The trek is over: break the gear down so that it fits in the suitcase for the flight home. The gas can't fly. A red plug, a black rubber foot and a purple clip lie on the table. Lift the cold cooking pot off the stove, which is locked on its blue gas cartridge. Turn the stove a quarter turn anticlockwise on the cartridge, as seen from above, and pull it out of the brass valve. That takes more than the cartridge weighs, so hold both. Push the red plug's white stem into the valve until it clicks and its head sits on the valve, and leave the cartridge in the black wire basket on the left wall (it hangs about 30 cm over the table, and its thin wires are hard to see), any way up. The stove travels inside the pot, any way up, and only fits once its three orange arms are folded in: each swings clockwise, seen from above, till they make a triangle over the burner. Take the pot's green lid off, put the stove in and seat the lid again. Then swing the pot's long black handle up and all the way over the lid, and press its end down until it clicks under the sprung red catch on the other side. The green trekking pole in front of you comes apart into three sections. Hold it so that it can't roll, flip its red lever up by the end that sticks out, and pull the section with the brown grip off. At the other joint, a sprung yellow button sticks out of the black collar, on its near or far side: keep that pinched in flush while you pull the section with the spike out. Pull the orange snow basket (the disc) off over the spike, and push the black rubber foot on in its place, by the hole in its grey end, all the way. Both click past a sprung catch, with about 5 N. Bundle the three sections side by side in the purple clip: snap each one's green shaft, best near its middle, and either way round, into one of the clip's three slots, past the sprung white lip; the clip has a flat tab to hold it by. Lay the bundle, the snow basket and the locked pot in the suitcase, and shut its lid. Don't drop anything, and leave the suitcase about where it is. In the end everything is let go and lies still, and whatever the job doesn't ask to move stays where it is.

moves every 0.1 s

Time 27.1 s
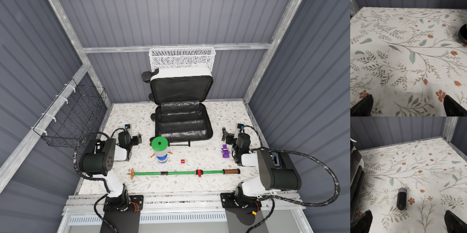C550 R588696381507536593599509489094 L423707384495546588600500506093

L504494497496506503500
L509487495493512506500
L513478493491518509500
L517471495491522510500
L517472492489524510500
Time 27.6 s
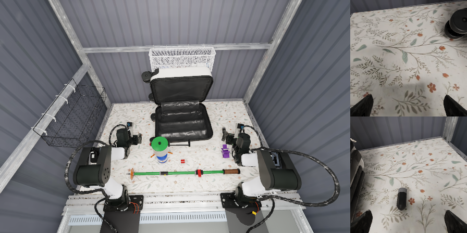C550 R588696381507536593599509489094 L426700382503553585599508492093

L517478486487525510500
L517480480486525510500
L518479476486526510500
L519475474486526510500
L519472472486526509500
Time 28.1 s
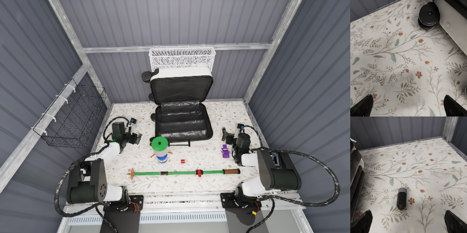C550 R588696381507536593599509489094 L431690376517566573591518463093

L519470468486526509500
L520471465486527508500
L521471461486527508500
L522470459486527507500
L524470457486527506500
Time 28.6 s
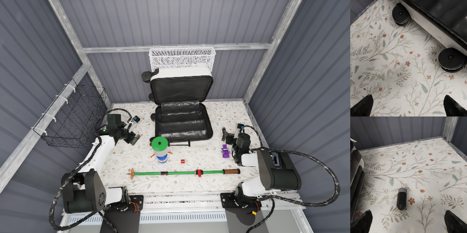C550 R588696381507536593599509489094 L435677367526578557575521437093

L525469456486527506500
L528471456486528505500
L528472455486528505500
L528475456485527504500
L529479457484527504500
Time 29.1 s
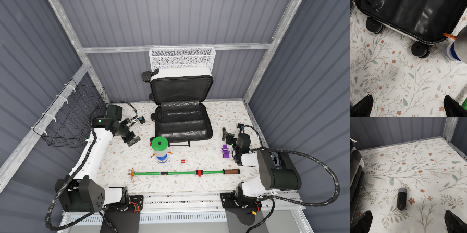C550 R588696381507536593599509489094 L444664356533586538549519415093

L530484459484527504500
L531486460484526504500
L534490464484526504500
L533493469485523504500
L524497475488517503500
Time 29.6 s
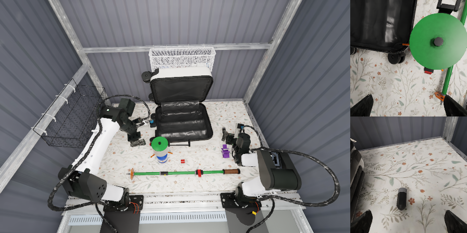C550 R588696381507536593599509489094 L456659348535592516521509403093

L519500480490512503500
L515500484492509502500
L516500488493508502500
L514500490494507502500
L511500491494506502500
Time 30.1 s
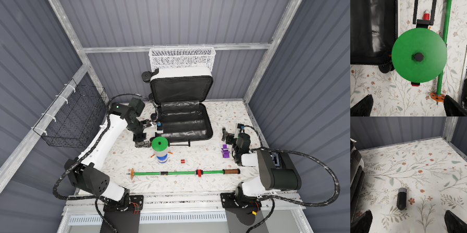C550 R588696381507536593599509489094 L464660345534594504507502400093

L509499492495505502500
L508499492495504502500
L507499492495504502500
L507499492495504502500
L505499492496503501500
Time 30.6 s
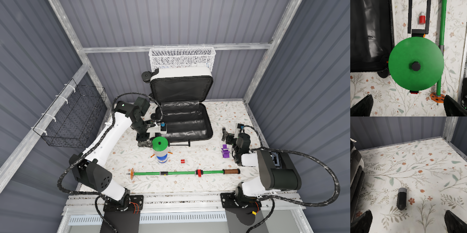C550 R588696381507536593599509489094 L467660345532595500502500400093

L502498492496502501500
L500498492497501501500
L500498493497501501500
L500498493497501500500
L500498493496501500500
L500498494497501500500
L500498495
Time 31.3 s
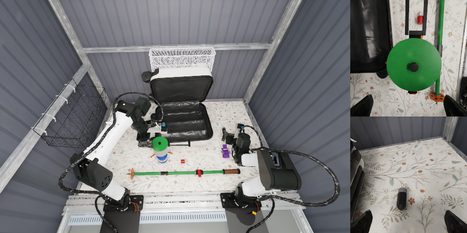C550 R588696381507536593599509489094 L467660344532595499501498400093

L501500496
L501500498
L502499499
hold
hold
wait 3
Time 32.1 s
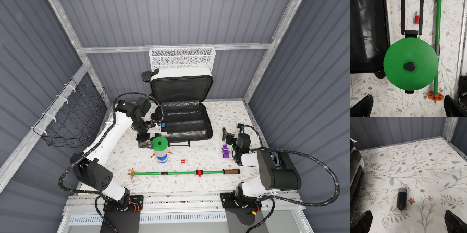C550 R588696381507536593599509489094 L467660343532595498500497400093

hold
hold
hold
L502513500
L504526499
L506534498
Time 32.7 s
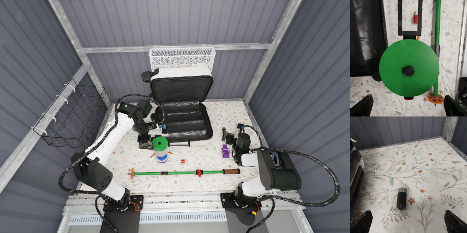C550 R588696381507536593599509489094 L468665342531595495499495400093

L507531499
L506516503503499499500
L507511503504498499500
L508509502503497499500
L505509499501497500500
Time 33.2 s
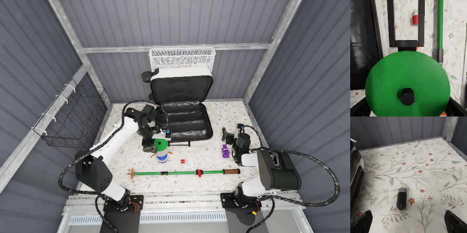C550 R588696381507536593599509489094 L472672343532595495497496400093

L505508499501497500500
L505508500501497500500
L505510499500497500500
L502508499500497501500
L502508499500496501500
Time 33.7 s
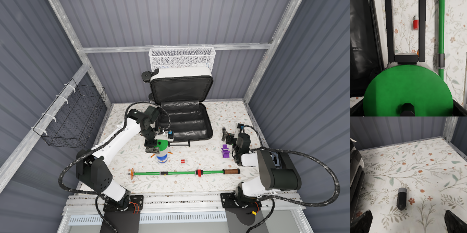C550 R588696381507536593599509489094 L475673343533594496497497400093

L503509499500497501500
L504511499499497501500
L503511500499497502500
L500510500499497502500
L498510500499497502500
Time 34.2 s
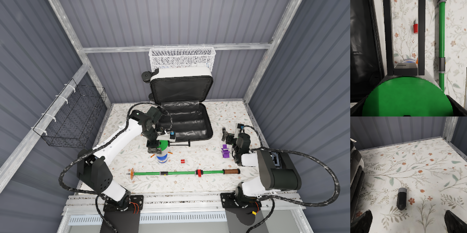C550 R588696381507536593599509489094 L477674343534594497497498400093

L496510500499497502500
L496509499499497502500
L496509499499497502500
L496508499499497502500
L496506500499497502500
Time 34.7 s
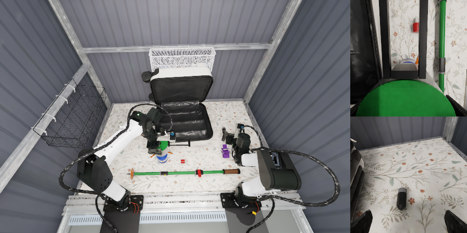C550 R588696381507536593599509489094 L477676342533594496498497400093

L497502501
L497501501
L497501501
L498501501
hold
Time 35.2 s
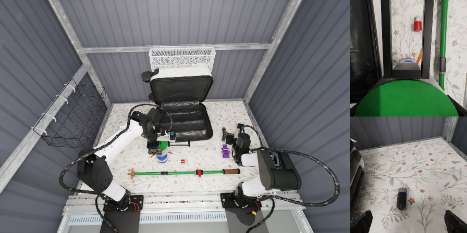C550 R588696381507536593599509489094 L477676342532595497500497400093

hold
hold
hold
L500500500500500500476
L500500500500500500476
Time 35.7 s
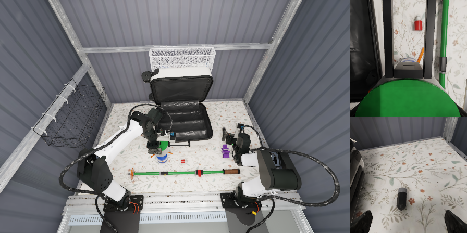C550 R588696381507536593599509489094 L477676343532595497500497400089

L500500499500500500482
L500500499500500500482
L500485499500500500482
L500470499
L491464507500493500490
L484463514501485498490
L472477519499479499490
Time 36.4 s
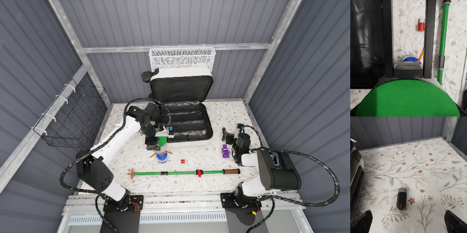C550 R588696381507536593599509489094 L475669344532595499504498400089

L464486522498475499490
L474490518499482499490
L476491520501483498490
L475491523502483498490
L478491523502484498490
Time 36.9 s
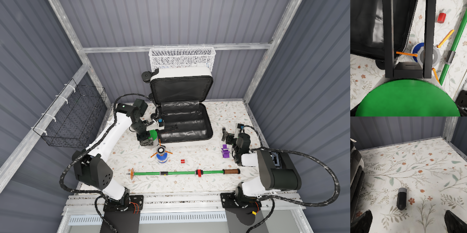C550 R588696381507536593599509489094 L463667351530595504531494405089

L473494526503483498490
L472496528503482498490
L474497526504484498490
L472503527504483498490
L472508527505483499490
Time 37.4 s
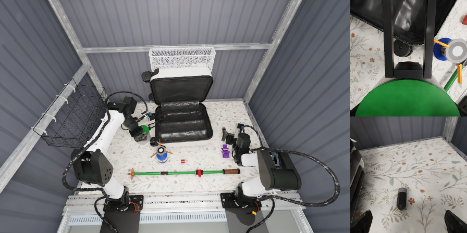C550 R588696381507536593599509489094 L451669358529595510552494415089

L473511524504484499490
L472519522503484499490
L473524522503483499490
L473526522503483500490
L473528523504483500490
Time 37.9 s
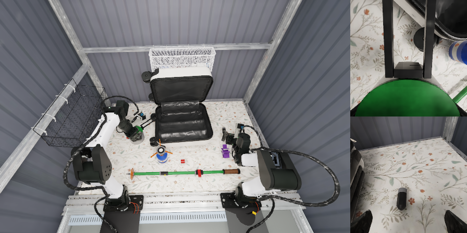C550 R588696381507536593599509489094 L439679364525595516571493430089

L474530524505482501490
L475531523506482501490
L479534522506483501490
L484532521506485501490
L488527520506487501490
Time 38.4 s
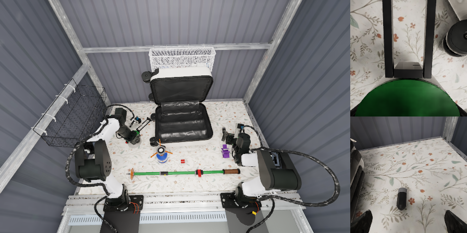C550 R588696381507536593599509489094 L431695367520596519584494446089

L492522519507491500490
L493517517507494500490
L495513515506497500490
L496510514506498500490
L496508513505499500490
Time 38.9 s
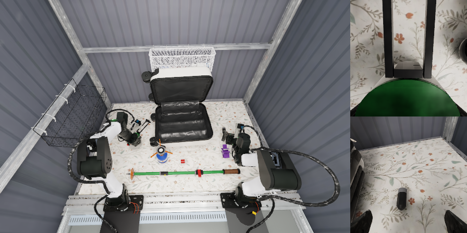C550 R588696381507536593599509489094 L430702369519596523586495450089

L497505511505499500490
L497505510504499500490
L497506509504499500490
L497507508503499500490
L497507508503499500490
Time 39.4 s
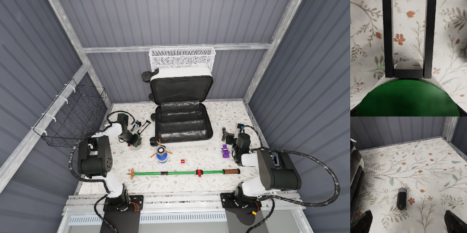C550 R588696381507536593599509489094 L430706369519595523586495450089

L497504508503499500490
L497501508504499500490
L497501507
L497501506
L497501505
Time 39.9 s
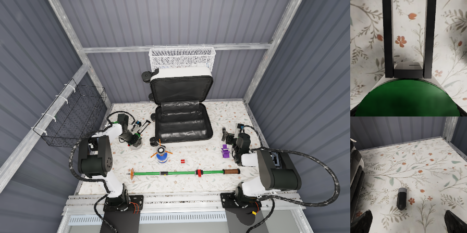C550 R588696381507536593599509489094 L430706370519595525587496450089

L497501505
L498501504
L499500503
hold
hold
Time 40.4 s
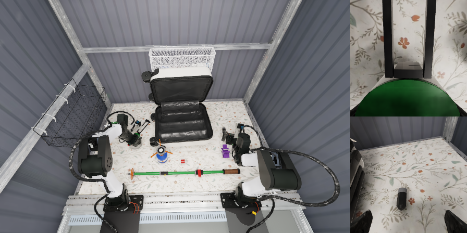C550 R588696381507536593599509489094 L429706371518595527587497451089

hold
L500500501500500500514
L500500501500500500505
hold
hold
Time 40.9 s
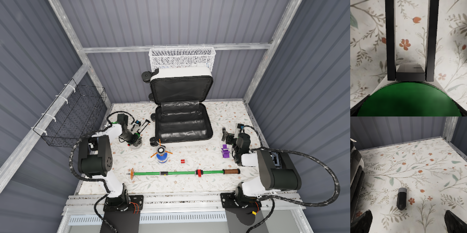C550 R588696381507536593599509489094 L429706372518594527587497451092

L494491488
L488483478
L487470474
L491459475
L499454483498504501493
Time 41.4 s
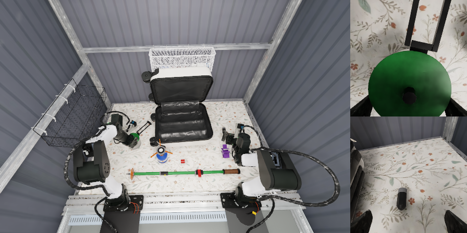C550 R588696381507536593599509489094 L425700366517595527589497454091

L503453489495504502493
L507460500489504505471
L510471504483504508475
L511487501480503509461
L509498493481501508474
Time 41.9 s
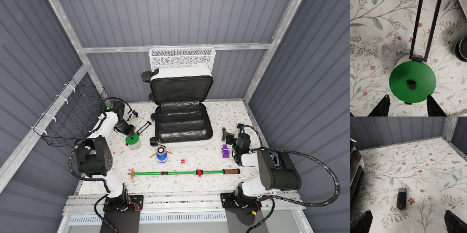C550 R588696381507536593599509489094 L427687373512598518587498451043

L504499487483500507486
L503494490486499507500
L504492495489499506500
L505494494490500505500
L503496491492500504500
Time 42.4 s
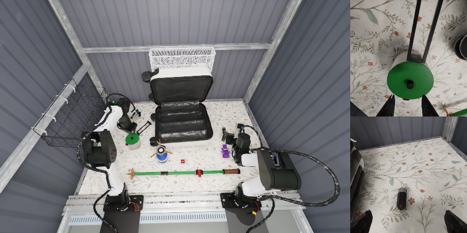C550 R588696381507536593599509489094 L428687374507600506588497452036

L501496490494500503500
L501496491496501502500
L502496493497501502500
L502495494497501502500
L502496495
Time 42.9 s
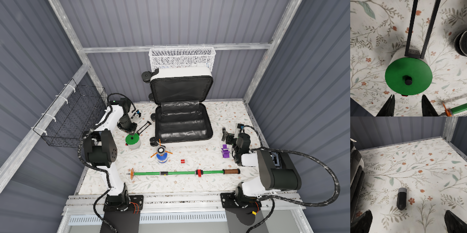C550 R588696381507536593599509489094 L428686372505600503588497452036

L501497497
L500500498
hold
hold
hold
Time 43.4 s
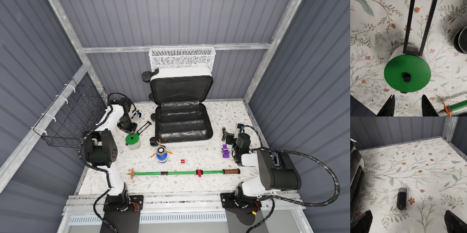C550 R588696381507536593599509489094 L428686371504600501588497452036

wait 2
L499508500
L498515498
L497520498
L497522496
L497517498
L497515499
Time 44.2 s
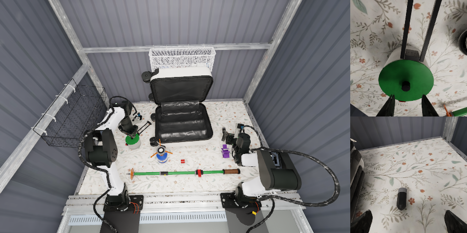C550 R588696381507536593599509489094 L428692371504600500588497452036

L497513499
L498512499
L498512499
L498512498
L498510498
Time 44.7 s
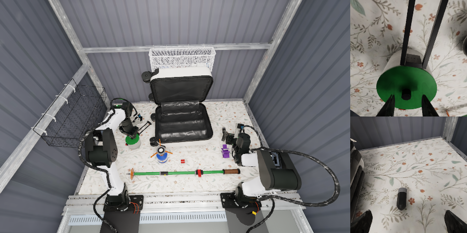C550 R588696381507536593599509489094 L428694371504600502588497452036

L498508497
L498506497
L498506496
L498506496
L498507495
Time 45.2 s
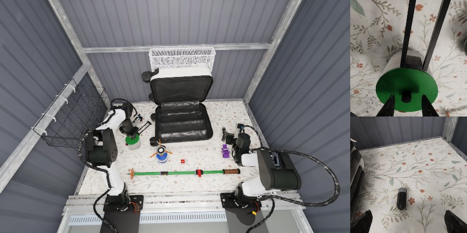C550 R588696381507536593599509489094 L428695372504600502588498452036

L498505496
L498502498
hold
hold
hold
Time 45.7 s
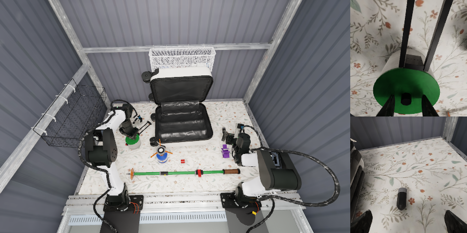C550 R588696381507536593599509489094 L428697371504600501588497452036

hold
hold
L500499500500500500464
L500499500500500500464
L500499500500500500485
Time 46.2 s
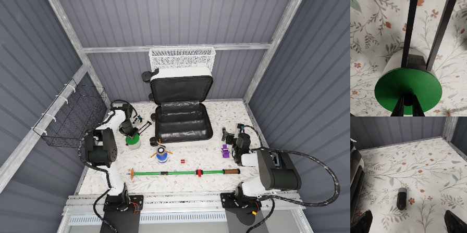C550 R588696381507536593599509489094 L428697371504600501587497452013

L501499500500500500488
L501484499500500500488
L501469499500500500488
L507465487502499501490
L513467475504498502490
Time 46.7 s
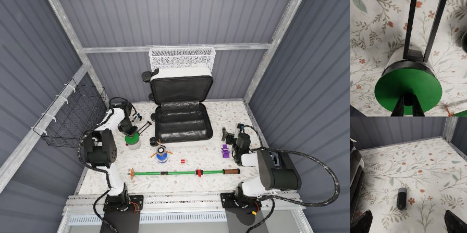C550 R588696381507536593599509489094 L428691369503600502588498452013

L518473461503498503490
L515483469502498502490
L514486472502497501490
L513488471502496500490
L517485465502496500490
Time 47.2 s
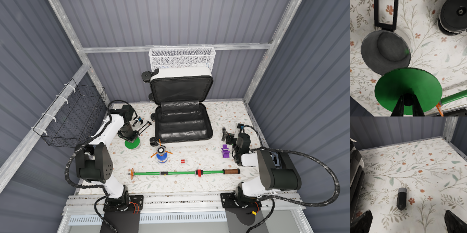C550 R588696381507536593599509489094 L434684356503600505588500452013

L515485474503497500490
L512501476502497499490
L508520476499497499490
L508532472498498499490
L509535482499499498490
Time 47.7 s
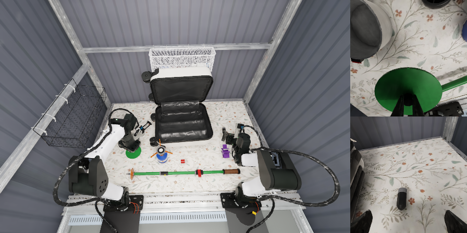C550 R588696381507536593599509489094 L437689342502600501588499452013

L508536493501499498490
L507535501502499498490
L507528504502500498490
L507525506
L507523507
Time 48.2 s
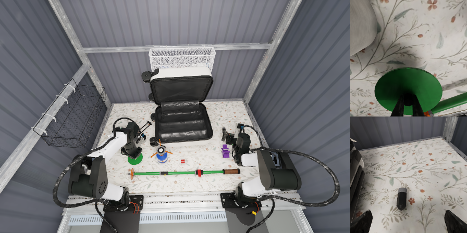C550 R588696381507536593599509489094 L437701340502600501588498452013

L506522506
L506519505
L506516506500500498490
L506513505
L506512504
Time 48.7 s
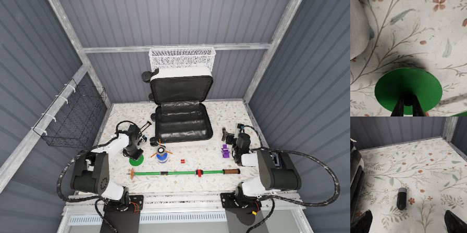C550 R588696381507536593599509489094 L438707341503600501588498452013

L506511502
L505512501
L505512501
L505510501
L505506501
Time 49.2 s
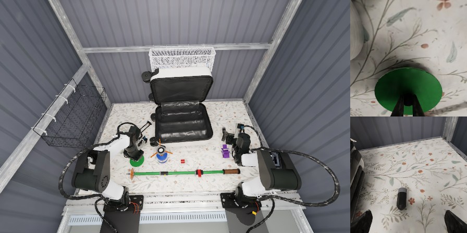C550 R588696381507536593599509489094 L438710341503600502588498452013

L505504501
L505504500
L505504500
L505504500
L505503499
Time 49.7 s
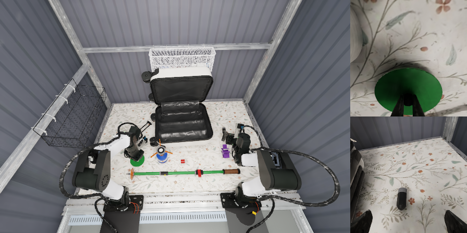C550 R588696381507536593599509489094 L438711341503600502588498452013

L503502499
L502501500
hold
hold
hold
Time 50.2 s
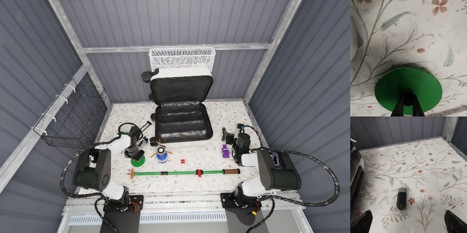C550 R588696381507536593599509489094 L439711341504600501588497452013

hold
L500499500501500500522
L500499500500500500522
L500499500500500500518
hold
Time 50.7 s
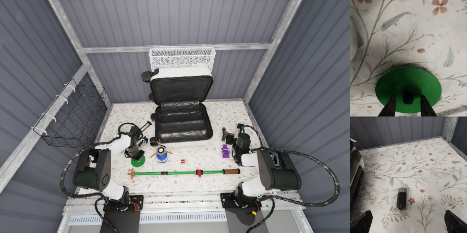C550 R588696381507536593599509489094 L439711341504600501588497452033

L500477500
L500455499500499498500
L505434501500499496491
L510424501501500494491
L517428495498505498486
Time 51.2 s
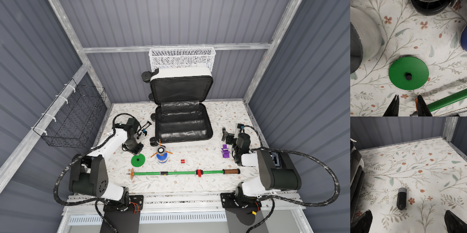C550 R588696381507536593599509489094 L441693345508600505587496452023

L522434489496510502491
L535444488497515506488
L541452490498517508492
L540471493497514508492
L535483497497510507500
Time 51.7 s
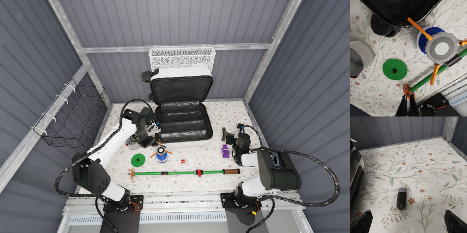C550 R588696381507536593599509489094 L460673343507600503574497432003

L528490500498506505500
L518492502499503504500
L516493503501501502496
L514495504501500502500
L515496504501500501500
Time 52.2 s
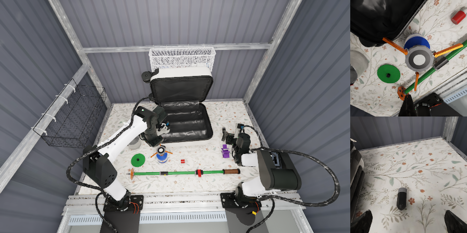C550 R588696381507536593599509489094 L470672343504600500570497428000

L514497505501500501500
L512496505501500501500
L510495505
L509495505501500500500
L507496504
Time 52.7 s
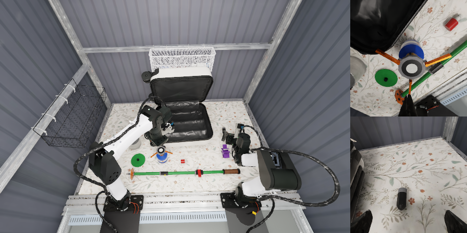C550 R588696381507536593599509489094 L475673344504600500569497428000

L507496504500501500500
L508496503
L506496503
L503496502
L501496502
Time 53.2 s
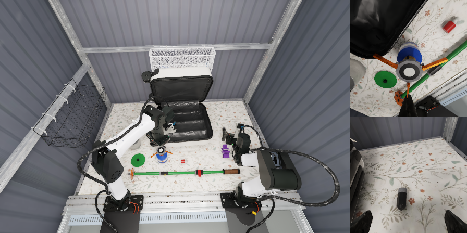C550 R588696381507536593599509489094 L477673344504600500568497427000

L501495502
L501495502
L501496501
hold
hold
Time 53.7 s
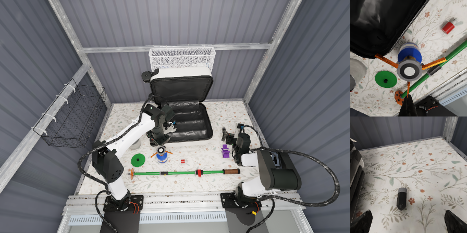C550 R588696381507536593599509489094 L477672345504600500568497427000

hold
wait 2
L494508512501501500500
L487515523501503500500
L485519528501504500500
L481525533500505500500
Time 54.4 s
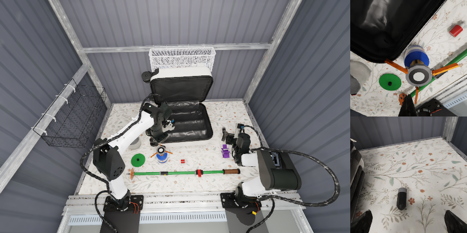C550 R588696381507536593599509489094 L474674350504600500568497427000

L481528532500507500500
L485525526500507500500
L490527516500506500500
L495529509501505500500
L507523509501504500500
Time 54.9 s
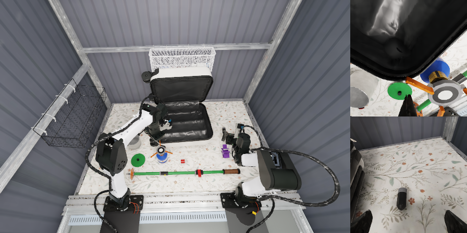C550 R588696381507536593599509489094 L470683357504600499566497425000

L518514513501503499500
L526506512502502499500
L531501508502502499500
L530499497
L526499491
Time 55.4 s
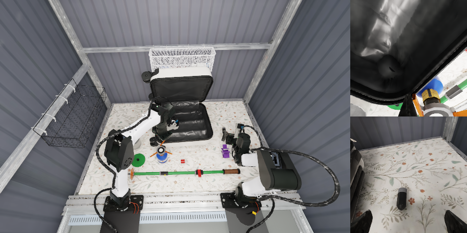C550 R588696381507536593599509489094 L480686360504600500563497422000

L518500482
L512500479
L502499476
L493498474
L488493476501498499500
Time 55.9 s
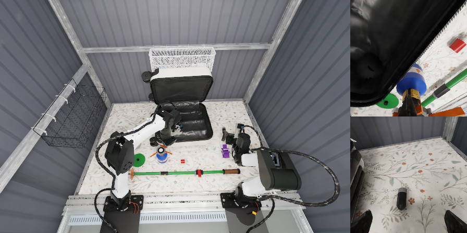C550 R588696381507536593599509489094 L484688351502600497563496423000

L488491480503498498500
L492493487503499498500
L495497492
L512499493
L526501490
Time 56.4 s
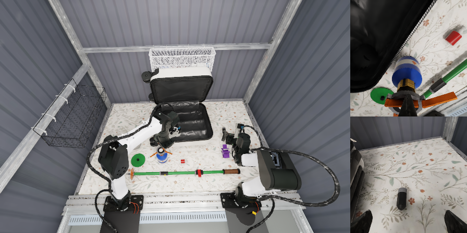C550 R588696381507536593599509489094 L484686347504600499564497423000

L527501491
L526502492
L522503491
L513502485500497499500
L506501480
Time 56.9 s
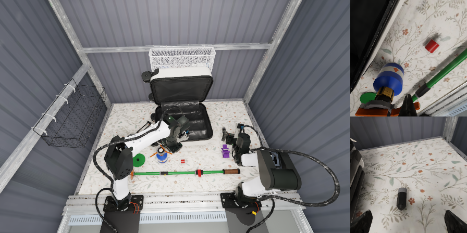C550 R588696381507536593599509489094 L494686341504600499563497422000

L495501477
L485500475
L487496483502498498500
L486495488502499498500
L486497491
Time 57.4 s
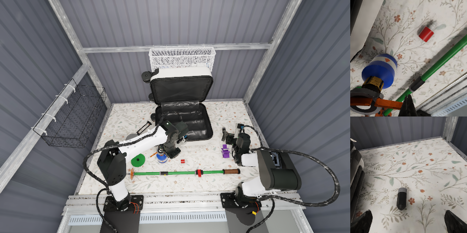C550 R588696381507536593599509489094 L490687334504600499564497423000

L483500490
L486499493
L487498497
L488499499
L486499500
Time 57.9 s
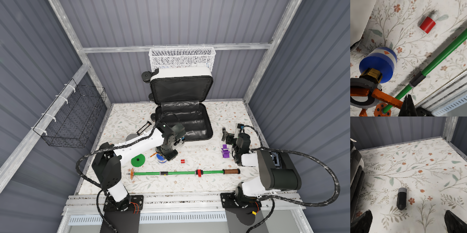C550 R588696381507536593599509489094 L487687332504600499564497423000

L485499501
L485499502
L485499501
L488499500
L491500500
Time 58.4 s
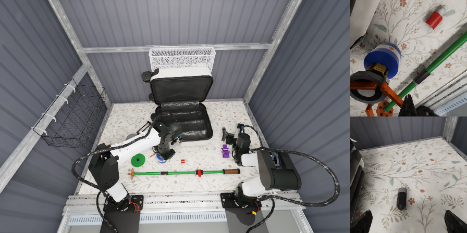C550 R588696381507536593599509489094 L484686332504600499565497424000

L493500500
L493500500
L494500500
L494500499
L495499500
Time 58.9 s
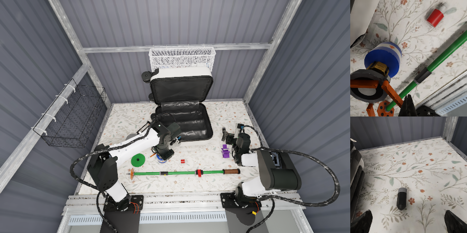C550 R588696381507536593599509489094 L483686332504600499564497423000

L497499500
hold
hold
hold
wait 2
L495499507
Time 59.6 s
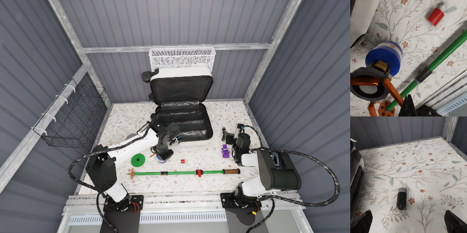C550 R588696381507536593599509489094 L482686332505600500563497423000

L490498513
L488498518
L489497519
L495497513
L500497508
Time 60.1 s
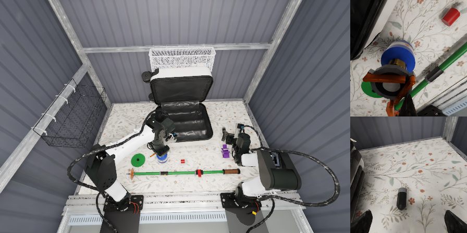C550 R588696381507536593599509489094 L477686337505600500565497424000

L493500493
L483501482
L481501480
L478500481
L478501486
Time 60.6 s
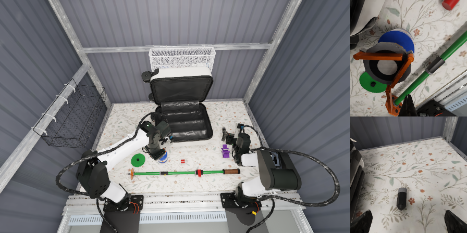C550 R588696381507536593599509489094 L471686332505600500564497423000

L475504495
L476503506
L481502517
L484502521
L492502525
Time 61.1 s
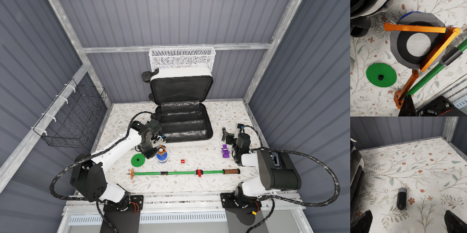C550 R588696381507536593599509489094 L462686335505600499565497424000

L500501530
L510499530
L516498528
L521497520
L524497512
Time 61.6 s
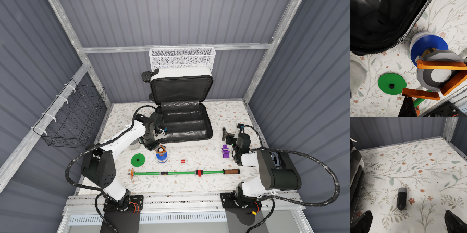C550 R588696381507536593599509489094 L465686345505600499564497423000

L525497505
L526497501
L518499500
L510500500499497501500
L505490499499497501514
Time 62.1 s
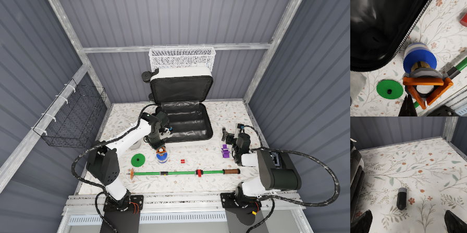C550 R588696381507536593599509489094 L471685346505600500562497422001

L506480499499497501508
L508478498500498501520
L508483495499498501513
L507491492497498502526
L506492492497498502517
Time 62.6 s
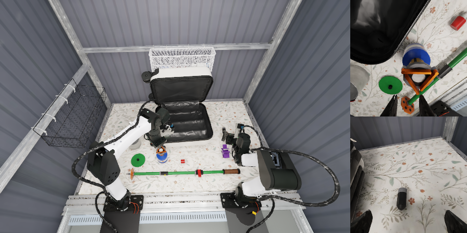C550 R588696381507536593599509489094 L474678346506600502563498422034

L508492494498498501525
L509492494498498501517
L509492494498498501526
L510492495498498501518
L507496496498498501509
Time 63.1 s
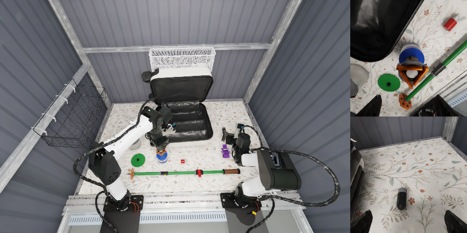C550 R588696381507536593599509489094 L476674345506600501562498422071

L505499497498498501500
L503501497498498501500
L504501498498498501500
L504501498
L504501499
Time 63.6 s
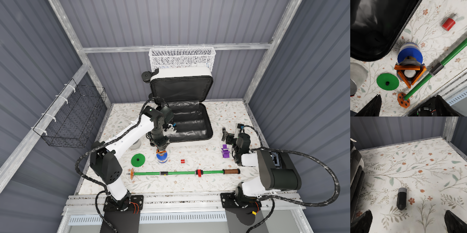C550 R588696381507536593599509489094 L477674344505600500563497423071

L502501499
hold
hold
hold
L501512500
L501521500500501500500
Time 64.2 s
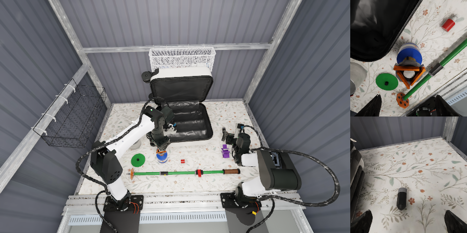C550 R588696381507536593599509489094 L477675344505600500564497423071

L500526500
L500526500
L501521502502502499500
L502519502502502499500
L501516502502502499500
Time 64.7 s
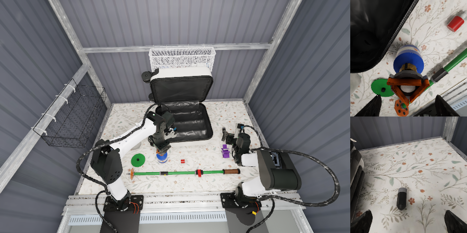C550 R588696381507536593599509489094 L477683344504600498564497423071

L501513501502502499500
L500513501
L499512500
L499512500
L499512499
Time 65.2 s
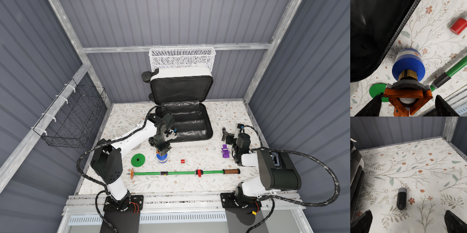C550 R588696381507536593599509489094 L477687344504600500564497423071

L499509499
L498506499
L498504499
L498504499
L497504498
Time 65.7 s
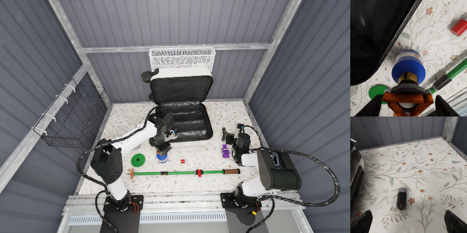C550 R588696381507536593599509489094 L478688344505600500564497423071

L497504498
L497503498
hold
hold
L499498501
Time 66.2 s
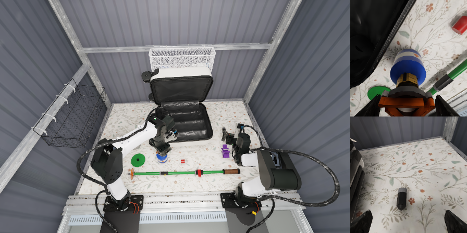C550 R588696381507536593599509489094 L477689344504600499563497422071

L499498501
L499498500
hold
hold
hold
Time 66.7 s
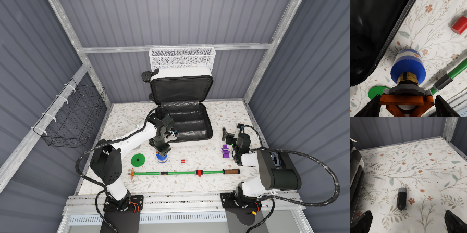C550 R588696381507536593599509489094 L477689344505600500562497422071

hold
hold
L499500500500500500468
L500500500500500500468
L500500500500500500483
L500500500499500500486
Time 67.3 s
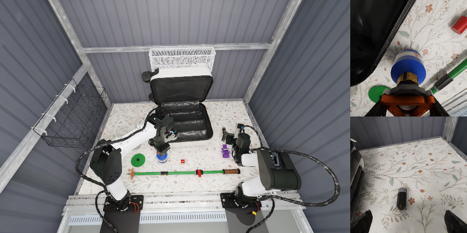C550 R588696381507536593599509489094 L477689344505600500562497422055

R490490493501492501500 L500480500499500499486
R480479487503484502500 L500460500499501498486
R470472481504478502500 L501459499498502491490
R463475478504474502500 L502466499498502482490
R470494482499479501500 L501481497498501484490
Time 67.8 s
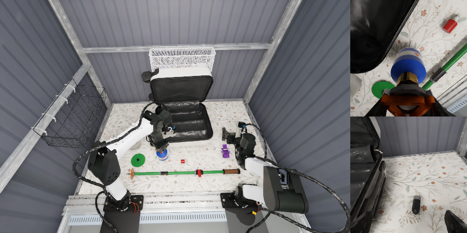C550 R582684377489526596599511508094 L476680344511599499562492422055

R467503480497478501500 L502485494498502481490
R463503479497477501500 L506486493499504477490
R457497476499474501500 L507485492500505472490
R454492477502472501500 L507481495503505469490
R450496476501470501500 L510476497506505467490
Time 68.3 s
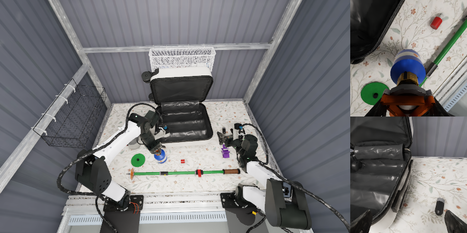C550 R570680371463523590593511535094 L471679340531595495559477422055

R449500476501470501500 L513473497507506465490
R449500476501470500500 L514469499508507464490
R450498476502470500500 L515465501508507464490
R451498476503470500500 L515461506508507463490
R452498477503470501500 L515459509508506462490
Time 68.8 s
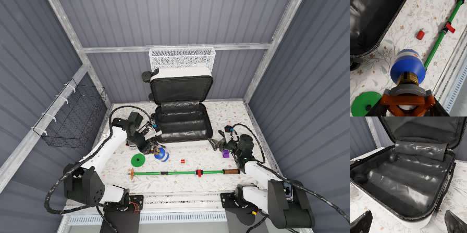C550 R554679365437521575577511563094 L468674338555583499551466421055

R453495479504471501500 L512464515510506461490
R454489481507471502500 L510469519511506461490
R456485482509471502500 L512473515510506468490
R457486481509471502500 L516474511509506475490
R458487480509471502500 L519476506507506480490
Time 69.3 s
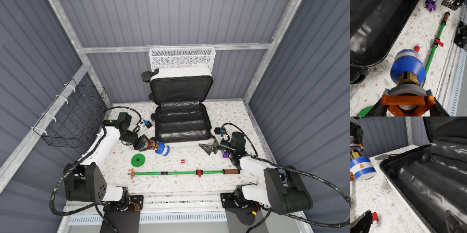C550 R537679359414518549551510586094 L464671343574567504541459419055

R459488479508471503500 L518477504505505482490
R461490480508471503500 L517478504504504484490
R463491480508471503500 L516479504503504484490
R465491481508471504500 L515480503503503485490
R467492482507472504500 L513482502502502487490
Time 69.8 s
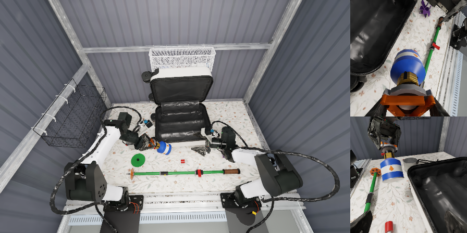C550 R520676353402511515515503599094 L466669344578562504536459416055

R478495485505479503500 L511483501502502489490
R481497488504485502500 L509485500501501491490
R483499490502490502500 L507488500500501493490
R481501493501493501500 L505490500500501495490
R483501495500495501500 L503493501500500497490
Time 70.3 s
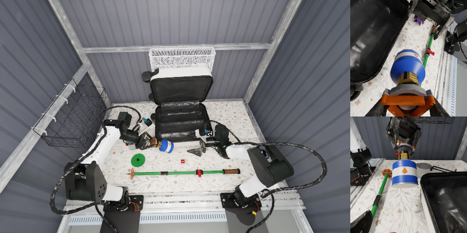C550 R513676350400509499499498600094 L468666344583556503532458415055

R486500497499496501500 L501495501
R487500500 L500499500
R488501501
R488501501498499500500
R488501501
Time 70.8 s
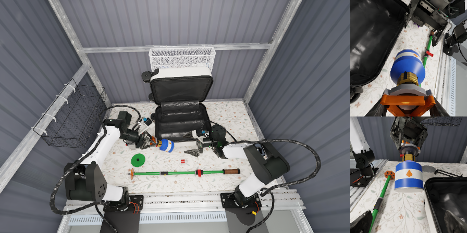C550 R509675349400507496495497600094 L469665344584555504531458415055

R491502502
R494502502
R496502503
R497502503
R497503502
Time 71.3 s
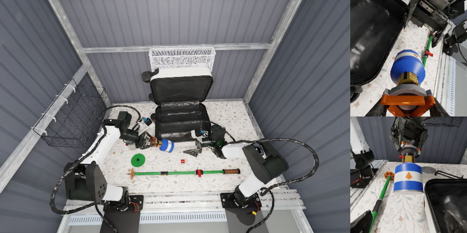C550 R508675349400507496495496600094 L469665344584555503531457415055

R497503502
R497503501
R498502501
hold
hold
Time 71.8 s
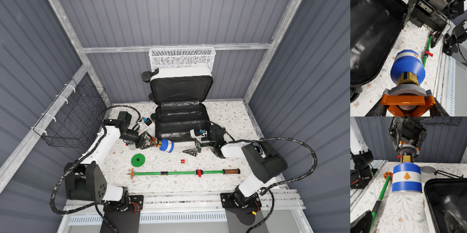C550 R507676350400507496496498600094 L469665344584555503531457415055

hold
hold
R487504498500499499500
R473506496
R465507495
R467505498
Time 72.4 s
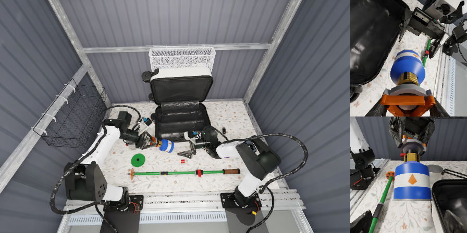C550 R498679347401510492492501600094 L469665344584555503531457415055

R479499503503502502500
R482495506504503503500
R484494505504502503500
R483494503504502503500
R488494502503501503500
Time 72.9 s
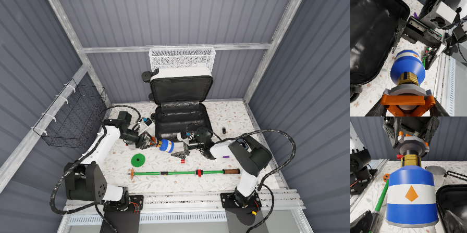C550 R491680347401510493493501600094 L469665344584555503531457415055

R491494503503502503500
R492494503503502503500
R491493502504501502500
R490493501504501502500
R491494502503501502500
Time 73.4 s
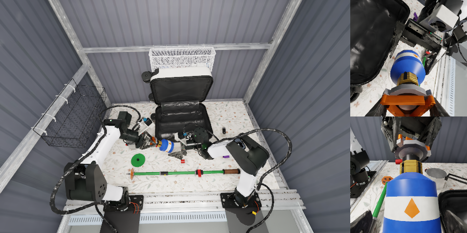C550 R487680347401509493493500600094 L469665344584555503531457415055

R491497501502501502500
R494499502
R497497502503500502500
R499493502504500502500
R500492502504500503500
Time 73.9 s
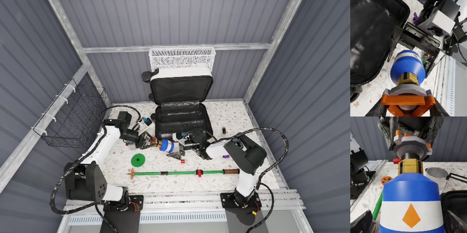C550 R485681347401510493493501600094 L469665344584555503531457415055

R500493502504500503500
R500493501503500502500
R500494501503500502500
R500495501503501502500
R500495501
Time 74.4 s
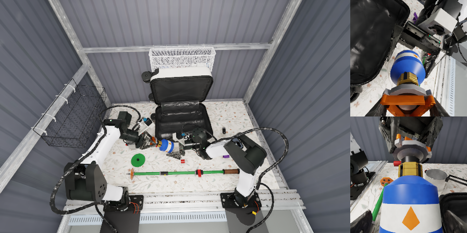C550 R485680347401508494494499600094 L469665344584555503531457415055

R501497501
hold
hold
hold
hold
hold
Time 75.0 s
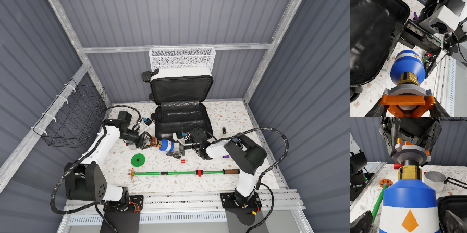C550 R485679347400507494494498600094 L469665344584555503531457415055

R501501500499500499460
R501501499499500499460
R501501499499500499476
R501501499499499499485
R501501499499499499485
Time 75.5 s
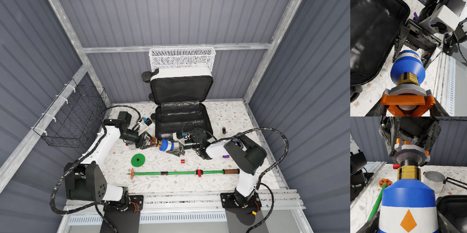C550 R485679347400507495494497600066 L469665344584555503531457415055

R501501499499499499485
hold
hold
L500500500501500501490
L500500500501500503490
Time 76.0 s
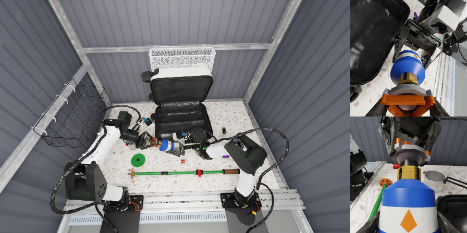C550 R485679347400508494494497600066 L469665344584555503532457416055

L500500500489491502490
L499500501477482501490
L499499501467474500490
L499498501462470499490
L499498501459468499490
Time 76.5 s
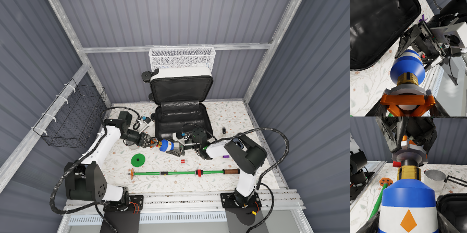C550 R485680347401509494494498600066 L469666345583556505548434443055

L498498501458468498490
L498498501458467498490
L499497501458467498490
L500497500457467498490
L499497500457467498490
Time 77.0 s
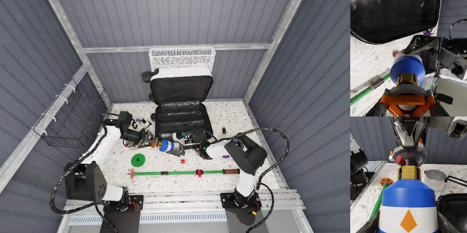C550 R485680347401509494494499600066 L469666346582557508557418504055

L499497501457467498490
L499497500457467498490
L500497500469476498490
L500497500481485499490
L494493500491492499490
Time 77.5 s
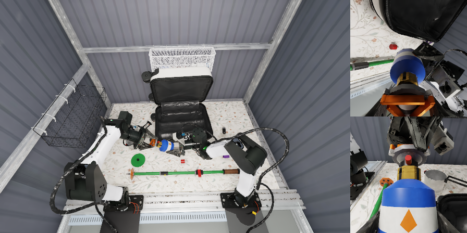C550 R485679347401508494494498600066 L468667346580559509547428551055

L488489499496496500490
L490490499498498500490
R501503500 L487490498
R502506499 L486492498
R501504499 L487493497
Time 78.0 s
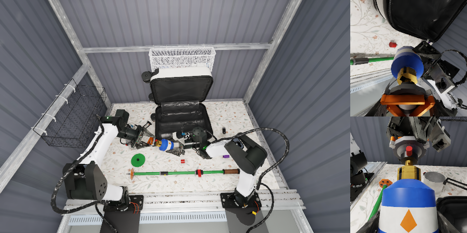C550 R485679347401509494494499600066 L465662347580559511545428553055

R501504498 L489495497
R499496501 L492501493497501501490
R497490503504501504490 L492505490494501501490
R497489503505501504490 L490504491494501502490
R497489503505501504490 L490504492494501502490
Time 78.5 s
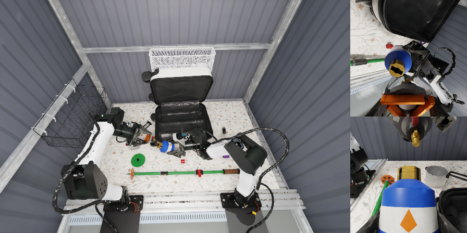C550 R486682347401511494494502600066 L462658348581557514544426551055

R498491503504501504490 L491505491494501502490
R498493502503501503490 L493507491494501502490
R498495502 L495508491494501501490
R499498501 L496509492494501501490
L497509492494501501490
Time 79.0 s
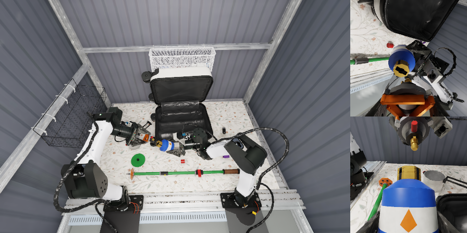C550 R485679347400508495495497600066 L460657347581557513544426550055

L497509493494500502490
L497509493494500502490
L497508494495500502490
L497508495496500502490
L498507496497500502490
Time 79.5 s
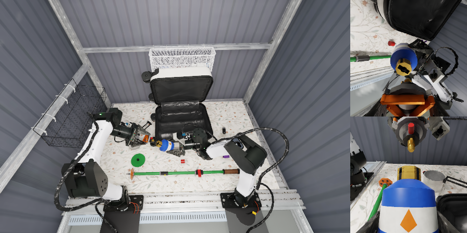C550 R485679347400508495495498600066 L460658346581558511544427552055

L499506497
L499506497
L499505498
L499504499
L499502500
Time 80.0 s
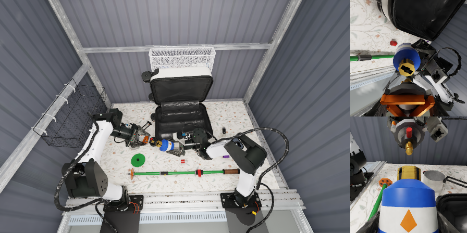C550 R485679347400508495495498600066 L460659346580559510545429554055

hold
hold
hold
hold
R514498503501502498490 L495505504498498504490
R529495506502504497490 L489509508495496508490
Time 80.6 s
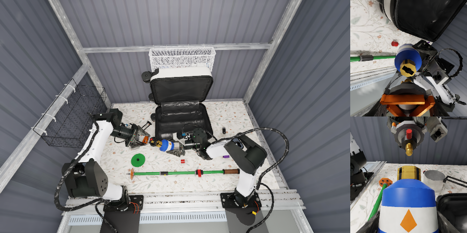C550 R486680348400509496495498600066 L459660346579561510547430554055

R540492506502506496490 L485512512493494511490
R547485510504508497490 L481512515493492513490
R545482510505509497490 L479509517494491514490
R542485510504509497490 L479508517494491515490
R542492510502509497490 L479509518494491515490
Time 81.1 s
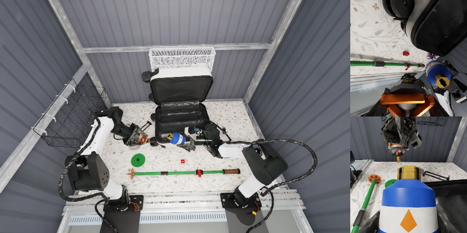C550 R502672355401510512511493599066 L453666350568573509552444564054

R542497511500510498490 L478511517494490516490
R542499511499511499490 L478511516494490516490
R543500511499511500490 L477510517495490516490
R543498511500510501490 L477510519495490516490
R542497511500510502490 L477510520496490516490
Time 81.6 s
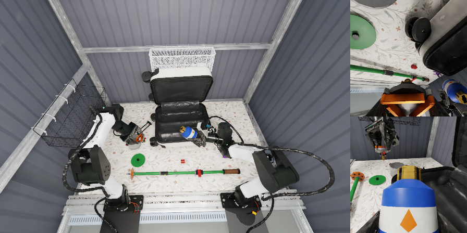C550 R520672364405511530529492595066 L447672355553585506554460574054

R541496510500510503490 L477511520496490517490
R541495509500510503490 L476510520497490517490
R540492510501509504490 L477510520497490518490
R540489510501509504490 L476510520498490518490
R539488510501509503490 L476510520499490518490
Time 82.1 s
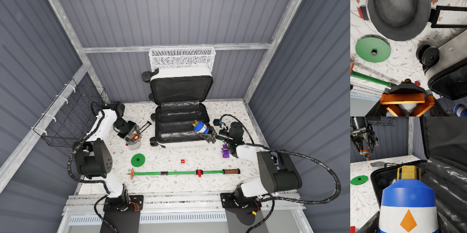C550 R537671372412509547547496588066 L439678360535593504552476582054

R538489509501508502490 L477510520499490518490
R537488509500508502490 L478509520500490518490
R534488509499506502490 L479508520501490517490
R529487508499505502490 L481506519501491515490
R523486506499504501490 L483504517502492513490
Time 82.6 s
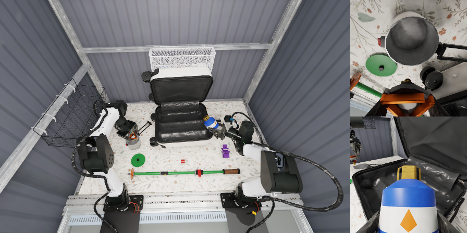C550 R552669378420508559559497581066 L432683365518598503547489588054

R515488503 L487501515502494511490
R507491499 L488501514502494510490
R503492496 L488501515502495510490
R501493495 L488501515503495510490
R501493495 L488501514503495510490
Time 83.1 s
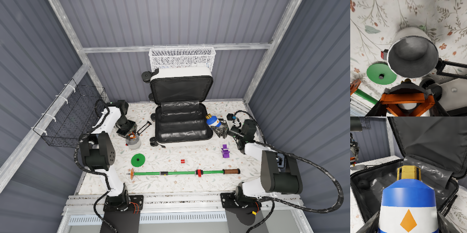C550 R554668379421509561561499579066 L429685367510599503543493590054

R501492495 L489500513503495509490
R501492496 L490500513503495509490
R501493496 L490500513503495509490
R500495498 L491499513503496508490
R499498498 L493497511503497506490
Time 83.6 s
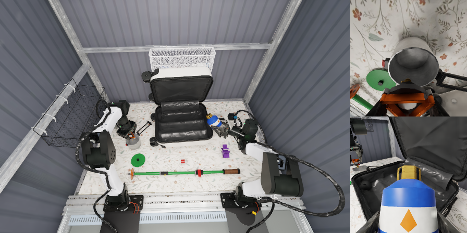C550 R555666378420508559559498580066 L426688369503600503540497592054

R500501500 L495495510503498505490
R500501500 L496494509503498504490
L497494509503499504490
L497495508503499504490
L498496506502499503490
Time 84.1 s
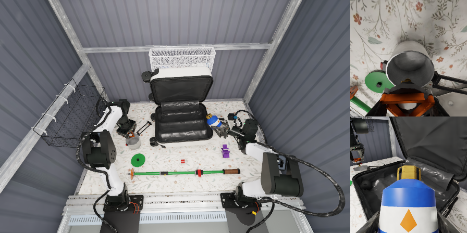C550 R554666378420508559559499581066 L426687371500600504539496592054

L498498503
L498499502
hold
hold
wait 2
L502509501
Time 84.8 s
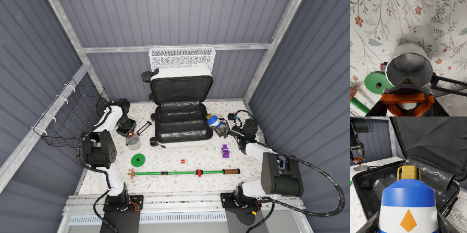C550 R554666378420508559559498581066 L425686371498600505538496592054

L503519501
L503527500
L503532497
L502524497
L501520499
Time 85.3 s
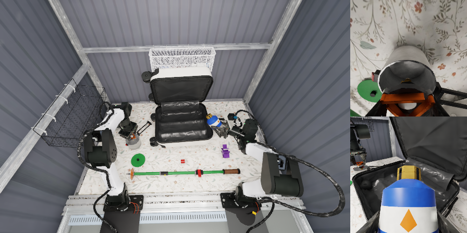C550 R554666378420508559559498581066 L426693372498600505538496592054

L501518499
L501519497
L501516495
L501515495
L501514495
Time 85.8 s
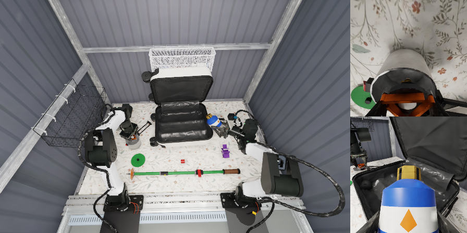C550 R554666378420508559559498581066 L426698373498600507538494592054

L501516495
L501517494
L501517494
L501513494
L501510494
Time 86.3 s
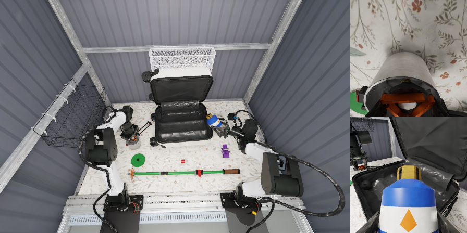C550 R555666378420508559559498581066 L426701373498600507538494592054

L501508494
L501507493
L501507492
L501507492
L501506493
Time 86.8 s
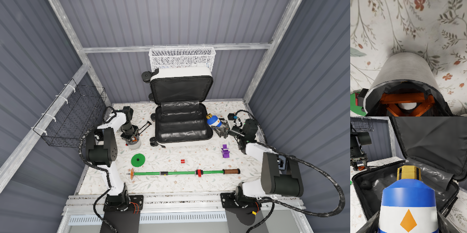C550 R555666378420508559559498581066 L426703372498600506538495592054

L501503496
hold
hold
hold
hold
L500499500500500500514
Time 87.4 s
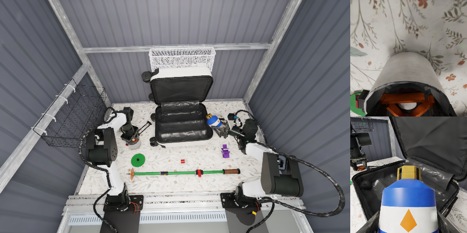C550 R555666378420508559559498581066 L426703371498600505538496592055

L500499500500500500507
hold
hold
L500485500
L500471500
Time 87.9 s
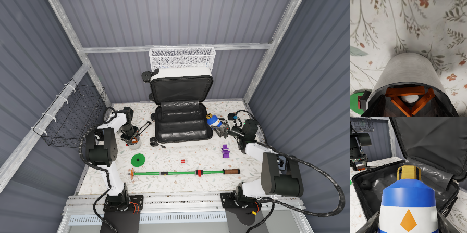C550 R555666378420508559559498581066 L426703371498600504538497592061

L503457495502499499500
L506449489505498499500
L512458473505498498489
L517470464506499496489
L520485456504499495494
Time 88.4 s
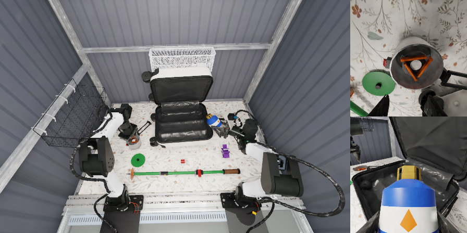C550 R555666378420508559559498581066 L429689364498599511538491592051

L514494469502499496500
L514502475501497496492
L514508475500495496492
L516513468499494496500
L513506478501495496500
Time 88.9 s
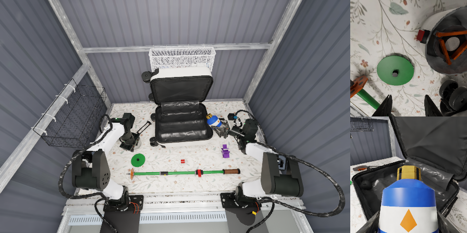C550 R555666378420508559559498581066 L434692350501600508535493593043

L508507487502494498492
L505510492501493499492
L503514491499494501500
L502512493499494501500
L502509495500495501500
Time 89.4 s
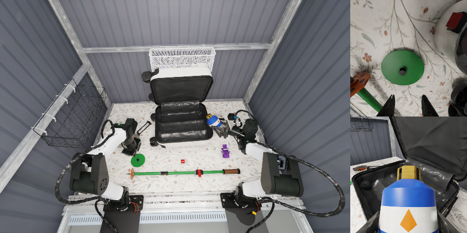C550 R555666378420508559559498581066 L436697345501600505529495596036

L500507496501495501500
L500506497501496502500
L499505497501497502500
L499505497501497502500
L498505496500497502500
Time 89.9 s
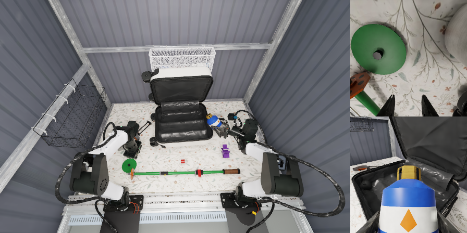C550 R555666378420508559559498581066 L437701343499600504525496597036

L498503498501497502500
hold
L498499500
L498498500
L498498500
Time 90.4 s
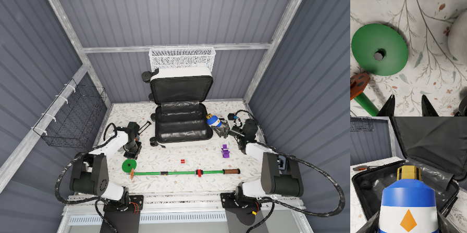C550 R555666378420508559559498581066 L437701342498600504523496597036

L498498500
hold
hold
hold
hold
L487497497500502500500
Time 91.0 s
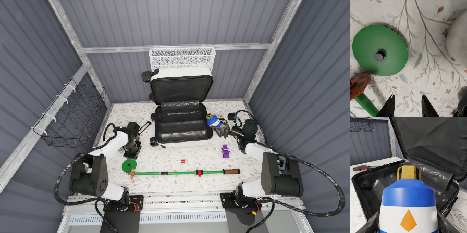C550 R555666378420508559559498581066 L436701342498600505523495597036

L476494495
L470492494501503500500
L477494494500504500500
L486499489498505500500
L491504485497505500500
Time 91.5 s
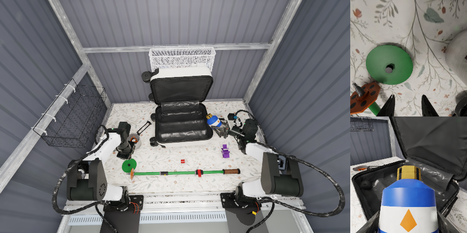C550 R555666378420508559559498581066 L428699341497600507523493597036

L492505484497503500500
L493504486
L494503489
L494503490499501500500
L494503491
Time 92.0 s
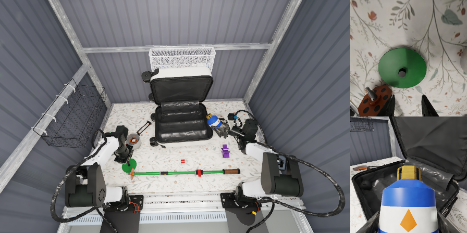C550 R555666378420508559559498581066 L426700335497600506523495597036

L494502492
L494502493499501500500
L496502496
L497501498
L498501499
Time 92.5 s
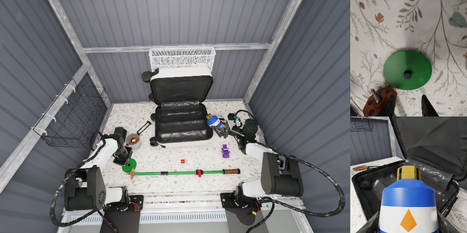C550 R555666378420508559559498581066 L425701334497600506523495597036

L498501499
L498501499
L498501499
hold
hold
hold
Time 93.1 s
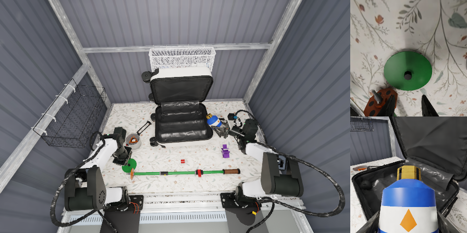C550 R555666378420508559559498581066 L425701334497600506524495597036

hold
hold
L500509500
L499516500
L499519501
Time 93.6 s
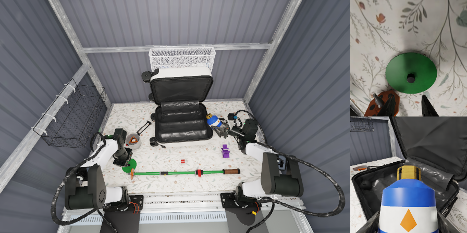C550 R555666378420508559559498581066 L425703332498600504524497597036

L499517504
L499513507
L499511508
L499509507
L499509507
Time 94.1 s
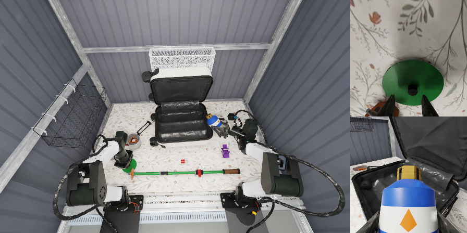C550 R555666378420508559559498581066 L424709332498600503524498597036

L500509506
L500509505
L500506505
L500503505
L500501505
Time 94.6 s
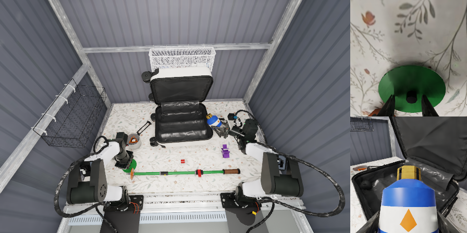C550 R555666378420508559559498581066 L424712333498600504524497597036

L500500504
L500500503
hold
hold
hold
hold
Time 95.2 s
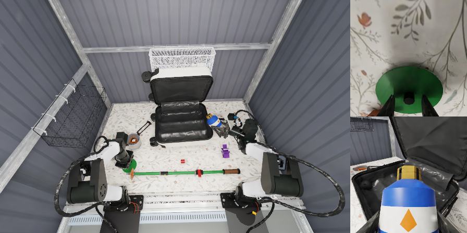C550 R555666378420508559559498581066 L424712333497600505524496597036

L500500501500500499464
L500499501500500499464
L500499501500500500485
L501499501500500500487
L495487505500500500487
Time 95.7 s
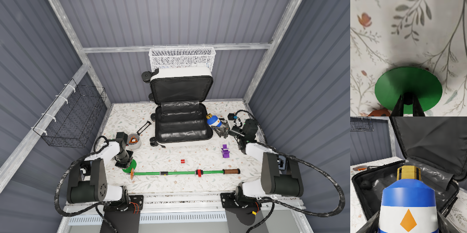C550 R555666378420508559559498581066 L424712333497600504524496597013

L489476509500500500487
L484456515503502501490
L483443517505506502490
L495441522503511502490
L507443527502514502490
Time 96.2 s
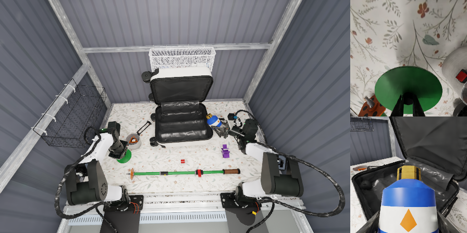C550 R555666378420508559559498581066 L419696342496599511526490596013

L513459531498513501490
L516476531495510500490
L514486531494507500490
L510491519496504500490
L508492523498503500490
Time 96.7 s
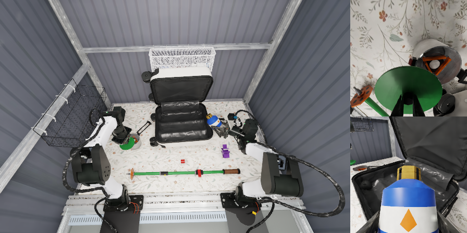C550 R555666378420508559559498581066 L423685357497600509537492593013

L508494527497502500490
L508495536497501499490
L508497529
L507504517
L507508509498499499490
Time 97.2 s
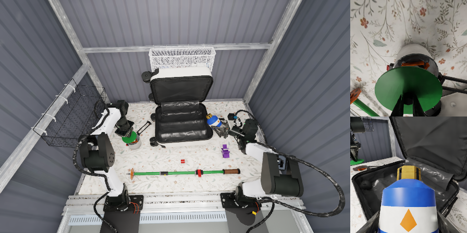C550 R555666378420508559559498581066 L424686369498600506539495592013

L507511509
L506510511
L506508510
L506505509
L506506507
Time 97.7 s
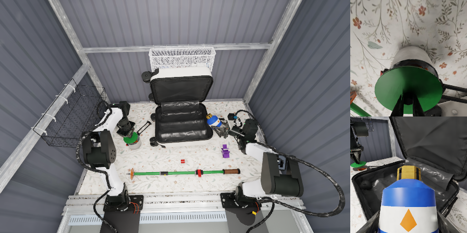C550 R555666378420508559559498581066 L424691371498600505539496592013

L506508504
L506511502
L506513500
L506511500
L506507500
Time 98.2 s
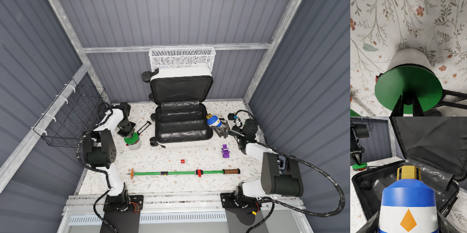C550 R555666378420508559559498581066 L424693371498600506538496592013

L506504500
L506503499
L505503499
L506503498
L505503499
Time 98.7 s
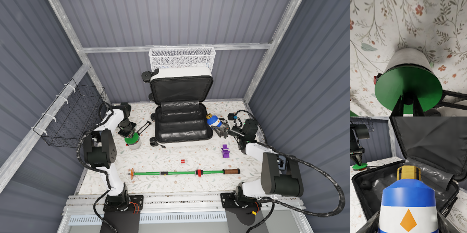C550 R555666378420508559559498581066 L425694372498600506538496592013

L503502499
hold
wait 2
L501501499
L503502499
L503501499
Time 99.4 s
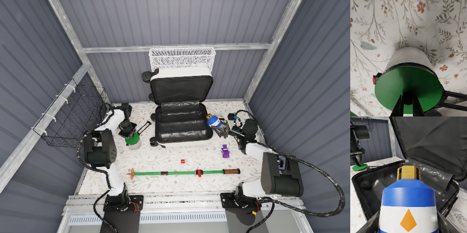C550 R555666378420508559559498581066 L426695371498600505538496593013

L502500500
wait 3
L501501500499500500490
L501504499498500500490
L500506499497500500490
L500507499497500500490
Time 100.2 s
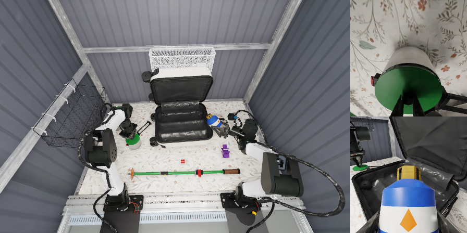C550 R555666378420508559559498581066 L426696371498600504538497593013

L500504499
hold
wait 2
L500500499499500500521
L500500499499500500521
L500500499499500500518
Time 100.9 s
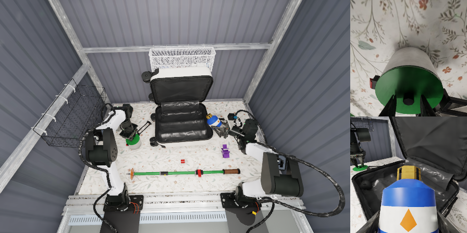C550 R555666378420508559559498581066 L426697371498600503538498593033

hold
L500482500500503500500
L501465501501506500500
L502463504504513500507
L503471504506520501507
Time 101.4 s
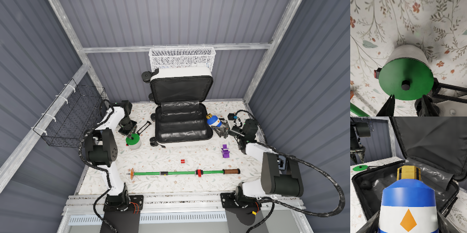C550 R555666378420508559559498581066 L426691372498600503542498591038

L505481502506525501510
L506482505508528502506
L507481510511529502509
L507482514512529502506
L507483517513529501508
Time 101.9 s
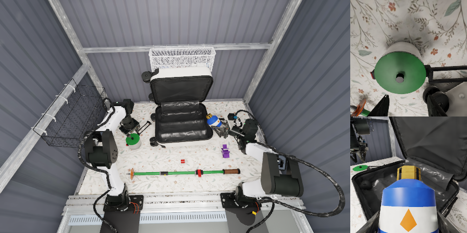C550 R555666378420508559559498581066 L430688374499600508567494574052

L507484518513530501505
L508484520513530502500
L509482521514530502500
L510481522515530502500
L510480524515530501500
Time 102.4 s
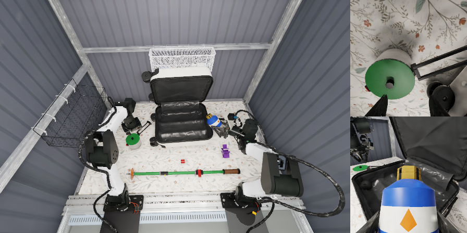C550 R555666378420508559559498581066 L433688377502599514588492547055

L509478526516530501500
L510477527517530501500
L511477529517530501500
L512478529517531501500
L513478530518531501500
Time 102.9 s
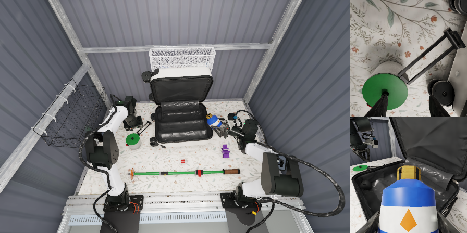C550 R555666378420508559559498581066 L436686382508597521598489515055

L514481530517531501500
L515484531517530501500
L516485532517530501500
L516490533517530501500
L517493533516531501500
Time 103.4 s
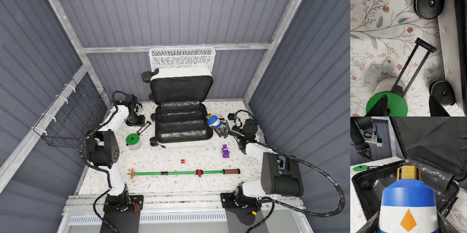C550 R555666378420508559559498581066 L441685387516595527598489482055

L518494533516529501500
L518494532516527500500
L516492530515524500500
L514491528514520499500
L513490526514517499500
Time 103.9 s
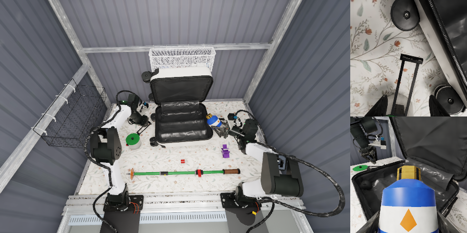C550 R555666378420508559559498581066 L445688392523593528590492456055

L512490524513515499500
L512490523512514499500
L512491522512513498500
L511490522512512498500
L509489520511509498500
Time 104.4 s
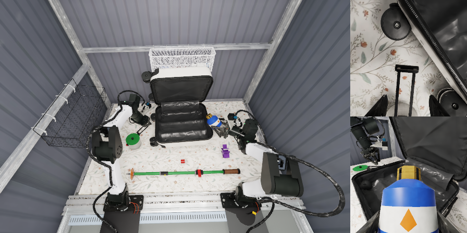C550 R555666378420508559559498581066 L447689395526592529584493446055

L508488518510507498500
L506488517509505498500
L506487516509505498500
L506486516509504498500
L505486516509504498500
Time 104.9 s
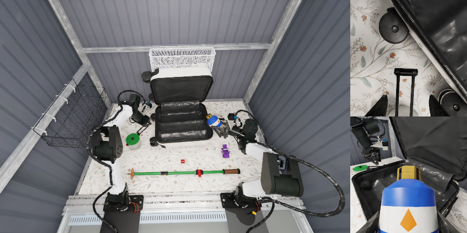C550 R555666378420508559559498581066 L448689396528591530582494443055

L505488514508503499500
L503492509506502499500
L502496504503501500500
L501498502
L500499500
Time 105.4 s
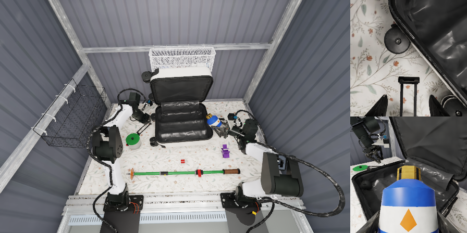C550 R555666378420508559559498580066 L449687399529589535580497440055

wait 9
L502509502
L504516505
L505521506
L504527505
L502530503
L500530501497499500500
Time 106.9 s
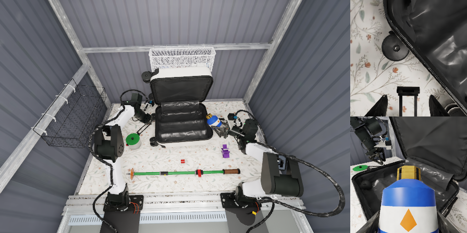C550 R555666378420508559559498581066 L451690402530588537579498439055

L500526501497499500500
L500523500497499500500
L500522499
L500522498497499500500
L500524496497499500500
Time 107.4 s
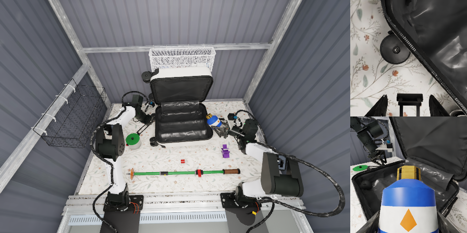C550 R555666378420508559559498581066 L451693403530588537579499439055

L499523496497499500500
L499521495496499500500
L499517496497499500500
L499516496497498500500
L499516496497498500500
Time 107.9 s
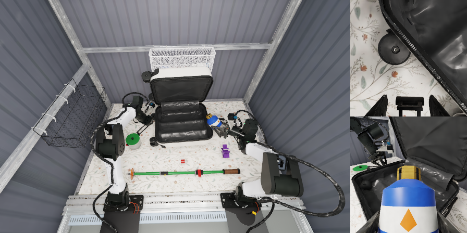C550 R555666378420508559559498580066 L451695403530588537579499439055

L499515495496499500500
L499513496497499500500
L499508497
L500504498
hold
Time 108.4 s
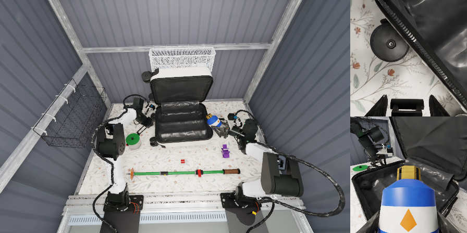C550 R555666378420508559559498580066 L451699402530589535580497440055

hold
hold
hold
L500500500500500501464
L500500500500500501464
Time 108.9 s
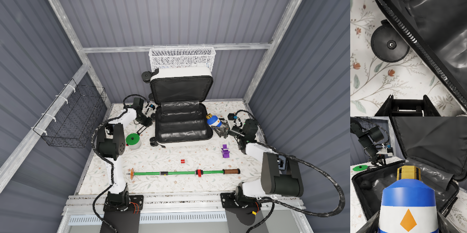C550 R555666378420508559559498580066 L451699402530589535580497440039

L500500500500500501481
L499500500500500501483
L499493500500500500483
L499487499500500500483
L497476497
L496466495
L493457491
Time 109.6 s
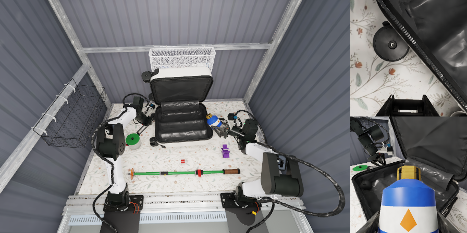C550 R555666378420508559559498580066 L451696402529589534580497440037

L490450486
L486446480
L483445475501500500490
L478450471499500501490
L476456468496500503490
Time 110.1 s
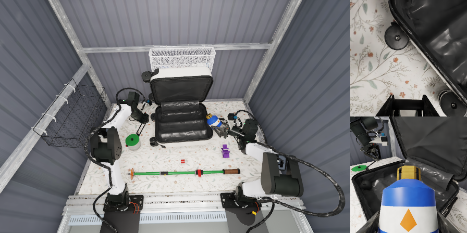C550 R555666378420508559559498580066 L448682396529590534581497441037

L475463465494501504490
L473469462494502505490
L470475458493501505490
L467480455492501506490
L466489454491500507490
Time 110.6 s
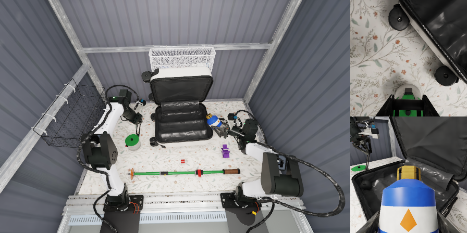C550 R555666378420508559559498580066 L440673386526592529580496441037

L467497453491501507490
L467505453491501508490
L466512454490501508490
L468520456489501508490
L470527457488501508490
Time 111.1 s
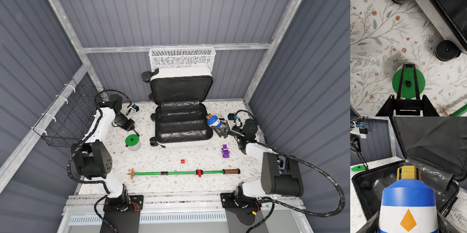C550 R555666378420508559559498580066 L431674372521595524581497441037

L472533462487501508490
L475534468489502508490
L482528476494502505490
L487524482497503503490
L490519488501503501490
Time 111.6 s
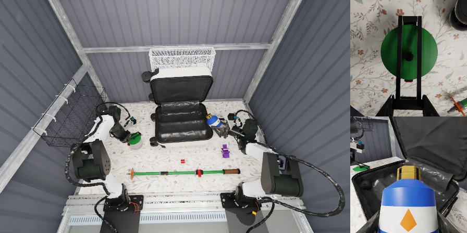C550 R555666378420508559559498580066 L423688361513599509582494442037

L492515493503503501490
L493513495504502500490
L494511496504502500490
L494505497503501500490
L495503498503501500490
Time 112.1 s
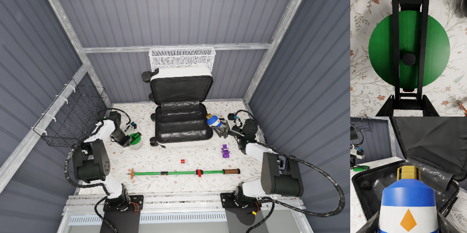C550 R555666378420508559559498580066 L422697359513599509580495440037

L495502498
L496502498
L496502498
L496503498
L496503498
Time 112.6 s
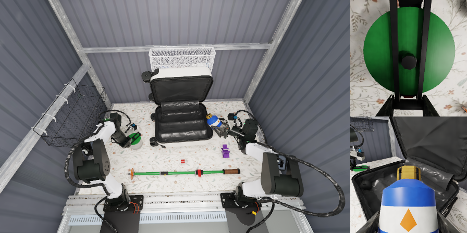C550 R555666378420508559559498580066 L422699359513599510580496440037

L496502498
L496504498
L496505498
L496506498
L496506498
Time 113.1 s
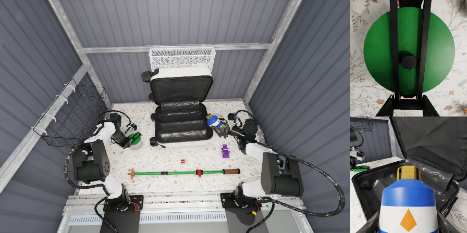C550 R555666378420508559559498580066 L422699359513599511580496440037

L496506498
L496506498
L496506498
L496506498
L496506498
L496506498
L496506498
L496506498
L496506498
L495506498
L496506498
L496506498
L496506498500500500519
L496506498500500500519
L495506498500499500515
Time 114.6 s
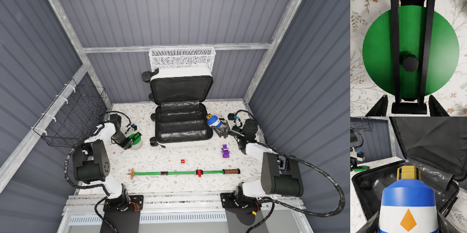C550 R555666378420508559559498580066 L422700359513598512580497440055

L496502498
L500477499501500500500
L503454499502500500500
L508455506507500497521
L511463511510500494521
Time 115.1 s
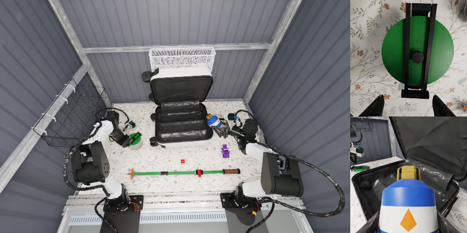C550 R555666378420508559559498580066 L420695360512598515581499441065

L514480509510500492512
L515488509508501491500
L513490509508500492500
L512493508509500491517
L510494508511500490517
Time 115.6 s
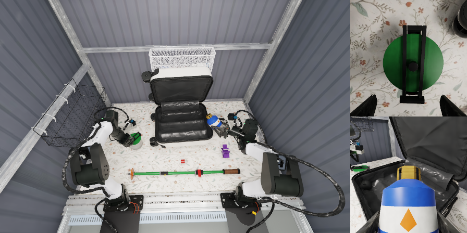C550 R555666378420508559559498580066 L423693363520595522580497440088

L510495508512500489509
L509493511514501489500
L509491511512501491500
L508488510510502494500
L507487508508502496500
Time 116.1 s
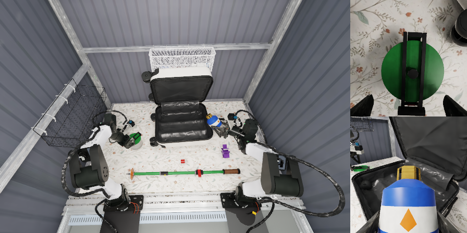C550 R555666378420508559559498580066 L424695364527592530581496441092

L507487505506501497500
L506488503505501497500
L506489502504501497500
L505491502504501498500
L504494501
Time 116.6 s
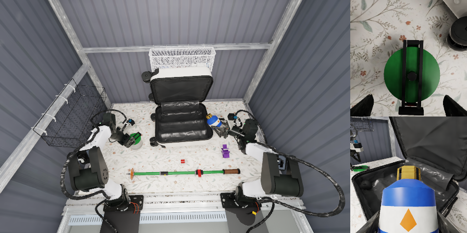C550 R555666378420508559559498580066 L425692365529589534580497440092

L502498500
hold
hold
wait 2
L502514500
L503525500499501500500
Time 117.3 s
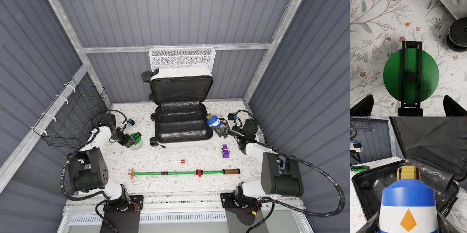C550 R555666378420508559559498580066 L426693365530589535580497440092

L503525500
L503522506
L505521510
L505519509
L505517509
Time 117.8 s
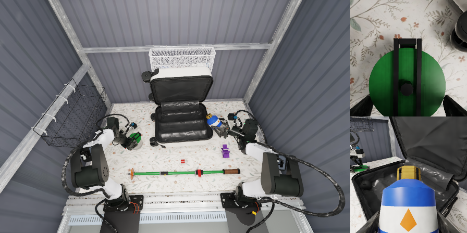C550 R555666378420508559559498580066 L427700366530589534579497438092

L504514509
L504513509
L503512506
L503512505
L503512505
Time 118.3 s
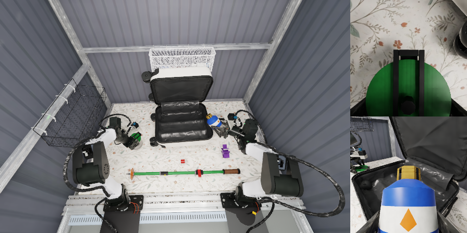C550 R555666378420508559559498580066 L429702368531588536578498438092

L503513505
L503514505
L501512504
L500510503
L498508501
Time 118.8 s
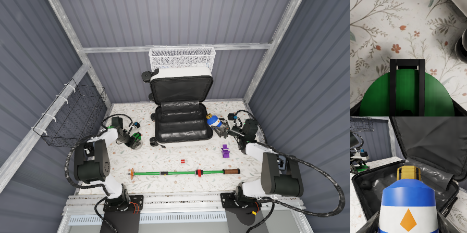C550 R555666378420508559559498580066 L430704370531588536578497438092

L498508501
L498508500
L498508500
L498507500
L498504500
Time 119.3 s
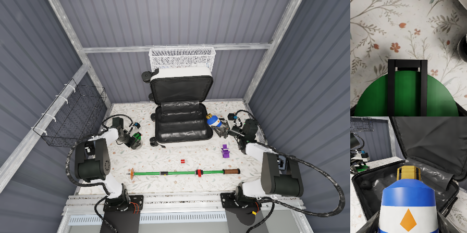C550 R555666378420508559559498580066 L430706370531589534579496439092

L498501501
hold
hold
hold
hold
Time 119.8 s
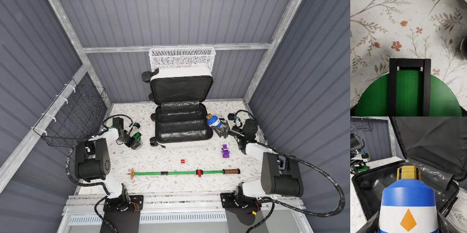C550 R555666378420508559559498580066 L430706370530589534579497439092

hold
L500499501501501500477
L500499501501501500477
L500499501501501500482
L500499501501501500482
L500475500501500500482
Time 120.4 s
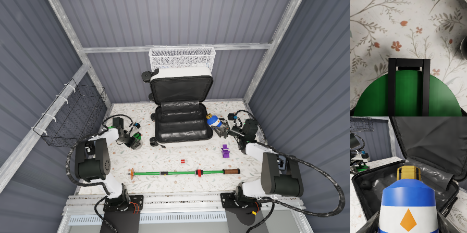C550 R555666378420508559559498580066 L430706370530589533579496439089

L500451500
L513435509501504498490
L525423519504508497490
L540427523504512499490
L548437519502514501490
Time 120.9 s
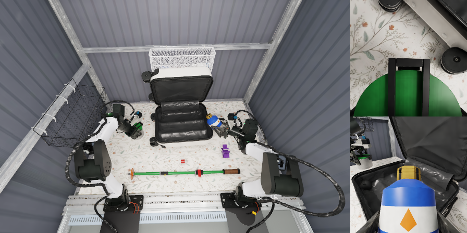C550 R555666378420508559559498580066 L437684378532588534574500432089

L553450514500512507490
L552458511499509513490
L546470508501504513490
L538478508502500511490
L531485508503497509490
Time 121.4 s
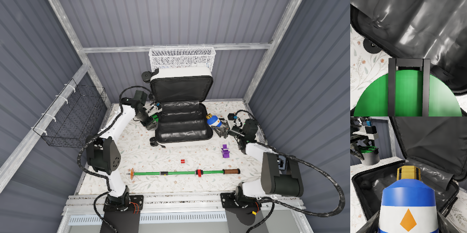C550 R555666378420508559559498580066 L461672383526592530560509421089

L518489509503496506490
L520489513504495503490
L525488515505495501490
L535487519505496499490
L530487516505497498490
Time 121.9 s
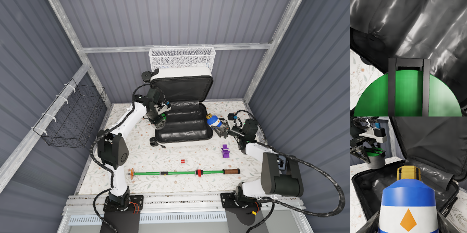C550 R555666378420508559559498580066 L471673387521593531561512422089

L529488516504496497490
L529489517504495496490
L535489521504494495490
L528489516504495495490
L531491514502494494490
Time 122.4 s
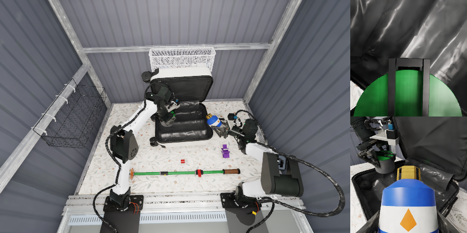C550 R555666378420508559559498580066 L486675393523592531563510423089

L532491515501493493490
L537491521501492491490
L537499519499489488490
L535506514496486485490
L522517507496489488490
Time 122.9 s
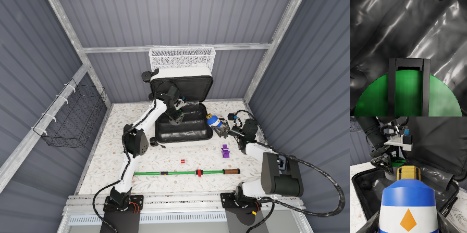C550 R555666378420508559559498580066 L498680399527591530571502429089

L513521506499492490490
L508521506502496493490
L507505507504497493490
L509489511508498492490
L511485514510499491490
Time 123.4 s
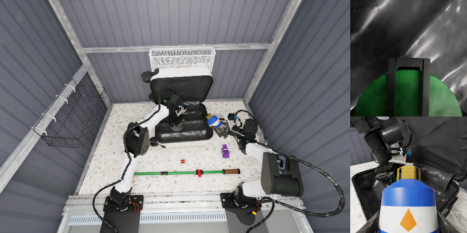C550 R555666378420508559559498580066 L499695399527593526574497433089

L508490510508499492490
L507488507507500493490
L507486508507500493490
L506488507507500494490
L507491507506500494490
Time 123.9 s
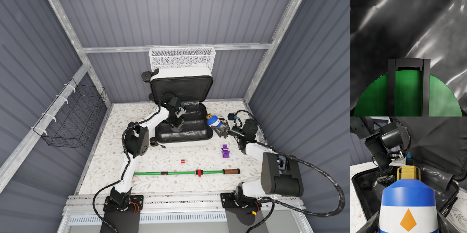C550 R555666378420508559559498580066 L499698399528592528574498433089

L507494508506500494490
L507496508505500495490
L507498508505500495490
L507498508504500495490
L506498507504500495490
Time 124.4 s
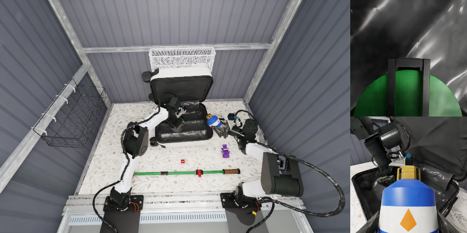C550 R555666378420508559559498580066 L500698399529591529574498433089

L506497507504500495490
L506497506504499496490
L506497506503499496490
L506497506503500496490
L505498506503500496490
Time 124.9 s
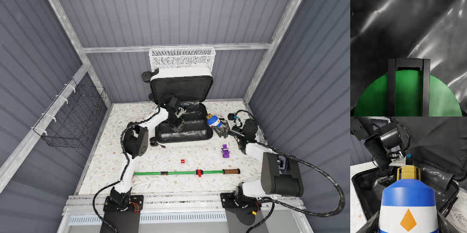C550 R555666378420508559559498580066 L500698400530590531574498433089

L504498505502500497490
L503498504
L502498503
L501498501
L500498500
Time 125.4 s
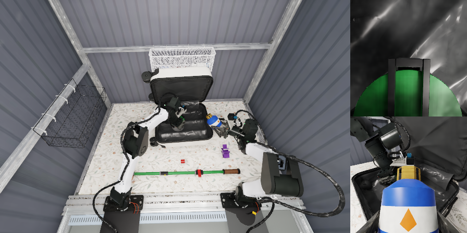C550 R555666378420508559559498580066 L501698401532589532574497433089

L500498500
L499498500
L499498500
L500498499
L500498499
L500498499
L499498500
L500498500
L500498500500500500514
L500498500500500500505
L500498500
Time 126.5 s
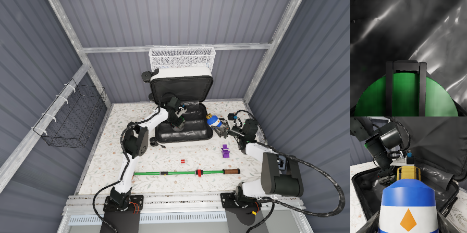C550 R555666378420508559559498580066 L501698401533589532574497433092

hold
L491492489
L483481481
L484466481
L489451486
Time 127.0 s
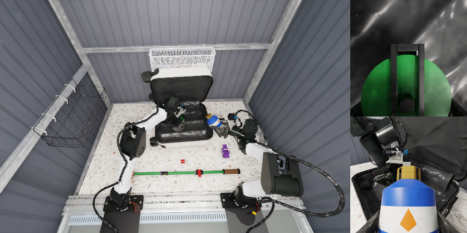C550 R555666378420508559559498580066 L500693397532589532574497433092

L494444482502506500492
L495444473503512501492
L495458458503516502483
L497469451504518502487
L499483446503518502493
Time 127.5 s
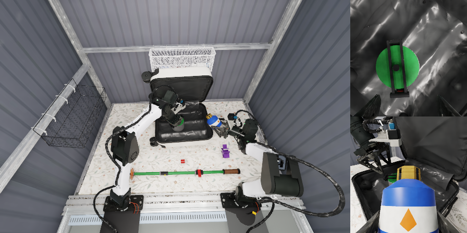C550 R555666378420508559559498580066 L498675387537588531566499425073

L503493459502515502500
L505497464503515502488
L504500463505515501488
L503501455505516502493
L504496464505514500500
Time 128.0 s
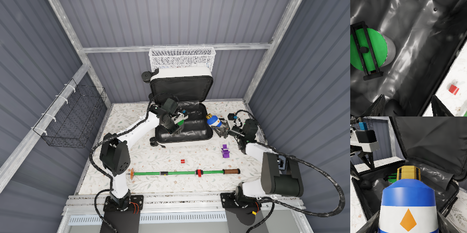C550 R555666378420508559559498580066 L498676372539589525554500416062

L507495467506514499488
L506501465506515500488
L504508457505517501493
L505505466504514501500
L505506468504515500500
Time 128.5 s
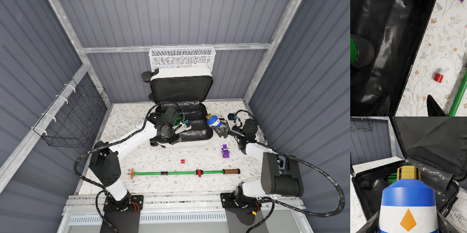C550 R555666378420508559559498580066 L501676356543587522538504408050

L505510467504516500500
L504517458503518501500
L504513467503515501500
L505516472502515500500
L505523474502515500500
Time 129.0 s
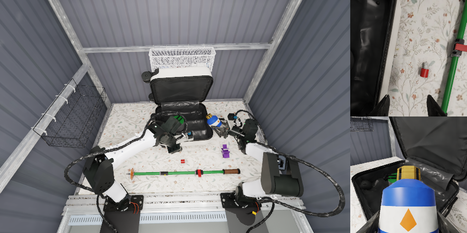C550 R555666378420508559559498580066 L503681344545588515522506403050

L503530470500517501500
L503524474500515501500
L503520486499511500500
L502520495498508499500
L500524497497507500500
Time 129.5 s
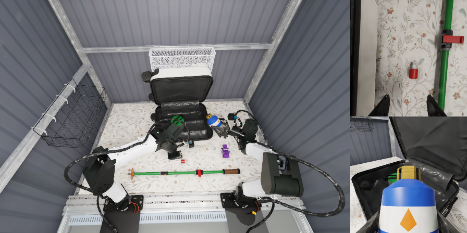C550 R555666378420508559559498580066 L504688337547588508509504400050

L498529496495507502500
L496528497495506503500
L495524498496505502500
L495521497497504502500
L495520496497504502500
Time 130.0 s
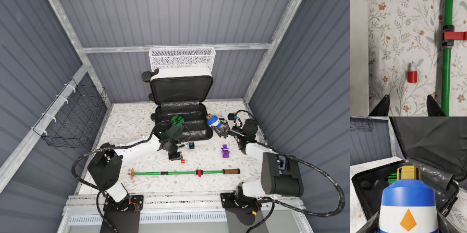C550 R555666378420508559559498580066 L505693338546589503505501400050

L494521496496504502500
L493522496495503502500
L493520496496503502500
L493517495497503502500
L494514494497503502500
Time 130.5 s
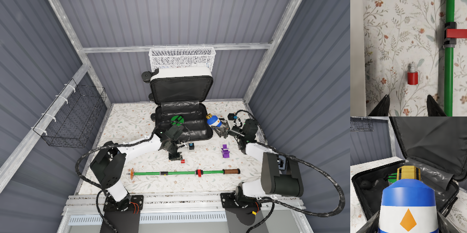C550 R555666378420508559559498580066 L505696338546589500503499400050

L494513494497502502500
L494513494497502502500
L493513494498502502500
L494512495498501502500
L496507497
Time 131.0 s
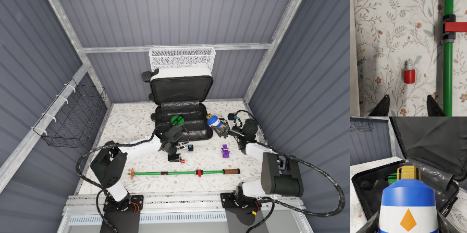C550 R555666378420508559559498580066 L503699337544590498501497400050

L499502500
hold
hold
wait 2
L505511499
L509519499500498500500
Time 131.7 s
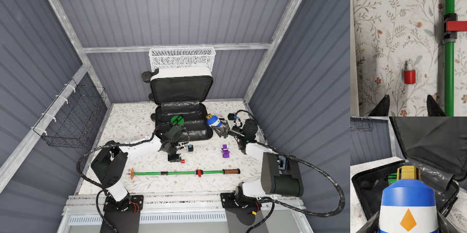C550 R555666378420508559559498580066 L503699337545589498501497400050

L511522499
L511520500500496500500
L512515501501496499500
L511512502502496499500
L509511502502496500500
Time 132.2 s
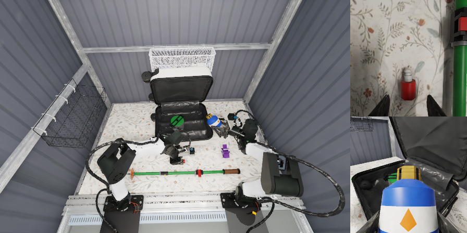C550 R555666378420508559559498580066 L506708337545589497503495400050

L508509502502497501500
L506508503502497501500
L503509503502497501500
L502510503502497501500
L501510502502497502500
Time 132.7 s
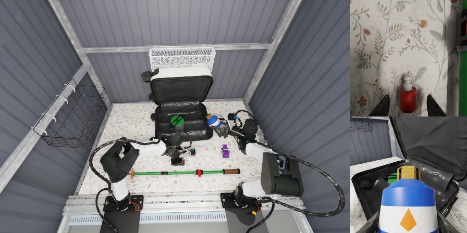C550 R555666378420508559559498580066 L508711337546589498504495400050

L501507502502498502500
L501504502502498502500
L501502502502498502500
L501502501502498502500
L500502501501498502500
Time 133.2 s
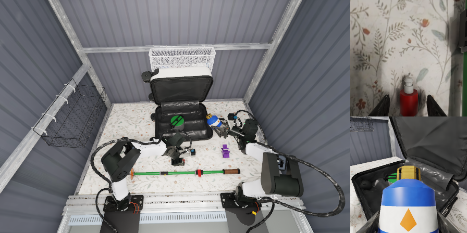C550 R555666378420508559559498580066 L508712337546589498504496400050

L500502501501498502500
L500502501
hold
hold
hold
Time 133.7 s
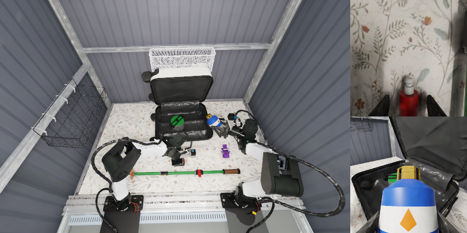C550 R555666378420508559559498580066 L508713337544590500506497400050

hold
hold
hold
L501499500500500500460
L501499500500500500460
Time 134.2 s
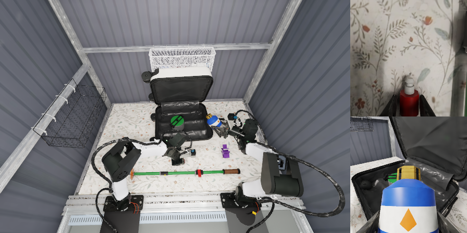C550 R555666378420508559559498580066 L508713337544590500506497400031

L501499500500500500477
L501499501500500500487
R489501494504501497490 L500484501501501500487
R479503487507501493490 L500469501501501500487
R471503481510501490490 L500455501501502500490
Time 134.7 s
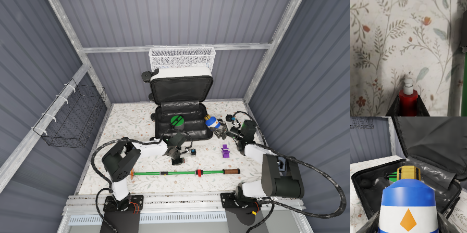C550 R551668376420509559559495581066 L508711337543590499506496400021

R478499485509501491490 L500458500
R481500488510502490490 L488458499502504501490
R480505489509503489490 L475462496501505504490
R474510485509502488490 L467460496501507505490
R481508488507502491490 L473466498502505503490
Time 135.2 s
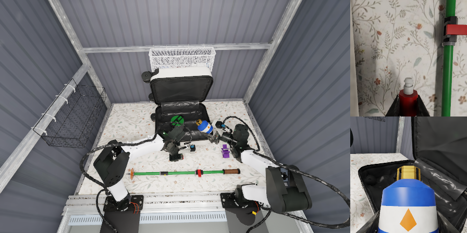C550 R539667368419511557554477581066 L504697337541591498503497400021

R484506490508503491490 L469469499502504503490
R483505490510503490490 L465472497501503504490
R476504486511501489490 L458469498501502504490
R482502489509501491490 L467472499502501502490
R484502491510501491490 L466471498502501502490
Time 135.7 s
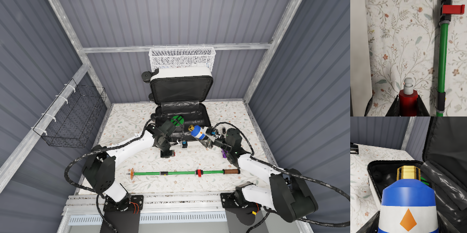C550 R530669362419515556548463579066 L493689337538593499503497400021

R483502491511502491490 L464473496502500503490
R477503487513500490490 L457471497501499503490
R483501490511500492490 L466475497
R485498492512501492490 L466475496501500502490
R484497492513502492490 L464476495500499503490
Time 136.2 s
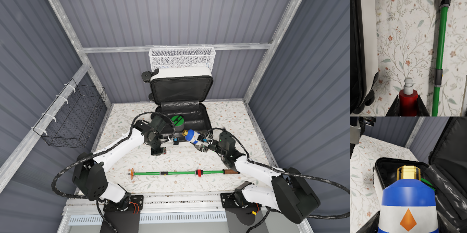C550 R522671358418518555541451577066 L482682337535593500506498400021

R478497487514500491490 L457473495500498503490
R484496490512500493490 L465476495
R485496493512501494490 L466475493500500503490
R484496493514502493490 L464475491499501504490
R477496489515500493490 L458472493499500504490
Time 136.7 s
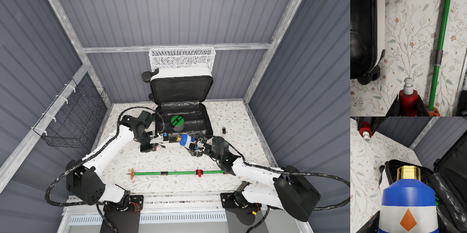C550 R512672350418521553530436571066 L467674339532595502513498401021

R482496493513500495490 L466477491499500503490
R480495494514501494490 L484484489498507503490
R478490495517502495490 L499491488498512503490
R474487492518501496490 L504493490498513503490
R480481498515501499490 L504496492498511502490
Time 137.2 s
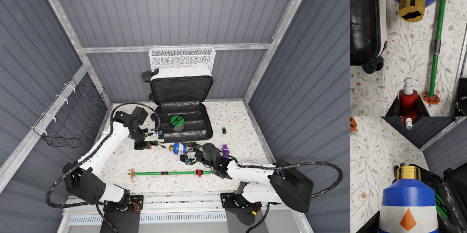C550 R503679342417528549514426566066 L463669338530596500507498400021

R484475504515503502490 L505498493498507502490
R484470507515504504490 L506498494499504501490
R482471504514503504490 L508499495499503501490
R482473502513502504490 L507498496
R485473503512503505490 L505498497
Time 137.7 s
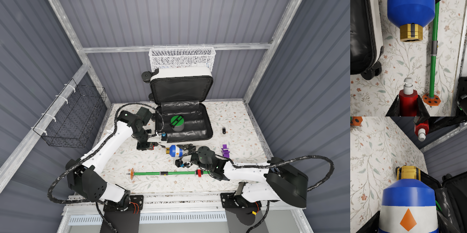C550 R499679340419529551508419559066 L466669337528596497501497400021

R486472505511503506490 L505498497
R486472505511503507490 L505497498
R486471505510502507490 L505497499
R486471504510502507490 L505497499
R488470505509502508490 L503497499
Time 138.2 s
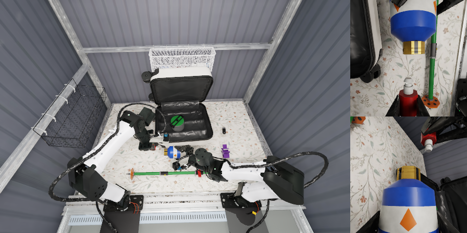C550 R496680338419528551505416554066 L468670337528596497501496400021

R490471506508503508490 L501497499
R492472507507503509490 L500497499
R492472507506503509490 L499497499
R492472507505502509490 L499497499
R492472506505502509490 L499497499
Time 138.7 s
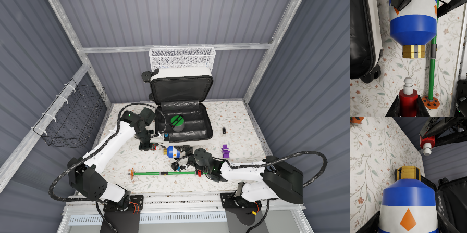C550 R496678339419527553506415552066 L469670337528596497502496400021

R493474505505502509490 L499497499
R495481504504502507490 L499497499
R498489502502501504490 L499499498
R500496501 L499499498
hold
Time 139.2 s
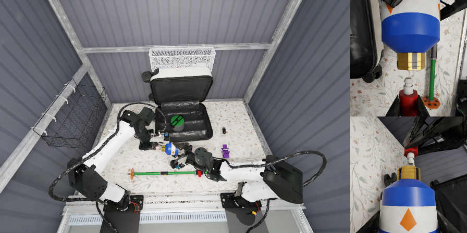C550 R494673340419519555512413548066 L469669337528596498502497400021

hold
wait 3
L502500500
L504501500
L505501499500499499490
L506502499
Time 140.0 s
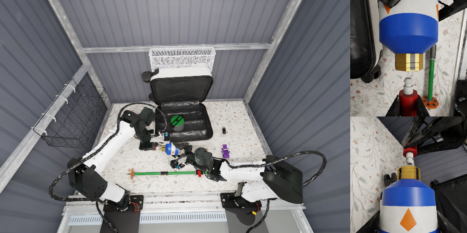C550 R494673340419519555512413548066 L469669337528596497502496400021

L505502499
L504502499
L503502500
L503502500
L502502500
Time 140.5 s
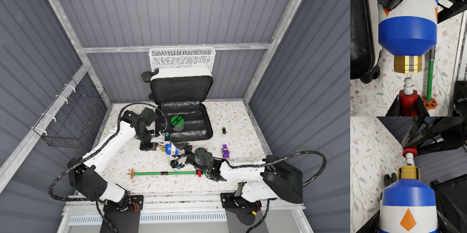C550 R494673340419519555512413549066 L470669336528596497503496400021

L502502500
L502502500
L501502500
L501502499
L500502499
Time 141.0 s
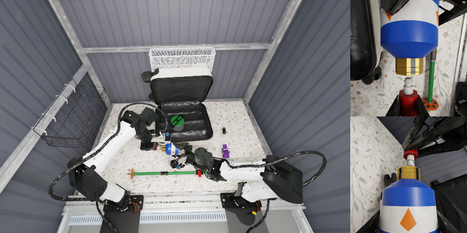C550 R494673340419519555512413549066 L470669337528596498503497400021

L500502498
L500502499
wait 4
L501499500
hold
L502499500
L504499500
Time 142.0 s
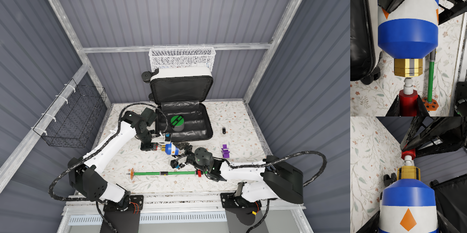C550 R494672340419519555513413548066 L471670336528596497503496400021

L504499500
L505500501
L506500502
L507500503
L507500503
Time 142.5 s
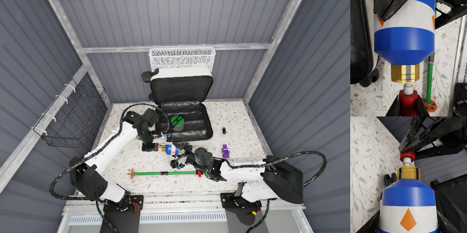C550 R494673340419519555512413549066 L472670336528596496502496400021

L506499504
L506498504
L506497504
L506497504
L505497504
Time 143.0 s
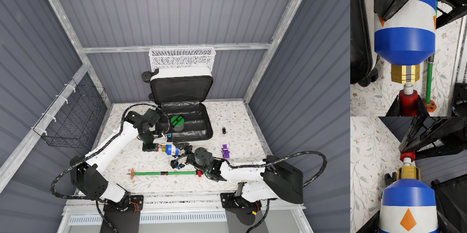C550 R494673340419520555512414549066 L472671336527596496503495400021

L505497504
R499498500 L505496504
R499498500 L505496504
R499497500 L504496503
R499498500 L504497502
R498498499 L503497502
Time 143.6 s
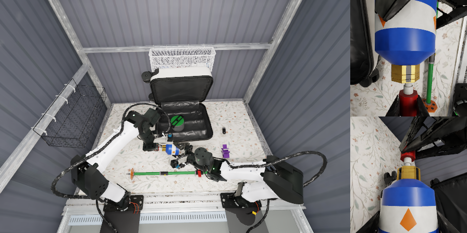C550 R495673340419520556512413549066 L473670336527596496503495400021

R498498499 L503497502
R498498499 L503498501
R498499499
R498499499
R498499499 L501500502
R498499499 L500500503
R498499499 L502501503
L503501503
L503501503
L503501503
R498499499 L503501503
L503501503
L502501503
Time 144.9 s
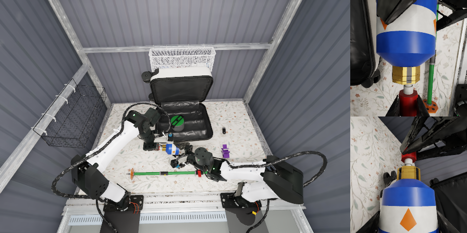C550 R495673340420520556513413548066 L473670337527596497503496400021

R498499499 L502501503
R498499499 L502500502
R498499499 L502500502
R498498499 L502500502
R498498499 L502500502
R498498499 L502500502
R498498499 L502500502
R498498499 L502499502
R498498499 L502499502
R498498499 L501499501
R498498499 L502499501
R498498499 L499498501
R498498499 L495498500
R498498498 L493497500
R499498498 L492497499
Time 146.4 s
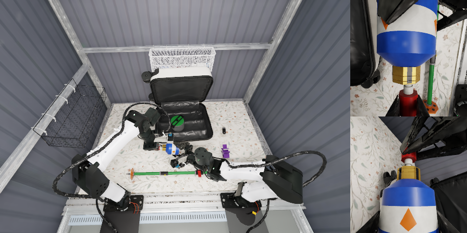C550 R494673340419519556513413548066 L474670337529596497503495400021

R499498498 L493497498
R502502500 L490499496
R502502500 L490499495
R502502500 L490499495
R502502500 L490499495
R502503500 L489499495
R502503500 L490499495
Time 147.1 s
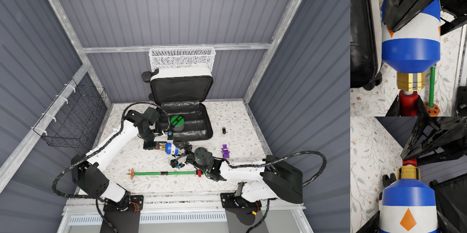C550 R494672340419518555513413548066 L474670338531595497502496400021

R502503500 L490500495500500503490
R502505500 L491502495499499504490
R503506501 L492504496498499504490
R504507502 L493504497498499504490
R504507502 L493504497499499504490
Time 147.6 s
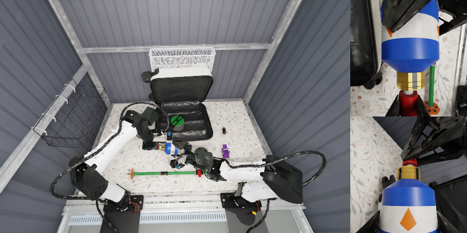C550 R493671340418517554514413548066 L473669337531595498502497400021

R504506502 L494504498499499503490
R504506503 L494504498499499503490
R504505503500503498490 L495502499500499503490
R505504504500503499490 L495501500500499503490
R504504504 L495501500
R504504503 L495501500
R504504503 L496501499
R504504503 L496501499
R504504502 L496501500
R504504502 L497501500
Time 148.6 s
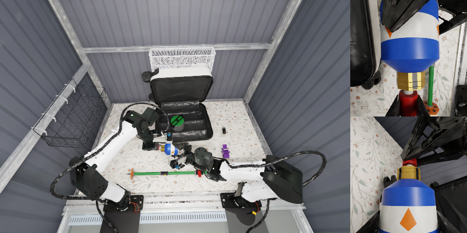C550 R493672339418518554513413548066 L473669337531595497502496400021

R504504502 L497501501
R503504502 L497500501
R502504501 L497500501
R502503501 L497500501
R502504501 L497500501
R502504501 L497500501
R502504501 L497500501
R501503501 L497500501
R501503501 L497500501
R501503501 L497500501
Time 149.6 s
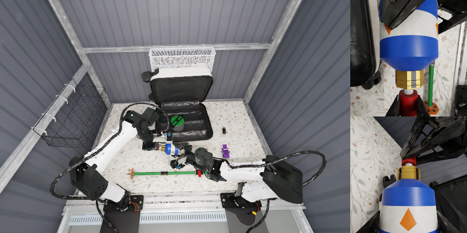C550 R494672340418518555513413548066 L472669337530595497502496400021

R501503500 L497500501
hold
R496491500 L511498497499502495490
R494486501502498504490 L514497495498502493490
R494486500502498504490 L514497495498502493490
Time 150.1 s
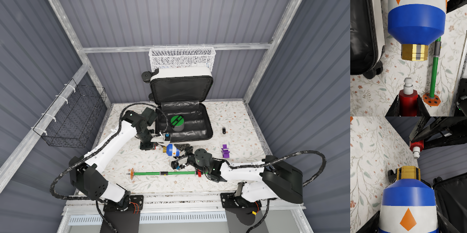C550 R496676340420523556510414550066 L468670338523597499505498400021

R493486499502498504490 L511497496498502493490
R494486500502498504490 L508497497498502494490
R495487501501498504490 L506498497499501496490
R496490501501499503490 L505498498499501497490
R497493499 L505498498500501497490
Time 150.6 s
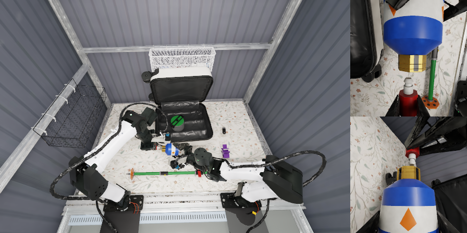C550 R494674340419521555511413549066 L470670337526597498504497400021

R499496500 L504498499500501497490
R500498500 L504498499499501497490
R500498501 L503499499
L502500499
hold
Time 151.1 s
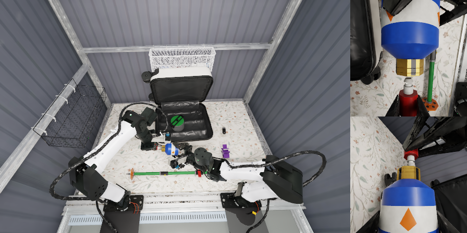C550 R494673340419520555512413549066 L471669337528596497504496400021

hold
hold
hold
L500502501
L501504501
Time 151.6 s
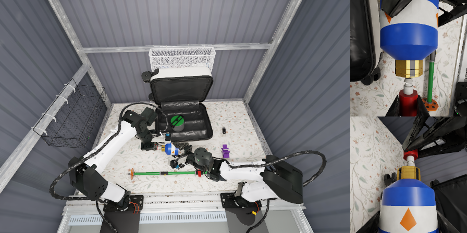C550 R494673340419520555512413548066 L471669337529596497503496400021

L501504500
L501504500
L500504499
L499504499
L499504499
L499504499
L499504499
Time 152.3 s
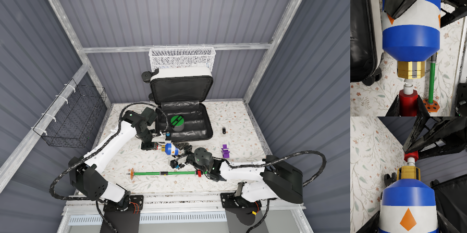C550 R494673340419520555512413549066 L471669337529596498503497400021

L500503499
L500502500
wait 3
L501502500
L502502499
L503502499
L504501500
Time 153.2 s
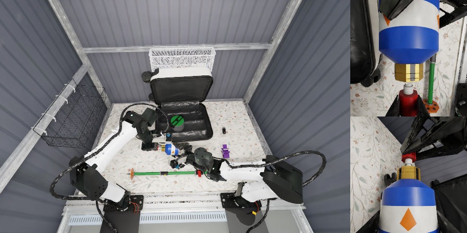C550 R494673340419520555512413549066 L472670337529596497502496400021

L503501500
L504500501
L503500501
L503500501
L503500501
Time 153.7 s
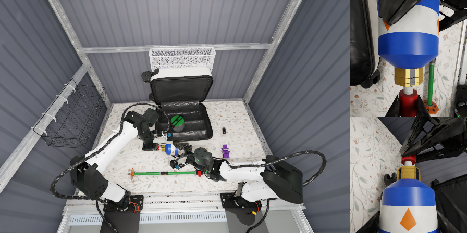C550 R494673340419520555512413549066 L473671337529596497503496400021

L502500501
hold
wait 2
L502499501
L505499501
R499498498501499501490 L510498502501501499490
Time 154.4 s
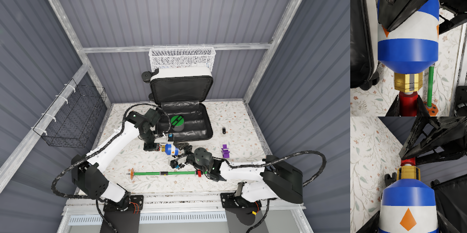C550 R494673340419520555512414549066 L474671337528596496503495400021

R497495497501498502490 L514497504502501497490
R495491496502497503490 L520494505503502494490
R494488496502497504490 L525492505503503491490
R493486494502496505490 L529491506503503489490
R492484494503496506490 L529490506503504488490
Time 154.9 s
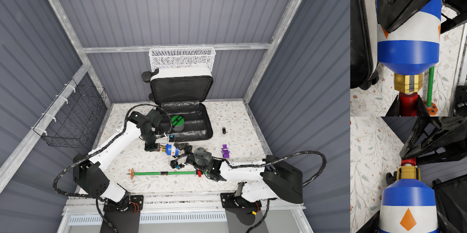C550 R494674340419522555510414550066 L474672337526597496504495400021

R492484494503496506490 L529489506504504488490
R492483494503496506490 L528488506504504487490
R493485495503496506490 L525489505504504489490
R494486496503497505490 L522490504503503490490
R495488497502497505490 L519491504503503491490
R496489498502498504490 L516491503503502492490
R497491498502498504490 L514492503502502494490
R497491498502498504490 L513492502502502494490
R497491498502498504490 L513492502502502494490
R497491498502498504490 L513492502502502494490
R497491498502498504490 L513492502502502494490
R497491498502499504490 L513492502502502494490
R497492498502498503490 L512493502502502494490
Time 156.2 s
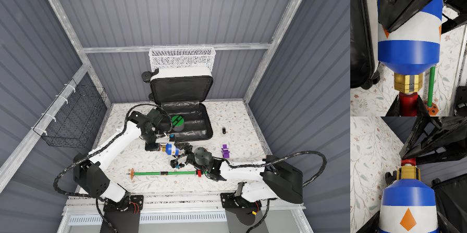C550 R495674340419521555511414549066 L474672337526597497504496400021

R497493497502498503490 L512494501501502494490
R497493497502498503490 L512495501501502494490
R497493497502498503490 L512495501501502494490
R497493497501498503490 L511495501501502494490
R497493497501498503490 L511495501501502494490
R497493497501498503490 L512495501501502494490
R497493497502498503490 L512495501501502494490
R497493497501498503490 L512495501501502494490
R497493497501498503490 L511495501501502494490
R497493497501498503490 L511495501501502494490
R497494498501499502490 L507495501501502495490
R498495498 L503495500501501496490
R499496498 L501495500501501496490
R499496499 L498495500501501497490
R499497499 L495494500
R499497499 L495494499
R499497499 L495495499
R500498499 L495496499
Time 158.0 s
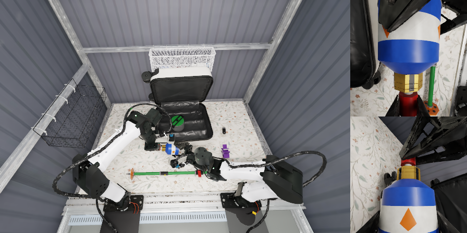C550 R494673340419520555512414549066 L474671337527596498504497400021

L497497499
L498497499
L499497499
L500497500
L500497500
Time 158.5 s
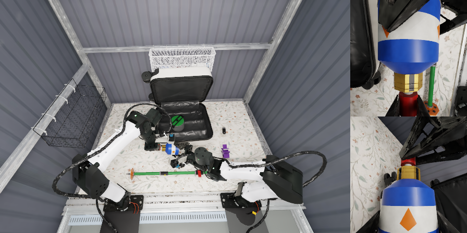C550 R494673340419520555512414549066 L474671337527596498504497400021

L500497500
L500497500
L500497500
L500497500
L500498500
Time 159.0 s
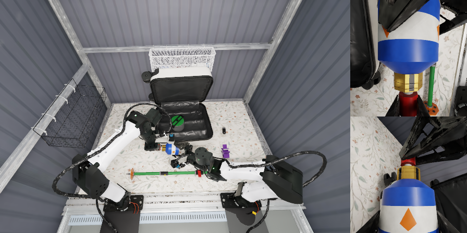C550 R494673340419519555513414549066 L474671337527596498503496400021

L500498500
L500498500
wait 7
R499502498 L503499502
R498503497499499498490 L506498503501500498490
R498506495499498497490 L508496505502500497490
R497510494498497496490 L510495507503501496490
R497512493498497496490 L512494509504501495490
R497513492498497495490 L514494510504501494490
R495508491499496497490 L518494509504501493490
R492503490499495499490 L523494509504502491490
R489495488500493501490 L531493508504504488490
R486487486502492504490 L539492508504505486490
R486486486502492504490 L539492508504505486490
R486485487502492505490 L538493508503505486490
R486484488502493505490 L538493507503505486490
R487484489502493505490 L535495506502504488490
R488484490502494505490 L533496505502504489490
R490488492502495504490 L528497505502503491490
R492490493501496503490 L524498504501503492490
R493492494501497502490 L522499504501502494490
R494494495501497502490 L519499503501502495490
R495495496501498501490 L516500503501502496490
R496498497500499500490 L513501502500501497490
R498500498 L510501502500501498490
R498500498 L510502502
R498500498 L511502502
R497499498 L511501502
R498500498 L511502502
R498500498 L511502502
R498499498 L511502502
R498499498 L510501502
R498499498 L510502502
R498499498 L510501502
R498500499 L510502502
R498500499 L510502502
R498500498 L510501502
R498499498 L510501502
R498500498 L510502502
R498500499500500500490 L507502501
R499501499 L504502501500501499490
L501502501
R499502500500500499490 L498502500500500500490
R500502500 L496502500
R500502500 L495502500
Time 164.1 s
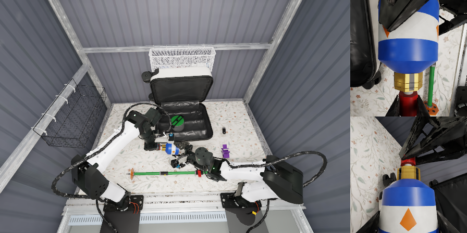C550 R494672340418518555513413548066 L474670337528596498503497400021

R500502500 L495502500
R500503500 L496502500
R500503500 L496503500
R500503500 L495503500
R500503500 L496503500
R500503500 L496503500
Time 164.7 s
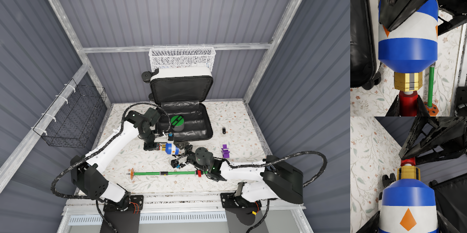C550 R494672340418518555513413548066 L474670337530595498503497400021

R500503500 L496503500
R500503500 L496503500
R500503500 L497503500
R500503500 L497503500
R500503500 L497502500
R500503500 L497502500
R500503500 L497502500
R500503500 L497502499
R500503501 L498502500
R500502501 L498502500
L498501500
R501502501 L497501500
L498501500
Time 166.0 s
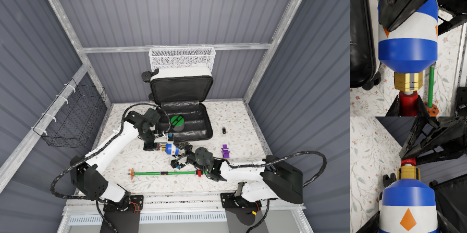C550 R494672340418518554513413548066 L474670337530595498503497400021

L498501500
R501501502 L498501500
R501501502 L497501500
R499500499 L504499501500500500490
R497498497499499500490 L510497502501501498490
R495494494500498502490 L517495504502502495490
R492488493501496504490 L524493507503502492490
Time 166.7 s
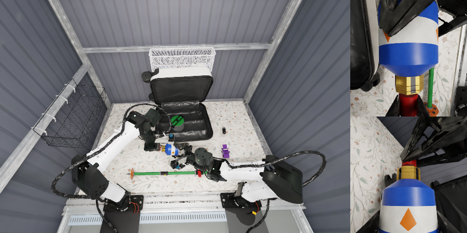C550 R494673339418519554512413548066 L475671337529596496502496400021

R490483491502495505490 L530490508504503489490
R487478489502493507490 L536488508504503486490
R488477490503494507490 L532488508504503487490
R488475491503494508490 L530487508504503487490
R489477492503494507490 L528487508504503488490
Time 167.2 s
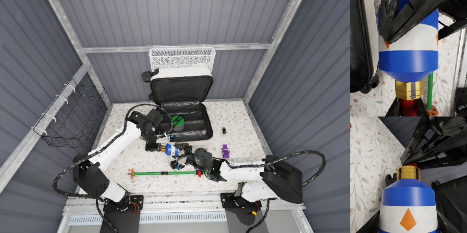C550 R494674339418520554511413549066 L476672336529596496502495400021

R490478493503495507490 L526488508504502489490
R492481494502496506490 L521489507504502491490
R493484496502497505490 L517490506503501492490
R495486497502498505490 L514491506503501494490
R496488498502499504490 L512491505503501495490
R497489499501499503490 L509492505503500496490
R498491501501500503490 L506493504502500497490
R500493502501501502490 L503494503502499499490
R500493502 L503494503
R500493501 L503494503
R500493501 L503494503
R500493501 L503494503
R500493502 L503494503
R500493501 L503494503
R500494501 L503495503
R500496501 L503497503
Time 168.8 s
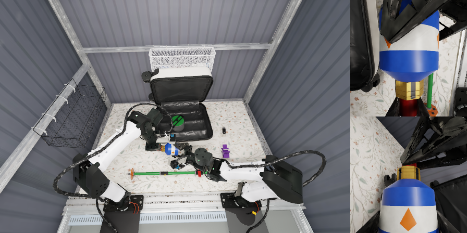C550 R494673339418519554513413548066 L476671337528596497503496400021

R500497501 L503498502
R500497500 L503499502
R500497500 L503499502
R500498500 L503499502
R499498500 L503499501
L502499501
L502500501
L502500501
L502500501
L502500501
L502500500
L502500500
L502500500
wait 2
L502500500500501499540
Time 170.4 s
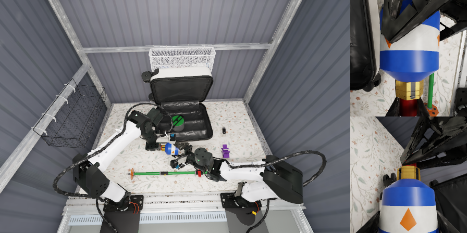C550 R494672340419518555513413548066 L476670337529596498503497400027

L502500500500501499540
L499500498499500500540
R502498502 L496502494497500502534
R504500504 L491503493497499504527
R504501504 L490504493497499505511
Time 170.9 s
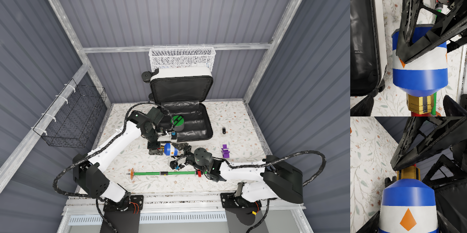C550 R493672338417518553512413549066 L479669339533594500502499400092

R504501504 L490503494497499505500
R504501504 L491503495498499504500
R504501503 L493503497499500504500
R503501503 L494502499
R503501502 L496501501
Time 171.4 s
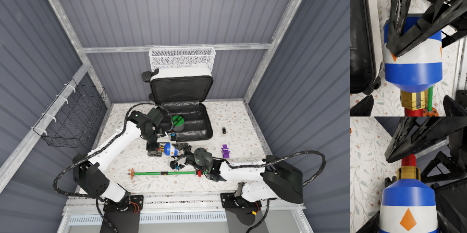C550 R493672338417518553512413549066 L477670337531595497502496400092

R503501502 L500499501501500494500
R502502501 L504496501501500486500
R502502501 L508495500501500480500
R502503500 L511492499501501475500
R502503500 L517493499502503476500
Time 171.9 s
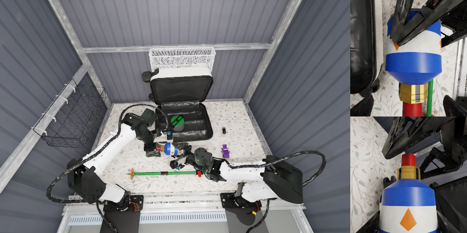C550 R493672339417518554513413548066 L476670337543590499506496400092

R501503500 L521494500502504477500
L525497501502504481500
L526499501502504485500
L526501501502503489500
L524501501501502491500
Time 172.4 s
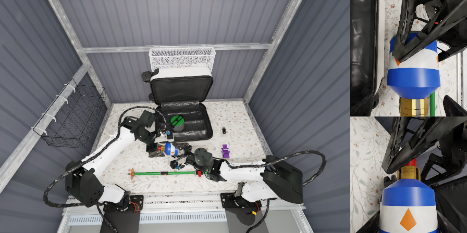C550 R493672339418518554513413548066 L482670338555584500504497400092

L523502500500502493500
L517502500499501494500
L515505500499501495500
L514506499498501496500
L515507499498501496500
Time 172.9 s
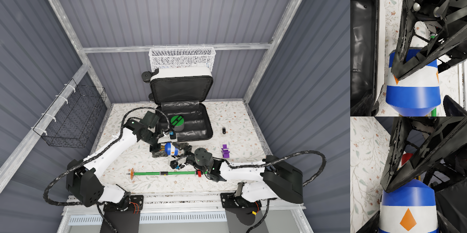C550 R493672339418518554513413548066 L486671338557582500503498400092

L516507499499501496500
L514507500499501496500
L511506500499501497500
L508504501499501497500
L507504500499501497500
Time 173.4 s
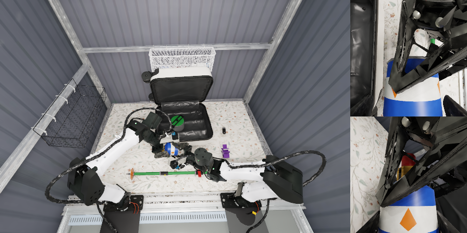C550 R493672339418518554513413548066 L488672338557582500503498400092

L507503500499501497500
L506503499499501497500
L506503499
L504502498
L503500499
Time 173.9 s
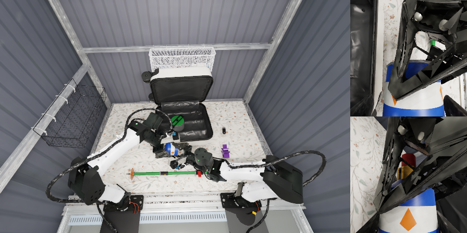C550 R493672339418518554513413548066 L489673338558581500503497400092

L502499499
hold
hold
hold
hold
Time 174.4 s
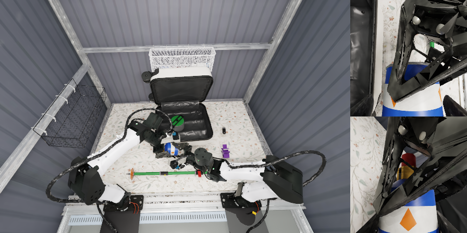C550 R493672339418518554513413548066 L490673338560580499503497400092

L500500498500500500473
L500500496500500500473
L500500496500500500469
L498499499501499501483
L498499499501499501484
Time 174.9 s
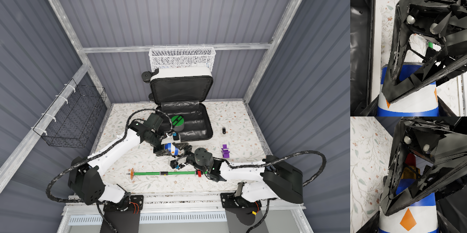C550 R494672339418518554513413548066 L490673337560580498502496400066

L498499499501499501484
L498499499501500501484
L498499499
L498499499
L498499499
L498499499
L498499499
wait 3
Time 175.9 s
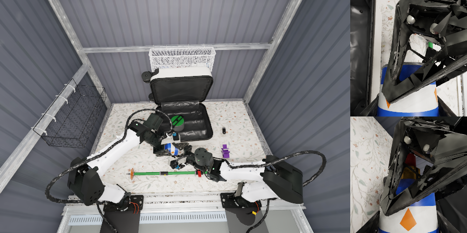C550 R493672339418518554513413548066 L490673337559580498503496400066

hold
R500501500500500499528
R500501500500500499528
R501503500499500499520
R501508500498500497500 L502496503
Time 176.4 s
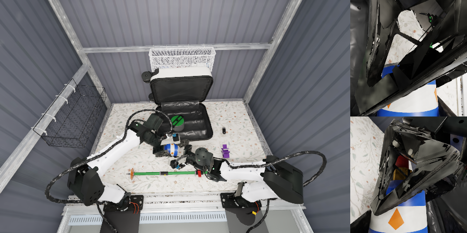C550 R493670339417515554515413547092 L489674336558581498503496400066

R501508500498500497500 L502496502
R501508499498500497500 L502496502
R501508499498500497500 L502497502
R501508500498500497500 L502497502
R515507497499501497500 L502497502
R529507493499500497500 L502497502
R541507489 L502497502
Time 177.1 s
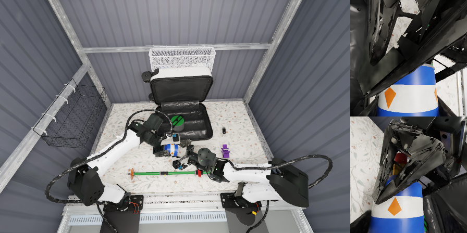C550 R498669338417515554515413547093 L489673336559581498501497400066

R546511488499500497500 L502497502
R539515492493504495491 L492497500
R533522494487507493491 L484496500
R525533498481509490486 L473489506502495498490
R523541503479511488490 L466482511505491495490
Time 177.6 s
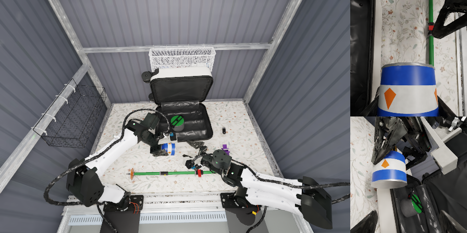C550 R511665336420516558521417551078 L484672338558582501505497400066

R521539506480512488495 L466480511505490494490
R521530508482513490489 L470479510504490493490
R522523510483514492490 L473480511502490493490
R523520511484514492495 L474478514502488493490
R518520507487511493500 L485480510502492493490
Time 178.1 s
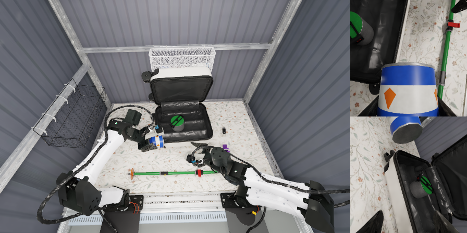C550 R517670339430531564525426563065 L469666344559580516524502403066

R518520506487510493490 L487471512505492493490
R520520506486511492489 L486465515506491492490
R523516508485512493494 L479460519507488491490
R518514506488509494500 L485468515506491492490
R519516504488509493500 L486468513505491492490
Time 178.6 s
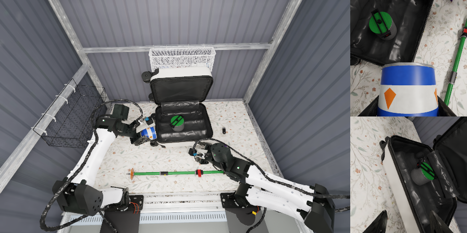C550 R523671342439542567530434568055 L460657350558576529537507407066

R520518503486510492500 L485467512505490492490
R522516505485511492500 L480461516506487491490
R518515504488509493500 L485467515505489492490
R519519503487509492500 L486467514505490492490
R520521502485510492500 L485466514505489492490
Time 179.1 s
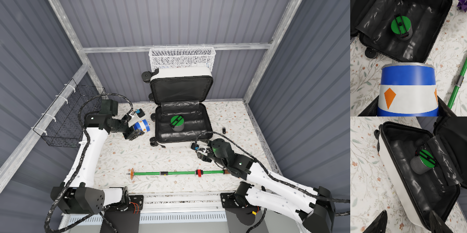C550 R528671345447551568537441572055 L452647354555572541550511414066

R523518504484511492500 L478462517506487492490
R518516502487509493500 L484470516505490493490
R518517500486508493500 L484471516505490492490
R519519499485509493500 L482471516504489492490
R522517500483510492500 L475465518506486491490
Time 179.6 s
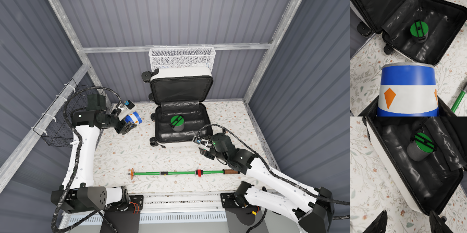C550 R534670348458560568545449574055 L443637358550568554564513424066

R517517498486508493500 L482469516506490493490
R517518497485507493500 L482469515506490493490
R518519496484508494500 L479469516506489492490
R521518498482510494500 L472465518507486492490
R516517496485507494500 L478471515507489493490
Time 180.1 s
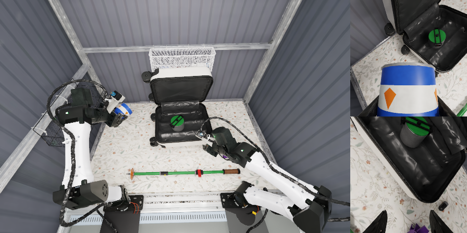C550 R540670351468569565553456573055 L432627362542563565577514437066

R515518494484507494500 L479471515507490493490
R517519493483507494500 L476471515507489493490
R519518495482509494500 L468466518508487493490
R516517494485507495500 L476472515507490495490
R515519492484507495500 L475473514507490495490
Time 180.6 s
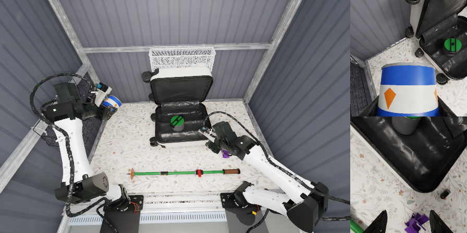C550 R545671352476577559560464571055 L422619366533559574586513451066

R516519492483508495500 L472474513507489494490
R519519494481510495500 L463471514507486494490
R515518493484507495500 L470476513507489495490
R515519491483507495500 L471478513507490495490
R516519490482507495500 L468479513507489495490
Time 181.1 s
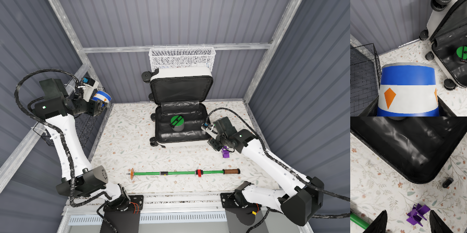C550 R549672354484584552568471567055 L410614368524556579593510465066

R517519492481509496500 L459475514507486495490
R515518490483507496500 L468478513507490496490
R514520488483507496500 L467482512506490496490
R515520488482507496500 L464486511505489496490
R517520490480509496500 L455485511505487495490
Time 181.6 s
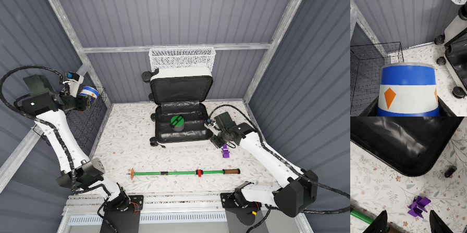C550 R554674356491590543576478562055 L396609370513554583598507480066

R514519489482507496500 L465487511506490497490
R513519488482507496500 L465493510504490496490
R514520487481508496500 L464498510503489495490
R516520488479509497500 L456499511502487494490
R520524489476512496500 L463513509500489495490
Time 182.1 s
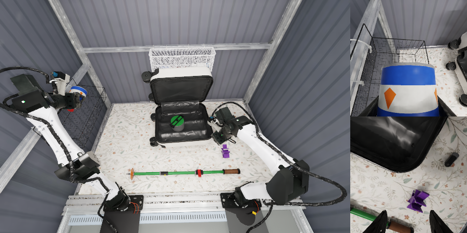C550 R559676359497594533583484554055 L382611372505555584600500494066

R521526487473514496500 L476526508499492497490
R522528486471515496500 L489535506498495499490
R522529485470516496500 L492530505500496503490
R521528483470515497500 L493517506504497507490
R519526481471514497500 L494508508507498509490
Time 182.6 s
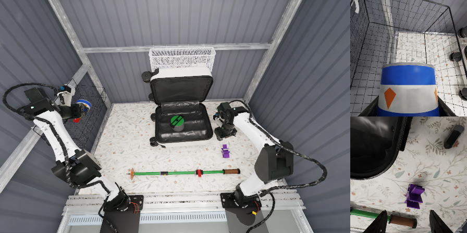C550 R566682363503599513592492539055 L379631371507565576599489500066

R514522479475510498500 L494500509508498509490
R513521478475510498500 L493496510507498509490
R512520478475509498500 L492493510507498508490
R512520479475509498500 L493493508507499508490
R509517476478506498500 L494491506507499507490
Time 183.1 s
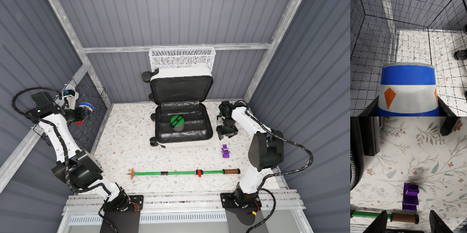C550 R572689365505600495597496524055 L379637372505566575600492500066

R507514475479505499500 L495490506506499506490
R506512475479504499500 L495488506506499507490
R506513477479504499500 L495490506506499506490
R507515476478505499500 L495492506505499506490
R507514474478505499500 L496494505505499506490
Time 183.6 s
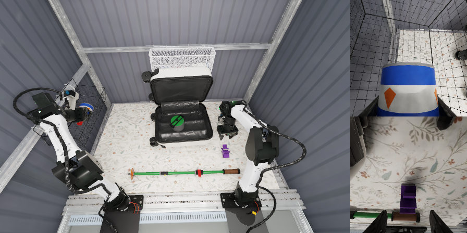C550 R574691366505599488598497518055 L379638372505566575600493500066

R507513475479504499500 L496496505505499506490
R505510474481503500500 L496495505504499505490
R503508473483501500500 L496495505504499505490
R501506473484500500500 L496495505503499504490
R500505473484499500500 L496496505503499504490
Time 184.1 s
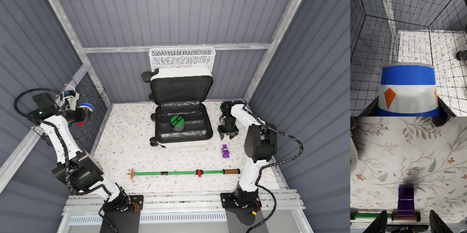C550 R575693367505598483599497514055 L379638372504565576600494500066

R500505473484499500500 L495496505503499504490
R501505473484499500500 L496495505503499504490
R501505476486499500500 L496496504503499503490
R501502480489499500500 L497496502502499502490
R501500484492499500500 L498496501
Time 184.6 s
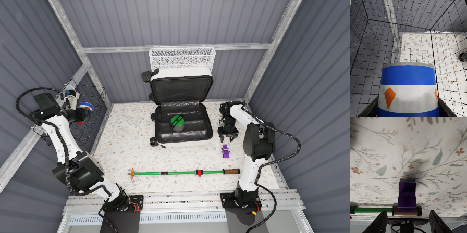C550 R575695363505596474599499514055 L378637373502563577600497500066

R501499488494499500500 L498497500
R500500492496499500500 L499497500
R500501495 L500497500
R500502498 L500497500
L500497500
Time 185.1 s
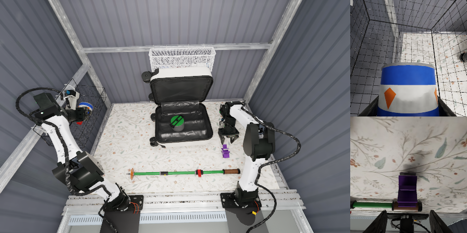C550 R575694360505595469599499515055 L378637373501563577600498501066

L500497500
L500497500
L500497500
L501497501
L501497501
R500510500497502500500 L501497501501500500517
R500521499492503500500 L500497500501500500517
R499526499491503500500 L500498500501500500513
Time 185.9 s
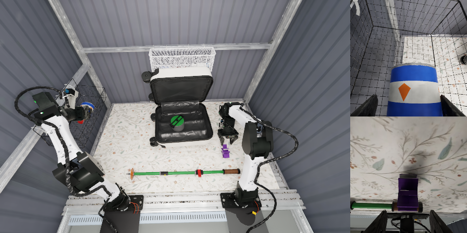C550 R575698360505593464599500514055 L378634374499560580600500501081

R500526500492504500500 L502506498498500498500
R500518502497503500500 L501499499497500497500
R500513503 L500486498499500496500
R499508503 L499487499499500496500
R499504503 L501491499498501495500
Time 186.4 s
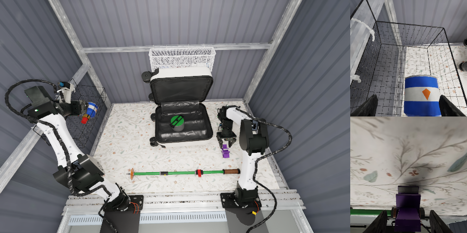C550 R575705359505591458599501513055 L379623374498554584600504500082

R500502503 L499500498496500493500
R500501502 L497501498495500493500
R500501502 L497506498495499493500
L498508498495499493500
L498511498494500493500
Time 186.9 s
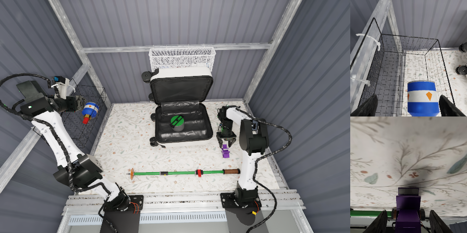C550 R575705360504591459599501513055 L379615374498551586600504499082

L497509499494500493500
L496510500495499494500
L497512499494499494500
L497514499494499493500
L496511500495500494500
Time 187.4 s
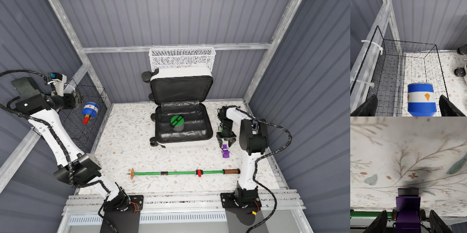C550 R575705360504591459599500512055 L379611374499550587600504499082

L495512500495500494500
L495516500494499494500
L495519501494499494500
L496521501493499494500
L496520501494499494500
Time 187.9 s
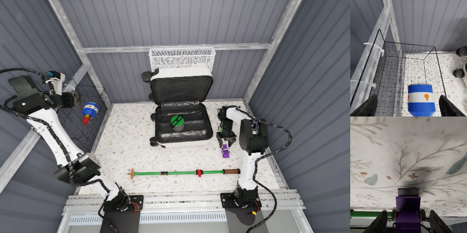C550 R575705360504591459599500512055 L379609373499549587600503499082

L496520501494499494500
L495520501494500495500
L495519502494500495500
L496515501495500496500
L499507500
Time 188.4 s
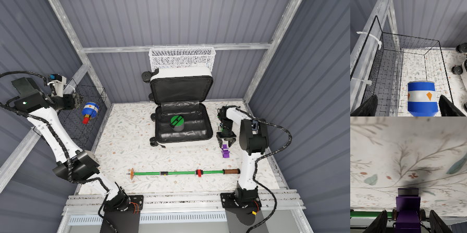C550 R575705360504591459599500512055 L377615374502555584600497500082

L501499498
L502494498
L501494499
L501495499
L501496499
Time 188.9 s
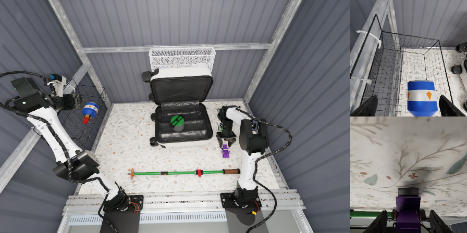C550 R575705360504591459599500512055 L377615374502555584600497500082

L501498499
L501498499
L501498499
L501498499
L501498499
R500500500500500500460
R500500500500500500460
R500500500500500500474
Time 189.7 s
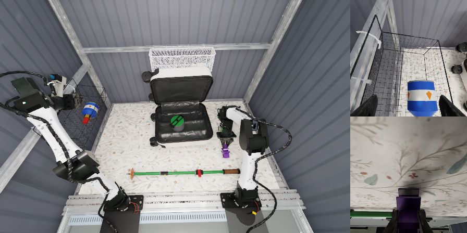C550 R575705360504591459599501512024 L377614374502554584600497500082

R500500500500500500486
R500500500500500500486
R500500500500500500486
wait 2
R499479500505501500490
R498459499510502500490
R484449490518503498490
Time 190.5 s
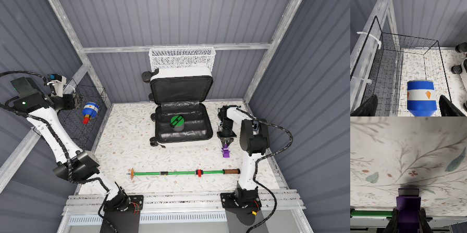C550 R575704360504592460599500511024 L378614374501554584600498500082

R470444481524503496490
R460456473523501495490
R458473475520500494490
R462487482517502494490
R476494491514503494490
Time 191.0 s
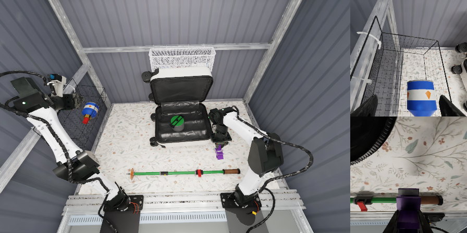C550 R559688349509598485599493513024 L378614374501554584600498500082

R476492493516504495490
R473490492519504496490
R466488488521503497490
R473489492518502498490
R474490494519504500490
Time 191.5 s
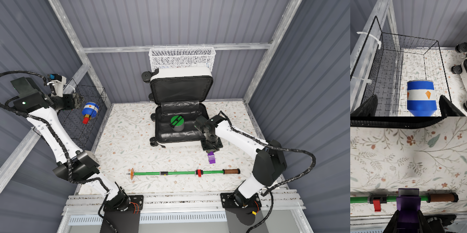C550 R547686342513599498598487515024 L378614374501554584600498500082

R472491494520505500490
R465491491522505501490
R471490495520505502490
R472490497520506504490
R470489496521507505490
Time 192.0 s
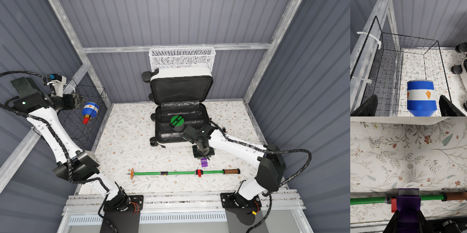C550 R536686335514598513598484512024 L378614374501554584600498500082

R464488492523506507490
R470488496520505507490
R470488497520506509490
R468487496520506509490
R461487492522504510490
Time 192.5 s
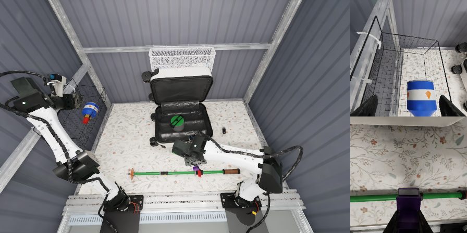C550 R523684327510594531599487508024 L378614374501554584600498500082

R466488496518504510490
R466490498519504510490
R466491499520504511490
R464491497520502511490
R466491497518501511490
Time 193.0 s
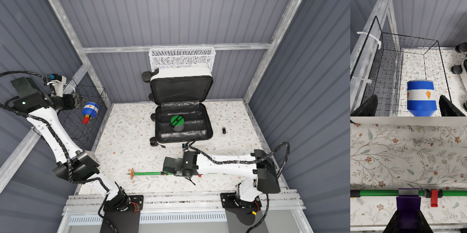C550 R513686320505589545599490508024 L378614374501554584600498500082

R474489503516502510490
R480492507514503509490
R485495509512503509490
R488498509510502508490
R490500508509502506490
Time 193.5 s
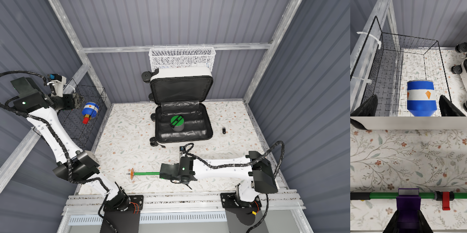C550 R509688319502586551600494506024 L378614374501554584600498500082

R492502507508501505490
R492502506508501505490
R493503506508500505490
R493501506508500505490
R492498506508500505490
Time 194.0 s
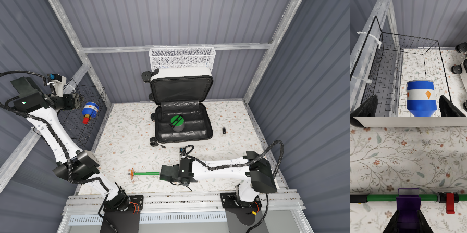C550 R508691320502585552600494506024 L378614374501554584600498500082

R492495506508501504490
R493493506507501504490
R494493506507501504490
R494492506507500504490
R494491506507500504490
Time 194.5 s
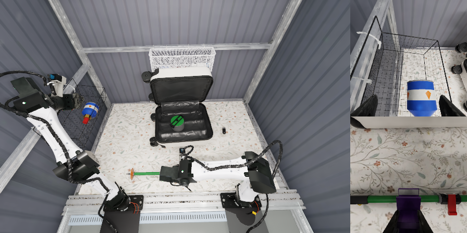C550 R508691320502584554600495505024 L378614374501554584600498500082

R495492505506500504490
R496494504504500503490
R498495502503500503490
R500496501
R501497500
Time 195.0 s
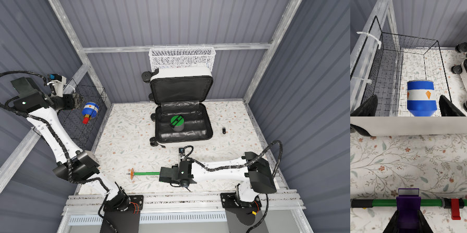C550 R506690321499582558600497505024 L378614374501554584600498500082

R501497500
R500498500
hold
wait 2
R500503499
R500506498
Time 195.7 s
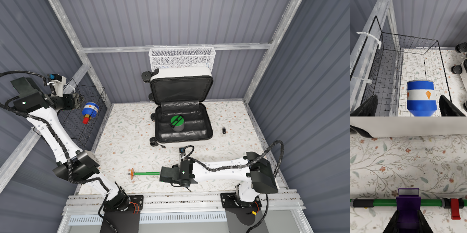C550 R507690321499581558600498505024 L378614374501554584600498500082

R500508498
R499509498
R498510499
R498512499
R499516498499500499490
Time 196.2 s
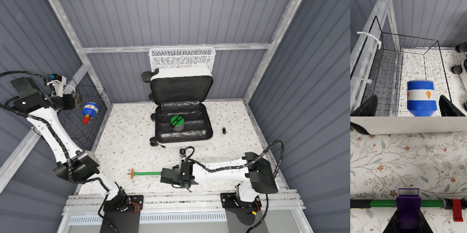C550 R507692321498581558600498505024 L378614374501554584600498500082

R500519498498500498490
R500522496497500497490
R501525495496500496490
R501522495496500496490
R502523494495500496490
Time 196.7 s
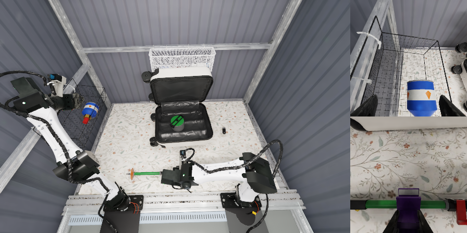C550 R507696321498581558600498505024 L378614374501554584600498500082

R504524493494500495490
R504524492494499495490
R504522492494499495490
R503518493494500495490
R501512495496500497490
R498506498498500499490
R498507498
R498507498
R498507498
R498507498
R498507498
R498507497
R498507497
R498507498
R498507498
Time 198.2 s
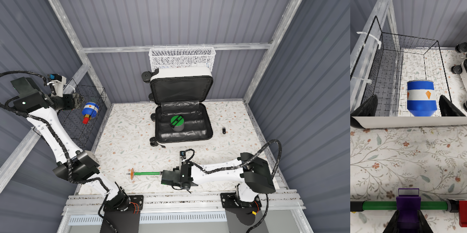C550 R507698321499581558600498505024 L378614374501554584600498500082

R498506497
R499506497
R499506497
R499506497
R499505497498499499514
R500503498
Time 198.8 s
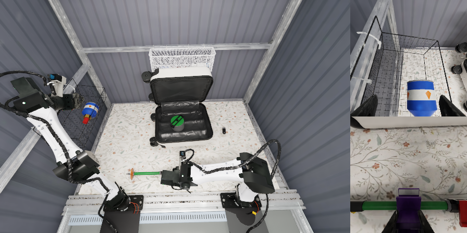C550 R507698321499581558600497505025 L378614374501554584600498500082

R500501499499500500515
R501494501
R502476502502500501508
R502461502502500501506
R512451514501499505500
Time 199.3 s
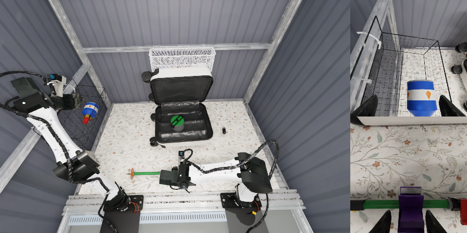C550 R506697321500582557600497505045 L378614374501554584600498500082

R525448527500498508500
R540459532500498507500
R545475531500498503500
R541490524500497500500
R524496514500496499500
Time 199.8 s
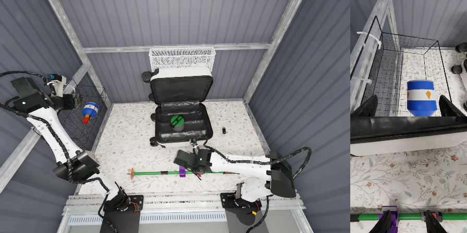C550 R520687332496583556600503502045 L378614374501554584600498500082

R524495513501496500500
R528493515501497501500
R538492518502498502500
R528490514502499502500
R526492512502498501500
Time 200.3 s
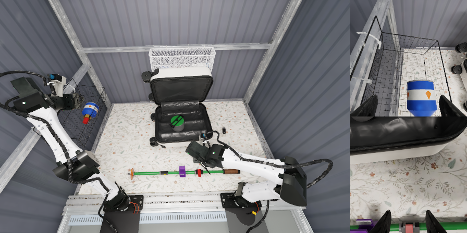C550 R532687339498583555600502500045 L378614374501554584600498500082

R527495512502498500500
R538497515501500499500
R528494512
R525493512502499500500
R527497514502500500500
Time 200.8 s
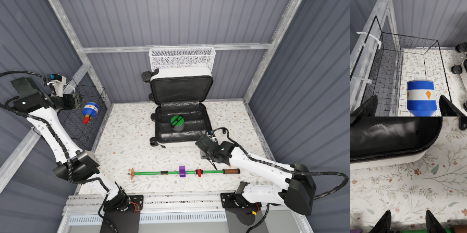C550 R543687343501584554600500498045 L378614374501554584600498500082

R536499517501502499500
R526496513
R523495515502500500500
R524497518502500500500
R533500523501503499500
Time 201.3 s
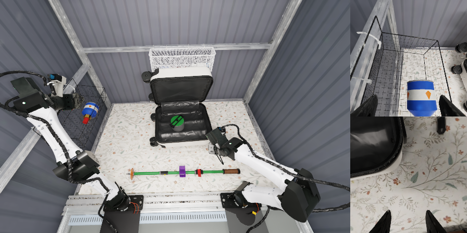C550 R558689350509585551599497489045 L378614374501554584600498500082

R523499516
R519500519501499500500
R519502524501499500500
R527503531500501500500
R517498525
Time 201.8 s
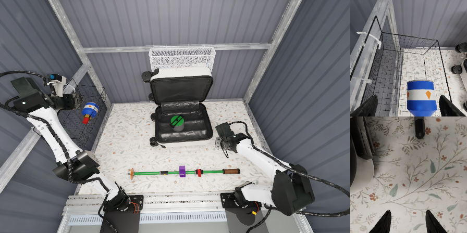C550 R570694357515588545598493482045 L378614374501554584600498500082

R512494530503497502500
R511491537505496502500
R517493545504498502500
R512492535505498502500
R508491537505496502500
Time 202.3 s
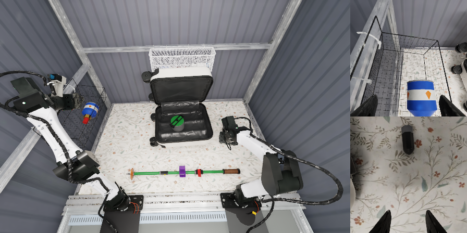C550 R577698367515590541598493481045 L378614374501554584600498500082

R508491540505494503500
R511493546504494503500
R510493537504495502500
R505491532505494502500
R502489529505494502500
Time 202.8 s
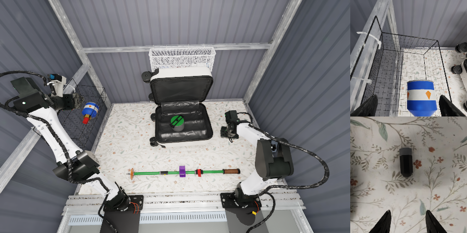C550 R581701379511591539599495484045 L378614374501554584600498500082

R503489529505495502500
R504490527505496502500
R504489522505496502500
R502488520505496502500
R502487519505496501500
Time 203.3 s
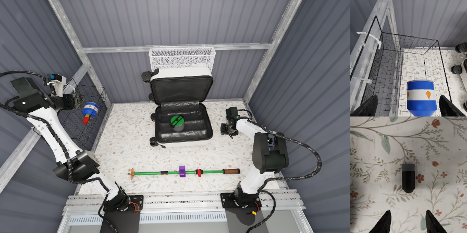C550 R582702385508592539599497488045 L378614374501554584600498500082

R502488518505497501500
R503489517505497501500
R503489517505497501500
R502487515505498501500
R501486513505498501500
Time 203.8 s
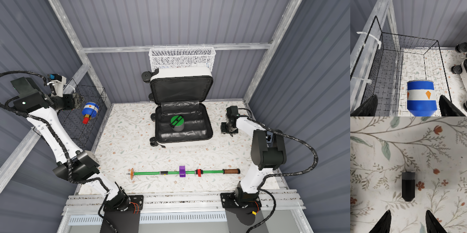C550 R583703388506592538599497489045 L378614374501554584600498500082

R501485510505498501500
R501486509505499500500
R502487508505499500500
R501487508505499500500
R501487508505499500500
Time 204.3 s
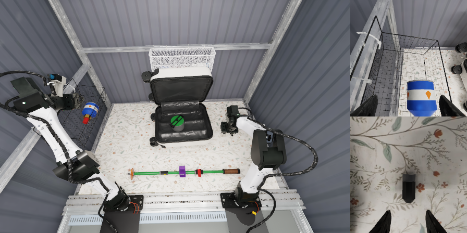C550 R583702389506592539600498490045 L378614374501554584600498500082

R501488507504499500500
R500490505503500500500
R500493502
R500495500
R500496499
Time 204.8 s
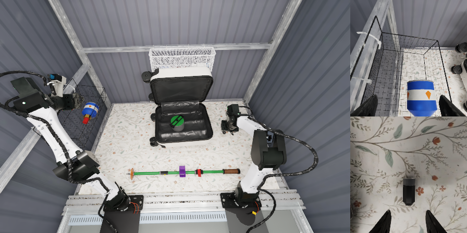C550 R583700391506591542600498491045 L378614374501554584600498500082

R500496500
hold
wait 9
R501512503
R501521507
R501525508
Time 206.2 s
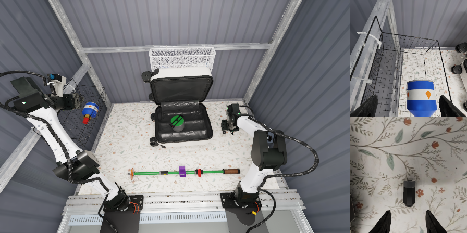C550 R583700392506590544600498491045 L378614374501554584600498500082

R502531508
R502531505
R502529503
R502527501
R501526500
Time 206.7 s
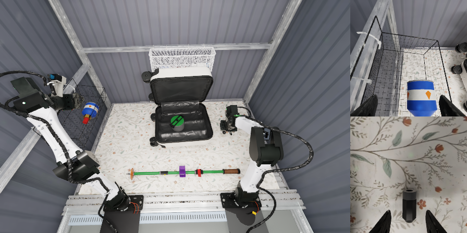C550 R583705396506589545599498490045 L378614374501554584600498500082

R501526498
R501526496
R501527495
R501526495
R500523495
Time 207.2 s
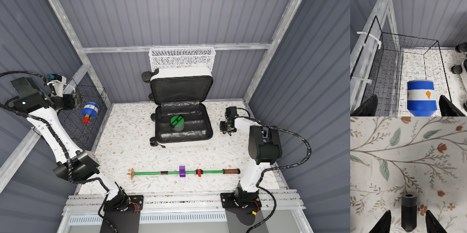C550 R583709396506589545599498490045 L378614374501554584600498500082

R500520494
R500518494
R500518494
R500518493497500500500
R500518493497500500500
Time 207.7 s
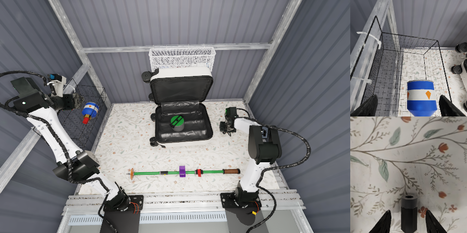C550 R583710396506589545599498490045 L378614374501554584600498500082

R500516494497500500500
R500509497
R500502500
hold
hold
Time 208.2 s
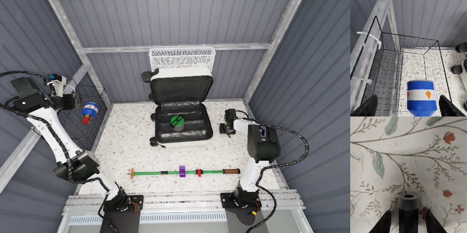C550 R583714395506590543599498490045 L378614374501554584600498500082

hold
hold
R500500499500500500462
R500500499500500500462
R500499500500500500482
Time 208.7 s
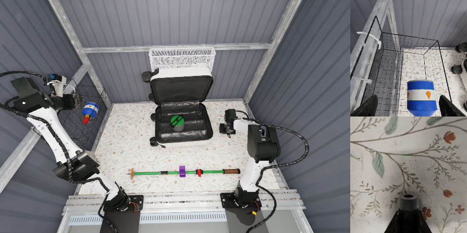C550 R583714395506590543599498490021 L378614374501554584600498500082

R500499500500500500487
R499476500500497501487
R497453499500494502487
R487433496501488503490
R477418496504482504490
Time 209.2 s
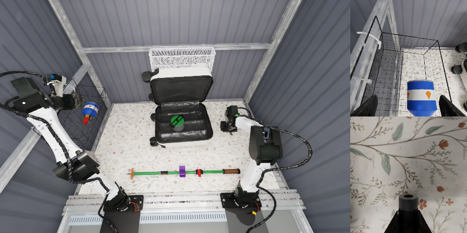C550 R583704395503590543600499495021 L378614374501554584600498500082

R463422487503477504490
R452434478500474503490
R447453472497475502490
R451464472497477502490
R457469473498480501490
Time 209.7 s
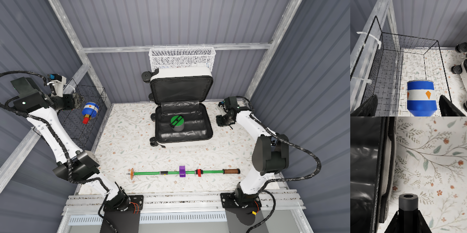C550 R567684390488589543597502523021 L378614374501554584600498500082

R470474481499485501490
R468473482501485501490
R465473482502484501490
R459471479502482501490
R468473484502486502490
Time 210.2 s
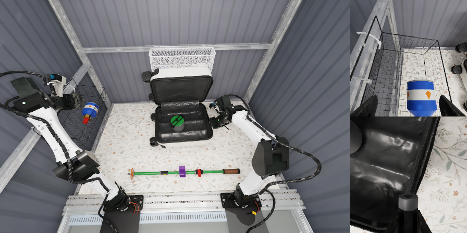C550 R554679383480590539591502541021 L378614374501554584600498500082

R468475484503486502490
R467477481502485501490
R458477477502482501490
R454477476502480501490
R456478476503481502490
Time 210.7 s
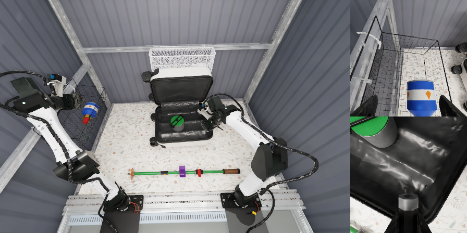C550 R540675377473590534581502558021 L378614374501554584600498500082

R458480477503481502490
R458483476502481502490
R457483477502481502490
R456485477502481501490
R469489484501486501490
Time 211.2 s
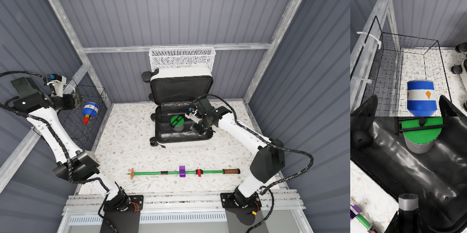C550 R525672370466589530567501574021 L378614374501554584600498500082

R469495484500487500490
R467499483499486500490
R459500479500483500490
R466498483500486500490
R467498484500486500490
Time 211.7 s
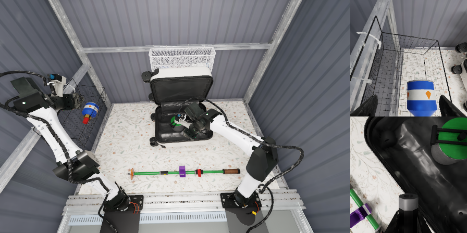C550 R511673363462590523552500586021 L378614374501554584600498500082

R465499485501486501490
R458501480501484500490
R465501482500486501490
R464501485501486501490
R463501486501486501490
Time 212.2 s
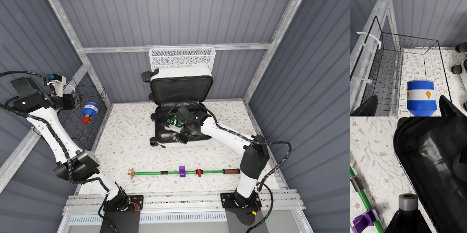C550 R499676357460590516537499593021 L378614374501554584600498500082

R456503484501484502490
R463502485501487502490
R464504485501487502490
R463504486501487502490
R455505484502485502490
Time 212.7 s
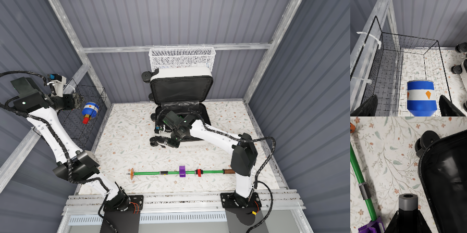C550 R486680351459591511522498598021 L378614374501554584600498500082

R462505486501487502490
R464508486501487502490
R463509487501487502490
R457511486501485502490
R464508486500487502490
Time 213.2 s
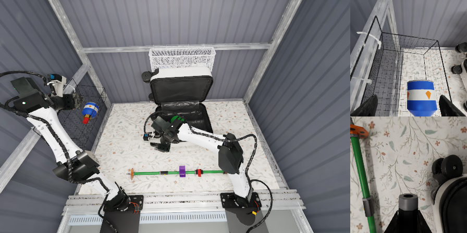C550 R472686347459591505506497600021 L378614374501554584600498500082

R466512486500487502490
R467514487500486501490
R461518488500485502490
R468516487500487501490
R474522488499485500490
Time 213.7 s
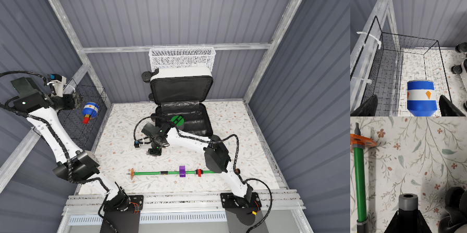C550 R460695344458591500492496600021 L378614374501554584600498500082

R476524492499484501490
R475525496499483502490
R482523494498486500490
R488521493498488500490
R494516492498490501490
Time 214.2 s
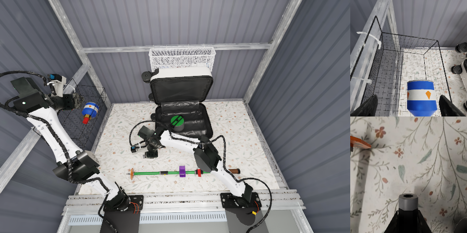C550 R453705344459591494477496597021 L378614374501554584600498500082

R496514492498492501490
R496514494498493502490
R497517494497494501490
R499517494497495500490
R499516494497496499490
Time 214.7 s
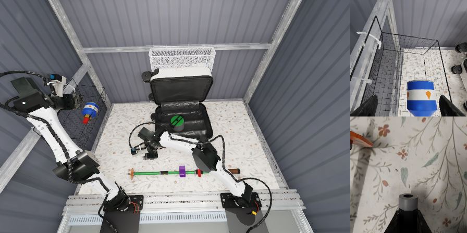C550 R452708344458590492472495596021 L378614374501554584600498500082

R499515494497497499490
R499515494497498500490
R499516494497498500490
R500513494497498500490
R499508495
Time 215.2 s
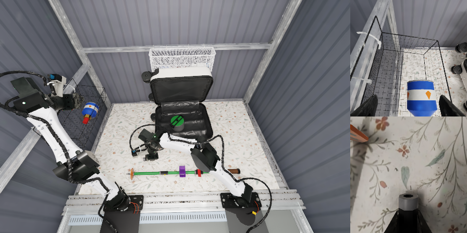C550 R452712344458591491471496596021 L378614374501554584600498500082

R499506495
R499506494498498500490
R500506494497498499490
R501506495498499499490
R501504497
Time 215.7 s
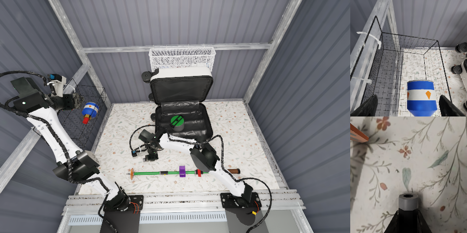C550 R452713343458590490470497595021 L378614374501554584600498500082

R501501497
hold
hold
R501500500499500499521 L514496497498496497500
R501500500499500499521 L528492493496492493500
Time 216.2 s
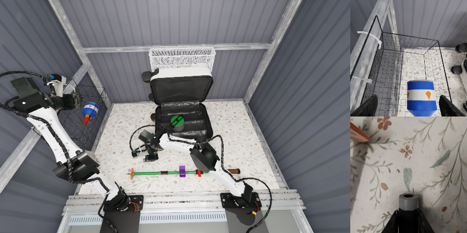C550 R452713343458590489470497595026 L378614374501554584600497500082

R500499500500500500516 L536489489494489491500
R499498500 L545484483494487490500
L545482478494485490500
R499498501 L545485475494484489500
R499498501 L529491479495486491500
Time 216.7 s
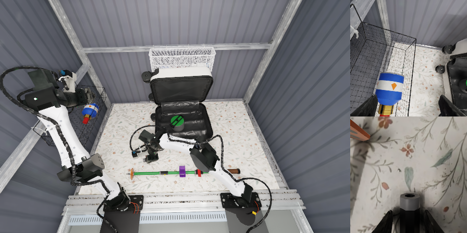C550 R452714343459590489470498595041 L396610372501560580598484511082

R500484501 L527498479494486490500
R500470501 L529502479493486489500
R500458501501501501500 L536503478493486487500
R499461498502504505500 L541507475492487486500
R502471494502506507500 L537513473491486485500
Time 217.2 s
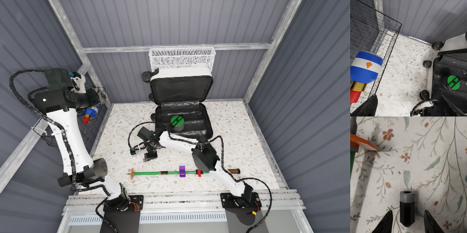C550 R452707343458590489471498596041 L411610366502565576593471523082

R503476493502508508500 L532517474491486485500
R495469492504509513500 L528522476490485485500
R489464491505509518500 L526525477490485486500
R489465490505509518500 L523524478491486487500
R488464488503509520500 L521526478491487488500
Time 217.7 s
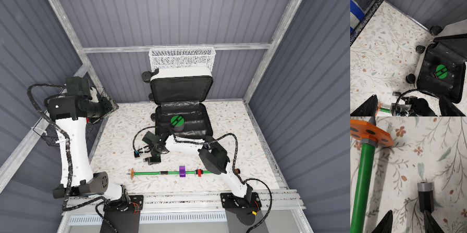C550 R457706336451587492479498598041 L424619358507574567583459538082

R488465488501509522500 L519527479491486488500
R490467487500508521500 L516526482492487489500
R492466483498507523500 L514528483491487489500
R493464480497507524500 L513531483490486490500
R495465479496506523500 L512530483491487491500
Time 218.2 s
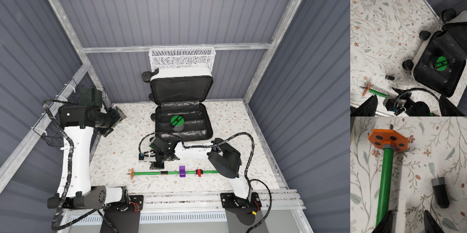C550 R460704330440579493488499599041 L431630351510581558572453552082

R496471478499506522500 L511532482490487492500
R499478477501506521500 L508533481490486492500
R502485478503506518500 L507532482490486493500
R495480489504505516500 L506534481489486494500
R487473502505505514500 L505535481488485494500
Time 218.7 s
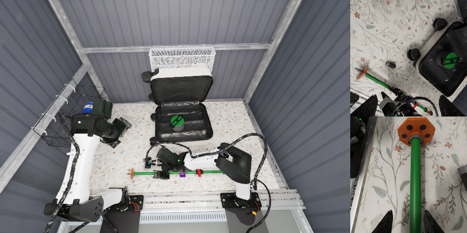C550 R466707319430571493492502600041 L436646344514587547557454569082

R485470509505504513500 L503534481489486495500
R488472508504504511500 L501535480488485496500
R491475507504503509500 L501537479488485496500
R492477506504503508500 L500535480488486497500
R494480505503502507500 L499536479487485498500
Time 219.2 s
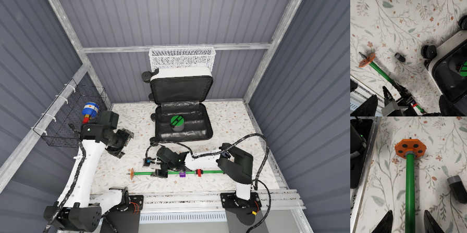C550 R464702320425566496494499600041 L437659338513592537543461582082

R496488503502502504500 L498537478487484498500
R499498501 L497535478487486499500
R501503500 L496536477487485500500
R501504498 L495536476486484501500
R500503498 L494534477487485501500
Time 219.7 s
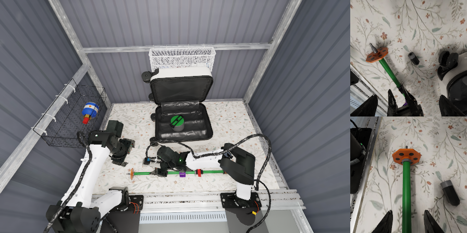C550 R463699321423563499496497600041 L437673331512596526526472592082

R500502498 L493535476486484502500
R500502498 L493533477487484502500
R501502499 L492532476487485503500
R501502499 L493522481490489503500
R501502500 L493518483491490504500
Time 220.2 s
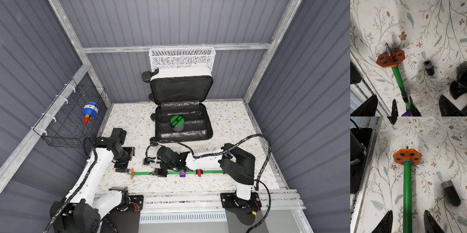C550 R462699321423563499496497600041 L436685325511598515511484598082

R501502500 L493516483491491504500
R501502500 L492518481490491504500
R501502500 L492516481490492504500
L493514482491493504500
L492512483491494504500
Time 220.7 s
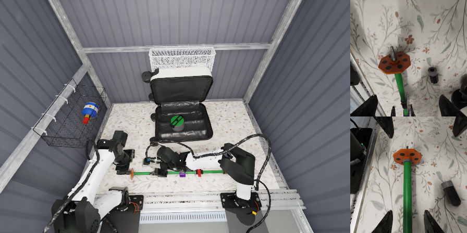C550 R462699321423563499496497600041 L435691324509599512503488599082

R501502500 L492512483491494504500
L492512483491494504500
L493512482491494504500
L493509483492496504500
L493507484492497503500
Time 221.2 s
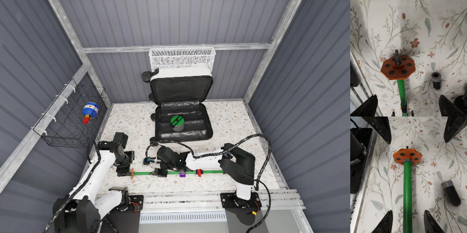C550 R462699321423563499496497600041 L435693322508599510498490599082

L494505486493498503500
L494504485493498503500
L495505485492499503500
L495505484492499503500
L495504485493499503500
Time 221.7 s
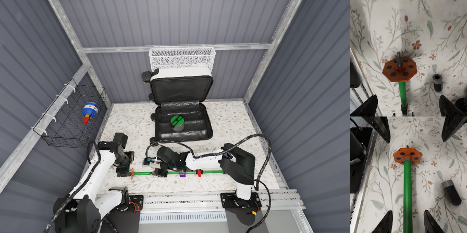C550 R463699321423564499496497600041 L434694321507599508498492600082

L496502488494499503500
L497501492496499502500
L499500496
hold
hold
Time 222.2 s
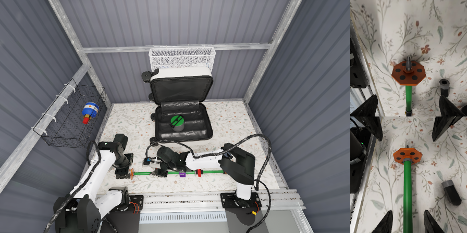C550 R463699321423564499496497600041 L433695319505600503496497600082

hold
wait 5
R499510499 L501512501
R499518499 L501521501
R499521500 L501525501
R498518500 L501523503
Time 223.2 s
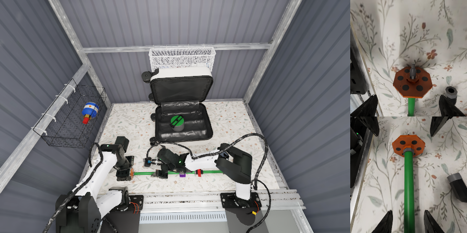C550 R464705320425566498496499600041 L433700317505600501496499600082

R495509501501499503500 L501519506504500500500
R493503502502499505500 L501517506503500500500
R493502502502499504500 L501514506503500500500
R494503502502499504500 L501512506
R495503502501499503500 L501511504
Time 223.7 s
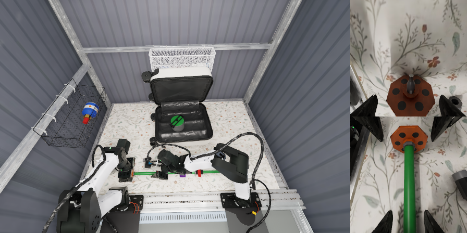C550 R463709320425566497495499600041 L433706318505600502495498600082

R496504501501499503500 L501511503
R496504501501500503500 L501511503
R496505501502500503500 L501511502
R496502502 L501507503
R496500502 L501504503
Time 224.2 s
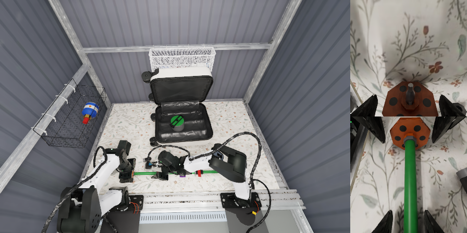C550 R463711320424565497495499600041 L433709318505600503495497600082

R496497503 L501503502
R496497503 L501502501
R496498503 L501502500
R496498502
R497499502
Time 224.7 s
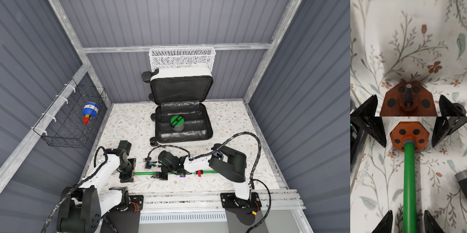C550 R463711320423564497495498600041 L433709318505600504496497600082

R498500502
hold
hold
hold
hold
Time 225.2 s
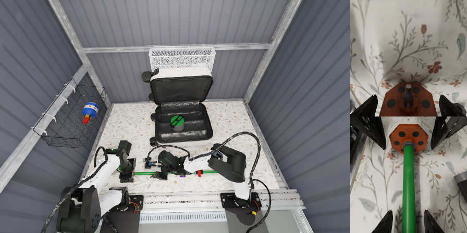C550 R462711320422563498495497600041 L433710318505600504496496600082

R501500501500500499466 L500500500500500500466
R501500500500500499466 L500500500500500500466
R500500500500500499484 L500500500500500500482
R501500500500500499492 L500500500500500500489
R504505500499500497492 L493501499500500503489
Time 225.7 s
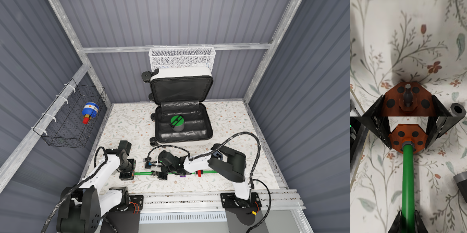C550 R462711320422563498495497600015 L433710319505600504496496600059

R508509500498501495492 L487501498499499507489
R511513500498501494490 L481501498499499509490
R514516499497501492490 L476501497499499512490
R513513498498501494490 L475500498499499509490
R511509498498500496490 L475500499500500506490
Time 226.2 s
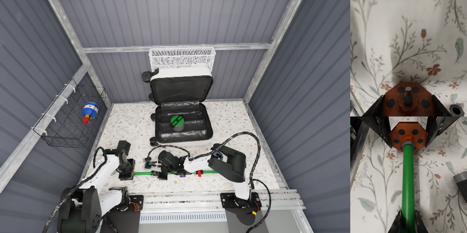C550 R462711321422563498495497600015 L431710319504600504494496600059

R509504498499500497490 L476499499499502502490
R508500498499499499490 L480499499500504499490
R507500498 L485499499500505499490
R508500498 L488498499500506500490
R508499498 L489498499499505501490
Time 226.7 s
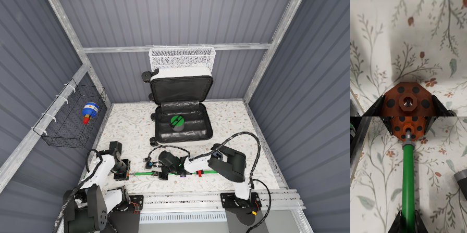C550 R463711320423563498495497600015 L426710318506600505493496600059

R508498498 L488498500499504501490
R509497498 L487498500499503501490
R509498498 L485497501499503502490
R509497499 L485497502500503503490
R506495499 L488497502500503503490
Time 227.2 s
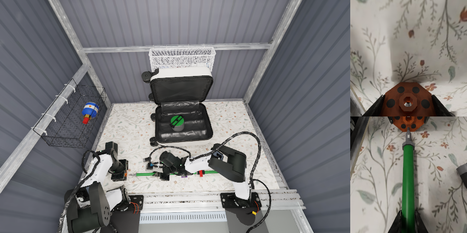C550 R465713320424565498495497600015 L423710318508600504494496600059

R503492499 L491497502500503503490
R503492499 L493498501500502503490
R503492499 L493498502
R502492499 L493498502
R501492499 L493498502
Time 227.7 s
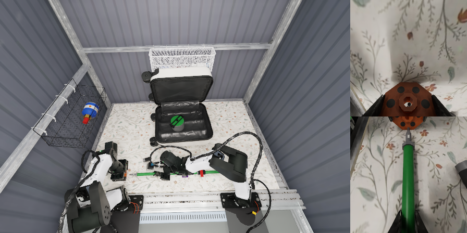C550 R466713320424565498495498600015 L423710318507600504495496600059

R499493499 L494498502
R497494499 L495498502
R496494500 L498498502
R496494500 L500498502
R496494500 L502498502
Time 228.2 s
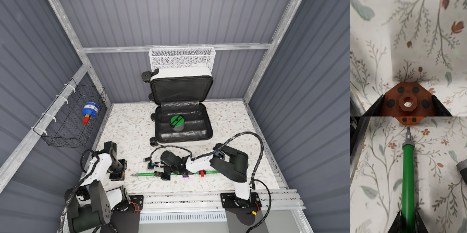C550 R466712320424565497494498600015 L421709318504600503496497600059

R496494500 L503499502
R497496501 L503499501
R497497501 L503499501
R497497501 L503499501
R497497501 L502500500
R497497501
R497497501 L502500499
R497497501
R498497501
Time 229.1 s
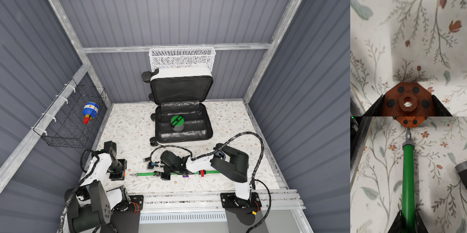C550 R466711320424565497494498600015 L421709318504600504496496600059

R498498501
R498498501
R498499501
R499499501
hold
L502480503501502501490
L503460507503503502490
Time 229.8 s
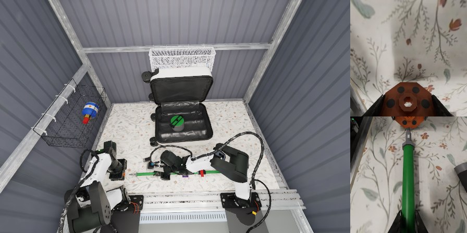C550 R466711320423564497494498600015 L421706318504600505497495600059

L510453522506510503490
L518459530506515504490
L522474530503517504490
L521481530503515504490
L517484530504512505490
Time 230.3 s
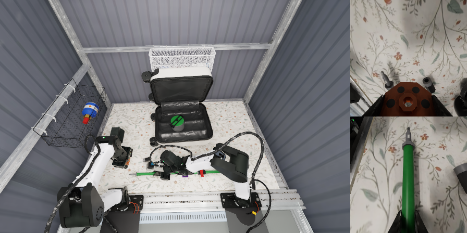C550 R466711320423564497494498600015 L430692331504599513520487597059

L517483533506511505490
L517482536508511506490
L519483538508511506490
L511488528507507505490
L513488529508507505490
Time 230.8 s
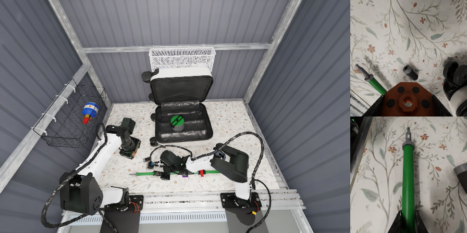C550 R466711320423564497494498600016 L439685342504598518536482591059

L516487531509509505490
L523484538510512506490
L516488530509508505490
L517489531510508505490
L519488532511510505490
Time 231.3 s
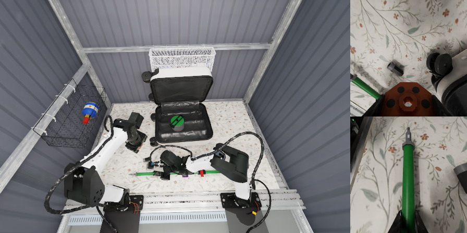C550 R466711320423564497494498600016 L447681350503597524548477585059

L527485537512513506490
L531484540514514506490
L531485539515514506490
L530486537514513506490
L531486537515513506490
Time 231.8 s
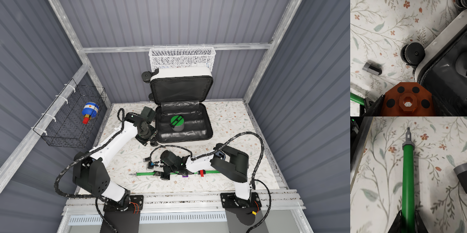C550 R466711320423564497494498600016 L460677360504594533563472572059

L534485538516514506490
L533486537516513505490
L535487537517513506490
L537487537517513506490
L537488535517513506490
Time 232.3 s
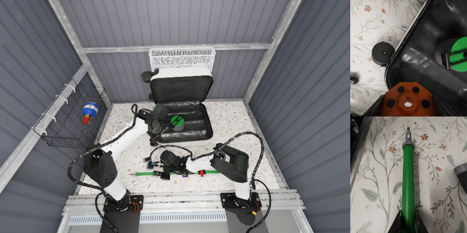C550 R466711320423564497494498600016 L475674368506590543577468555059

L538488536517513505490
L539488536518513505490
L539488536518512505490
L541489535518512506490
L542489535518512506490
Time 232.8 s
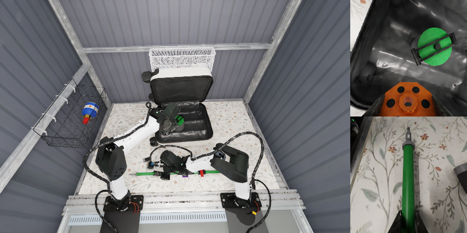C550 R466711320423564497494498600016 L490674376510585552587467537059

L543489536519512506490
L543490536519512506490
L544491536518512506490
L545491536518512506490
L532490530516508504490
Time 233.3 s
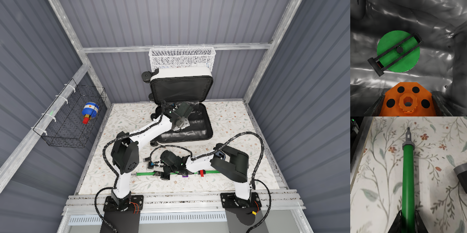C550 R466711320423564497494498600016 L504675384513579560594470519059

L531492529515508505490
L533493531515509506490
L542493536517510506490
L533495528514508505490
L532497527514508507490
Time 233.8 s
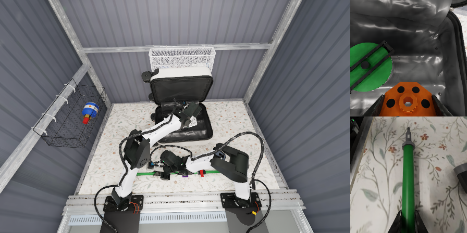C550 R466711320423564497494498600016 L517678391516575565597476504059

L532497530514509508490
L535497533515510508490
L533505531515512512490
L531510529515514515490
L523519524514512512490
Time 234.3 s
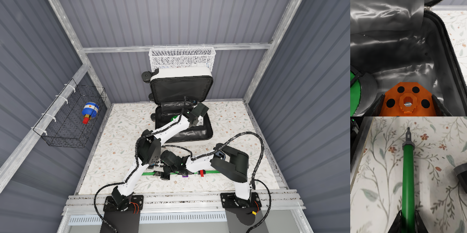C550 R466711320423564497494498600016 L528683399517571568599488488059

L515524518512508508490
L508519513510505505490
L507518513510502502490
L507516513509500500490
L507517512509499499490
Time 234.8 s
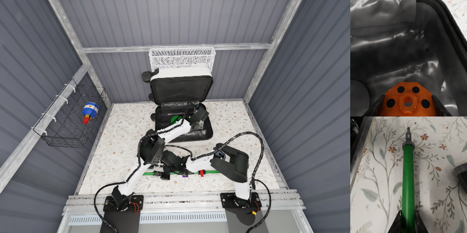C550 R466711320423564497494498600016 L531693400517570569598497479059

L507516511508499499490
L506513510508499499490
L506511510507499499490
L506509509507499499490
L505509509507499499490
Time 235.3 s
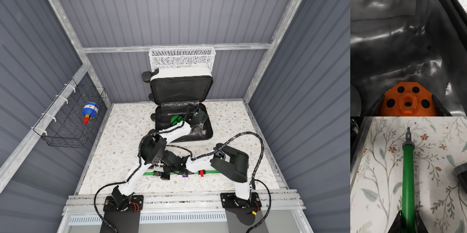C550 R466711320423564497494498600016 L531698401517569570598497478059

L504510508507499499490
L504511508506499499490
L505507508506499499490
L505504508506499499490
L504502508506499499490
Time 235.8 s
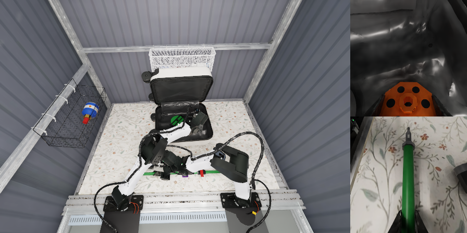C550 R466711320423564497494498600016 L531701401518569570598497478059

L504502508506499499490
L504502508506499499490
L504502507506499500490
L503502506505499500490
L503500505504499500490
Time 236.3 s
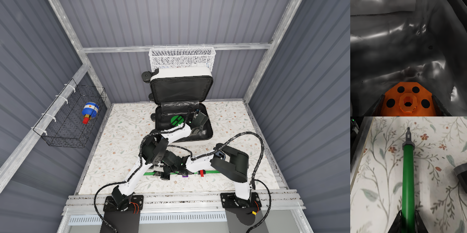C550 R466711320423564497494498600016 L532702402517567573598498479059

L502498503503499499490
L501496502
L501497501
L500498500
L500498500
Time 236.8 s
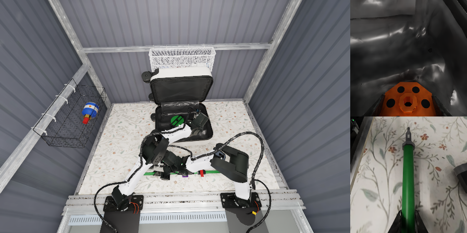C550 R466711320423564497494498600016 L532702403517565574598498479059

hold
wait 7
L500498500500500500514
L500498500500500500513
L500499500500500500510
hold
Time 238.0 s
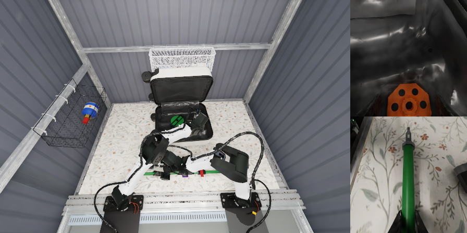C550 R466711320423564497494498600016 L532702403517565574598498479071

L500476499
L500454499
L497438497499504500500
L493430494498507500500
L480443483495511502490
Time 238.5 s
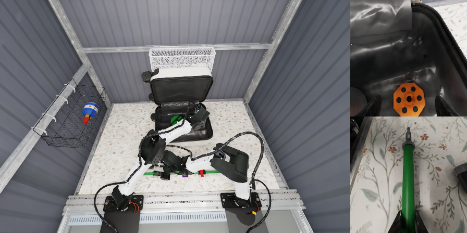C550 R466711320423564497494498600016 L532692402517566573597499478071

L473455475493514503490
L465466474492514504494
L461478475492514505492
L461485475492514505492
L462489473491514506500
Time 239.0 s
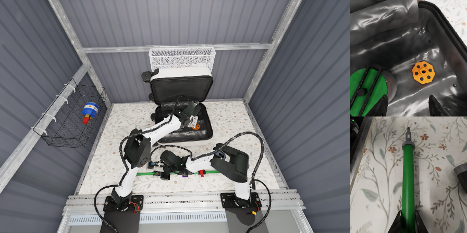C550 R466711320423564497494498600016 L518679392523574563593502463055

L463488473491514505492
L463487474492514505492
L461489473492514506500
L459491473491514506494
L459494473490514507495
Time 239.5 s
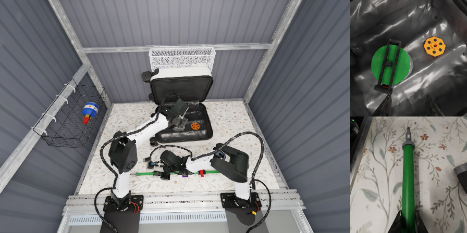C550 R466711320423564497494498600016 L505675384524581553587505452045

L458496473490514507500
L458499471489515507500
L458502469488515507500
L459503469488516507500
L460506468488516507500
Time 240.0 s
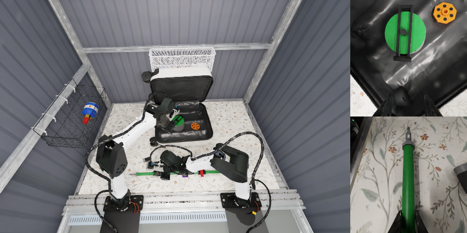C550 R466711320423564497494498600016 L487674376522590539578507438043

L460509467488517506500
L461511466488517506500
L463513466488517505500
L465515465489517505500
L466517464489518504500
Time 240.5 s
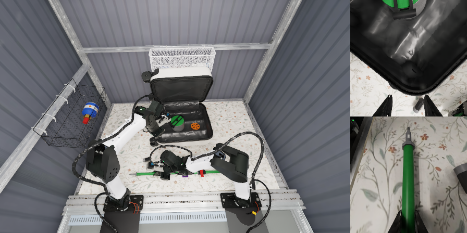C550 R466711320423564497494498600016 L472678367518595525568506427043

L468520464490518504500
L471521464491518503500
L473522464491518502500
L475524464492518502500
L477524465493518502500
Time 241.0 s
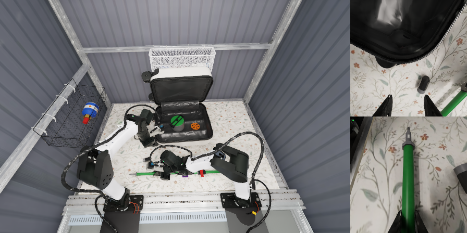C550 R466711320423564497494498600016 L458688353513599510551502414043

L480524467494517501500
L487517476496513499500
L490514481497511499500
L493513483497510498500
L493514482497509499500
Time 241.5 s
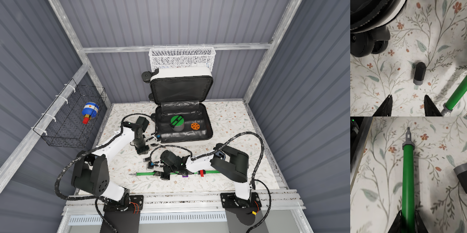C550 R466711320423564497494498600016 L452694345511599505538500407043

L493512482496508499500
L495510484497507498500
L495508487497505498500
L495508487497504498500
L496508487497504498500
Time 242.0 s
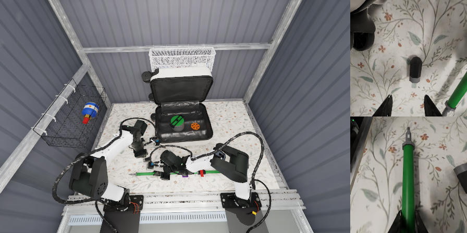C550 R466711320423564497494498600016 L450697342510599503532500405043

L496508486496504498500
L496508486496504499500
L498506489496502498500
L499505490497501498500
L499503491497501498500
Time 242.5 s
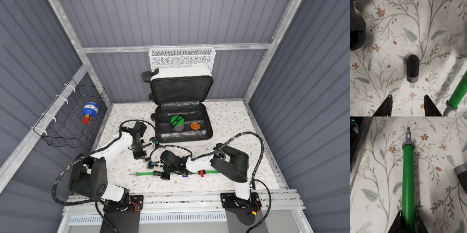C550 R466711320423564497494498600016 L449699341510599502528499404043

L499503491497500498500
L499503491497500498500
L499503491497500498500
L500502492497500498500
L501501494497500498500
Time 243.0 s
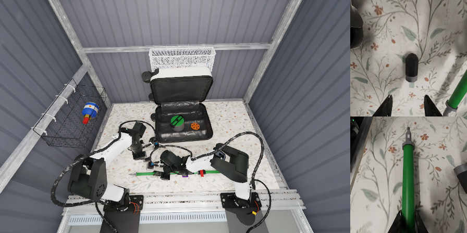C550 R466711320423564497494498600016 L448700340511599502528499404043

L502500495
L501500496
L501500497
hold
hold
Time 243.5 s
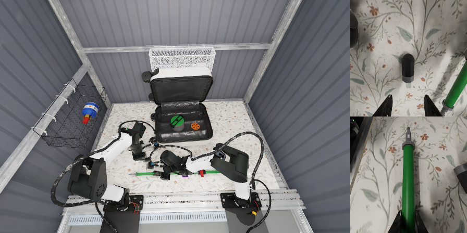C550 R466711320423564497494498600016 L449700339512599500528496404043

hold
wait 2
L504511502
L508520504
L509523504
L510524506
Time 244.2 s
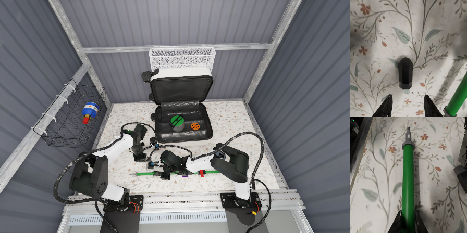C550 R466711320423564497494498600016 L449703338512599498527495404043

L510520508
L509518508
L508515507
L507513506
L505512505
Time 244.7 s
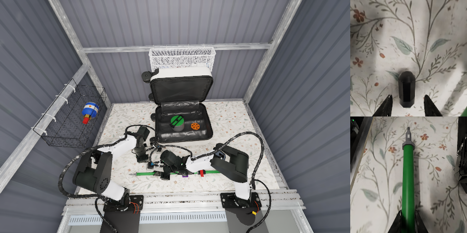C550 R466711320423564497494498600016 L452709339512599499527496404043

L504513504
L503514503
L503513502
L503510503
L503506502
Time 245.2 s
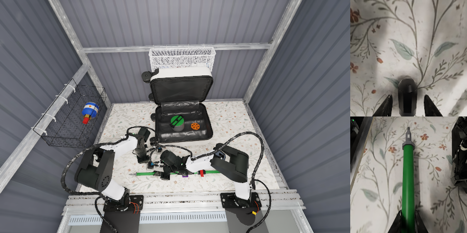C550 R466711320423564497494498600016 L452712340512599500528496404043

L503505502
L503505501
L502505501
L501504500
L500502500
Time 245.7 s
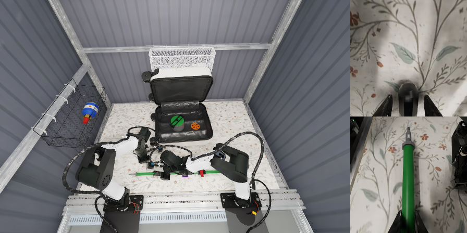C550 R466711320423564497494498600016 L453713340512599500528496404043

hold
hold
hold
hold
L499500500500500501465
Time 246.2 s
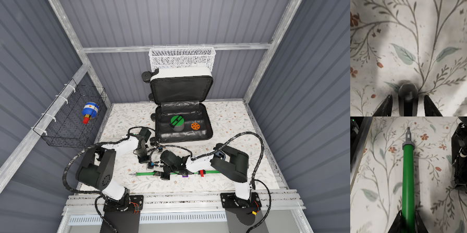C550 R466711320423564497494498600016 L453714340512599500528496404034

L499500500500500501465
L499500500500500500482
L499500500500500500486
L499500500500500500486
L499500500500500500486
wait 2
L499483500500498499490
L499467500500496497490
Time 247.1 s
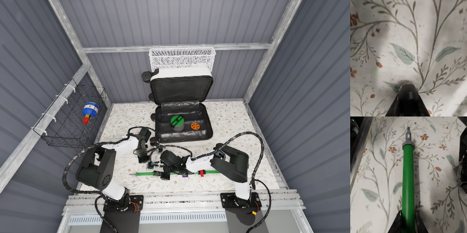C550 R466711320423564497494498600016 L453713340512599499529495404022

L497464501501490492490
L496466505503484487490
L492477503502479485490
L492484502501478485490
L491489500501477485490
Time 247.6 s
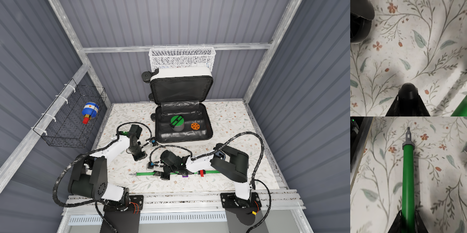C550 R466711320423564497494498600016 L448704341522597505548494413022

L491491499501477486490
L491491501502476487490
L491491502502475488490
L491492503502474489490
L490492503502474490490
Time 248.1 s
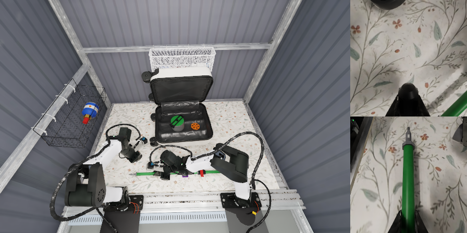C550 R466711320423564497494498600016 L441704339529595512572487432022

L491492503502474492490
L491491502502474493490
L492492501501473494490
L491492500500473495490
L492493499500472496490
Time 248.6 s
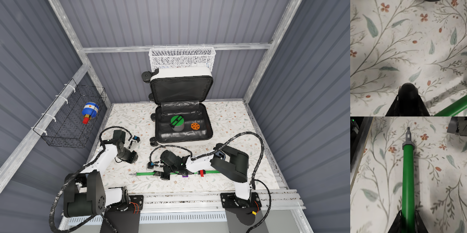C550 R466711320423564497494498600016 L437703338528594520589482459022

L491493497499472497490
L490493496499473499490
L489494496498475500490
L490495496498478501490
L491496494498479501490
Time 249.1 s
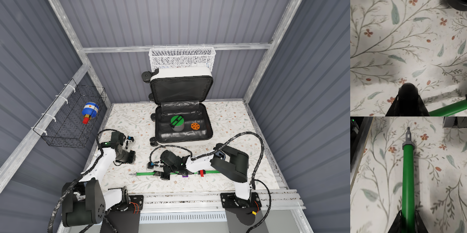C550 R466711320423564497494498600016 L435701336523594524597480484022

L491496494498480501490
L492495493498480501490
L494496496499485501490
L495497498500490501490
L497497500500494501490
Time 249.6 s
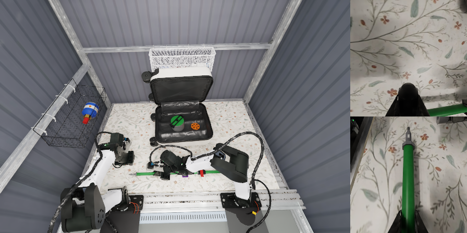C550 R466711320423564497494498600016 L432701334518595525598481505022

L497497501501497501490
L498497501
L498497502
L499497502
L499497502
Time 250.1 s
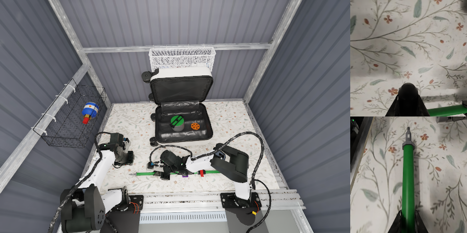C550 R466711320423564497494498600016 L432701334516595526598481507022

L499498501
hold
hold
hold
hold
L498499497499492501490
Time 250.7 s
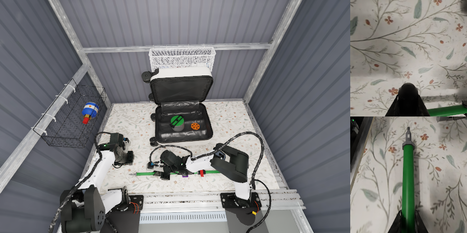C550 R466711320423564497494498600016 L432700334516595526598481508022

L496498493497485501490
L493497489496478502490
L493497486495475502490
L492498484495473502490
L491499483495472502490
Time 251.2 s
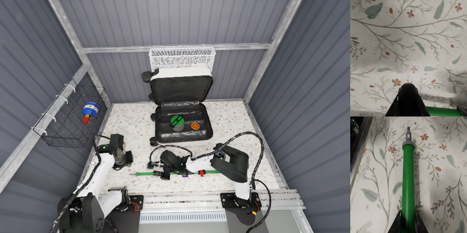C550 R466711320423564497494498600016 L429698331507596527593484533022

L490499483495471502490
L490500482495471502490
L490501482495471502490
L489502482495471502490
L488502482495471502490
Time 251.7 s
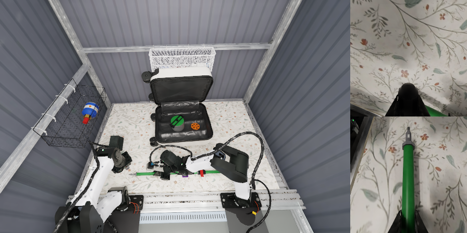C550 R466711320423564497494498600016 L426697327497597525577486562022

L488503482495471502490
L487503482495471502490
L487504483495471501490
L487505484495471501490
L486505484495470501490
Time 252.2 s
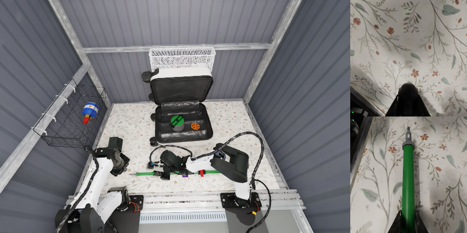C550 R466711320423564497494498600016 L422697323489597520552489584022

L487506485494470500490
L487507485494470500490
L488507487494471499490
L489508487494472499490
L491510489494472498490
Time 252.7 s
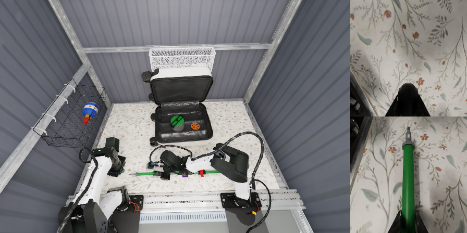C550 R466711320423564497494498600016 L418698320485598513520490598022

L494512490493472498490
L498517491494479499490
L500519493496486499490
L501520494497491500490
L501516497498494500490
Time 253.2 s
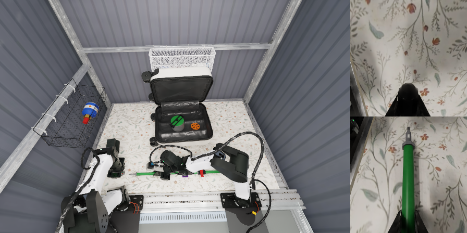C550 R466711320423564497494498600016 L417704318486599505499495600022

L501512498498496500490
L502510498
L504510497
L506511495
L506512494
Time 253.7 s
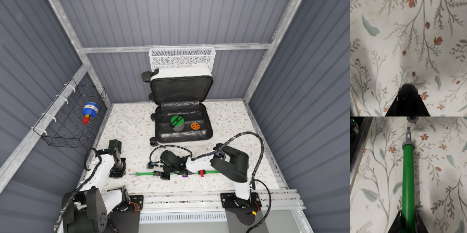C550 R466711320423564497494498600016 L418707319486599506497494600022

L505510494
L503508495
L502506495
L501505494497499500490
L501504493497500500490
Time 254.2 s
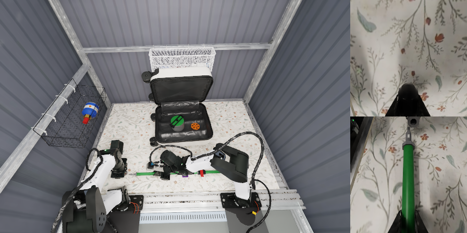C550 R466711320423564497494498600016 L419708319486599506496493600022

L501504493496500500490
L500504493496500500490
L500504494497500500490
L500503494
L500501496
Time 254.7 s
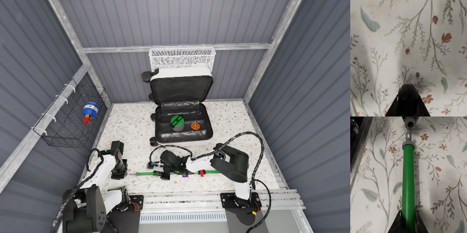C550 R466711320423564497494498600016 L419709318486599504496496600022

hold
hold
hold
hold
hold
hold
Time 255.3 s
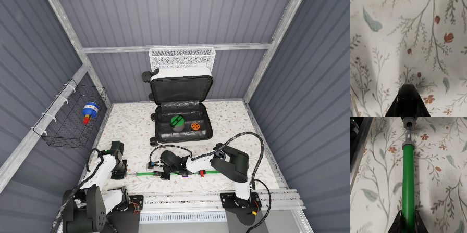C550 R466711320423564497494498600016 L419709318486599503496496600022

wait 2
L502498500500500502490
L505497500
L504497500
L502497500
L500498501
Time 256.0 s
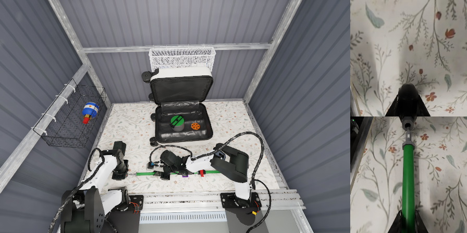C550 R466711320423564497494498600016 L420709317484599503497497600022

L500498502
L500498502
L500498502
L500498502
L500498502
L500498503
L500498503
L500499503
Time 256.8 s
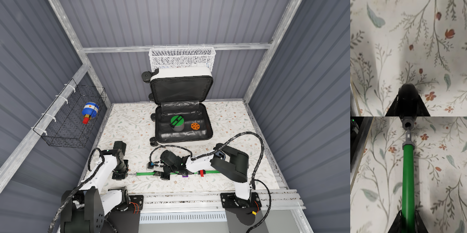C550 R466711320423564497494498600016 L420709317484599503496497600022

L500499501
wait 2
L501501501500499501490
L503501501
L507501501
L509501501
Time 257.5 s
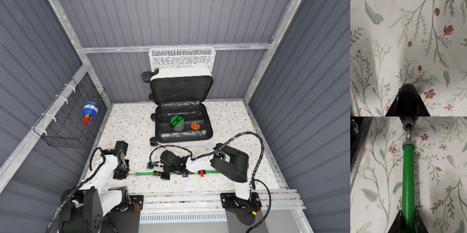C550 R466711320423564497494498600016 L422709318483599503497496600022

L510502500
L509502500
L509501500
L509501500
L510501500
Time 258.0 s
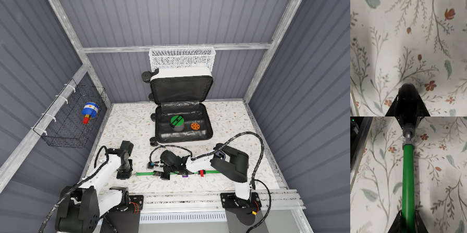C550 R466711320423564497494498600016 L426709318483598503497496600022

L510501500
L510501500
L510501500500497499490
L512501500500497498490
L514502500500498497490
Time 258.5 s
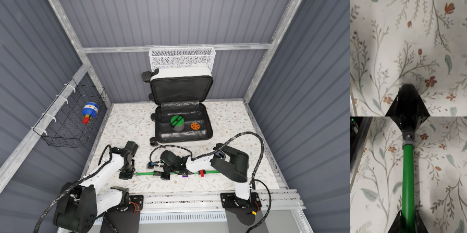C550 R466711320423564497494498600016 L428709318478598504496495600022

L514502500499498496490
L517502500499498494490
L519501501499499493490
L519501501500499492490
L518501501500499492490
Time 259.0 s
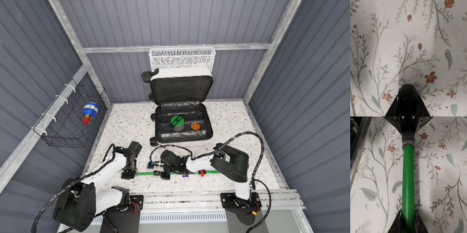C550 R466711321424564497495498600016 L430709318477597504496495600022

L513502500499499493490
L511502500499499494490
L510502500499500494490
L510501500499500494490
L509501500500500495490
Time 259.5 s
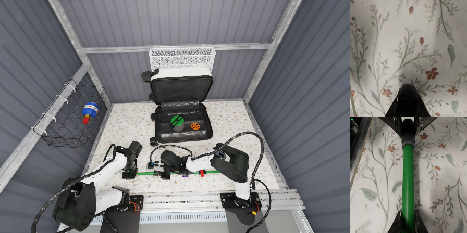C550 R466711321423564497495498600016 L431709318480598503495496600022

L506501500500500496490
L504501500
L504501500
L504501500
L504501500
L504501500
L503501500
L503501500
L503501500
L503501500
L503501500
R500502500 L502504500
R499504499501500499490 L501507500500500497490
R499506499501500498490 L501509499499500496490
R499506499501500498490 L499511499499500496490
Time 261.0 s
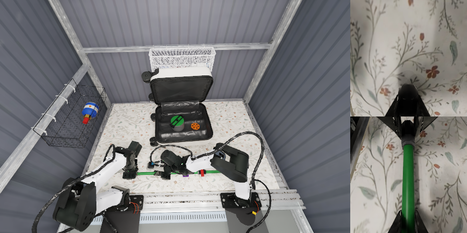C550 R466712321424565498495498600016 L432710319483599504494495600022

R498507499500500498490 L498511498499501497490
R497506499 L497510498
R496504498 L496507497
R495502498 L495504497
R495502498 L495504496
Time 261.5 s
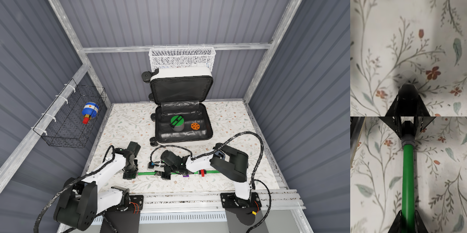C550 R467713321425567499496498600016 L433712319488599505495495600022

R495502498 L495503496
R495502497 L495503495
R495501498 L495503496
R495500498 L496502496
R496500499 L496501497
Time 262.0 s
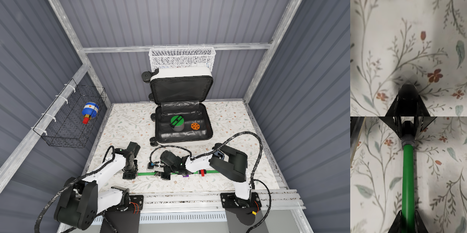C550 R467713321426567498495498600016 L433713319488599504494495600022

R497500499 L496501497
R497499499 L497501497
R498500499 L498500497
R498500499 L498500498
R498499499 L498501497
R498500499 L498500498
R498500499 L498500498
R498500499 L498500498
L498500498
L498500498
L499500498
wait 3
R499499500500500500527 L500500499500500500521
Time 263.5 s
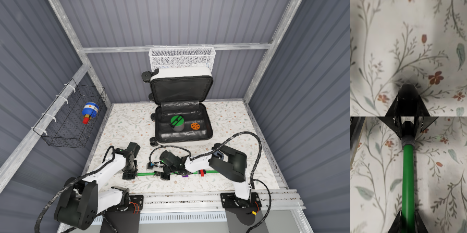C550 R466713321426567498495498600015 L432713318486599503494496600022

R500500500500500500527 L500500499500500500521
R502501500500500499520 L499500500500500500516
R510507499498501495500 L496499503
R513498499499501493500 L496486504502499501500
R514485499500502491500 L497474504502499500500
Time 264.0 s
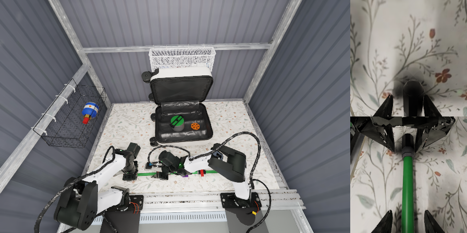C550 R464712321424565498494496600042 L433713317489599501495498600041

R524474499504504487500 L508463506501500493500
R531462500508505484500 L518457508500501487500
R536468499508505481500 L529476504500501484500
R538483500506504479500 L534493499500502485500
R540500501503503477500 L534505497501501487500
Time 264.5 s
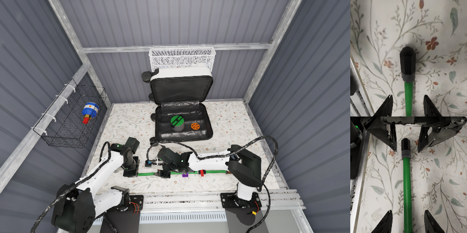C550 R469699320433574505498490600042 L441704318503600502497498600041

R536509500502503480500 L525506500502500490500
R535508500500501478500 L515503505503497493500
R532504501500501478500 L508499508504496496500
R526500501500500482500 L505499508504497497500
R528508501499500480500 L503499507503498498500
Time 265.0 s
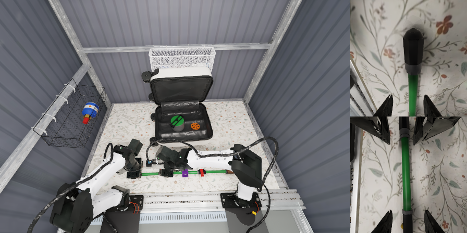C550 R475698321446584506497491600042 L445705317509600502497498600041

R531516500497500477500 L502499506503498499500
R530518500497500477500 L502499506503498499500
R527516500497500480500 L501499505
R528515500497500480500 L501499504
R527514501497499480500
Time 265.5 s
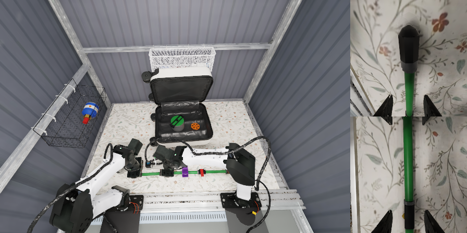C550 R478701321460591504495494600042 L445705319510599504496496600041

R527514502496499479500
R527513501497499480500
R527511500497500484500
R526508499498500487500
R523506500499500489500
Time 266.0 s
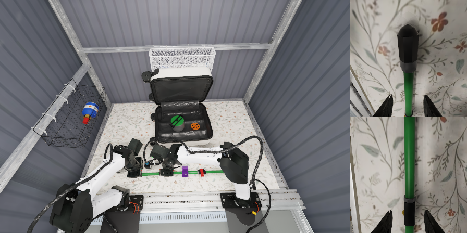C550 R480703321471596501494497600042 L446705319510599505495496600041

R520505501499500491500
R519505501499500492500
R517505501499500493500
R513504499499500494500
R509503498500500496500
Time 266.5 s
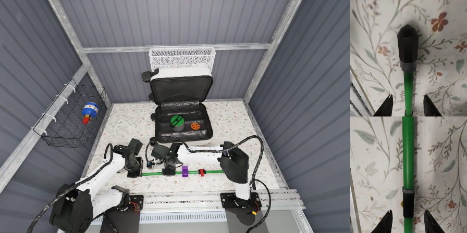C550 R483704321476597500494498600042 L446705319510599505495496600041

R504502498
R501501499
R500501499
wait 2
R500508500 L502507500
R501513500 L504512500
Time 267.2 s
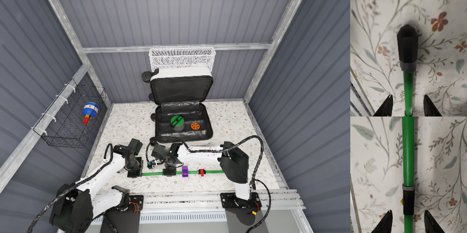C550 R484705321478598501494498600042 L446705319510599505495496600041

R501518500 L506516500
R500518501 L506515502
R498515501 L505512504
R497509501 L503508504
R497508501 L502508503
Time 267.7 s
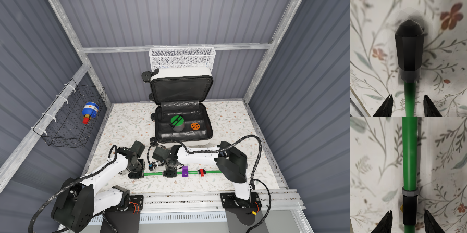C550 R485710321479598500494498600042 L447710319510599504496496600041

R497509501 L502509502
R498512500 L501511501
R499514500 L501511501500501500500
R499510500 L501507502
R498506500 L501504502
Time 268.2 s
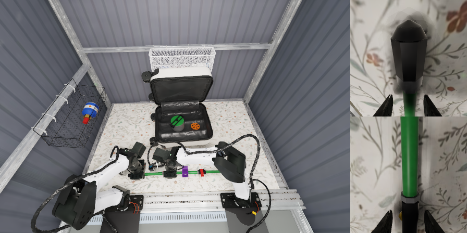C550 R485712321479598500494498600042 L448713319510599504496496600041

R498504500 L501502502
R499503500 L500502501
R499503500 L500502500
R500503500
R500503500
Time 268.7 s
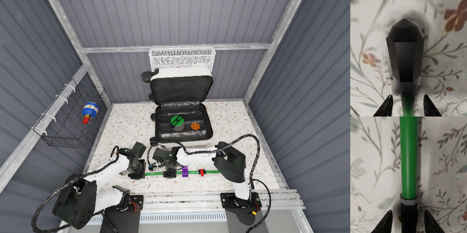C550 R485713321478598501494498600042 L448713319510599505496496600041

R500502500
hold
hold
hold
hold
hold
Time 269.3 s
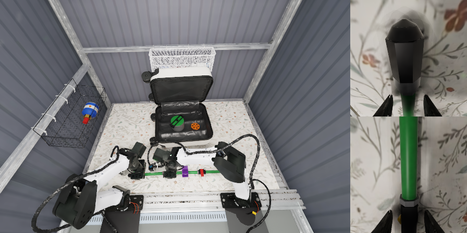C550 R485713321478598501494498600042 L448714319510599504496496600041

R500501500499500500460 L500500500500500500460
R500500500499500500460 L500500500500500500460
R500500499499500500481 L500500500500500500480
R500500499499500500483 L500500499500500500485
R502502499499500499483 L497501498499499502485
R505504499499500498483 L494502497499499503485
R507505499499500497490 L490502495498499504490
R509506498499500496490 L487503494498499505490
R506505499499500497490 L484502495498500504490
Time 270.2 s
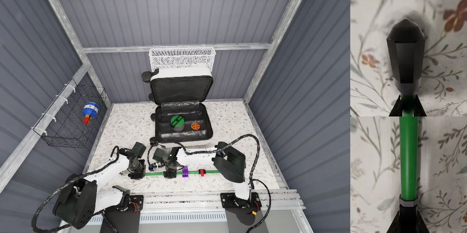C550 R485713321478598501494498600018 L447714319510599505496496600016

R504504499 L480501496499500502490
R502503499499500499490 L475501496499500501490
R502502499 L474500496499500501490
R504503498 L478500496
R504503498 L482500497
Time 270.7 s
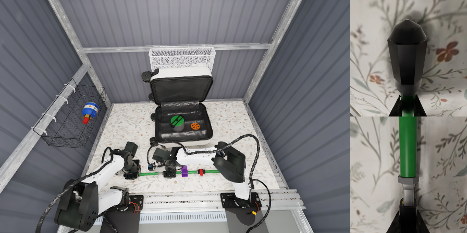C550 R484713322477597501494497600018 L441714319512599504496496600016

R504503498 L485500497
R504503498 L485500497
R503502498 L487500497
R503501498 L487500497
L488500497
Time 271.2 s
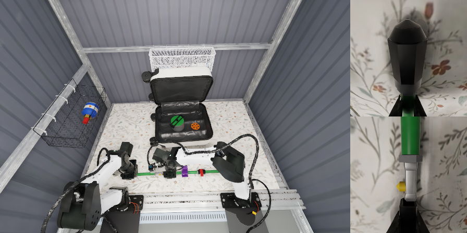C550 R484714322478598500494498600018 L436714319511599504495496600016

L490500497
L493500497
L495500497
L496500497
L496500497
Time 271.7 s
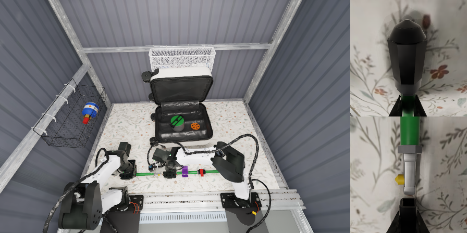C550 R484714321479598500493499600018 L435714319511599504497496600016

L496500497
L497500497
L498500498
L499500499
hold
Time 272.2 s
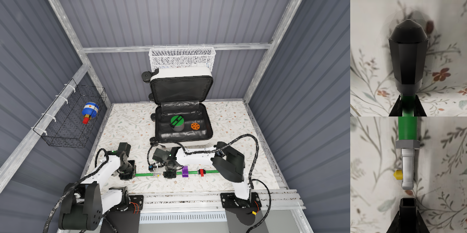C550 R485714321479598500493499600018 L434714318510599504496497600016

hold
hold
R500500501501500501523 L500499501501500499525
R500500501501500501523 L500499501501500499525
R500500501501500501519 L500499500501500499520
hold
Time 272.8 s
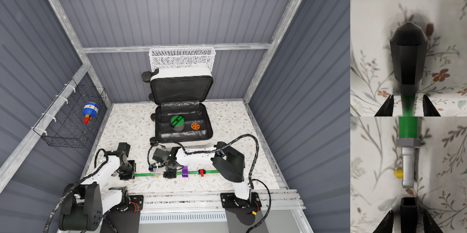C550 R485714321479598499493499600039 L434714318510599504496496600039

R499481501502502502500 L501482500501503500500
R499462501503503502500 L501463500502504500500
R500457499506510504500 L502461502506511500500
R496453499510517509500 L503468503510517499500
R497458494513521512500 L505482497508522500500
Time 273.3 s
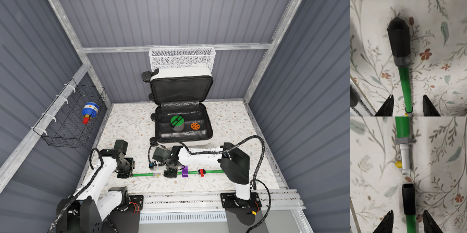C550 R487705320479598505503495600039 L434704319510599511505489599039

R501467491513524512500 L508487497508525500500
R504473491512525512500 L511488501510527499500
R504473493512527514500 L512488504512527499500
R506471493513528516500 L514488505512527498500
R509470492513528517500 L515490505512528498500
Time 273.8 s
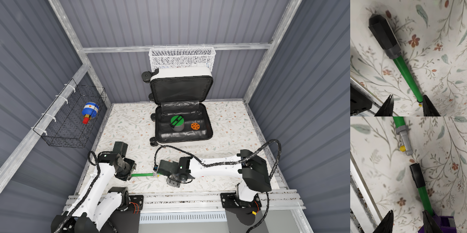C550 R493699312476594523529484594039 L437700318514597519535477591039

R513470494513529518500 L516491505512528498500
R517472496513529518500 L517491506512528499500
R522474499513530518500 L518492506513528499500
R526476501513530518500 L519492506512528498500
R531479504513530517500 L519493506513527498500
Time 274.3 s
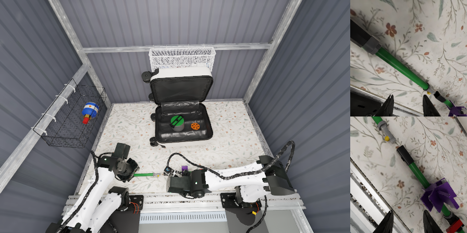C550 R504693306473586542557479579039 L442697317520595524562469572039

R534481506513529516500 L519493508513527497500
R523484509510522513500 L516494508511520497500
R521487511510521512500 L515493510511519497500
R520489512510519512500 L516493510511518497500
R522491509511518511500 L516493510512518497500
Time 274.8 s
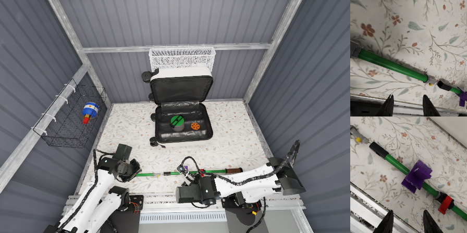C550 R515692306478580556576479561039 L446697317526593526577464552039

R515490508509514510500 L514494509510514497500
R511490510509512510500 L513494509509512497500
R510491510508511509500 L513494510509511497500
R510492509508510508500 L513494510509510496500
R508492508508509508500 L512494510509509496500
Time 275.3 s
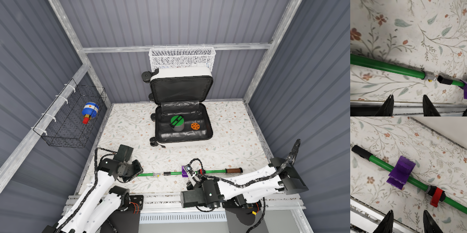C550 R521692307482576563585480549039 L448696317530592527583461541039

R508492508508508508500 L512493510508509496500
R508493508508507508500 L512493510508509496500
R507492508508507508500 L512493510508509496500
R505491508507506507500 L512493510508508496500
R502491507506504506500 L511494509507506497500
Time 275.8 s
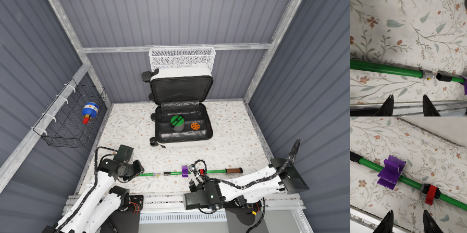C550 R524693308484573566589481542039 L450696317532591528585460534039

R500491506506503505500 L510494509506505497500
R499491505506502505500 L508494509506504497500
R499491505505501505500 L507494510506503497500
R498491505505501504500 L507494510506502497500
R498492504504501504500 L506495508505502497500
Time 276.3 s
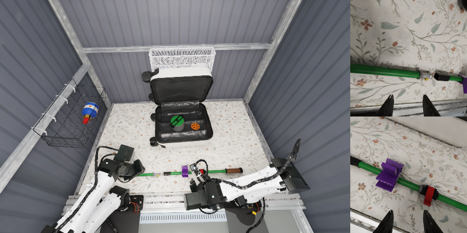C550 R525692309483571568590482541039 L450695318533590529586458531039

R498494503503500503500 L505496505503501497500
R498497501 L503498503
R498498501 L502499501
hold
hold
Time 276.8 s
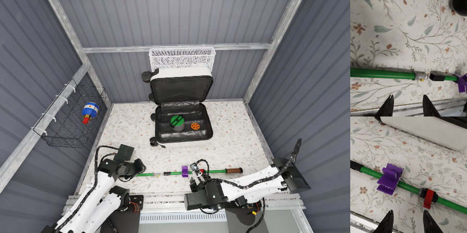C550 R524690309482569570590484540039 L452694320536588531585455528039

hold
hold
hold
R510506504503507502500 L505499500503507500500
R521511508506514505500 L510498501507515500500
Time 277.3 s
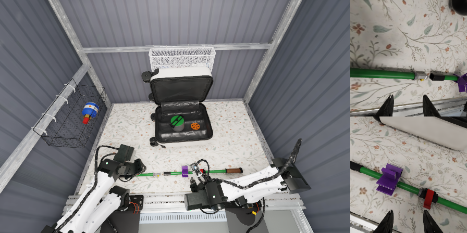C550 R524691310482568571591484539039 L452694319536588531585455528039

R527516512508520508500 L515498502510521500500
R527517515509523510500 L517497503512524500500
R524517517510524512500 L518497504513525499500
R522517517511524513500 L519496504514525499500
R514511513508518511500 L520497505515525499500
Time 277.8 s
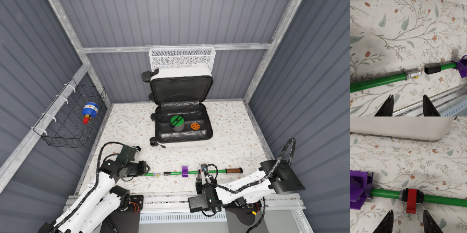C550 R534699314494560580598490515039 L458694319545584530589454498039

R507504508505512508500 L521496505515526499500
R503498505503507506500 L521496506515526499500
R502498504502504503500 L522497506515525499500
R503499503502503501500 L522498505515526498500
R503499503 L522499505516526498500
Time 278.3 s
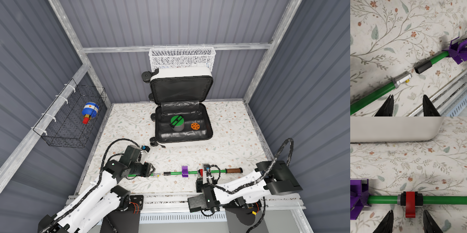C550 R535700315496557582600499505039 L466694320555579527581457461039

R503499502 L523498506516525498500
R503500502 L524498506517526498500
R503500501 L525498506517526497500
R502500501 L524499506517526497500
L525499505517526497500
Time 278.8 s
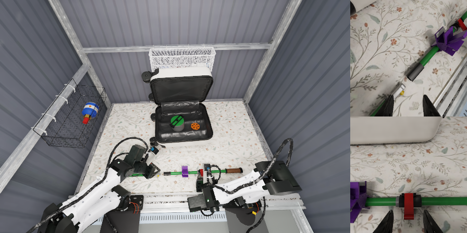C550 R535700315498556583600498504039 L472696320562576522567464435039

L526499505517526497500
L527500504518526497500
L526501504518526496500
L526502503517526496500
L526501503517526496500
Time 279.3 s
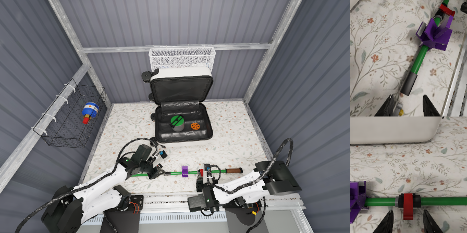C550 R536700316498556583600498504039 L480699320567573512543475413039

L526500502517526496500
L524500502516523496500
L521498502514520495500
L516495503511514495500
L514495503509512495500
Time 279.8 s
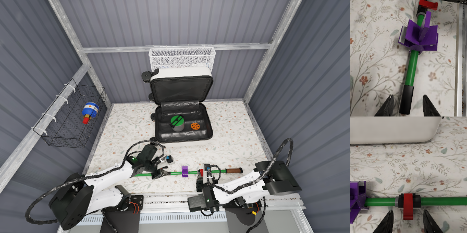C550 R536700316498556583600498504039 L486703319570572504518488402039

L514496502508511496500
L514498500507512497500
L515497500507512497500
L515496501508512496500
L513493503507509496500
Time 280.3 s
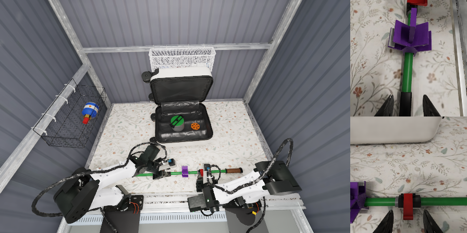C550 R536700316498556583600497504039 L488705318570572500506493400039

L511491504505506495500
L509490504504504496500
L509491504503503496500
L508491504502502496500
L508491504502502496500
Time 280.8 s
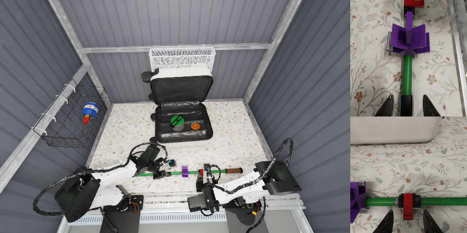C550 R536700316498556583600497504039 L489705318571571499503496400039

L507492504502502497500
L506493504502501498500
L503496502
L501498500
hold
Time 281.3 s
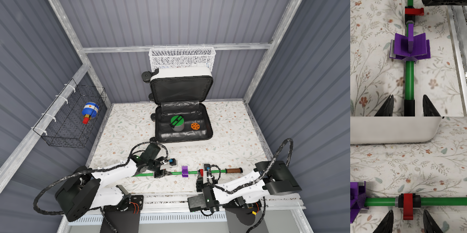C550 R536700316498556583600497504039 L491703319572569499501498400039

hold
R500507500 L499508499
R500513501500499500500 L499514499
R500516501 L499519498
R500516501 L496523496
R498513500 L495521495499498501500
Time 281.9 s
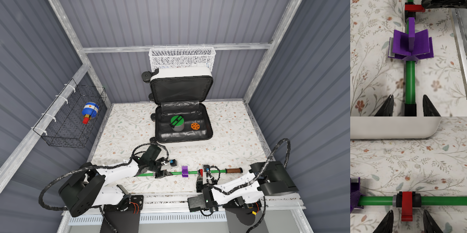C550 R536704316498556583600496505039 L491707319573569500501498400039

R499509500 L496514497
R499508500 L496513498
R500508501 L496514498
R501509501 L495517497498498502500
R501510501 L494518496497498502500
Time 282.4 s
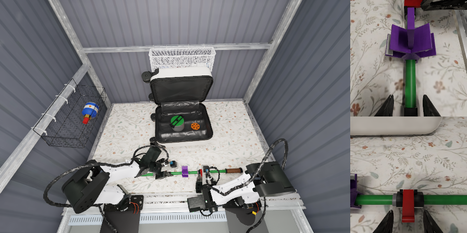C550 R536707316498556583600497505039 L492709319573568500501500400039

R500508500 L495515497498498502500
R500506500 L494512496498498502500
R501503500 L494510496498498502500
R501502500 L494509496498498502500
R502502500 L493510495497498502500
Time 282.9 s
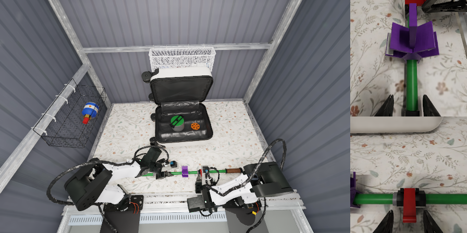C550 R535708316497556583600497505039 L492710320574568501501500400039

R502502500 L493510495497498502500
R502501500 L494509495497498502500
L496505498
L498501501
L499500501
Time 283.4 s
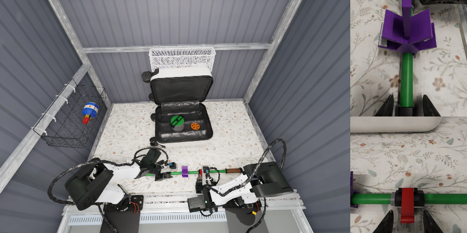C550 R536709316498556583600497505039 L490713318573569499502497400039

hold
L500500501500500501467
L499500501500500501467
R500500500500499500472 L499500501500500501484
R500500500500499500472 L500500500500500501490
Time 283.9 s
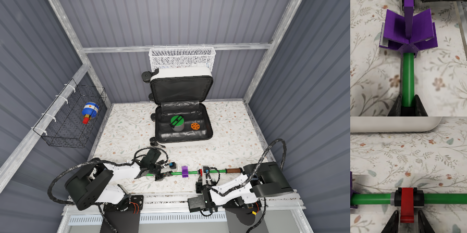C550 R536709316498556583600497505026 L490713318573569499502497400018

R500499500500499500485 L500500500500500501490
R499499500 L500500501500500500490
hold
hold
R499499500500500500506
hold
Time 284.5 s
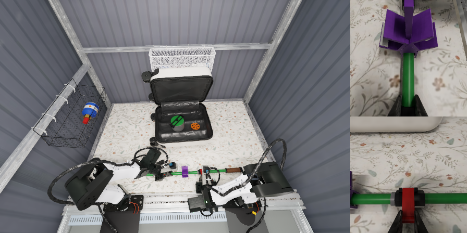C550 R536709316497556583600497505016 L490713318573569499502497400018

R500497500491500500500
R499495500483500500500
R499493499476500499500
R498494498473498498500 L499502499
R497495497471498497500 L498503497
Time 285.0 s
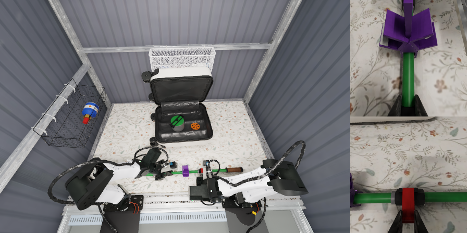C550 R536706317498573569600499505016 L491712319573568500502498400018

R496495497470497498500 L498503497
R496495496470497498500 L498502497
R497495496470497498500 L498502496
R497494496470498498500 L498502496
R497494497469498499500 L498502496
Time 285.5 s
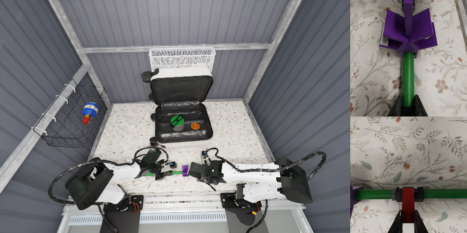C550 R536704319500592538600498506016 L491712319573568501502498400018

R497494497469498499500 L498502497
R497495497469498499500 L498502496
R497495497469498499500 L498502496
R497495497469498500500 L499502496
R498494498469499500500 L499501497
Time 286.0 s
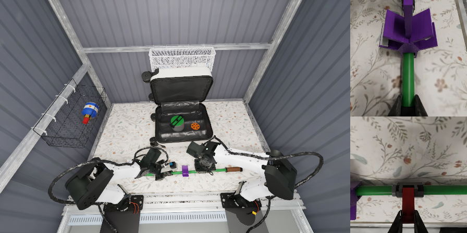C550 R536702321502600505600498507016 L491712319573569500502498400018

R498493498469499500500 L499501498
R498494499469500500500 L499501498
R498494499469500501500 L499501498
R497494500469500501500 L500500498
R498495500469500501500
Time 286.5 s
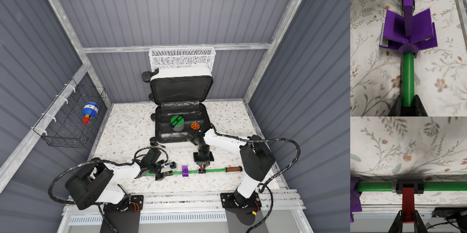C550 R536701325504594465600499508016 L491713319573569500503498400018

R498495498478500501500
R498496496486501502500
R498497495493501502500
R498497495494501502500
R498497495494501501500
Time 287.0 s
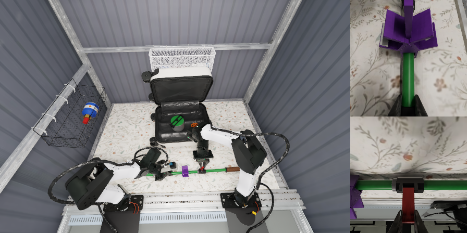C550 R535701325504589456600500509016 L491712318573569500503497400018

R498497495494501501500
R498497496495501501500
R498497497496501501500
R499498497
R499498498
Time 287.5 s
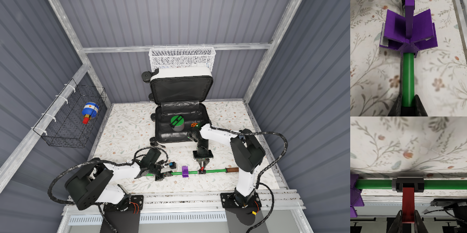C550 R535701325504588452600500509016 L491712318573568499502496400018

R499498498
R499499499
R499499499 L499501502
L499501502
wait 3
R499499500500501500521
R499499500500501500521
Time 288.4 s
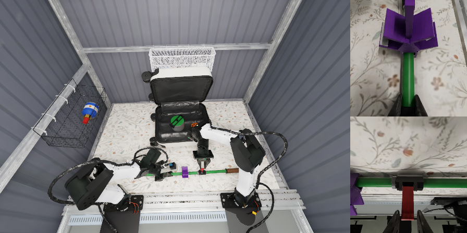C550 R536700324504587451600500508024 L490713317573569498501496400018

R499500500501501500512 L501499502
R499502500 L501499502
R499502501 L501499503
R499502501 L501499503
R500502501 L501499502
R500502501 L501499502
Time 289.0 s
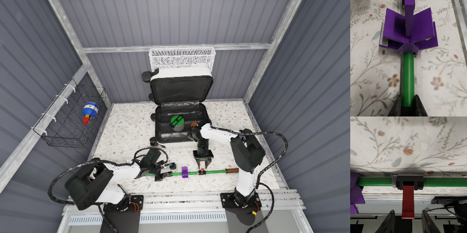C550 R535700324503587451600500507036 L490713317573569498501497400018

R500488497 L501499502
R501474492 L501499503
R502471491502492504505 L501499503
R502472492503485508505 L501499502
R504479493503479511508 L501499502
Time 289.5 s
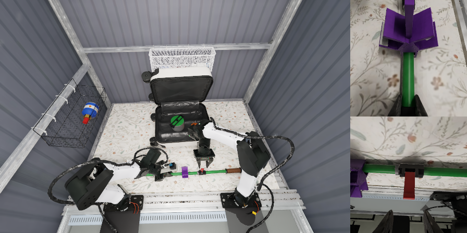C550 R535693323502589454599505513041 L490713317573569498501497400018

R506485494503475512506 L501499502
R509488496504473513508 L501499503
R511491496505472513506 L501499503
R515495496506472513508 L501499502
R518497498506472512505 L501499502
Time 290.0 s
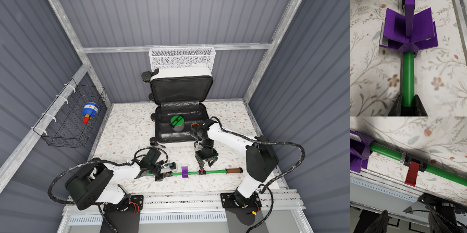C550 R538690321499591458589519540054 L490713318573569499501496400018

R519500501508472513500 L501499502
R520502504509472514500 L501499502
R521505505510472514500
R522506506511472514500
R523508508512472513500
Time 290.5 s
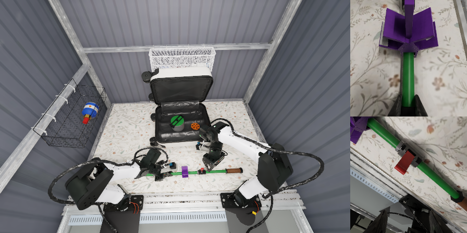C550 R546690321495594466570528565055 L490713318573569499502497400018

R524509508512471513500
R525510509513471512500
R527511509514471511500
R528512510515470510500
R529512511516470509500
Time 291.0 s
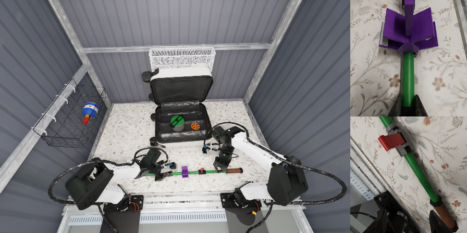C550 R557694322489597476546526585055 L490713318573569499502497400018

R530512511517470508500
R530512511517470506500
R521509509514476504500
R518507509512477502500
R517507509511478500500
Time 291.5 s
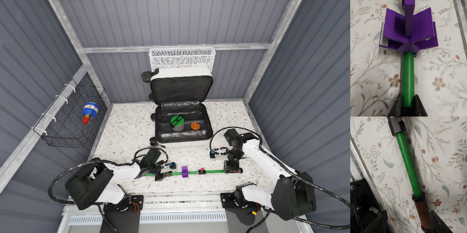C550 R566696324485598488523515596055 L490713318573569499502497400018

R519507507511480499500
R515506506509484499500
R513504506508485499500
R512504506507486498500
R512504505506487498500
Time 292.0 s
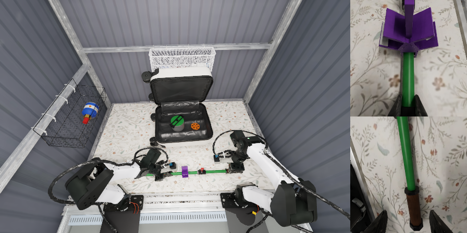C550 R571698324486599495506506600055 L490713318573569499502497400018

R512504505506488498500
R512504504506488498500
R511504504506488497500
R508503504505491497500
R505502504503493498500
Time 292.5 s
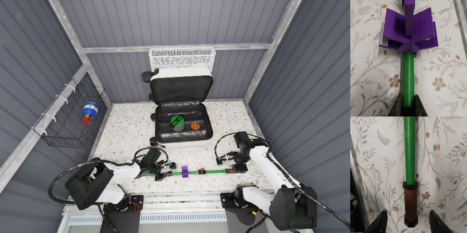C550 R574698324487599499496501600055 L490713318573569499502497400018

R504502504502496498500
R504502503501497498500
R503502503501498498500
R503502503501498498500
R503502502
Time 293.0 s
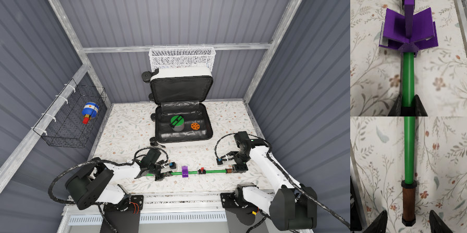C550 R574699325488599500493499600055 L490713318573569499502497400018

R502502501
hold
hold
hold
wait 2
R501511500
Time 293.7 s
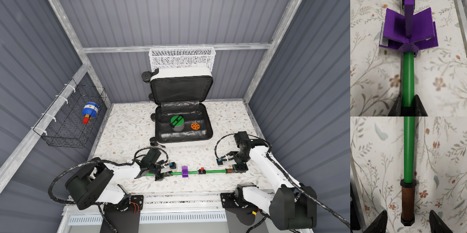C550 R575699325489599500492499600055 L490713318573569499502497400018

R501521500
R502523500
R501520504
R501515508503500500500
R500514507503500500500
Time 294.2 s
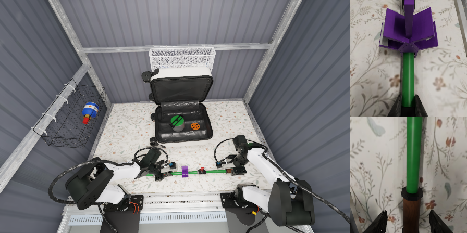C550 R575708324489599498493501600055 L490713318573569499502497400018

R500512506
R501509505
R501508505
R500508504
R500509503
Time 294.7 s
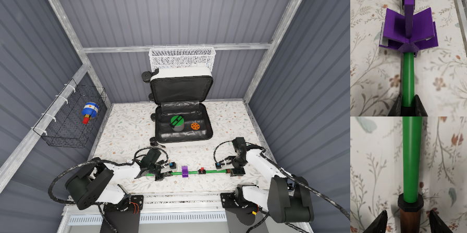C550 R576712325489599499493500600055 L490713318572569499502497400018

R500508503
R500504503
R500501503
R500500502
hold
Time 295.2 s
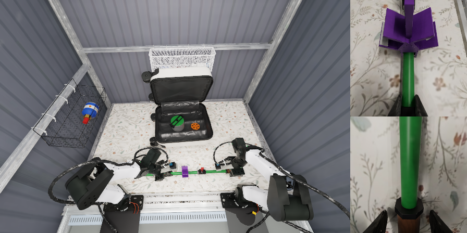C550 R576714325489599500493500600055 L490713318572569499502497400018

hold
hold
R500500501500500500460
R500500500500500500460
R500500500500501500475
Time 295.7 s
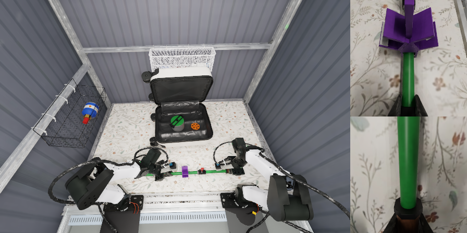C550 R576714325489599500493499600024 L490713318572569499502497400018

R500500500500500500487
R500500500500500500487
R500500500500500500487
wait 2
R507500500
R514500500
R519500500
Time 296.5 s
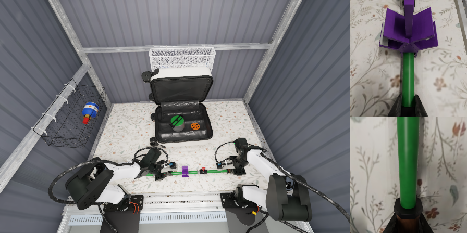C550 R577714326488599500494499600024 L491713318572569500502497400018

R521500501
R514500501
R513499502 L500500498
R512499502 L500500498
R514500502
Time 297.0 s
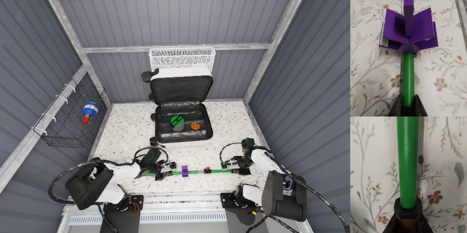C550 R584714326488599501495499600024 L490713318572569500502498400018

R510499502
R508499502
R508499502
R510499502
R511499502
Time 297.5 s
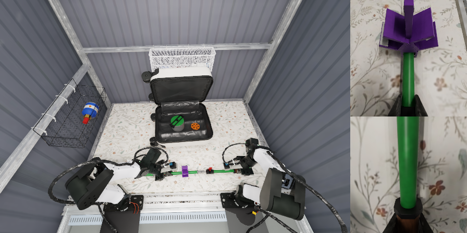C550 R588714326488599501494499600024 L490713318572569500502498400018

R510499502
R507499502
R504499502
R502499502
R502499502
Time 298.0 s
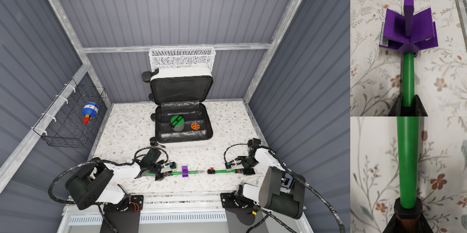C550 R589714326488599501494499600024 L490713318572569500502497400018

R502499502
R502499502
R502499502
R501499502
R501499502
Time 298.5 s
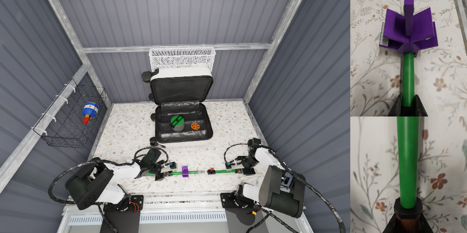C550 R589714326488599500493499600024 L491713318573569500502497400018

R501499502
R501499502
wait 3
L499501499500500501523
L499501499500500501523
L499501500500500501516
L498502500
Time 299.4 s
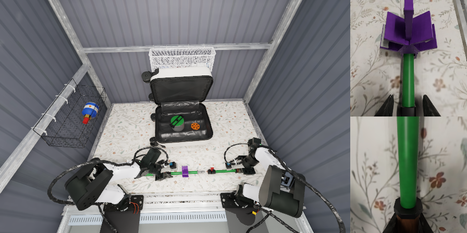C550 R590714326489599500493499600024 L491712318573568500502497400039

L499483501
L501464501500499503500
L514448505501500506500
L526445509501500509500
L528456504500500516500
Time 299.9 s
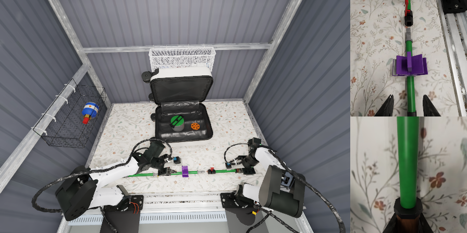C550 R590714326489599500493499600024 L498694319573568499497501400039

L523466501499497521500
L516486500498495521494
L510500503498493519494
L503512505497492516500
L503511506499492513500
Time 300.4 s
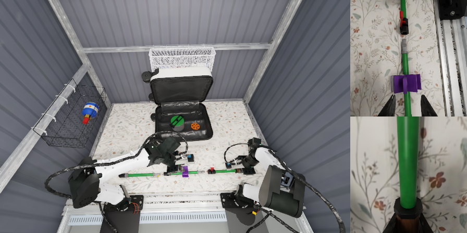C550 R590714326489599500493499600024 L507688318560580495496497400034

L506504508501493509500
L509499509502494506500
L509499510502495506500
L509500509502495506500
L509501508502496506500
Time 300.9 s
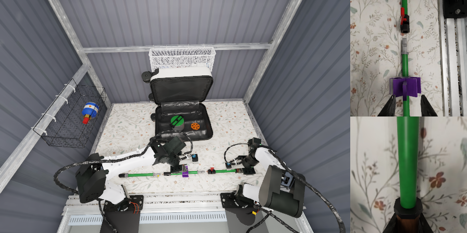C550 R590714326489599500493499600024 L510688318555583495499495400034

L506500508502496504500
L503500508503496503500
L501499509503496503500
L502499508503497503500
L502499508503497502500
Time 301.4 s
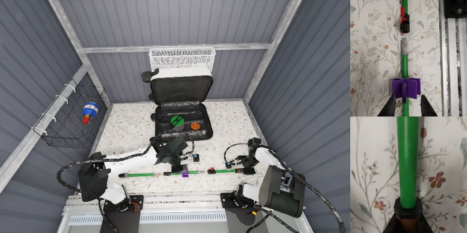C550 R590714326489599500493499600024 L511689318554584495500495400034

L502498508503497502500
L502499507503497502500
L501499505
L500500502
L499501501
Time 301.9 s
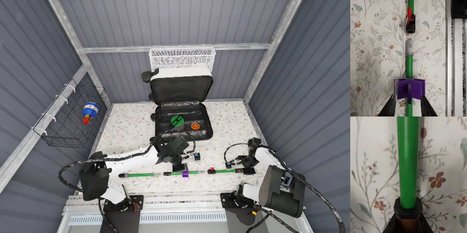C550 R590714326489599500493499600024 L512688320552585499503497400034

hold
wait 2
L499508499
L498515498
L498520498499499499500
L497519497
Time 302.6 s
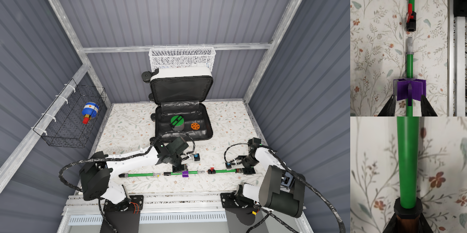C550 R590714326489599500493499600024 L511691320552586500504497400034

L498517498
L500513499
L499514499
L498515498
L498515498
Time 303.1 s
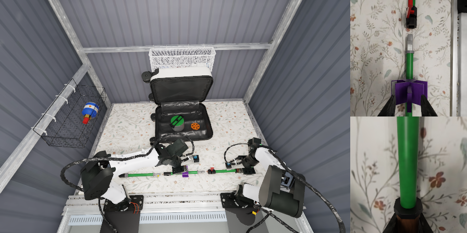C550 R590714326489599500493499600024 L511695320552585500504497400034

L498515498
L499514498
L498512498
L498509498
L498507498
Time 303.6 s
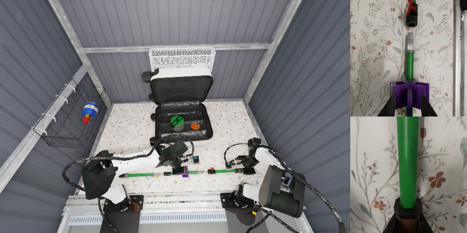C550 R590714326489599500493499600024 L511697320552585500504497400034

L498507498
L497507498
L497506498
L499504498
hold
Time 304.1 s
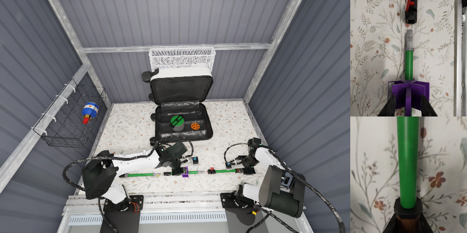C550 R590714326489599500493499600024 L511699319552585500504497400034

hold
hold
hold
hold
L499500499500500501466
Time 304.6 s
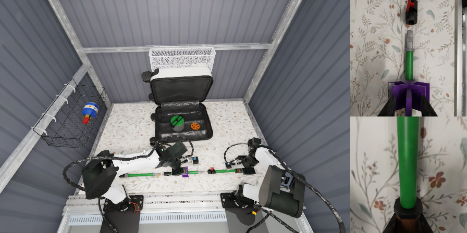C550 R590713326489599500493499600024 L511699320552585500504497400024

L500500499500500500466
L500500499500500500486
L499500500500500501495
R499477500500501501490 L499486500500500501495
R499454500500503502490 L499473500500500501495
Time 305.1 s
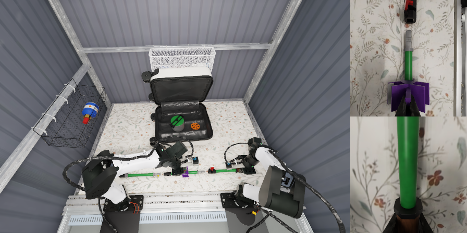C550 R590710327489599502493497600024 L510698319552586499504496400006

R488449506498505505490 L499471500504500501495
R475458505494507510490 L501470502509501499495
R462473501490508515490 L501472504514502498495
R467485496490507514490 L501476506513502498495
R464486499491508512490 L500479509515501498495
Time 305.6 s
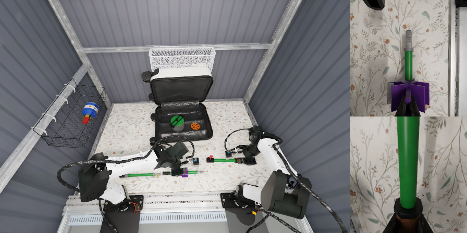C550 R585695333484599503499497600024 L510694318550587503502502400006

R460485501491508511490 L499481509517502499495
R452482505491508511490 L498482508519502499495
R462486503493508509490 L498484508516502498495
R462487500492508508490 L497485510517502498495
R460486498491507507490 L497484512519501497495
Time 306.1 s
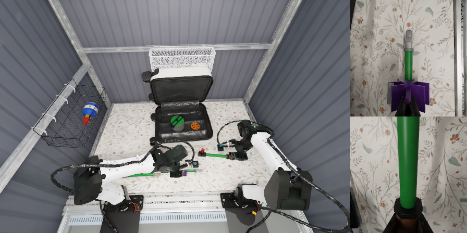C550 R572689336478598499503502600024 L508692317548587513499516401006

R453483500491505507490 L497483511521502497495
R461486499492505507490 L500482511518501497495
R462487497492506506490 L500481513518501496495
R460486495491505505490 L499481513519500496495
R453483496491503505490 L497482512521500496495
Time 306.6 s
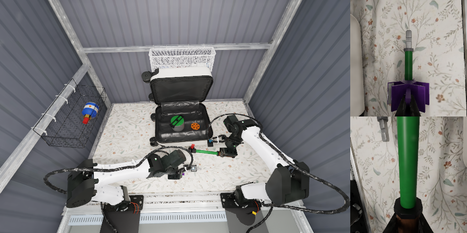C550 R558684338475597495504506600024 L505692317548584525496530405006

R462486497492503505490 L499481511518500496495
R463487495492503503490 L499480513519499496495
R461486493492502502490 L498479514520499495495
R454483494492500502490 L497480513522499495495
R464487494493501502490 L499480513519499495495
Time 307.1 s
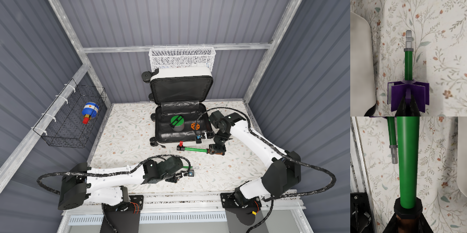C550 R543677339475596490502510599024 L502692317548579537493545411006

R465489494493501501490 L499478514519498495495
R463488492493500500490 L499477515520497494495
R455485492494498500490 L497477514521497494495
R464489493494499500490 L498477513519497494495
R466491492495500499490 L499476514519496494495
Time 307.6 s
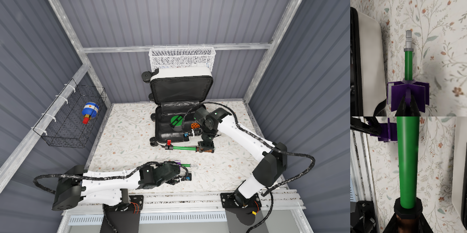C550 R529672339477596487498513599024 L500691318549573548493558419006

R465492491495499497490 L498475514520496494495
R459491491497497497490 L497475513521495494495
R466493493497498497490 L497475513519495494495
R476504492498499495490 L500476513515495493495
R483510492499500494490 L502477513511496493495
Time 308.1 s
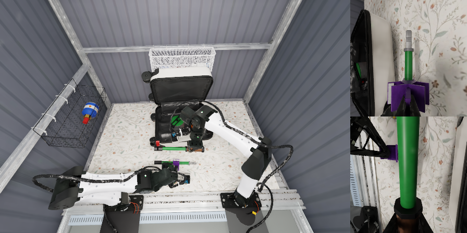C550 R515670337481597485494514599024 L498690319549565558493569428006

R484514492499499493490 L502478511509496494495
R485512494500499495490 L502479509507497494495
R490512497499500496490 L502480509507497495495
R494511497 L502483507506497495495
R495512498 L502489506504498497495
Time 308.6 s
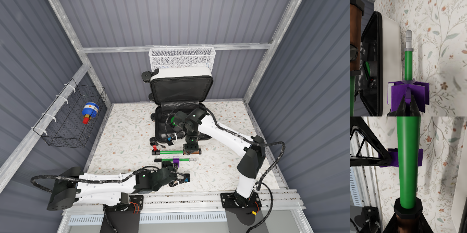C550 R512673335487598486494514599024 L499687321550559563498574432006

R495514497498500498490 L502493503
R495516495498500498490 L501496501
R495516495497500498490 L501497500
R496515495497500498490 L501498500
R496512496 L502498500
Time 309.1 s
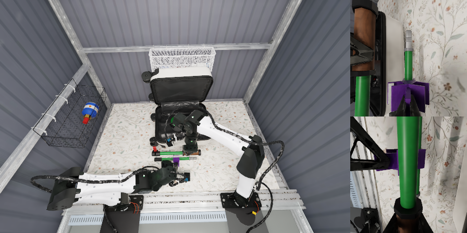C550 R512676335488598485495514599024 L499686321550558564499575434006

R496510496 L502498500
R496509496 L502498500
R497509495 L501498500
R497508496 L502499500
R498505497 L501499499
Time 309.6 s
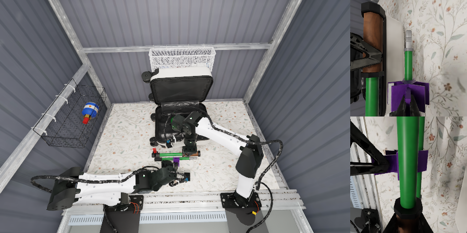C550 R512678335490598484495516599024 L499685321550558564499575434006

R498501499
hold
R499499498
R499499498
hold
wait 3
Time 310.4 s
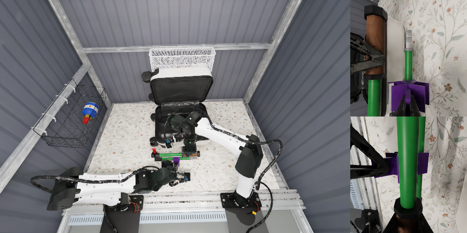C550 R511678334489598483495516599024 L499685321551558564499575434006

R500503498500500501490
R500506496500501502490
R500506497
R499503499501501503490
R498499501503500504490
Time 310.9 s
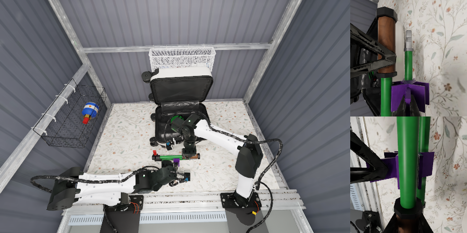C550 R512682333490598481496519598024 L499685321550558564499575433006

R499499500503500504490
R499499500503500503490
R499499501503500503490
R500498501503500503490 L501498501
R500497501503500502490 L502497501
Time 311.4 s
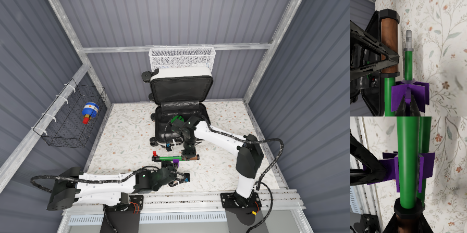C550 R511685332489597481496519598024 L498686321550560563497574433006

R501496501503500502490 L502496502
R501495502503500502490 L502496502
R501495501503500502490 L503496502
R501495501503500501490 L502496502
R501495502 L502496502
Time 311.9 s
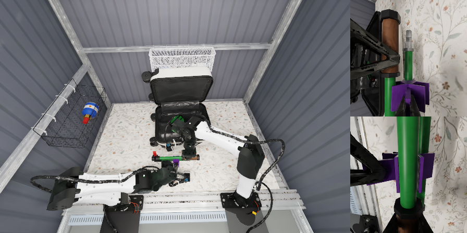C550 R511684333488598482496518598024 L499686321550559563497574433006

R501496501 L502497501
R500497501 L501498501
R500498501
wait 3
R500502500
R500506499
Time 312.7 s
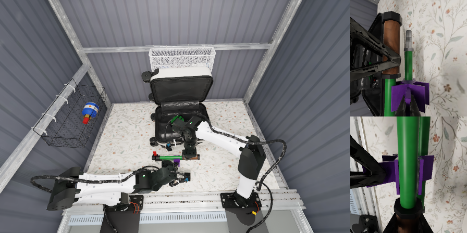C550 R511684333487598483496516599024 L499685321551558564499574433006

R500509499
R500511498
R500511498
R501512498
R502513498
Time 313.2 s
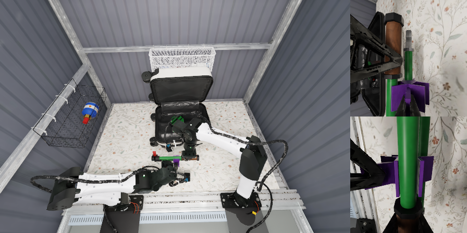C550 R511685332486598485495515599024 L499686321550559563498574433006

R502512498
R503510498
R503507499
R503506499
R502505499
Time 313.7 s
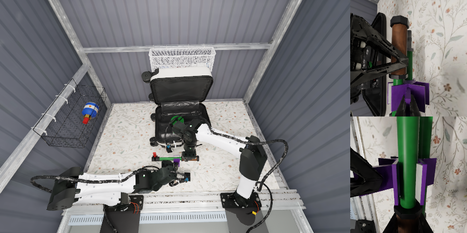C550 R511687332486598485495515599024 L499685321551558564499574433006

R502505499
R502505499
R502505499
R502505499
R502505499
R502504499
R502504499
R502504499
R502503499
R502503500
R502503500
R502502500
R501502501
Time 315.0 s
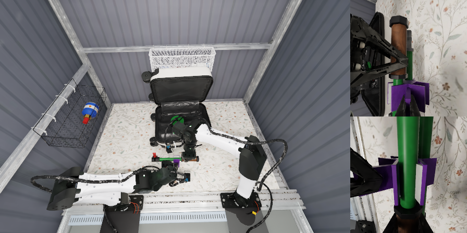C550 R511688332486598484495516599024 L499686321550559563497574433006

R502501501
R502501501
R502501501 L501498501
R502501501 L501498501
L501498501
L501498501
R501501500500500500521 L501498501
R501501500500500500521 L501498501
R500500500500500500515
R496494501500501503500 L497504499
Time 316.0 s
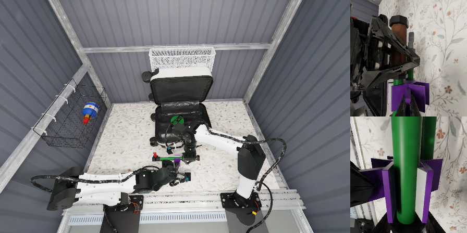C550 R512690332489598483495516599043 L500685321552557564500575434006

R496478503500501503500 L497504499
R496464505500501503500 L497504499
R497452507500500504500 L497504499
R500449508499500504500 L497504498
R503463503498499502500 L497505498
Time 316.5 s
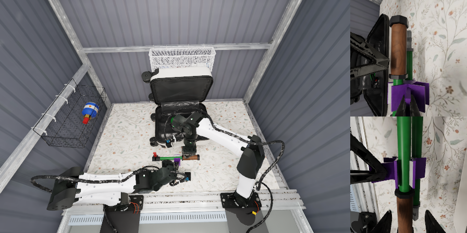C550 R511676336486598486495514599043 L500684321552556565500575434006

R515472496498501505500 L497504500495501504495
R527478490499503508500 L497504503493501507495
R536475489501505512500 L498502504490502508495
R535467484505507515500 L500503505487503509495
R529468478507507516500 L499508504484504511495
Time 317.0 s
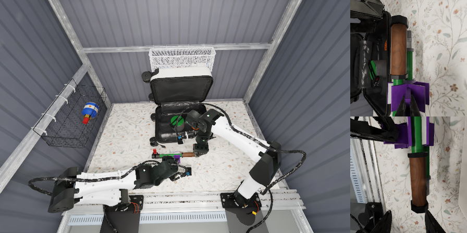C550 R525670333481597487501514599043 L500681325548562562499571430006

R526473474507506515500 L498512502482505513495
R513482483505505512500 L497515497485505511495
R510484482505505513500 L497515496484505510495
R509485478506506514500 L496514496482505510495
R514484470506507515500 L497511500480504510495
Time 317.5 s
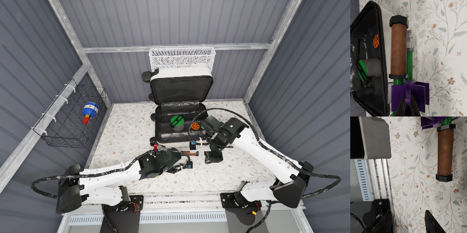C550 R534666323472596492504509600043 L499681328543573552494560421006

R503482465508503518500 L498509500478504508495
R490486462507498519500 L497510498476504508495
R480493464505494518500 L496512495477505508495
R467499477503494516500 L496513493477505507495
R456503489503495515500 L496513491476504505495
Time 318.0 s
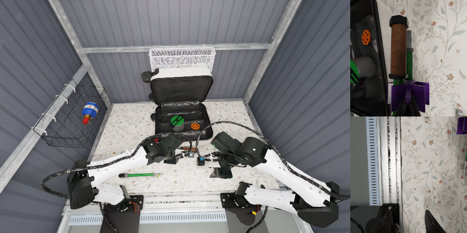C550 R536665306458591497496502600043 L500678334538585537492542410006

R447505494503495515500 L496511491476504504495
R454501500503497513500 L496511489480504503495
R453500505503499513500 L496510488479504503495
R450501508503500513500 L497510488478503502495
R446504507503499513500 L497509491476502501495
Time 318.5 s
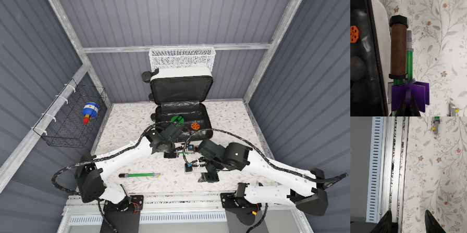C550 R522672304456589492488503599043 L499678338537590523493527404006

R455501507503500512500 L497509489479502501495
R453500509504501511500 L497509487478503500495
R451499510504501511500 L498508486477503500495
R445503510503501511500 L498507488475502499495
R453498510503502511500 L498507486478502499495
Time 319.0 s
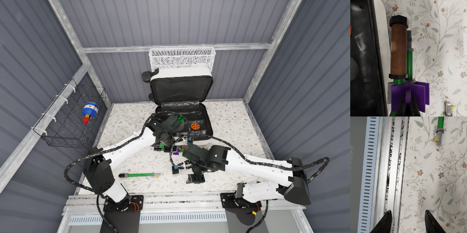C550 R509681305457590491486504599043 L499677342538592510496512401006

R451494512504502513500 L498507484477502498495
R448492512504502513500 L498506483476502497495
R441495514504502513500 L499505486474501496495
R449492512504502512500 L498505484477501496495
R449491513504503513500 L499505482476502495495
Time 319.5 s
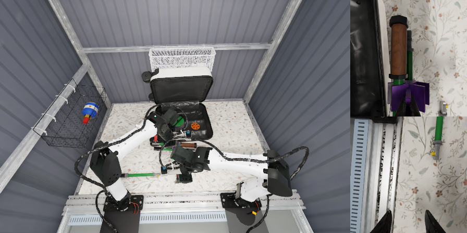C550 R498688307457590491486503599043 L499677345541591500500500400006

R446490513504503513500 L500504481475502494495
R440493515504503512500 L501502484473501493495
R449492512503502511500 L501503483476501494495
R450492512503503511500 L501502481476500493495
R448492513503503512500 L501500479474500492495
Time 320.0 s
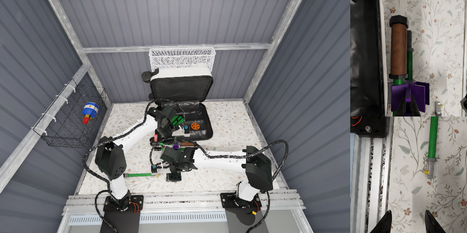C550 R484694311456590493488502599043 L498676347546588488502485401006

R440494514504503511500 L502498482473499491495
R450493512503503511500 L502499482475500492495
R450493512503503510500 L502500478479501494495
R449492513503503510500 L503500475481502495495
R443494514503503510500 L503499475483502495495
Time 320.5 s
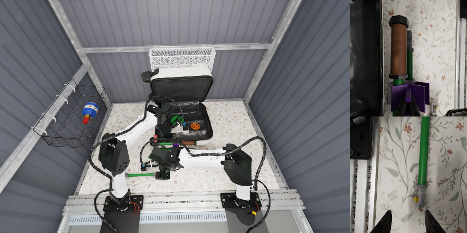C550 R472699315456590494489501599043 L498676349550585481503476403006

R452494511503503510500 L503499477484502496495
R458493509502503509500 L502500478485502496495
R461489508503502509500 L502500480486501496495
R460487509503502510500 L502498483489501497495
R465489507502502509500 L502497487491501497495
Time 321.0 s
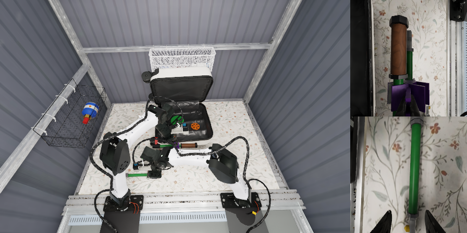C550 R460704318455589496491500600043 L498676346551581473501467406006

R470490505502502508500 L501498491494500498495
R471488505502502508500 L501499495497500498495
R473486504502502508500 L501499498
R474486504502502508500
R475487503501502507500
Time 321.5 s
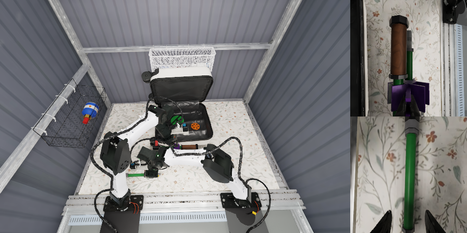C550 R456706319455589497491499600043 L499676344553579469500463407006

R476488503501502507500
R478487502501502507500
R482486501501502507500
R483485501501501507500
R483484501501501507500
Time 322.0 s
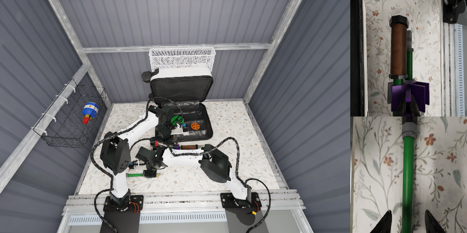C550 R454707320455589497492499600043 L499676344553579469500463407006

R483484501501501507500 L499498500
R484484501501501507500 L499498500
R486486500501501507500 L499498500
R489490500501501505500 L499498500
R492492501501501504500 L499498500
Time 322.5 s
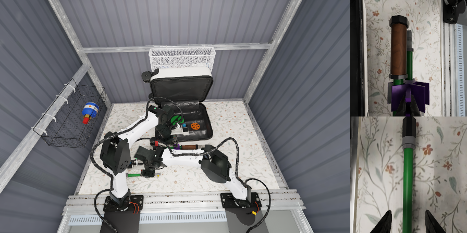C550 R451704320451587498493499600043 L499676344553579469500463407006

R494494502501500503500 L499498500
R497496502
R499497501
R500498501
hold
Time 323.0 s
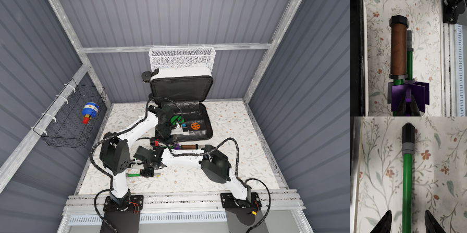C550 R450703320449586498493498600043 L499676344553579469500464407006

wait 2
R500507499
R500514499
R501519498500501500500
R503520497
R504522496
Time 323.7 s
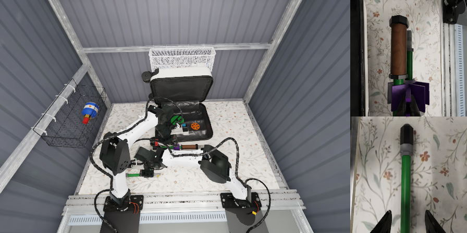C550 R449705320447585499494497600043 L499676344553579469500464407006

R503521496
R504524496499501497500
R505526496499501496500
R505526496499501496500
R506526496498500496500
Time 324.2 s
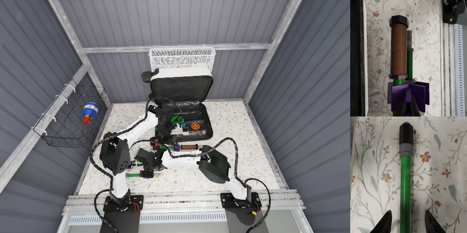C550 R448707320447585500494496600043 L499676344553579469500463407006

R506525496498500497500
R506522496498500497500
R506520496498500497500
R506517496498500497500
R506517496498500496500
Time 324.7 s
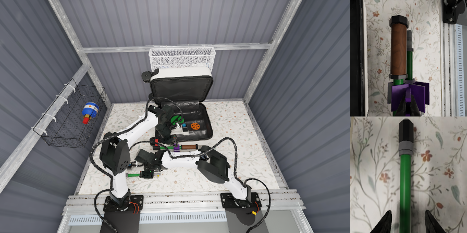C550 R448709320446584500494496600043 L499676344553579469500463407006

R507517496498500496500
R507517496498500496500
R506515496498500496500
R504510497
R502504497
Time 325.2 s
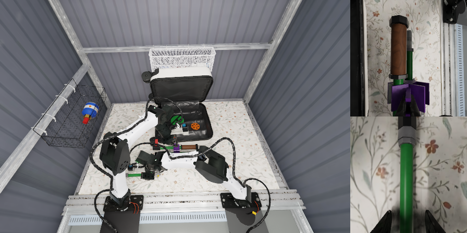C550 R449713320449586499494497600043 L499676344553579469500464407006

R501499498
R501499498
R501499498
R501499499
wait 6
R501499499500500500464
R501499500500500500464
R501499501500500500482
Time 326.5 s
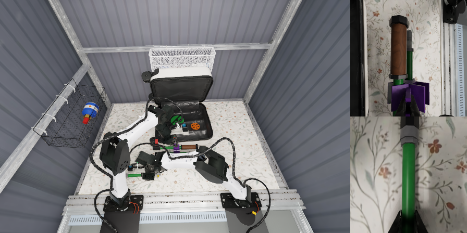C550 R449713319449586498494498600015 L499676344553579469500464407006

R501499501501500500493
R503481501502503500493
R505462501503506499493
R519457501506511499490
R529454502509514501490
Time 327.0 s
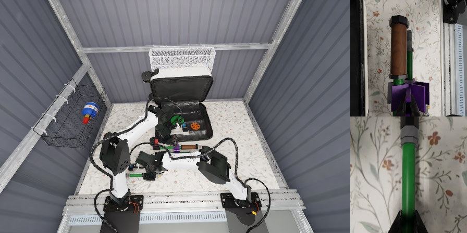C550 R454710318453588502499497600015 L499676344553579469500464407006

R529458504510515503490
R530462507512513505490
R528465510513510506490
R531466510514508506490
R516467511513506508490
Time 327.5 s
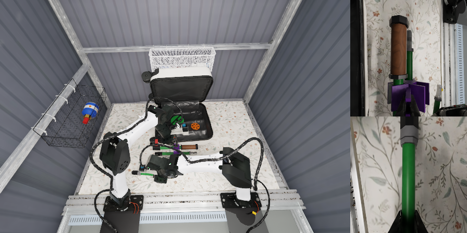C550 R471701316457589515508487599015 L499676344553579469500464407006

R516454513516502510490
R522444514520499510490
R532434517524494509490
R533426519527490508490
R538431523528489505490
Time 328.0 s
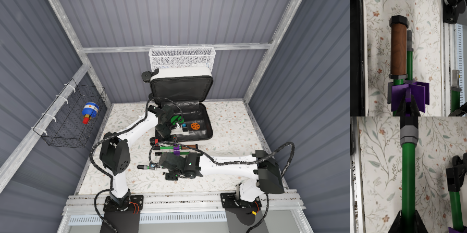C550 R484681318447580529504468595015 L499676344553579469500464407006

R544441526529490501490
R547461528526494497490
R545473528523497496490
R540482527520499496490
R528487522516500498490
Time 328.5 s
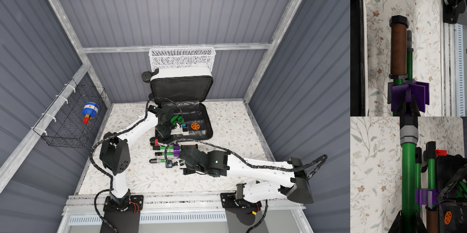C550 R502670324446572543495446584015 L499676344553579469500464407006

R519492523514500499490
R511497523512501500490
R507499525512502501490
R503495524512502504490
R497487519511502506490
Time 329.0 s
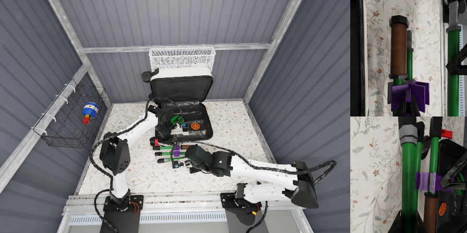C550 R509676329451573548489441580015 L499676344553579469500464407006

R494483519509502508490
R491483518508502508490
R492487518507502508490
R492490517506502507490
R491491516506501507490
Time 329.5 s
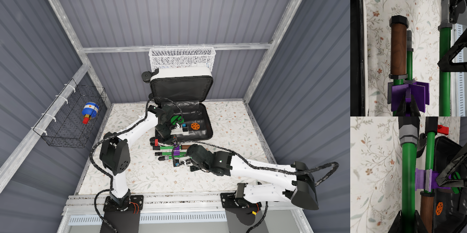C550 R510677331451571550491438578015 L499676344553579469500464407006

R490491516505501507490
R490490513505501507490
R490489511504501506490
R490488510504501506490
R490488510504501506490
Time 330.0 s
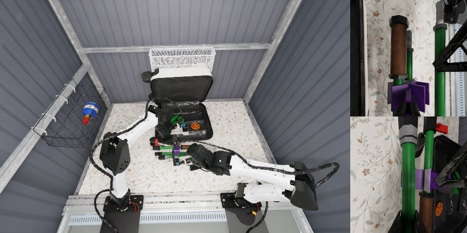C550 R510678333450570551491438578015 L499676344553579469500464407006

R490487510504501506490
R491487510504501506490
R492488508504501505490
R493490506503500504490
R495492504503500503490
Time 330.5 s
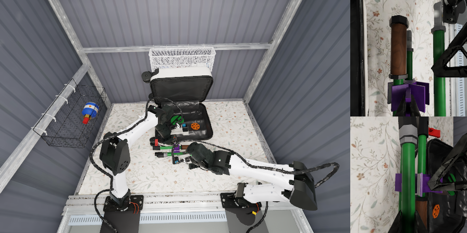C550 R508676335448567553494436576015 L499676344553579469500464407006

R497494503
R499495502
R500497501
R501498501
R501498501
R501498501
R501498500
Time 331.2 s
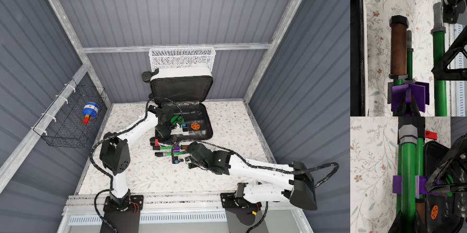C550 R507675335447566553495435575015 L499676344553579469500464407006

R500498500
R500498500
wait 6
R501501501
R501503503
R501505504
R500508505
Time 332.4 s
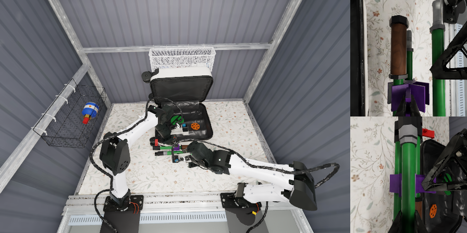C550 R508675336448565554496434575015 L499676344553579469500464407006

R499508504
R498511503
R498515503
R499517502498498499490
R499518499497498499490
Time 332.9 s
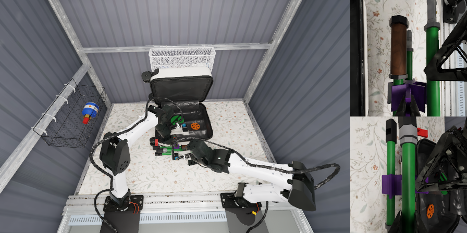C550 R507674339447563557498433574015 L499676344553579469500464407006

R500517497497498498490
R499516496497497498490
R499516496497498498490
R500516496497498498490
R501514497498498498490
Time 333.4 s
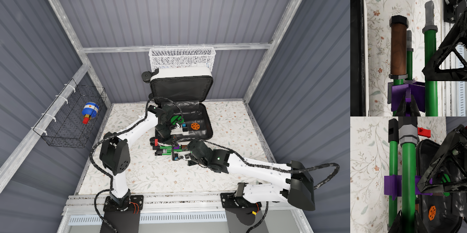C550 R507675339446563555498433574015 L499676344553579470501464407006

R501511497498499498490
R502507498
R501502500
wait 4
R500502502
R500504504
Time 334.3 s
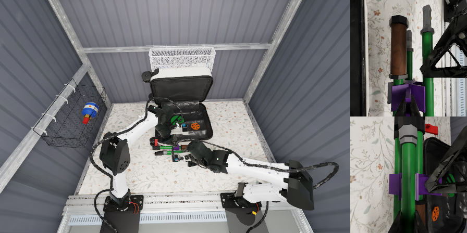C550 R507678339447565554496435576015 L498676344553580470501464407006

R500504503
R499506504
R499507506
R499507506
R499509507
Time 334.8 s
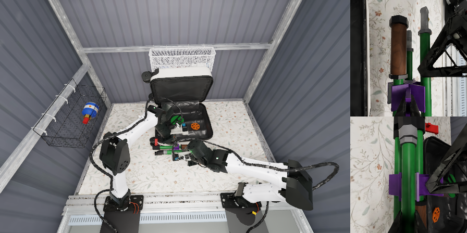C550 R507679340446565553496435576015 L498676345553580470501465406006

R500510507
R501510506
R501509505
R502508504
R502507503
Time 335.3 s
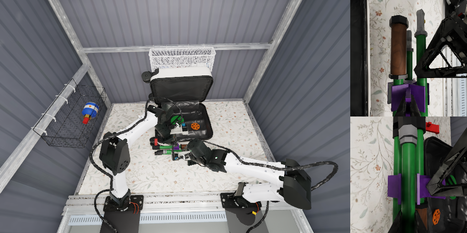C550 R506680341445565553496435576015 L498676345553580471501465406006

R502506503
R502506502
R503505502
R503503501
R503503501
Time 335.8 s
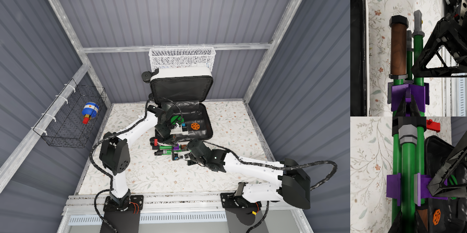C550 R506681341446565553496435576015 L498676345553579470501464407006

R503503501
R503503501
R503502501
R503502501
R502502500
R502502500
R502502500
R502502500
R502502500
R502502500500500499515
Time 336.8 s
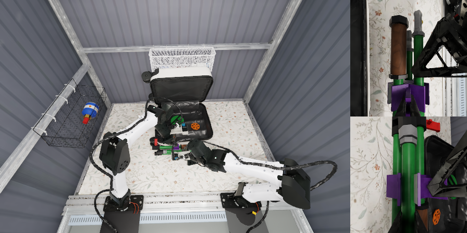C550 R507681341446565554496434575016 L498676345553579470501464407006

R502502500500500499515
R501502500500500499512
R497497498
R497485489
R497474480
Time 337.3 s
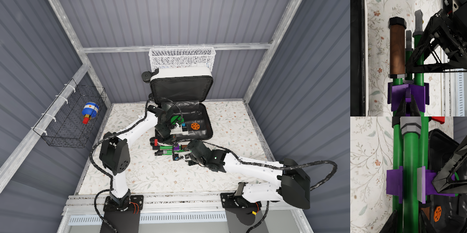C550 R508683341449567554495435576029 L498676344553579469501463407006

R499463473499499502500
R497452469498499505500 L500501503
R505456476494500508500 L505491515505498500495
R514466483490502509500 L510481524509496499495
R520475487486503509500 L515473532511494499495
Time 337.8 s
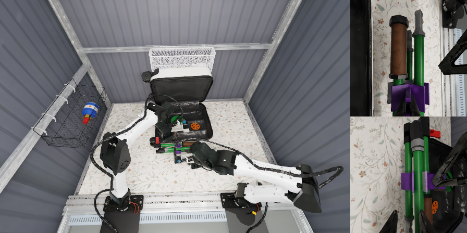C550 R512672333448568552497438578029 L501670347557578473501467405006

R512481489488501509500 L510484525508495501495
R513482492488502510500 L509492527508496503495
R517483494488503511500 L509496531510497505495
R523482497488506512500 L512493539514497504495
R515482495491504512500 L509495533513497503495
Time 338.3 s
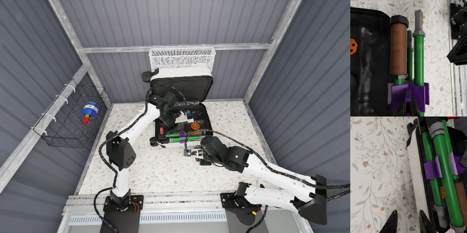C550 R523669335450571550509448585029 L507662357560579484502478402006

R514486494491504512500 L508501536513497504495
R517489496491505511500 L510507542513496505495
R522491499490508512500 L514511552515496506495
R515493496492505510500 L510512542513496506495
R515495495492506510500 L505524533511497507495
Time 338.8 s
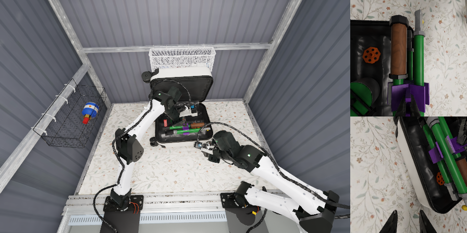C550 R534667337451571551525455586029 L512662368558581493504489401006

R518497497491507510500 L502534527509497508495
R519496499492508511500 L503536526508497507495
R523495500493511512500 L503546524507497506495
R523495500493512513500 L502552521507498505495
R515495498494508512500 L500542518507498504495
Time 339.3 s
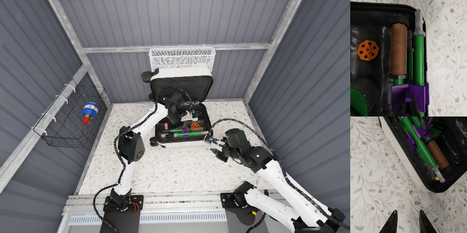C550 R547667340457571556546464581029 L512677370554584493505488401006

R516495499494510512500 L501537518509498502495
R518496500494511513500 L503534519511498500495
R525495503495516515500 L502532518510498500495
R527495504496517515500 L502523516510498500495
R524494503497516516500 L501516513509499501495
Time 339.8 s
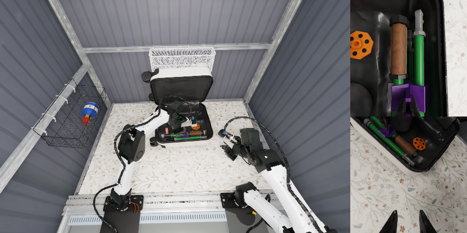C550 R562667343466570563570474567029 L512690372554584494505490401006

R522493504498516517500 L501516512508499501495
R519493505498514517500 L500511511508499501495
R514492504500511516500 L499508511507499502495
R509491503501508514500 L499505510507499502495
R500492502502503511500 L499503510507499502495
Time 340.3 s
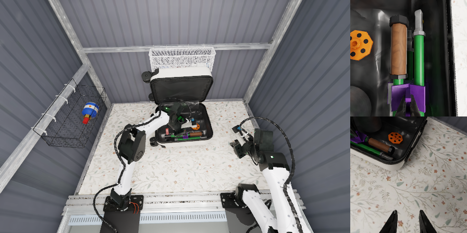C550 R574667345474568568587486547029 L513693373554584495505491401006

R497492502502501510500 L499503510507499502495
R498492502503501510500 L498503509507499502495
R499492502503502510500 L498503508506499502495
R499492503503502509500 L498501507504499502495
R497491503503500508500 L498499506504499501495
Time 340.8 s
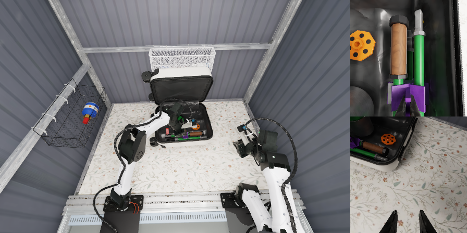C550 R578667346476567570591491540029 L513694374554584498506494400006

R497490504504500508500 L498499505503499501495
R498491504504501508500 L497500504
R496490504504500508500 L497499503
R493491504504498507500 L498499501
R491491504504496506500
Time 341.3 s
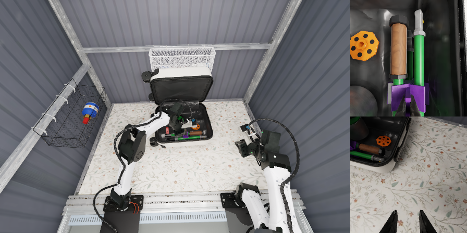C550 R581667346478567571594494535029 L513694375553585501506497400006

R490491504504496505500
R491491504505496505500
R491490503505496504500
R492491503505496504500
R494492503504497502500
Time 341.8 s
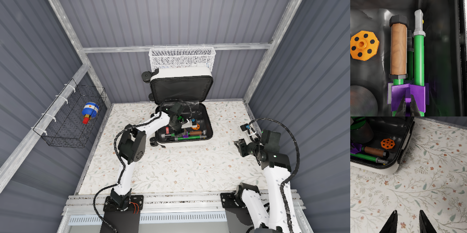C550 R579667346474565571593497537029 L513694375553585501506497400006

R496494502503498501500
R499496501
R500498501
hold
hold
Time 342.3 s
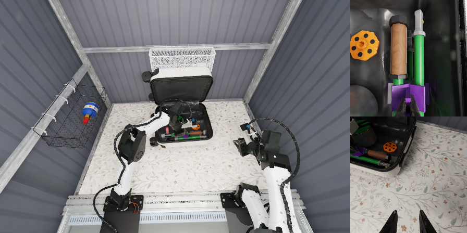C550 R578665347472563572592497538029 L513694375553585501506497400006

hold
hold
L500500499499500500529
L500500499499500500529
L500499499499500500521
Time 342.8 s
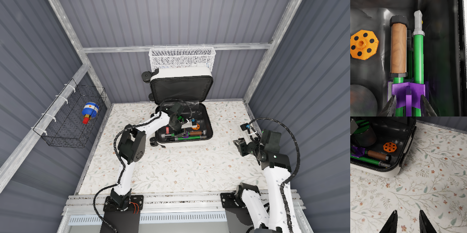C550 R578665347472563573592497538029 L513694375553585501506497400033

hold
L501476500
L501452500
L500452501498494495514
L496468497493488493514
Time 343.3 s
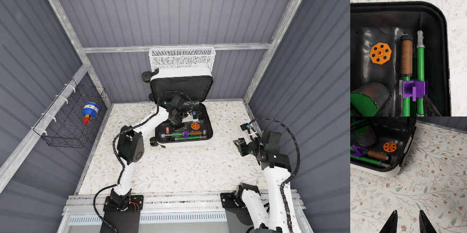C550 R578665347472563573592497538029 L514679376556583505508501400043

L491489491487482491522
L489498494483479489516
L488496499483477486523
L490489504485477484515
L489484504487477482522
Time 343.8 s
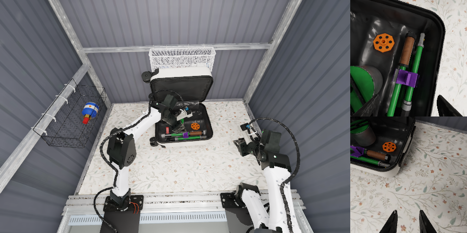C550 R578665347473563573593497538029 L507674375562578509532485406079

L489481504487478481515
L487481505487479481510
L486480506486479481500
L484481507486479481500
L482481506486480481500
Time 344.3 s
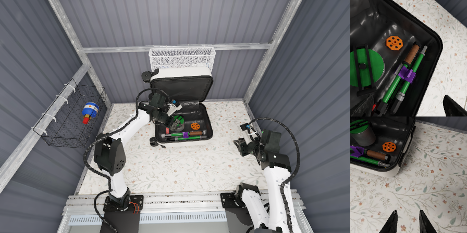C550 R578665347473563573593497538029 L499665376572567520553466422092

L481479506486480480500
L480478507486481480500
L479477508486481480500
L478476508486482480500
L476477509486482480500
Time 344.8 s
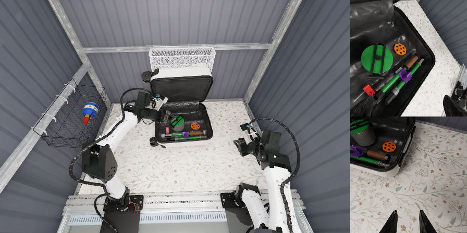C550 R578665347473563573593497538029 L487654379577555533562446444092

L475476509486483480500
L475476511486483480500
L475475512486483480500
L475475513486483480500
L475474515486483480500
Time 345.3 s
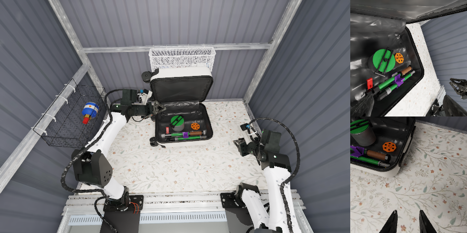C550 R578665347473563573593497538029 L474644383577544546560426470092

L476472517486483480500
L476468520487483480500
L477464523489483481500
L477465524489483481500
L478470526488482481500
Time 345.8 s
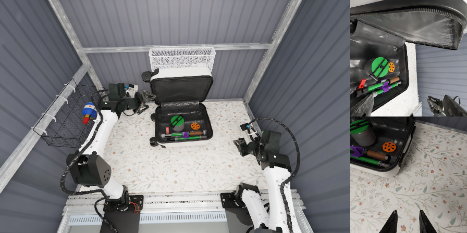C550 R578665347473563573593497538029 L463631389572536559548413495092

L478476528486482482500
L479481531485482482500
L477486534484481483500
L476492535482480483500
L476494536482479483500
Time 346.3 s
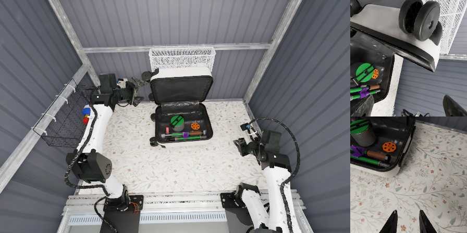C550 R578665347473563573593497538029 L455618397564531570529405515092

L476495536483478482500
L476496535483478482500
L476496536484478481500
L475496537485478481500
L481503529488483486500
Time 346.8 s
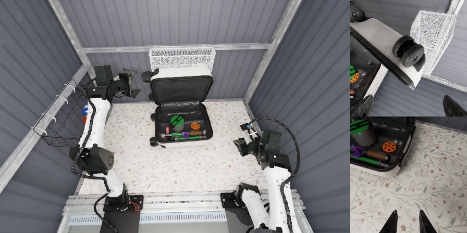C550 R578665347473563573593497538029 L448611405552530580503406533092

L487510522491489491500
L491514516493494494500
L494514515495496496500
L494513516497497498500
L494512516498497499500
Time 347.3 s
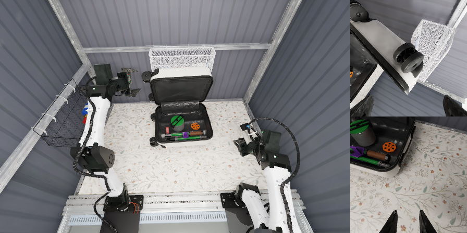C550 R578665347473563573593497538029 L446612407549532581496408539092

L495510514
L497504509
L499497504
L500494501
L500495500
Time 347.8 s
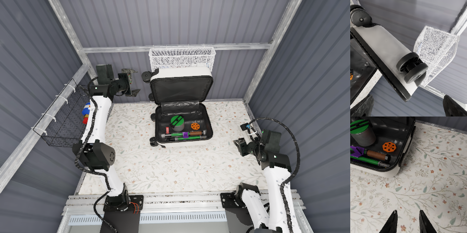C550 R578665347473563573593497538029 L445615410548533581495409540092

L500497499
L500498499
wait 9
L508504509
L515508520
L520512528
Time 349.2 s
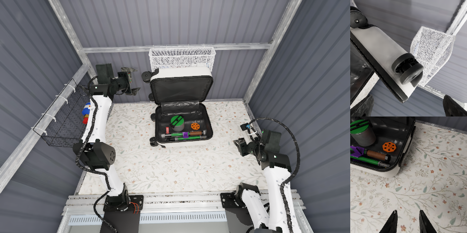C550 R578665347473563573593497538029 L445613412547531583495408538092

L522518532
L518519525497500499500
L514515521
L511509518
L512507517
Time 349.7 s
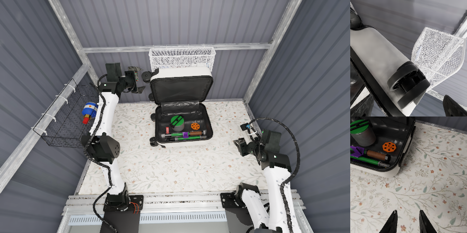C550 R578665347473563573593497538029 L450618420547532582495408539092

L512508514
L511511513
L510511513
L510510513
L511511513
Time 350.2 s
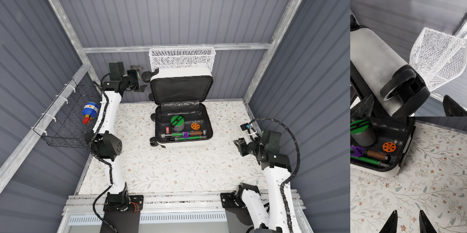C550 R578665347473563573593497538029 L452618424547532582495408538092

L511512513
L511512512
L509511510
L508510507
L507509505
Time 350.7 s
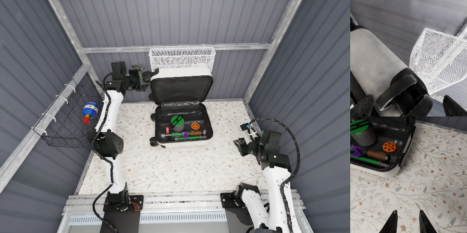C550 R578665347473563573593497538029 L454619426547532582495408538092

L507509505
L507509505
L507509505
L506508504
L503506503
L501502502
hold
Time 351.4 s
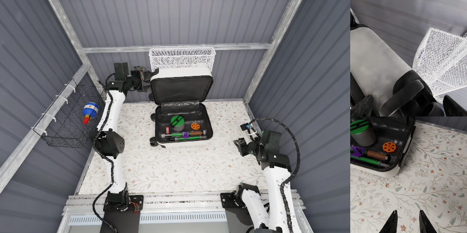C550 R578665347473563573593497538029 L455622427548533582495409540092

hold
hold
hold
L500498500501500500495
L500498501501500500495
L500498501500500500492
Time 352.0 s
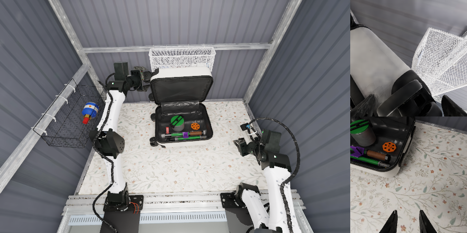C550 R578665347473563573593497538029 L455621427547532582495408539087

L500499500500500500492
L500500499500500500492
L500503498499500500492
L500503499498500500492
L500503499499500500492
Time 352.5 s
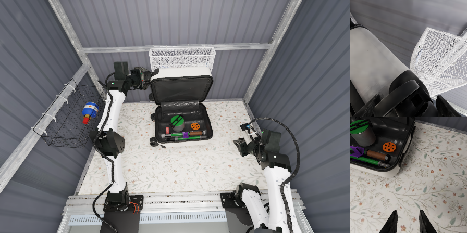C550 R578665347473563573593497538029 L455621428547532582495408539074

L500502499499500500492
L499501499500500500492
L500499499500500500492
L499499499500500500495
L500500499500500500495
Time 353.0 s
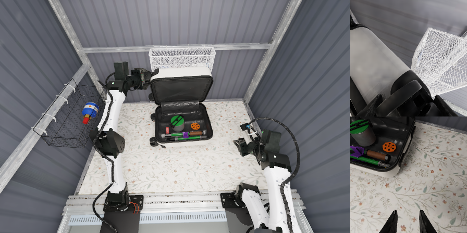C550 R578665347473563573593497538029 L455621428547533582495408540069

L500500500500500500506
L500499500
L500500500
L500499499
L500499500
hold
L500501488506500500500
L502503476511500501500
L502505465515500501500
L502507464516500501500
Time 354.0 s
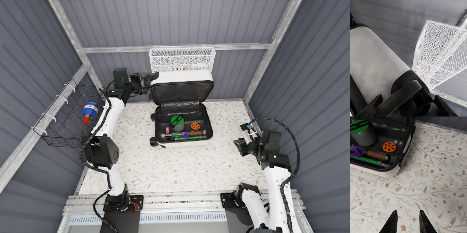C550 R578665347473563573593497538029 L456623419548524585495404529069

L502507472517500501500
L501506478516499501500
L501505483514499501500
L500503490509499501500
L500503492507499501500
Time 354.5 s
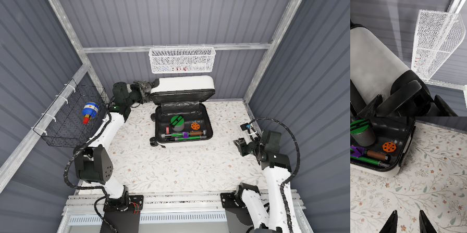C550 R578665347473563573593497538029 L457625410548509587497401512069

L500503492506499500500
L501504489505499500500
L501504490504499500500
L501504491504499500500
L501504491504500500500
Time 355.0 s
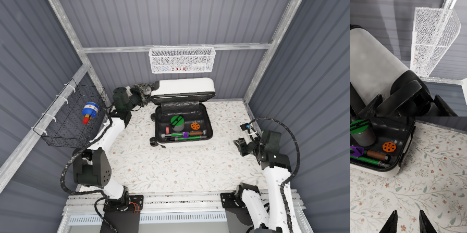C550 R578665347473563573593497538029 L457627406548502588498400504069

L501504491504500500500
L501503493
L500502496
L500501498
L500501498
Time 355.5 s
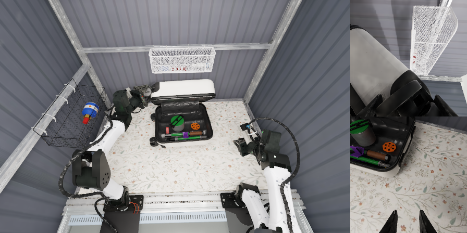C550 R578665347473563573593497538029 L457627404548500588498400501069

L500501498
L500501498
hold
hold
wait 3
L501506489505500501500
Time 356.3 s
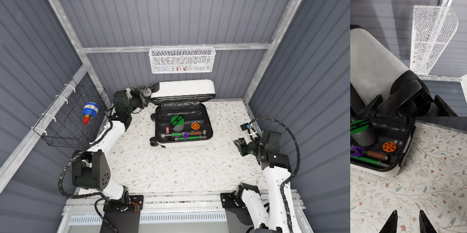C550 R578665347473563573593497538029 L458628404548499588498400500069

L502512478510500501500
L503517471509500501500
L502517472507499501500
L502518474504499500500
L502520474
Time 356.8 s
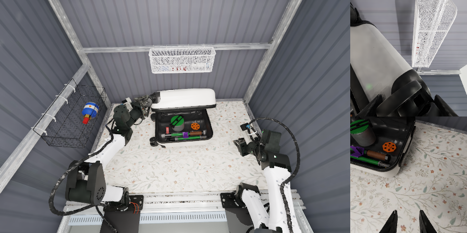C550 R578665347473563573593497538029 L459636391548494588499400494069

L502521475
L502521476
L502523477
L502524478
L502525480
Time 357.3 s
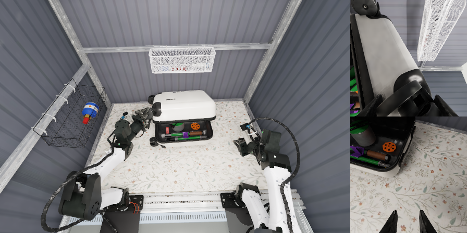C550 R578665347473563573593497538029 L460647379548494588499400494069

L502525482
L502526484
L501532483
L501538483
L501543485495501500500
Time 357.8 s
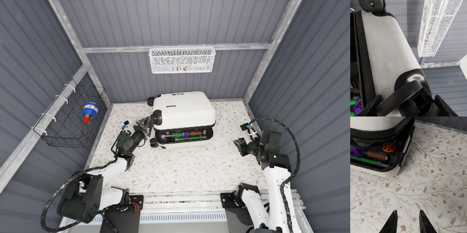C550 R578665347473563573593497538029 L461655371547487587499401486069

L500536492494500500500
L500535495494500500500
L500537496493500500500
L500540495492500500500
L500537497491500500500
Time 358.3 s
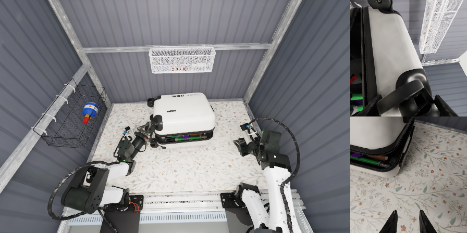C550 R578665347473563573593497538029 L461662367548485587499401483069

L500536499491500500500
L500535500490500501500
L500535500490500501500
L500534500489500501500
L500535500488500500500
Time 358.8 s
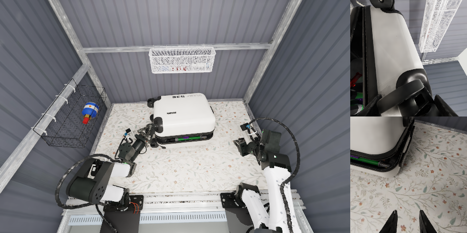C550 R578665347473563573593497538029 L461665366548482586499402481069

L500537500488500500500
L500538500487500501500
L499537500487500501500
L499536501486500501500
L500535501486500501500
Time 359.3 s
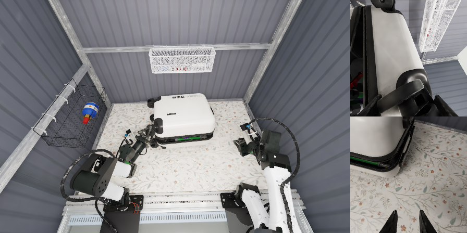C550 R578665347473563573593497538029 L461666365548481586499402479069

L500534502486500501500
L499534502486500501500
L499534502486500501500
L500533502486500501500
L500532502486500501500
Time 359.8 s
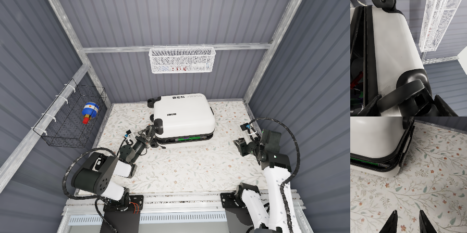C550 R578665347473563573593497538029 L461667365548481586499402479069

L499530502486500501500
L499526503488500501500
L499510504496499501500
L500500500500500500507
hold
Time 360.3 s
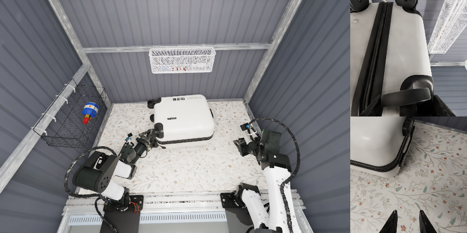C550 R578665347473563573593497538029 L461674365548491587496400492065

hold
L499500500500500501507
hold
hold
L500501500500500501507
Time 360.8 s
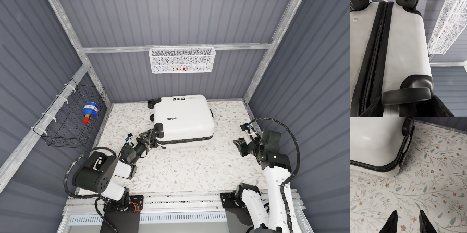C550 R578665347473563573593497538029 L461674365548491587495400493062

hold
hold
hold
L500501500500500501531
L500501500500500501532
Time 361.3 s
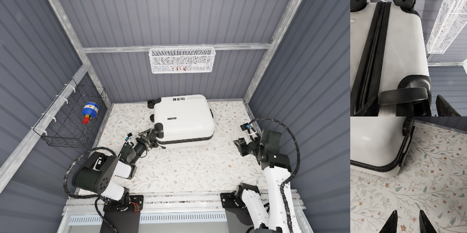C550 R578665347473563573593497538029 L461672365548488587494401490082

L500502500500500501519
L501511501497500502500
L489511498496500502500
L478511494496500502500
L468510490496500502500
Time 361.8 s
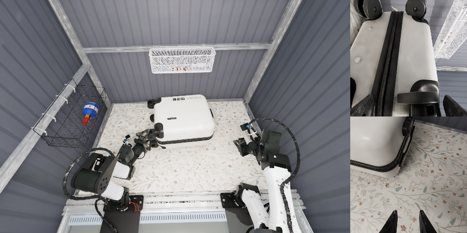C550 R578665347473563573593497538029 L455679365544499590497400500092

L471486487505503500500
L482472489510505499500
L489462491513507499500
L493460493513508499500
L492460494513507500500
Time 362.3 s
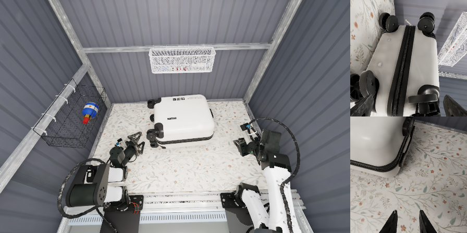C550 R578665347473563573593497538029 L445682362543506590496400508093

L495461496513506500500
L497461498514506500500
L497459500515505501500
L496457502516504501500
L496454503517504502500
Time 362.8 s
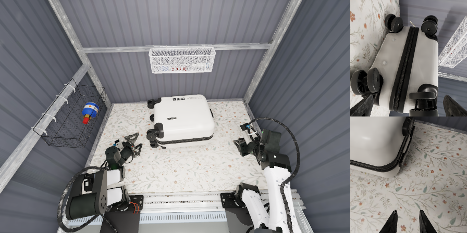C550 R578665347473563573593497538029 L441682360544509589493401514093

L496454503517504502500
L497456503517504503500
L500457503518504503500
L502458503518504503500
L502458504519504503500
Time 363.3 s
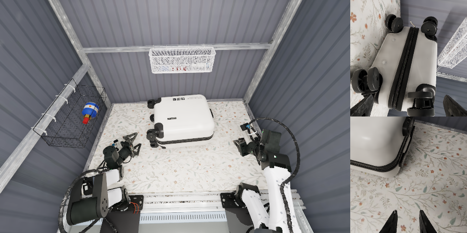C550 R578665347473563573593497538029 L440682360545510589492402515093

L502457504519503504500
L501457505519503504500
L501459504519502504500
L501467502516501503500
L500475501513501502500
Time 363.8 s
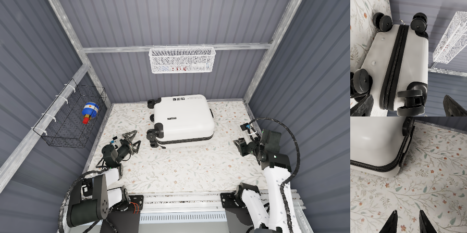C550 R578665347473563573593497538029 L440676361547504588494401508093

L500480500510500502500
L500484500508500501500
L500488500506500501500
L500493501504500500500
L500497501
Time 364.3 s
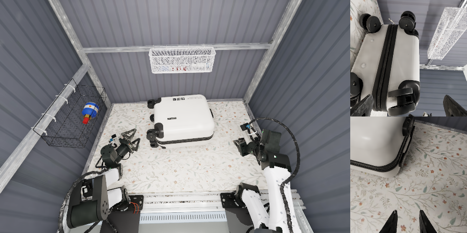C550 R578665347473563573593497538029 L440671361548497588496400498093

hold
L499502501
L500503500
L500503500
L500502500
L499502500
L499502500
L500502500
hold
L500502500
L500502500
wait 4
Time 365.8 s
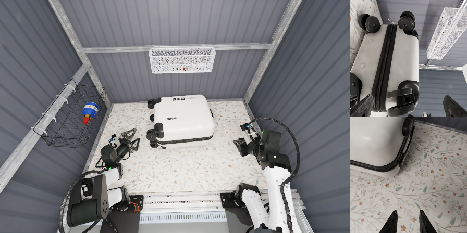C550 R578665347473563573593497538029 L440671361548496588495400499093

hold
hold
hold
hold
hold
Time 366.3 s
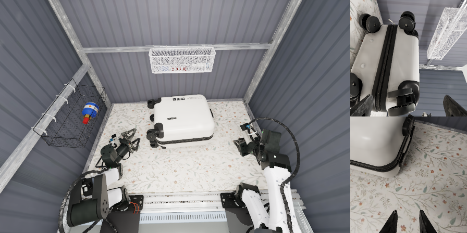C550 R578665347473563573593497538029 L440671361548497588495400499093

done
